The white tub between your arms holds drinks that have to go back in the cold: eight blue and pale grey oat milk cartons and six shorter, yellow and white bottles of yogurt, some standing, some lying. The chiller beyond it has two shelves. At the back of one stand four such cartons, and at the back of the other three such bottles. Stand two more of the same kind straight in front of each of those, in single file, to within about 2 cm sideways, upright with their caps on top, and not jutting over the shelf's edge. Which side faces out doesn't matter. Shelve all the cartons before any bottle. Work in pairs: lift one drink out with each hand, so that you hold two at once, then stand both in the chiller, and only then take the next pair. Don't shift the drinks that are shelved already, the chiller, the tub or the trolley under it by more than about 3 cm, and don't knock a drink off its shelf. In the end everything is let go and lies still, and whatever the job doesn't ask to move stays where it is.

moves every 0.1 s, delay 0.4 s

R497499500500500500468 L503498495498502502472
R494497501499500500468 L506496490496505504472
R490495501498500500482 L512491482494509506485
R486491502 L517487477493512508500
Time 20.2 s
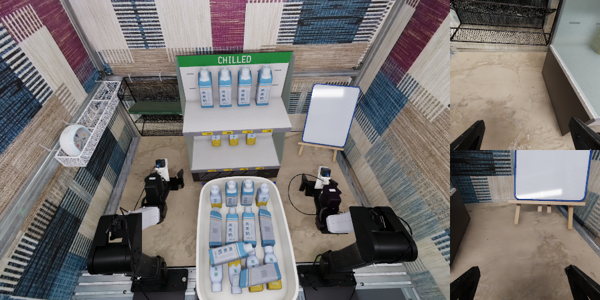C550 R596694375514525596599497486091 L436690380506534594600492497092

R482486503498500501500 L524488472489516510500
R481486503497501501500 L529491468486519512500
R480486502496502502500 L533492467484520512500
R480488500495503502500 L534493464483520513500
R487494499495503501500 L527499470485516510500
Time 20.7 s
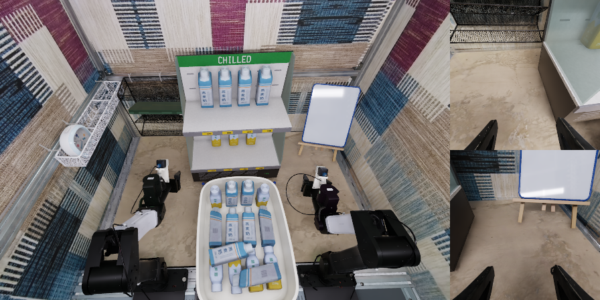C550 R592694375512527596599496488060 L438686374509539592600497491065

R487493497495503501500 L525500468485515510500
R486492497494504501500 L525499466485514510500
R484488497495503501500 L524494469487513509500
R484484497496503501500 L524488468488513509500
R484486495495503501500 L522489466487512510500
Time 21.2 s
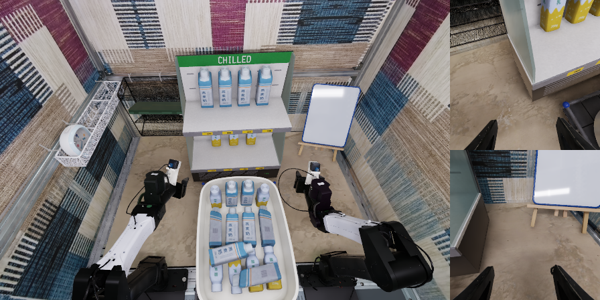C550 R583688376510530595599497490060 L450680364523553582595507469065

R484488495495503501500 L520490467488511510500
R483487494495503501500 L521490464488511510500
R483486493494503501500 L519491462487510511500
R484485492495503501500 L518491464488510511500
R483483491495503500500 L518491463488509511500
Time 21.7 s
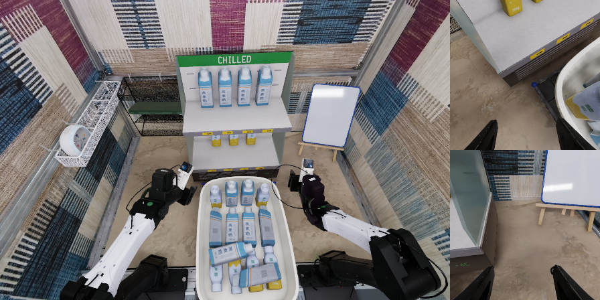C550 R575684375509535593600496492060 L461677354531567568587510451065

R483484489495504500500 L517495462487509511500
R484485489495503500500 L515497464487508511500
R485484489495504500500 L515496463487508511500
R486484488495504500500 L515496463487507512500
R486484488496504499500 L513496465488507511500
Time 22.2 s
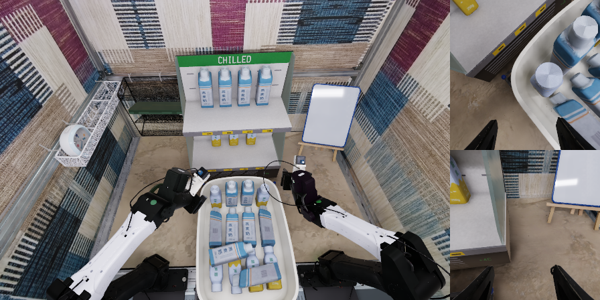C550 R566679373508540591600496493060 L473671341534578553575512435065

R485486488495503499500 L513497464488507512500
R486489487495503498500 L512498463488507512500
R487491489495503498500 L511498466490506512500
R487491488495504498500 L511499465489507512500
R487490488495504498500 L511499464489507514500
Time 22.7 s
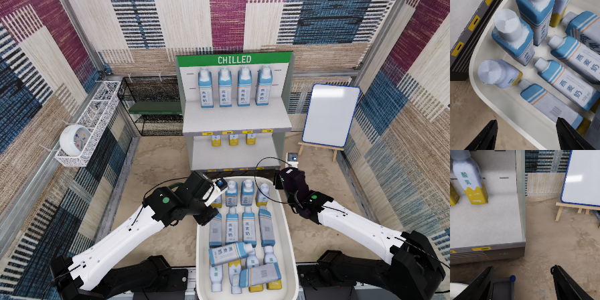C550 R556672369506545589600497495060 L484669327531588536561510421065

R489491489496503498500 L508499469490506513500
R490491488497503498500 L508500467490508514500
R492492489497504497500 L505502467490508514500
R492492490497503497500 L505501470491507513500
R494492492498503498500 L503502472492507512500
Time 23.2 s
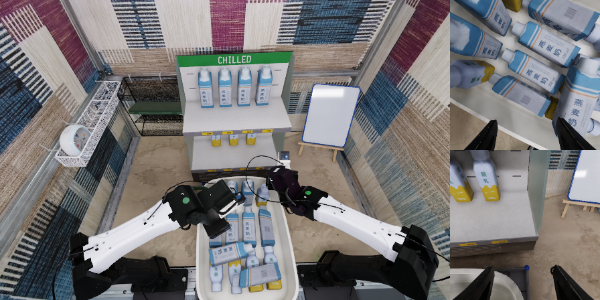C550 R548668365505550587600496496060 L493668314523595520547507412065

R497493493499504498500 L500501476492505511500
R498494494499503498500 L499500479493505510500
R498494495499503498500 L498500481493504509500
R500494496500503498500 L496500485494503507500
R500494496500503498500 L495499487495502507500
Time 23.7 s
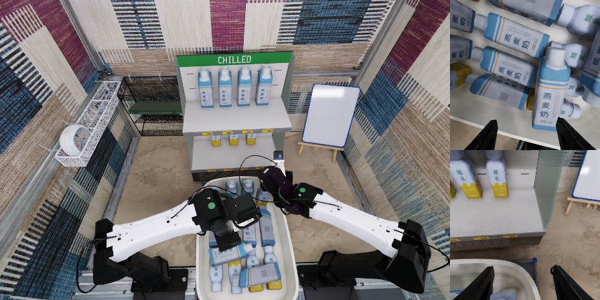C550 R542665362506553585600495497060 L499669304511599510535505406065

R500495496501503498500 L496499488495502506500
R499494497501502498500 L498499487495503506500
R499494497501502498500 L497500487495503507500
R499493498 L497500487495503507500
R500493498501502498500 L496499490496502506500
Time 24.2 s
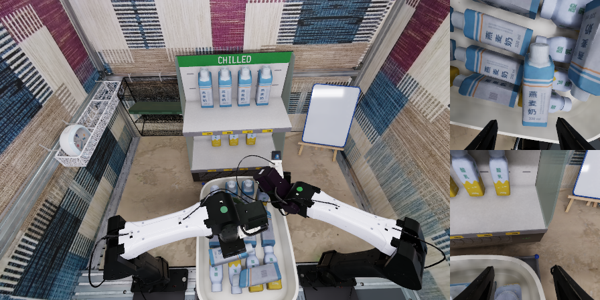C550 R541664360506554584600494496060 L501670299505600504529503404065

R502494499501503498500 L494498493497501505500
R502495499501503498500 L493498495498500504500
R502495499501502499500 L493498495498500503500
R502495499 L493498495498500503500
R502496500 L493498496498500503500
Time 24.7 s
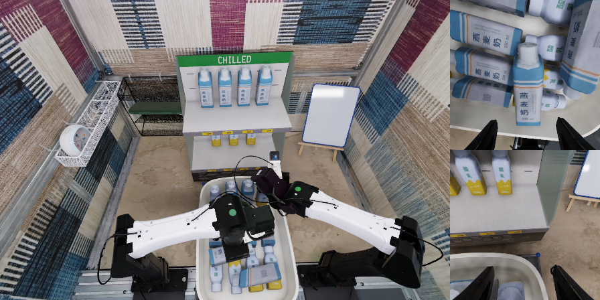C550 R539664359506555583600494496060 L503670296502600501525501403065

R502496500 L494498496498500503500
R501498500 L496498498
L498499498
hold
hold
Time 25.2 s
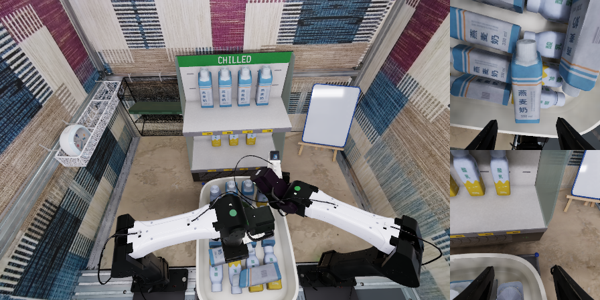C550 R540663359508554583600493495060 L502670295500600501525501403065

hold
hold
hold
L502507501
L503514502500500498500
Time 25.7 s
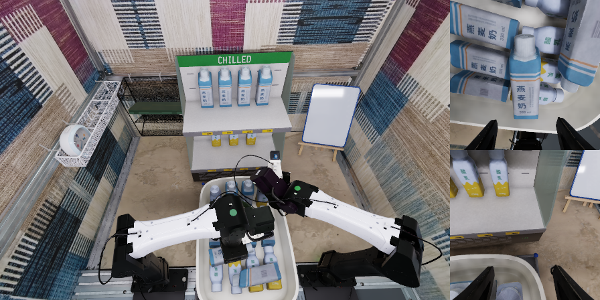C550 R540663359509554584600493494060 L501669295498600499525500403065

L505523502
L506529502500499497500
L508528503501500495500
L509527504502500494500
L509520504502500493500
L508514504502500493500
L507510504502500493500
L505511503502500494500
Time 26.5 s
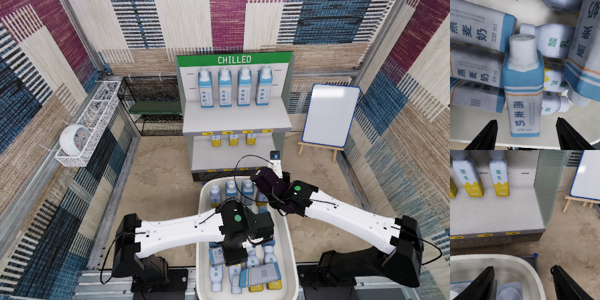C550 R540663359509554584600493494060 L501680294496600498525499403065

L503512503501500495500
L502512503501500496500
L502510503501500496500
L502508503501500496500
L501508503501500497500
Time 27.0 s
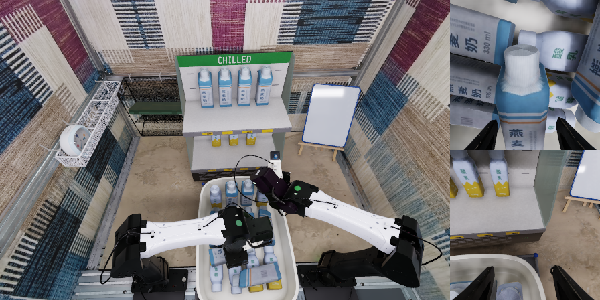C550 R540663359509554584600493494060 L503687294498600499525499403065

L500508503501500497500
L500505503
L498505502
L497503502501500499500
L497503502
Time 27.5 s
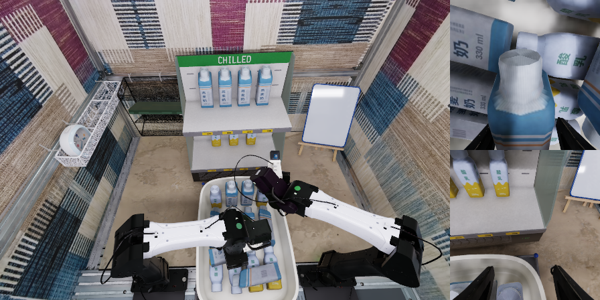C550 R540663359509554584600493494060 L503691294499600499525499403065

L498501502
L498501502
L498501502
L498501502
L498501502
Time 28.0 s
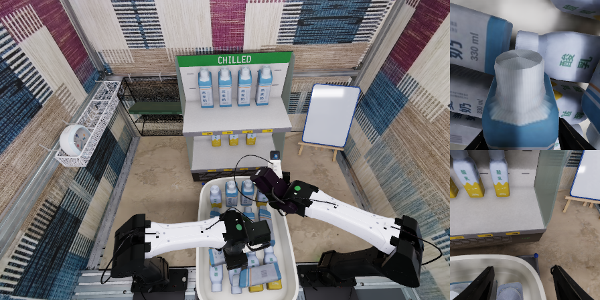C550 R540663359509554584600493494060 L503693294499600499525499403065

L498500502
L499498503
L500498503
L500499502
hold
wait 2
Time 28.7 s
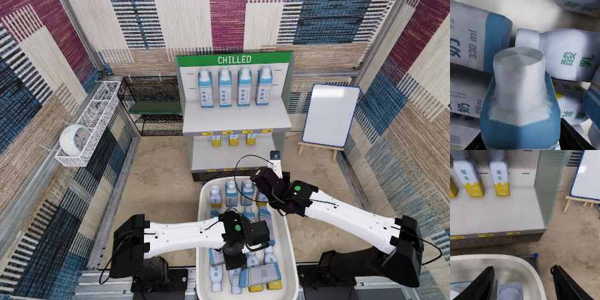C550 R540663359509554584600493494060 L503693294500600499525499403065

hold
R502500498 L500499500500500500465
R503500497501499500500 L500498500500499500465
R504501494501498501500 L500497500499499500481
R504501493501497502500 L500496500499499500484
R503501492502496503500 L500489500499499500484
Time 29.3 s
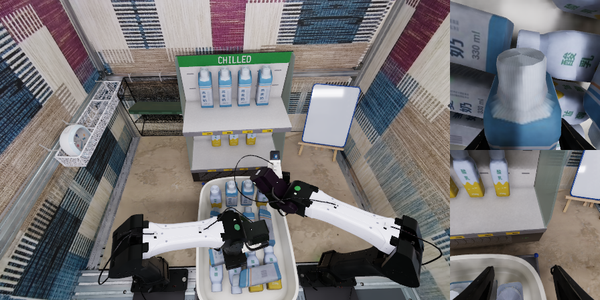C550 R540663359509554584600493494060 L503693295500600500525500403057

R503502491502495503500 L500482500500500500484
R502503490503494503500 L500470500
R501503489503493503500 L502460500
R499503489504493503500 L500454504503497496490
R497503489504493504500 L495454507506495495490
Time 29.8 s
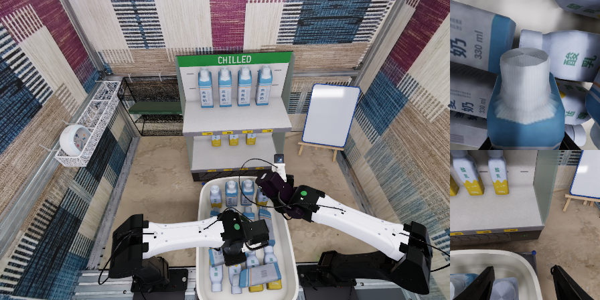C550 R543664357506553585600495497060 L502693295500600500525500403046

R495504490505494504500 L490453513510492493490
R494505490505494504500 L488451519514489490490
R494503494504496503500 L492461517512490491490
R493502494504497502500 L493463521513488490490
R491502494505497503500 L494462526515487489490
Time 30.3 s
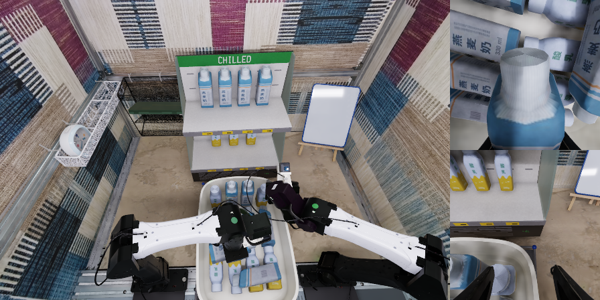C550 R545666351497550587600499504060 L503680296504600502527501404046

R493503494504498502500 L497467523513489490490
R494503494505500501500 L497461528515488488490
R492501495506501502500 L496459531517488486490
R493502496506501502500 L498464528515489488490
R492504496506502502500 L498460531517488486490
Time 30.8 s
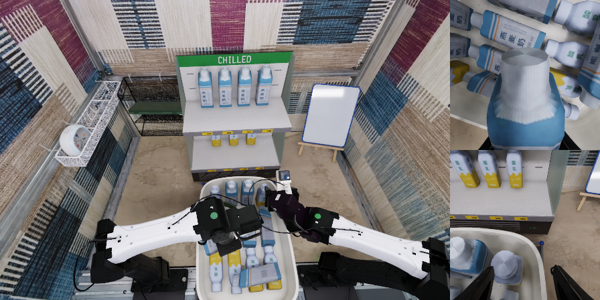C550 R542670347489547588599502511060 L499669302511598516537511408046

R490504496506503502500 L500457535518488484490
R490503497505503502500 L502461532517489485490
R489505497505503502500 L502457536519488484490
R488506498506504502500 L503453538520488483490
R489505498506504501500 L504456536518488483490
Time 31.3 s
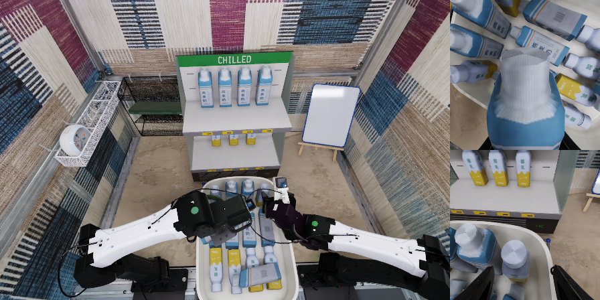C550 R539672343485543589599502515060 L496660310517593531548520415046

R487506498506504501500 L504452539520488482490
R486504499506505502500 L503449540521488482490
R488504499506505502500 L505451538520489483490
R486505500506505502500 L504447540522489482490
R485503500506506502500 L503444542523488481490
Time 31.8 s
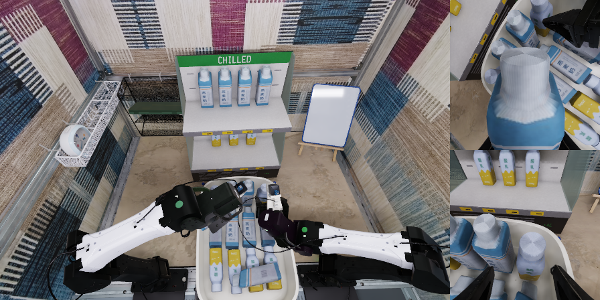C550 R533675341484538591599501516060 L493652320521586547561526425046

R486503500506505502500 L503446538522489482490
R484501501506506502500 L502443540523488481490
R481497502507506504500 L502439542525488480490
R481496502506506504500 L502441539523489481490
R480496502506506504500 L500438540525488480490
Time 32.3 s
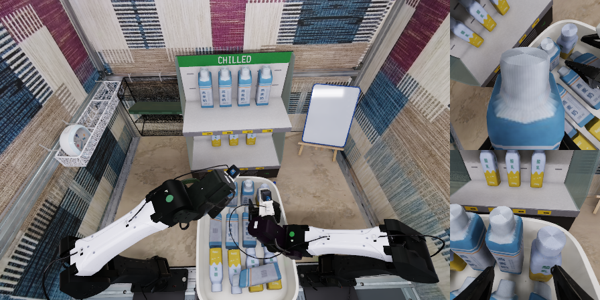C550 R527679339486534593599499515060 L491644331522576561572530437046

R480496503507506504500 L500435541526487480490
R482496503506505503500 L500438536524488480490
R482498503506505502500 L498436537525487480490
R480498503506506502500 L497434539526486479490
R482497503506505502500 L498439534524488481490
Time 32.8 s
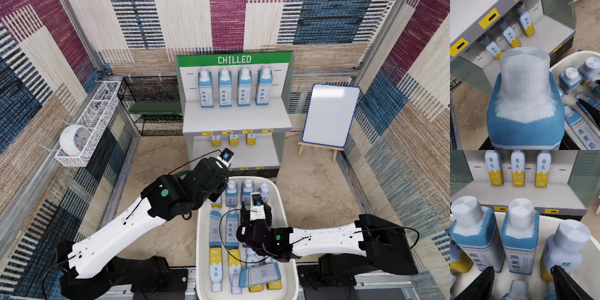C550 R521682339489530595599499512060 L489636343521563575581532450046

R482499503506505502500 L497438536525487480490
R483499504506506501500 L497437538526486479490
R485498504505505501500 L499445531523488481490
R485498503505505501500 L497445530524487480490
R488499503505505501500 L496445526523488480490
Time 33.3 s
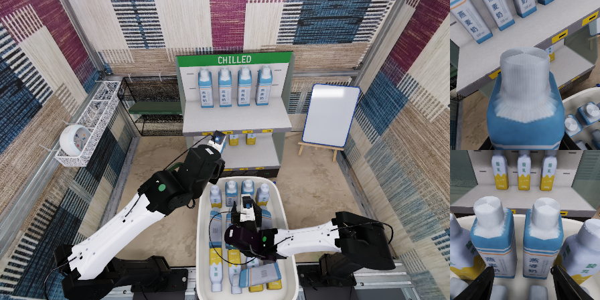C550 R513683339492525596600499509060 L487625354518546587590529467046

R487499503504504500500 L495447525522488481490
R488500503504504500500 L494448522522488481490
R490499502504504500500 L495450518521490481490
R491499502503503500500 L494452515520490482490
R492500502503503499500 L494454513519491483490
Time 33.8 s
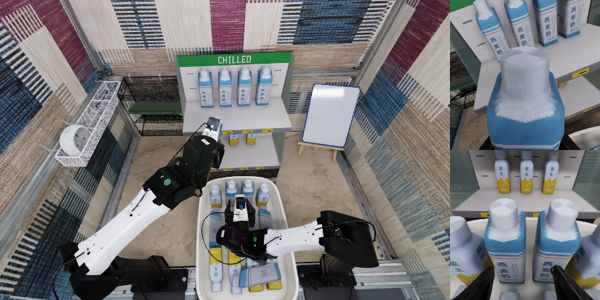C550 R508684340495521598600499506060 L485617363511530595596523482046

R494500501503503499500 L495458510517493485490
R494500501503503499500 L495461509516494485490
R494501501502503499500 L495462508515494485490
R494500502502503499500 L495462508515493485490
R494501502502503498500 L495463508515494485490
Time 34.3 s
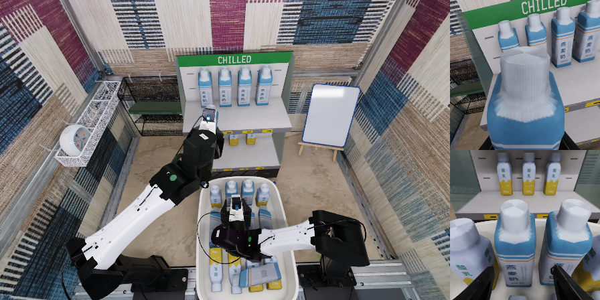C550 R505684341496519598600500504060 L484611369503517598599516494046

R497502501502502498500 L496464506514495486490
R498503501502502497500 L496465503514496487490
R499503501502502498500 L496467501513497488490
R499503501502502497500 L498469500512498489490
R500504501502502497500 L498470500511498490490
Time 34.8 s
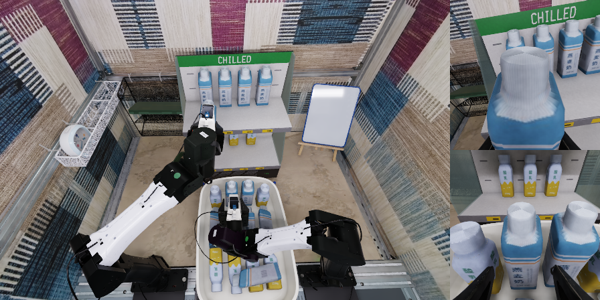C550 R503683341497519598600500503060 L483608372499512599599512500046

R500504500502502497500 L498470500510499490490
R500503500501502498500 L498472500510499490490
L499475499509500491490
R499498500 L499477499507500492490
L499481499506500494490
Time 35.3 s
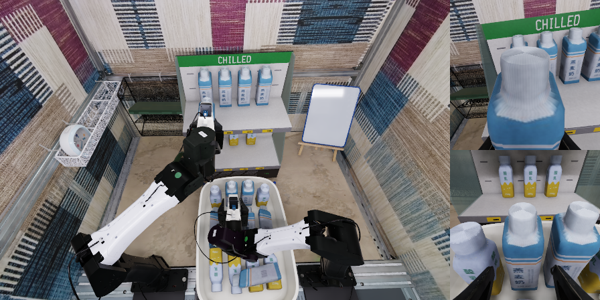C550 R503684341497518598600500503060 L483607373497508600600509502046

L500487499504500496490
L500495500
L501501500
L502503500
L502503500
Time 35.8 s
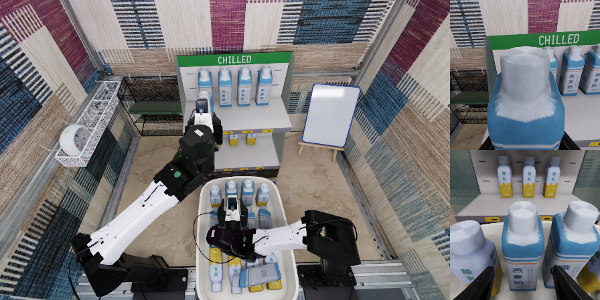C550 R503684341499517599600498501060 L482601373496501600600502504046

L501503500
L501503500
L501503500
L501503500
L501503500
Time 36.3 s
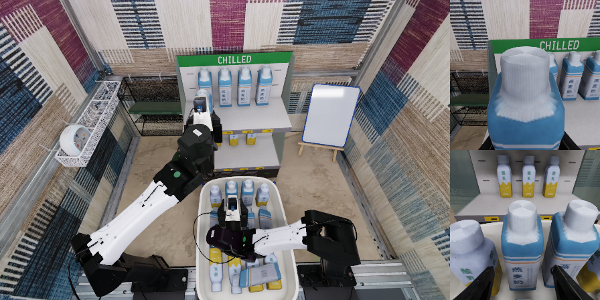C550 R503684341499517599600499501060 L482599373496500600600500504046

L501503500
L500503500
L500502500
L500502500
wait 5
R498500502
R496500504500499501500
R496501508
R497501512
R499502516
R501504518
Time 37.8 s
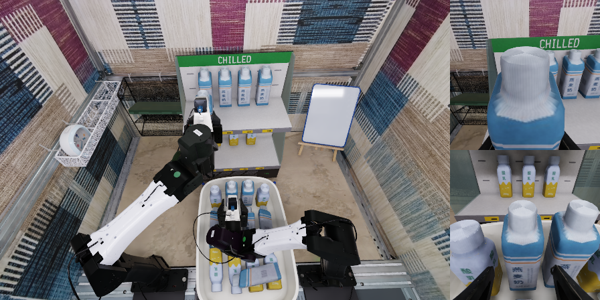C550 R503684341499517599600499501060 L482600373496500600600501504046

R502505519
R501506517
R502506514
R502507513
R503508512
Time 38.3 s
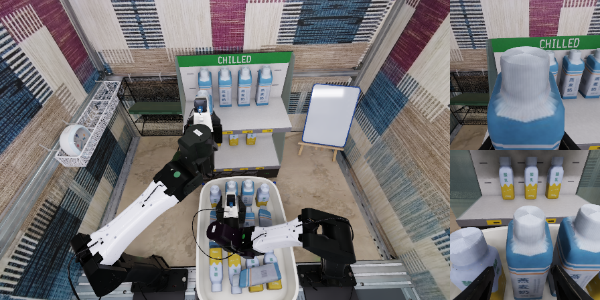C550 R501684345498516599600500502060 L482600373496500600600501504046

R503509512
R503509509
R504509508
R505508507
R505508506
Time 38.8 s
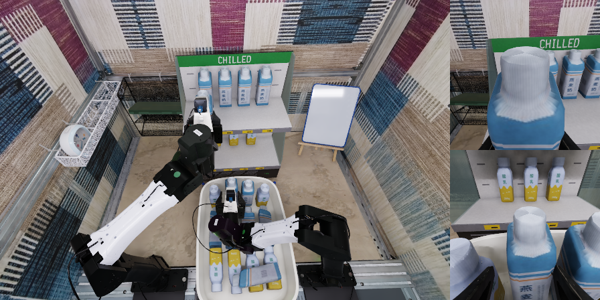C550 R501684349499516599600501501060 L482600373496500600600501504046

R504507505
R504507504
R504507504
R503506503
R501503501
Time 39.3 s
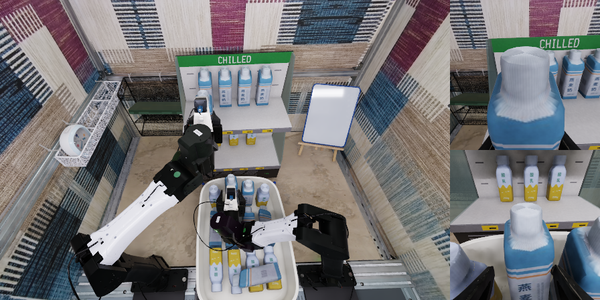C550 R501685351499516599600500501060 L482600373496500600600501504046

hold
hold
hold
hold
hold
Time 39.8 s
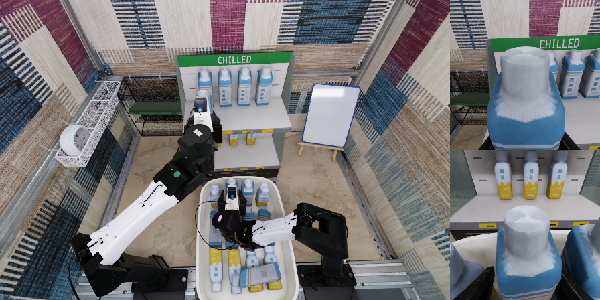C550 R502687352498517599600500502060 L482600373496500600600501504046

R501498500500501500469
R501497500500501500469
R500497500500501500480
R500495500500501500482
R500489501500501500482
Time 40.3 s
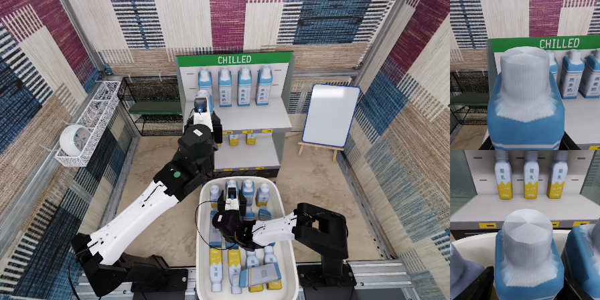C550 R502687352498517599600499502055 L482600373496500600600501504046

R500482501500501500482
R500470501
R501459500
R503440503502501502490
R503422506504502505490
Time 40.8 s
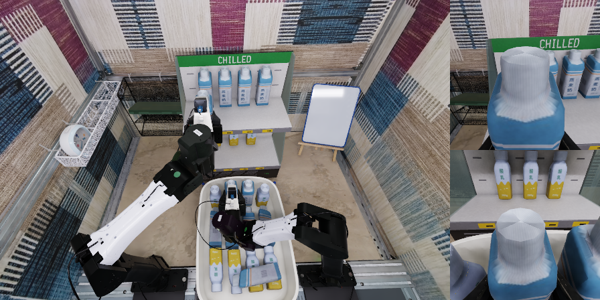C550 R502687352498517598600499502048 L482600373496500600600501504046

R502428506505502508490
R501421509506502509490
R503419513505501508490
R505410517504501508490
R506421513505501509490
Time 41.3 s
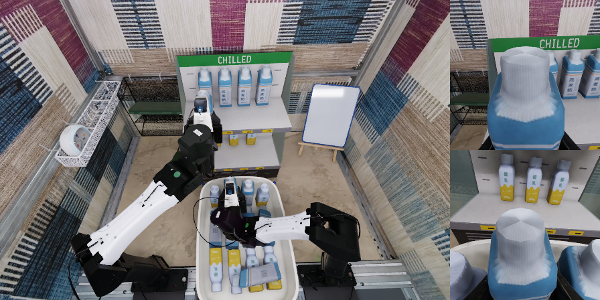C550 R502678352496520598600492505048 L482600373496500600600501504046

R510416511505501510490
R515417511505501507490
R512431509504501507490
R517420511505501508490
R522414512506501508490
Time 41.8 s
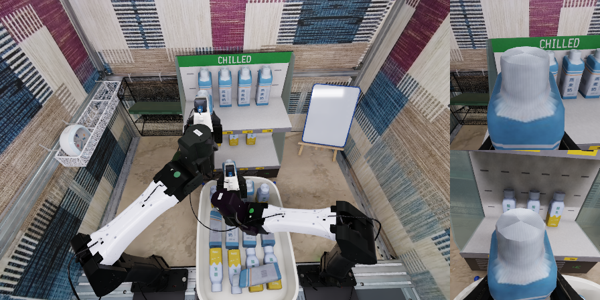C550 R501658357495519598600495506048 L482600373496500600600501504046

R519425509506501508490
R523417509507501510490
R525416509507501509490
R521427506506501509490
R524422507507502509490
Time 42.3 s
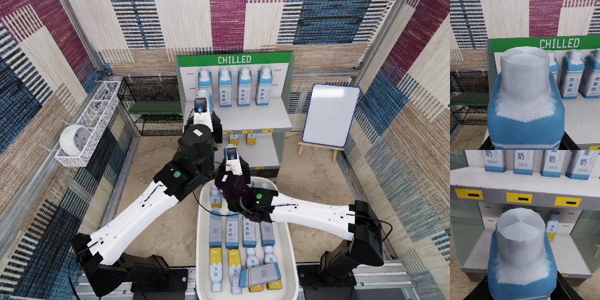C550 R503641362494519598599493508048 L482600373496500600600501504046

R526424507507502508490
R527419509507502508490
R523432506507502508490
R521442504507502507490
R517452504505501504490
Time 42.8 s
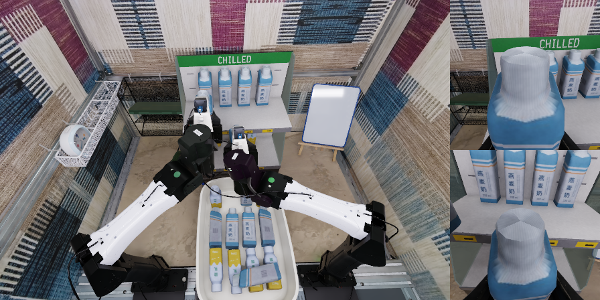C550 R508624367494517598599493507048 L482600373496500600600501504046

R515454505505501504490
R516450504506501506490
R516458501506501507490
R512466498506501507490
R509472497506501507490
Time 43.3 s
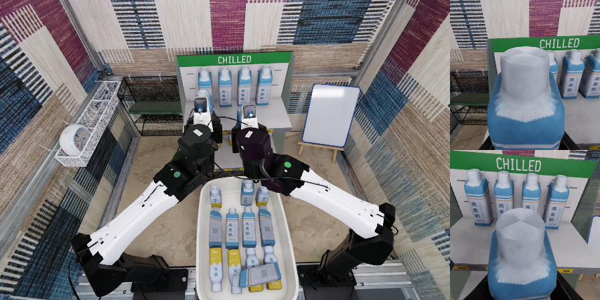C550 R513608371495514599600494506048 L482600373496500600600501504046

R508473496506501508490
R508472497506501509490
R508472497506501509490
R508473497506501509490
R508475497505501508490
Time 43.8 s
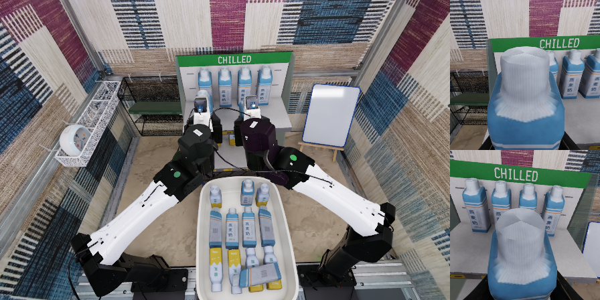C550 R515603373495514599599492506048 L482600373496500600600501504046

R507481497504501506490
R507487497502501504490
R505493498
R505496498
R505497498
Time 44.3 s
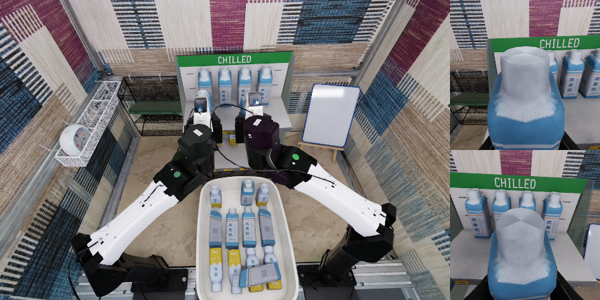C550 R516599373495511599600496506047 L482600373496500600600501504046

R504498498
R503499499
hold
R500503500
R499504500
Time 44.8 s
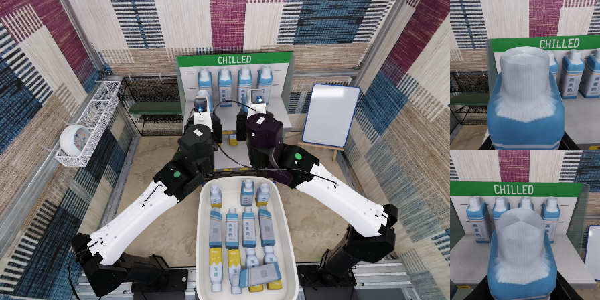C550 R517597372495509599600499505047 L482600373496500600600501504046

R499504500
R499503500
R499502500
R499502500
hold
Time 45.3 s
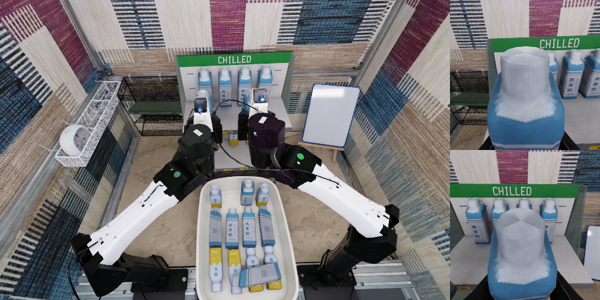C550 R517596372495509600600499505047 L482600373496500600600501504046

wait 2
R498501508 L500500508
R498502515 L500500515
R497502527 L500501527
R492504536 L500500535
R486511544 L501499541501501498490
R481517549499497497490 L502498543502502497490
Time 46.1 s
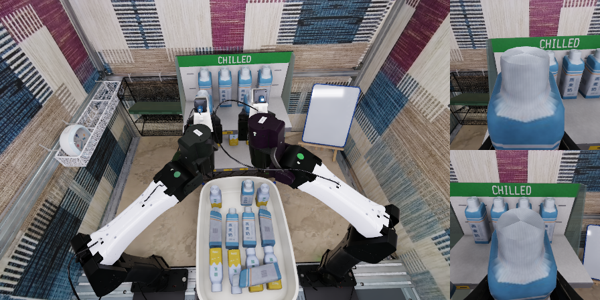C550 R518596373496509600600499504047 L482600373495501600600501504046

R481516536499496497490 L503495530503503497490
R482514535499495497490 L502495530503503497490
R485510537501495499490 L501495533503503497490
R487504530502496500490 L500491527504503496490
R488510534501497499490 L499497530504502497490
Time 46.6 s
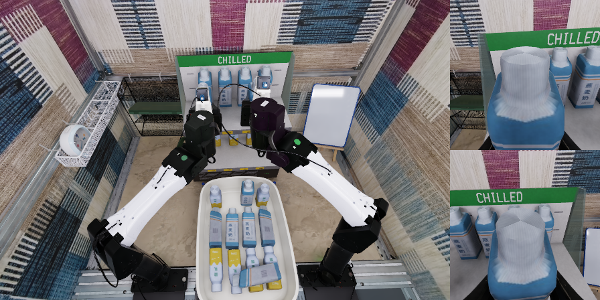C550 R521596386500509600600501500047 L480603388492503600600503508046

R487513534501497499490 L501500529503503497490
R486511530501496499490 L502496525504503497490
R486514527501496499490 L501497523504502497490
R487513524501496499490 L500497518504502497490
R488510523502496500490 L500495517505502497490
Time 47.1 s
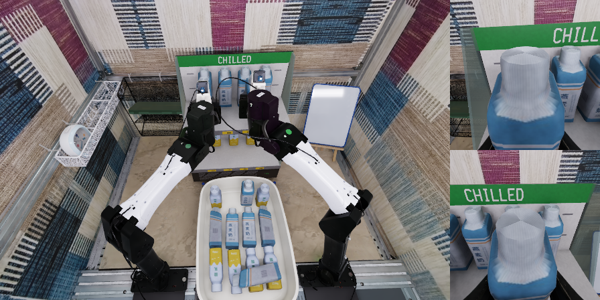C550 R520599398500509600600500500047 L480606399493503600600503507046

R488506518502497500490 L500492513505502497490
R489506515503497501490 L500493510505501497490
R489507513503497501490 L500495508504501497490
R490509512502497500490 L500497508504501497490
R490512512 L499498508503501498490
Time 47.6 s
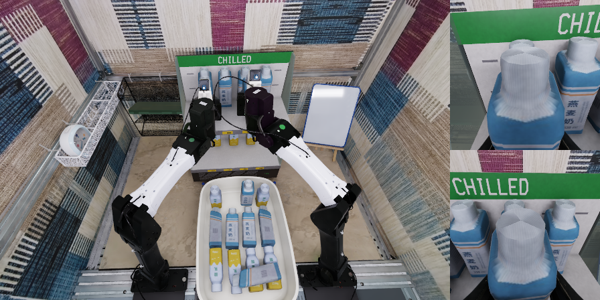C550 R519604406498511599600499502047 L480610408494504600600503506046

R490515511 L499501507503501498490
R489517510 L500504505502501498490
R489519510 L500506504
R491513508 L500506504
R493505506502498500490 L500505504
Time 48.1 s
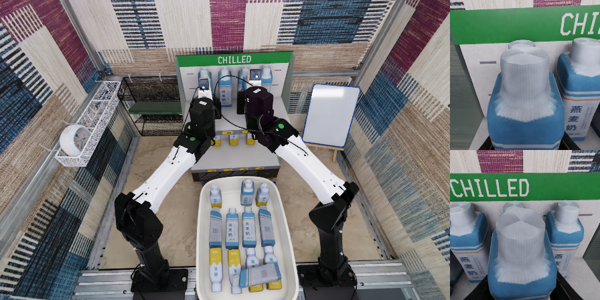C550 R518604408498509600600500502047 L480610410494502600600501506046

R494505505 L500505503
R494505505 L500505504
R494505504 L500505504
R494505504 L500505503
R495505504 L500505503
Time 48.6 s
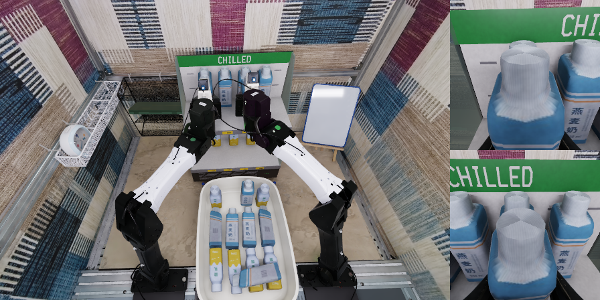C550 R517608409498510599600500503047 L480610410494501600600500506046

R496505503 L500505502
R497505502 L501505502
R497505502 L501505502
R498505502 L501505501
R498505501 L501505501
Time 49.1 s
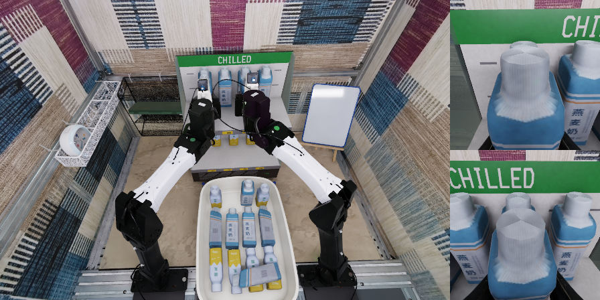C550 R517608410497508600600500503047 L479610410495499600600499505046

R498505501 L501505501
R498505501 L501505501
R498504501 L501505501
R498504501 L501505501
R499504501 L500505501
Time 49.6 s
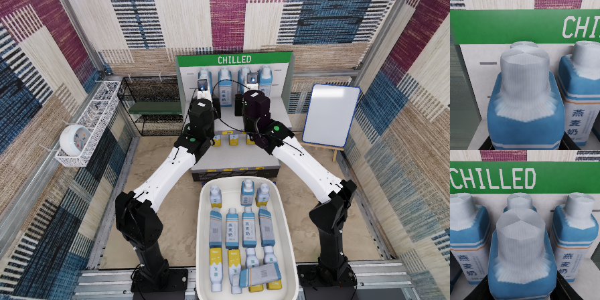C550 R516608410496508600600500504047 L479610411495499600600499505046

R499504501 L500504501
R499504501 L500504501
R499504501 L501505501
R499504501 L501504501
R499504501 L500504501
R499504501 L501504501
R499504501 L500504501
R499503501 L500504501
R500503500499500499522 L500504500499500501523
R500503499499500499522 L500504498498500501523
R501501495499501499517 L500501495498499501518
R502498492 L499497492
R503495484499501499500 L499494483
R504491476500501500500 L499490475500498501500
R503491465498499498500 L497489467499498500500
R505487457497497497500 L497485461498499499500
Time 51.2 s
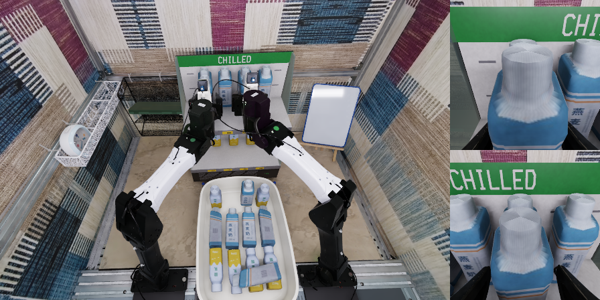C550 R516607410496507600600500504067 L480611411495500600600499505068

R508487450496495495500 L495488459496500499500
R510494446493493491500 L494496459493500499500
R508506445491491488500 L495507461490501499500
R505514447489489485500 L497515464488501499500
R504518457490490486500 L497515470489501500500
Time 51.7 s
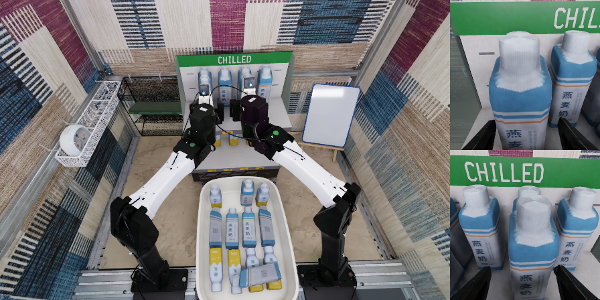C550 R514608403494510599600498506067 L481612404497503600600499503068

R503522458489489485500 L498517471488501500500
R504525456489489485500 L498519469488501500500
R504524455489488485500 L498519469488501500500
R505523453489488486500 L498520467487502500500
R507523452489488486500 L497520467487502500500
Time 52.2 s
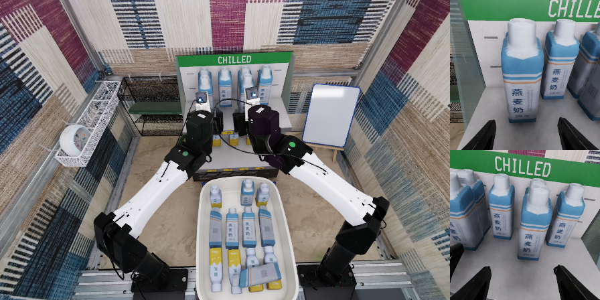C550 R515608386485518597598489518067 L481615393501514599600496500068

R507527452489488485500 L498522466486502500500
R508530451489488485500 L499525465485503500500
R509531451489488485500 L500527465485503500500
R510532451489488485500 L499529465484503501500
R510532452489488485500 L500529464484503501500
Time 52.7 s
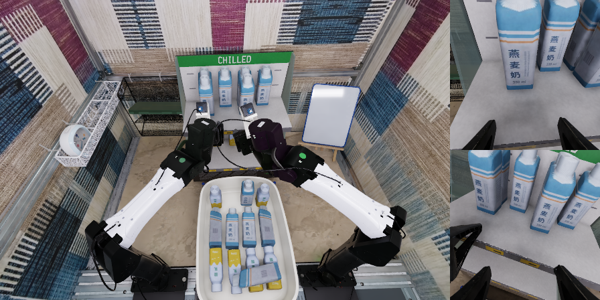C550 R514615371474531591592478533067 L482623384503528596600495498068

R511532452489488485500 L500528464484503501500
R512533452489488485500 L500529463484503501500
R513534452488488485500 L500530463483503501500
R514535452488488485500 L500530463483502501500
R515534453489489486500 L500530463483502501500
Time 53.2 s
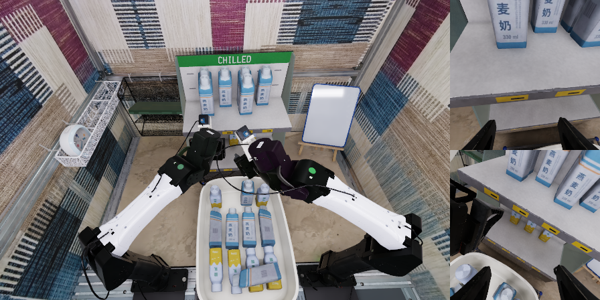C550 R513625355466545583582471549067 L484634374509546588600493494068

R516535453489489486500 L500530462483502501500
R516535454489489486500 L500530462482502502500
R517533456489489486500 L500528463483502502500
R517534457488489486500 L501529463483501503500
R518534456488489485500 L501532463482501504500
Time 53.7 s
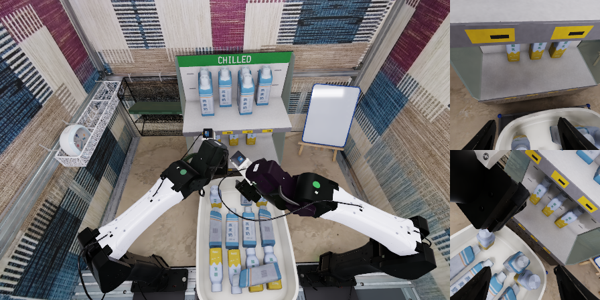C550 R513636339461559571567466565067 L487646363512563577599490492068

R518533458489490486500 L501531465482501504500
R518533458489490485500 L502534466481501505500
R519533458489489485500 L502535466481501506500
R519530462490490485500 L502533467482501506500
R520532461489489484500 L502532467482500506500
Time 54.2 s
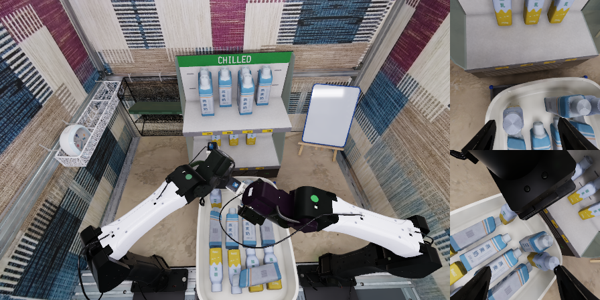C550 R513646324460572557551466579067 L491657351515577562599488491068

R520533460489489483500 L502532466482500506500
R519532464490490483500 L501527470484500506500
R519534463489489481500 L501528469483500507500
R519536462489488480500 L502528469483500507500
R520531468490490482500 L500523473485501507500
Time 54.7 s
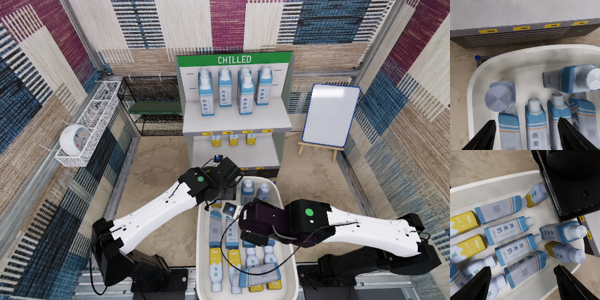C550 R514655309462582542534470589067 L495668342514589544599488493068

R522531466490488481500 L501524473485501507500
R522530466489487480500 L501524472484500508500
R522525472492489482500 L499519476488500507500
R523525472492488481500 L499517477488500507500
R524523474492488481500 L497513479490500506500
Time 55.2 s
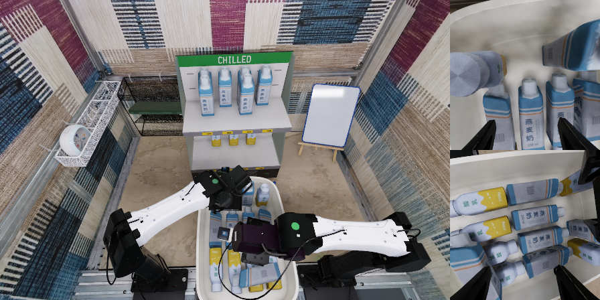C550 R514665297470591527517477596067 L499679333511596526599490495068

R524521476492488482500 L497513481490501507500
R524519478493489483500 L497512482491501507500
R524515481494490484500 L496510483492501507500
R524513483494491485500 L495506485493501506500
R524512486495492486500 L494504487494501506500
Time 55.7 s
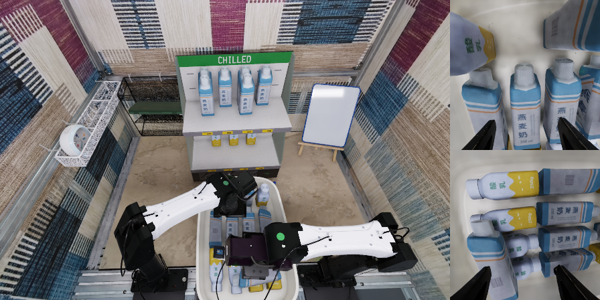C550 R514673287480597514502486599067 L503686328509599512600492498068

R523508489496494488500 L493502489495501506500
R523507489497494488500 L494501489496502506500
R524508489497494487500 L494500489496502505500
R523508489497493487500 L495500489496502505500
R523507490497494488500 L494500490496501505500
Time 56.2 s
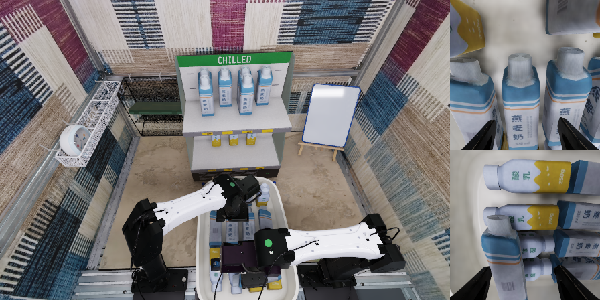C550 R514678282487599506492493599067 L504691324506600504600494499068

R523504493498495489500 L494499492497501505500
R522501495498496490500 L493497493498502505500
R522501496499497491500 L492496493499502505500
R522500497499497491500 L492495493499502505500
R521500497500498492500 L492495494499502505500
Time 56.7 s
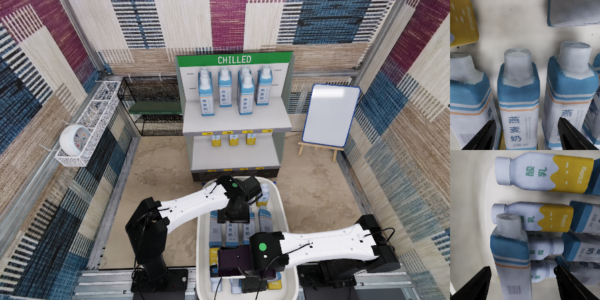C550 R515680279492600503486496599067 L505693323506600500600494499068

R520500498500498492500 L492496495499502505500
R516500498500499494500 L493498497500501504500
R512499500500500496500 L494500498500501503500
R508499500 L496500500
R504499500 L498500501
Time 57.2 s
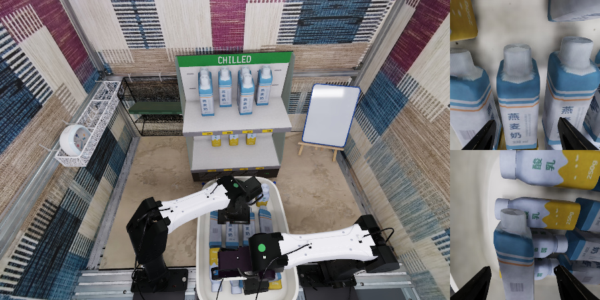C550 R517681278495600502484498599067 L505692322504600498600496499068

R502499500
hold
hold
hold
hold
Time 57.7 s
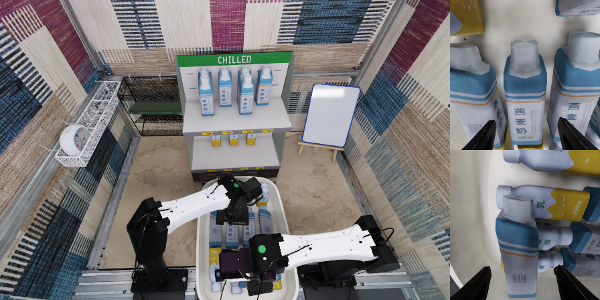C550 R520681278501600501483499599067 L503692321501600498600499498068

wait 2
R500501499503499501500 L501501501500500499491
R501502497505499501500 L502502502500500499491
R501504497508499502500 L502504502500500499495
R499505499509500503500 L502506502
R497508503508501503500 L502510502
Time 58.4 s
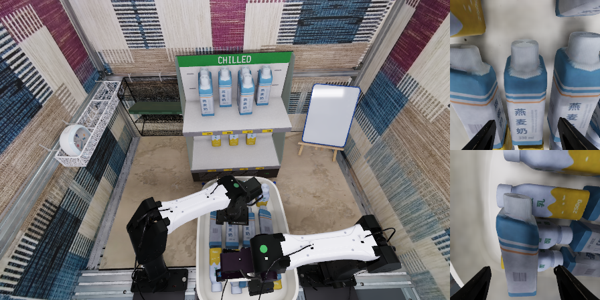C550 R520680277500600501483499599067 L503692321501600498600499498067

R495510505505502503500 L501514501
R494512507504502503500 L500518500
R494513506503501503500 L499520500
R493513506502501503500 L500520500
R493512506502501504500 L500519500
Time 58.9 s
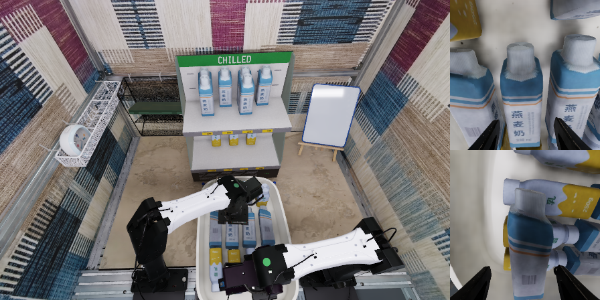C550 R522683275500600507480493598067 L504693322502600499600498497060

R493510506502501504500 L501517501
R494509506502501503500 L500515501
R494507507502501503500 L500514500
R494507507 L498514499
R495505506 L498511499
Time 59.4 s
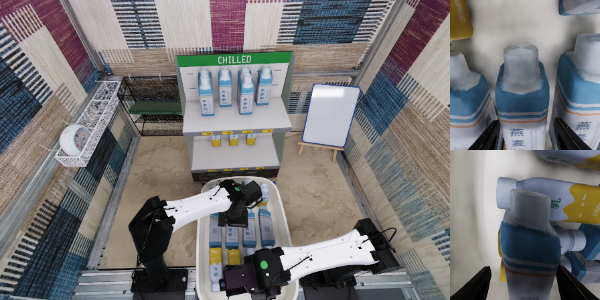C550 R523689275501600509480492598067 L504699321502600498600498497060

R496504506502501501500 L498510499
R497503506 L497509499498499501500
R498503506 L496508498
R498503506 L496507498
R497501506 L497506498
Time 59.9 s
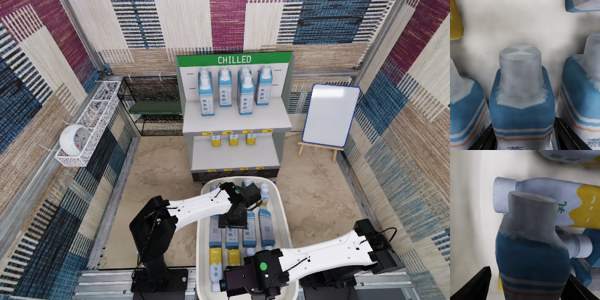C550 R522692275500600509480491598067 L504702321502600499600498497060

R496500506 L497505498
R496500506 L497505499
R497500506 L497505499
R498500504 L498503499
R499500502
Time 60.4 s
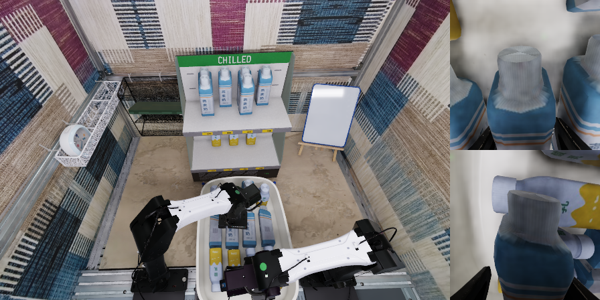C550 R523693275500600509480491598067 L504703321502600498600498497060

hold
hold
hold
R500499500500500500462 L499499499500500500470
R500498500500500500462 L499498500500500500470
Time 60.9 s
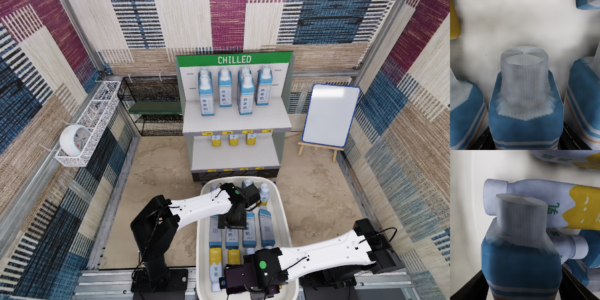C550 R522692277499599511482489598067 L503704321501600497600499497060

R500497500500500500479 L499497500500500500483
R500497500500500499486 L500496500500500500484
R500490500500500499486 L500489500500500500484
R500483500500500499486 L499482500500500500484
R500472500 L499470499
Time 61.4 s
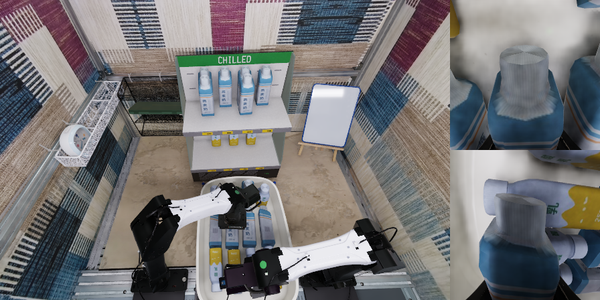C550 R522692277499599511482489598044 L503704321501600497600499498046

R499463500 L501459501
R499459505502502503490 L500452504504500496490
R502458510504505505490 L496450505506501495490
R504459519507509508490 L491448508508501494490
R504456526509512513490 L490443512511502494490
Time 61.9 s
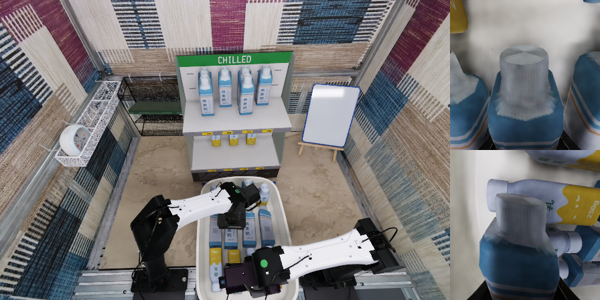C550 R521688277498599511482489598043 L502702320499600495600501497046

R502453533512515517490 L492440518515503492490
R500452537513517520490 L493440521518504492490
R499453540514517521490 L493440524520504492490
R498454543514518522490 L493439527522504493490
R498454546515518523490 L494437531524504493490
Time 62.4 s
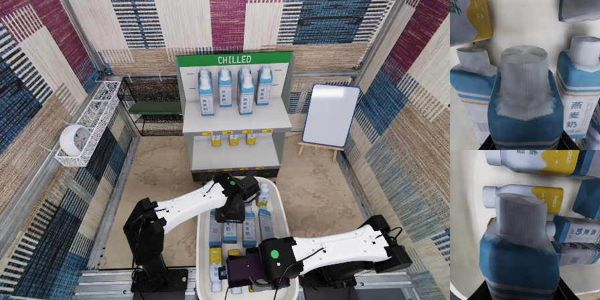C550 R521675281491598516489483598043 L501689323503600500600497497046

R497453548516518524490 L494436533527504492490
R496452550516518524490 L494434535529503492490
R494450551517517526490 L495432538531503492490
R494449553517517526490 L498428541533502492490
R494446553518517527490 L499426544535501491490
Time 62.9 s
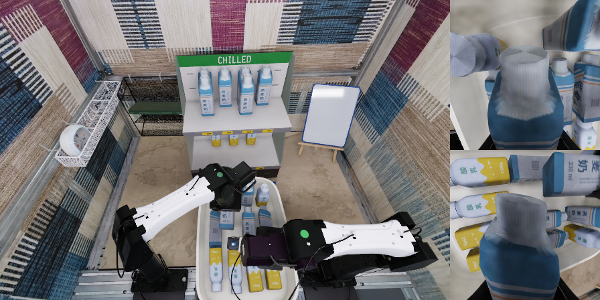C550 R523663296478592533512469594043 L499673330508598517599493492046

R495445554519517527490 L500423545537500491490
R492455539515512521490 L501435535531499491490
R492453540516512522490 L501431535533499491490
R494450543517513523490 L501426537535498491490
R493454535515510521490 L502432531531498491490
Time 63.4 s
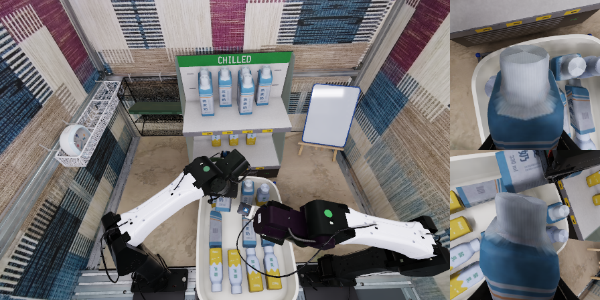C550 R526651314469579552539461583043 L497659341511591541599494485046

R497449540516513523490 L502424534534497489490
R495457528513509519490 L501432526528496489490
R496452535515511521490 L500424529532495489490
R496457528513509519490 L499430523528495489490
R498449536516512522490 L499422527532494488490
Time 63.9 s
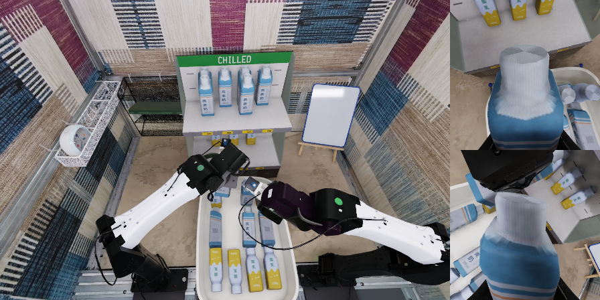C550 R527642327467567566556458571043 L497650350512579559598499482046

R497454527514509520490 L499428522528495488490
R500447535516512523490 L499419525533494488490
R499452527514509520490 L498426519529494487490
R501445535517512523490 L498418522533493487490
R499451526515509520490 L497426516528493487490
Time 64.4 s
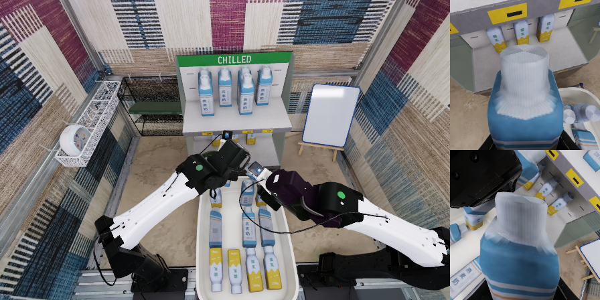C550 R527637337467558574566458562043 L498642357511568572598503482046

R500444533517511524490 L497420517531492487490
R499450526515509520490 L496428512526493487490
R501444534517512523490 L496422515530492487490
R502440538519513525490 L497420515531491488490
R500444531518511524490 L496426511528492487490
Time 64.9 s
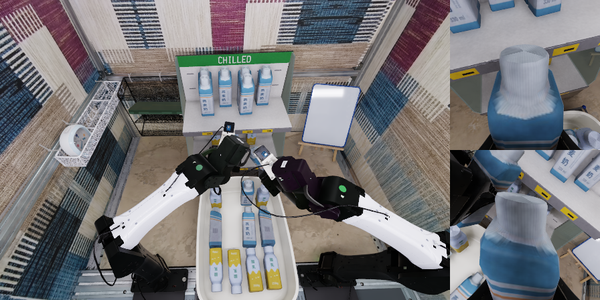C550 R529630346470548582577461551043 L499634364509554584599507484046

R504437534520513526490 L497426510529491487490
R506432534521514528490 L497429509528490488490
R507429539523516531490 L498429509529489488490
R509431535522515531490 L497435507526490488490
R508433526522513530490 L496441504522491487490
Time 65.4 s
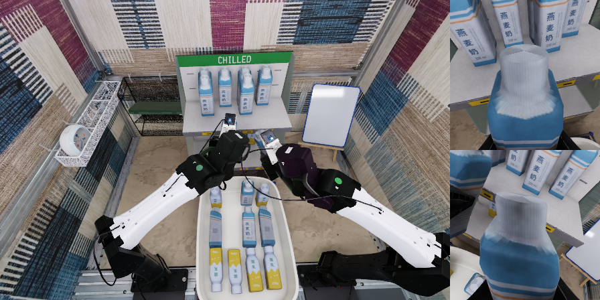C550 R532624357476537590586466537043 L499623369506537593599509490046

R507435517520510528490 L494446501519493487490
R507437513519508526490 L493449498517494487490
R506442510517507523490 L493451496516495487490
R507445508516506522490 L494453495515495487490
R506448507516506521490 L494455495515496487490
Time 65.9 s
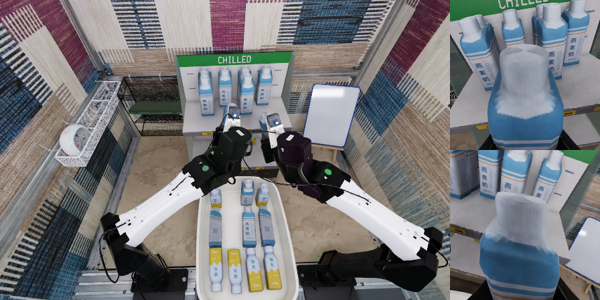C550 R534617369486524596595475520043 L501614373500520598599512498046

R507449507516506521490 L495457496514496487490
R507449507516506521490 L494457495514497487490
R506450506515505520490 L494459495513497487490
R505452504514504519490 L494460494512497487490
R505453501514503518490 L494462494511498487490
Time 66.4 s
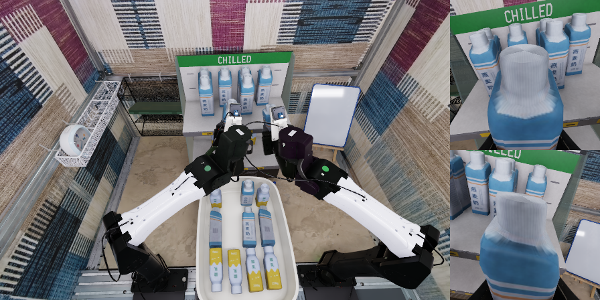C550 R535613373490517598598483513043 L501611374497514599599512501046

R504454500514502517490 L495463493511498487490
R504456499513502516490 L495463493511498487490
R504457499513502516490 L495462493511498487490
R504460499512502515490 L494464494510499487490
R503467499510501512490 L494468495509499488490
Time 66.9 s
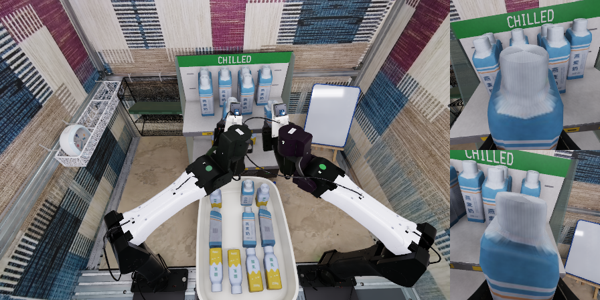C550 R535611375493514599599486509043 L501609375495512599599512503046

R501477499507500509490 L493472496508499490490
R500486499505499505490 L494477496506500492490
R499492500503499503490 L495484496504500495490
R499496500 L497489496502501497490
L498494498
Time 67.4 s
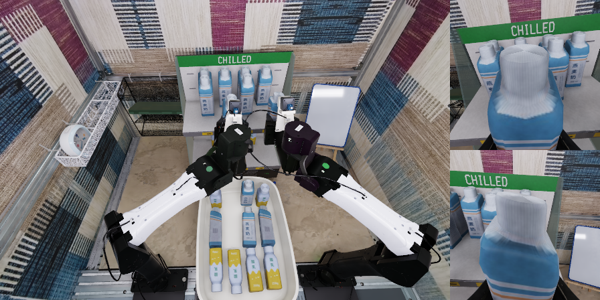C550 R536603375494505600600496506043 L501605374495507600600506505046

hold
R499502499 L502503501
L503505501
R500502500 L502505501
R500502500 L502505501
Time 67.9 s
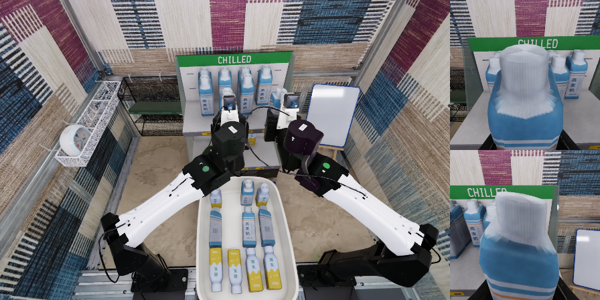C550 R536599375494501600600500506043 L499599373494502600600499506046

R500502500 L502505501
R500502499 L502505501
R500502499 L502505501
L502504501
R500502499 L502504501
R500502499 L502503501
R500502499 L501502501
L501502501
R500502507 L501502508
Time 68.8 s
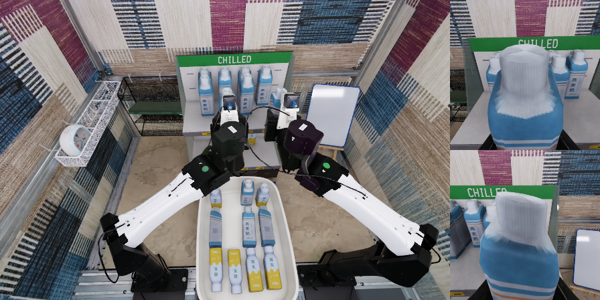C550 R536599375494501600600500506042 L499599373494502600600500506046

R499503515 L501502515
R497504527 L501502526
R494505537 L500503536
R489505545 L501505543
R488504547 L502506545
R490499534 L504505532
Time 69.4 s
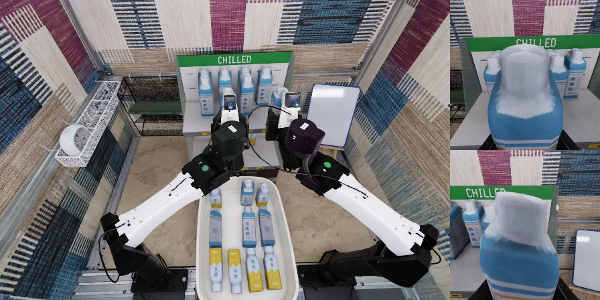C550 R538599377494501600600500506042 L500599374495503600600500505046

R491496533503498503490 L503505532
R492494536504498503490 L502504534
R493490531505499504490 L501500529502501498490
R494496535504499503490 L499504532
R493500533503499503490 L500506531
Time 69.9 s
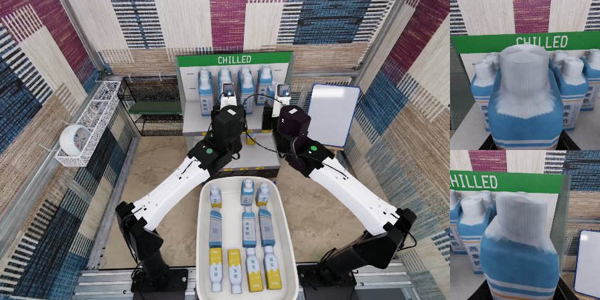C550 R537605392496506600600496505042 L498602389494504600600502506046

R493497529504499503490 L501502527503501498490
R494499526504499503490 L500504525503501498490
R495499522504499503490 L500503522503500497490
R495496521505499503490 L500499520504500496490
R496493517505500504490 L500495516505500496490
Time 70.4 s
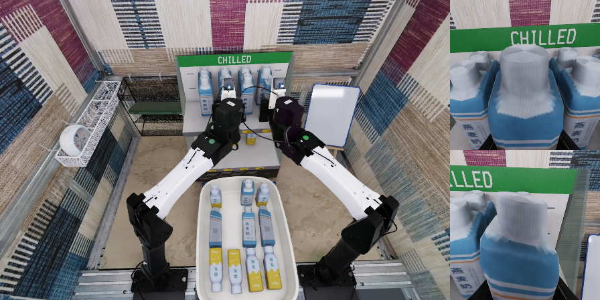C550 R536607404495506600600497505042 L498605401495505600600502505046

R496494514505500504490 L499495512505500496490
R496496511505500503490 L498495510505499496490
R497498511504500503490 L498497510505499496490
R497499511504501503490 L498499510505499496490
R497504511503501502490 L499502510504499497490
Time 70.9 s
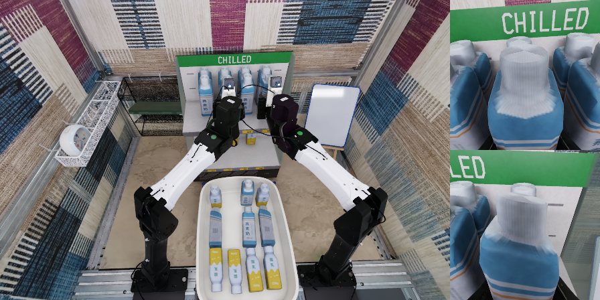C550 R535611410494506600600497506042 L498610407496507600600504504046

R497508510503501502490 L499506509503499497490
R497510509 L500509508503499498490
R497509508 L500509507502499498490
R498506507 L499505506502499498490
R498506507 L498504506
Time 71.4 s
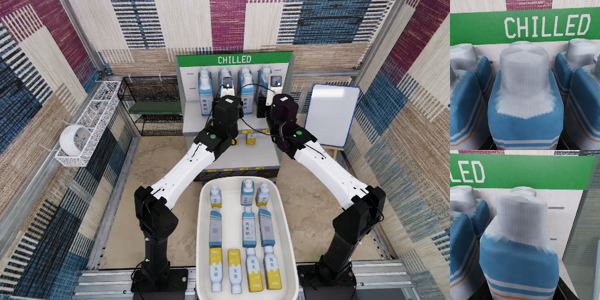C550 R535610411494504600600498506042 L498609408496505600600502504046

R498506507 L498504506
R498506507 L498504506
R498506507 L498504505
R499506505 L499504505
R499506503 L500504504
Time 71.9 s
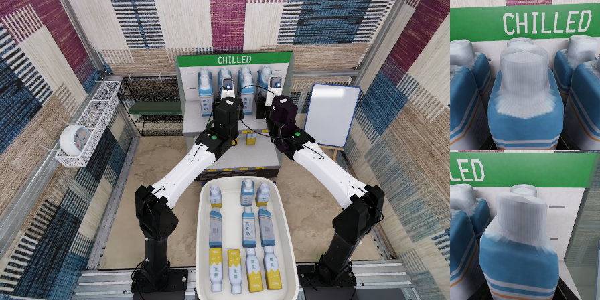C550 R535611412494502600600499506042 L498611409496504600600501504046

R500506502 L501504503
R499506501 L501504502
R499506501 L501504501
R499506501 L500504501
R499505501 L500503501
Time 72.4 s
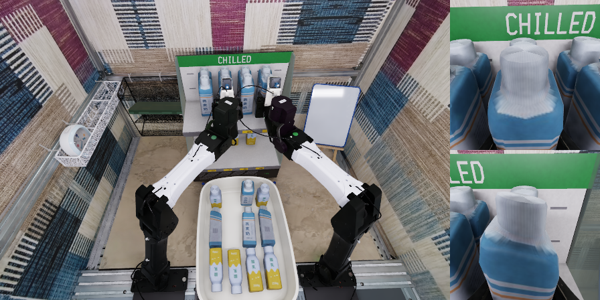C550 R534611413494500600600500506042 L498611410496503600600500504046

R499506501 L500504501
R499505501 L500503501
R499505501 L500503500
R499505501 L500503500
R499505501 L500503501
R500505501 L500503501
R499505501 L500503501
R499505501 L500503500
R500505501 L500503500
R500504501 L500503500
R500504501 L501503501
R500504501 L501503500
R500504500498500499523 L500503499499499501523
R500504498498500499523 L500502498499499501523
R501501495498500499517 L500500495499499501518
R502495491 L500497492
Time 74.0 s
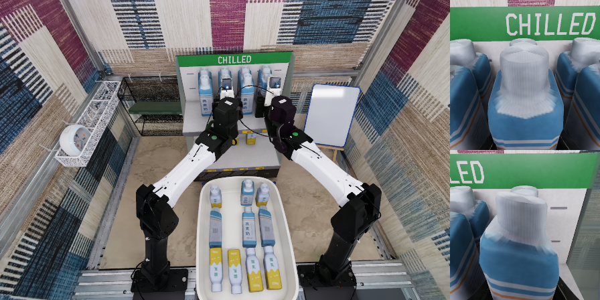C550 R534611413494500600600500506042 L498611410496502600600499504046

R504489482 L501494483
R505484474501501501500 L501490476500499500500
R509487464499501502500 L502492466
R511486455498501503500 L503491459501500498500
R514494451495501503500 L502494456
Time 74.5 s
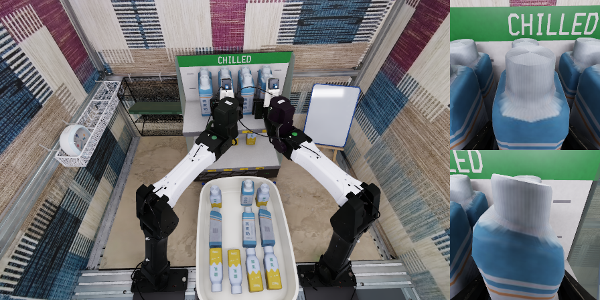C550 R534614414494503600600499506063 L497611410494502600600499506068

R517503451493501503500 L501496458502500496500
R514507461493501502500 L500497466501500497500
R514514463490500502500 L501501469501500497500
R513519464489500502500 L502506468501500497500
R514523461487500502500 L503510466500500497500
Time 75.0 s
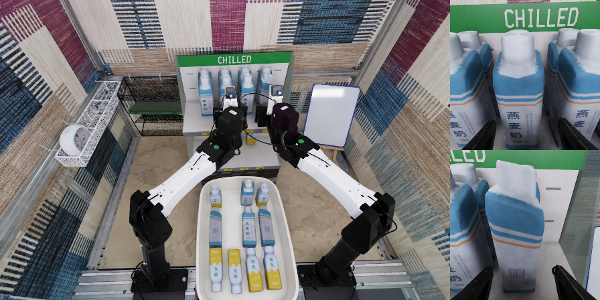C550 R536616403495510599600498506063 L500613400495504600600500505068

R515523459487499502500 L505511464500500496500
R516523459487499502500 L504510465500500496500
R516526459486499502500 L503512465500500496500
R510518468489499502500 L499506474501500497500
R509525468487498501500 L499508474501500497500
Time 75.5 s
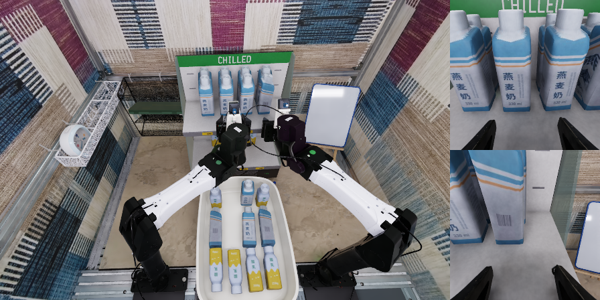C550 R541625391495525597600499505063 L504619389496505600600499504068

R509528467486498502500 L500511472500500496500
R512531462484498502500 L503517466500501497500
R510519468489498502500 L502510473500501497500
R510519468489499502500 L501512474
R511524467487499502500 L501514473500500497500
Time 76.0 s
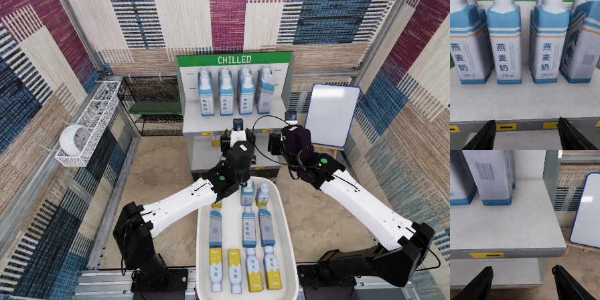C550 R547635381496540591600500505063 L507627379498507600600498502068

R513530463484499502500 L501521468499500497500
R510522470488499502500 L501513474
R512522469488499502500 L500513476499501498500
R513524468487500502500 L499515476499500497500
R516529463484500502500 L500523471498501498500
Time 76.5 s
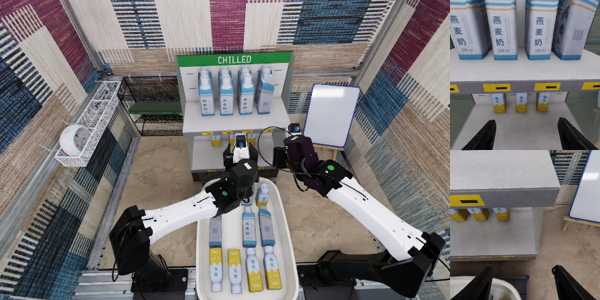C550 R551645371495556583600502505063 L510636370500509600600497501068

R513521471488500502500 L501517476
R514523470487500501500 L500518477499501499500
R514525468486500501500 L499519477499500499500
R516530464484500501500 L500526474498500499500
R518532461482501501500 L502529472497501500500
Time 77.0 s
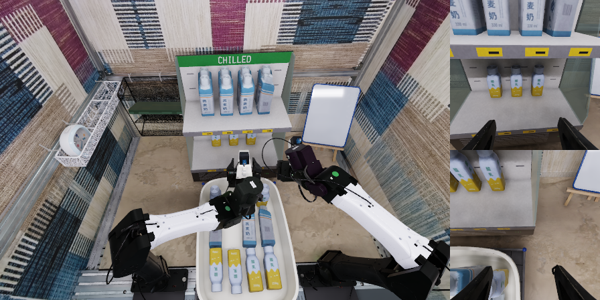C550 R554656361494570572600503505063 L513646360503511599600496498068

R518532460481501501500 L502532474497501500500
R516529462482500500500 L500533477
R516530461481500500500 L500537479497500502500
R515530460480500500500 L501539479497500503500
R514526464482500500500 L500534482497500503500
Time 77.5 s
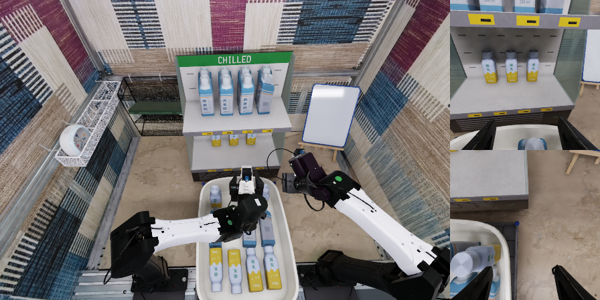C550 R560667351496582557600503503063 L516655352506514599600495495068

R513525463481500500500 L499534484497500503500
R512523465481500500500 L497532487497499503500
R511522467482500500500 L496530489497499504500
R510520469483500499500 L496528491498499505500
R509517472484499499500 L495525492498499505500
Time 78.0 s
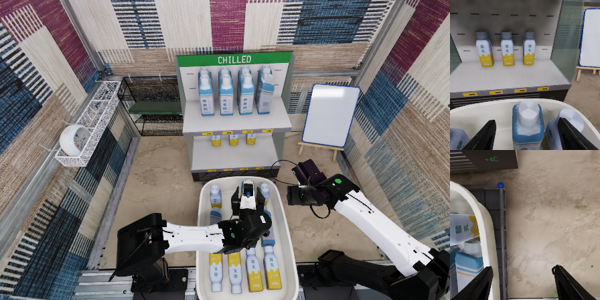C550 R565679340497593536600503500063 L518668344508518598600495493068

R508514475486498499500 L495523494498499505500
R507511477488498499500 L496519494498499505500
R506509479490498499500 L495515494499499505500
R506508481491498499500 L495514495499499505500
R506508482491498499500 L495514495499499506500
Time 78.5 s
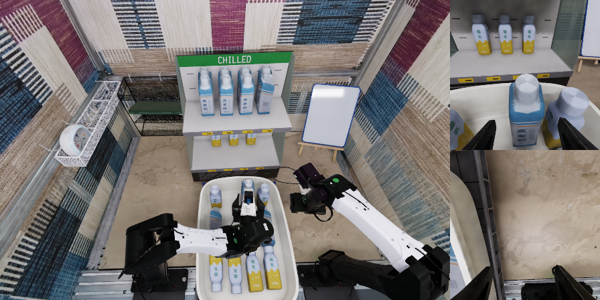C550 R568686332498598518600503497063 L518677342508521598600495493068

R506508481490498499500 L494515496498499506500
R506508481490498499500 L494515496498499506500
R506506482492498499500 L494513496499499506500
R505504484494498499500 L494511496499500506500
R504502486495498499500 L494509496499500506500
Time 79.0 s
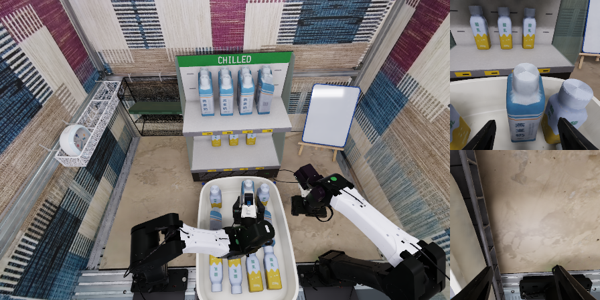C550 R570689329498600510600502496063 L519681342507522597600494494068

R504501487496498499500 L494507496499500506500
R504501487496498499500 L494507496499500506500
R504501488496498499500 L494507496499500506500
R503500489497498500500 L495506496500500505500
R502499493 L496504497500500504500
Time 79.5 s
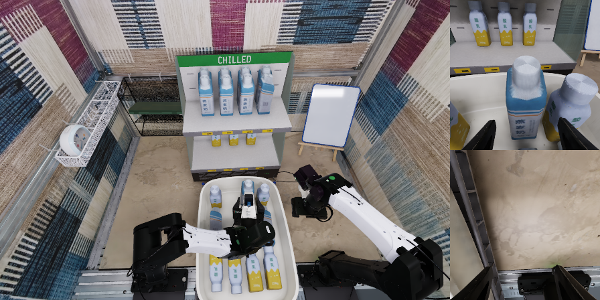C550 R570691328499600505600501496063 L519683342507523597600495494068

R501498496 L497501498
R501499499
hold
hold
hold
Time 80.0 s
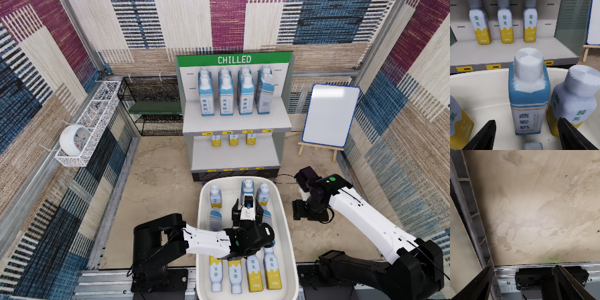C550 R571691325499600501600501498063 L518685341506524597600499494068

hold
L504495505500497500495
L508492510500495499495
L509492514500495499500
L507497515500497499500
L500504517
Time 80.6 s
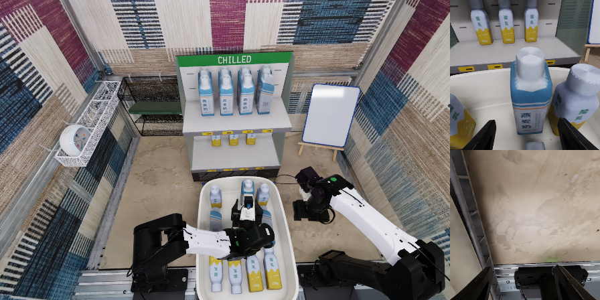C550 R571691324499600501600501498063 L517685341505524597600500495068

L500505518
L503504518
L506504517
L506504516499502498500
L507504514499502498500
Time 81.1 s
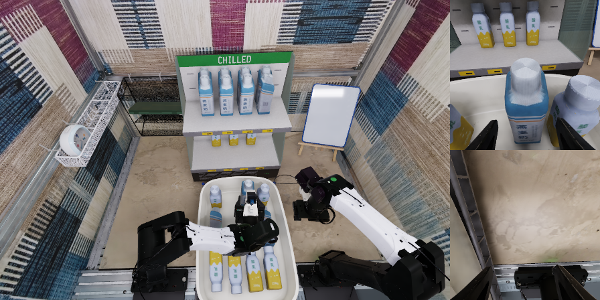C550 R571691324499600501600501498063 L518683344501523597600501499064

L506503513499502497500
L506503513499502497500
L506503510499502497500
L505503509499501498500
L505504508
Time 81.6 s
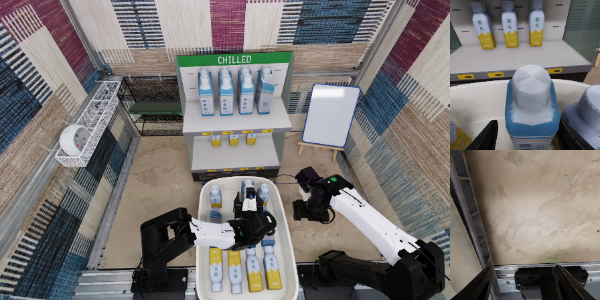C550 R571691325499600502600501498063 L518684349499523597600502500064

L505503507
L505502507
L506501506
L506500505
L506501505
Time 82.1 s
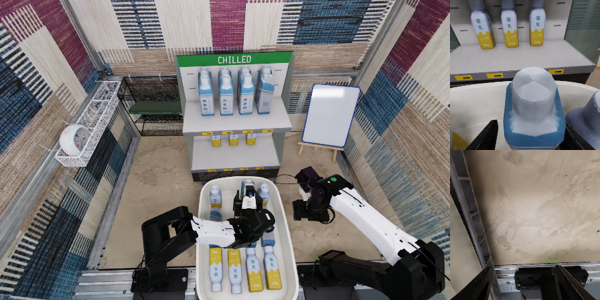C550 R571691325499600502600501498063 L517685351499524597600502500064

L506501505
L505500505
L505498503
L504497502
L502498501
hold
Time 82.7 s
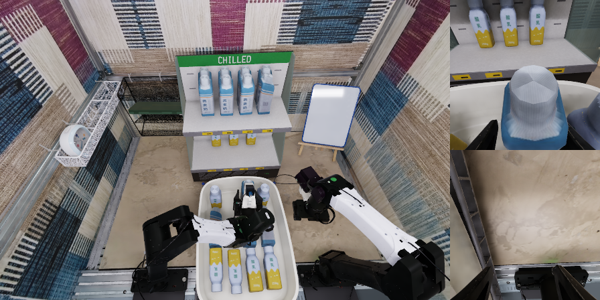C550 R571691325499600502600501498063 L518686352500524597600502500064

hold
hold
R498496500 L499500500500499501466
R496492500 L499499500500499501466
R492487500501500501500 L499498500500499500482
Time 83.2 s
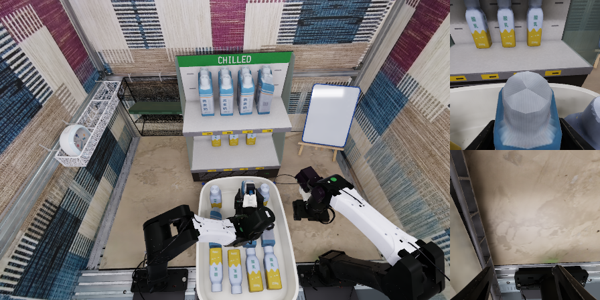C550 R571691325499600502600501498063 L519685353501524597600499499064

R489481501 L499496500500499500484
R485478501502499502500 L499490499500499500485
R483477501502499502500 L498483499500499500485
R480480499501499502500 L498471499
R477481499501499502500 L497460499
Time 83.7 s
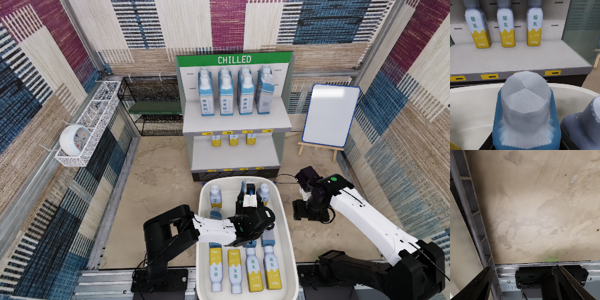C550 R571690325499600502600501498063 L519685353501525597600500499046

R476485499 L493447501502499498490
R475489500499501502500 L489434504503498495490
R479492500 L488434506504497493490
R479493500499501501500 L484434508504496494490
R478494500 L481437508503497495490
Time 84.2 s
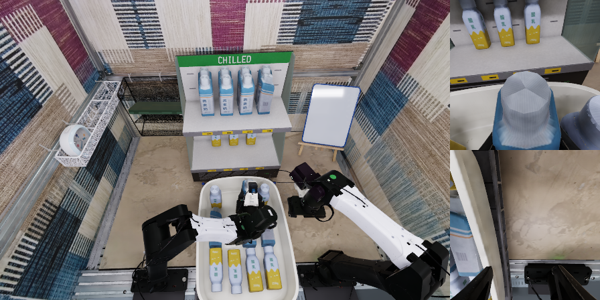C550 R564682325495600507600504502063 L519684353501528596600506498046

R476494500500500501500 L479437508502497496490
R482495501 L483447505503498496490
R481496502 L482444505503498495490
R478497502 L481444505503498495490
R473497502501500501500 L477438507502497495490
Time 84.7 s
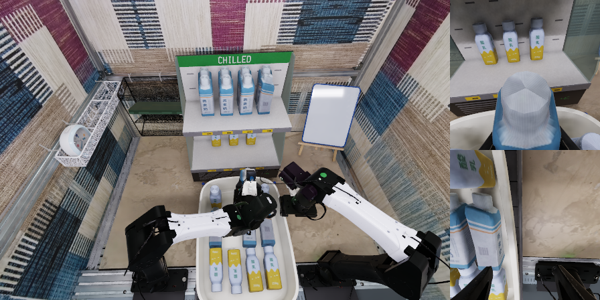C550 R555680325494600506600506503064 L516668356500529596600505499046

R479498503 L480443505503497494490
R479498504 L478441504504498494490
R476499504 L476442504503498495490
R471500504 L474438506503498495490
R477500504 L477444504504498494490
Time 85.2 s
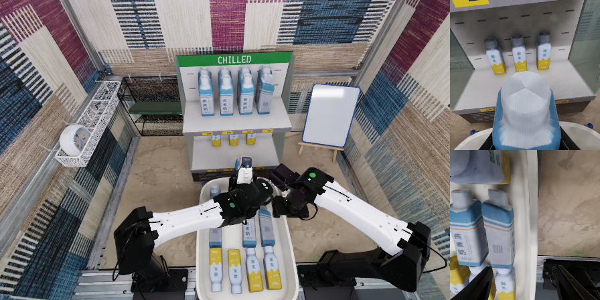C550 R548680324493600504600507504064 L511656360498531595600506500046

R478501504 L476442502505498494490
R476501504501501500500 L475442501504498494490
R471503504 L472436504504498494490
R477502505 L476443502505498494490
R478504503 L474445500506498494490
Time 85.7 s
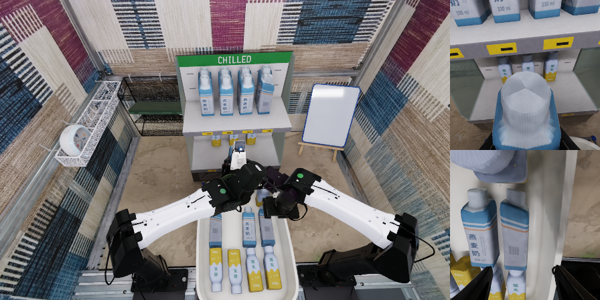C550 R541681323493600504600507504064 L506643363497532595600506502046

R477504502501502499500 L473445499505499495490
R472506502 L471438501505499495490
R477505503 L474442500507498493490
R480506503502502499500 L474444499507498494490
R479506503501502498500 L475450499506499496490
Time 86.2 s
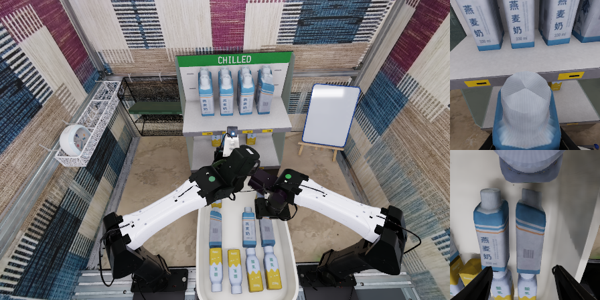C550 R534683323493600503600507504064 L500631367495533594600506503046

R477507502501502498500 L472446500506499496490
R478509502501502497500 L473444501507499494490
R483509501501502498500 L477453500507499495490
R485507502501502498500 L483463499506500497490
R487506502501502498500 L487469499505500497490
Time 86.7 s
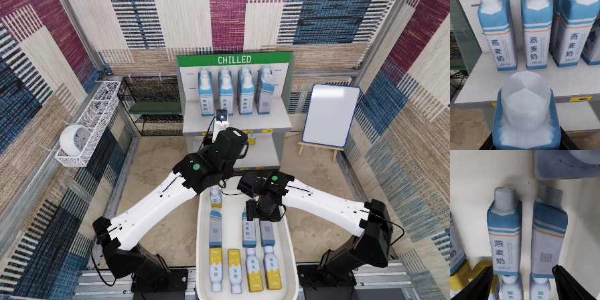C550 R527685322495600501600505503064 L492617369495532594600505504046

R489504502 L490472499505500497490
R490504502 L490471498506500495490
R492504502501501499500 L490472497506499495490
R491505502 L489471497507499495490
R492505502 L489470497507499494490
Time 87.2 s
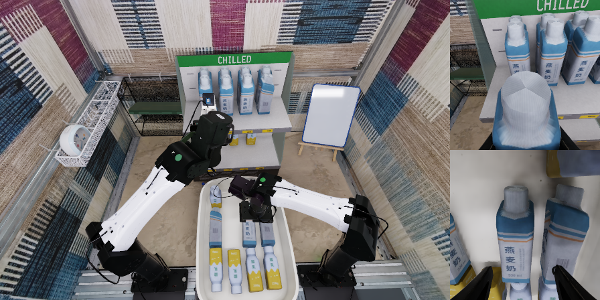C550 R522689322498600499600502501064 L485606371494530595600504505046

R491505501501501499500 L489470497507499494490
R492505501 L489469497507499494490
R493505501 L491471496507499494490
R493504501 L493475495507499494490
R494503501 L494478495507499494490
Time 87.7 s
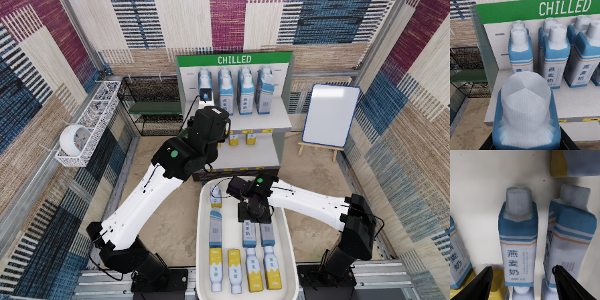C550 R521690322498600499600502499064 L483603372494531595600505504046

R495503500 L494479496507499494490
R495502500 L494479496507499494490
R495502500 L494479496507499494490
R496502501 L495479496507499494490
R497500502 L494480496506499495490
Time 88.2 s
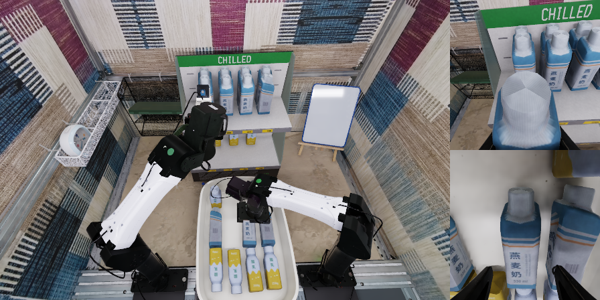C550 R520691322498600499600502499064 L482601372494530595600505505046

R499499502 L494483495505499495490
L494486495504499496490
L495489496503499497490
L497494498
hold
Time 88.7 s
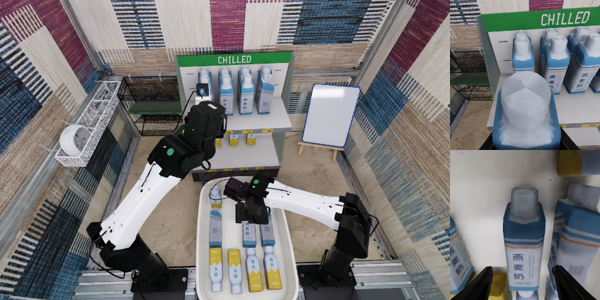C550 R519692322499600500600501499064 L483599372495528596600503505046

L501504501
L502505502
L502505501
L502505501
L502504501
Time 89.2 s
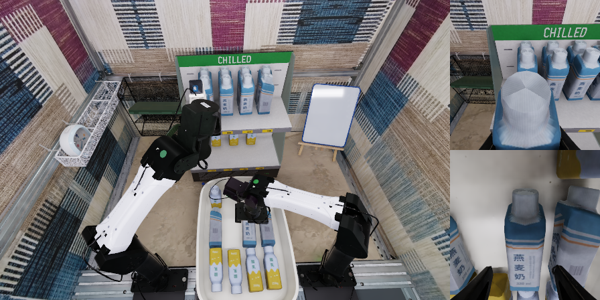C550 R519691322499600500600501499064 L481595371495524597600499506046

L502504501
L502504501
L502504501
L502504501
L502504501
L502504501
L501504501
L501504502
L501503502
L502503501
L501502501
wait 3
R499505500499501500500
R498510500
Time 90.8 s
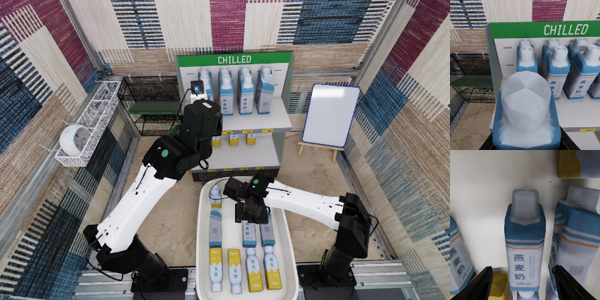C550 R519692322499600500600501499064 L481596371494525597600500506046

R498514500
R498516500
R499518500
R499519500
R499520500
R499519500
R498517500
R499515500
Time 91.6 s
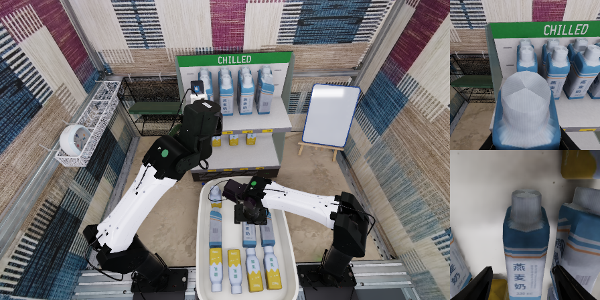C550 R519695322500600500600500499064 L481596371494525597600500506046

R499514500
R501513499
R500511499
R502510499498501500500
R503509498
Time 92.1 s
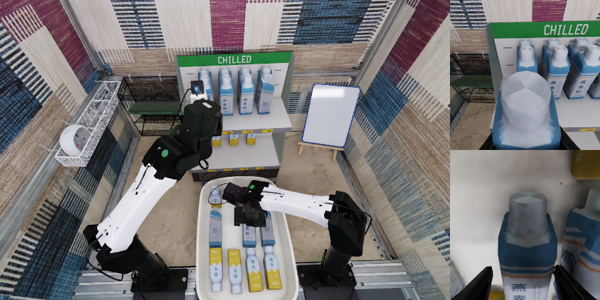C550 R519701322500600500600500499064 L481596371494525597600500506046

R503508498
R503506498
R502505499
R502505499
R502505499
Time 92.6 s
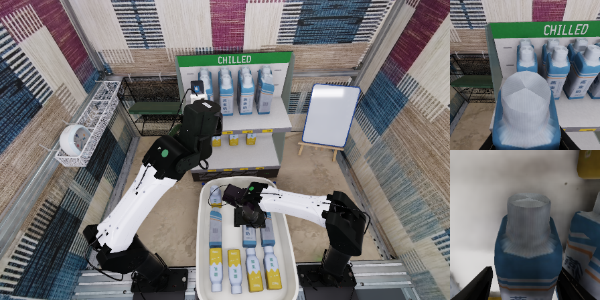C550 R519703322500600500600500499064 L481596371494525597600500506046

R502504499
R501503500
R501501500
hold
hold
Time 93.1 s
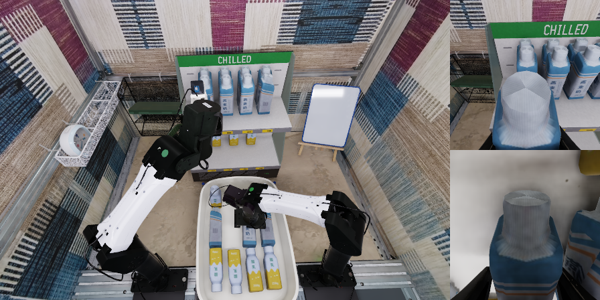C550 R519704322500600499600500499064 L481596371494525597600500506046

hold
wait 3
R500499500500500500465
R500498500500500500465
R500496500500500500481
R499495500500500500483
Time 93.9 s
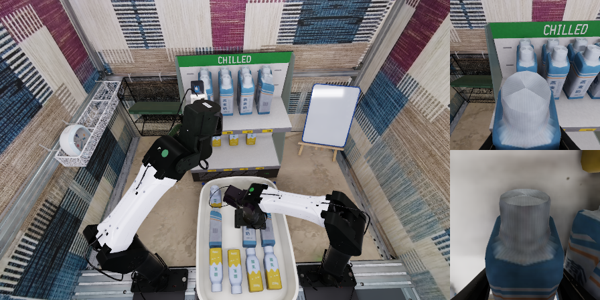C550 R519705322499600498600501499064 L481596371495525597600500506046

R499488500500500500483
R499482500500500500483
R499470500
R497459501
R496452507506499503490
R498450511510498504490
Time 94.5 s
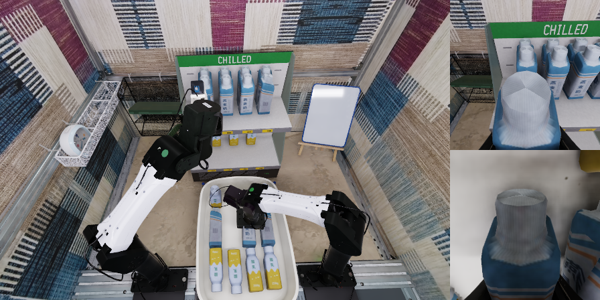C550 R520704321500600498600500498047 L481596371495525597600500506046

R501447518516497504490
R502443524521495505490
R500439531526494507490
R499438535529493507490
R499437539531493507490
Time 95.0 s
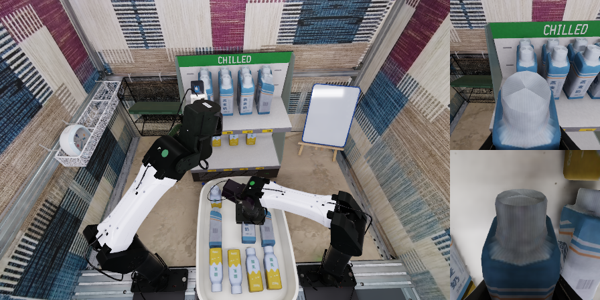C550 R519695323500600500600500498047 L481596371495525597600500506046

R498435543533493507490
R497432546534494507490
R497429548536495508490
R496424550537496509490
R497436540530497509490
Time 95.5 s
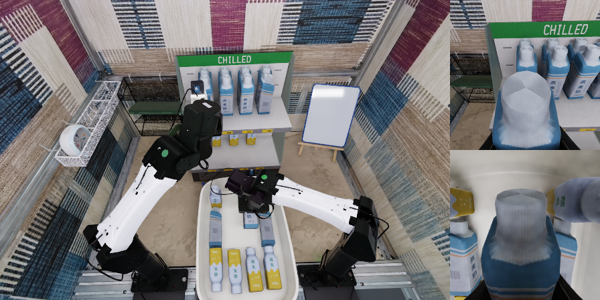C550 R519680333496597524600503505046 L481596371495525597600500506046

R497431541531498509490
R496426542533498509490
R495432535529499509490
R496423538532500511490
R497433529527501511490
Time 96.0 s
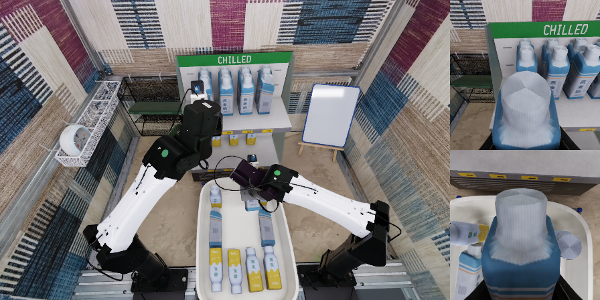C550 R520666344491587549599503513046 L481596371495525597600500506046

R498423533530502511490
R498431527526502511490
R498420531530502512490
R499428525526503512490
R500416528531504512490
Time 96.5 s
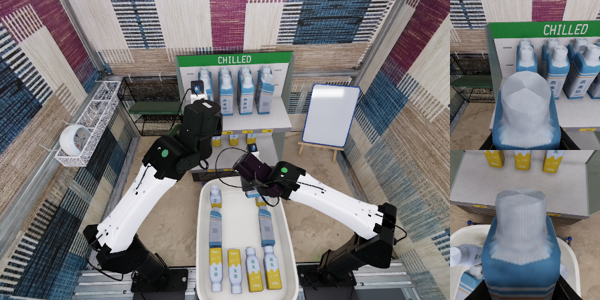C550 R519657353488575565598500518046 L481596371495525597600500506046

R500423523527504513490
R501429518524504513490
R503419521528504514490
R503425518525504513490
R504429515523505514490
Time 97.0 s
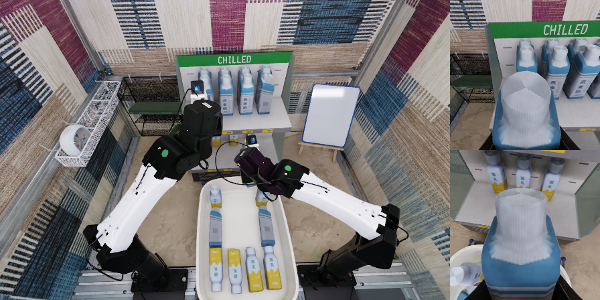C550 R518648360486564576598496521046 L481596371495525597600500506046

R504419517527506514490
R505423514524506514490
R505427512522505515490
R505417514526506515490
R506424512524506515490
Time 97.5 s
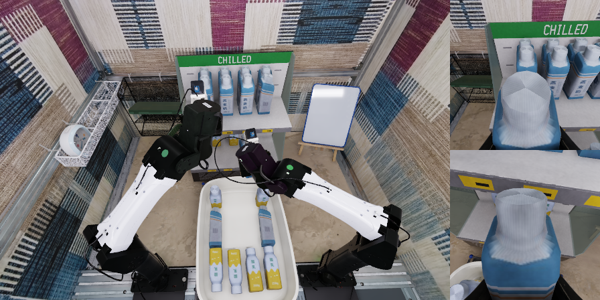C550 R517641364486553583598493521046 L481596371495525597600500506046

R507428510522506515490
R507419511525507516490
R507424509523506515490
R508428507521506515490
R507420509525507516490
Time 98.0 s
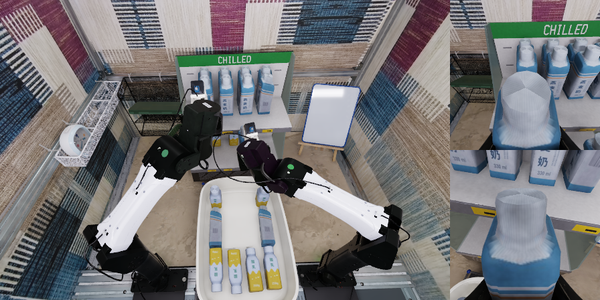C550 R516634368486543589598491520046 L481596371495525597600500506046

R508426507522506515490
R507418508525507516490
R508426505522507516490
R508421506524508516490
R507424505524507515490
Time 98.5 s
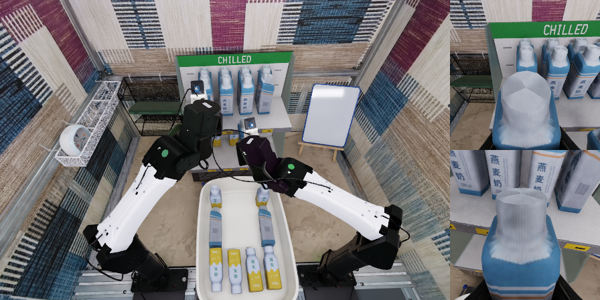C550 R516626371487532594598489518046 L481596371495525597600500506046

R507424505523507515490
R508433502520506515490
R509440500517505515490
R510447497514504515490
R510451497512504515490
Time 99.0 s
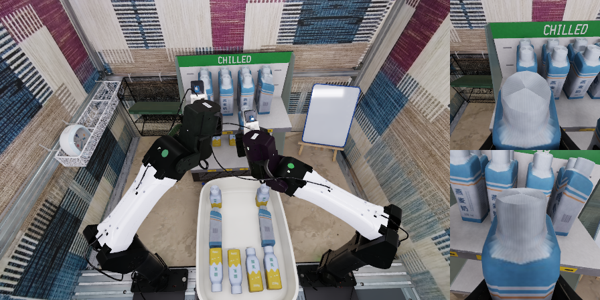C550 R515616374489518598598488513046 L481596371495525597600500506046

R509453496511503515490
R509453497511503515490
R508457497511502514490
R506467497509501512490
R504478497506500509490
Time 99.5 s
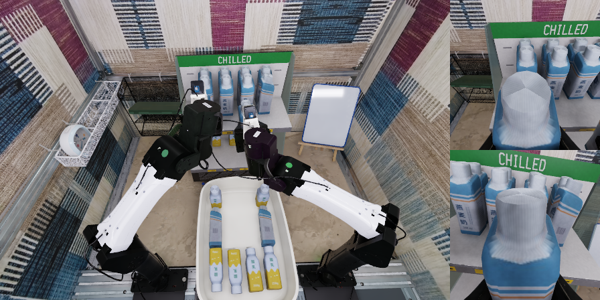C550 R515611375492511599599487510046 L481596371495525597600500506046

R503485497504500506490
R502488497503499505490
R502491497502499503490
R502493497
R501496497
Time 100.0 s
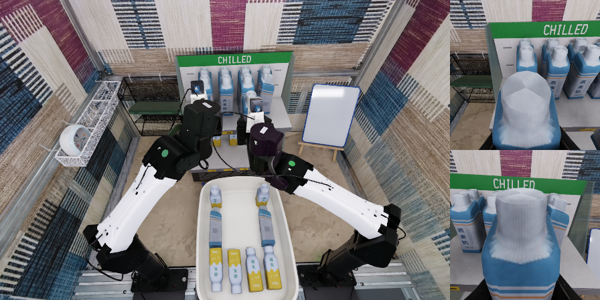C550 R517603375494503600600496506046 L481596371495525597600500506046

R500498498
R498501499
R497503500
R497503500
R498503500
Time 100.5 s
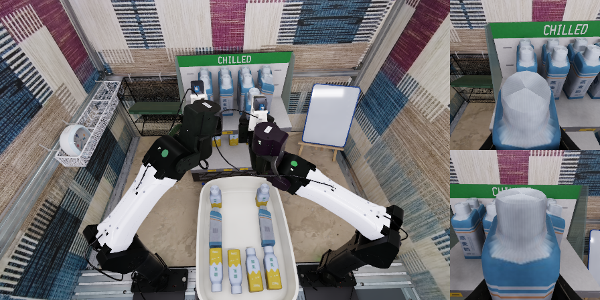C550 R518600375494500600600499506046 L481596371495525597600500506045

R498503500
R498503500
R498503500
R499503500
R499503501
R499503501
R498505510 L500502509
R497506520 L500504519
R496509533 L501509532500500501490
R495514544 L505514542
R493520548 L510518547499503503490
R491521545 L512517544499504502490
R491515534 L511511533501504501490
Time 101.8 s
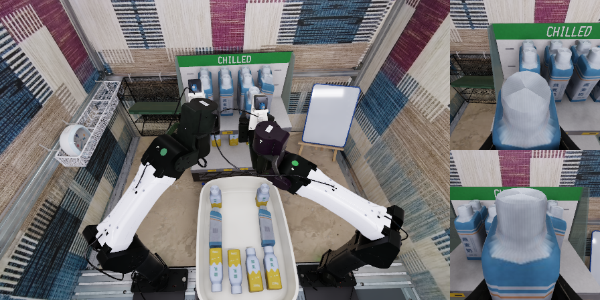C550 R518599376493500600600500507046 L479595373493524597600498507045

R493509527501498503490 L509505526502504500490
R495505523502499504490 L507500521503504499490
R497503522503500505490 L506502520503503499490
R498502518503500504490 L507505517
R499506516502501504490 L509509515
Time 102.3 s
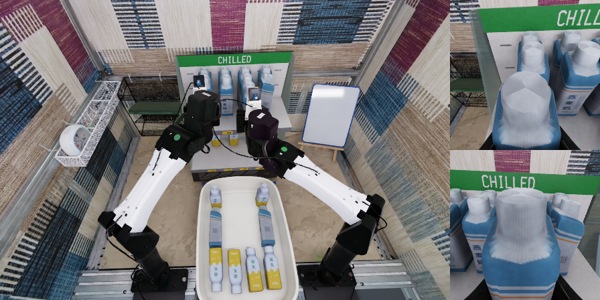C550 R517606391494504600600496506046 L479603388492527596600502508045

R498507514502500503490 L509511513
R499507513502501504490 L508514513
R499509513501501503490 L507512512
R499513512 L506512510
R499517511 L506512508
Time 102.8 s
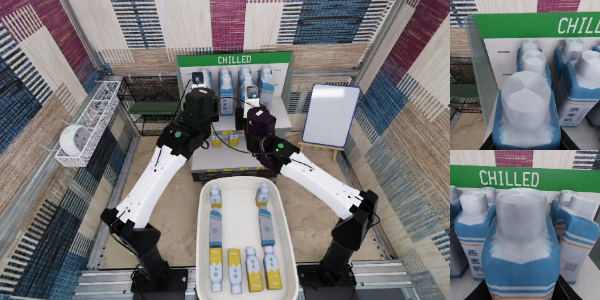C550 R516608395493503600600497508046 L478603393494525597600500507045

R499518511 L506512507
R499518510 L505509505
R500515509 L504509502498501502490
R500511509 L503509501497501502490
R500511509 L503509501497501502490
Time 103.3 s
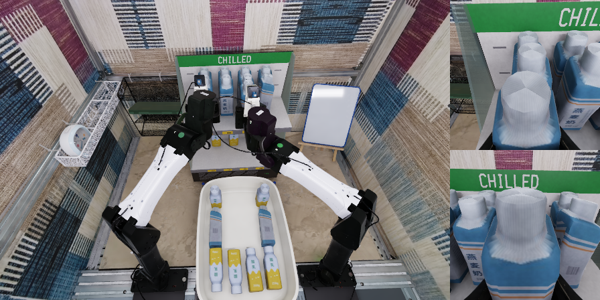C550 R516608396492501600600498508046 L479606395494524597600499506045

R500511509 L503509501497501502490
R500511509 L503509501497501502490
R500512508 L503509501497501502490
R499510505 L503508501497501502490
R498506502 L503508501497501502490
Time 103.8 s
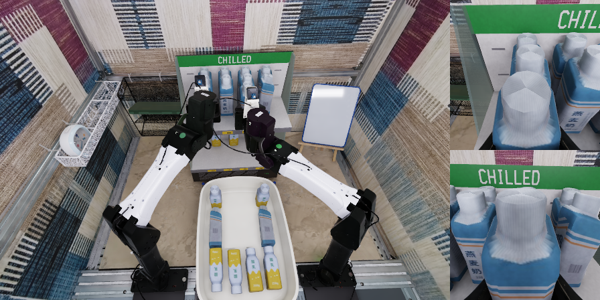C550 R515609397492501600600498508046 L479606396494523597600499506045

R498503501 L503508501497501502490
R499503500 L502508501498501502490
R499503500 L502508501498501502490
R499503500 L502508501
R499503500 L501508501
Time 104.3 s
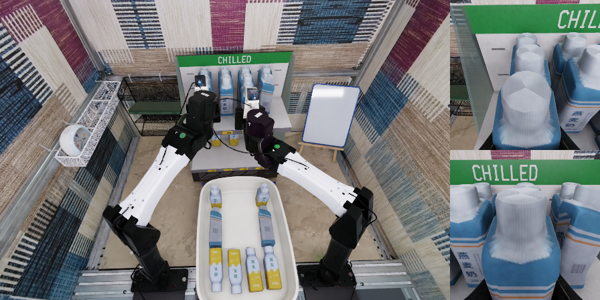C550 R516611399493501600600500507046 L479606396494523597600499506045

R499503500 L501507501
R499502500 L501507501
R500503500 L501507501
R500503500 L501507500
R500503500 L501507500
R500502500 L501507501
R500503500 L501507501
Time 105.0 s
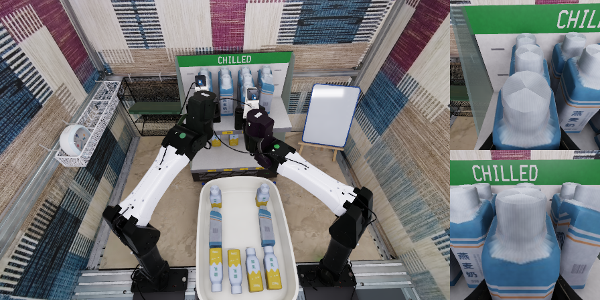C550 R516611399493501600600500507046 L479606396494522597600500506045

R500502500 L501507501
R500503500 L501506501
R500502500 L501506501
R500502500 L501506501
R500502499499500499523 L501506499497500501524
R501502498499500499523 L500506498497500501524
R501500495499501499518 L500502495497499501518
R503498492 L498487491502498498500
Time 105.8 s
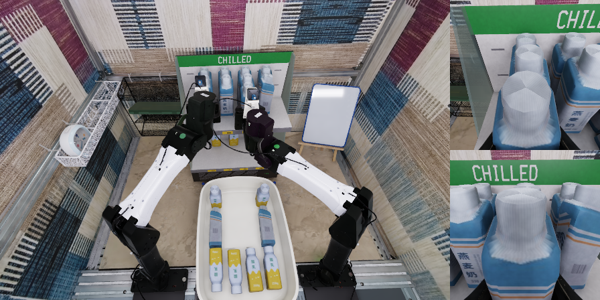C550 R516611399493501600600500507046 L479606396494522597600500506045

R505495484 L497473483506497495500
R505491476 L496464477509496494500
R507494468497501499500 L496467469508496492500
R510496464495501500500 L493470463507496491500
R513508463492502500500 L494480459505497490500
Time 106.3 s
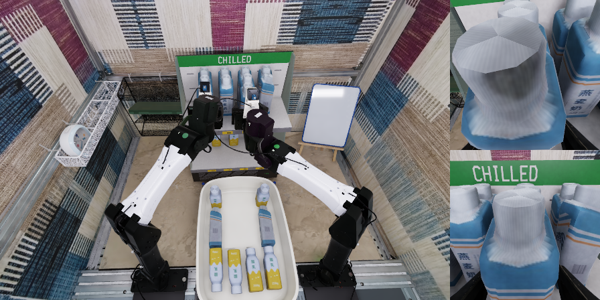C550 R516611399493501600600500507067 L480615395494533594600507504068

R514519464488502499500 L496489459503497489500
R511521474489502498500 L494488470503496490500
R511525475488501497500 L495492474502495490500
R512530474487501497500 L496497474501495489500
R512531472486500497500 L496500472501496489500
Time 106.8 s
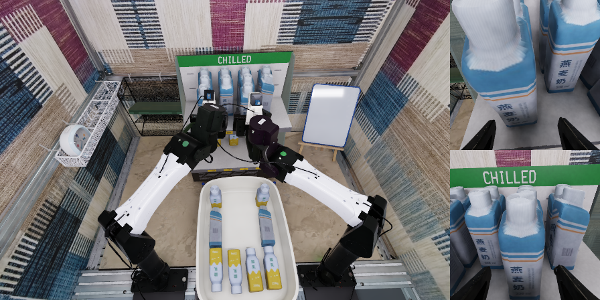C550 R517610388492504600600503508067 L483618385496538593600508501068

R514531470485500498500 L497501471500496489500
R515532469485500498500 L496500472500496488500
R516536467484500497500 L498503472499496488500
R515539466483500497500 L499508472498497489500
R515540466482499497500 L501509473497497489500
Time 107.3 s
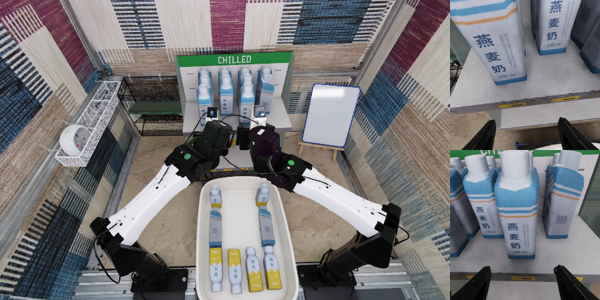C550 R519618379490517598599504510067 L486629374498548588600508498068

R516542465481499496500 L502511474497497488500
R514533473485500496500 L501499483500497488500
R514533472485500496500 L501500483499497488500
R515535470484500496500 L502501482499497488500
R517540464482499496500 L503509477496497488500
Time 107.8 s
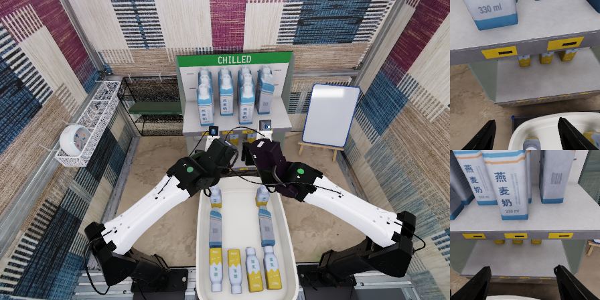C550 R523629368489534594599506510067 L487642362499560580600506496068

R516530471485499496500 L503502483499497489500
R517530470485500496500 L503502484498497489500
R517532468484500496500 L504505483498497489500
R519538463481500495500 L505511478495497489500
R517530470485500495500 L505503484498497490500
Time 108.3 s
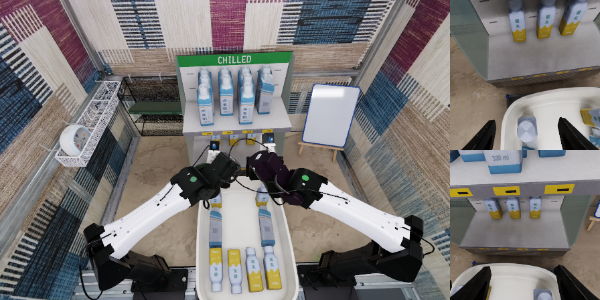C550 R526640359487550586599507510067 L488653353501570572600504495068

R518529470485501495500 L505504485498497490500
R518530468484501495500 L505507484497497490500
R520535463482501494500 L506514479495497490500
R518527471485501494500 L506504486498496490500
R519527470485501494500 L507505486497496490500
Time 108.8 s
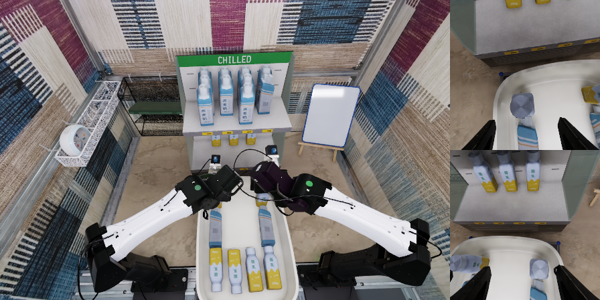C550 R529650349487564576599509510067 L488664344502578562600502494068

R519527468484501494500 L507507485496496490500
R521530464482501493500 L507513481495496491500
R521531462481501493500 L507516478494496492500
R522530462481501493500 L507515479494496493500
R521527465483501493500 L506511483495496493500
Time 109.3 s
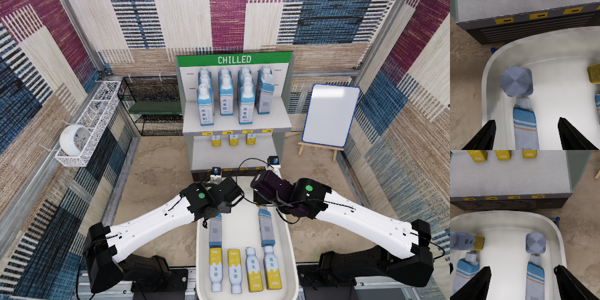C550 R532660340488576564599509508067 L488675336503586551600501494068

R520522468484501493500 L505508486496496493500
R518518472487501493500 L505506490498495493500
R518516475488501493500 L506503492499496494500
R518514478490501492500 L507500495500496494500
R517510483492501493500 L508495499502496493500
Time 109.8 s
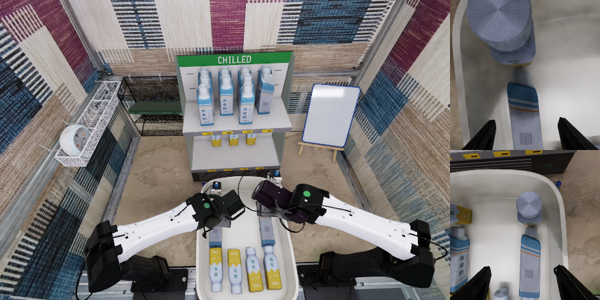C550 R535670329490588547600508505067 L488687325501593537600501494068

R516508485494500493500 L506495501502496494500
R516509486494500493500 L505495502503496495500
R516509486494500492500 L505495502503496495500
R516508486495500492500 L504495502503496495500
R516508486495500492500 L505495502503496495500
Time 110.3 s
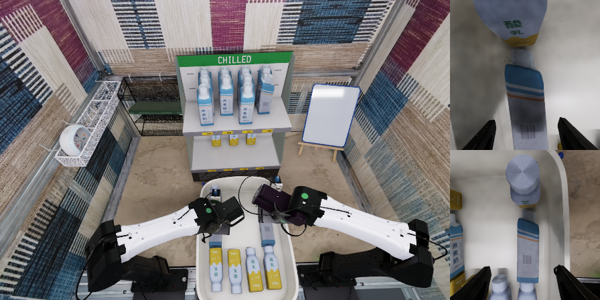C550 R536674324491592537600508503067 L487692320500595530600502495068

R516508487495499492500 L505494503504497495500
R516507489496499492500 L506492504504497495500
R516505491497499493500 L506492506505497495500
R516504492497499493500 L506491507505497495500
R516503492498499493500 L506490507505497495500
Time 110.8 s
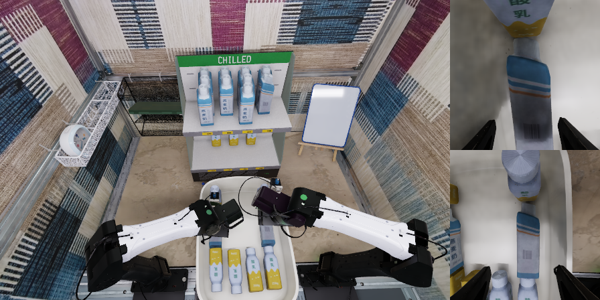C550 R536676322492594533600508502067 L486695318499596527600503496068

R515503493498500493500 L505490507505497495500
R514502494498500493500 L505490507505497495500
R511501496499500495500 L505490507505497495500
R508500498500500496500 L505491506505497496500
R504500500 L504493506504498497500
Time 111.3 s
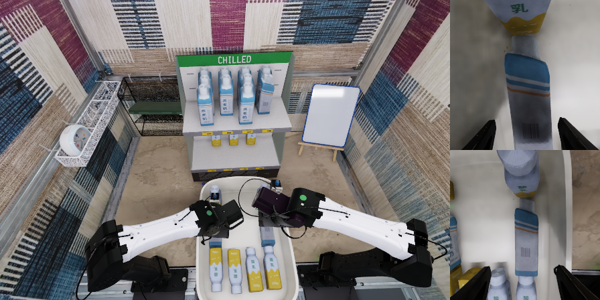C550 R537677320493595531600507502067 L486695317499596527600502495068

L504495505503499498500
L503496504
L503497503
L502497502
L502498501
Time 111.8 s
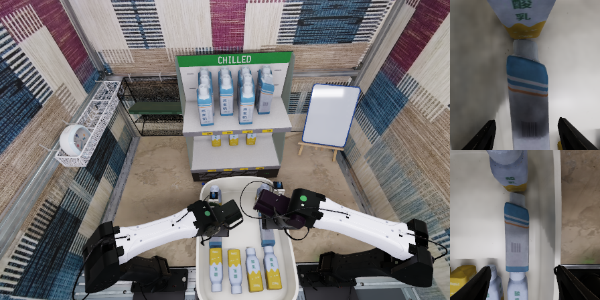C550 R540677319498596529600502502067 L486694318501596529600500498069

L501498500
hold
hold
hold
hold
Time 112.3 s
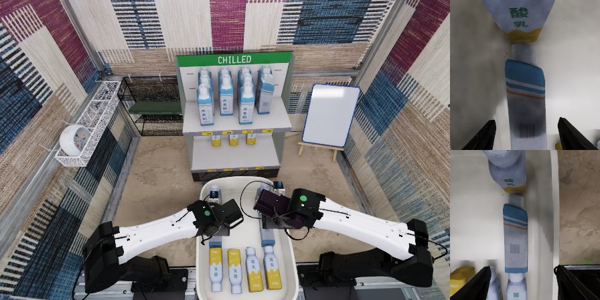C550 R541677319498595530600501502067 L487693319502595531600499499069

hold
R502494507502500502495 L508498500499500500493
R505489514504499502495 L516496500499500501493
R510480524507499504500 L528495500
R514473532510499504500 L533498499497499503500
R509475525509498504500 L521502498497499504500
R508472526510496504500 L522503498497498504500
R510471529511496504500 L524504497497498504500
R510471530511497504500 L527505498497498504500
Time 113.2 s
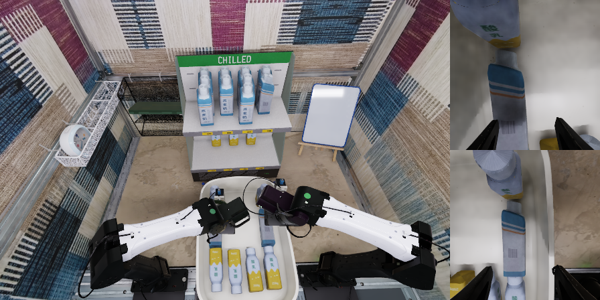C550 R543675323498594533600502501064 L494689319505595532600496497062

R511466532513497504500 L530507498497498504500
R510464532513496504500 L531508498497497504500
R509466531513496504500 L530508497497497504500
R510464532514496504500 L531510497497497504500
R509463531514495504500 L529511496497497505500
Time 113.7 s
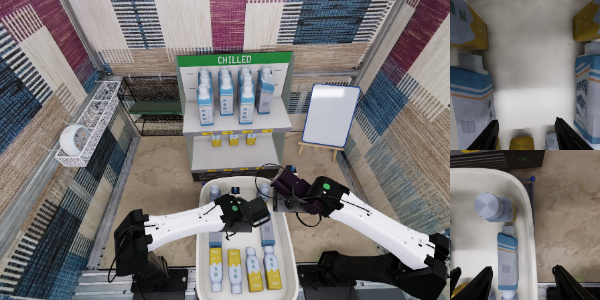C550 R549667332495590543600506500064 L508688320505595530600496498062

R507464529513495504500 L526511497497498505500
R504466526513495505500 L522512496497498505500
R501470521511494505500 L516513496497498505500
R500473519510495505500 L513513496498498505500
R499474517510495505500 L510513496498499505500
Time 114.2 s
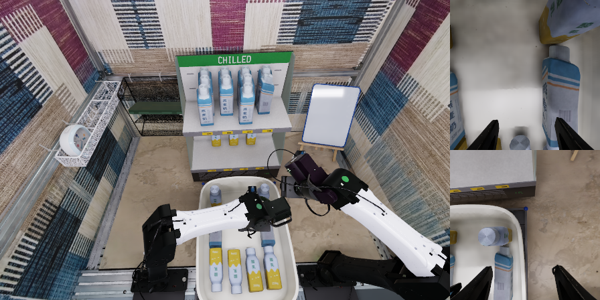C550 R555657343493584554600508501064 L524688320505595530600495500062

R497477514508495505500 L506513496498499506500
R497479512508496504500 L504513497498499505500
R497479511507496504500 L503513498498499505500
R497479511507497505500 L502514498498500505500
R498479511507497505500 L504514497498500505500
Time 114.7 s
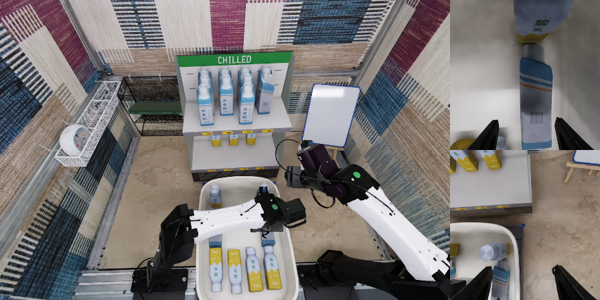C550 R559651350491578561600509504064 L533688320505596529600494502062

R497479512507497505500 L504514497498500505500
R497480511507497505500 L503514497498500505500
R496481509507497504500 L500514497498500505500
R495484507506497504500 L497514497498500506500
R495485506505497504500 L496513497498500505500
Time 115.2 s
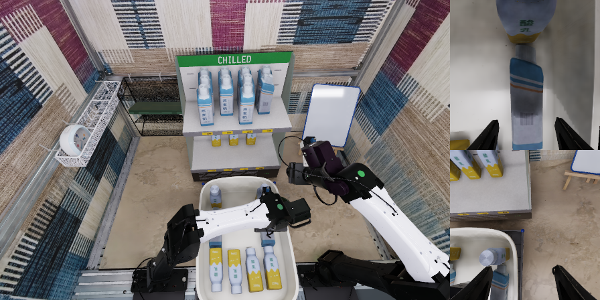C550 R560648352490576564599509505064 L536688320505596529600494502062

R495485506505497504500 L496513497498500505500
R495486506505498504500 L496513497498500505500
R495485505505498504500 L496513497498500505500
R496487505504498504500 L496512497498500505500
R497491503503499503500 L497508498499500503500
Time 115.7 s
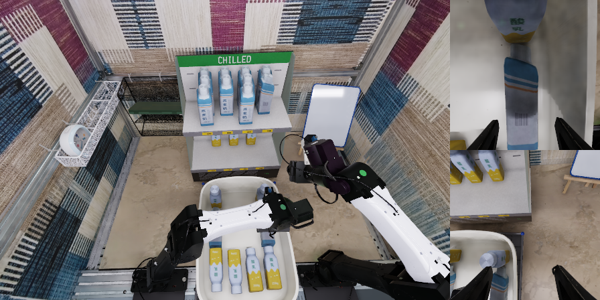C550 R560647353489575565599509506064 L538689320505596529600494503062

R498496501 L498503498
hold
hold
hold
hold
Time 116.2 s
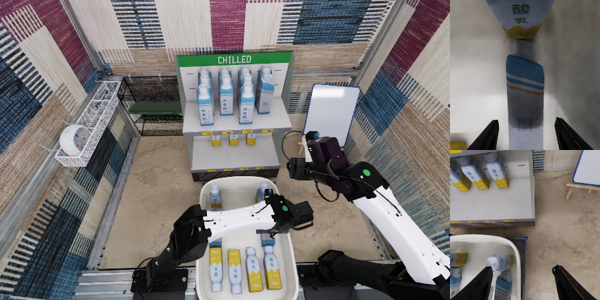C550 R559644355485572568599513508064 L537692320501596528600498503062

L499500499497501500500
L499500498495501500500
L500502497493502499500
L501503496491503499500
L502506500493503499500
L501510503495502499500
L502513504497502499500
L503517504
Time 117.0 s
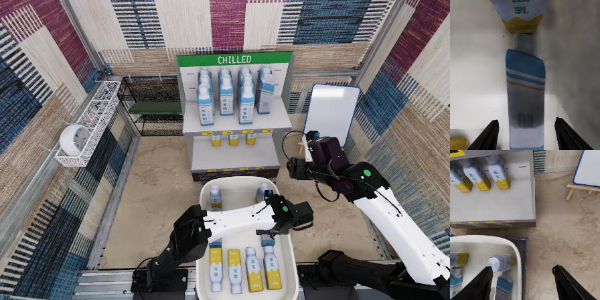C550 R559643355485571568599513508064 L537692318501597524600498502062

L504518505
L505518506
L504517506
L504516506
L503515505
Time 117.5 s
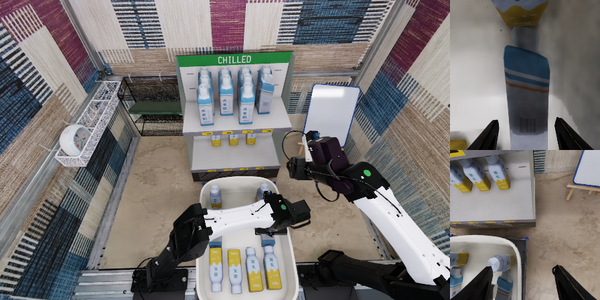C550 R559643355485571568599513508064 L536695318501598520600499501062

L503514505
L503512505
L502510505499500500500
L501510504
L500509504
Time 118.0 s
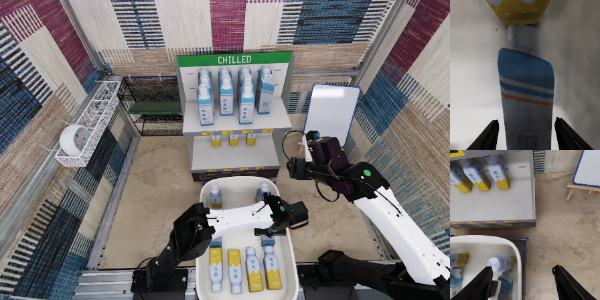C550 R559643355485571568599513508064 L536700319502598520600498500062

L500507504
L501506504
L501505503
L501506503
L500505503
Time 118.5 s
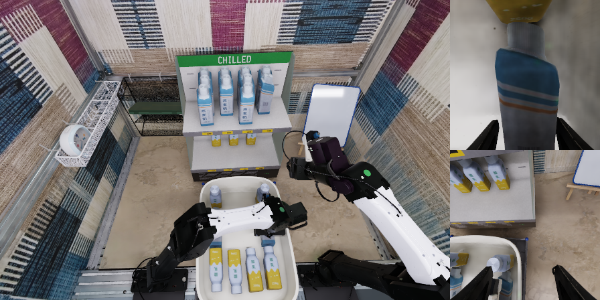C550 R559643355485571568599513508064 L536702319501598520600499501062

L500504502
hold
hold
hold
hold
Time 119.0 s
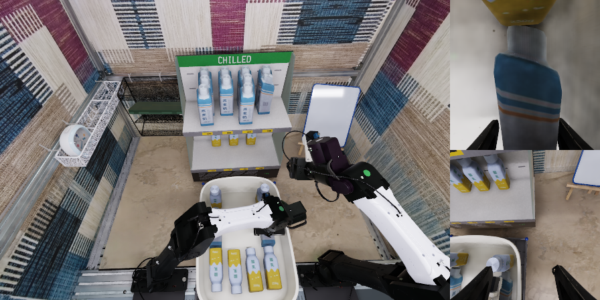C550 R559644355485572568599513508064 L536703320501598519600498501062

hold
R500501500499499500500 L500499499500500501468
R500503499498499501500 L500498499500500501468
R499505498497499502500 L500497499500500501483
R498507497496499504500 L499496499500500501487
R496510495495498505500 L499489499500500501487
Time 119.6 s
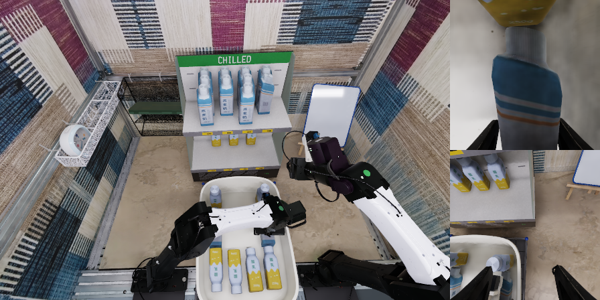C550 R559644355485572568599513508064 L536703320502598519600498500055

R495511494494499506500 L499482499500500501487
R494512492493499507500 L498470499
R493513491493499507500 L498459499
R492514489493499507500 L496448499505501498490
R491513487492499507500 L491443498508502497490
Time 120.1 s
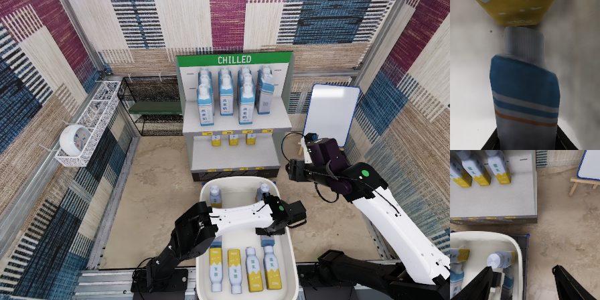C550 R558646353483574565599515509064 L536703320501598518600498500043

R491510489494499506500 L487449498509502498490
R490509489494498506500 L483439502513502496490
R488511487494498506500 L481431508517502493490
R487511486493498505500 L479428512519503492490
R486511485493498505500 L476430516521503493490
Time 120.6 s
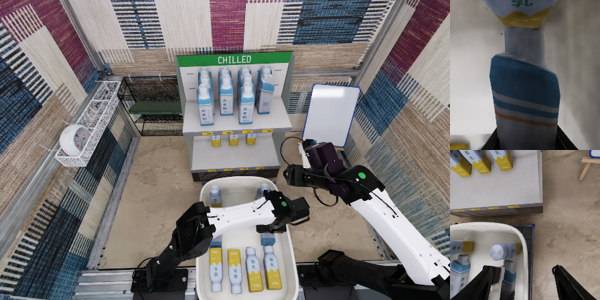C550 R557651350479578559597521507064 L535696319498598518600502500043

R485511485493498504500 L473436520522503495490
R486513484493499504500 L472440523523503496490
R490509488494499503500 L478451519519502496490
R489509488494500503500 L478450522520502495490
R487509487494500503500 L477447525521502494490
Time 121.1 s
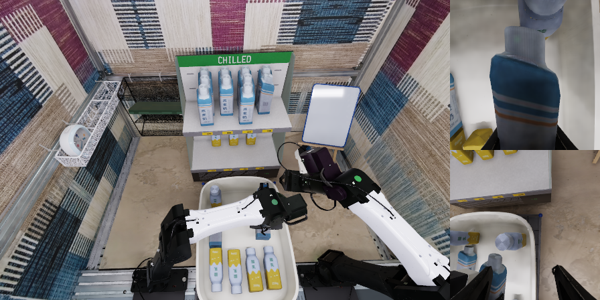C550 R553656345474581553596526507064 L529680321503595531600498496043

R484512483493499502500 L474442530524501493490
R489510487494500501500 L481447527521500492490
R489511488494501501500 L481445529523500492490
R487513488493501500500 L480445531524500492490
R484516485492501499500 L477443534526500492490
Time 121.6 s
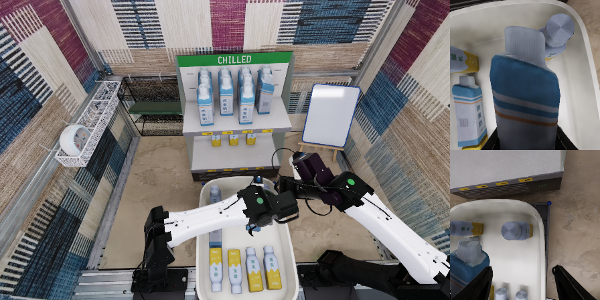C550 R548659340471583547595529508064 L521670325503590544600501490043

R488513490494501499500 L481446529523499492490
R488513490494502498500 L482442530524498491490
R486514489494502497500 L482440531525498491490
R480516486493501496500 L478438535527498491490
R486513490494502496500 L481443529524497491490
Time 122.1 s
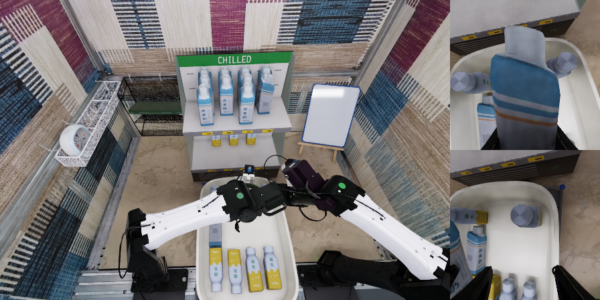C550 R542663334469586540595531508064 L513660332506581558599501487043

R486511491495503496500 L481439529525497490490
R483510490495503496500 L483436530526497490490
R477511488494502496500 L479433533528496490490
R482506493496503497500 L482437527525495490490
R481505494497504497500 L482433526526495489490
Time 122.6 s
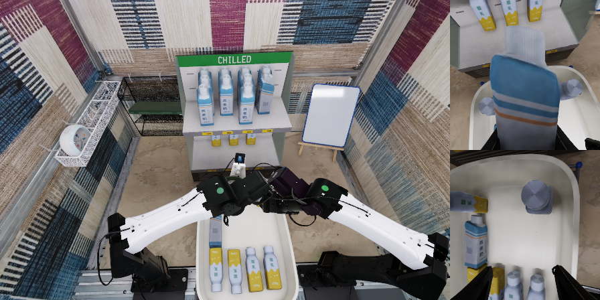C550 R535668329471590533596528507064 L507650341509571570599502485043

R478505493497504496500 L482429527527495489490
R471508490496503495500 L479425530529494489490
R480507494497503496500 L482432523525494488490
R491503498498503497500 L486439514521495488490
R488503499498504496500 L486436514522495488490
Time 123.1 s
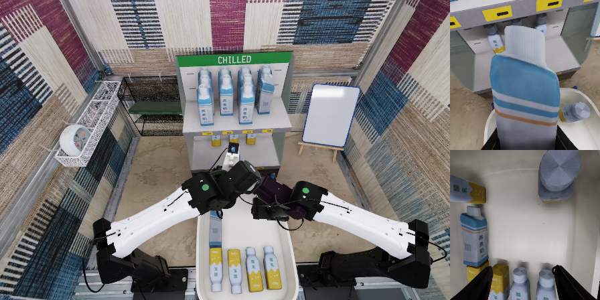C550 R527673324476593528597524505064 L502641349510558581599505484043

R477507496497503495500 L482429518525494488490
R468513493496502493500 L477420523529493487490
R479511494497502494500 L479425517526493486490
R491505498498503496500 L483433508522494486490
R488504499498503496500 L483429507523494486490
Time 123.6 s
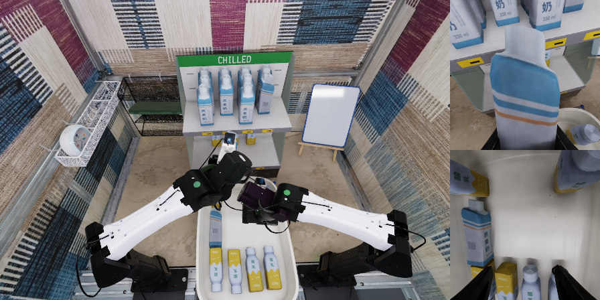C550 R519676321480595524598520502064 L499633356510546588599508485043

R476508498497503494500 L481422511527494486490
R478509497498502494500 L480426509525494485490
R479513496497502493500 L478424509526493485490
R479513496497502492500 L478418507528493485490
R481507499497502494500 L480424503525494485490
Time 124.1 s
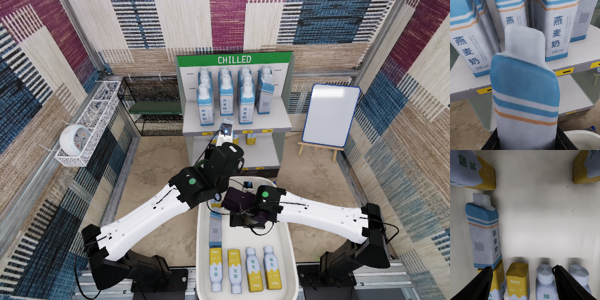C550 R510679318485597521599515500064 L497624363508533594599511488043

R479512498497502493500 L479421503527493484490
R486512496496502492500 L480424502526493485490
R482512496496502493500 L480424501526493485490
R484514496496501493500 L481428500525494485490
R488513496496501493500 L483433499523495486490
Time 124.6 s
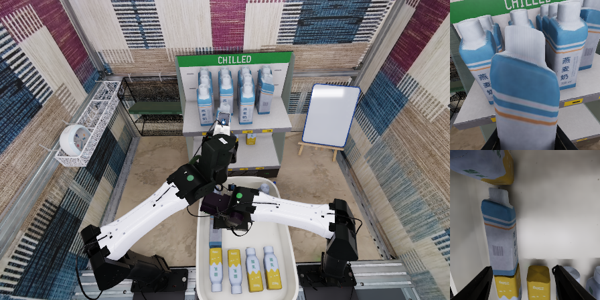C550 R499683317490598518599511499064 L494614369505518598599513493043

R491512496496501493500 L484436497522496486490
R495509495496501494500 L484440495520496485490
R497509495496501494500 L484442492519497485490
R498509495496501494500 L483443491518497485490
R497509496497500494500 L483443491518497485490
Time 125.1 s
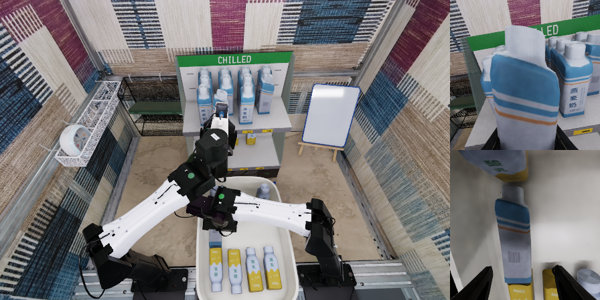C550 R490687317494598516600507497064 L493604373501502600599513499043

R497510496497500494500 L483443491518497485490
R497510496497500494500 L483443491518498485490
R499509496497500495500 L483444489517499485490
R502508496497500495500 L482445488516499485490
R504507496497500495500 L482446487516500484490
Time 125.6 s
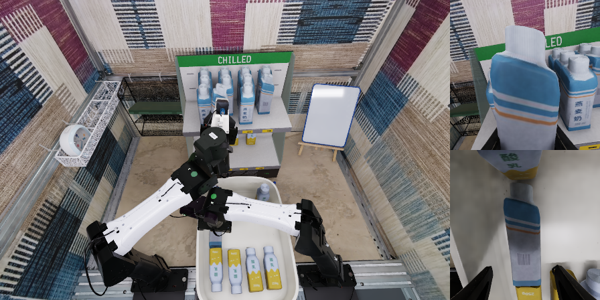C550 R487688317496599515600505496064 L492600374498496600599514503043

R504506496497500496500 L483448486515500484490
R503506497497500496500 L484449486515500484490
R503507497497500496500 L484450486514500485490
R503506497498500496500 L485453487513500486490
R503504498498500497500 L487462488511500488490
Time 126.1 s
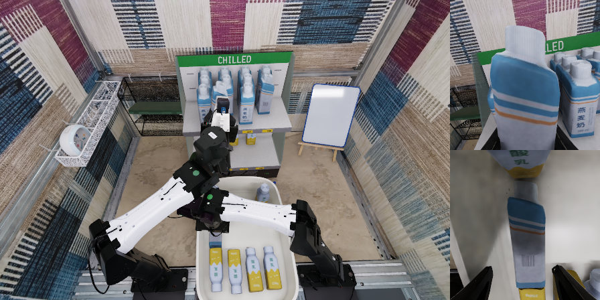C550 R485689317497599515600503496064 L492599375496493600599514505043

R502501499 L489474490508500491490
L492484493506500494490
L496492496503500497490
hold
L502504502
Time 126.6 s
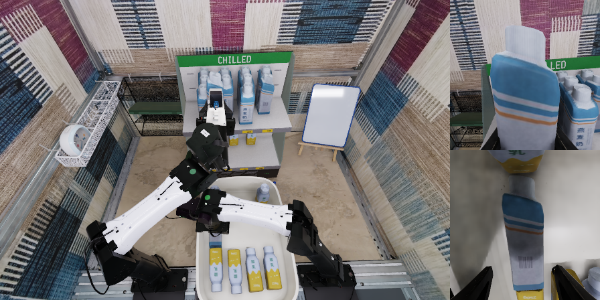C550 R486691316501599512600500496064 L490589373495484599600504506043

L503506503
L504506502
L503506502
L503506502
L503506502
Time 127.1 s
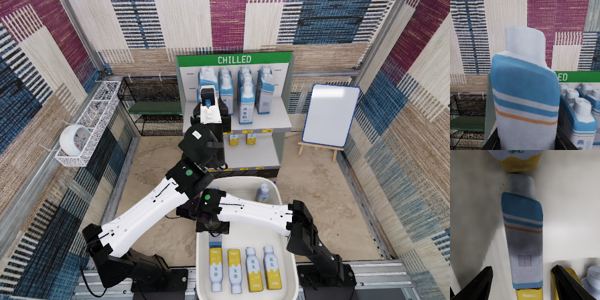C550 R486691316501599512600499496064 L487585372494480598600498506043

L503506502
L503505502
L503505502
L503504502
L502503502
L502503501
L502502501
L502502501
R500502500503499501500 L502502501
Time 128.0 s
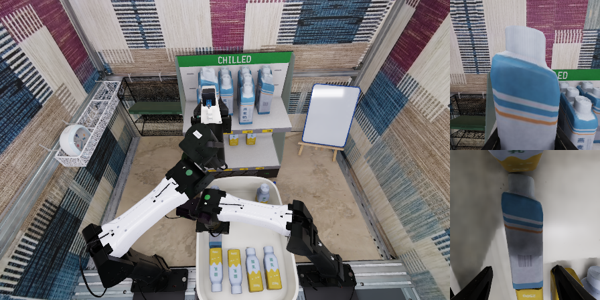C550 R486691316501599512600499496064 L488585372494480598600500506043

R500504500505497502500 L502502501
R501508500507495502500 L502502501
R501506499509494503500 L502502501
R498499500508494505500
R496494503507496506500
R495495505505497506500
R497499505504498505500
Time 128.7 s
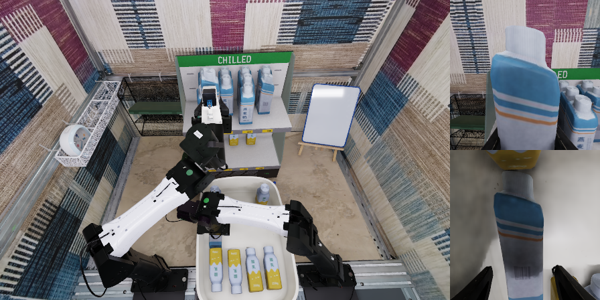C550 R487696316504599513600497497064 L488586372494481598600500506043

R499502505504498504500
R498502506504499505500
R496501507504499505500
R495499507503500506500
R495498506503500505500
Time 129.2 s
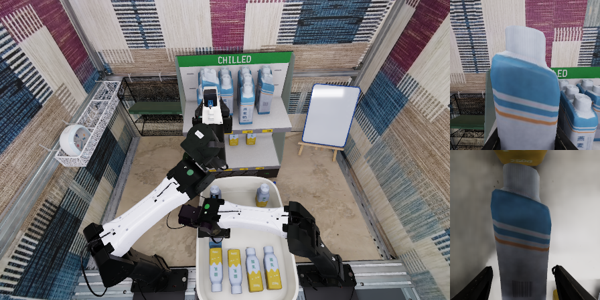C550 R487700316502599516600497501063 L488586372494481598600501506043

R496499506503500505500
R496497505503500505500
R497498505503500504500
R498497504502500504500
R498496504502500504500
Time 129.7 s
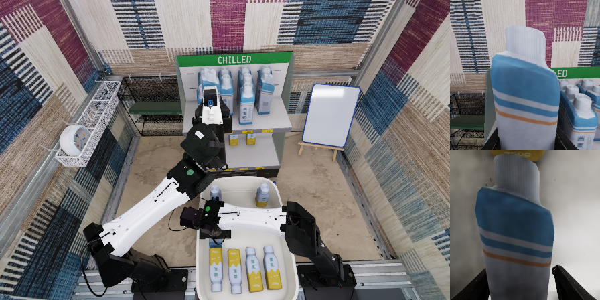C550 R488704316503599517600497502063 L488586372494481598600501506043

R498495504502500503500
R497493503503500504500
R497493503502500504500
R497493503502500504500
R497493504503500504500
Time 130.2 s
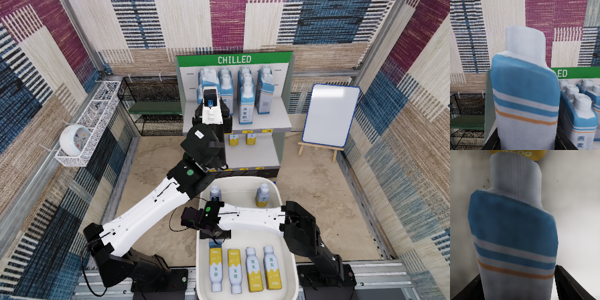C550 R488706316502599517600497502063 L488586372494481598600501506043

R498493503502500503500
R497492503502500503500
R498493502502500503500
R499494501
R500497500
hold
R501502500
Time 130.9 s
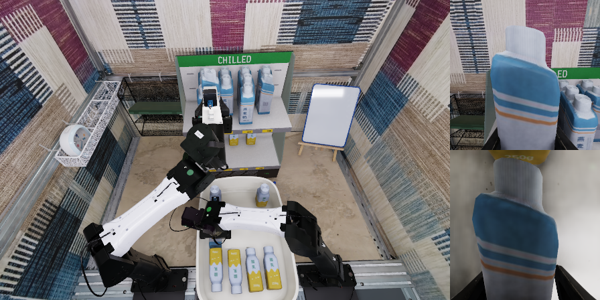C550 R487705317501598518600499503063 L488586372494481598600500506043

R502503499
R501502499
R501502499
R502502500
R502502500
R501502500
R501502499
R501502499
R501502499
R501502500
R501502500
R501502500
R501501499499500499466 L500499499
R501500499499500499466 L500498498
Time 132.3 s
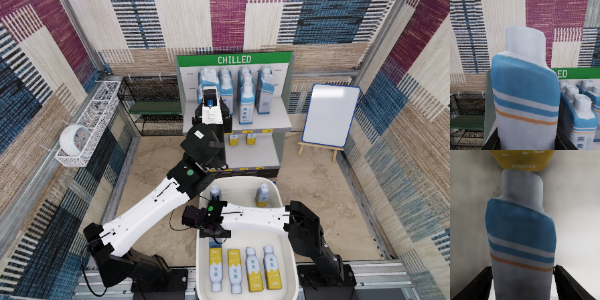C550 R487703317498598520600502502063 L488586372494481598600500506043

R501499500499500499482 L499497497500501501490
R501498499499500499487 L498496496500502501490
R501491499499500499487 L498495495500502502490
R501484499499500499487 L499494493499503503490
R500472499 L498492491499503503490
R498462500 L497490489499503503490
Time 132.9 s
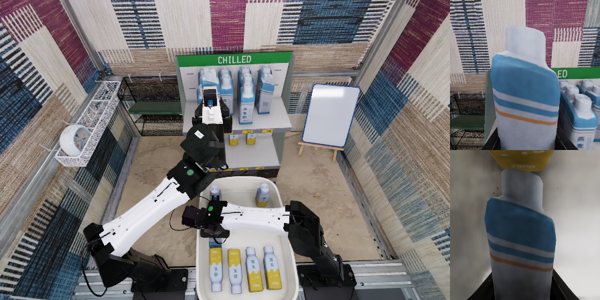C550 R487703317498598520600502502043 L488586372494481598600500506043

R500453499503498503490 L496488488500503502490
R506450497505496503490 L496485487500503501490
R511458497505496502490 L495485488
R513448500510494505490 L495485489501503500490
R512437503515493508490 L495486489
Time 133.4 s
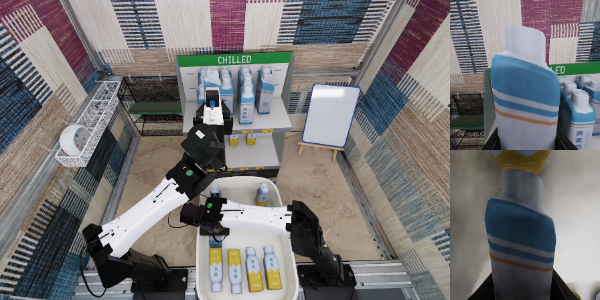C550 R487697317499598519600500502043 L489587372497483598600504504043

R511438505517492509490 L494486490501502500490
R516441512519492508490 L495487490
R520447519521492506490 L495487490501502500490
R519453522521493505490 L495487490
R517451528522493507490 L495487490
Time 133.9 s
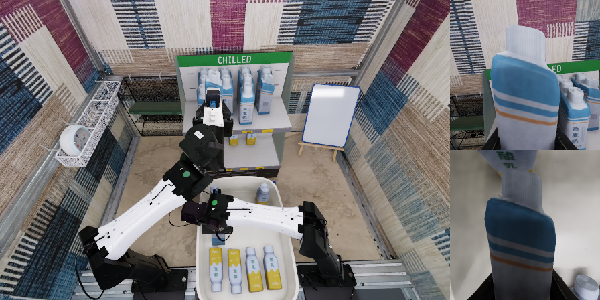C550 R490686317498597525600501505043 L490587370499484599600506502043

R517449532523494508490 L495488491501502499490
R517448535524494509490 L496489491
R517447539525496509490 L496489492
R517447541525496509490 L496490492
R516447542526497509490 L497491493
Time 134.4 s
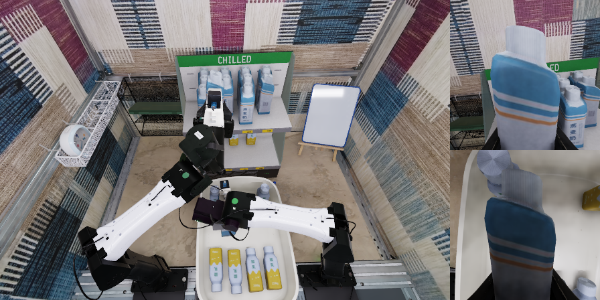C550 R498673321493591541599502514043 L491587369501485599600508500043

R510455533521497508490 L496491493
R509453532522498509490 L496493494
R510451534523498509490 L497495495
R514448538525499510490 L498496496501499498490
R510450532522500510490 L498497496
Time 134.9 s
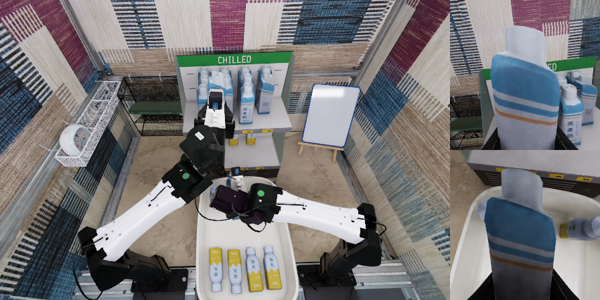C550 R507662332487581557598502520043 L492587369502485599600509499043

R510446533523501510490 L499499498
R510444533525501511490 L500502499501497498490
R513442536526501511490 L501506501501497498490
R511447530523501511490 L501505501501497498490
R511440530524502511490 L502507503501497498490
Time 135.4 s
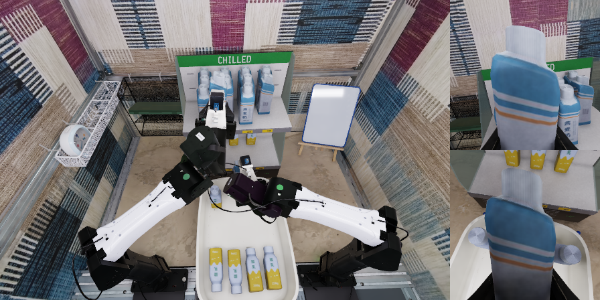C550 R513655342484571569597500523043 L492587368503485599600508498043

R511437530526502512490 L503509503501497498490
R513435532527502512490 L505511504500497498490
R517430534530504513490 L507514505500497498490
R518424534531504513490 L507514506500496498490
R511432524527503513490 L504511504500497498490
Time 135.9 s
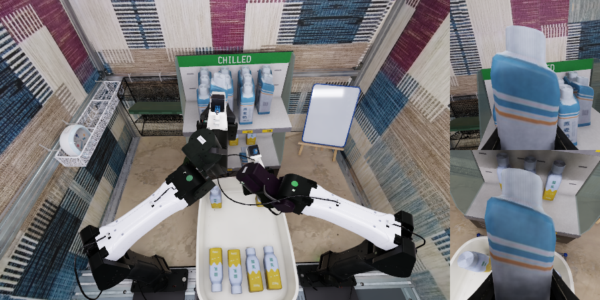C550 R518647351482558579597497524043 L493588368502483598600507499043

R510433520525503514490 L503509503500497498490
R512430519527504514490 L503509503501497498490
R517425522531504514490 L504512504501497497490
R516430517527504515490 L504512504500497498490
R515431512525504515490 L504511504
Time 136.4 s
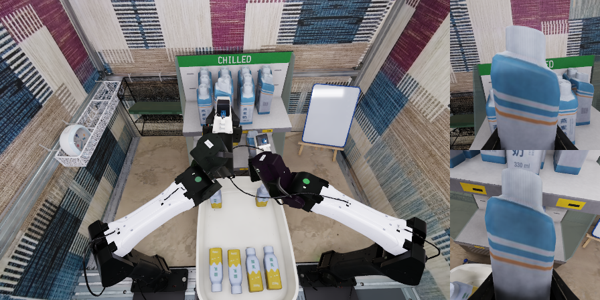C550 R524638361483541590597493522043 L496592369500483598600506501043

R515425510528504516490 L504510504
R517424510530504516490 L503511504501497498490
R519425509530504516490 L504513504500497498490
R520424507529505516490 L505514504
R518424502528504517490 L504512503
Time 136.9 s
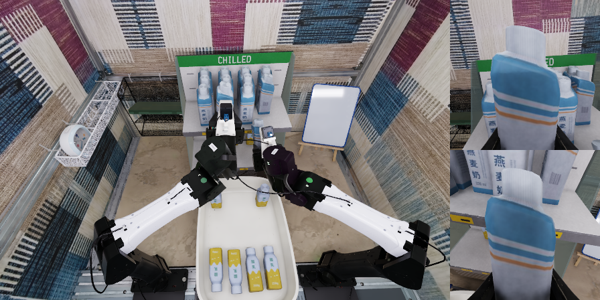C550 R528630369485526595598489518043 L497595371498482598600504503043

R517427499527503516490 L502509503500498499490
R517434497525502516490 L501508502
R515440495522502514490 L502508502
R514443494520501514490 L502508503
R514443493520501514490 L502508503
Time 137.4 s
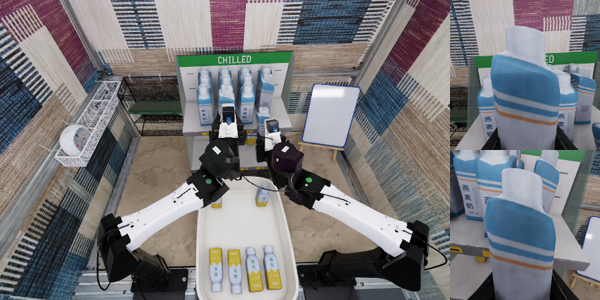C550 R531622374488508599599488513043 L498598372496481598600502504043

R514444494520501514490 L502509503499499500490
R514446493520501514490 L502510503
R512449493519500513490 L502509503
R510454492517499512490 L502508503
R509457491515499512490 L502507502
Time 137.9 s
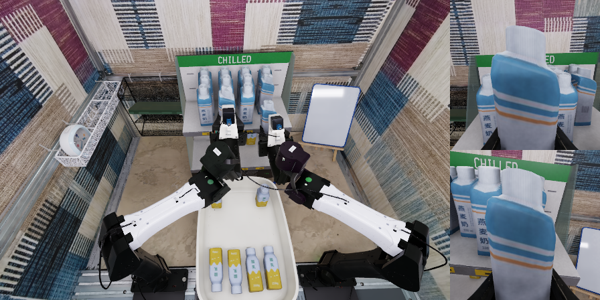C550 R533616376491497600599489509043 L499599372495480598600501505043

R509460491514499511490 L501506502
R508461491513499511490 L501506502
R508461491513499511490 L502506502
R508463491512499511490 L501505502
R507466491511498510490 L501503501
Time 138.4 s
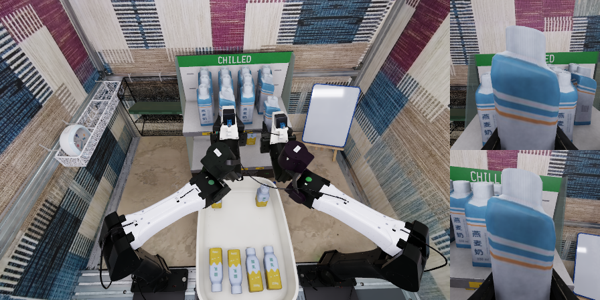C550 R535612377493491599599491506043 L499600372495480598600500505043

R506470492510498509490
R505475493508499508490
R503483496505499506490
R500491499503499503490
R498497500
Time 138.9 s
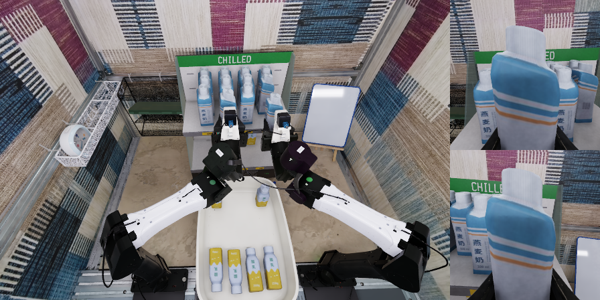C550 R536608376493486599600494506043 L499602373495481598600501506043

R498498501
hold
hold
hold
hold
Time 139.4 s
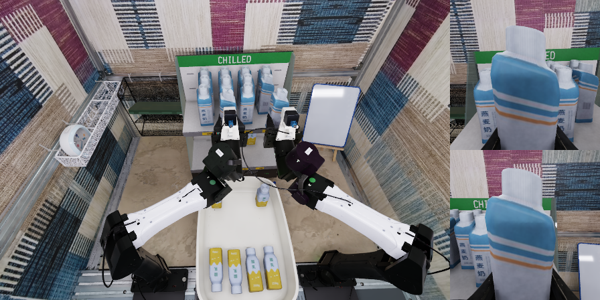C550 R537603374493479598600500507043 L499602373494481598600501506043

R499502501
R499504501
R498504501
R498504501
R498505510 L500501508
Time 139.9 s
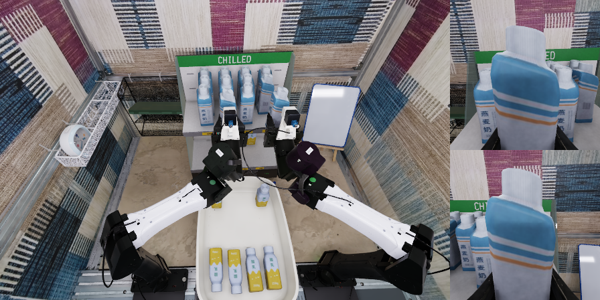C550 R537602374493478597600501507043 L499602373494481598600501506043

R498507519 L499503517
R497509532 L500505529501500500490
R496511538 L499505538
R495512540501498501490 L498505541
R494510535502498502490 L499503537502503499490
R495504524503497503490 L500498526503503498490
R496499518504497504490 L501497521503503498490
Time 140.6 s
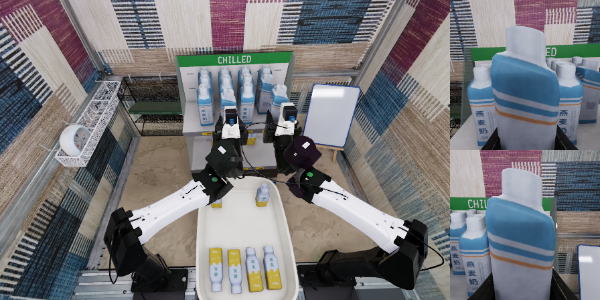C550 R537604381495479598600499505043 L499605378493482598600502507043

R498494514505498505490 L501496517503503498490
R499493513505499506490 L499495517503503498490
R500494509504499505490 L498493512503502498490
R500497506504499504490 L497494509503501497490
R500498504504500504490 L498494506504501497490
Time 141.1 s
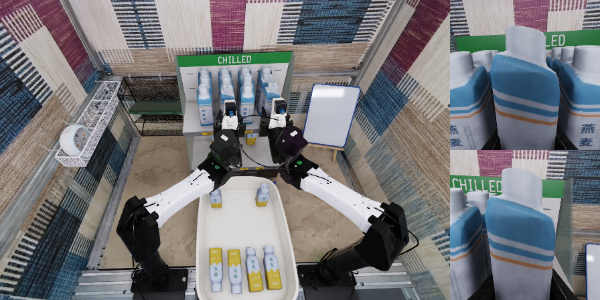C550 R536611394493483598600496506043 L499611391493483598600503508043

R500499504504500504490 L498495506504501497490
R500501504503500504490 L496494506504501497490
R501504503502500503490 L495495505504500497490
R502505501502500503490 L496497504503500498490
R502507500502501503490 L497498503503500498490
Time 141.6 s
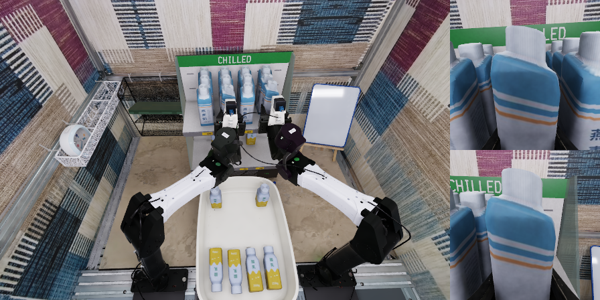C550 R535612398492481598600497507043 L500613395495484599600503506043

R501507500502501503490 L497498502503500498490
R501509500 L497498502503500499490
R500509501 L496498502
R500510501 L496498502
R500510501 L497499502
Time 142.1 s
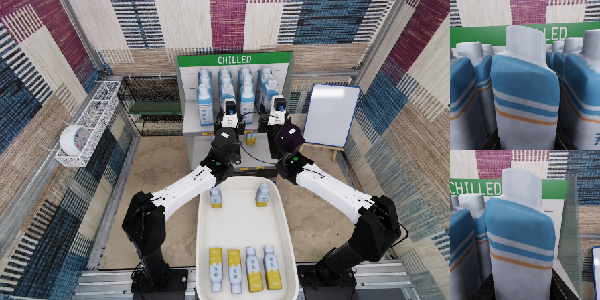C550 R535612399492479597600499507043 L499614396495483598600502506043

R501510500 L497499502
R501509500 L499499501
R501505500
hold
R502499500
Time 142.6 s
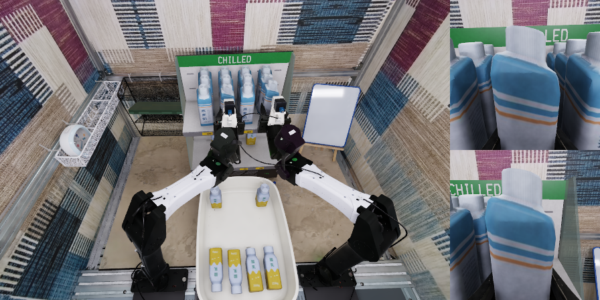C550 R535612399493478597600500507043 L499613396494481598600501506043

hold
hold
hold
hold
R500501499499500499526 L500500499499500500518
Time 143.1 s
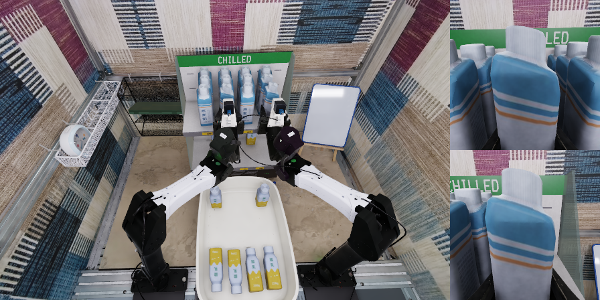C550 R536614399494478597600501506042 L499613396494480598600500506043

R500501498499500499526 L499500498499500500518
R501499495498500499519 L499498495499499500513
R501503494495501497500 L499500492497499502500
R502504487494501496500 L499499485496498503500
R501504480494501495500 L497497477496498503500
R499514474489500494500 L497502470494497502500
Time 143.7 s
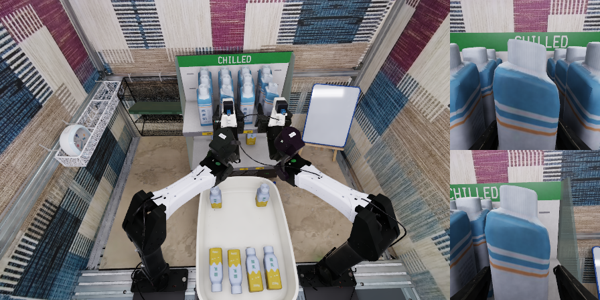C550 R536611398495474596600503506066 L498611396494478597600498505059

R497526473484500493500 L496509469492497502500
R496542473476499491500 L495520470490496502500
R495554473471498491500 L495530471488496503500
R495565473468498490500 L495537472486496503500
R496572473466498489500 L495540473485496502500
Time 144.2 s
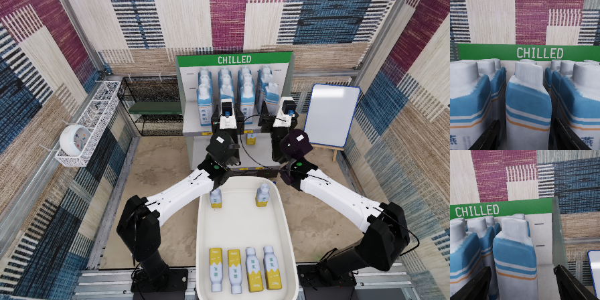C550 R538605390496471596600507506067 L498607389495475597600496504059

R497570478469499489500 L494536478486496502500
R498571477470499488500 L494539479486496503500
R500572473470499488500 L494543479486496504500
R501570470471499489500 L495545479486496504500
R503568467471499489500 L494546478486496504500
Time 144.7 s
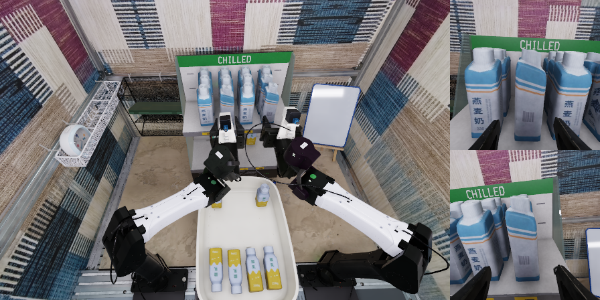C550 R537611378491491599599510510067 L498611377495482598600494504059

R505568465472499489500 L493546478486496504500
R507569463472499488500 L492547477486496504500
R509568461472499488500 L491548477487496504500
R510567460472500488500 L491550477487496505500
R512567458473500488500 L491551477487496506500
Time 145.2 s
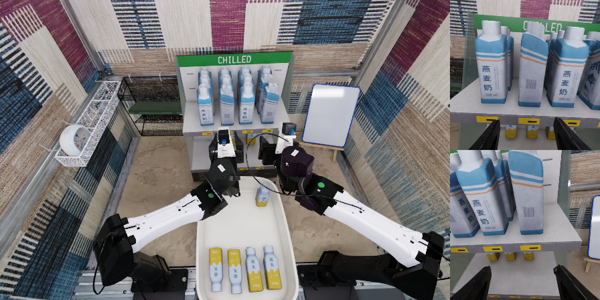C550 R535624368486515598599511512067 L497621368494491599600492505059

R513555467478501488500 L491540483489496506500
R515553466479501487500 L490540483490496506500
R515553464478500487500 L489543481490495506500
R514556457476499488500 L489549477489496506500
R515547465480500488500 L490540482491496507500
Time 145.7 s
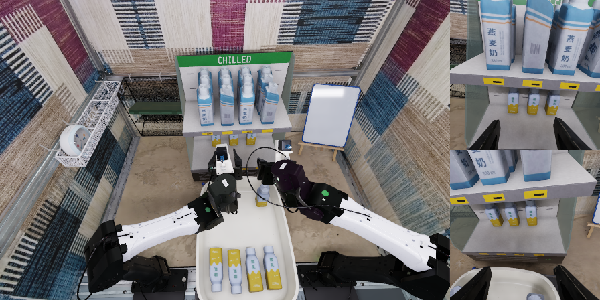C550 R534639356482539591598514514067 L497633360496500600599490504059

R517547463480500487500 L487540483492495507500
R518549461479500487500 L486541482492495507500
R518553455477499486500 L486546479491495507500
R519546464481500486500 L486537483493495508500
R521545462480500485500 L484537484493495508500
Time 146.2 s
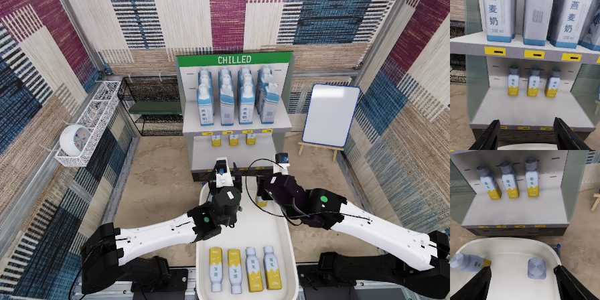C550 R533650346481555582598515512067 L497643354497508600599489504059

R522545460480500485500 L483539483494495508500
R521550454477499484500 L483544480493495508500
R522544463481500484500 L484535484494495509500
R524543462481500483500 L483534486495495509500
R524542459480500483500 L481537486495495509500
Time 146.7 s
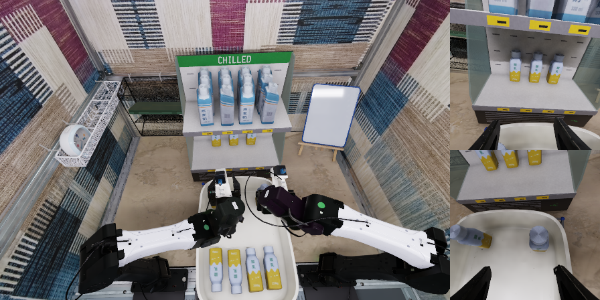C550 R532659334479568570598518512067 L496654349497514599599488505059

R525545454479500483500 L481543483495495510500
R526546452477500482500 L481543484495495511500
R528545451476501481500 L481542485495494511500
R528540454478501481500 L480540487496494511500
R529539452477501481500 L479539488496494512500
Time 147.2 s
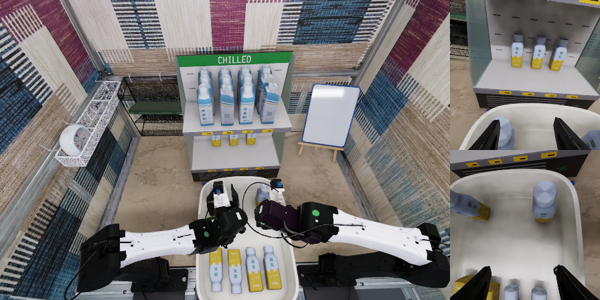C550 R531669322478581555598519511067 L495664344498520598599487505059

R531537453477501481500 L478537490496494512500
R531533458479500481500 L479532491497494512500
R532529462481500480500 L480528493497494512500
R532525467483500481500 L480525494498495512500
R533523470485500481500 L481522495498495513500
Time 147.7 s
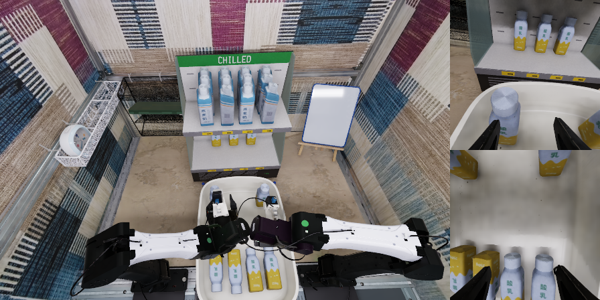C550 R529680306480592533598519508067 L493676340497526597599487507059

R534521474487500481500 L481520495498495513500
R534519479490499481500 L482517495498496513500
R534517482491499481500 L483514495499496512500
R534516484492499482500 L484512496499497512500
R534516485492499482500 L484512497499497512500
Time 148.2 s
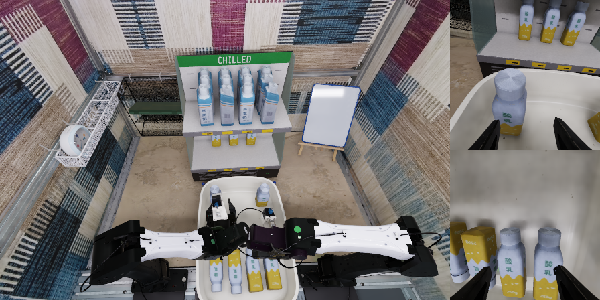C550 R529686295482597514598517504067 L492683339494529595599488510059

R534516485493498482500 L484512497498497513500
R534516484493498482500 L484513496498497512500
R533514487494498482500 L484512496498497513500
R533513490496499483500 L484510497499497512500
R533512493497499483500 L485508497500497512500
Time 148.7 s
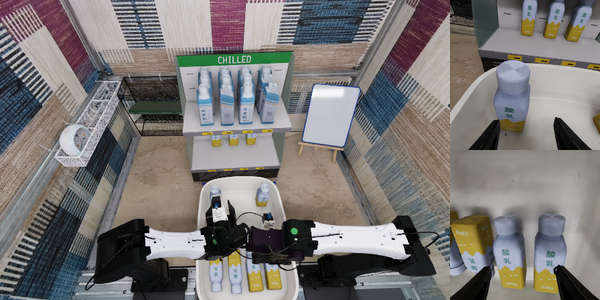C550 R529688291484599505599516503067 L492686339492531595599488512059

R533511494498499483500 L485507497500498512500
R533511494498498483500 L485506497500498512500
R533511495498498483500 L485506497500497512500
R532509495499498484500 L485506497500498512500
R529506496499498486500 L486505498500498511500
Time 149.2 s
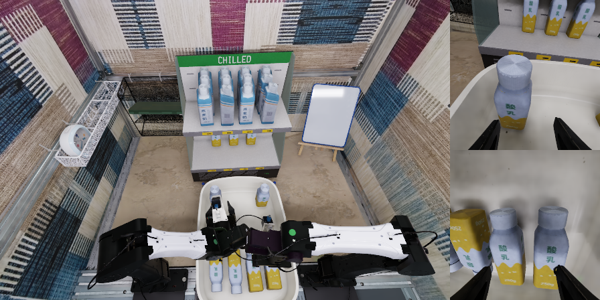C550 R529689289485599501599515502067 L491687338492532594599488512059

R524503497499499489500 L489502498500498508500
R519502499500500491500 L492501498500499506500
R514501500500500493500 L495501499500499504500
R510500500500500496500
R505500500
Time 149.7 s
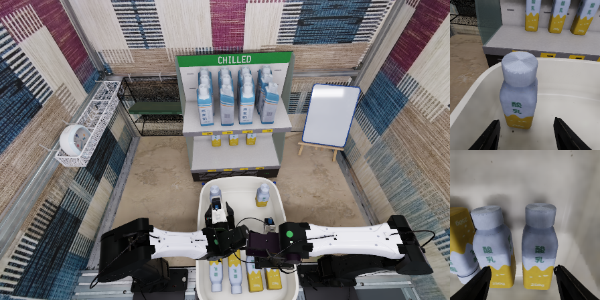C550 R533691287493600500600507503067 L489688338489532594599494514059

R502499501
hold
L502500500
hold
L502499500
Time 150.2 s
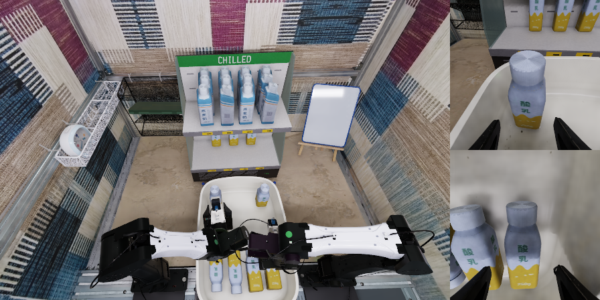C550 R537692287500600499600500503067 L487689338486531594599500515059

L502499500
hold
hold
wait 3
R497502500500499501492 L503500502502500500507
R495503499500499501492 L504501503504499500507
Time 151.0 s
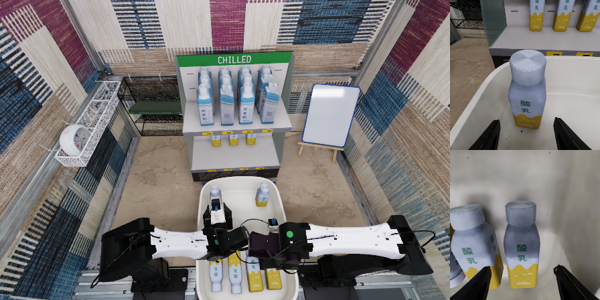C550 R537692287500600499600500503067 L487689338486531594599499515059

R495505498499499502495 L505501506505498501500
R496507498 L504501507506498501500
R497510498 L502499510505498500500
R497511498 L500498512504499499500
R496513498 L496500515503499500500
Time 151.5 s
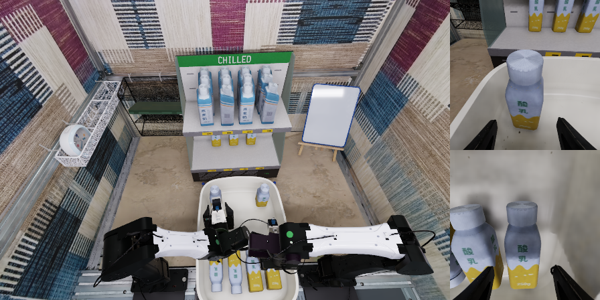C550 R537692287499600499600501504060 L488690338485530594599499516066

R495514498 L495503515
R495515498 L496504515
R494515498 L498504514
R495513498 L499504512
R495512498 L500505510
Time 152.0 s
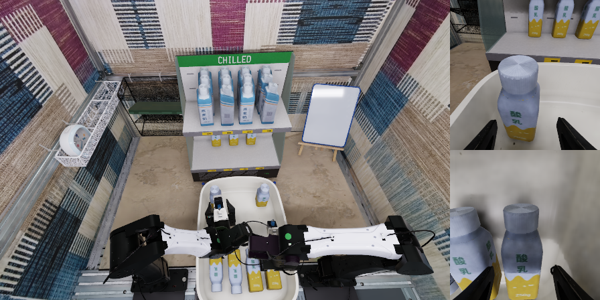C550 R537696287499600499600501504060 L489690342483525595598498518066

R496511498 L500506509
R497512498 L499508509
R498509498 L499507506
R499508498499500499500 L498507505499502500500
R500506498 L498506503499501501500
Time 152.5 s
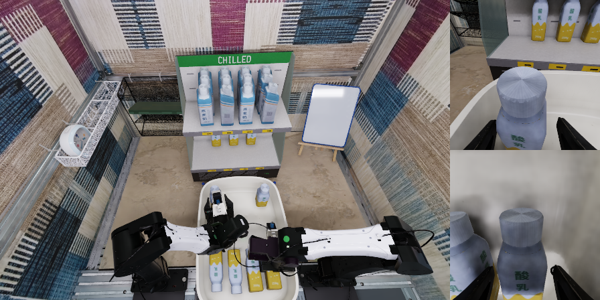C550 R537701287498600499600502504060 L487690347482523596598499519066

R500506498 L497507502
R500505498 L498506501
R498503499 L498504501
R498503499 L498504501
R499503498 L498504501
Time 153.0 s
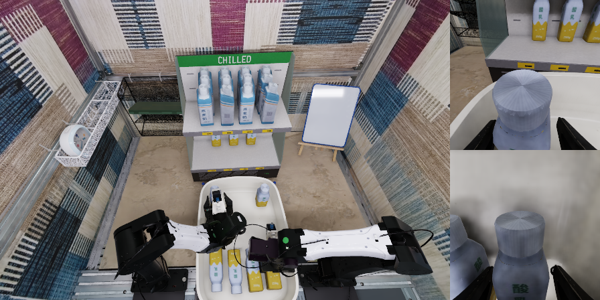C550 R537703287498600499600502504060 L487691349481523595598499519066

R499502498 L499504500
L501503500
hold
hold
hold
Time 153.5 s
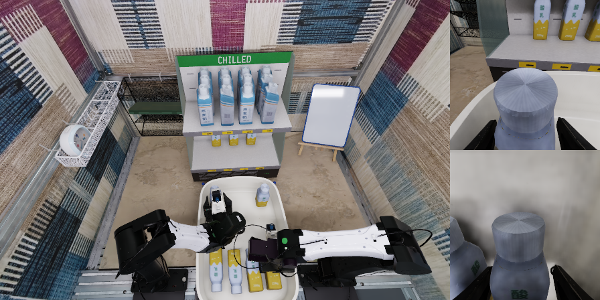C550 R537704287498600499600502504060 L486692349481523595598500520066

hold
hold
R500499500500500499467 L499499500500500500461
R500498500500500499467 L499498500500500500461
R500496500500500499481 L500497500500500500477
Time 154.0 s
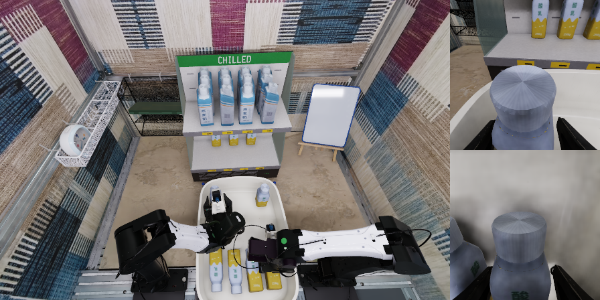C550 R537704286499600498600502504060 L486692349482524595598500518066

R500495500500500499482 L500496500500500500478
R500488500500500499482 L499489500500500500478
R500482500 L499482500
R500470500 L499471500
R498462500 L500459500
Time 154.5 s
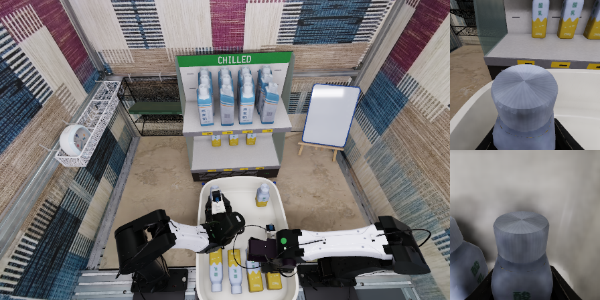C550 R537704286499600498600501504046 L486692349482524595598500518050

R498460505503499505490 L501451502502499497490
R499462509505499509490 L501448502503499495490
R498465517509499513490 L499453501503500496490
R493466524512499517490 L498458501502500497490
R486466531516499520490 L498460502502501497490
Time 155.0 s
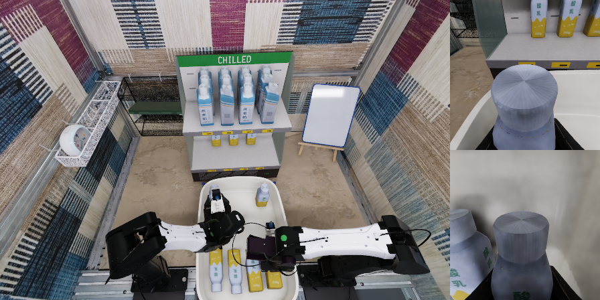C550 R536698287500600498600500504046 L486688349483526595599504517050

R480466537518499523490 L499460503502501496490
R474465542521499525490 L499460503503501495490
R471466545522499525490 L499461504503502495490
R475474535518499519490 L500467504504501495490
R475475536518499518490 L500468504504501494490
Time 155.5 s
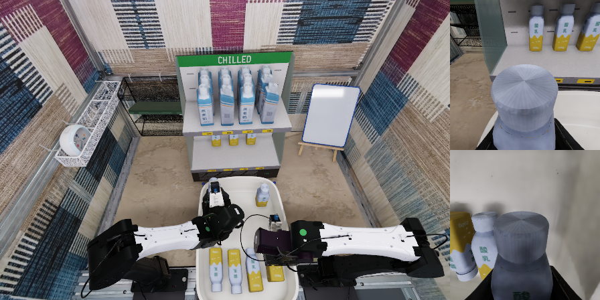C550 R536688291485599507599514506046 L485677349486528595599503514050

R473473539519500519490 L501467505504501494490
R476473536517501519490 L501467505504501493490
R473467540519501520490 L501465506505500492490
R471463542521500521490 L501465507505501492490
R472464540520501520490 L501467506505500493490
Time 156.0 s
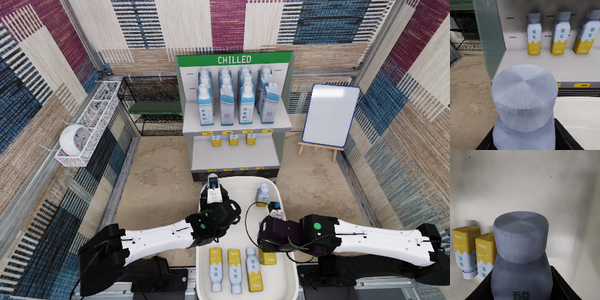C550 R530681303467591523594531512046 L485672350488529595599504511050

R472461543522501521490 L501467507505500493490
R471457545523501521490 L502467508505501493490
R473457544522502521490 L501467508505501492490
R473453546524502521490 L501467509506500492490
R472451548525502521490 L503465509506500492490
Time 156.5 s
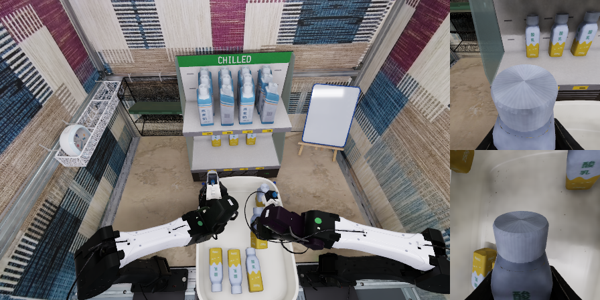C550 R524678314456582536590541517046 L485670351491531595600504509050

R474452547524502519490 L503465510507500491490
R476450549526503519490 L504465511507500491490
R478446550527503519490 L504467512507500492490
R481446547527503518490 L505466512507500491490
R484443549528503518490 L506465513508500491490
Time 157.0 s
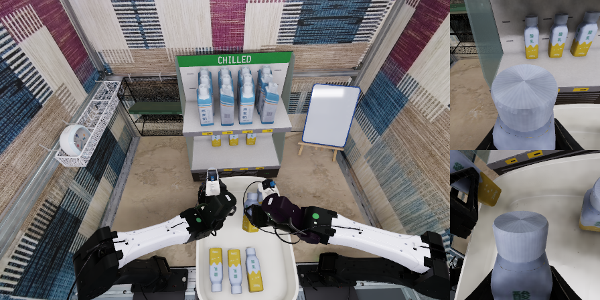C550 R518673327446568550584548525046 L484668354492532594600504507050

R486440549530503517490 L506466515507501491490
R489442545528503517490 L506468514507500492490
R493440545530503515490 L507467515508500492490
R498438545532503514490 L508467516508500492490
R499440538530502513490 L508467514508500492490
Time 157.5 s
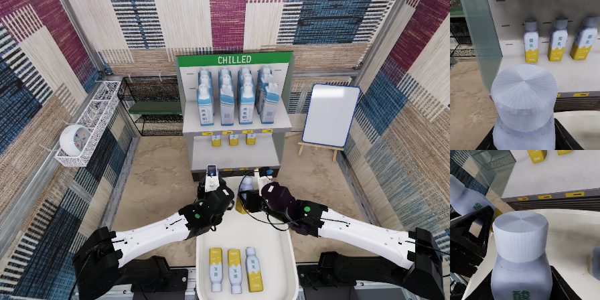C550 R514667342443552563581548533046 L484666357493532594600504506050

R505441538531502511490 L507466516509500492490
R511441538533502509490 L507465517509500492490
R510444530529502509490 L507465515509500491490
R518448527529503506490 L507465515509500491490
R524449524529503503490 L508464516509500491490
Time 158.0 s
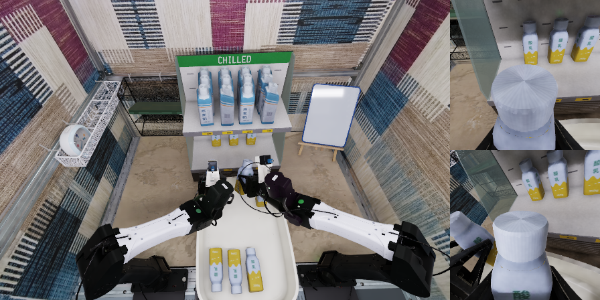C550 R514662357444535575581542541046 L484666361493533594600506505050

R521452519526502504490 L507465514509500492490
R529455517526503502490 L507465514509500492490
R532457513527502500490 L507465514510500492490
R529457510525501501490 L507465514510500491490
R529454507525501501490 L506464513510499491490
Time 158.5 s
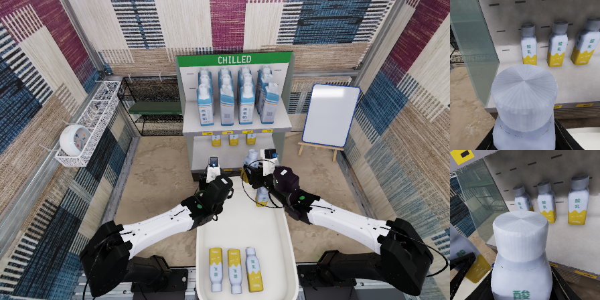C550 R522660368448523582584529545046 L485665365493533594600507505050

R525449504525500503490 L506464512510499491490
R522449502525500503490 L506463511510499491490
R520451502524500503490 L506464511510499491490
R512450501522499505490 L505465509509499491490
R510451500521499505490 L505465508509499491490
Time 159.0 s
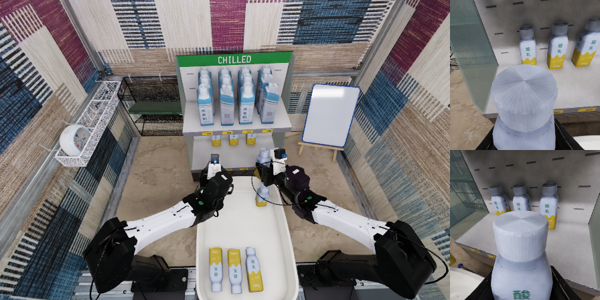C550 R534665373454521586589514544046 L485665368494532594600508504050

R509450499520499506490 L505465508509500491490
R511451499520500506490 L505466507509499491490
R511452500520500506490 L505467507509499492490
R510453500519500506490 L505467507509499491490
R510453500519500505490 L504470507509499492490
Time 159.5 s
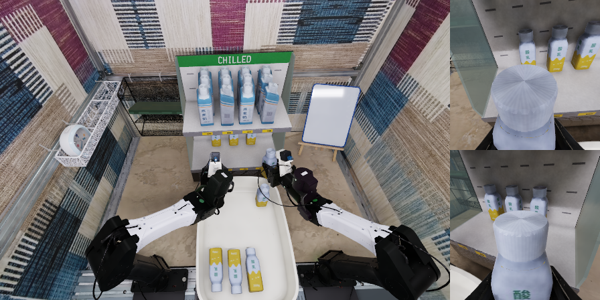C550 R540666374455518587589506545046 L486664369494532595600508504050

R509452500519500505490 L502479505507499494490
R506451500519500506490 L499489502504499497490
R504451500519500507490 L498494501
R502451500518500507490 L498495500
R502451500518500508490 L498496500
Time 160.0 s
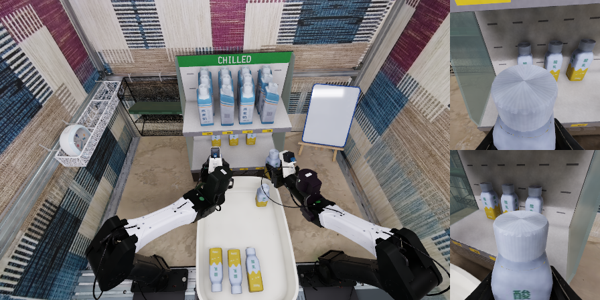C550 R544667374456518588589503545046 L487658371495527596600502504050

R502451500517500508490 L498496500
R502451500517500508490 L498496500
R502454500516500507490 L498497500
R502461501514500506490 L498497500
R500471502511500505490 L499498500
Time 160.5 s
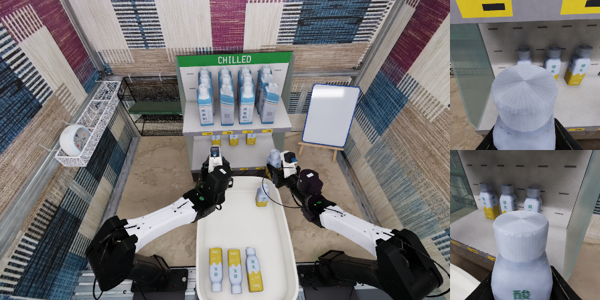C550 R545666374456516588589501545046 L488657372496525597600501504050

R499479502508500503490 L499498500
R499485502506500502490 L500498499
R499491501503500501490
R499495501
R499498501
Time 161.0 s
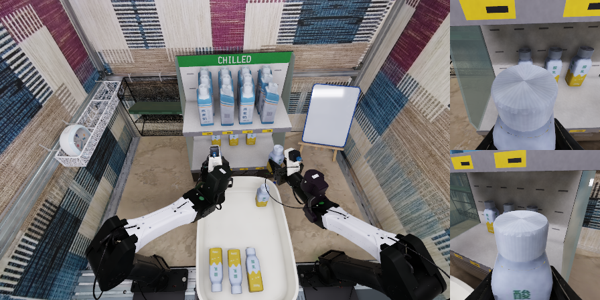C550 R545657374455505589589501545046 L487656372495524597600501505050

hold
hold
hold
R500502501
R500503501
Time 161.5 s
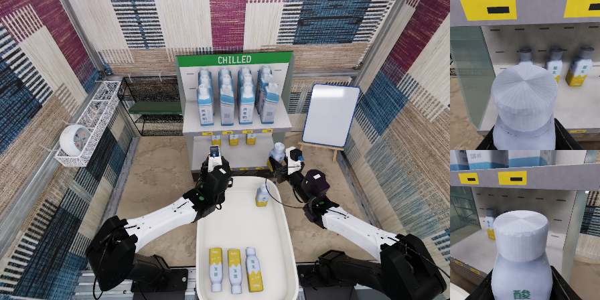C550 R545654374455500589589500545046 L487656372495524597600501505050

R500503501
R500504500
R500504500
R500504500
R500504500
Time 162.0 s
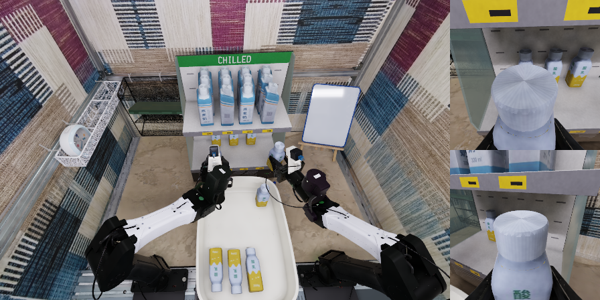C550 R545653374455500589589500545046 L487656372495524597600500505050

R500503500
R500502500
hold
hold
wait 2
R497503508 L500505508
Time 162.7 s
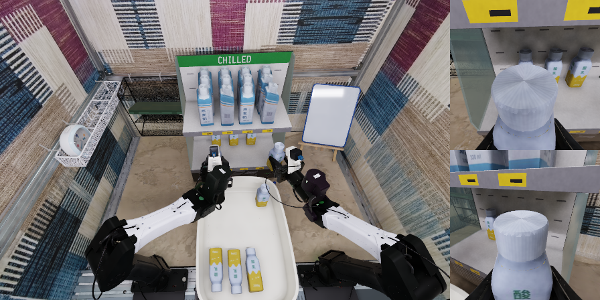C550 R545654374455501589589500545046 L487656372495524597600500505050

R493507515 L501511515
R487511527 L502518526
R484510532 L504527535500500501490
R489499524504500502490 L506524527
R489495524506500503490 L507522528500503501490
R488493527507500504490 L506518530502504499490
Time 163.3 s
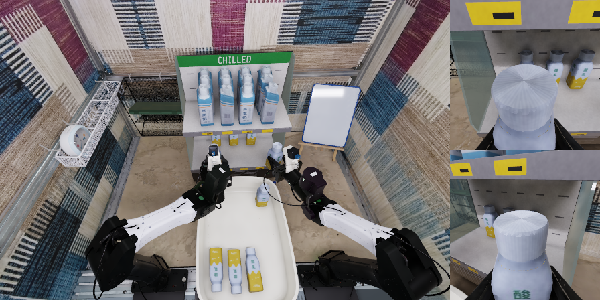C550 R544658377455504589589501545046 L486656373494523597600499507050

R486495528507500503490 L505516532502503499490
R485503529505500503490 L504520535500503500490
R485505529505500502490 L505519536499504500490
R487502528505501503490 L506515533500504499490
R487503528505501503490 L504514534500504499490
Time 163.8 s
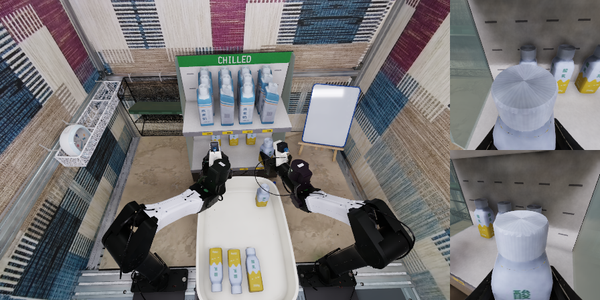C550 R538664389455506589589501545046 L486664384492523597600500509050

R488502525505501502490 L504514533499505500490
R488501523505500502490 L504513532499505500490
R490500519504500502490 L502509530500504500490
R492498516503500502490 L502509525500503500490
R493496514503500502490 L505512520500504500490
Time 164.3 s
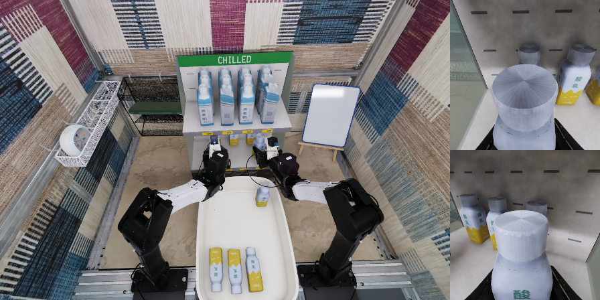C550 R532670401455505589589500545046 L485669397492524597600500509050

R495496509503500502490 L505512515499504501490
R496500507 L504513512499503501490
R497503505 L503514511
R496504506 L503516511
R497504504 L503519509499503501490
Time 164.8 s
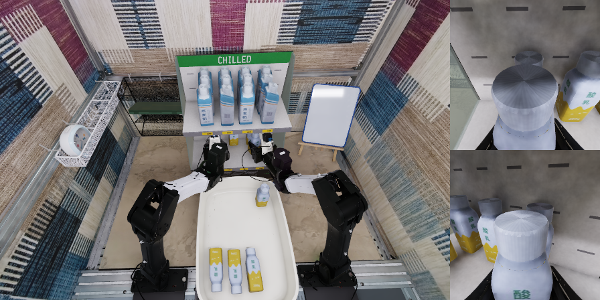C550 R528672409455503589589500545046 L485670406493524597600499507050

R498503503 L503520507
R499502501 L503518506
L503516505
L502515504
L502515503
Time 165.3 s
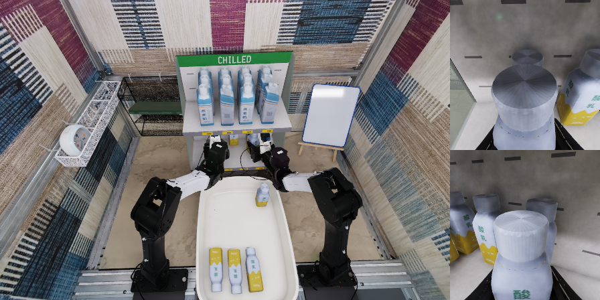C550 R527674411455503589589500545046 L485672408493524597600500507050

L501515503
L501515503
L501516503
L501515502
L501512500
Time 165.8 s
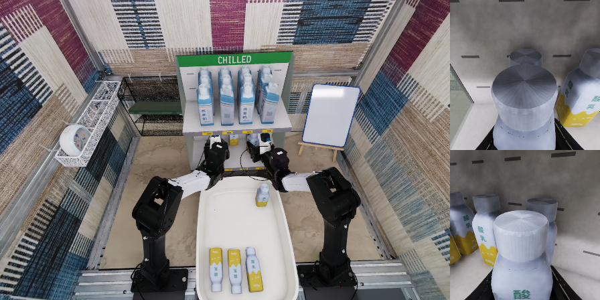C550 R527674411455502589589500545046 L485672409494523597600499507050

L501507499
L500504499
L500504499
L499504499
L499504499
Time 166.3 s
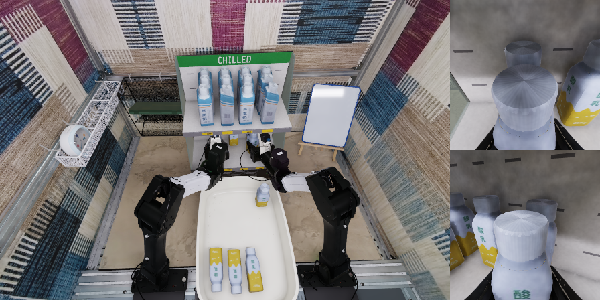C550 R527674411455501589589500545046 L485675410495524597600500505050

L499504499
L499504499
L500504499
L500504499
L500504499
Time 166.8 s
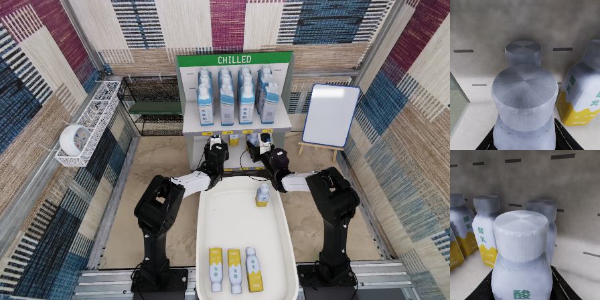C550 R527674411455500589589500545046 L485675410495523597600499505050

L499504499
L499504499
L499504499
L500503499
L500503499
L500503499
L500503500
R500501498500500500521 L500503498499500500517
R501500497500500500521 L499503497499499500517
R502499495500500500517 L499501494499499500514
R504505492497500498500 L500497492
R505507490495500497500 L500494489
R505505489495500497500 L500490488
R505502490496500498500 L500485488
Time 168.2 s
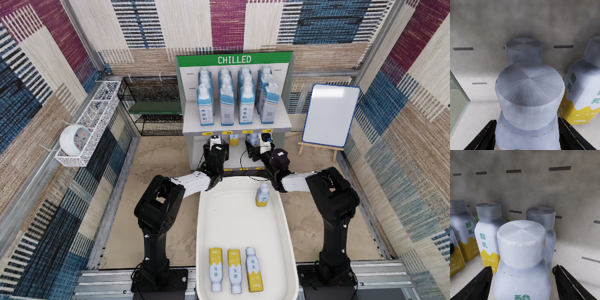C550 R527672411455496589589500545065 L485676410495524597600500505066

R505504490496500498500 L501482488503498498500
R505507490495500497500 L502483488503498498500
R504508491495500497500 L501485488502498498500
R503507494495500497500 L500486492502499498500
R502508496495500497500 L500485494502499498500
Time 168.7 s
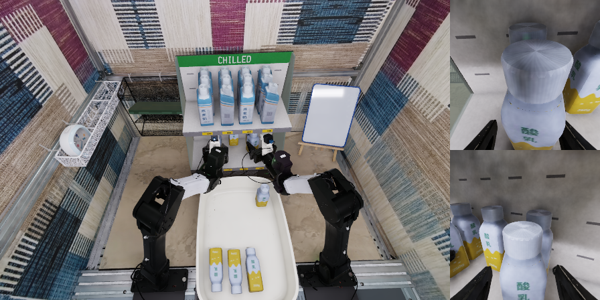C550 R529670408455495589589500545065 L484678407495526596600501505066

R501510497495500497500 L500486496502499498500
R501511497495500497500 L500488496
R501510498495500497500 L500488496
R501511498495500497500 L500488496
R501510498495500497500 L500489497
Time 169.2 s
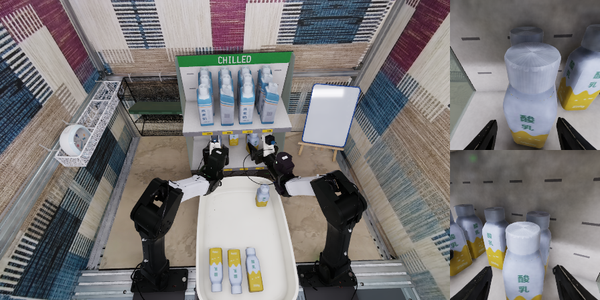C550 R530669406455494589589500545065 L485677405494526597600501506066

R500510499495500497500 L500493498
R500509500496500498500
R500507500497500498500
R500504500
hold
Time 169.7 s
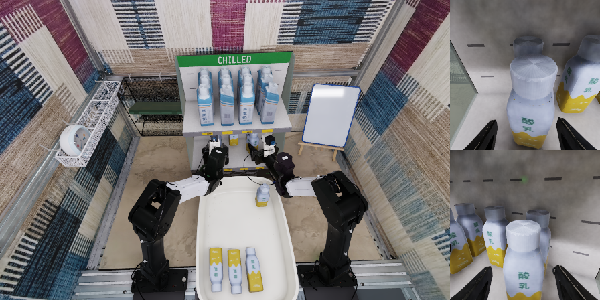C550 R530670405455496589589500545065 L485674404494524597600499506066

hold
hold
R500498500
R500498500
hold
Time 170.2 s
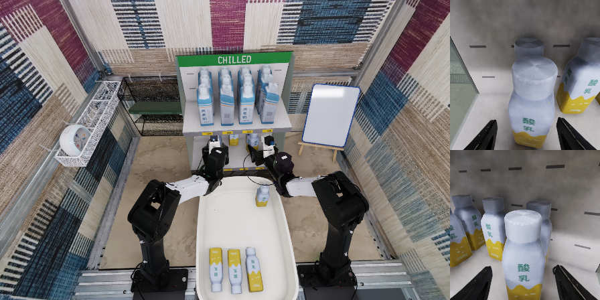C550 R530673405455500589589501545065 L485674404494524597600499507066

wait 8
R502499492 L504499490501503503500
R504500485499500500500 L507498481501505507500
R504500479498501499500 L512495471502510511500
R502499479497501499500 L515485469505513513500
R500500481496502499500 L517481468508515515500
R499505482493502498500 L519482468508517517500
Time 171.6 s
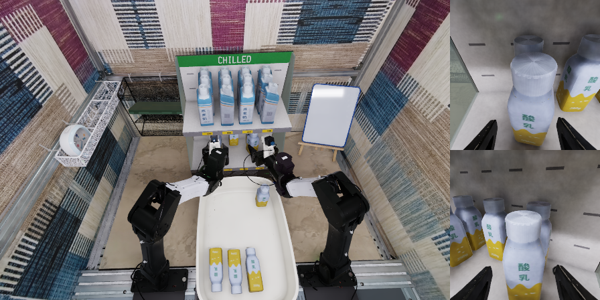C550 R530672404455500589589500545065 L485675402494525597600501506066

R498509484490503496500 L522488467508519519500
R497511484488504495500 L523490466508520520500
R496513485486505495500 L524492465508520520500
R495516484484505494500 L525493464508520520500
R495520484482506494500 L525495463508520519500
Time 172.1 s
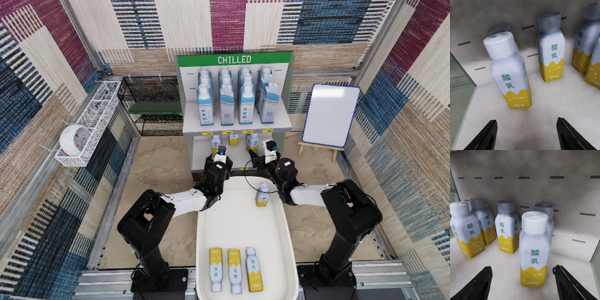C550 R530669395456501590590500544065 L490676388506525597597520489066

R494520484481507494500 L524498463507520519500
R497516491485506495500 L517496476506515513500
R496512491486506495500 L517497476506515513500
R496510489485507495500 L518499472506516514500
R496508491488506497500 L514499477505513511500
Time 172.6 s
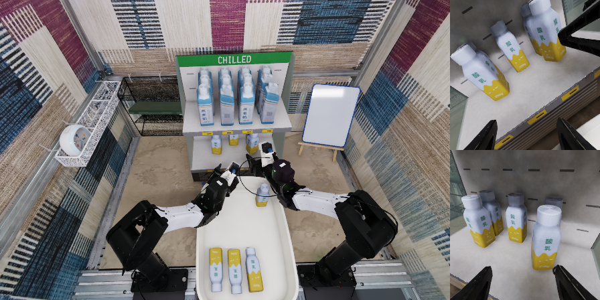C550 R526669387459514590591501542065 L499678372524525594583545467066

R495506488487506497500 L516500473505515512500
R496509485486508496500 L516503471504516513500
R493509479483508495500 L517507464504519517500
R492508476483509495500 L519509460503521519500
R496509475482510494500 L517511461503521520500
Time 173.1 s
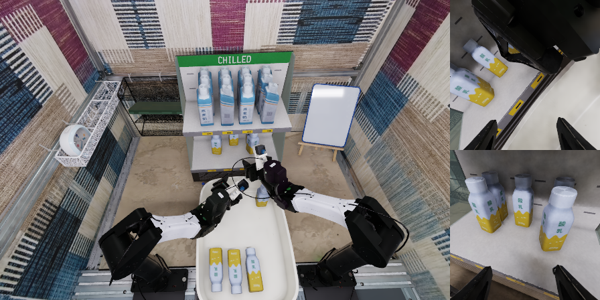C550 R523671382464528589593501538065 L505680361537527589566560454066

R499512474482510494500 L515513461502521521500
R502514471481510493500 L513514461501521521500
R504515470481510493500 L511514461500521522500
R505515469482510494500 L509514461500521522500
R506515468482509494500 L507515462499521523500
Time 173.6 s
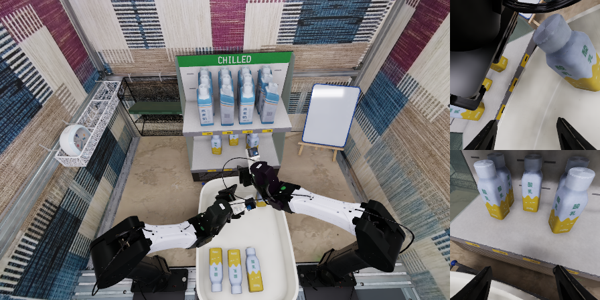C550 R517671373470544585595503532065 L511683348551532580541572445066

R507517467482509494500 L506512463499521523500
R508516467482508494500 L505508464499521522500
R509516466482508494500 L504502464498521521500
R510517466481507494500 L502501464498521521500
R511517465481506494500 L499501464497521521500
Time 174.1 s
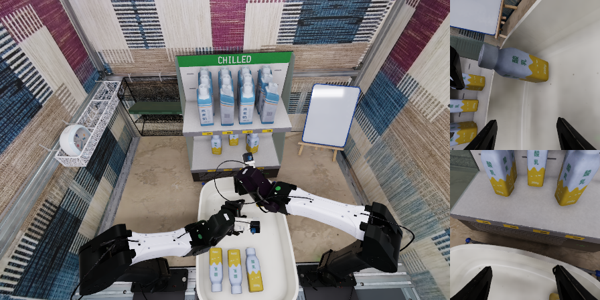C550 R514672361476560576596505526065 L515687333559547565506579439066

R511517465480505495500 L496502464496521522500
R511517464480504495500 L493502464496521522500
R512515463480504496500 L492501464495521523500
R512512463480503497500 L490502464495521523500
R513510463480503498500 L488502464495521523500
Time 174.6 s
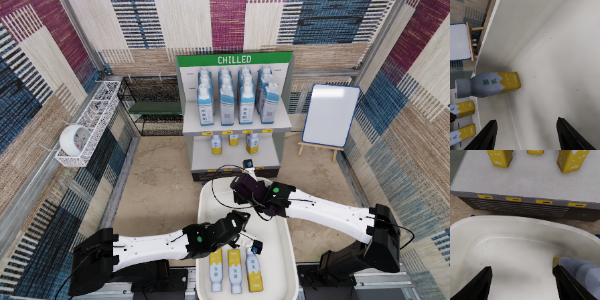C550 R514673348481573566598508520065 L517688319560563549471575440066

R514506465480502499500 L485505465494521524500
R514503465481501500500 L483508465493521525500
R514502466481501500500 L483509466493520525500
R514502466481500500500 L482508465493520525500
R515504468482500500500 L481508466493520525500
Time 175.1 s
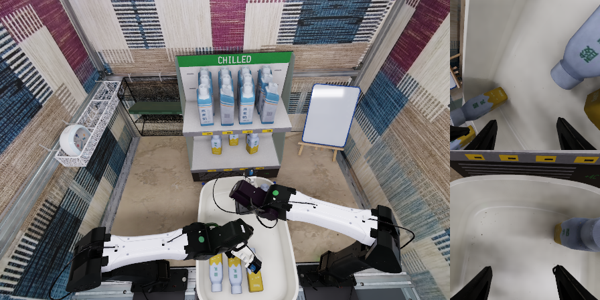C550 R516677336483585549598510517065 L516686307553578533440562449066

R515505469482500500500 L480507468493520525500
R516506471483500499500 L480508471493520525500
R516509473484499497500 L480508474493519523500
R515510479486500496500 L482507479494515519500
R515510483488500496500 L483505482494513517500
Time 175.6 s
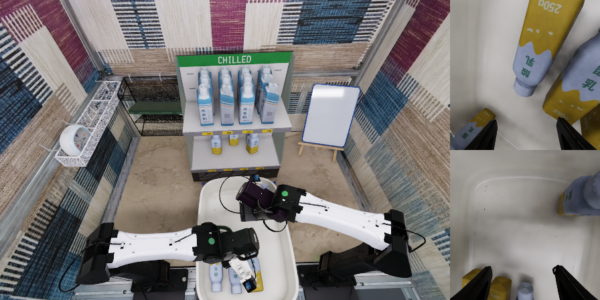C550 R519676326477592533597519515065 L512687295536592517416540464066

R514509485490501496500 L485504484495512515500
R514508486491501495500 L487503485495511514500
R514507489491501495500 L488503486495510513500
R514508490492501495500 L488503487495509513500
R514508490492501496500 L488504487495509512500
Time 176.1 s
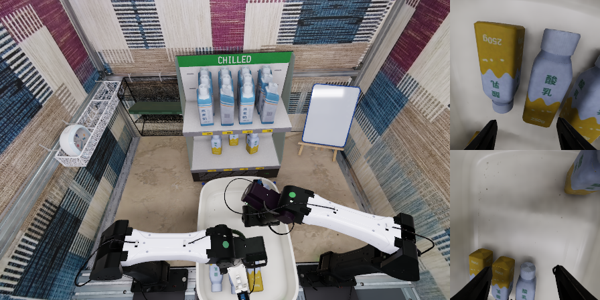C550 R521676319473594521596524516065 L509689288518598508404519479066

R513507490493501496500 L488504487495509512500
R512507492493502495500 L489503490495506510500
R511507495494502495500 L492501493496504507500
R511508496495502494500 L493499494496502506500
R511507496495502494500 L493499495496502505500
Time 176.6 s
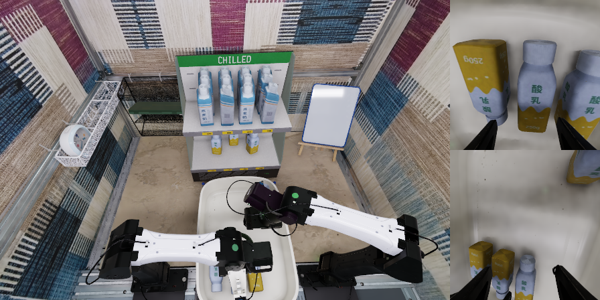C550 R522676316471595516595526515065 L507691285507600505401508490066

R511507496496502494500 L494499495496502505500
R509506497496502495500 L494500495496501505500
R506505498497501496500 L494500496497501504500
R503504499498500497500 L495500497498500503500
R500503500 L497499498
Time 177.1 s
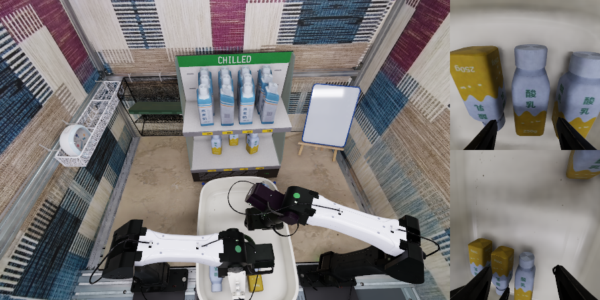C550 R523677315472595514595526515065 L506691284504600503400504493066

hold
R498499501
R498498501
R498498501
R498498501
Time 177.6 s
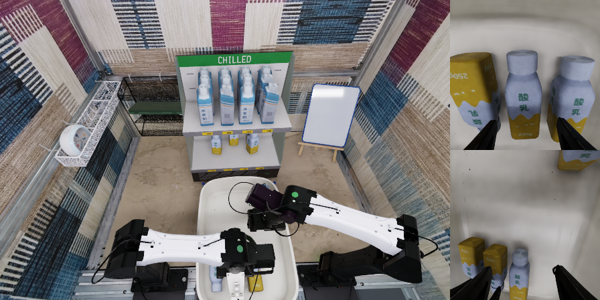C550 R525678314477597511597522513065 L505691283500600500400500494066

R498498501
R498498501
R499498501
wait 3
L504504500500500498494
L506507500500500497494
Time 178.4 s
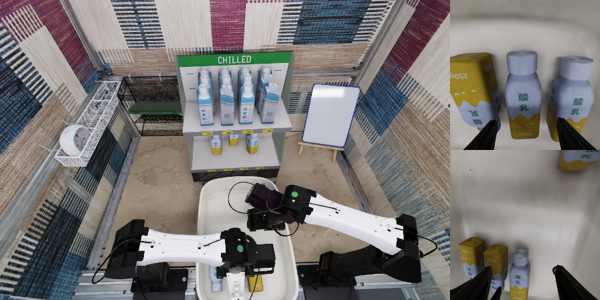C550 R525678314476597511597522513065 L505691283499600500400499494066

L506511500
L503516499
L501518499
L501519499
L502519500
L501518500
L501517500
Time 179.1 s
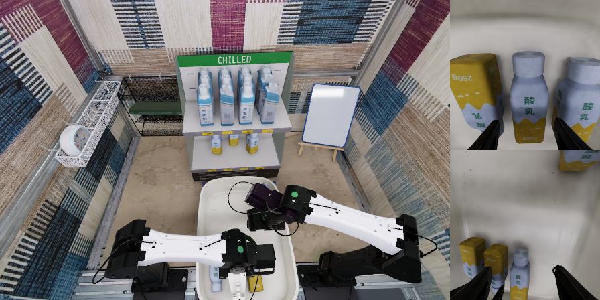C550 R525678314476597511597522513065 L506693283502600500400502494060

L500515500
L500514500
L499514500
L498511499
L497509499499500501500
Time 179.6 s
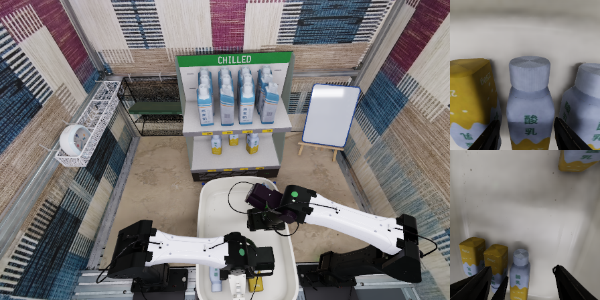C550 R525678314476597511597522513065 L506699282502600500400502494060

L496508499
L496507499
L496507499
L497506499
L497505499
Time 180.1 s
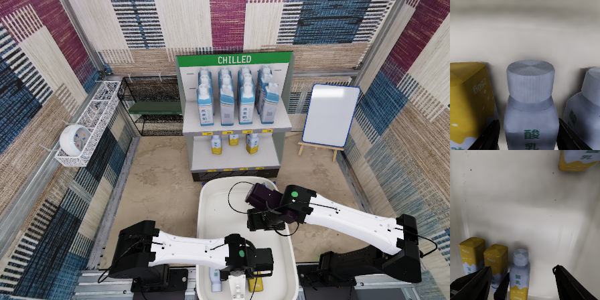C550 R525678314476597511597522513065 L506702282502600500400502494060

L496505499
L497505499
L497504499
L499502500
hold
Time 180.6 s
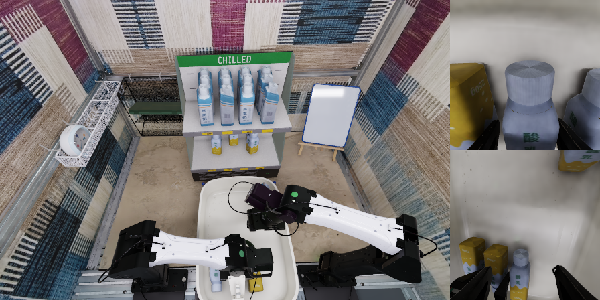C550 R525678314476597511597522513065 L506702282502600500400502494060

hold
hold
hold
R498498502499502502500 L500499501501500501467
R497497504498504503500 L500498500501500501467
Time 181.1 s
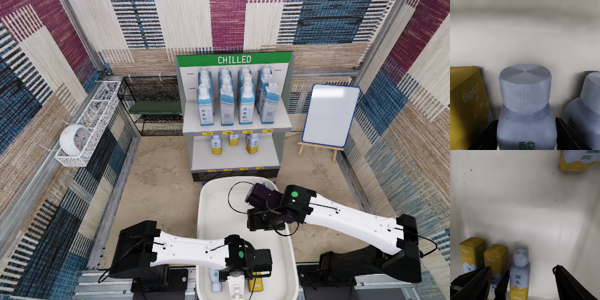C550 R525678314476597511597522513065 L506703282501600499400501494060

R494494506497507505500 L500497500501501501482
R492492506495508507500 L500496500501500501482
R489490507493510509500 L499489500501500501482
R488490507491512510500 L499482500
R488492505491510509500 L500478500
R489495502492508507500 L502476500
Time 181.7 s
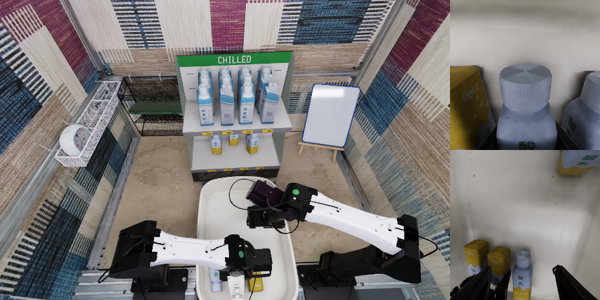C550 R524677316474596511596525509065 L506703282501600499400501494046

R491498500493505505500 L502478500
R492499500494504504500 L500479500
R493499500495504503500 L501479500
R493499501495504503500 L502479500
R493499501495504503500 L502478500
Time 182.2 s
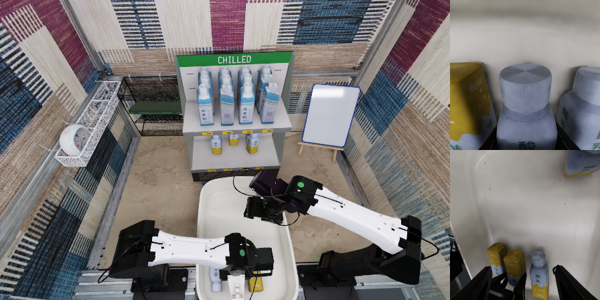C550 R522672320465593509593536496065 L505700282499600499400499494046

R495501501496504502500 L502481500
R495502499497503502500 L502483500501501497490
R496503499497502501500 L502485500501500497490
R497503498 L502486500501500497490
R497504498 L503486500501500496490
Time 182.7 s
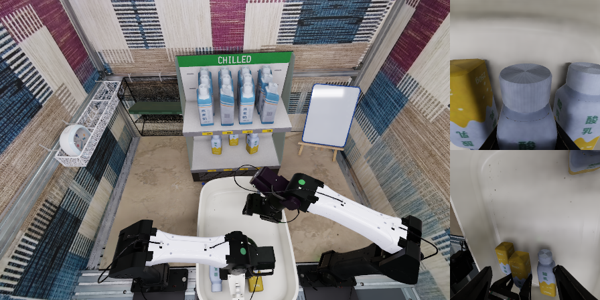C550 R520670320461592507592539491065 L505697282498600499400498494046

R498504498 L504486500501501496490
R498504499 L503487500501500496490
R499504499 L502491500
R499504499 L500496501
R500502499
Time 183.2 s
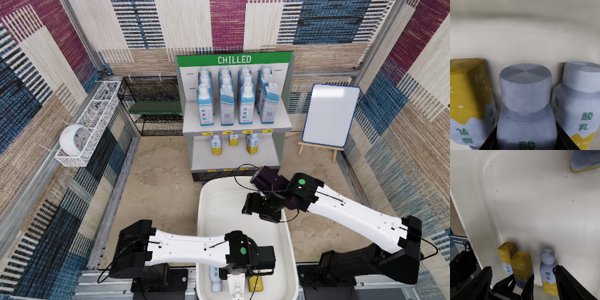C550 R520670321460591507591540489065 L505696282498600499400497494046

R501502499
R501502499
R501502499
hold
hold
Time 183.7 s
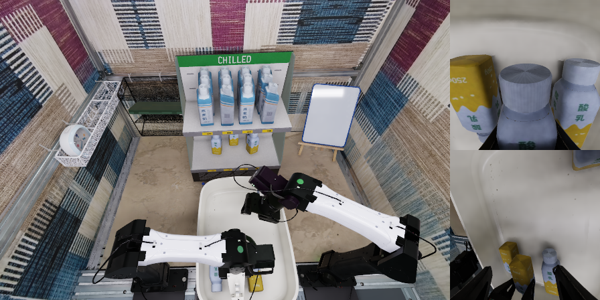C550 R519671320460591506591541488065 L505693282500600499400500494046

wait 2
R497494503497503504500 L502491504501498496490
R493488506494507508500 L502481508501495492490
R489482508492510512500 L504475515502492486490
R486476508492511515500 L505471521503489481490
R483471506492510517500 L507476528504487479490
R483468505492509519500 L507484530505486478490
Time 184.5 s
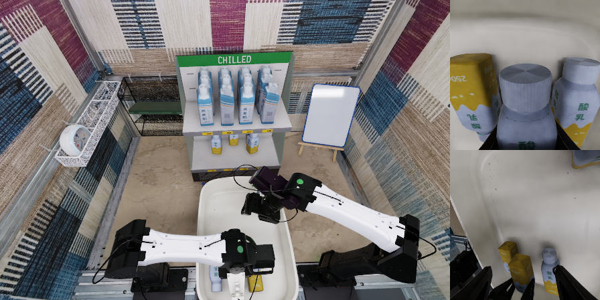C550 R519671320459591505590541486065 L505692283501600500400501493046

R484466502493507519500 L509492533505485478490
R485463499494506520500 L512494535506485477490
R486461494496504520500 L516494537506485475490
R488461492496503519500 L519493539507485473490
R490465489497501518500 L521493540507486472490
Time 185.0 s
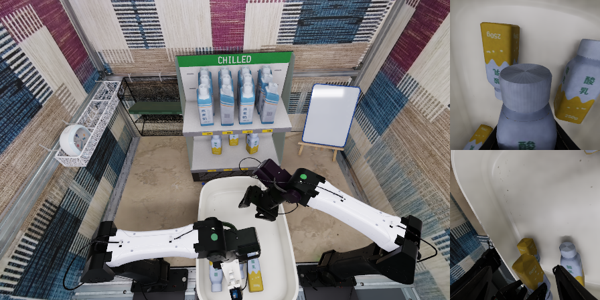C550 R516667323448585501581550468065 L505682291524597506405524480046

R492470486497500516500 L522491542508486471490
R493473482499498514500 L524490543509486469490
R494474479500496513500 L525488543509486468490
R493475475502494512500 L526485543509486467490
R493477472503492510500 L526481544509486466490
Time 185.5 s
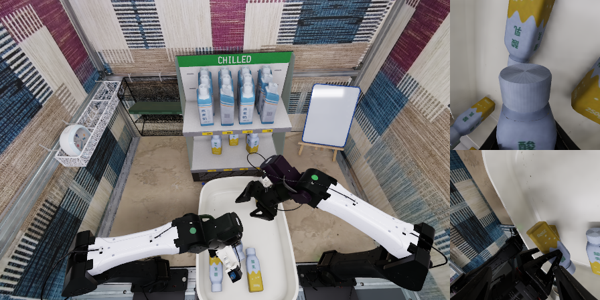C550 R512657321432573499568562461065 L504683303543588519419547464046

R493480469504491508500 L526477544510486465490
R494482468505490507500 L526473544510486464490
R495486467506489504500 L525468543510486464490
R496490468507489502500 L524464544510485464490
R497494468508488500500 L522463543509484464490
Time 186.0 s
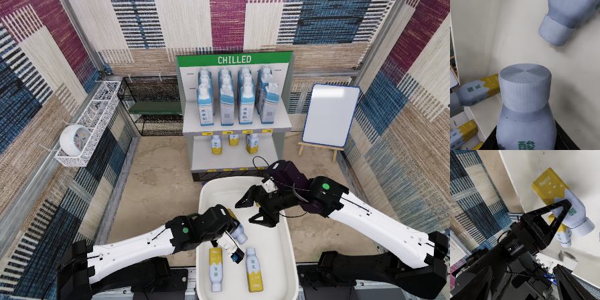C550 R510651313425566495562569463065 L505687317557574535442567454046

R499497468509487498500 L518463542509484464490
R501500469510487495500 L514461541509483464490
R501502471511487494500 L511459540509482464490
R502505474511488492500 L509456538508481464490
R502509477511488490500 L506455536508481463490
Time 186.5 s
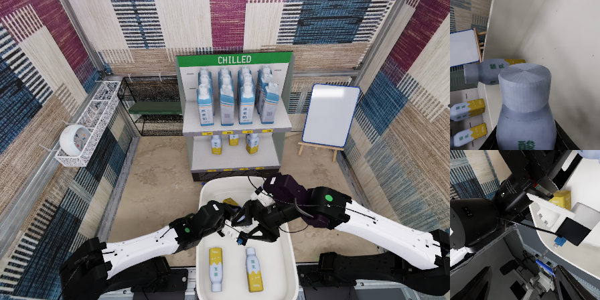C550 R508649299425565485566571477065 L509686330567555550472581448046

R505513480510489488500 L502454532507480463490
R506515483510489487500 L499455530507480463490
R509518487510490486500 L496453526506480463490
R510520490509491485500 L495452522506481463490
R511523494508493484500 L493450519505480463490
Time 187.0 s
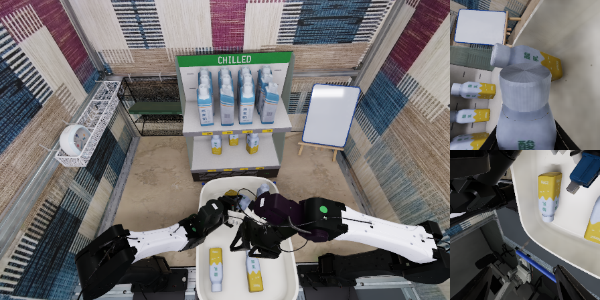C550 R508654286437574478577564495065 L513684341567536565506584447046

R512524497508494484500 L494449516504481463490
R514525500507495484500 L493449517503481464490
R514525501507496484500 L493446520503480464490
R515526503506497484500 L492445523503479463490
R516528504505498484500 L491447523502479464490
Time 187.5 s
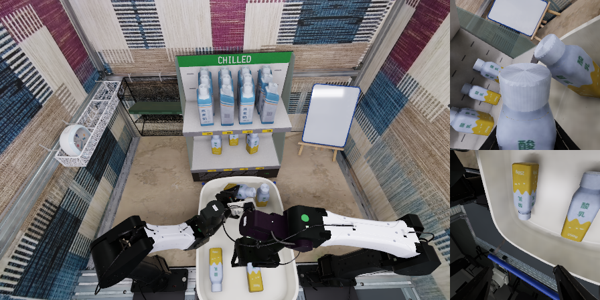C550 R510664280456587478588546509065 L512678349557519580542577451046

R518529505505499484500 L490453524501480465490
R519530506504500484500 L490457525501480466490
R518529507504501484500 L491463526500480468490
R517527508504502485500 L491469527499480469490
R513518508504501489500 L491476519500485476490
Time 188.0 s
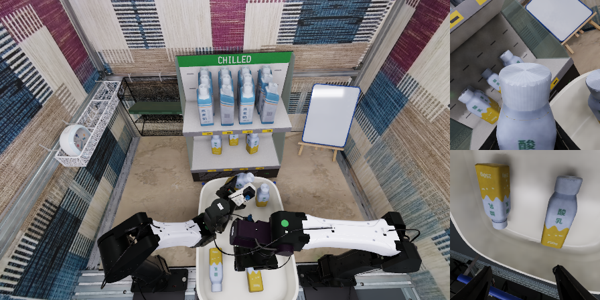C550 R513674281474595482595528512065 L511668355541507591572558463046

R512515508503502491500 L491481518500486477490
R511513508503502492500 L492486517500486479490
R511514508503503492500 L494486517501487480490
R510513508503503492500 L494487516501488481490
R508510507503502493500 L493488515502488483490
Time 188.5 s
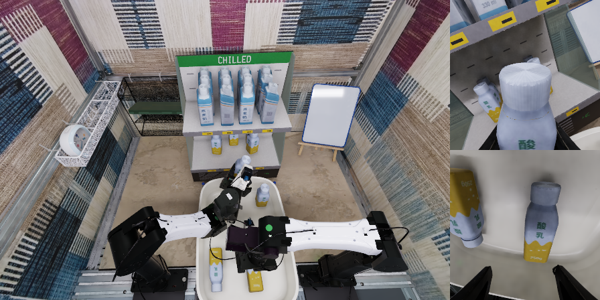C550 R517684282489598484598513512065 L510658363522501598592534479046

R506509508503502494500 L493488514502489483490
R507508507503502495500 L494490513502490485490
R507508507502503495500 L493491513502490485490
R507508507502503495500 L494491513503490485490
R505506507502502495500 L494492512503491487490
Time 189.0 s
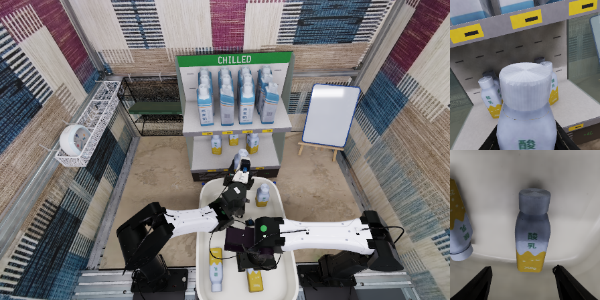C550 R519689284495599486599507511065 L510657368508502600598518491046

R505505505502501496500 L495493509503493490490
R505503504502501496500 L495493506503495492490
R505501504502501497500 L495493505503497493490
R506501504502501497500 L496493505504498494490
R506501503502501497500 L496493505504498494490
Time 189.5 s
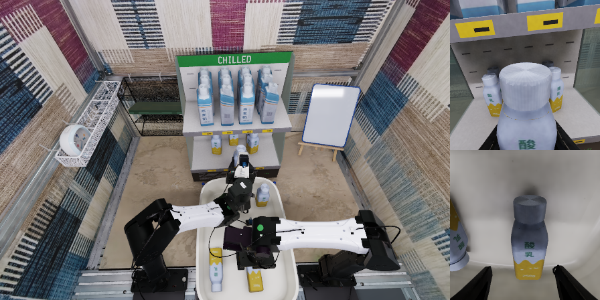C550 R519691285498599486600504508065 L510656371499503600600507501046

R505501503502500497500 L497492504504498495490
R505501502501500497500 L499492502503499495490
R504500501 L500491501503500496490
R503499500 L500493500502500497490
L500497500
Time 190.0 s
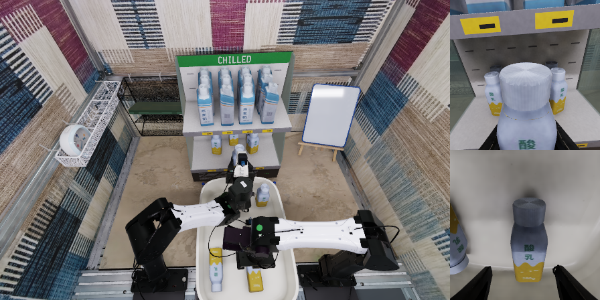C550 R519691286498599488600503508065 L509656373496502600600505504046

hold
hold
hold
R498499500
hold
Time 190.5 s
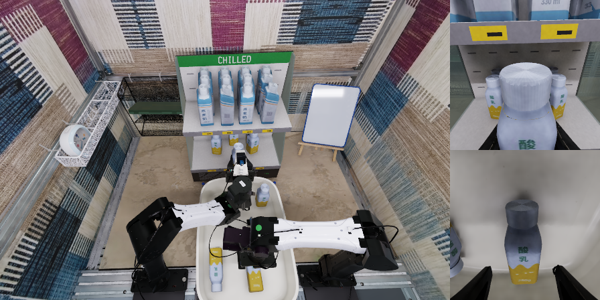C550 R521692286501599488600500508065 L509654373495500600600500505046

hold
hold
hold
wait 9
R499504498
R498508496500500502500
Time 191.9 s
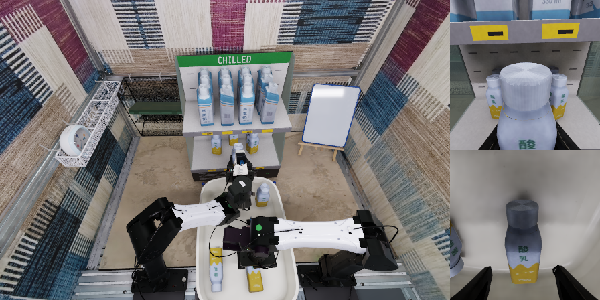C550 R521692286501599488600500508065 L509654373495500600600501505046

R498512495
R501516496
R502517496
R502518495
R502520495
R503520494
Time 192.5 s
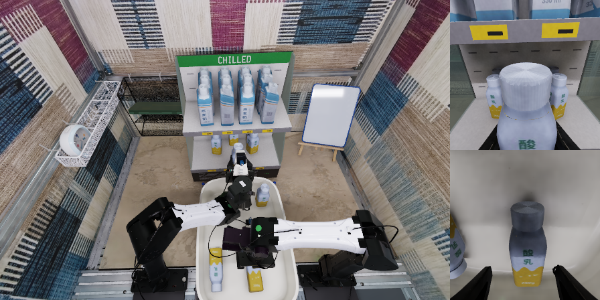C550 R520693286499599489600502508065 L509654373495500600600501505046

R503519494
R503517494
R504516494
R505515494
R505513494
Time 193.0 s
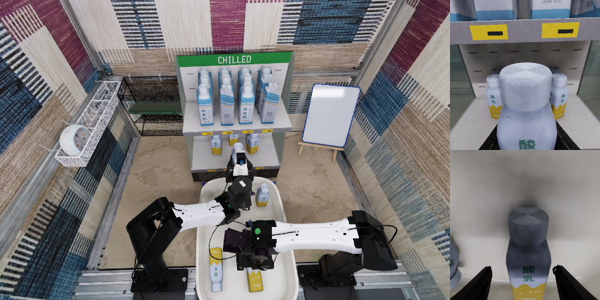C550 R519698286498599489600503507065 L509654373495500600600501505046

R506511495500499497500
R507511495500499496500
R508510495500499496500
R508509495500499497500
R508508496500499497500
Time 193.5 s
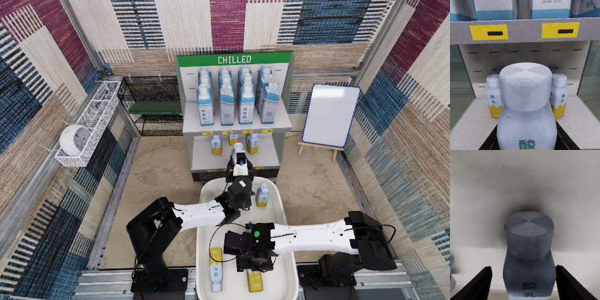C550 R519701285497599489600504507065 L509654373495500600600501505046

R507507496
R507506496
R507506496
R506505497
R504503498
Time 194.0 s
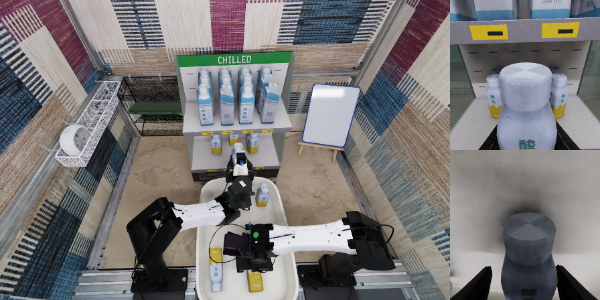C550 R519702285498599489600503507065 L509654373495500600600501505046

R502502499
hold
hold
hold
hold
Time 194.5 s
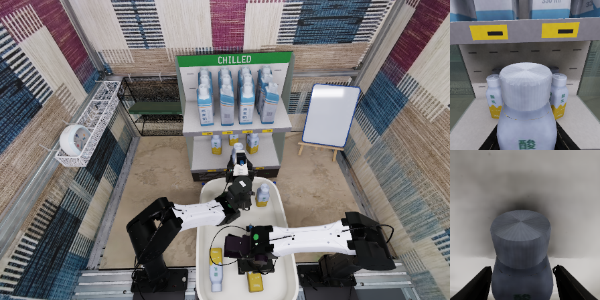C550 R521704284500599489600501508065 L509654373495500600600501505046

R500499501500500500462
R500498501500500500462
R500497501500500500479
R500496500500500500482
R500489500500500500482
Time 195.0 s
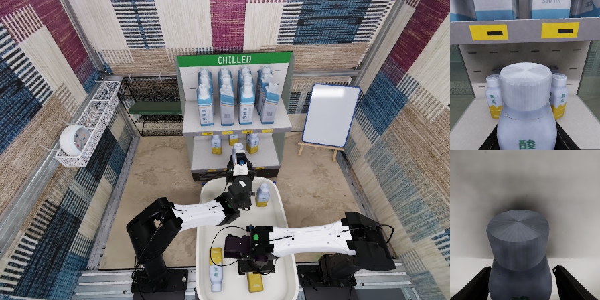C550 R521704284500599489600501508057 L509654373495500600600501505046

R500482500500500500482
R500470501
R498459500
R500454502502500504490
R506453503505500506490
R514454507509501509490
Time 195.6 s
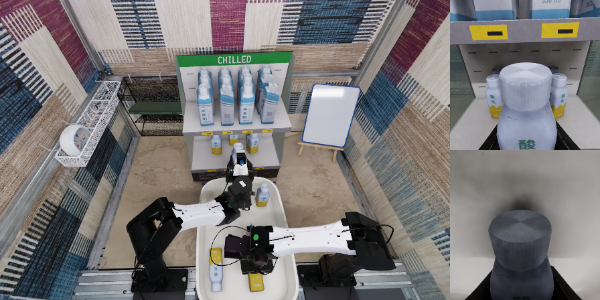C550 R522703284502599489600499508046 L509654373495500600600501505046

R517453511513501511490
R516455519516502514490
R515458525519502516490
R515462531521502516490
R516465535523502516490
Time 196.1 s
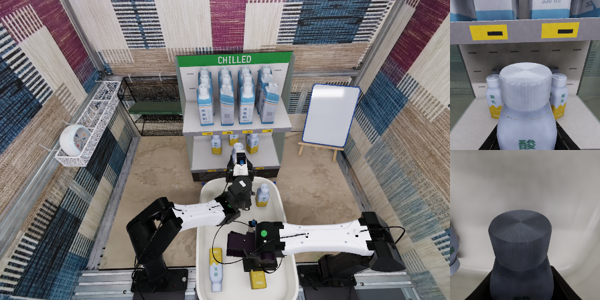C550 R523691285497600495600503509046 L509654373495500600600501505046

R515466540525502516490
R513465544526502517490
R510463548527503517490
R507461552529503517490
R504458554530504517490
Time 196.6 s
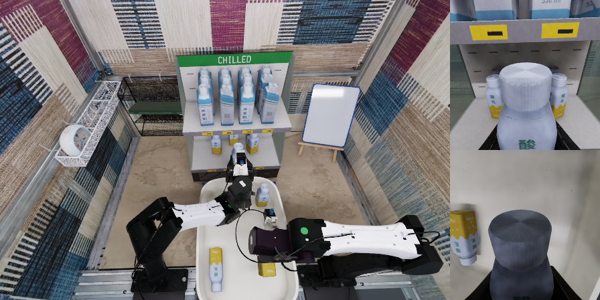C550 R530677294480596517598519509046 L509654373495500600600501505046

R503456556531504516490
R501453557532505515490
R500450559533506514490
R498447560534506513490
R498444561535507512490
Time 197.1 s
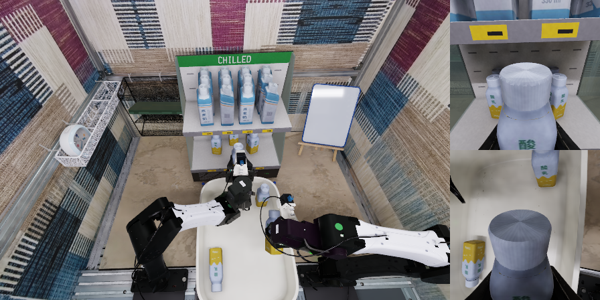C550 R537669309468584544595530513046 L509654373495500600600501505046

R497444558534507510490
R496442555533507510490
R496445546528506509490
R496447546528507508490
R497448548528507507490
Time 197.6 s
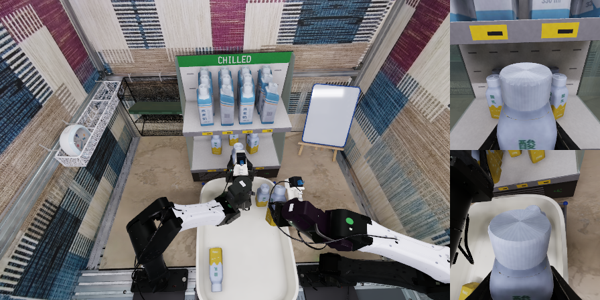C550 R540660328467564570594531516046 L509654373495500600600501505046

R498452542525507507490
R500452544525508506490
R500451546526508505490
R500454538523506506490
R503459540523507503490
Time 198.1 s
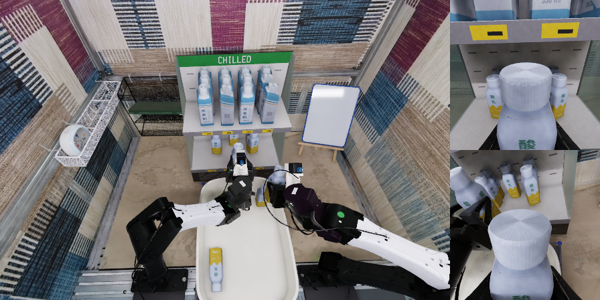C550 R540654345473546585596524517046 L509654373495500600600501505046

R503460540524507502490
R503467543523507500490
R505473541521507499490
R504468529519505502490
R503467522519503504490
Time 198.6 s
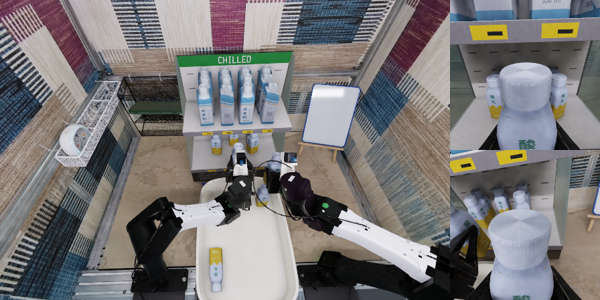C550 R540652358482534592598515514046 L509654373495500600600501505046

R503467518518503505490
R504472517517503505490
R504474515515503505490
R503472513514503506490
R503469511514503507490
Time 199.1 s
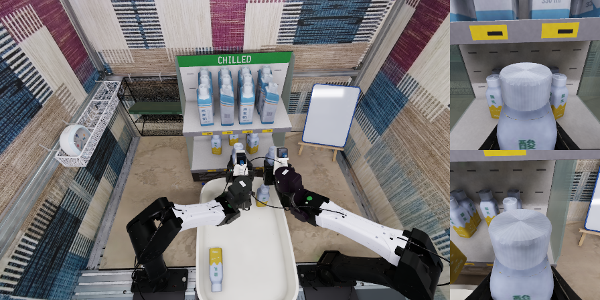C550 R541657369490527596599502510046 L509654373495500600600501505046

R503468510514503507490
R504471509513503507490
R504473510513503507490
R504472510512502507490
R504469509512502508490
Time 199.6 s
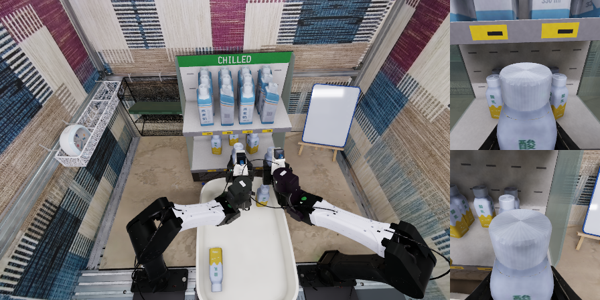C550 R541661372492525596599496509046 L509654373495500600600501505046

R503465507512502508490
R501464506512501509490
R501465506512501509490
R501465506512501509490
R501467505511501509490
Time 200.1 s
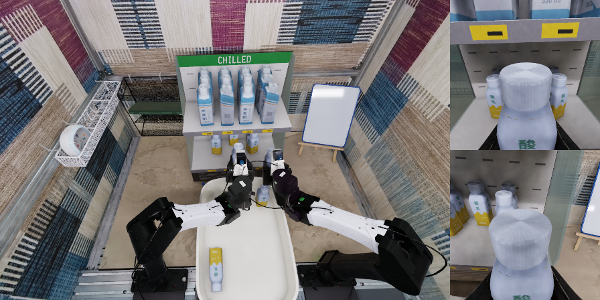C550 R542664374493524597599494508046 L509654373495500600600501505046

R501471504510501508490
R500475503508501507490
R500479502507501505490
R500484501505500504490
R500489500503500502490
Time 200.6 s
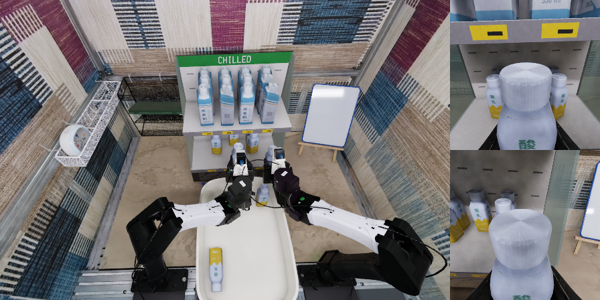C550 R542661375493520598600496508046 L509654373495500600600501505046

R500494500
R499498501
hold
hold
R499503500
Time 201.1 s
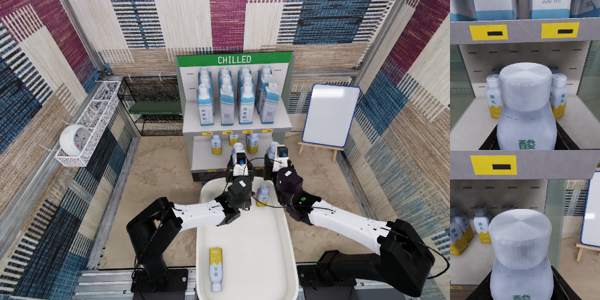C550 R542655375493513599600500507046 L509654373495500600600501505046

R499504500
R499504500
R499504500
R499504500
R499504500
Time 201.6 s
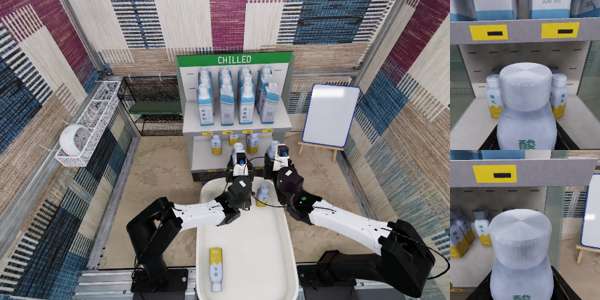C550 R542654375493512599600501507046 L509654373495500600600501505046

R500504500
R500504500
R499503500
R499503500
R500502500
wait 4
L500503507
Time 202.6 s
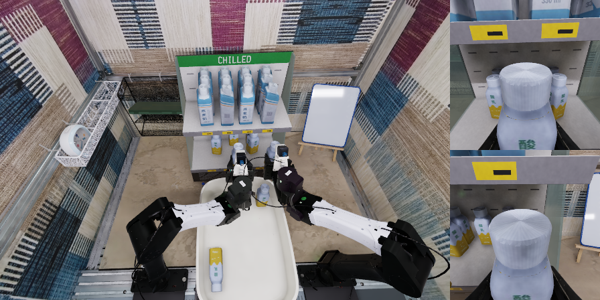C550 R542655375493513599600500507046 L509654373495500600600501505046

L500507515
L500513526
L502520534
L503525538
L504525539
L504517529
L504514529
L504513531502502498490
L504511527
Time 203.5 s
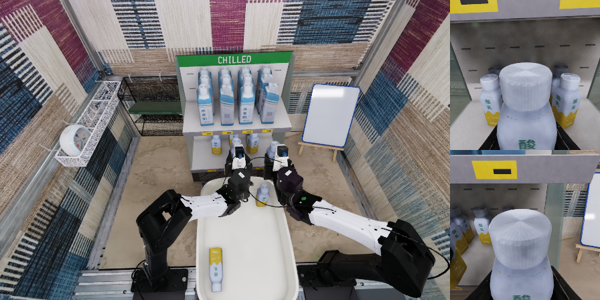C550 R542655375493513599600500507046 L507660385493501600600502507046

L501514528
L501514526
L503510524
L502508522
L502507518
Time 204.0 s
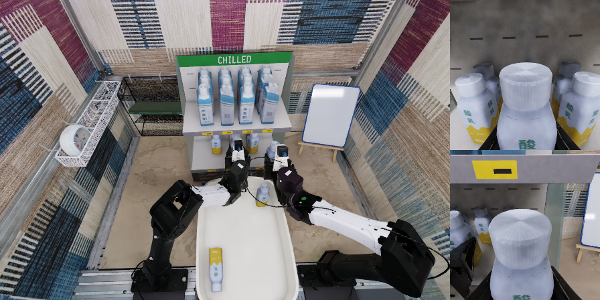C550 R542655375493513599600500507046 L507666397493501600600502507046

L502505517
L502506512
L502509509
L502511507
L502513508
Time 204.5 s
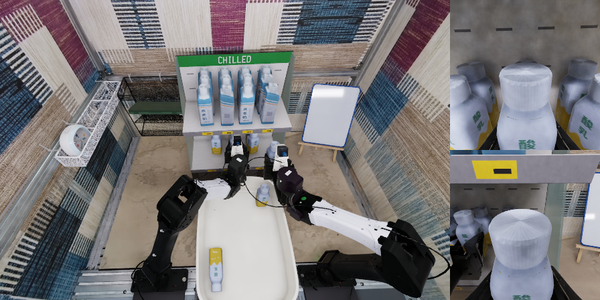C550 R542655375493513599600500507046 L507669406494500600600501506046

L502514506
L501514505
L501513503
L501508502
L500504501
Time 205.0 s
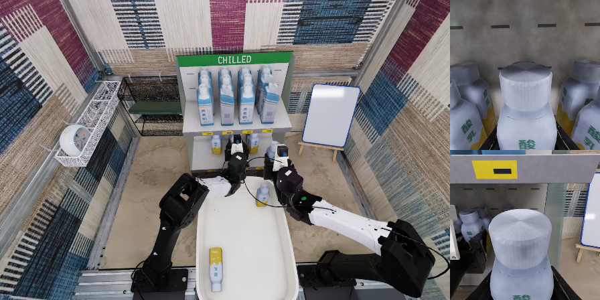C550 R542655375493513599600500507046 L507671409494500600600500506046

hold
L500502501
L500502501
L500502501
L500503501
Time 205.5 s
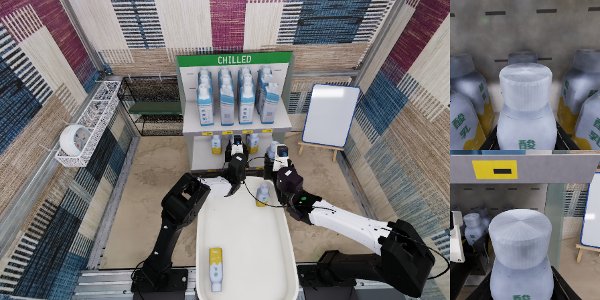C550 R542655375493513599600500507046 L507674410495502600600502505046

L500502501
hold
hold
hold
R498502501 L500500499500499500521
R496504502 L499499498500499501521
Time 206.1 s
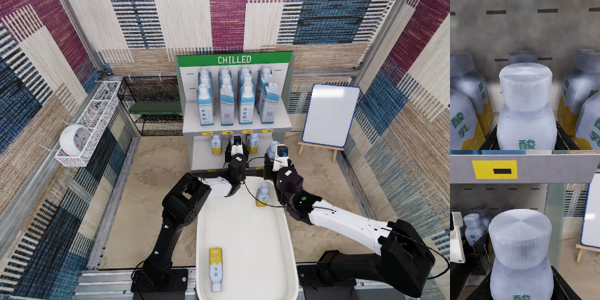C550 R542655375493513599600500507046 L507674410495501600600500505046

R492507504 L499497494499499501517
R489507505500500501490 L498504490496499503500
R485505507 L498504482495498504500
R482503508502500503490 L497501474496498504500
R476499510503499504490 L489501464494499503500
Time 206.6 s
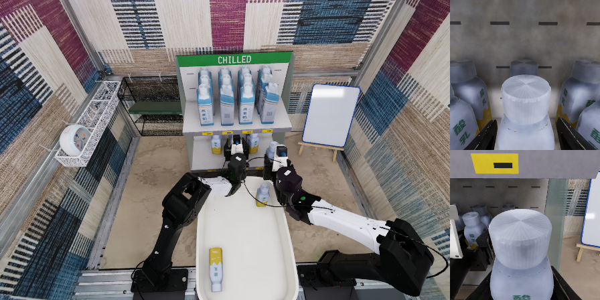C550 R542657376493514599600499507046 L507671410494497600600497506066

R473495511504500505490 L483502457492499503500
R478490509504500506490 L482504464492499503500
R477490508504501506490 L477503467490499503500
R476492508504502506490 L473508467487499505500
R474494509504502506490 L472513466484500506500
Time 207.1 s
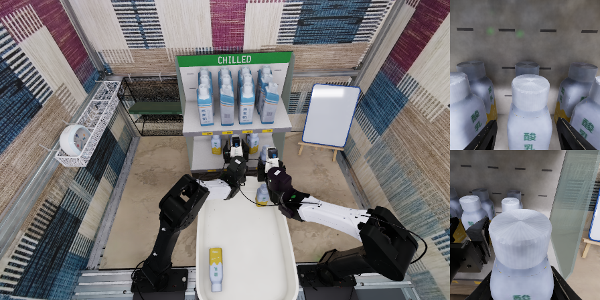C550 R536665379492519598600495509046 L506669404494497600600496506066

R472498509504501505490 L470511465483500506500
R473498510504502505490 L468513465481501507500
R473496511504502505490 L468519464479501508500
R471495512504502506490 L469522462478502508500
R470495512504503506490 L468525461476502509500
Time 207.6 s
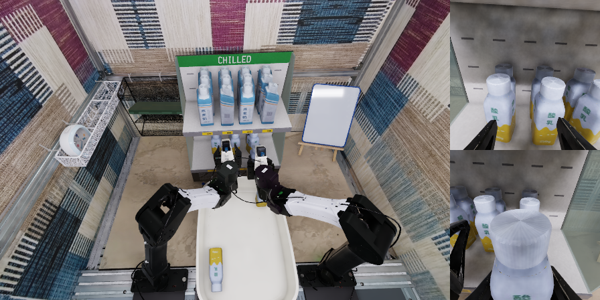C550 R527667383491519598599496510046 L497662393494502600600492506066

R472495511504503505490 L469530463476502509500
R474497513504503505490 L470531460475503509500
R476498515504502504490 L471534457473503510500
R482496513503503504490 L476537462475502510500
R488496515503502504490 L480536459474502510500
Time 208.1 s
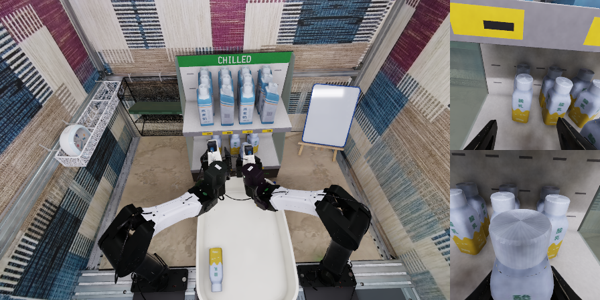C550 R516671388491518598599496509046 L487654381496513599599490505066

R494494516503502504490 L485535459474502510500
R497494515503502503490 L488530462477502510500
R498496513502501503490 L491524463479502509500
R499497510502501503490 L492525466481501509500
R497497508502500503490 L493525468482501509500
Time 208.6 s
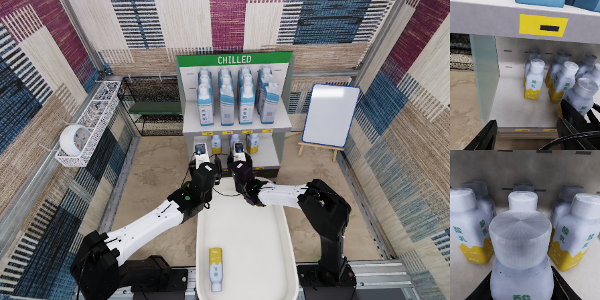C550 R508674393492516598600497509046 L479654369499530595599490504066

R496496507502500503490 L491524471484500509500
R496495505502500503490 L489522476487500509500
R497497504502500503490 L489519478488499509500
R497498503502500502490 L490517479489500509500
R497500503 L492515479490500509500
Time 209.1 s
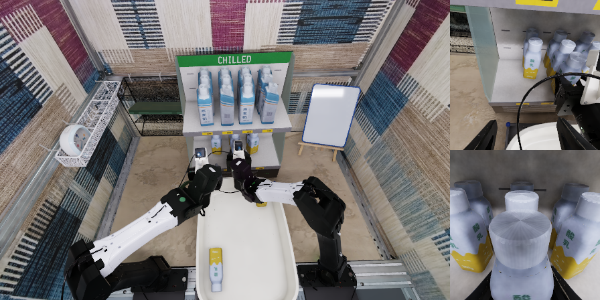C550 R508675397493516599600498507046 L480655361502544590600491502066

R497502503 L492516479490500509500
R497503502 L491518480490499509500
R498503502 L489517483491499509500
R498503502 L487518486492499510500
R499503501 L487518488493499510500
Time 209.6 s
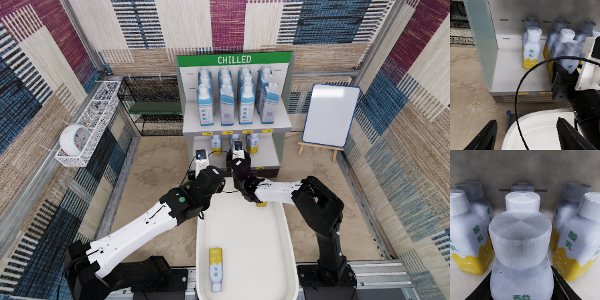C550 R508675398493515599600499507046 L481655356502550587600492502066

R499503501 L488517489493499510500
R499503501 L488516489494499509500
R499503501 L489516490494499509500
R499503501 L489515491495499509500
R499502501 L490513493496499508500
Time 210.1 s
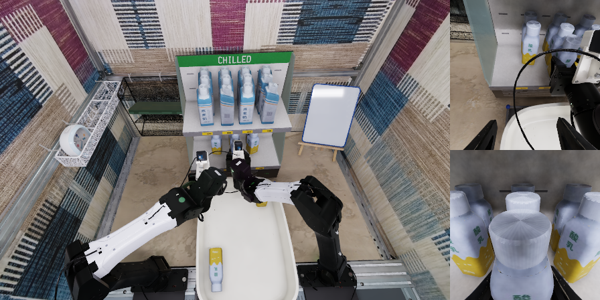C550 R508675398493514599600500507046 L481656354502553585600492502066

R499502500 L492510495497499506500
R500503500 L494508496498500504500
R500502500 L496506497498500503500
R500502500 L498504498
R500502500
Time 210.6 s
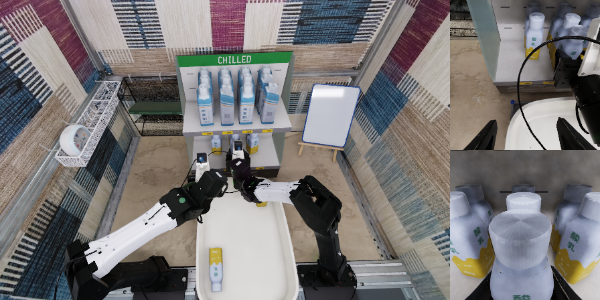C550 R507675398493513599600500507046 L480658352499556583600497503066

R500502500
R500502500 L501498501
R500502500 L501498501
R500502500 L501498501
R500502499 L501498501
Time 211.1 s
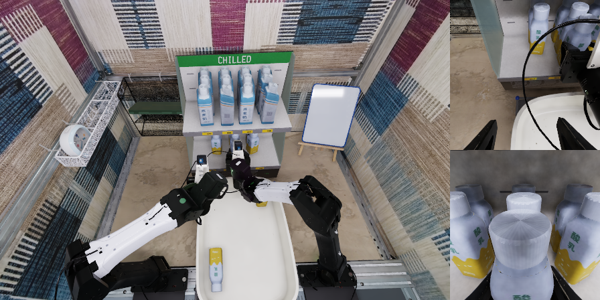C550 R507675398493513599600500507046 L478660351497558582600501503066

R500502499
R500502499 L501498501
R500502499
R500502499
R500502499
R500502499
R500502500 L501498501
R501503498498500500521 L503499497500503501492
R501503497498500499521 L505500493500507503492
R502500493497501499517 L507501488499511507495
R503495491496501500500 L509502483498515510500
R505488484497502501500 L510508478497519513500
R506479477498502502500 L509513474495521516500
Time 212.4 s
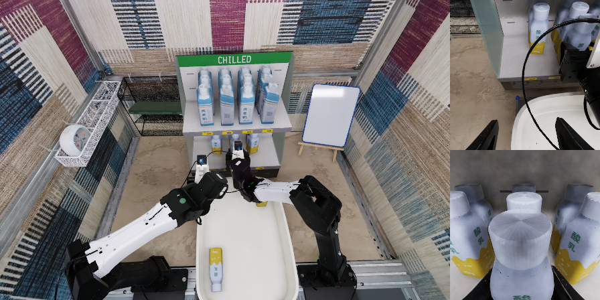C550 R507675398493514599600500507056 L478660351497558582600501502061

R507475471499501504500 L508516471495523517500
R510480469499501504500 L508516470495524518500
R511490471498502503500 L508518469495525518500
R511496474497502503500 L508519468495525519500
R509499474497502503500 L507520468495525519500
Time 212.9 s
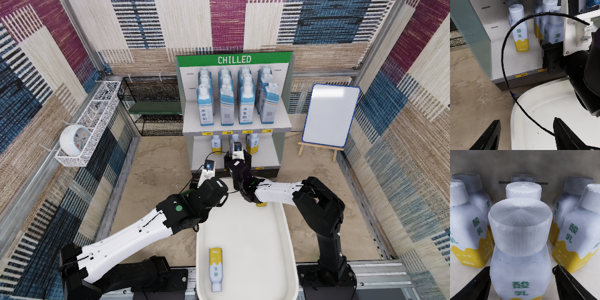C550 R508676395493519598600498507065 L483658345507557582598512483058

R509498474497502504500 L507520468495526519500
R508497474497502504500 L505521468495526518500
R507497475496503504500 L505521468495526518500
R506499475496503504500 L504522468495526518500
R506501475495503504500 L505522468495526518500
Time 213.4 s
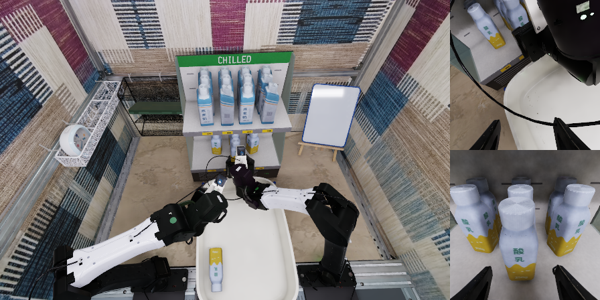C550 R510673386492522597600502508065 L487661334520562576585528455058

R507503473495503504500 L503523469496526518500
R508504473495503503500 L503524469496526517500
R508504472495503503500 L501524470496526517500
R507504471495503503500 L501523471495526517500
R508504471495503503500 L501522472495526517500
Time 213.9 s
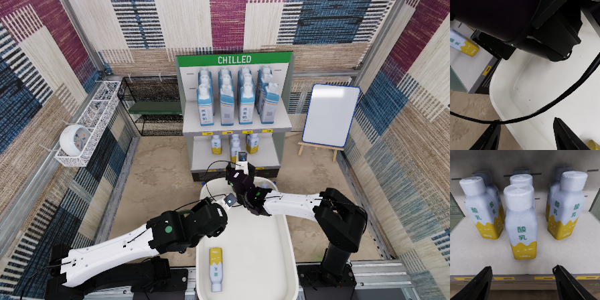C550 R509674378492527596600506507065 L490664323531569566560540431058

R508504470495503503500 L500523471495527517500
R510505470496504502500 L500523471496527517500
R511505470496504502500 L499524471496527517500
R512506470496504501500 L497525472496527518500
R514505471496504501500 L496525472495527518500
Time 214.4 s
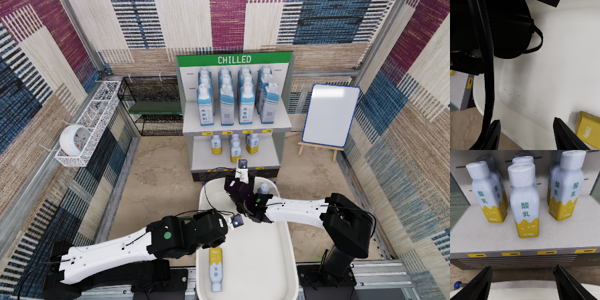C550 R508677369490533594599510507065 L492669314537576554528546416058

R516504471496504500500 L495525472495527518500
R517504471497504500500 L494524472495528518500
R519505472497504499500 L493523473495528517500
R520506473498504499500 L492523473495528517500
R522506474499505498500 L491522473495528517500
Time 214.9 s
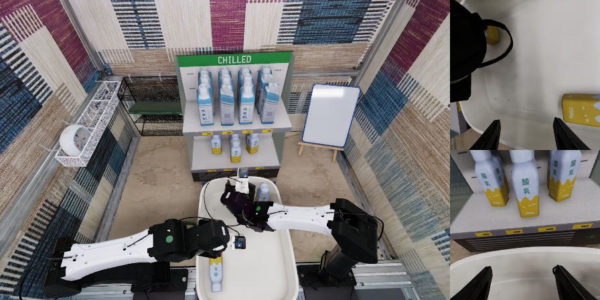C550 R508679358490539591599513505065 L493674306538583541493546412058

R523505475499505498500 L490522473495528517500
R525504477500505498500 L489521475495528517500
R527503479501506497500 L489519475495528516500
R529503482502506496500 L489518476495528516500
R530503484503507496500 L489517477495528516500
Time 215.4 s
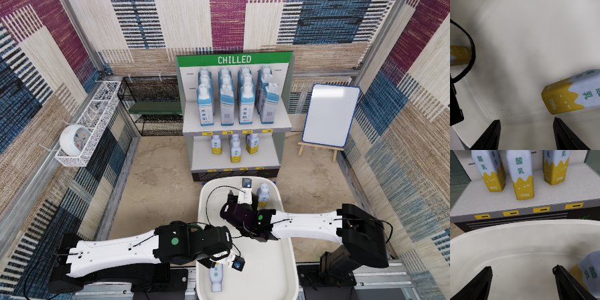C550 R510682348490544589599514504065 L493679298534590527458541419058

R533503487504507495500 L489515478495528516500
R534502489504508494500 L489513479495529515500
R535501493505508494500 L490510481495529514500
R535501496505508494500 L491509482495529514500
R535501498506508493500 L492508483495528514500
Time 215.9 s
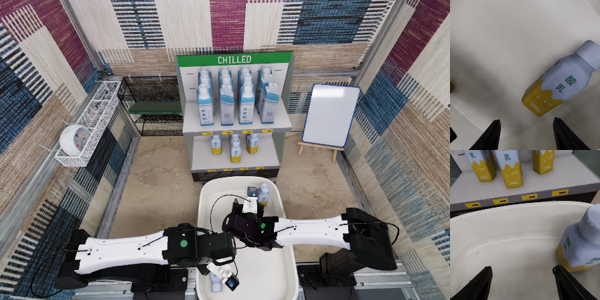C550 R516685341494546589599512500065 L491684292524596516428529437058

R532499500506507493500 L492507484495525513500
R528497501506506494500 L492506486495520511500
R526497502506506495500 L491505487495517510500
R524496502506506495500 L491505488495515510500
R523496502506505495500 L492504489495515510500
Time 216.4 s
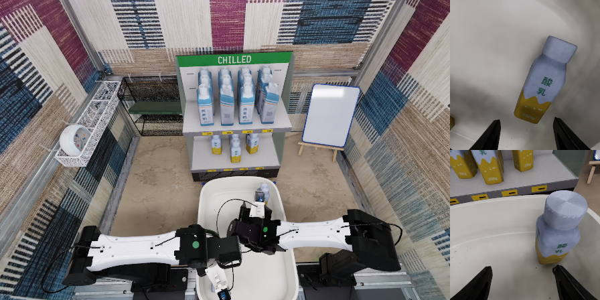C550 R524688339503545589599508493065 L491687288514599509408517464058

R521497502505505495500 L491504490495512509500
R522498503505505494500 L491504490495512509500
R522497503505505494500 L490504489494512509500
R520497503505504494500 L491503490494510508500
R518498501504503494500 L491503490495506507500
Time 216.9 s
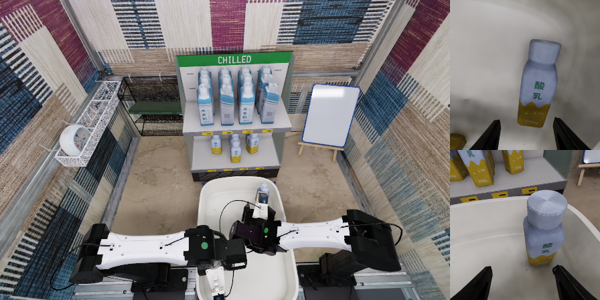C550 R528689339507543590599506489065 L491689287508599507402509482058

R515497501504503495500 L490502491495504506500
R514496501504502495500 L490502491495502506500
R514496501504502495500 L490502492495501506500
R513496500504502495500 L490502492495501506500
R511496500503502496500 L492502493496501505500
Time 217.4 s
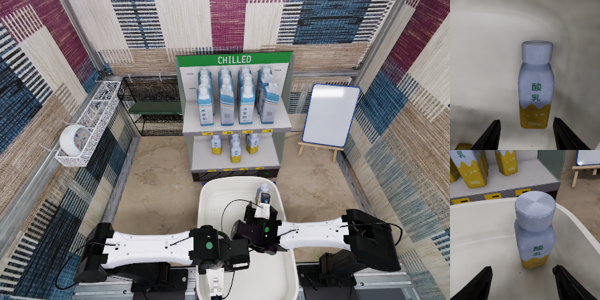C550 R530689340510542590599505487065 L491689286505600505400506493058

R507496500503501498500 L494501495497500503500
R504497500 L497500497
R502498500
hold
hold
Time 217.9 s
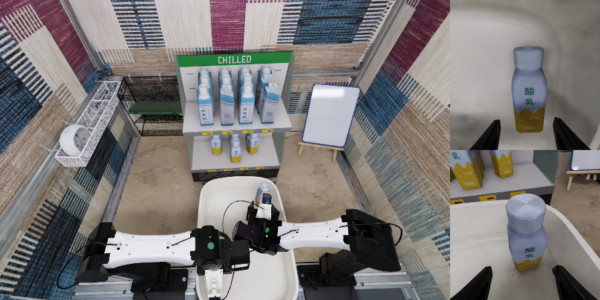C550 R533689340513539591599502485065 L490690284501600502400501494058

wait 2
R492501503501499500500 L506503499498500498500
R486501507504497501500 L510506498496500497500
R491503508505497499500 L508510500495500497500
R499507508506497497500 L504513503494500498500
R502508509505498497500 L500516503495500499500
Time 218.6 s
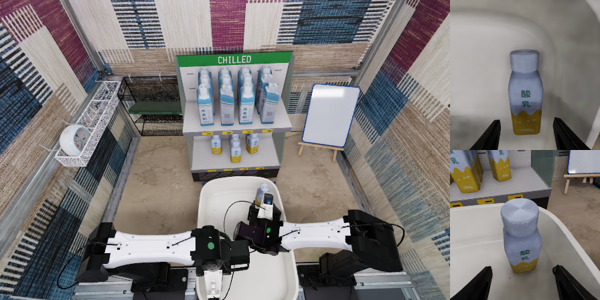C550 R534688340514537592599502485065 L489690284500600500400500494058

R500505511503499499500 L499518501497501499500
R495500515503499502500 L501519499
R494500516502499502500 L502519499
R495503515 L503520500
R494504514 L502520500
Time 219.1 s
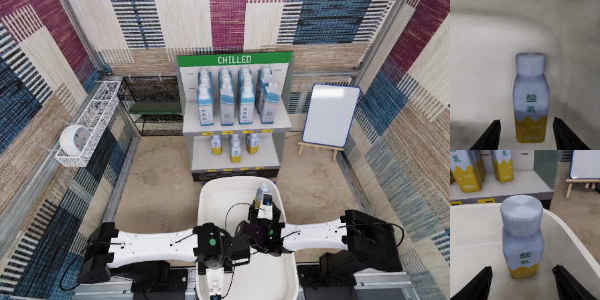C550 R535691342512533594599499487065 L490692284502600495400501494058

R493505512499497501500 L502518500
R494508510498496500500 L502515500
R494510509498496500500 L501514500
R494511509498497500500 L500514499
R492510507498497500500 L500512499
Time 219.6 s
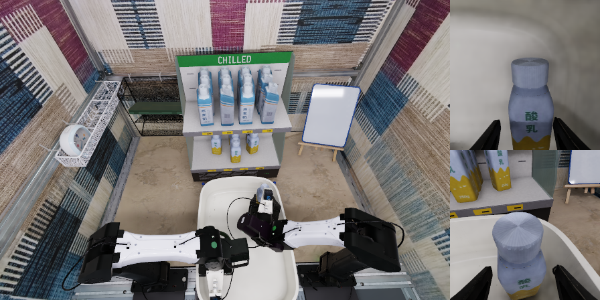C550 R536690348514529595599501485065 L490698283502600494400501494058

R493510505497497500500 L498511499499500501500
R495509503497497500500 L497510499
R496509502497498501500 L497509499
R495509502497498501500 L497508499
R494508501497497501500 L497506500
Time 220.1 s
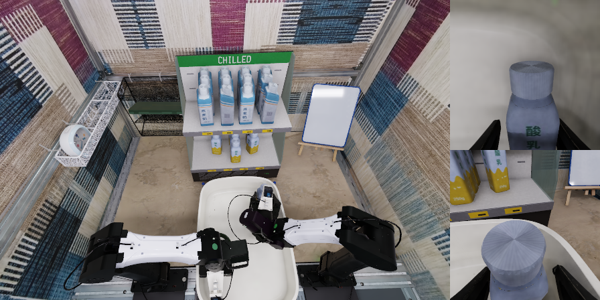C550 R536691351514528595599500485065 L490701283502600494400502494058

R494508501497497501500 L497506500
R494508501497497501500 L497506500
R494508501498497501500 L497506500
R495507500498498500500 L497505500
R496506500 L499503500
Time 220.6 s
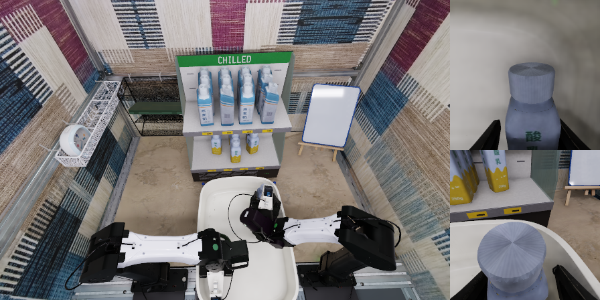C550 R537691352515529595599500485065 L490702283502600494400502494058

R498502500
hold
hold
hold
hold
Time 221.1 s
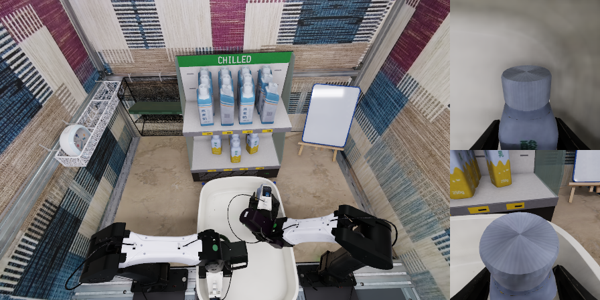C550 R536693352513531594599499487065 L489704283501600493400501495058

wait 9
R500498500500500500462 L500499500500500501469
R500497500500500500462 L500498500500500501469
R500497500500500500478 L501497500500500500481
R500495500500500500478 L500496500500500500482
R500489500500500501478 L500489500500500500482
R500482500 L500482500
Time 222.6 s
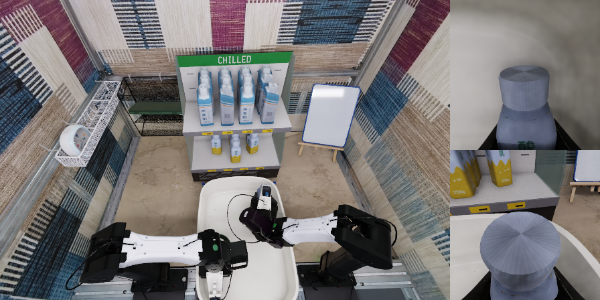C550 R535693352513531594599499487049 L489704283501600493400501495046

R500470500 L500470500
R500459501502501503490 L502460501
R499465501503501504490 L503466500
R501477501503501503490 L500477500
R503490500 L497487499
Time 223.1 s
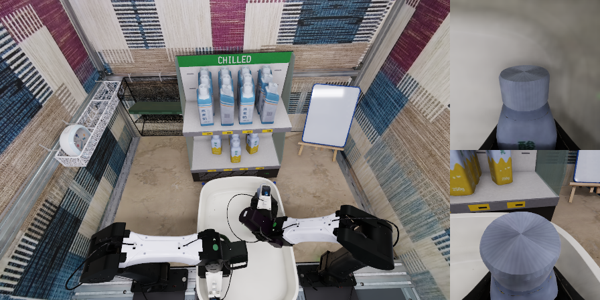C550 R536692352513533594599496488049 L489702283500600493400499495046

R503493500 L498490499
R502492501502501502490 L501490500
R501492501503501503490 L502490500
R501492501503501503490 L503490500
R500492501502501503490 L503492500
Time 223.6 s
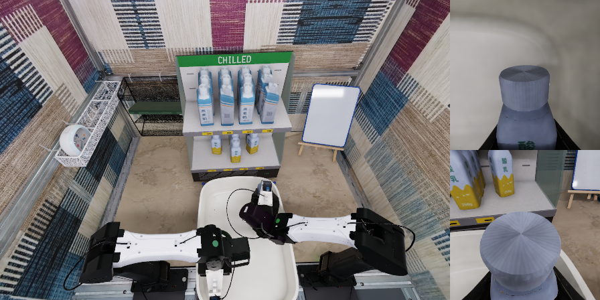C550 R535685352512533594599497488049 L489696283499600493400498495046

R501495501 L502496500
R501497501
R501498500
R501498500
R501498500
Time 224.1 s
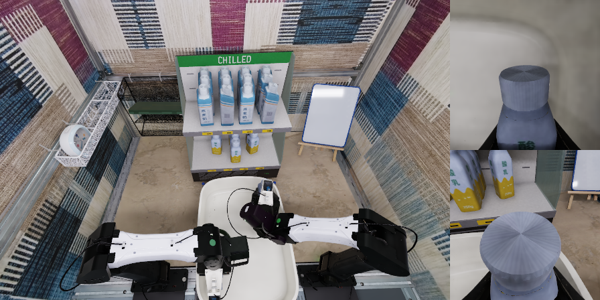C550 R535683352512532594599499488049 L489693283501600493400501495046

R501498500
hold
R500491501 L504492503501497497490
R500483501 L506483506502493494490
R499479502499500499490 L510478511504488490490
R498478502 L513477516505485487490
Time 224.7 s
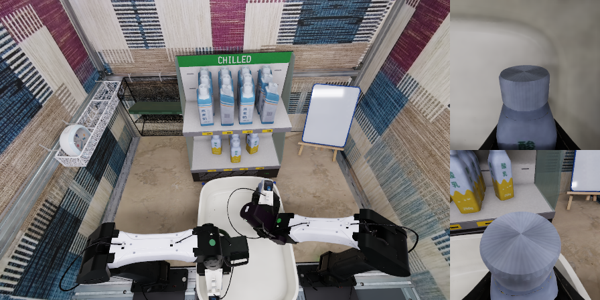C550 R535683352512532594599499487049 L489693283501600493400501495046

R499485503497499497490 L515482521506481485490
R500491503496499496490 L518486525507479484490
R500495503495498495490 L524489529508478482490
R497497504495497496490 L527493531508478480490
R495499504494496497490 L528497533508477480490
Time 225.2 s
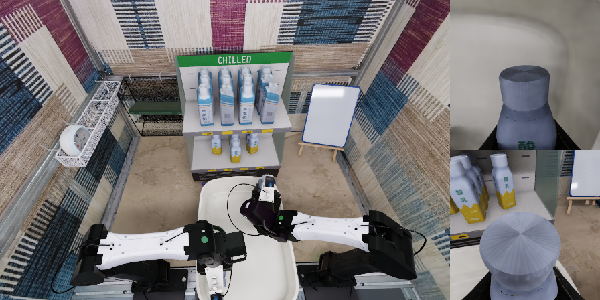C550 R535676353512531594599502487049 L491687285511599496402510485046

R494500504494495498490 L528499534508477479490
R492501505494494498490 L531497537509477478490
R491502505494494498490 L533496539509477476490
R490501505494493498490 L533494541510476475490
R489499505495493499490 L533493541510476475490
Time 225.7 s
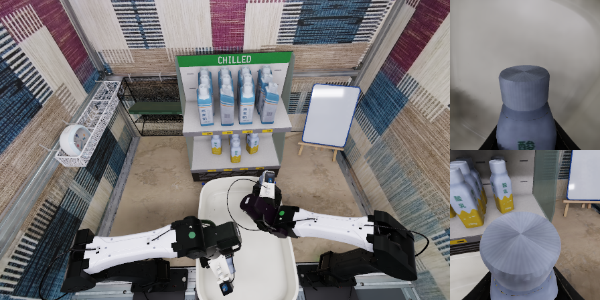C550 R535673354514532594599499486049 L497684293529595507412530463046

R489499505495492499490 L532490542510476474490
R488498505496492500490 L531487544510475473490
R487494505497491501490 L529484545510475472490
R486490505498491502490 L527482545511475471490
R486487505499491503490 L524479545511475470490
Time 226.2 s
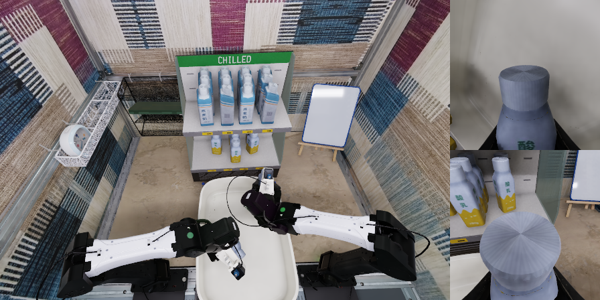C550 R535673356511535593599497489049 L503686303543588522431548446046

R486485505499491503490 L522477545511475470490
R487484505499491503490 L518472546510474470490
R487482505499491503490 L516470546510474469490
R488481506500491503490 L512469545510474470490
R488480506500491503490 L508469544510474470490
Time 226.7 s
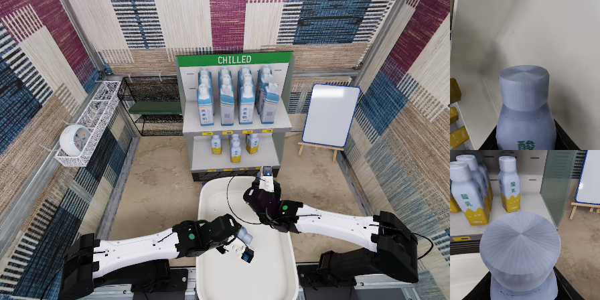C550 R534671357507537593600495494049 L508688314552575540458563435046

R489481506501491503490 L505466544510474470490
R489480507501491503490 L502463544510474469490
R490480508501492503490 L498461543510474469490
R490480510501492504490 L495459542510474468490
R490481511502492504490 L493457541510474468490
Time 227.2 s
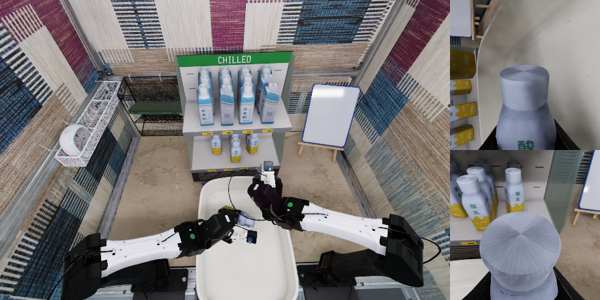C550 R534666359502537593600496499049 L510685326555560558492573432046

R490482511502492504490 L491456540509474468490
R488483511502492504490 L488454539509474468490
R487483512502492504490 L486453539509474467490
R486483512503493505490 L485450539510475467490
R485485513503493505490 L485447539510475466490
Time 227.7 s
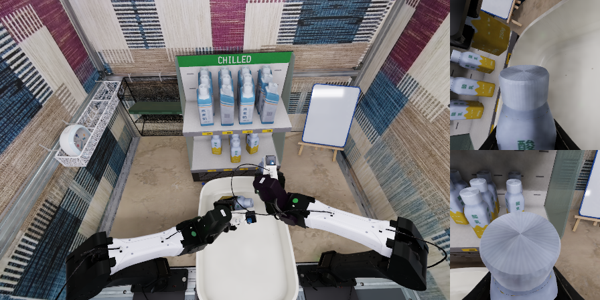C550 R535662362500536593600496502049 L508678337550544575527574438046

R484488513503493504490 L484444538511476465490
R483490514502493504490 L484441538512476464490
R482492515502494504490 L482444537512476464490
R481495515502494504490 L480447536511476464490
R481496514502494504490 L478452534511477464490
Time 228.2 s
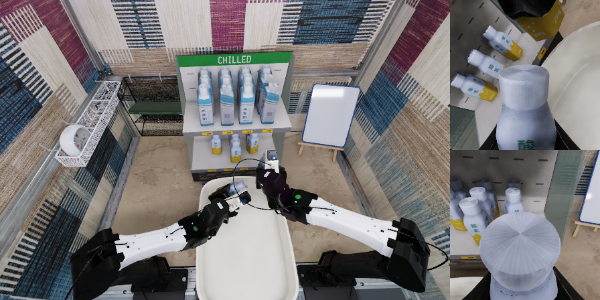C550 R536658366499534594600496503049 L503672348538532587558565451046

R482496514501494504490 L476455533511477464490
R482495514501494504490 L476461530511478465490
R482494513502494504490 L478465527511480467490
R482495510502494504490 L481468521511484471490
R482496509501494504490 L483470518511486473490
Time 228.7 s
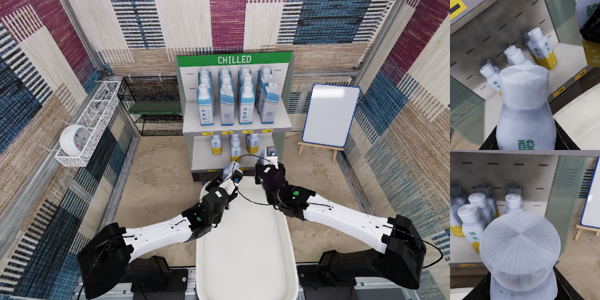C550 R535658370499532595600497502049 L498663360522519596584546471046

R483496509501494503490 L485472515511487476490
R483496509501494504490 L486473514511488477490
R484496508501494504490 L487475513511489479490
R484496507501494504490 L488475510510490482490
R484495507501494504490 L488475510510490483490
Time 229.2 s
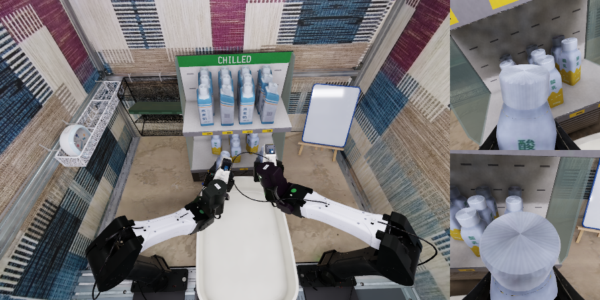C550 R534658372499532595600497502049 L492660368508513599596526488046

R484495507501495504490 L488476510510491483490
R483495508501495504490 L488478512510490482490
R484496507501495503490 L489479510510491485490
R487497505501495503490 L491478507510493487490
R490497503501495502490 L492477505510494488490
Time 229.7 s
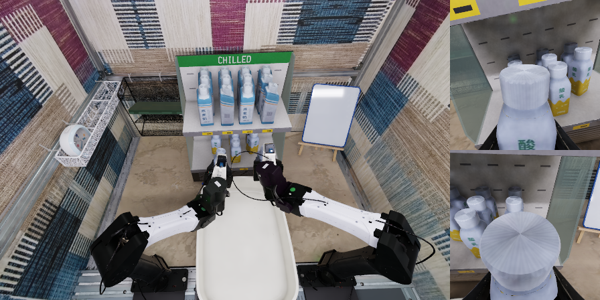C550 R534658373499532595600497502049 L490660371502511599599515496046

R490497503501496502490 L492476504509495489490
R491498503500496502490 L492478504509495490490
R492499502500497502490 L493478504509495490490
R494499502500497501490 L494479503508495491490
R496498501 L497482502507497492490
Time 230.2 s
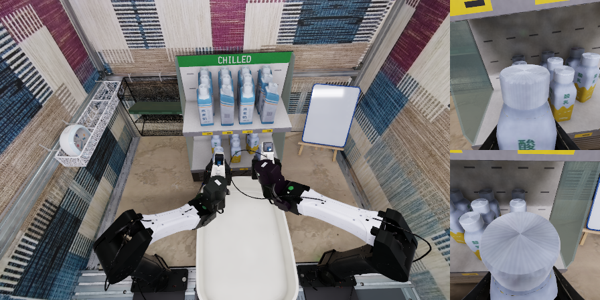C550 R532657374497531595600499503049 L489660372499510600600509500046

R498498501 L498486501506498494490
L500491501504500496490
L500495500502500498490
L501499500
hold
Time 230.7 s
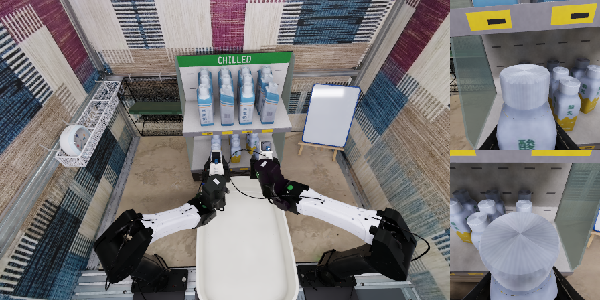C550 R530657375494531595600500507049 L488656373495505600600503505046

hold
hold
hold
hold
R500506505 L501507506
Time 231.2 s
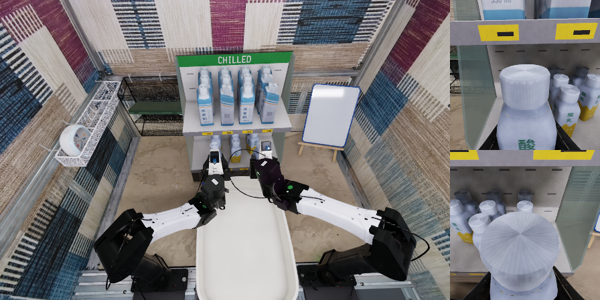C550 R530657375493531595600500507049 L487654373494502600600500506046

R500512510 L501512511
R499520517500501501490 L500520520
R498525521 L500522524
R497529524 L501522528
R497531526 L502520530502503498490
R497529526 L503516531503503497490
R497525524 L503511529503503497490
R496516517 L504505520503503497490
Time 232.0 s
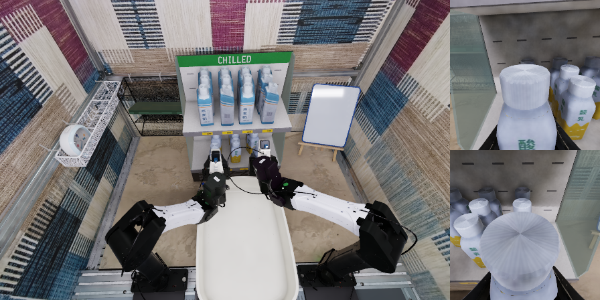C550 R530662381496532595600500505049 L486662380492505600600503508046

R495507516502497502490 L504499517503503497490
R494499516503498502490 L503497516503503497490
R494497517503498502490 L502497517503503497490
R495496511502498502490 L501499511502502498490
R496500507 L502501508
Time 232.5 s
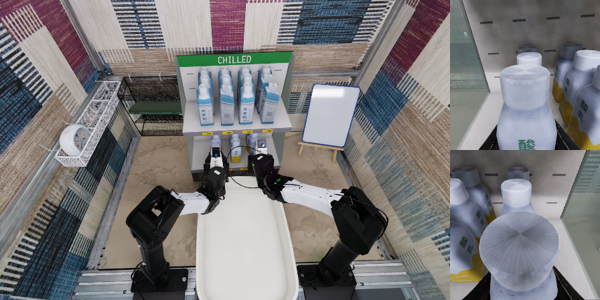C550 R531674391497534594600499504049 L486671391492506600600504508046

R496502506 L503502506
R496504507 L503502507
R497506505 L501504505
R497507502 L501505503
R497507501 L501506501
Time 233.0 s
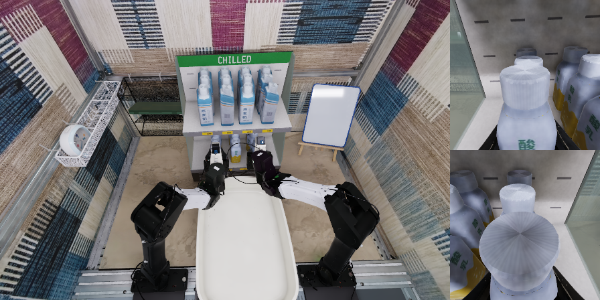C550 R530674396495532595600500505049 L486672396493505600600502507046

R498505500 L501504501
R498505499 L501503500
R499505498 L500503500
R499506498 L500503500
R499506498 L500504500
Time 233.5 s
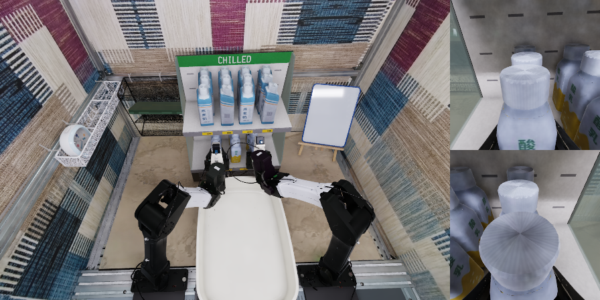C550 R529676398495531595600501505049 L486674398493504600600501507046

R499506498 L501503500
R500506498 L500503499
R500506497 L500504499
R501506497 L500504499
R501505498 L499503499
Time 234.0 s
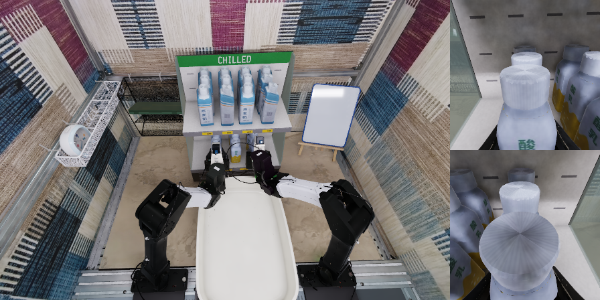C550 R529676398494531595600501505049 L486674398494503600600501506046

R501505498 L499503499
R501505498 L499503499
R501505498 L499503499
R501505498 L499503499
R501505498 L499503499
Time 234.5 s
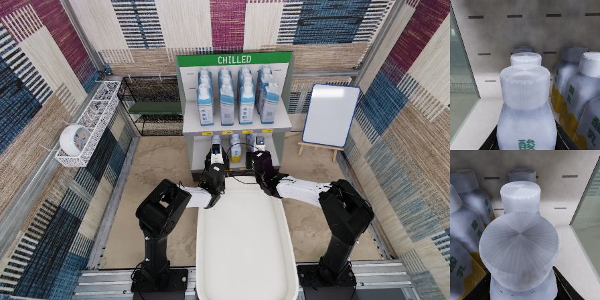C550 R529676398494530595600502506049 L486674398495503600600500505046

R501505498 L499503499
R501505498 L499503499
R501505498 L499503500
R501505498 L499503500
R501505498 L500503500
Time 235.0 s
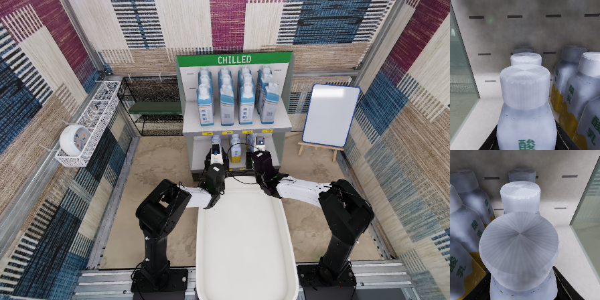C550 R529676398494530595600502506049 L486674398495502600600500505046

R501505498 L500503500
R501505498 L499503500
R501505498 L499503500
R501505499 L500503500
R501505499 L500503500
R501504497498501498518 L500503498499500501521
R502504496498501498518 L499503497498500501521
R503502493498501498515 L499500494498499501517
R503489494 L500496491
R501477489504502503500 L500489484
R500470483506503505500 L500483477502499499500
R501465474509503505500 L500478467
R502462469512503505500 L500477460502500498500
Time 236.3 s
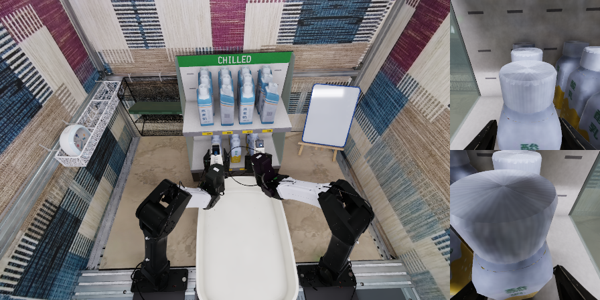C550 R530682396495536593600497506065 L486675397494504600600501506066

R503466477512504505500 L499480469
R504462478515504506500 L497480468500500499500
R504459477518504506500 L496483466
R504461476517503506500 L495489465
R503457478518503507500 L497488467498501500500
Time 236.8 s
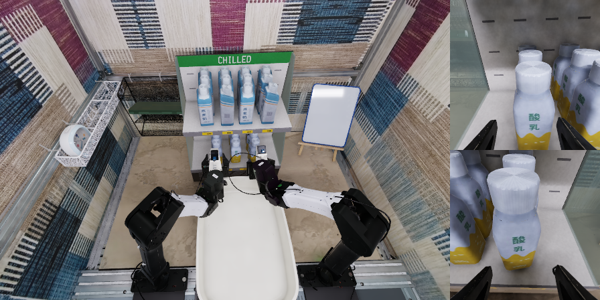C550 R531678385495535593600496507065 L485671387494504600600501506066

R504457482518504508500 L496492472
R504461483517504507500 L496495474
R504464485515503507500 L497496478498501501500
R503467491512503507500 L498498485
R502468493511503507500 L498499487
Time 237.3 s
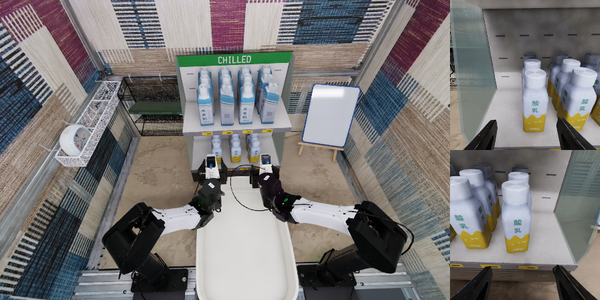C550 R533673374494525597600495507065 L484664374495503600600499505066

R501470494511503507500 L500499488
R501474493510502506500 L500498487
R502475492509502506500 L500497488
R502474493509502507500 L499496489
R501473492509502507500 L499497489499501500500
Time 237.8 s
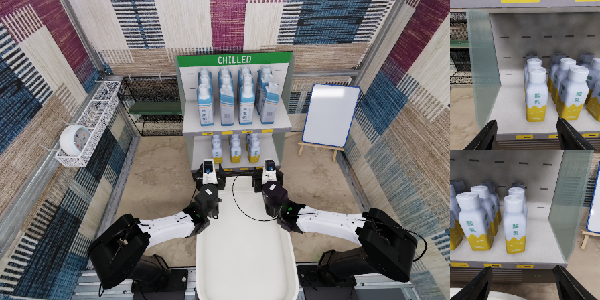C550 R535668369495516599600495506065 L482662368496505600600500504066

R501475494509502507500 L499498490
R500477496508502507500 L500499493
R500478499507502507500 L501500495
R499479500506502507500 L501501497
R499480500506502507500 L502501497
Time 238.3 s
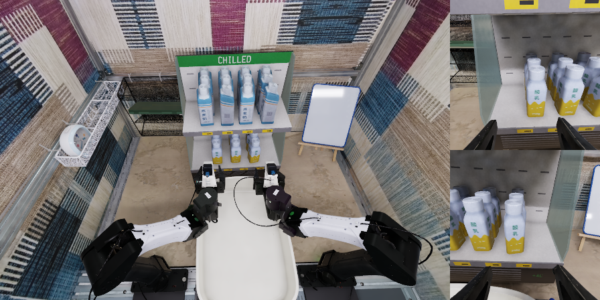C550 R536666366495512599600495506065 L482661364496505600600500504066

R499480500506502507500 L502500497
R499482500505501506500 L501500497
R499485501504501505500 L501500497
R499489501503501503500
R498493501
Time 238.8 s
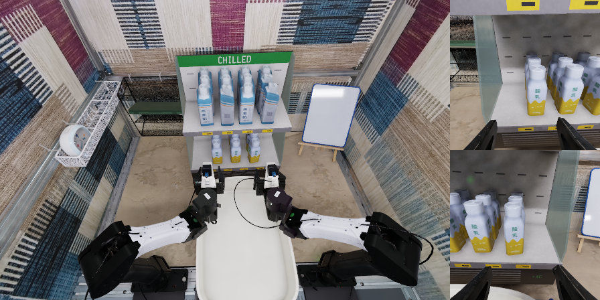C550 R536665365495509599600496505065 L482661363496505600600500504066

R498496501
R498499501
R499502501
R499503501
R499503500
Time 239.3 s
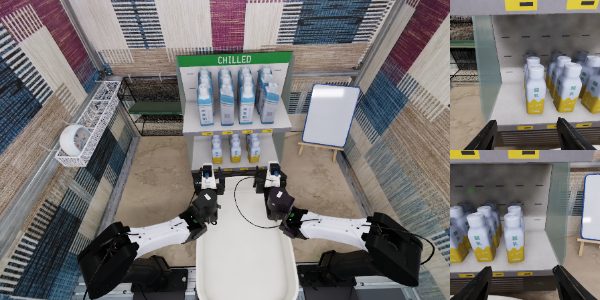C550 R536661365497504600600501503065 L482661363497506600600500503066

R499503500
R499503500
R499503500
R499503500
R499503500
R499503500
R499502500
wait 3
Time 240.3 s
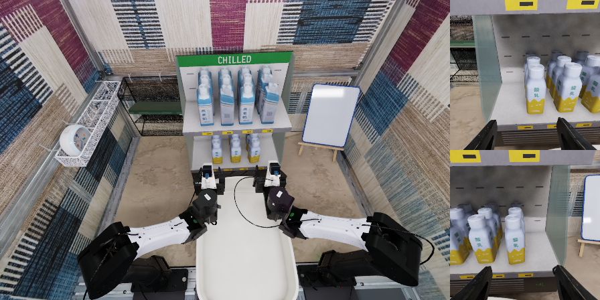C550 R536660365497504600600501503065 L482661363497506600600500503066

hold
hold
hold
hold
hold
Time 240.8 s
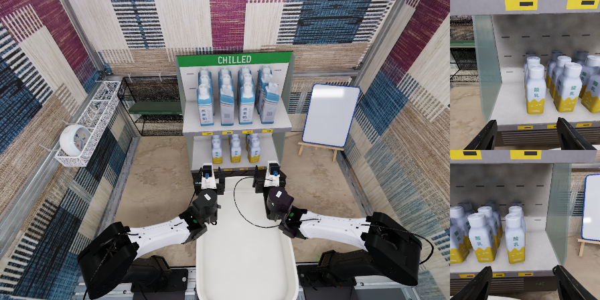C550 R535661365496504600600500503065 L482661363497506600600500503066

hold
hold
hold
hold
hold
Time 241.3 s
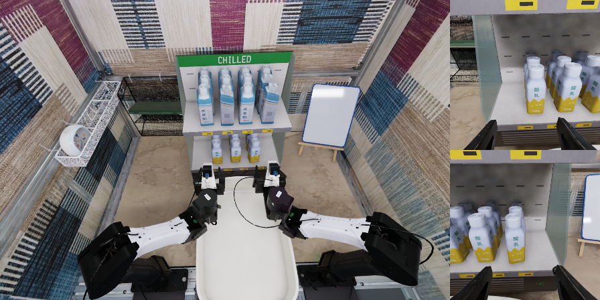C550 R535661365496504600600500503065 L482661363497506600600500503066

hold
hold
hold
hold
hold
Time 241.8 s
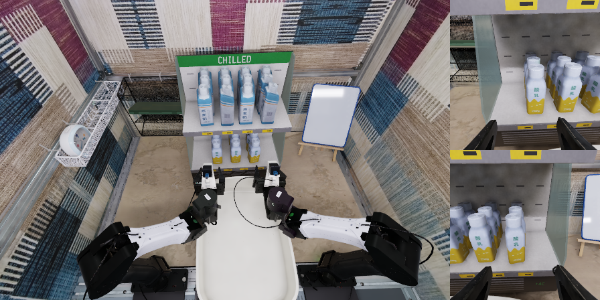C550 R535661365496504600600500503065 L482661363497506600600500503066

done
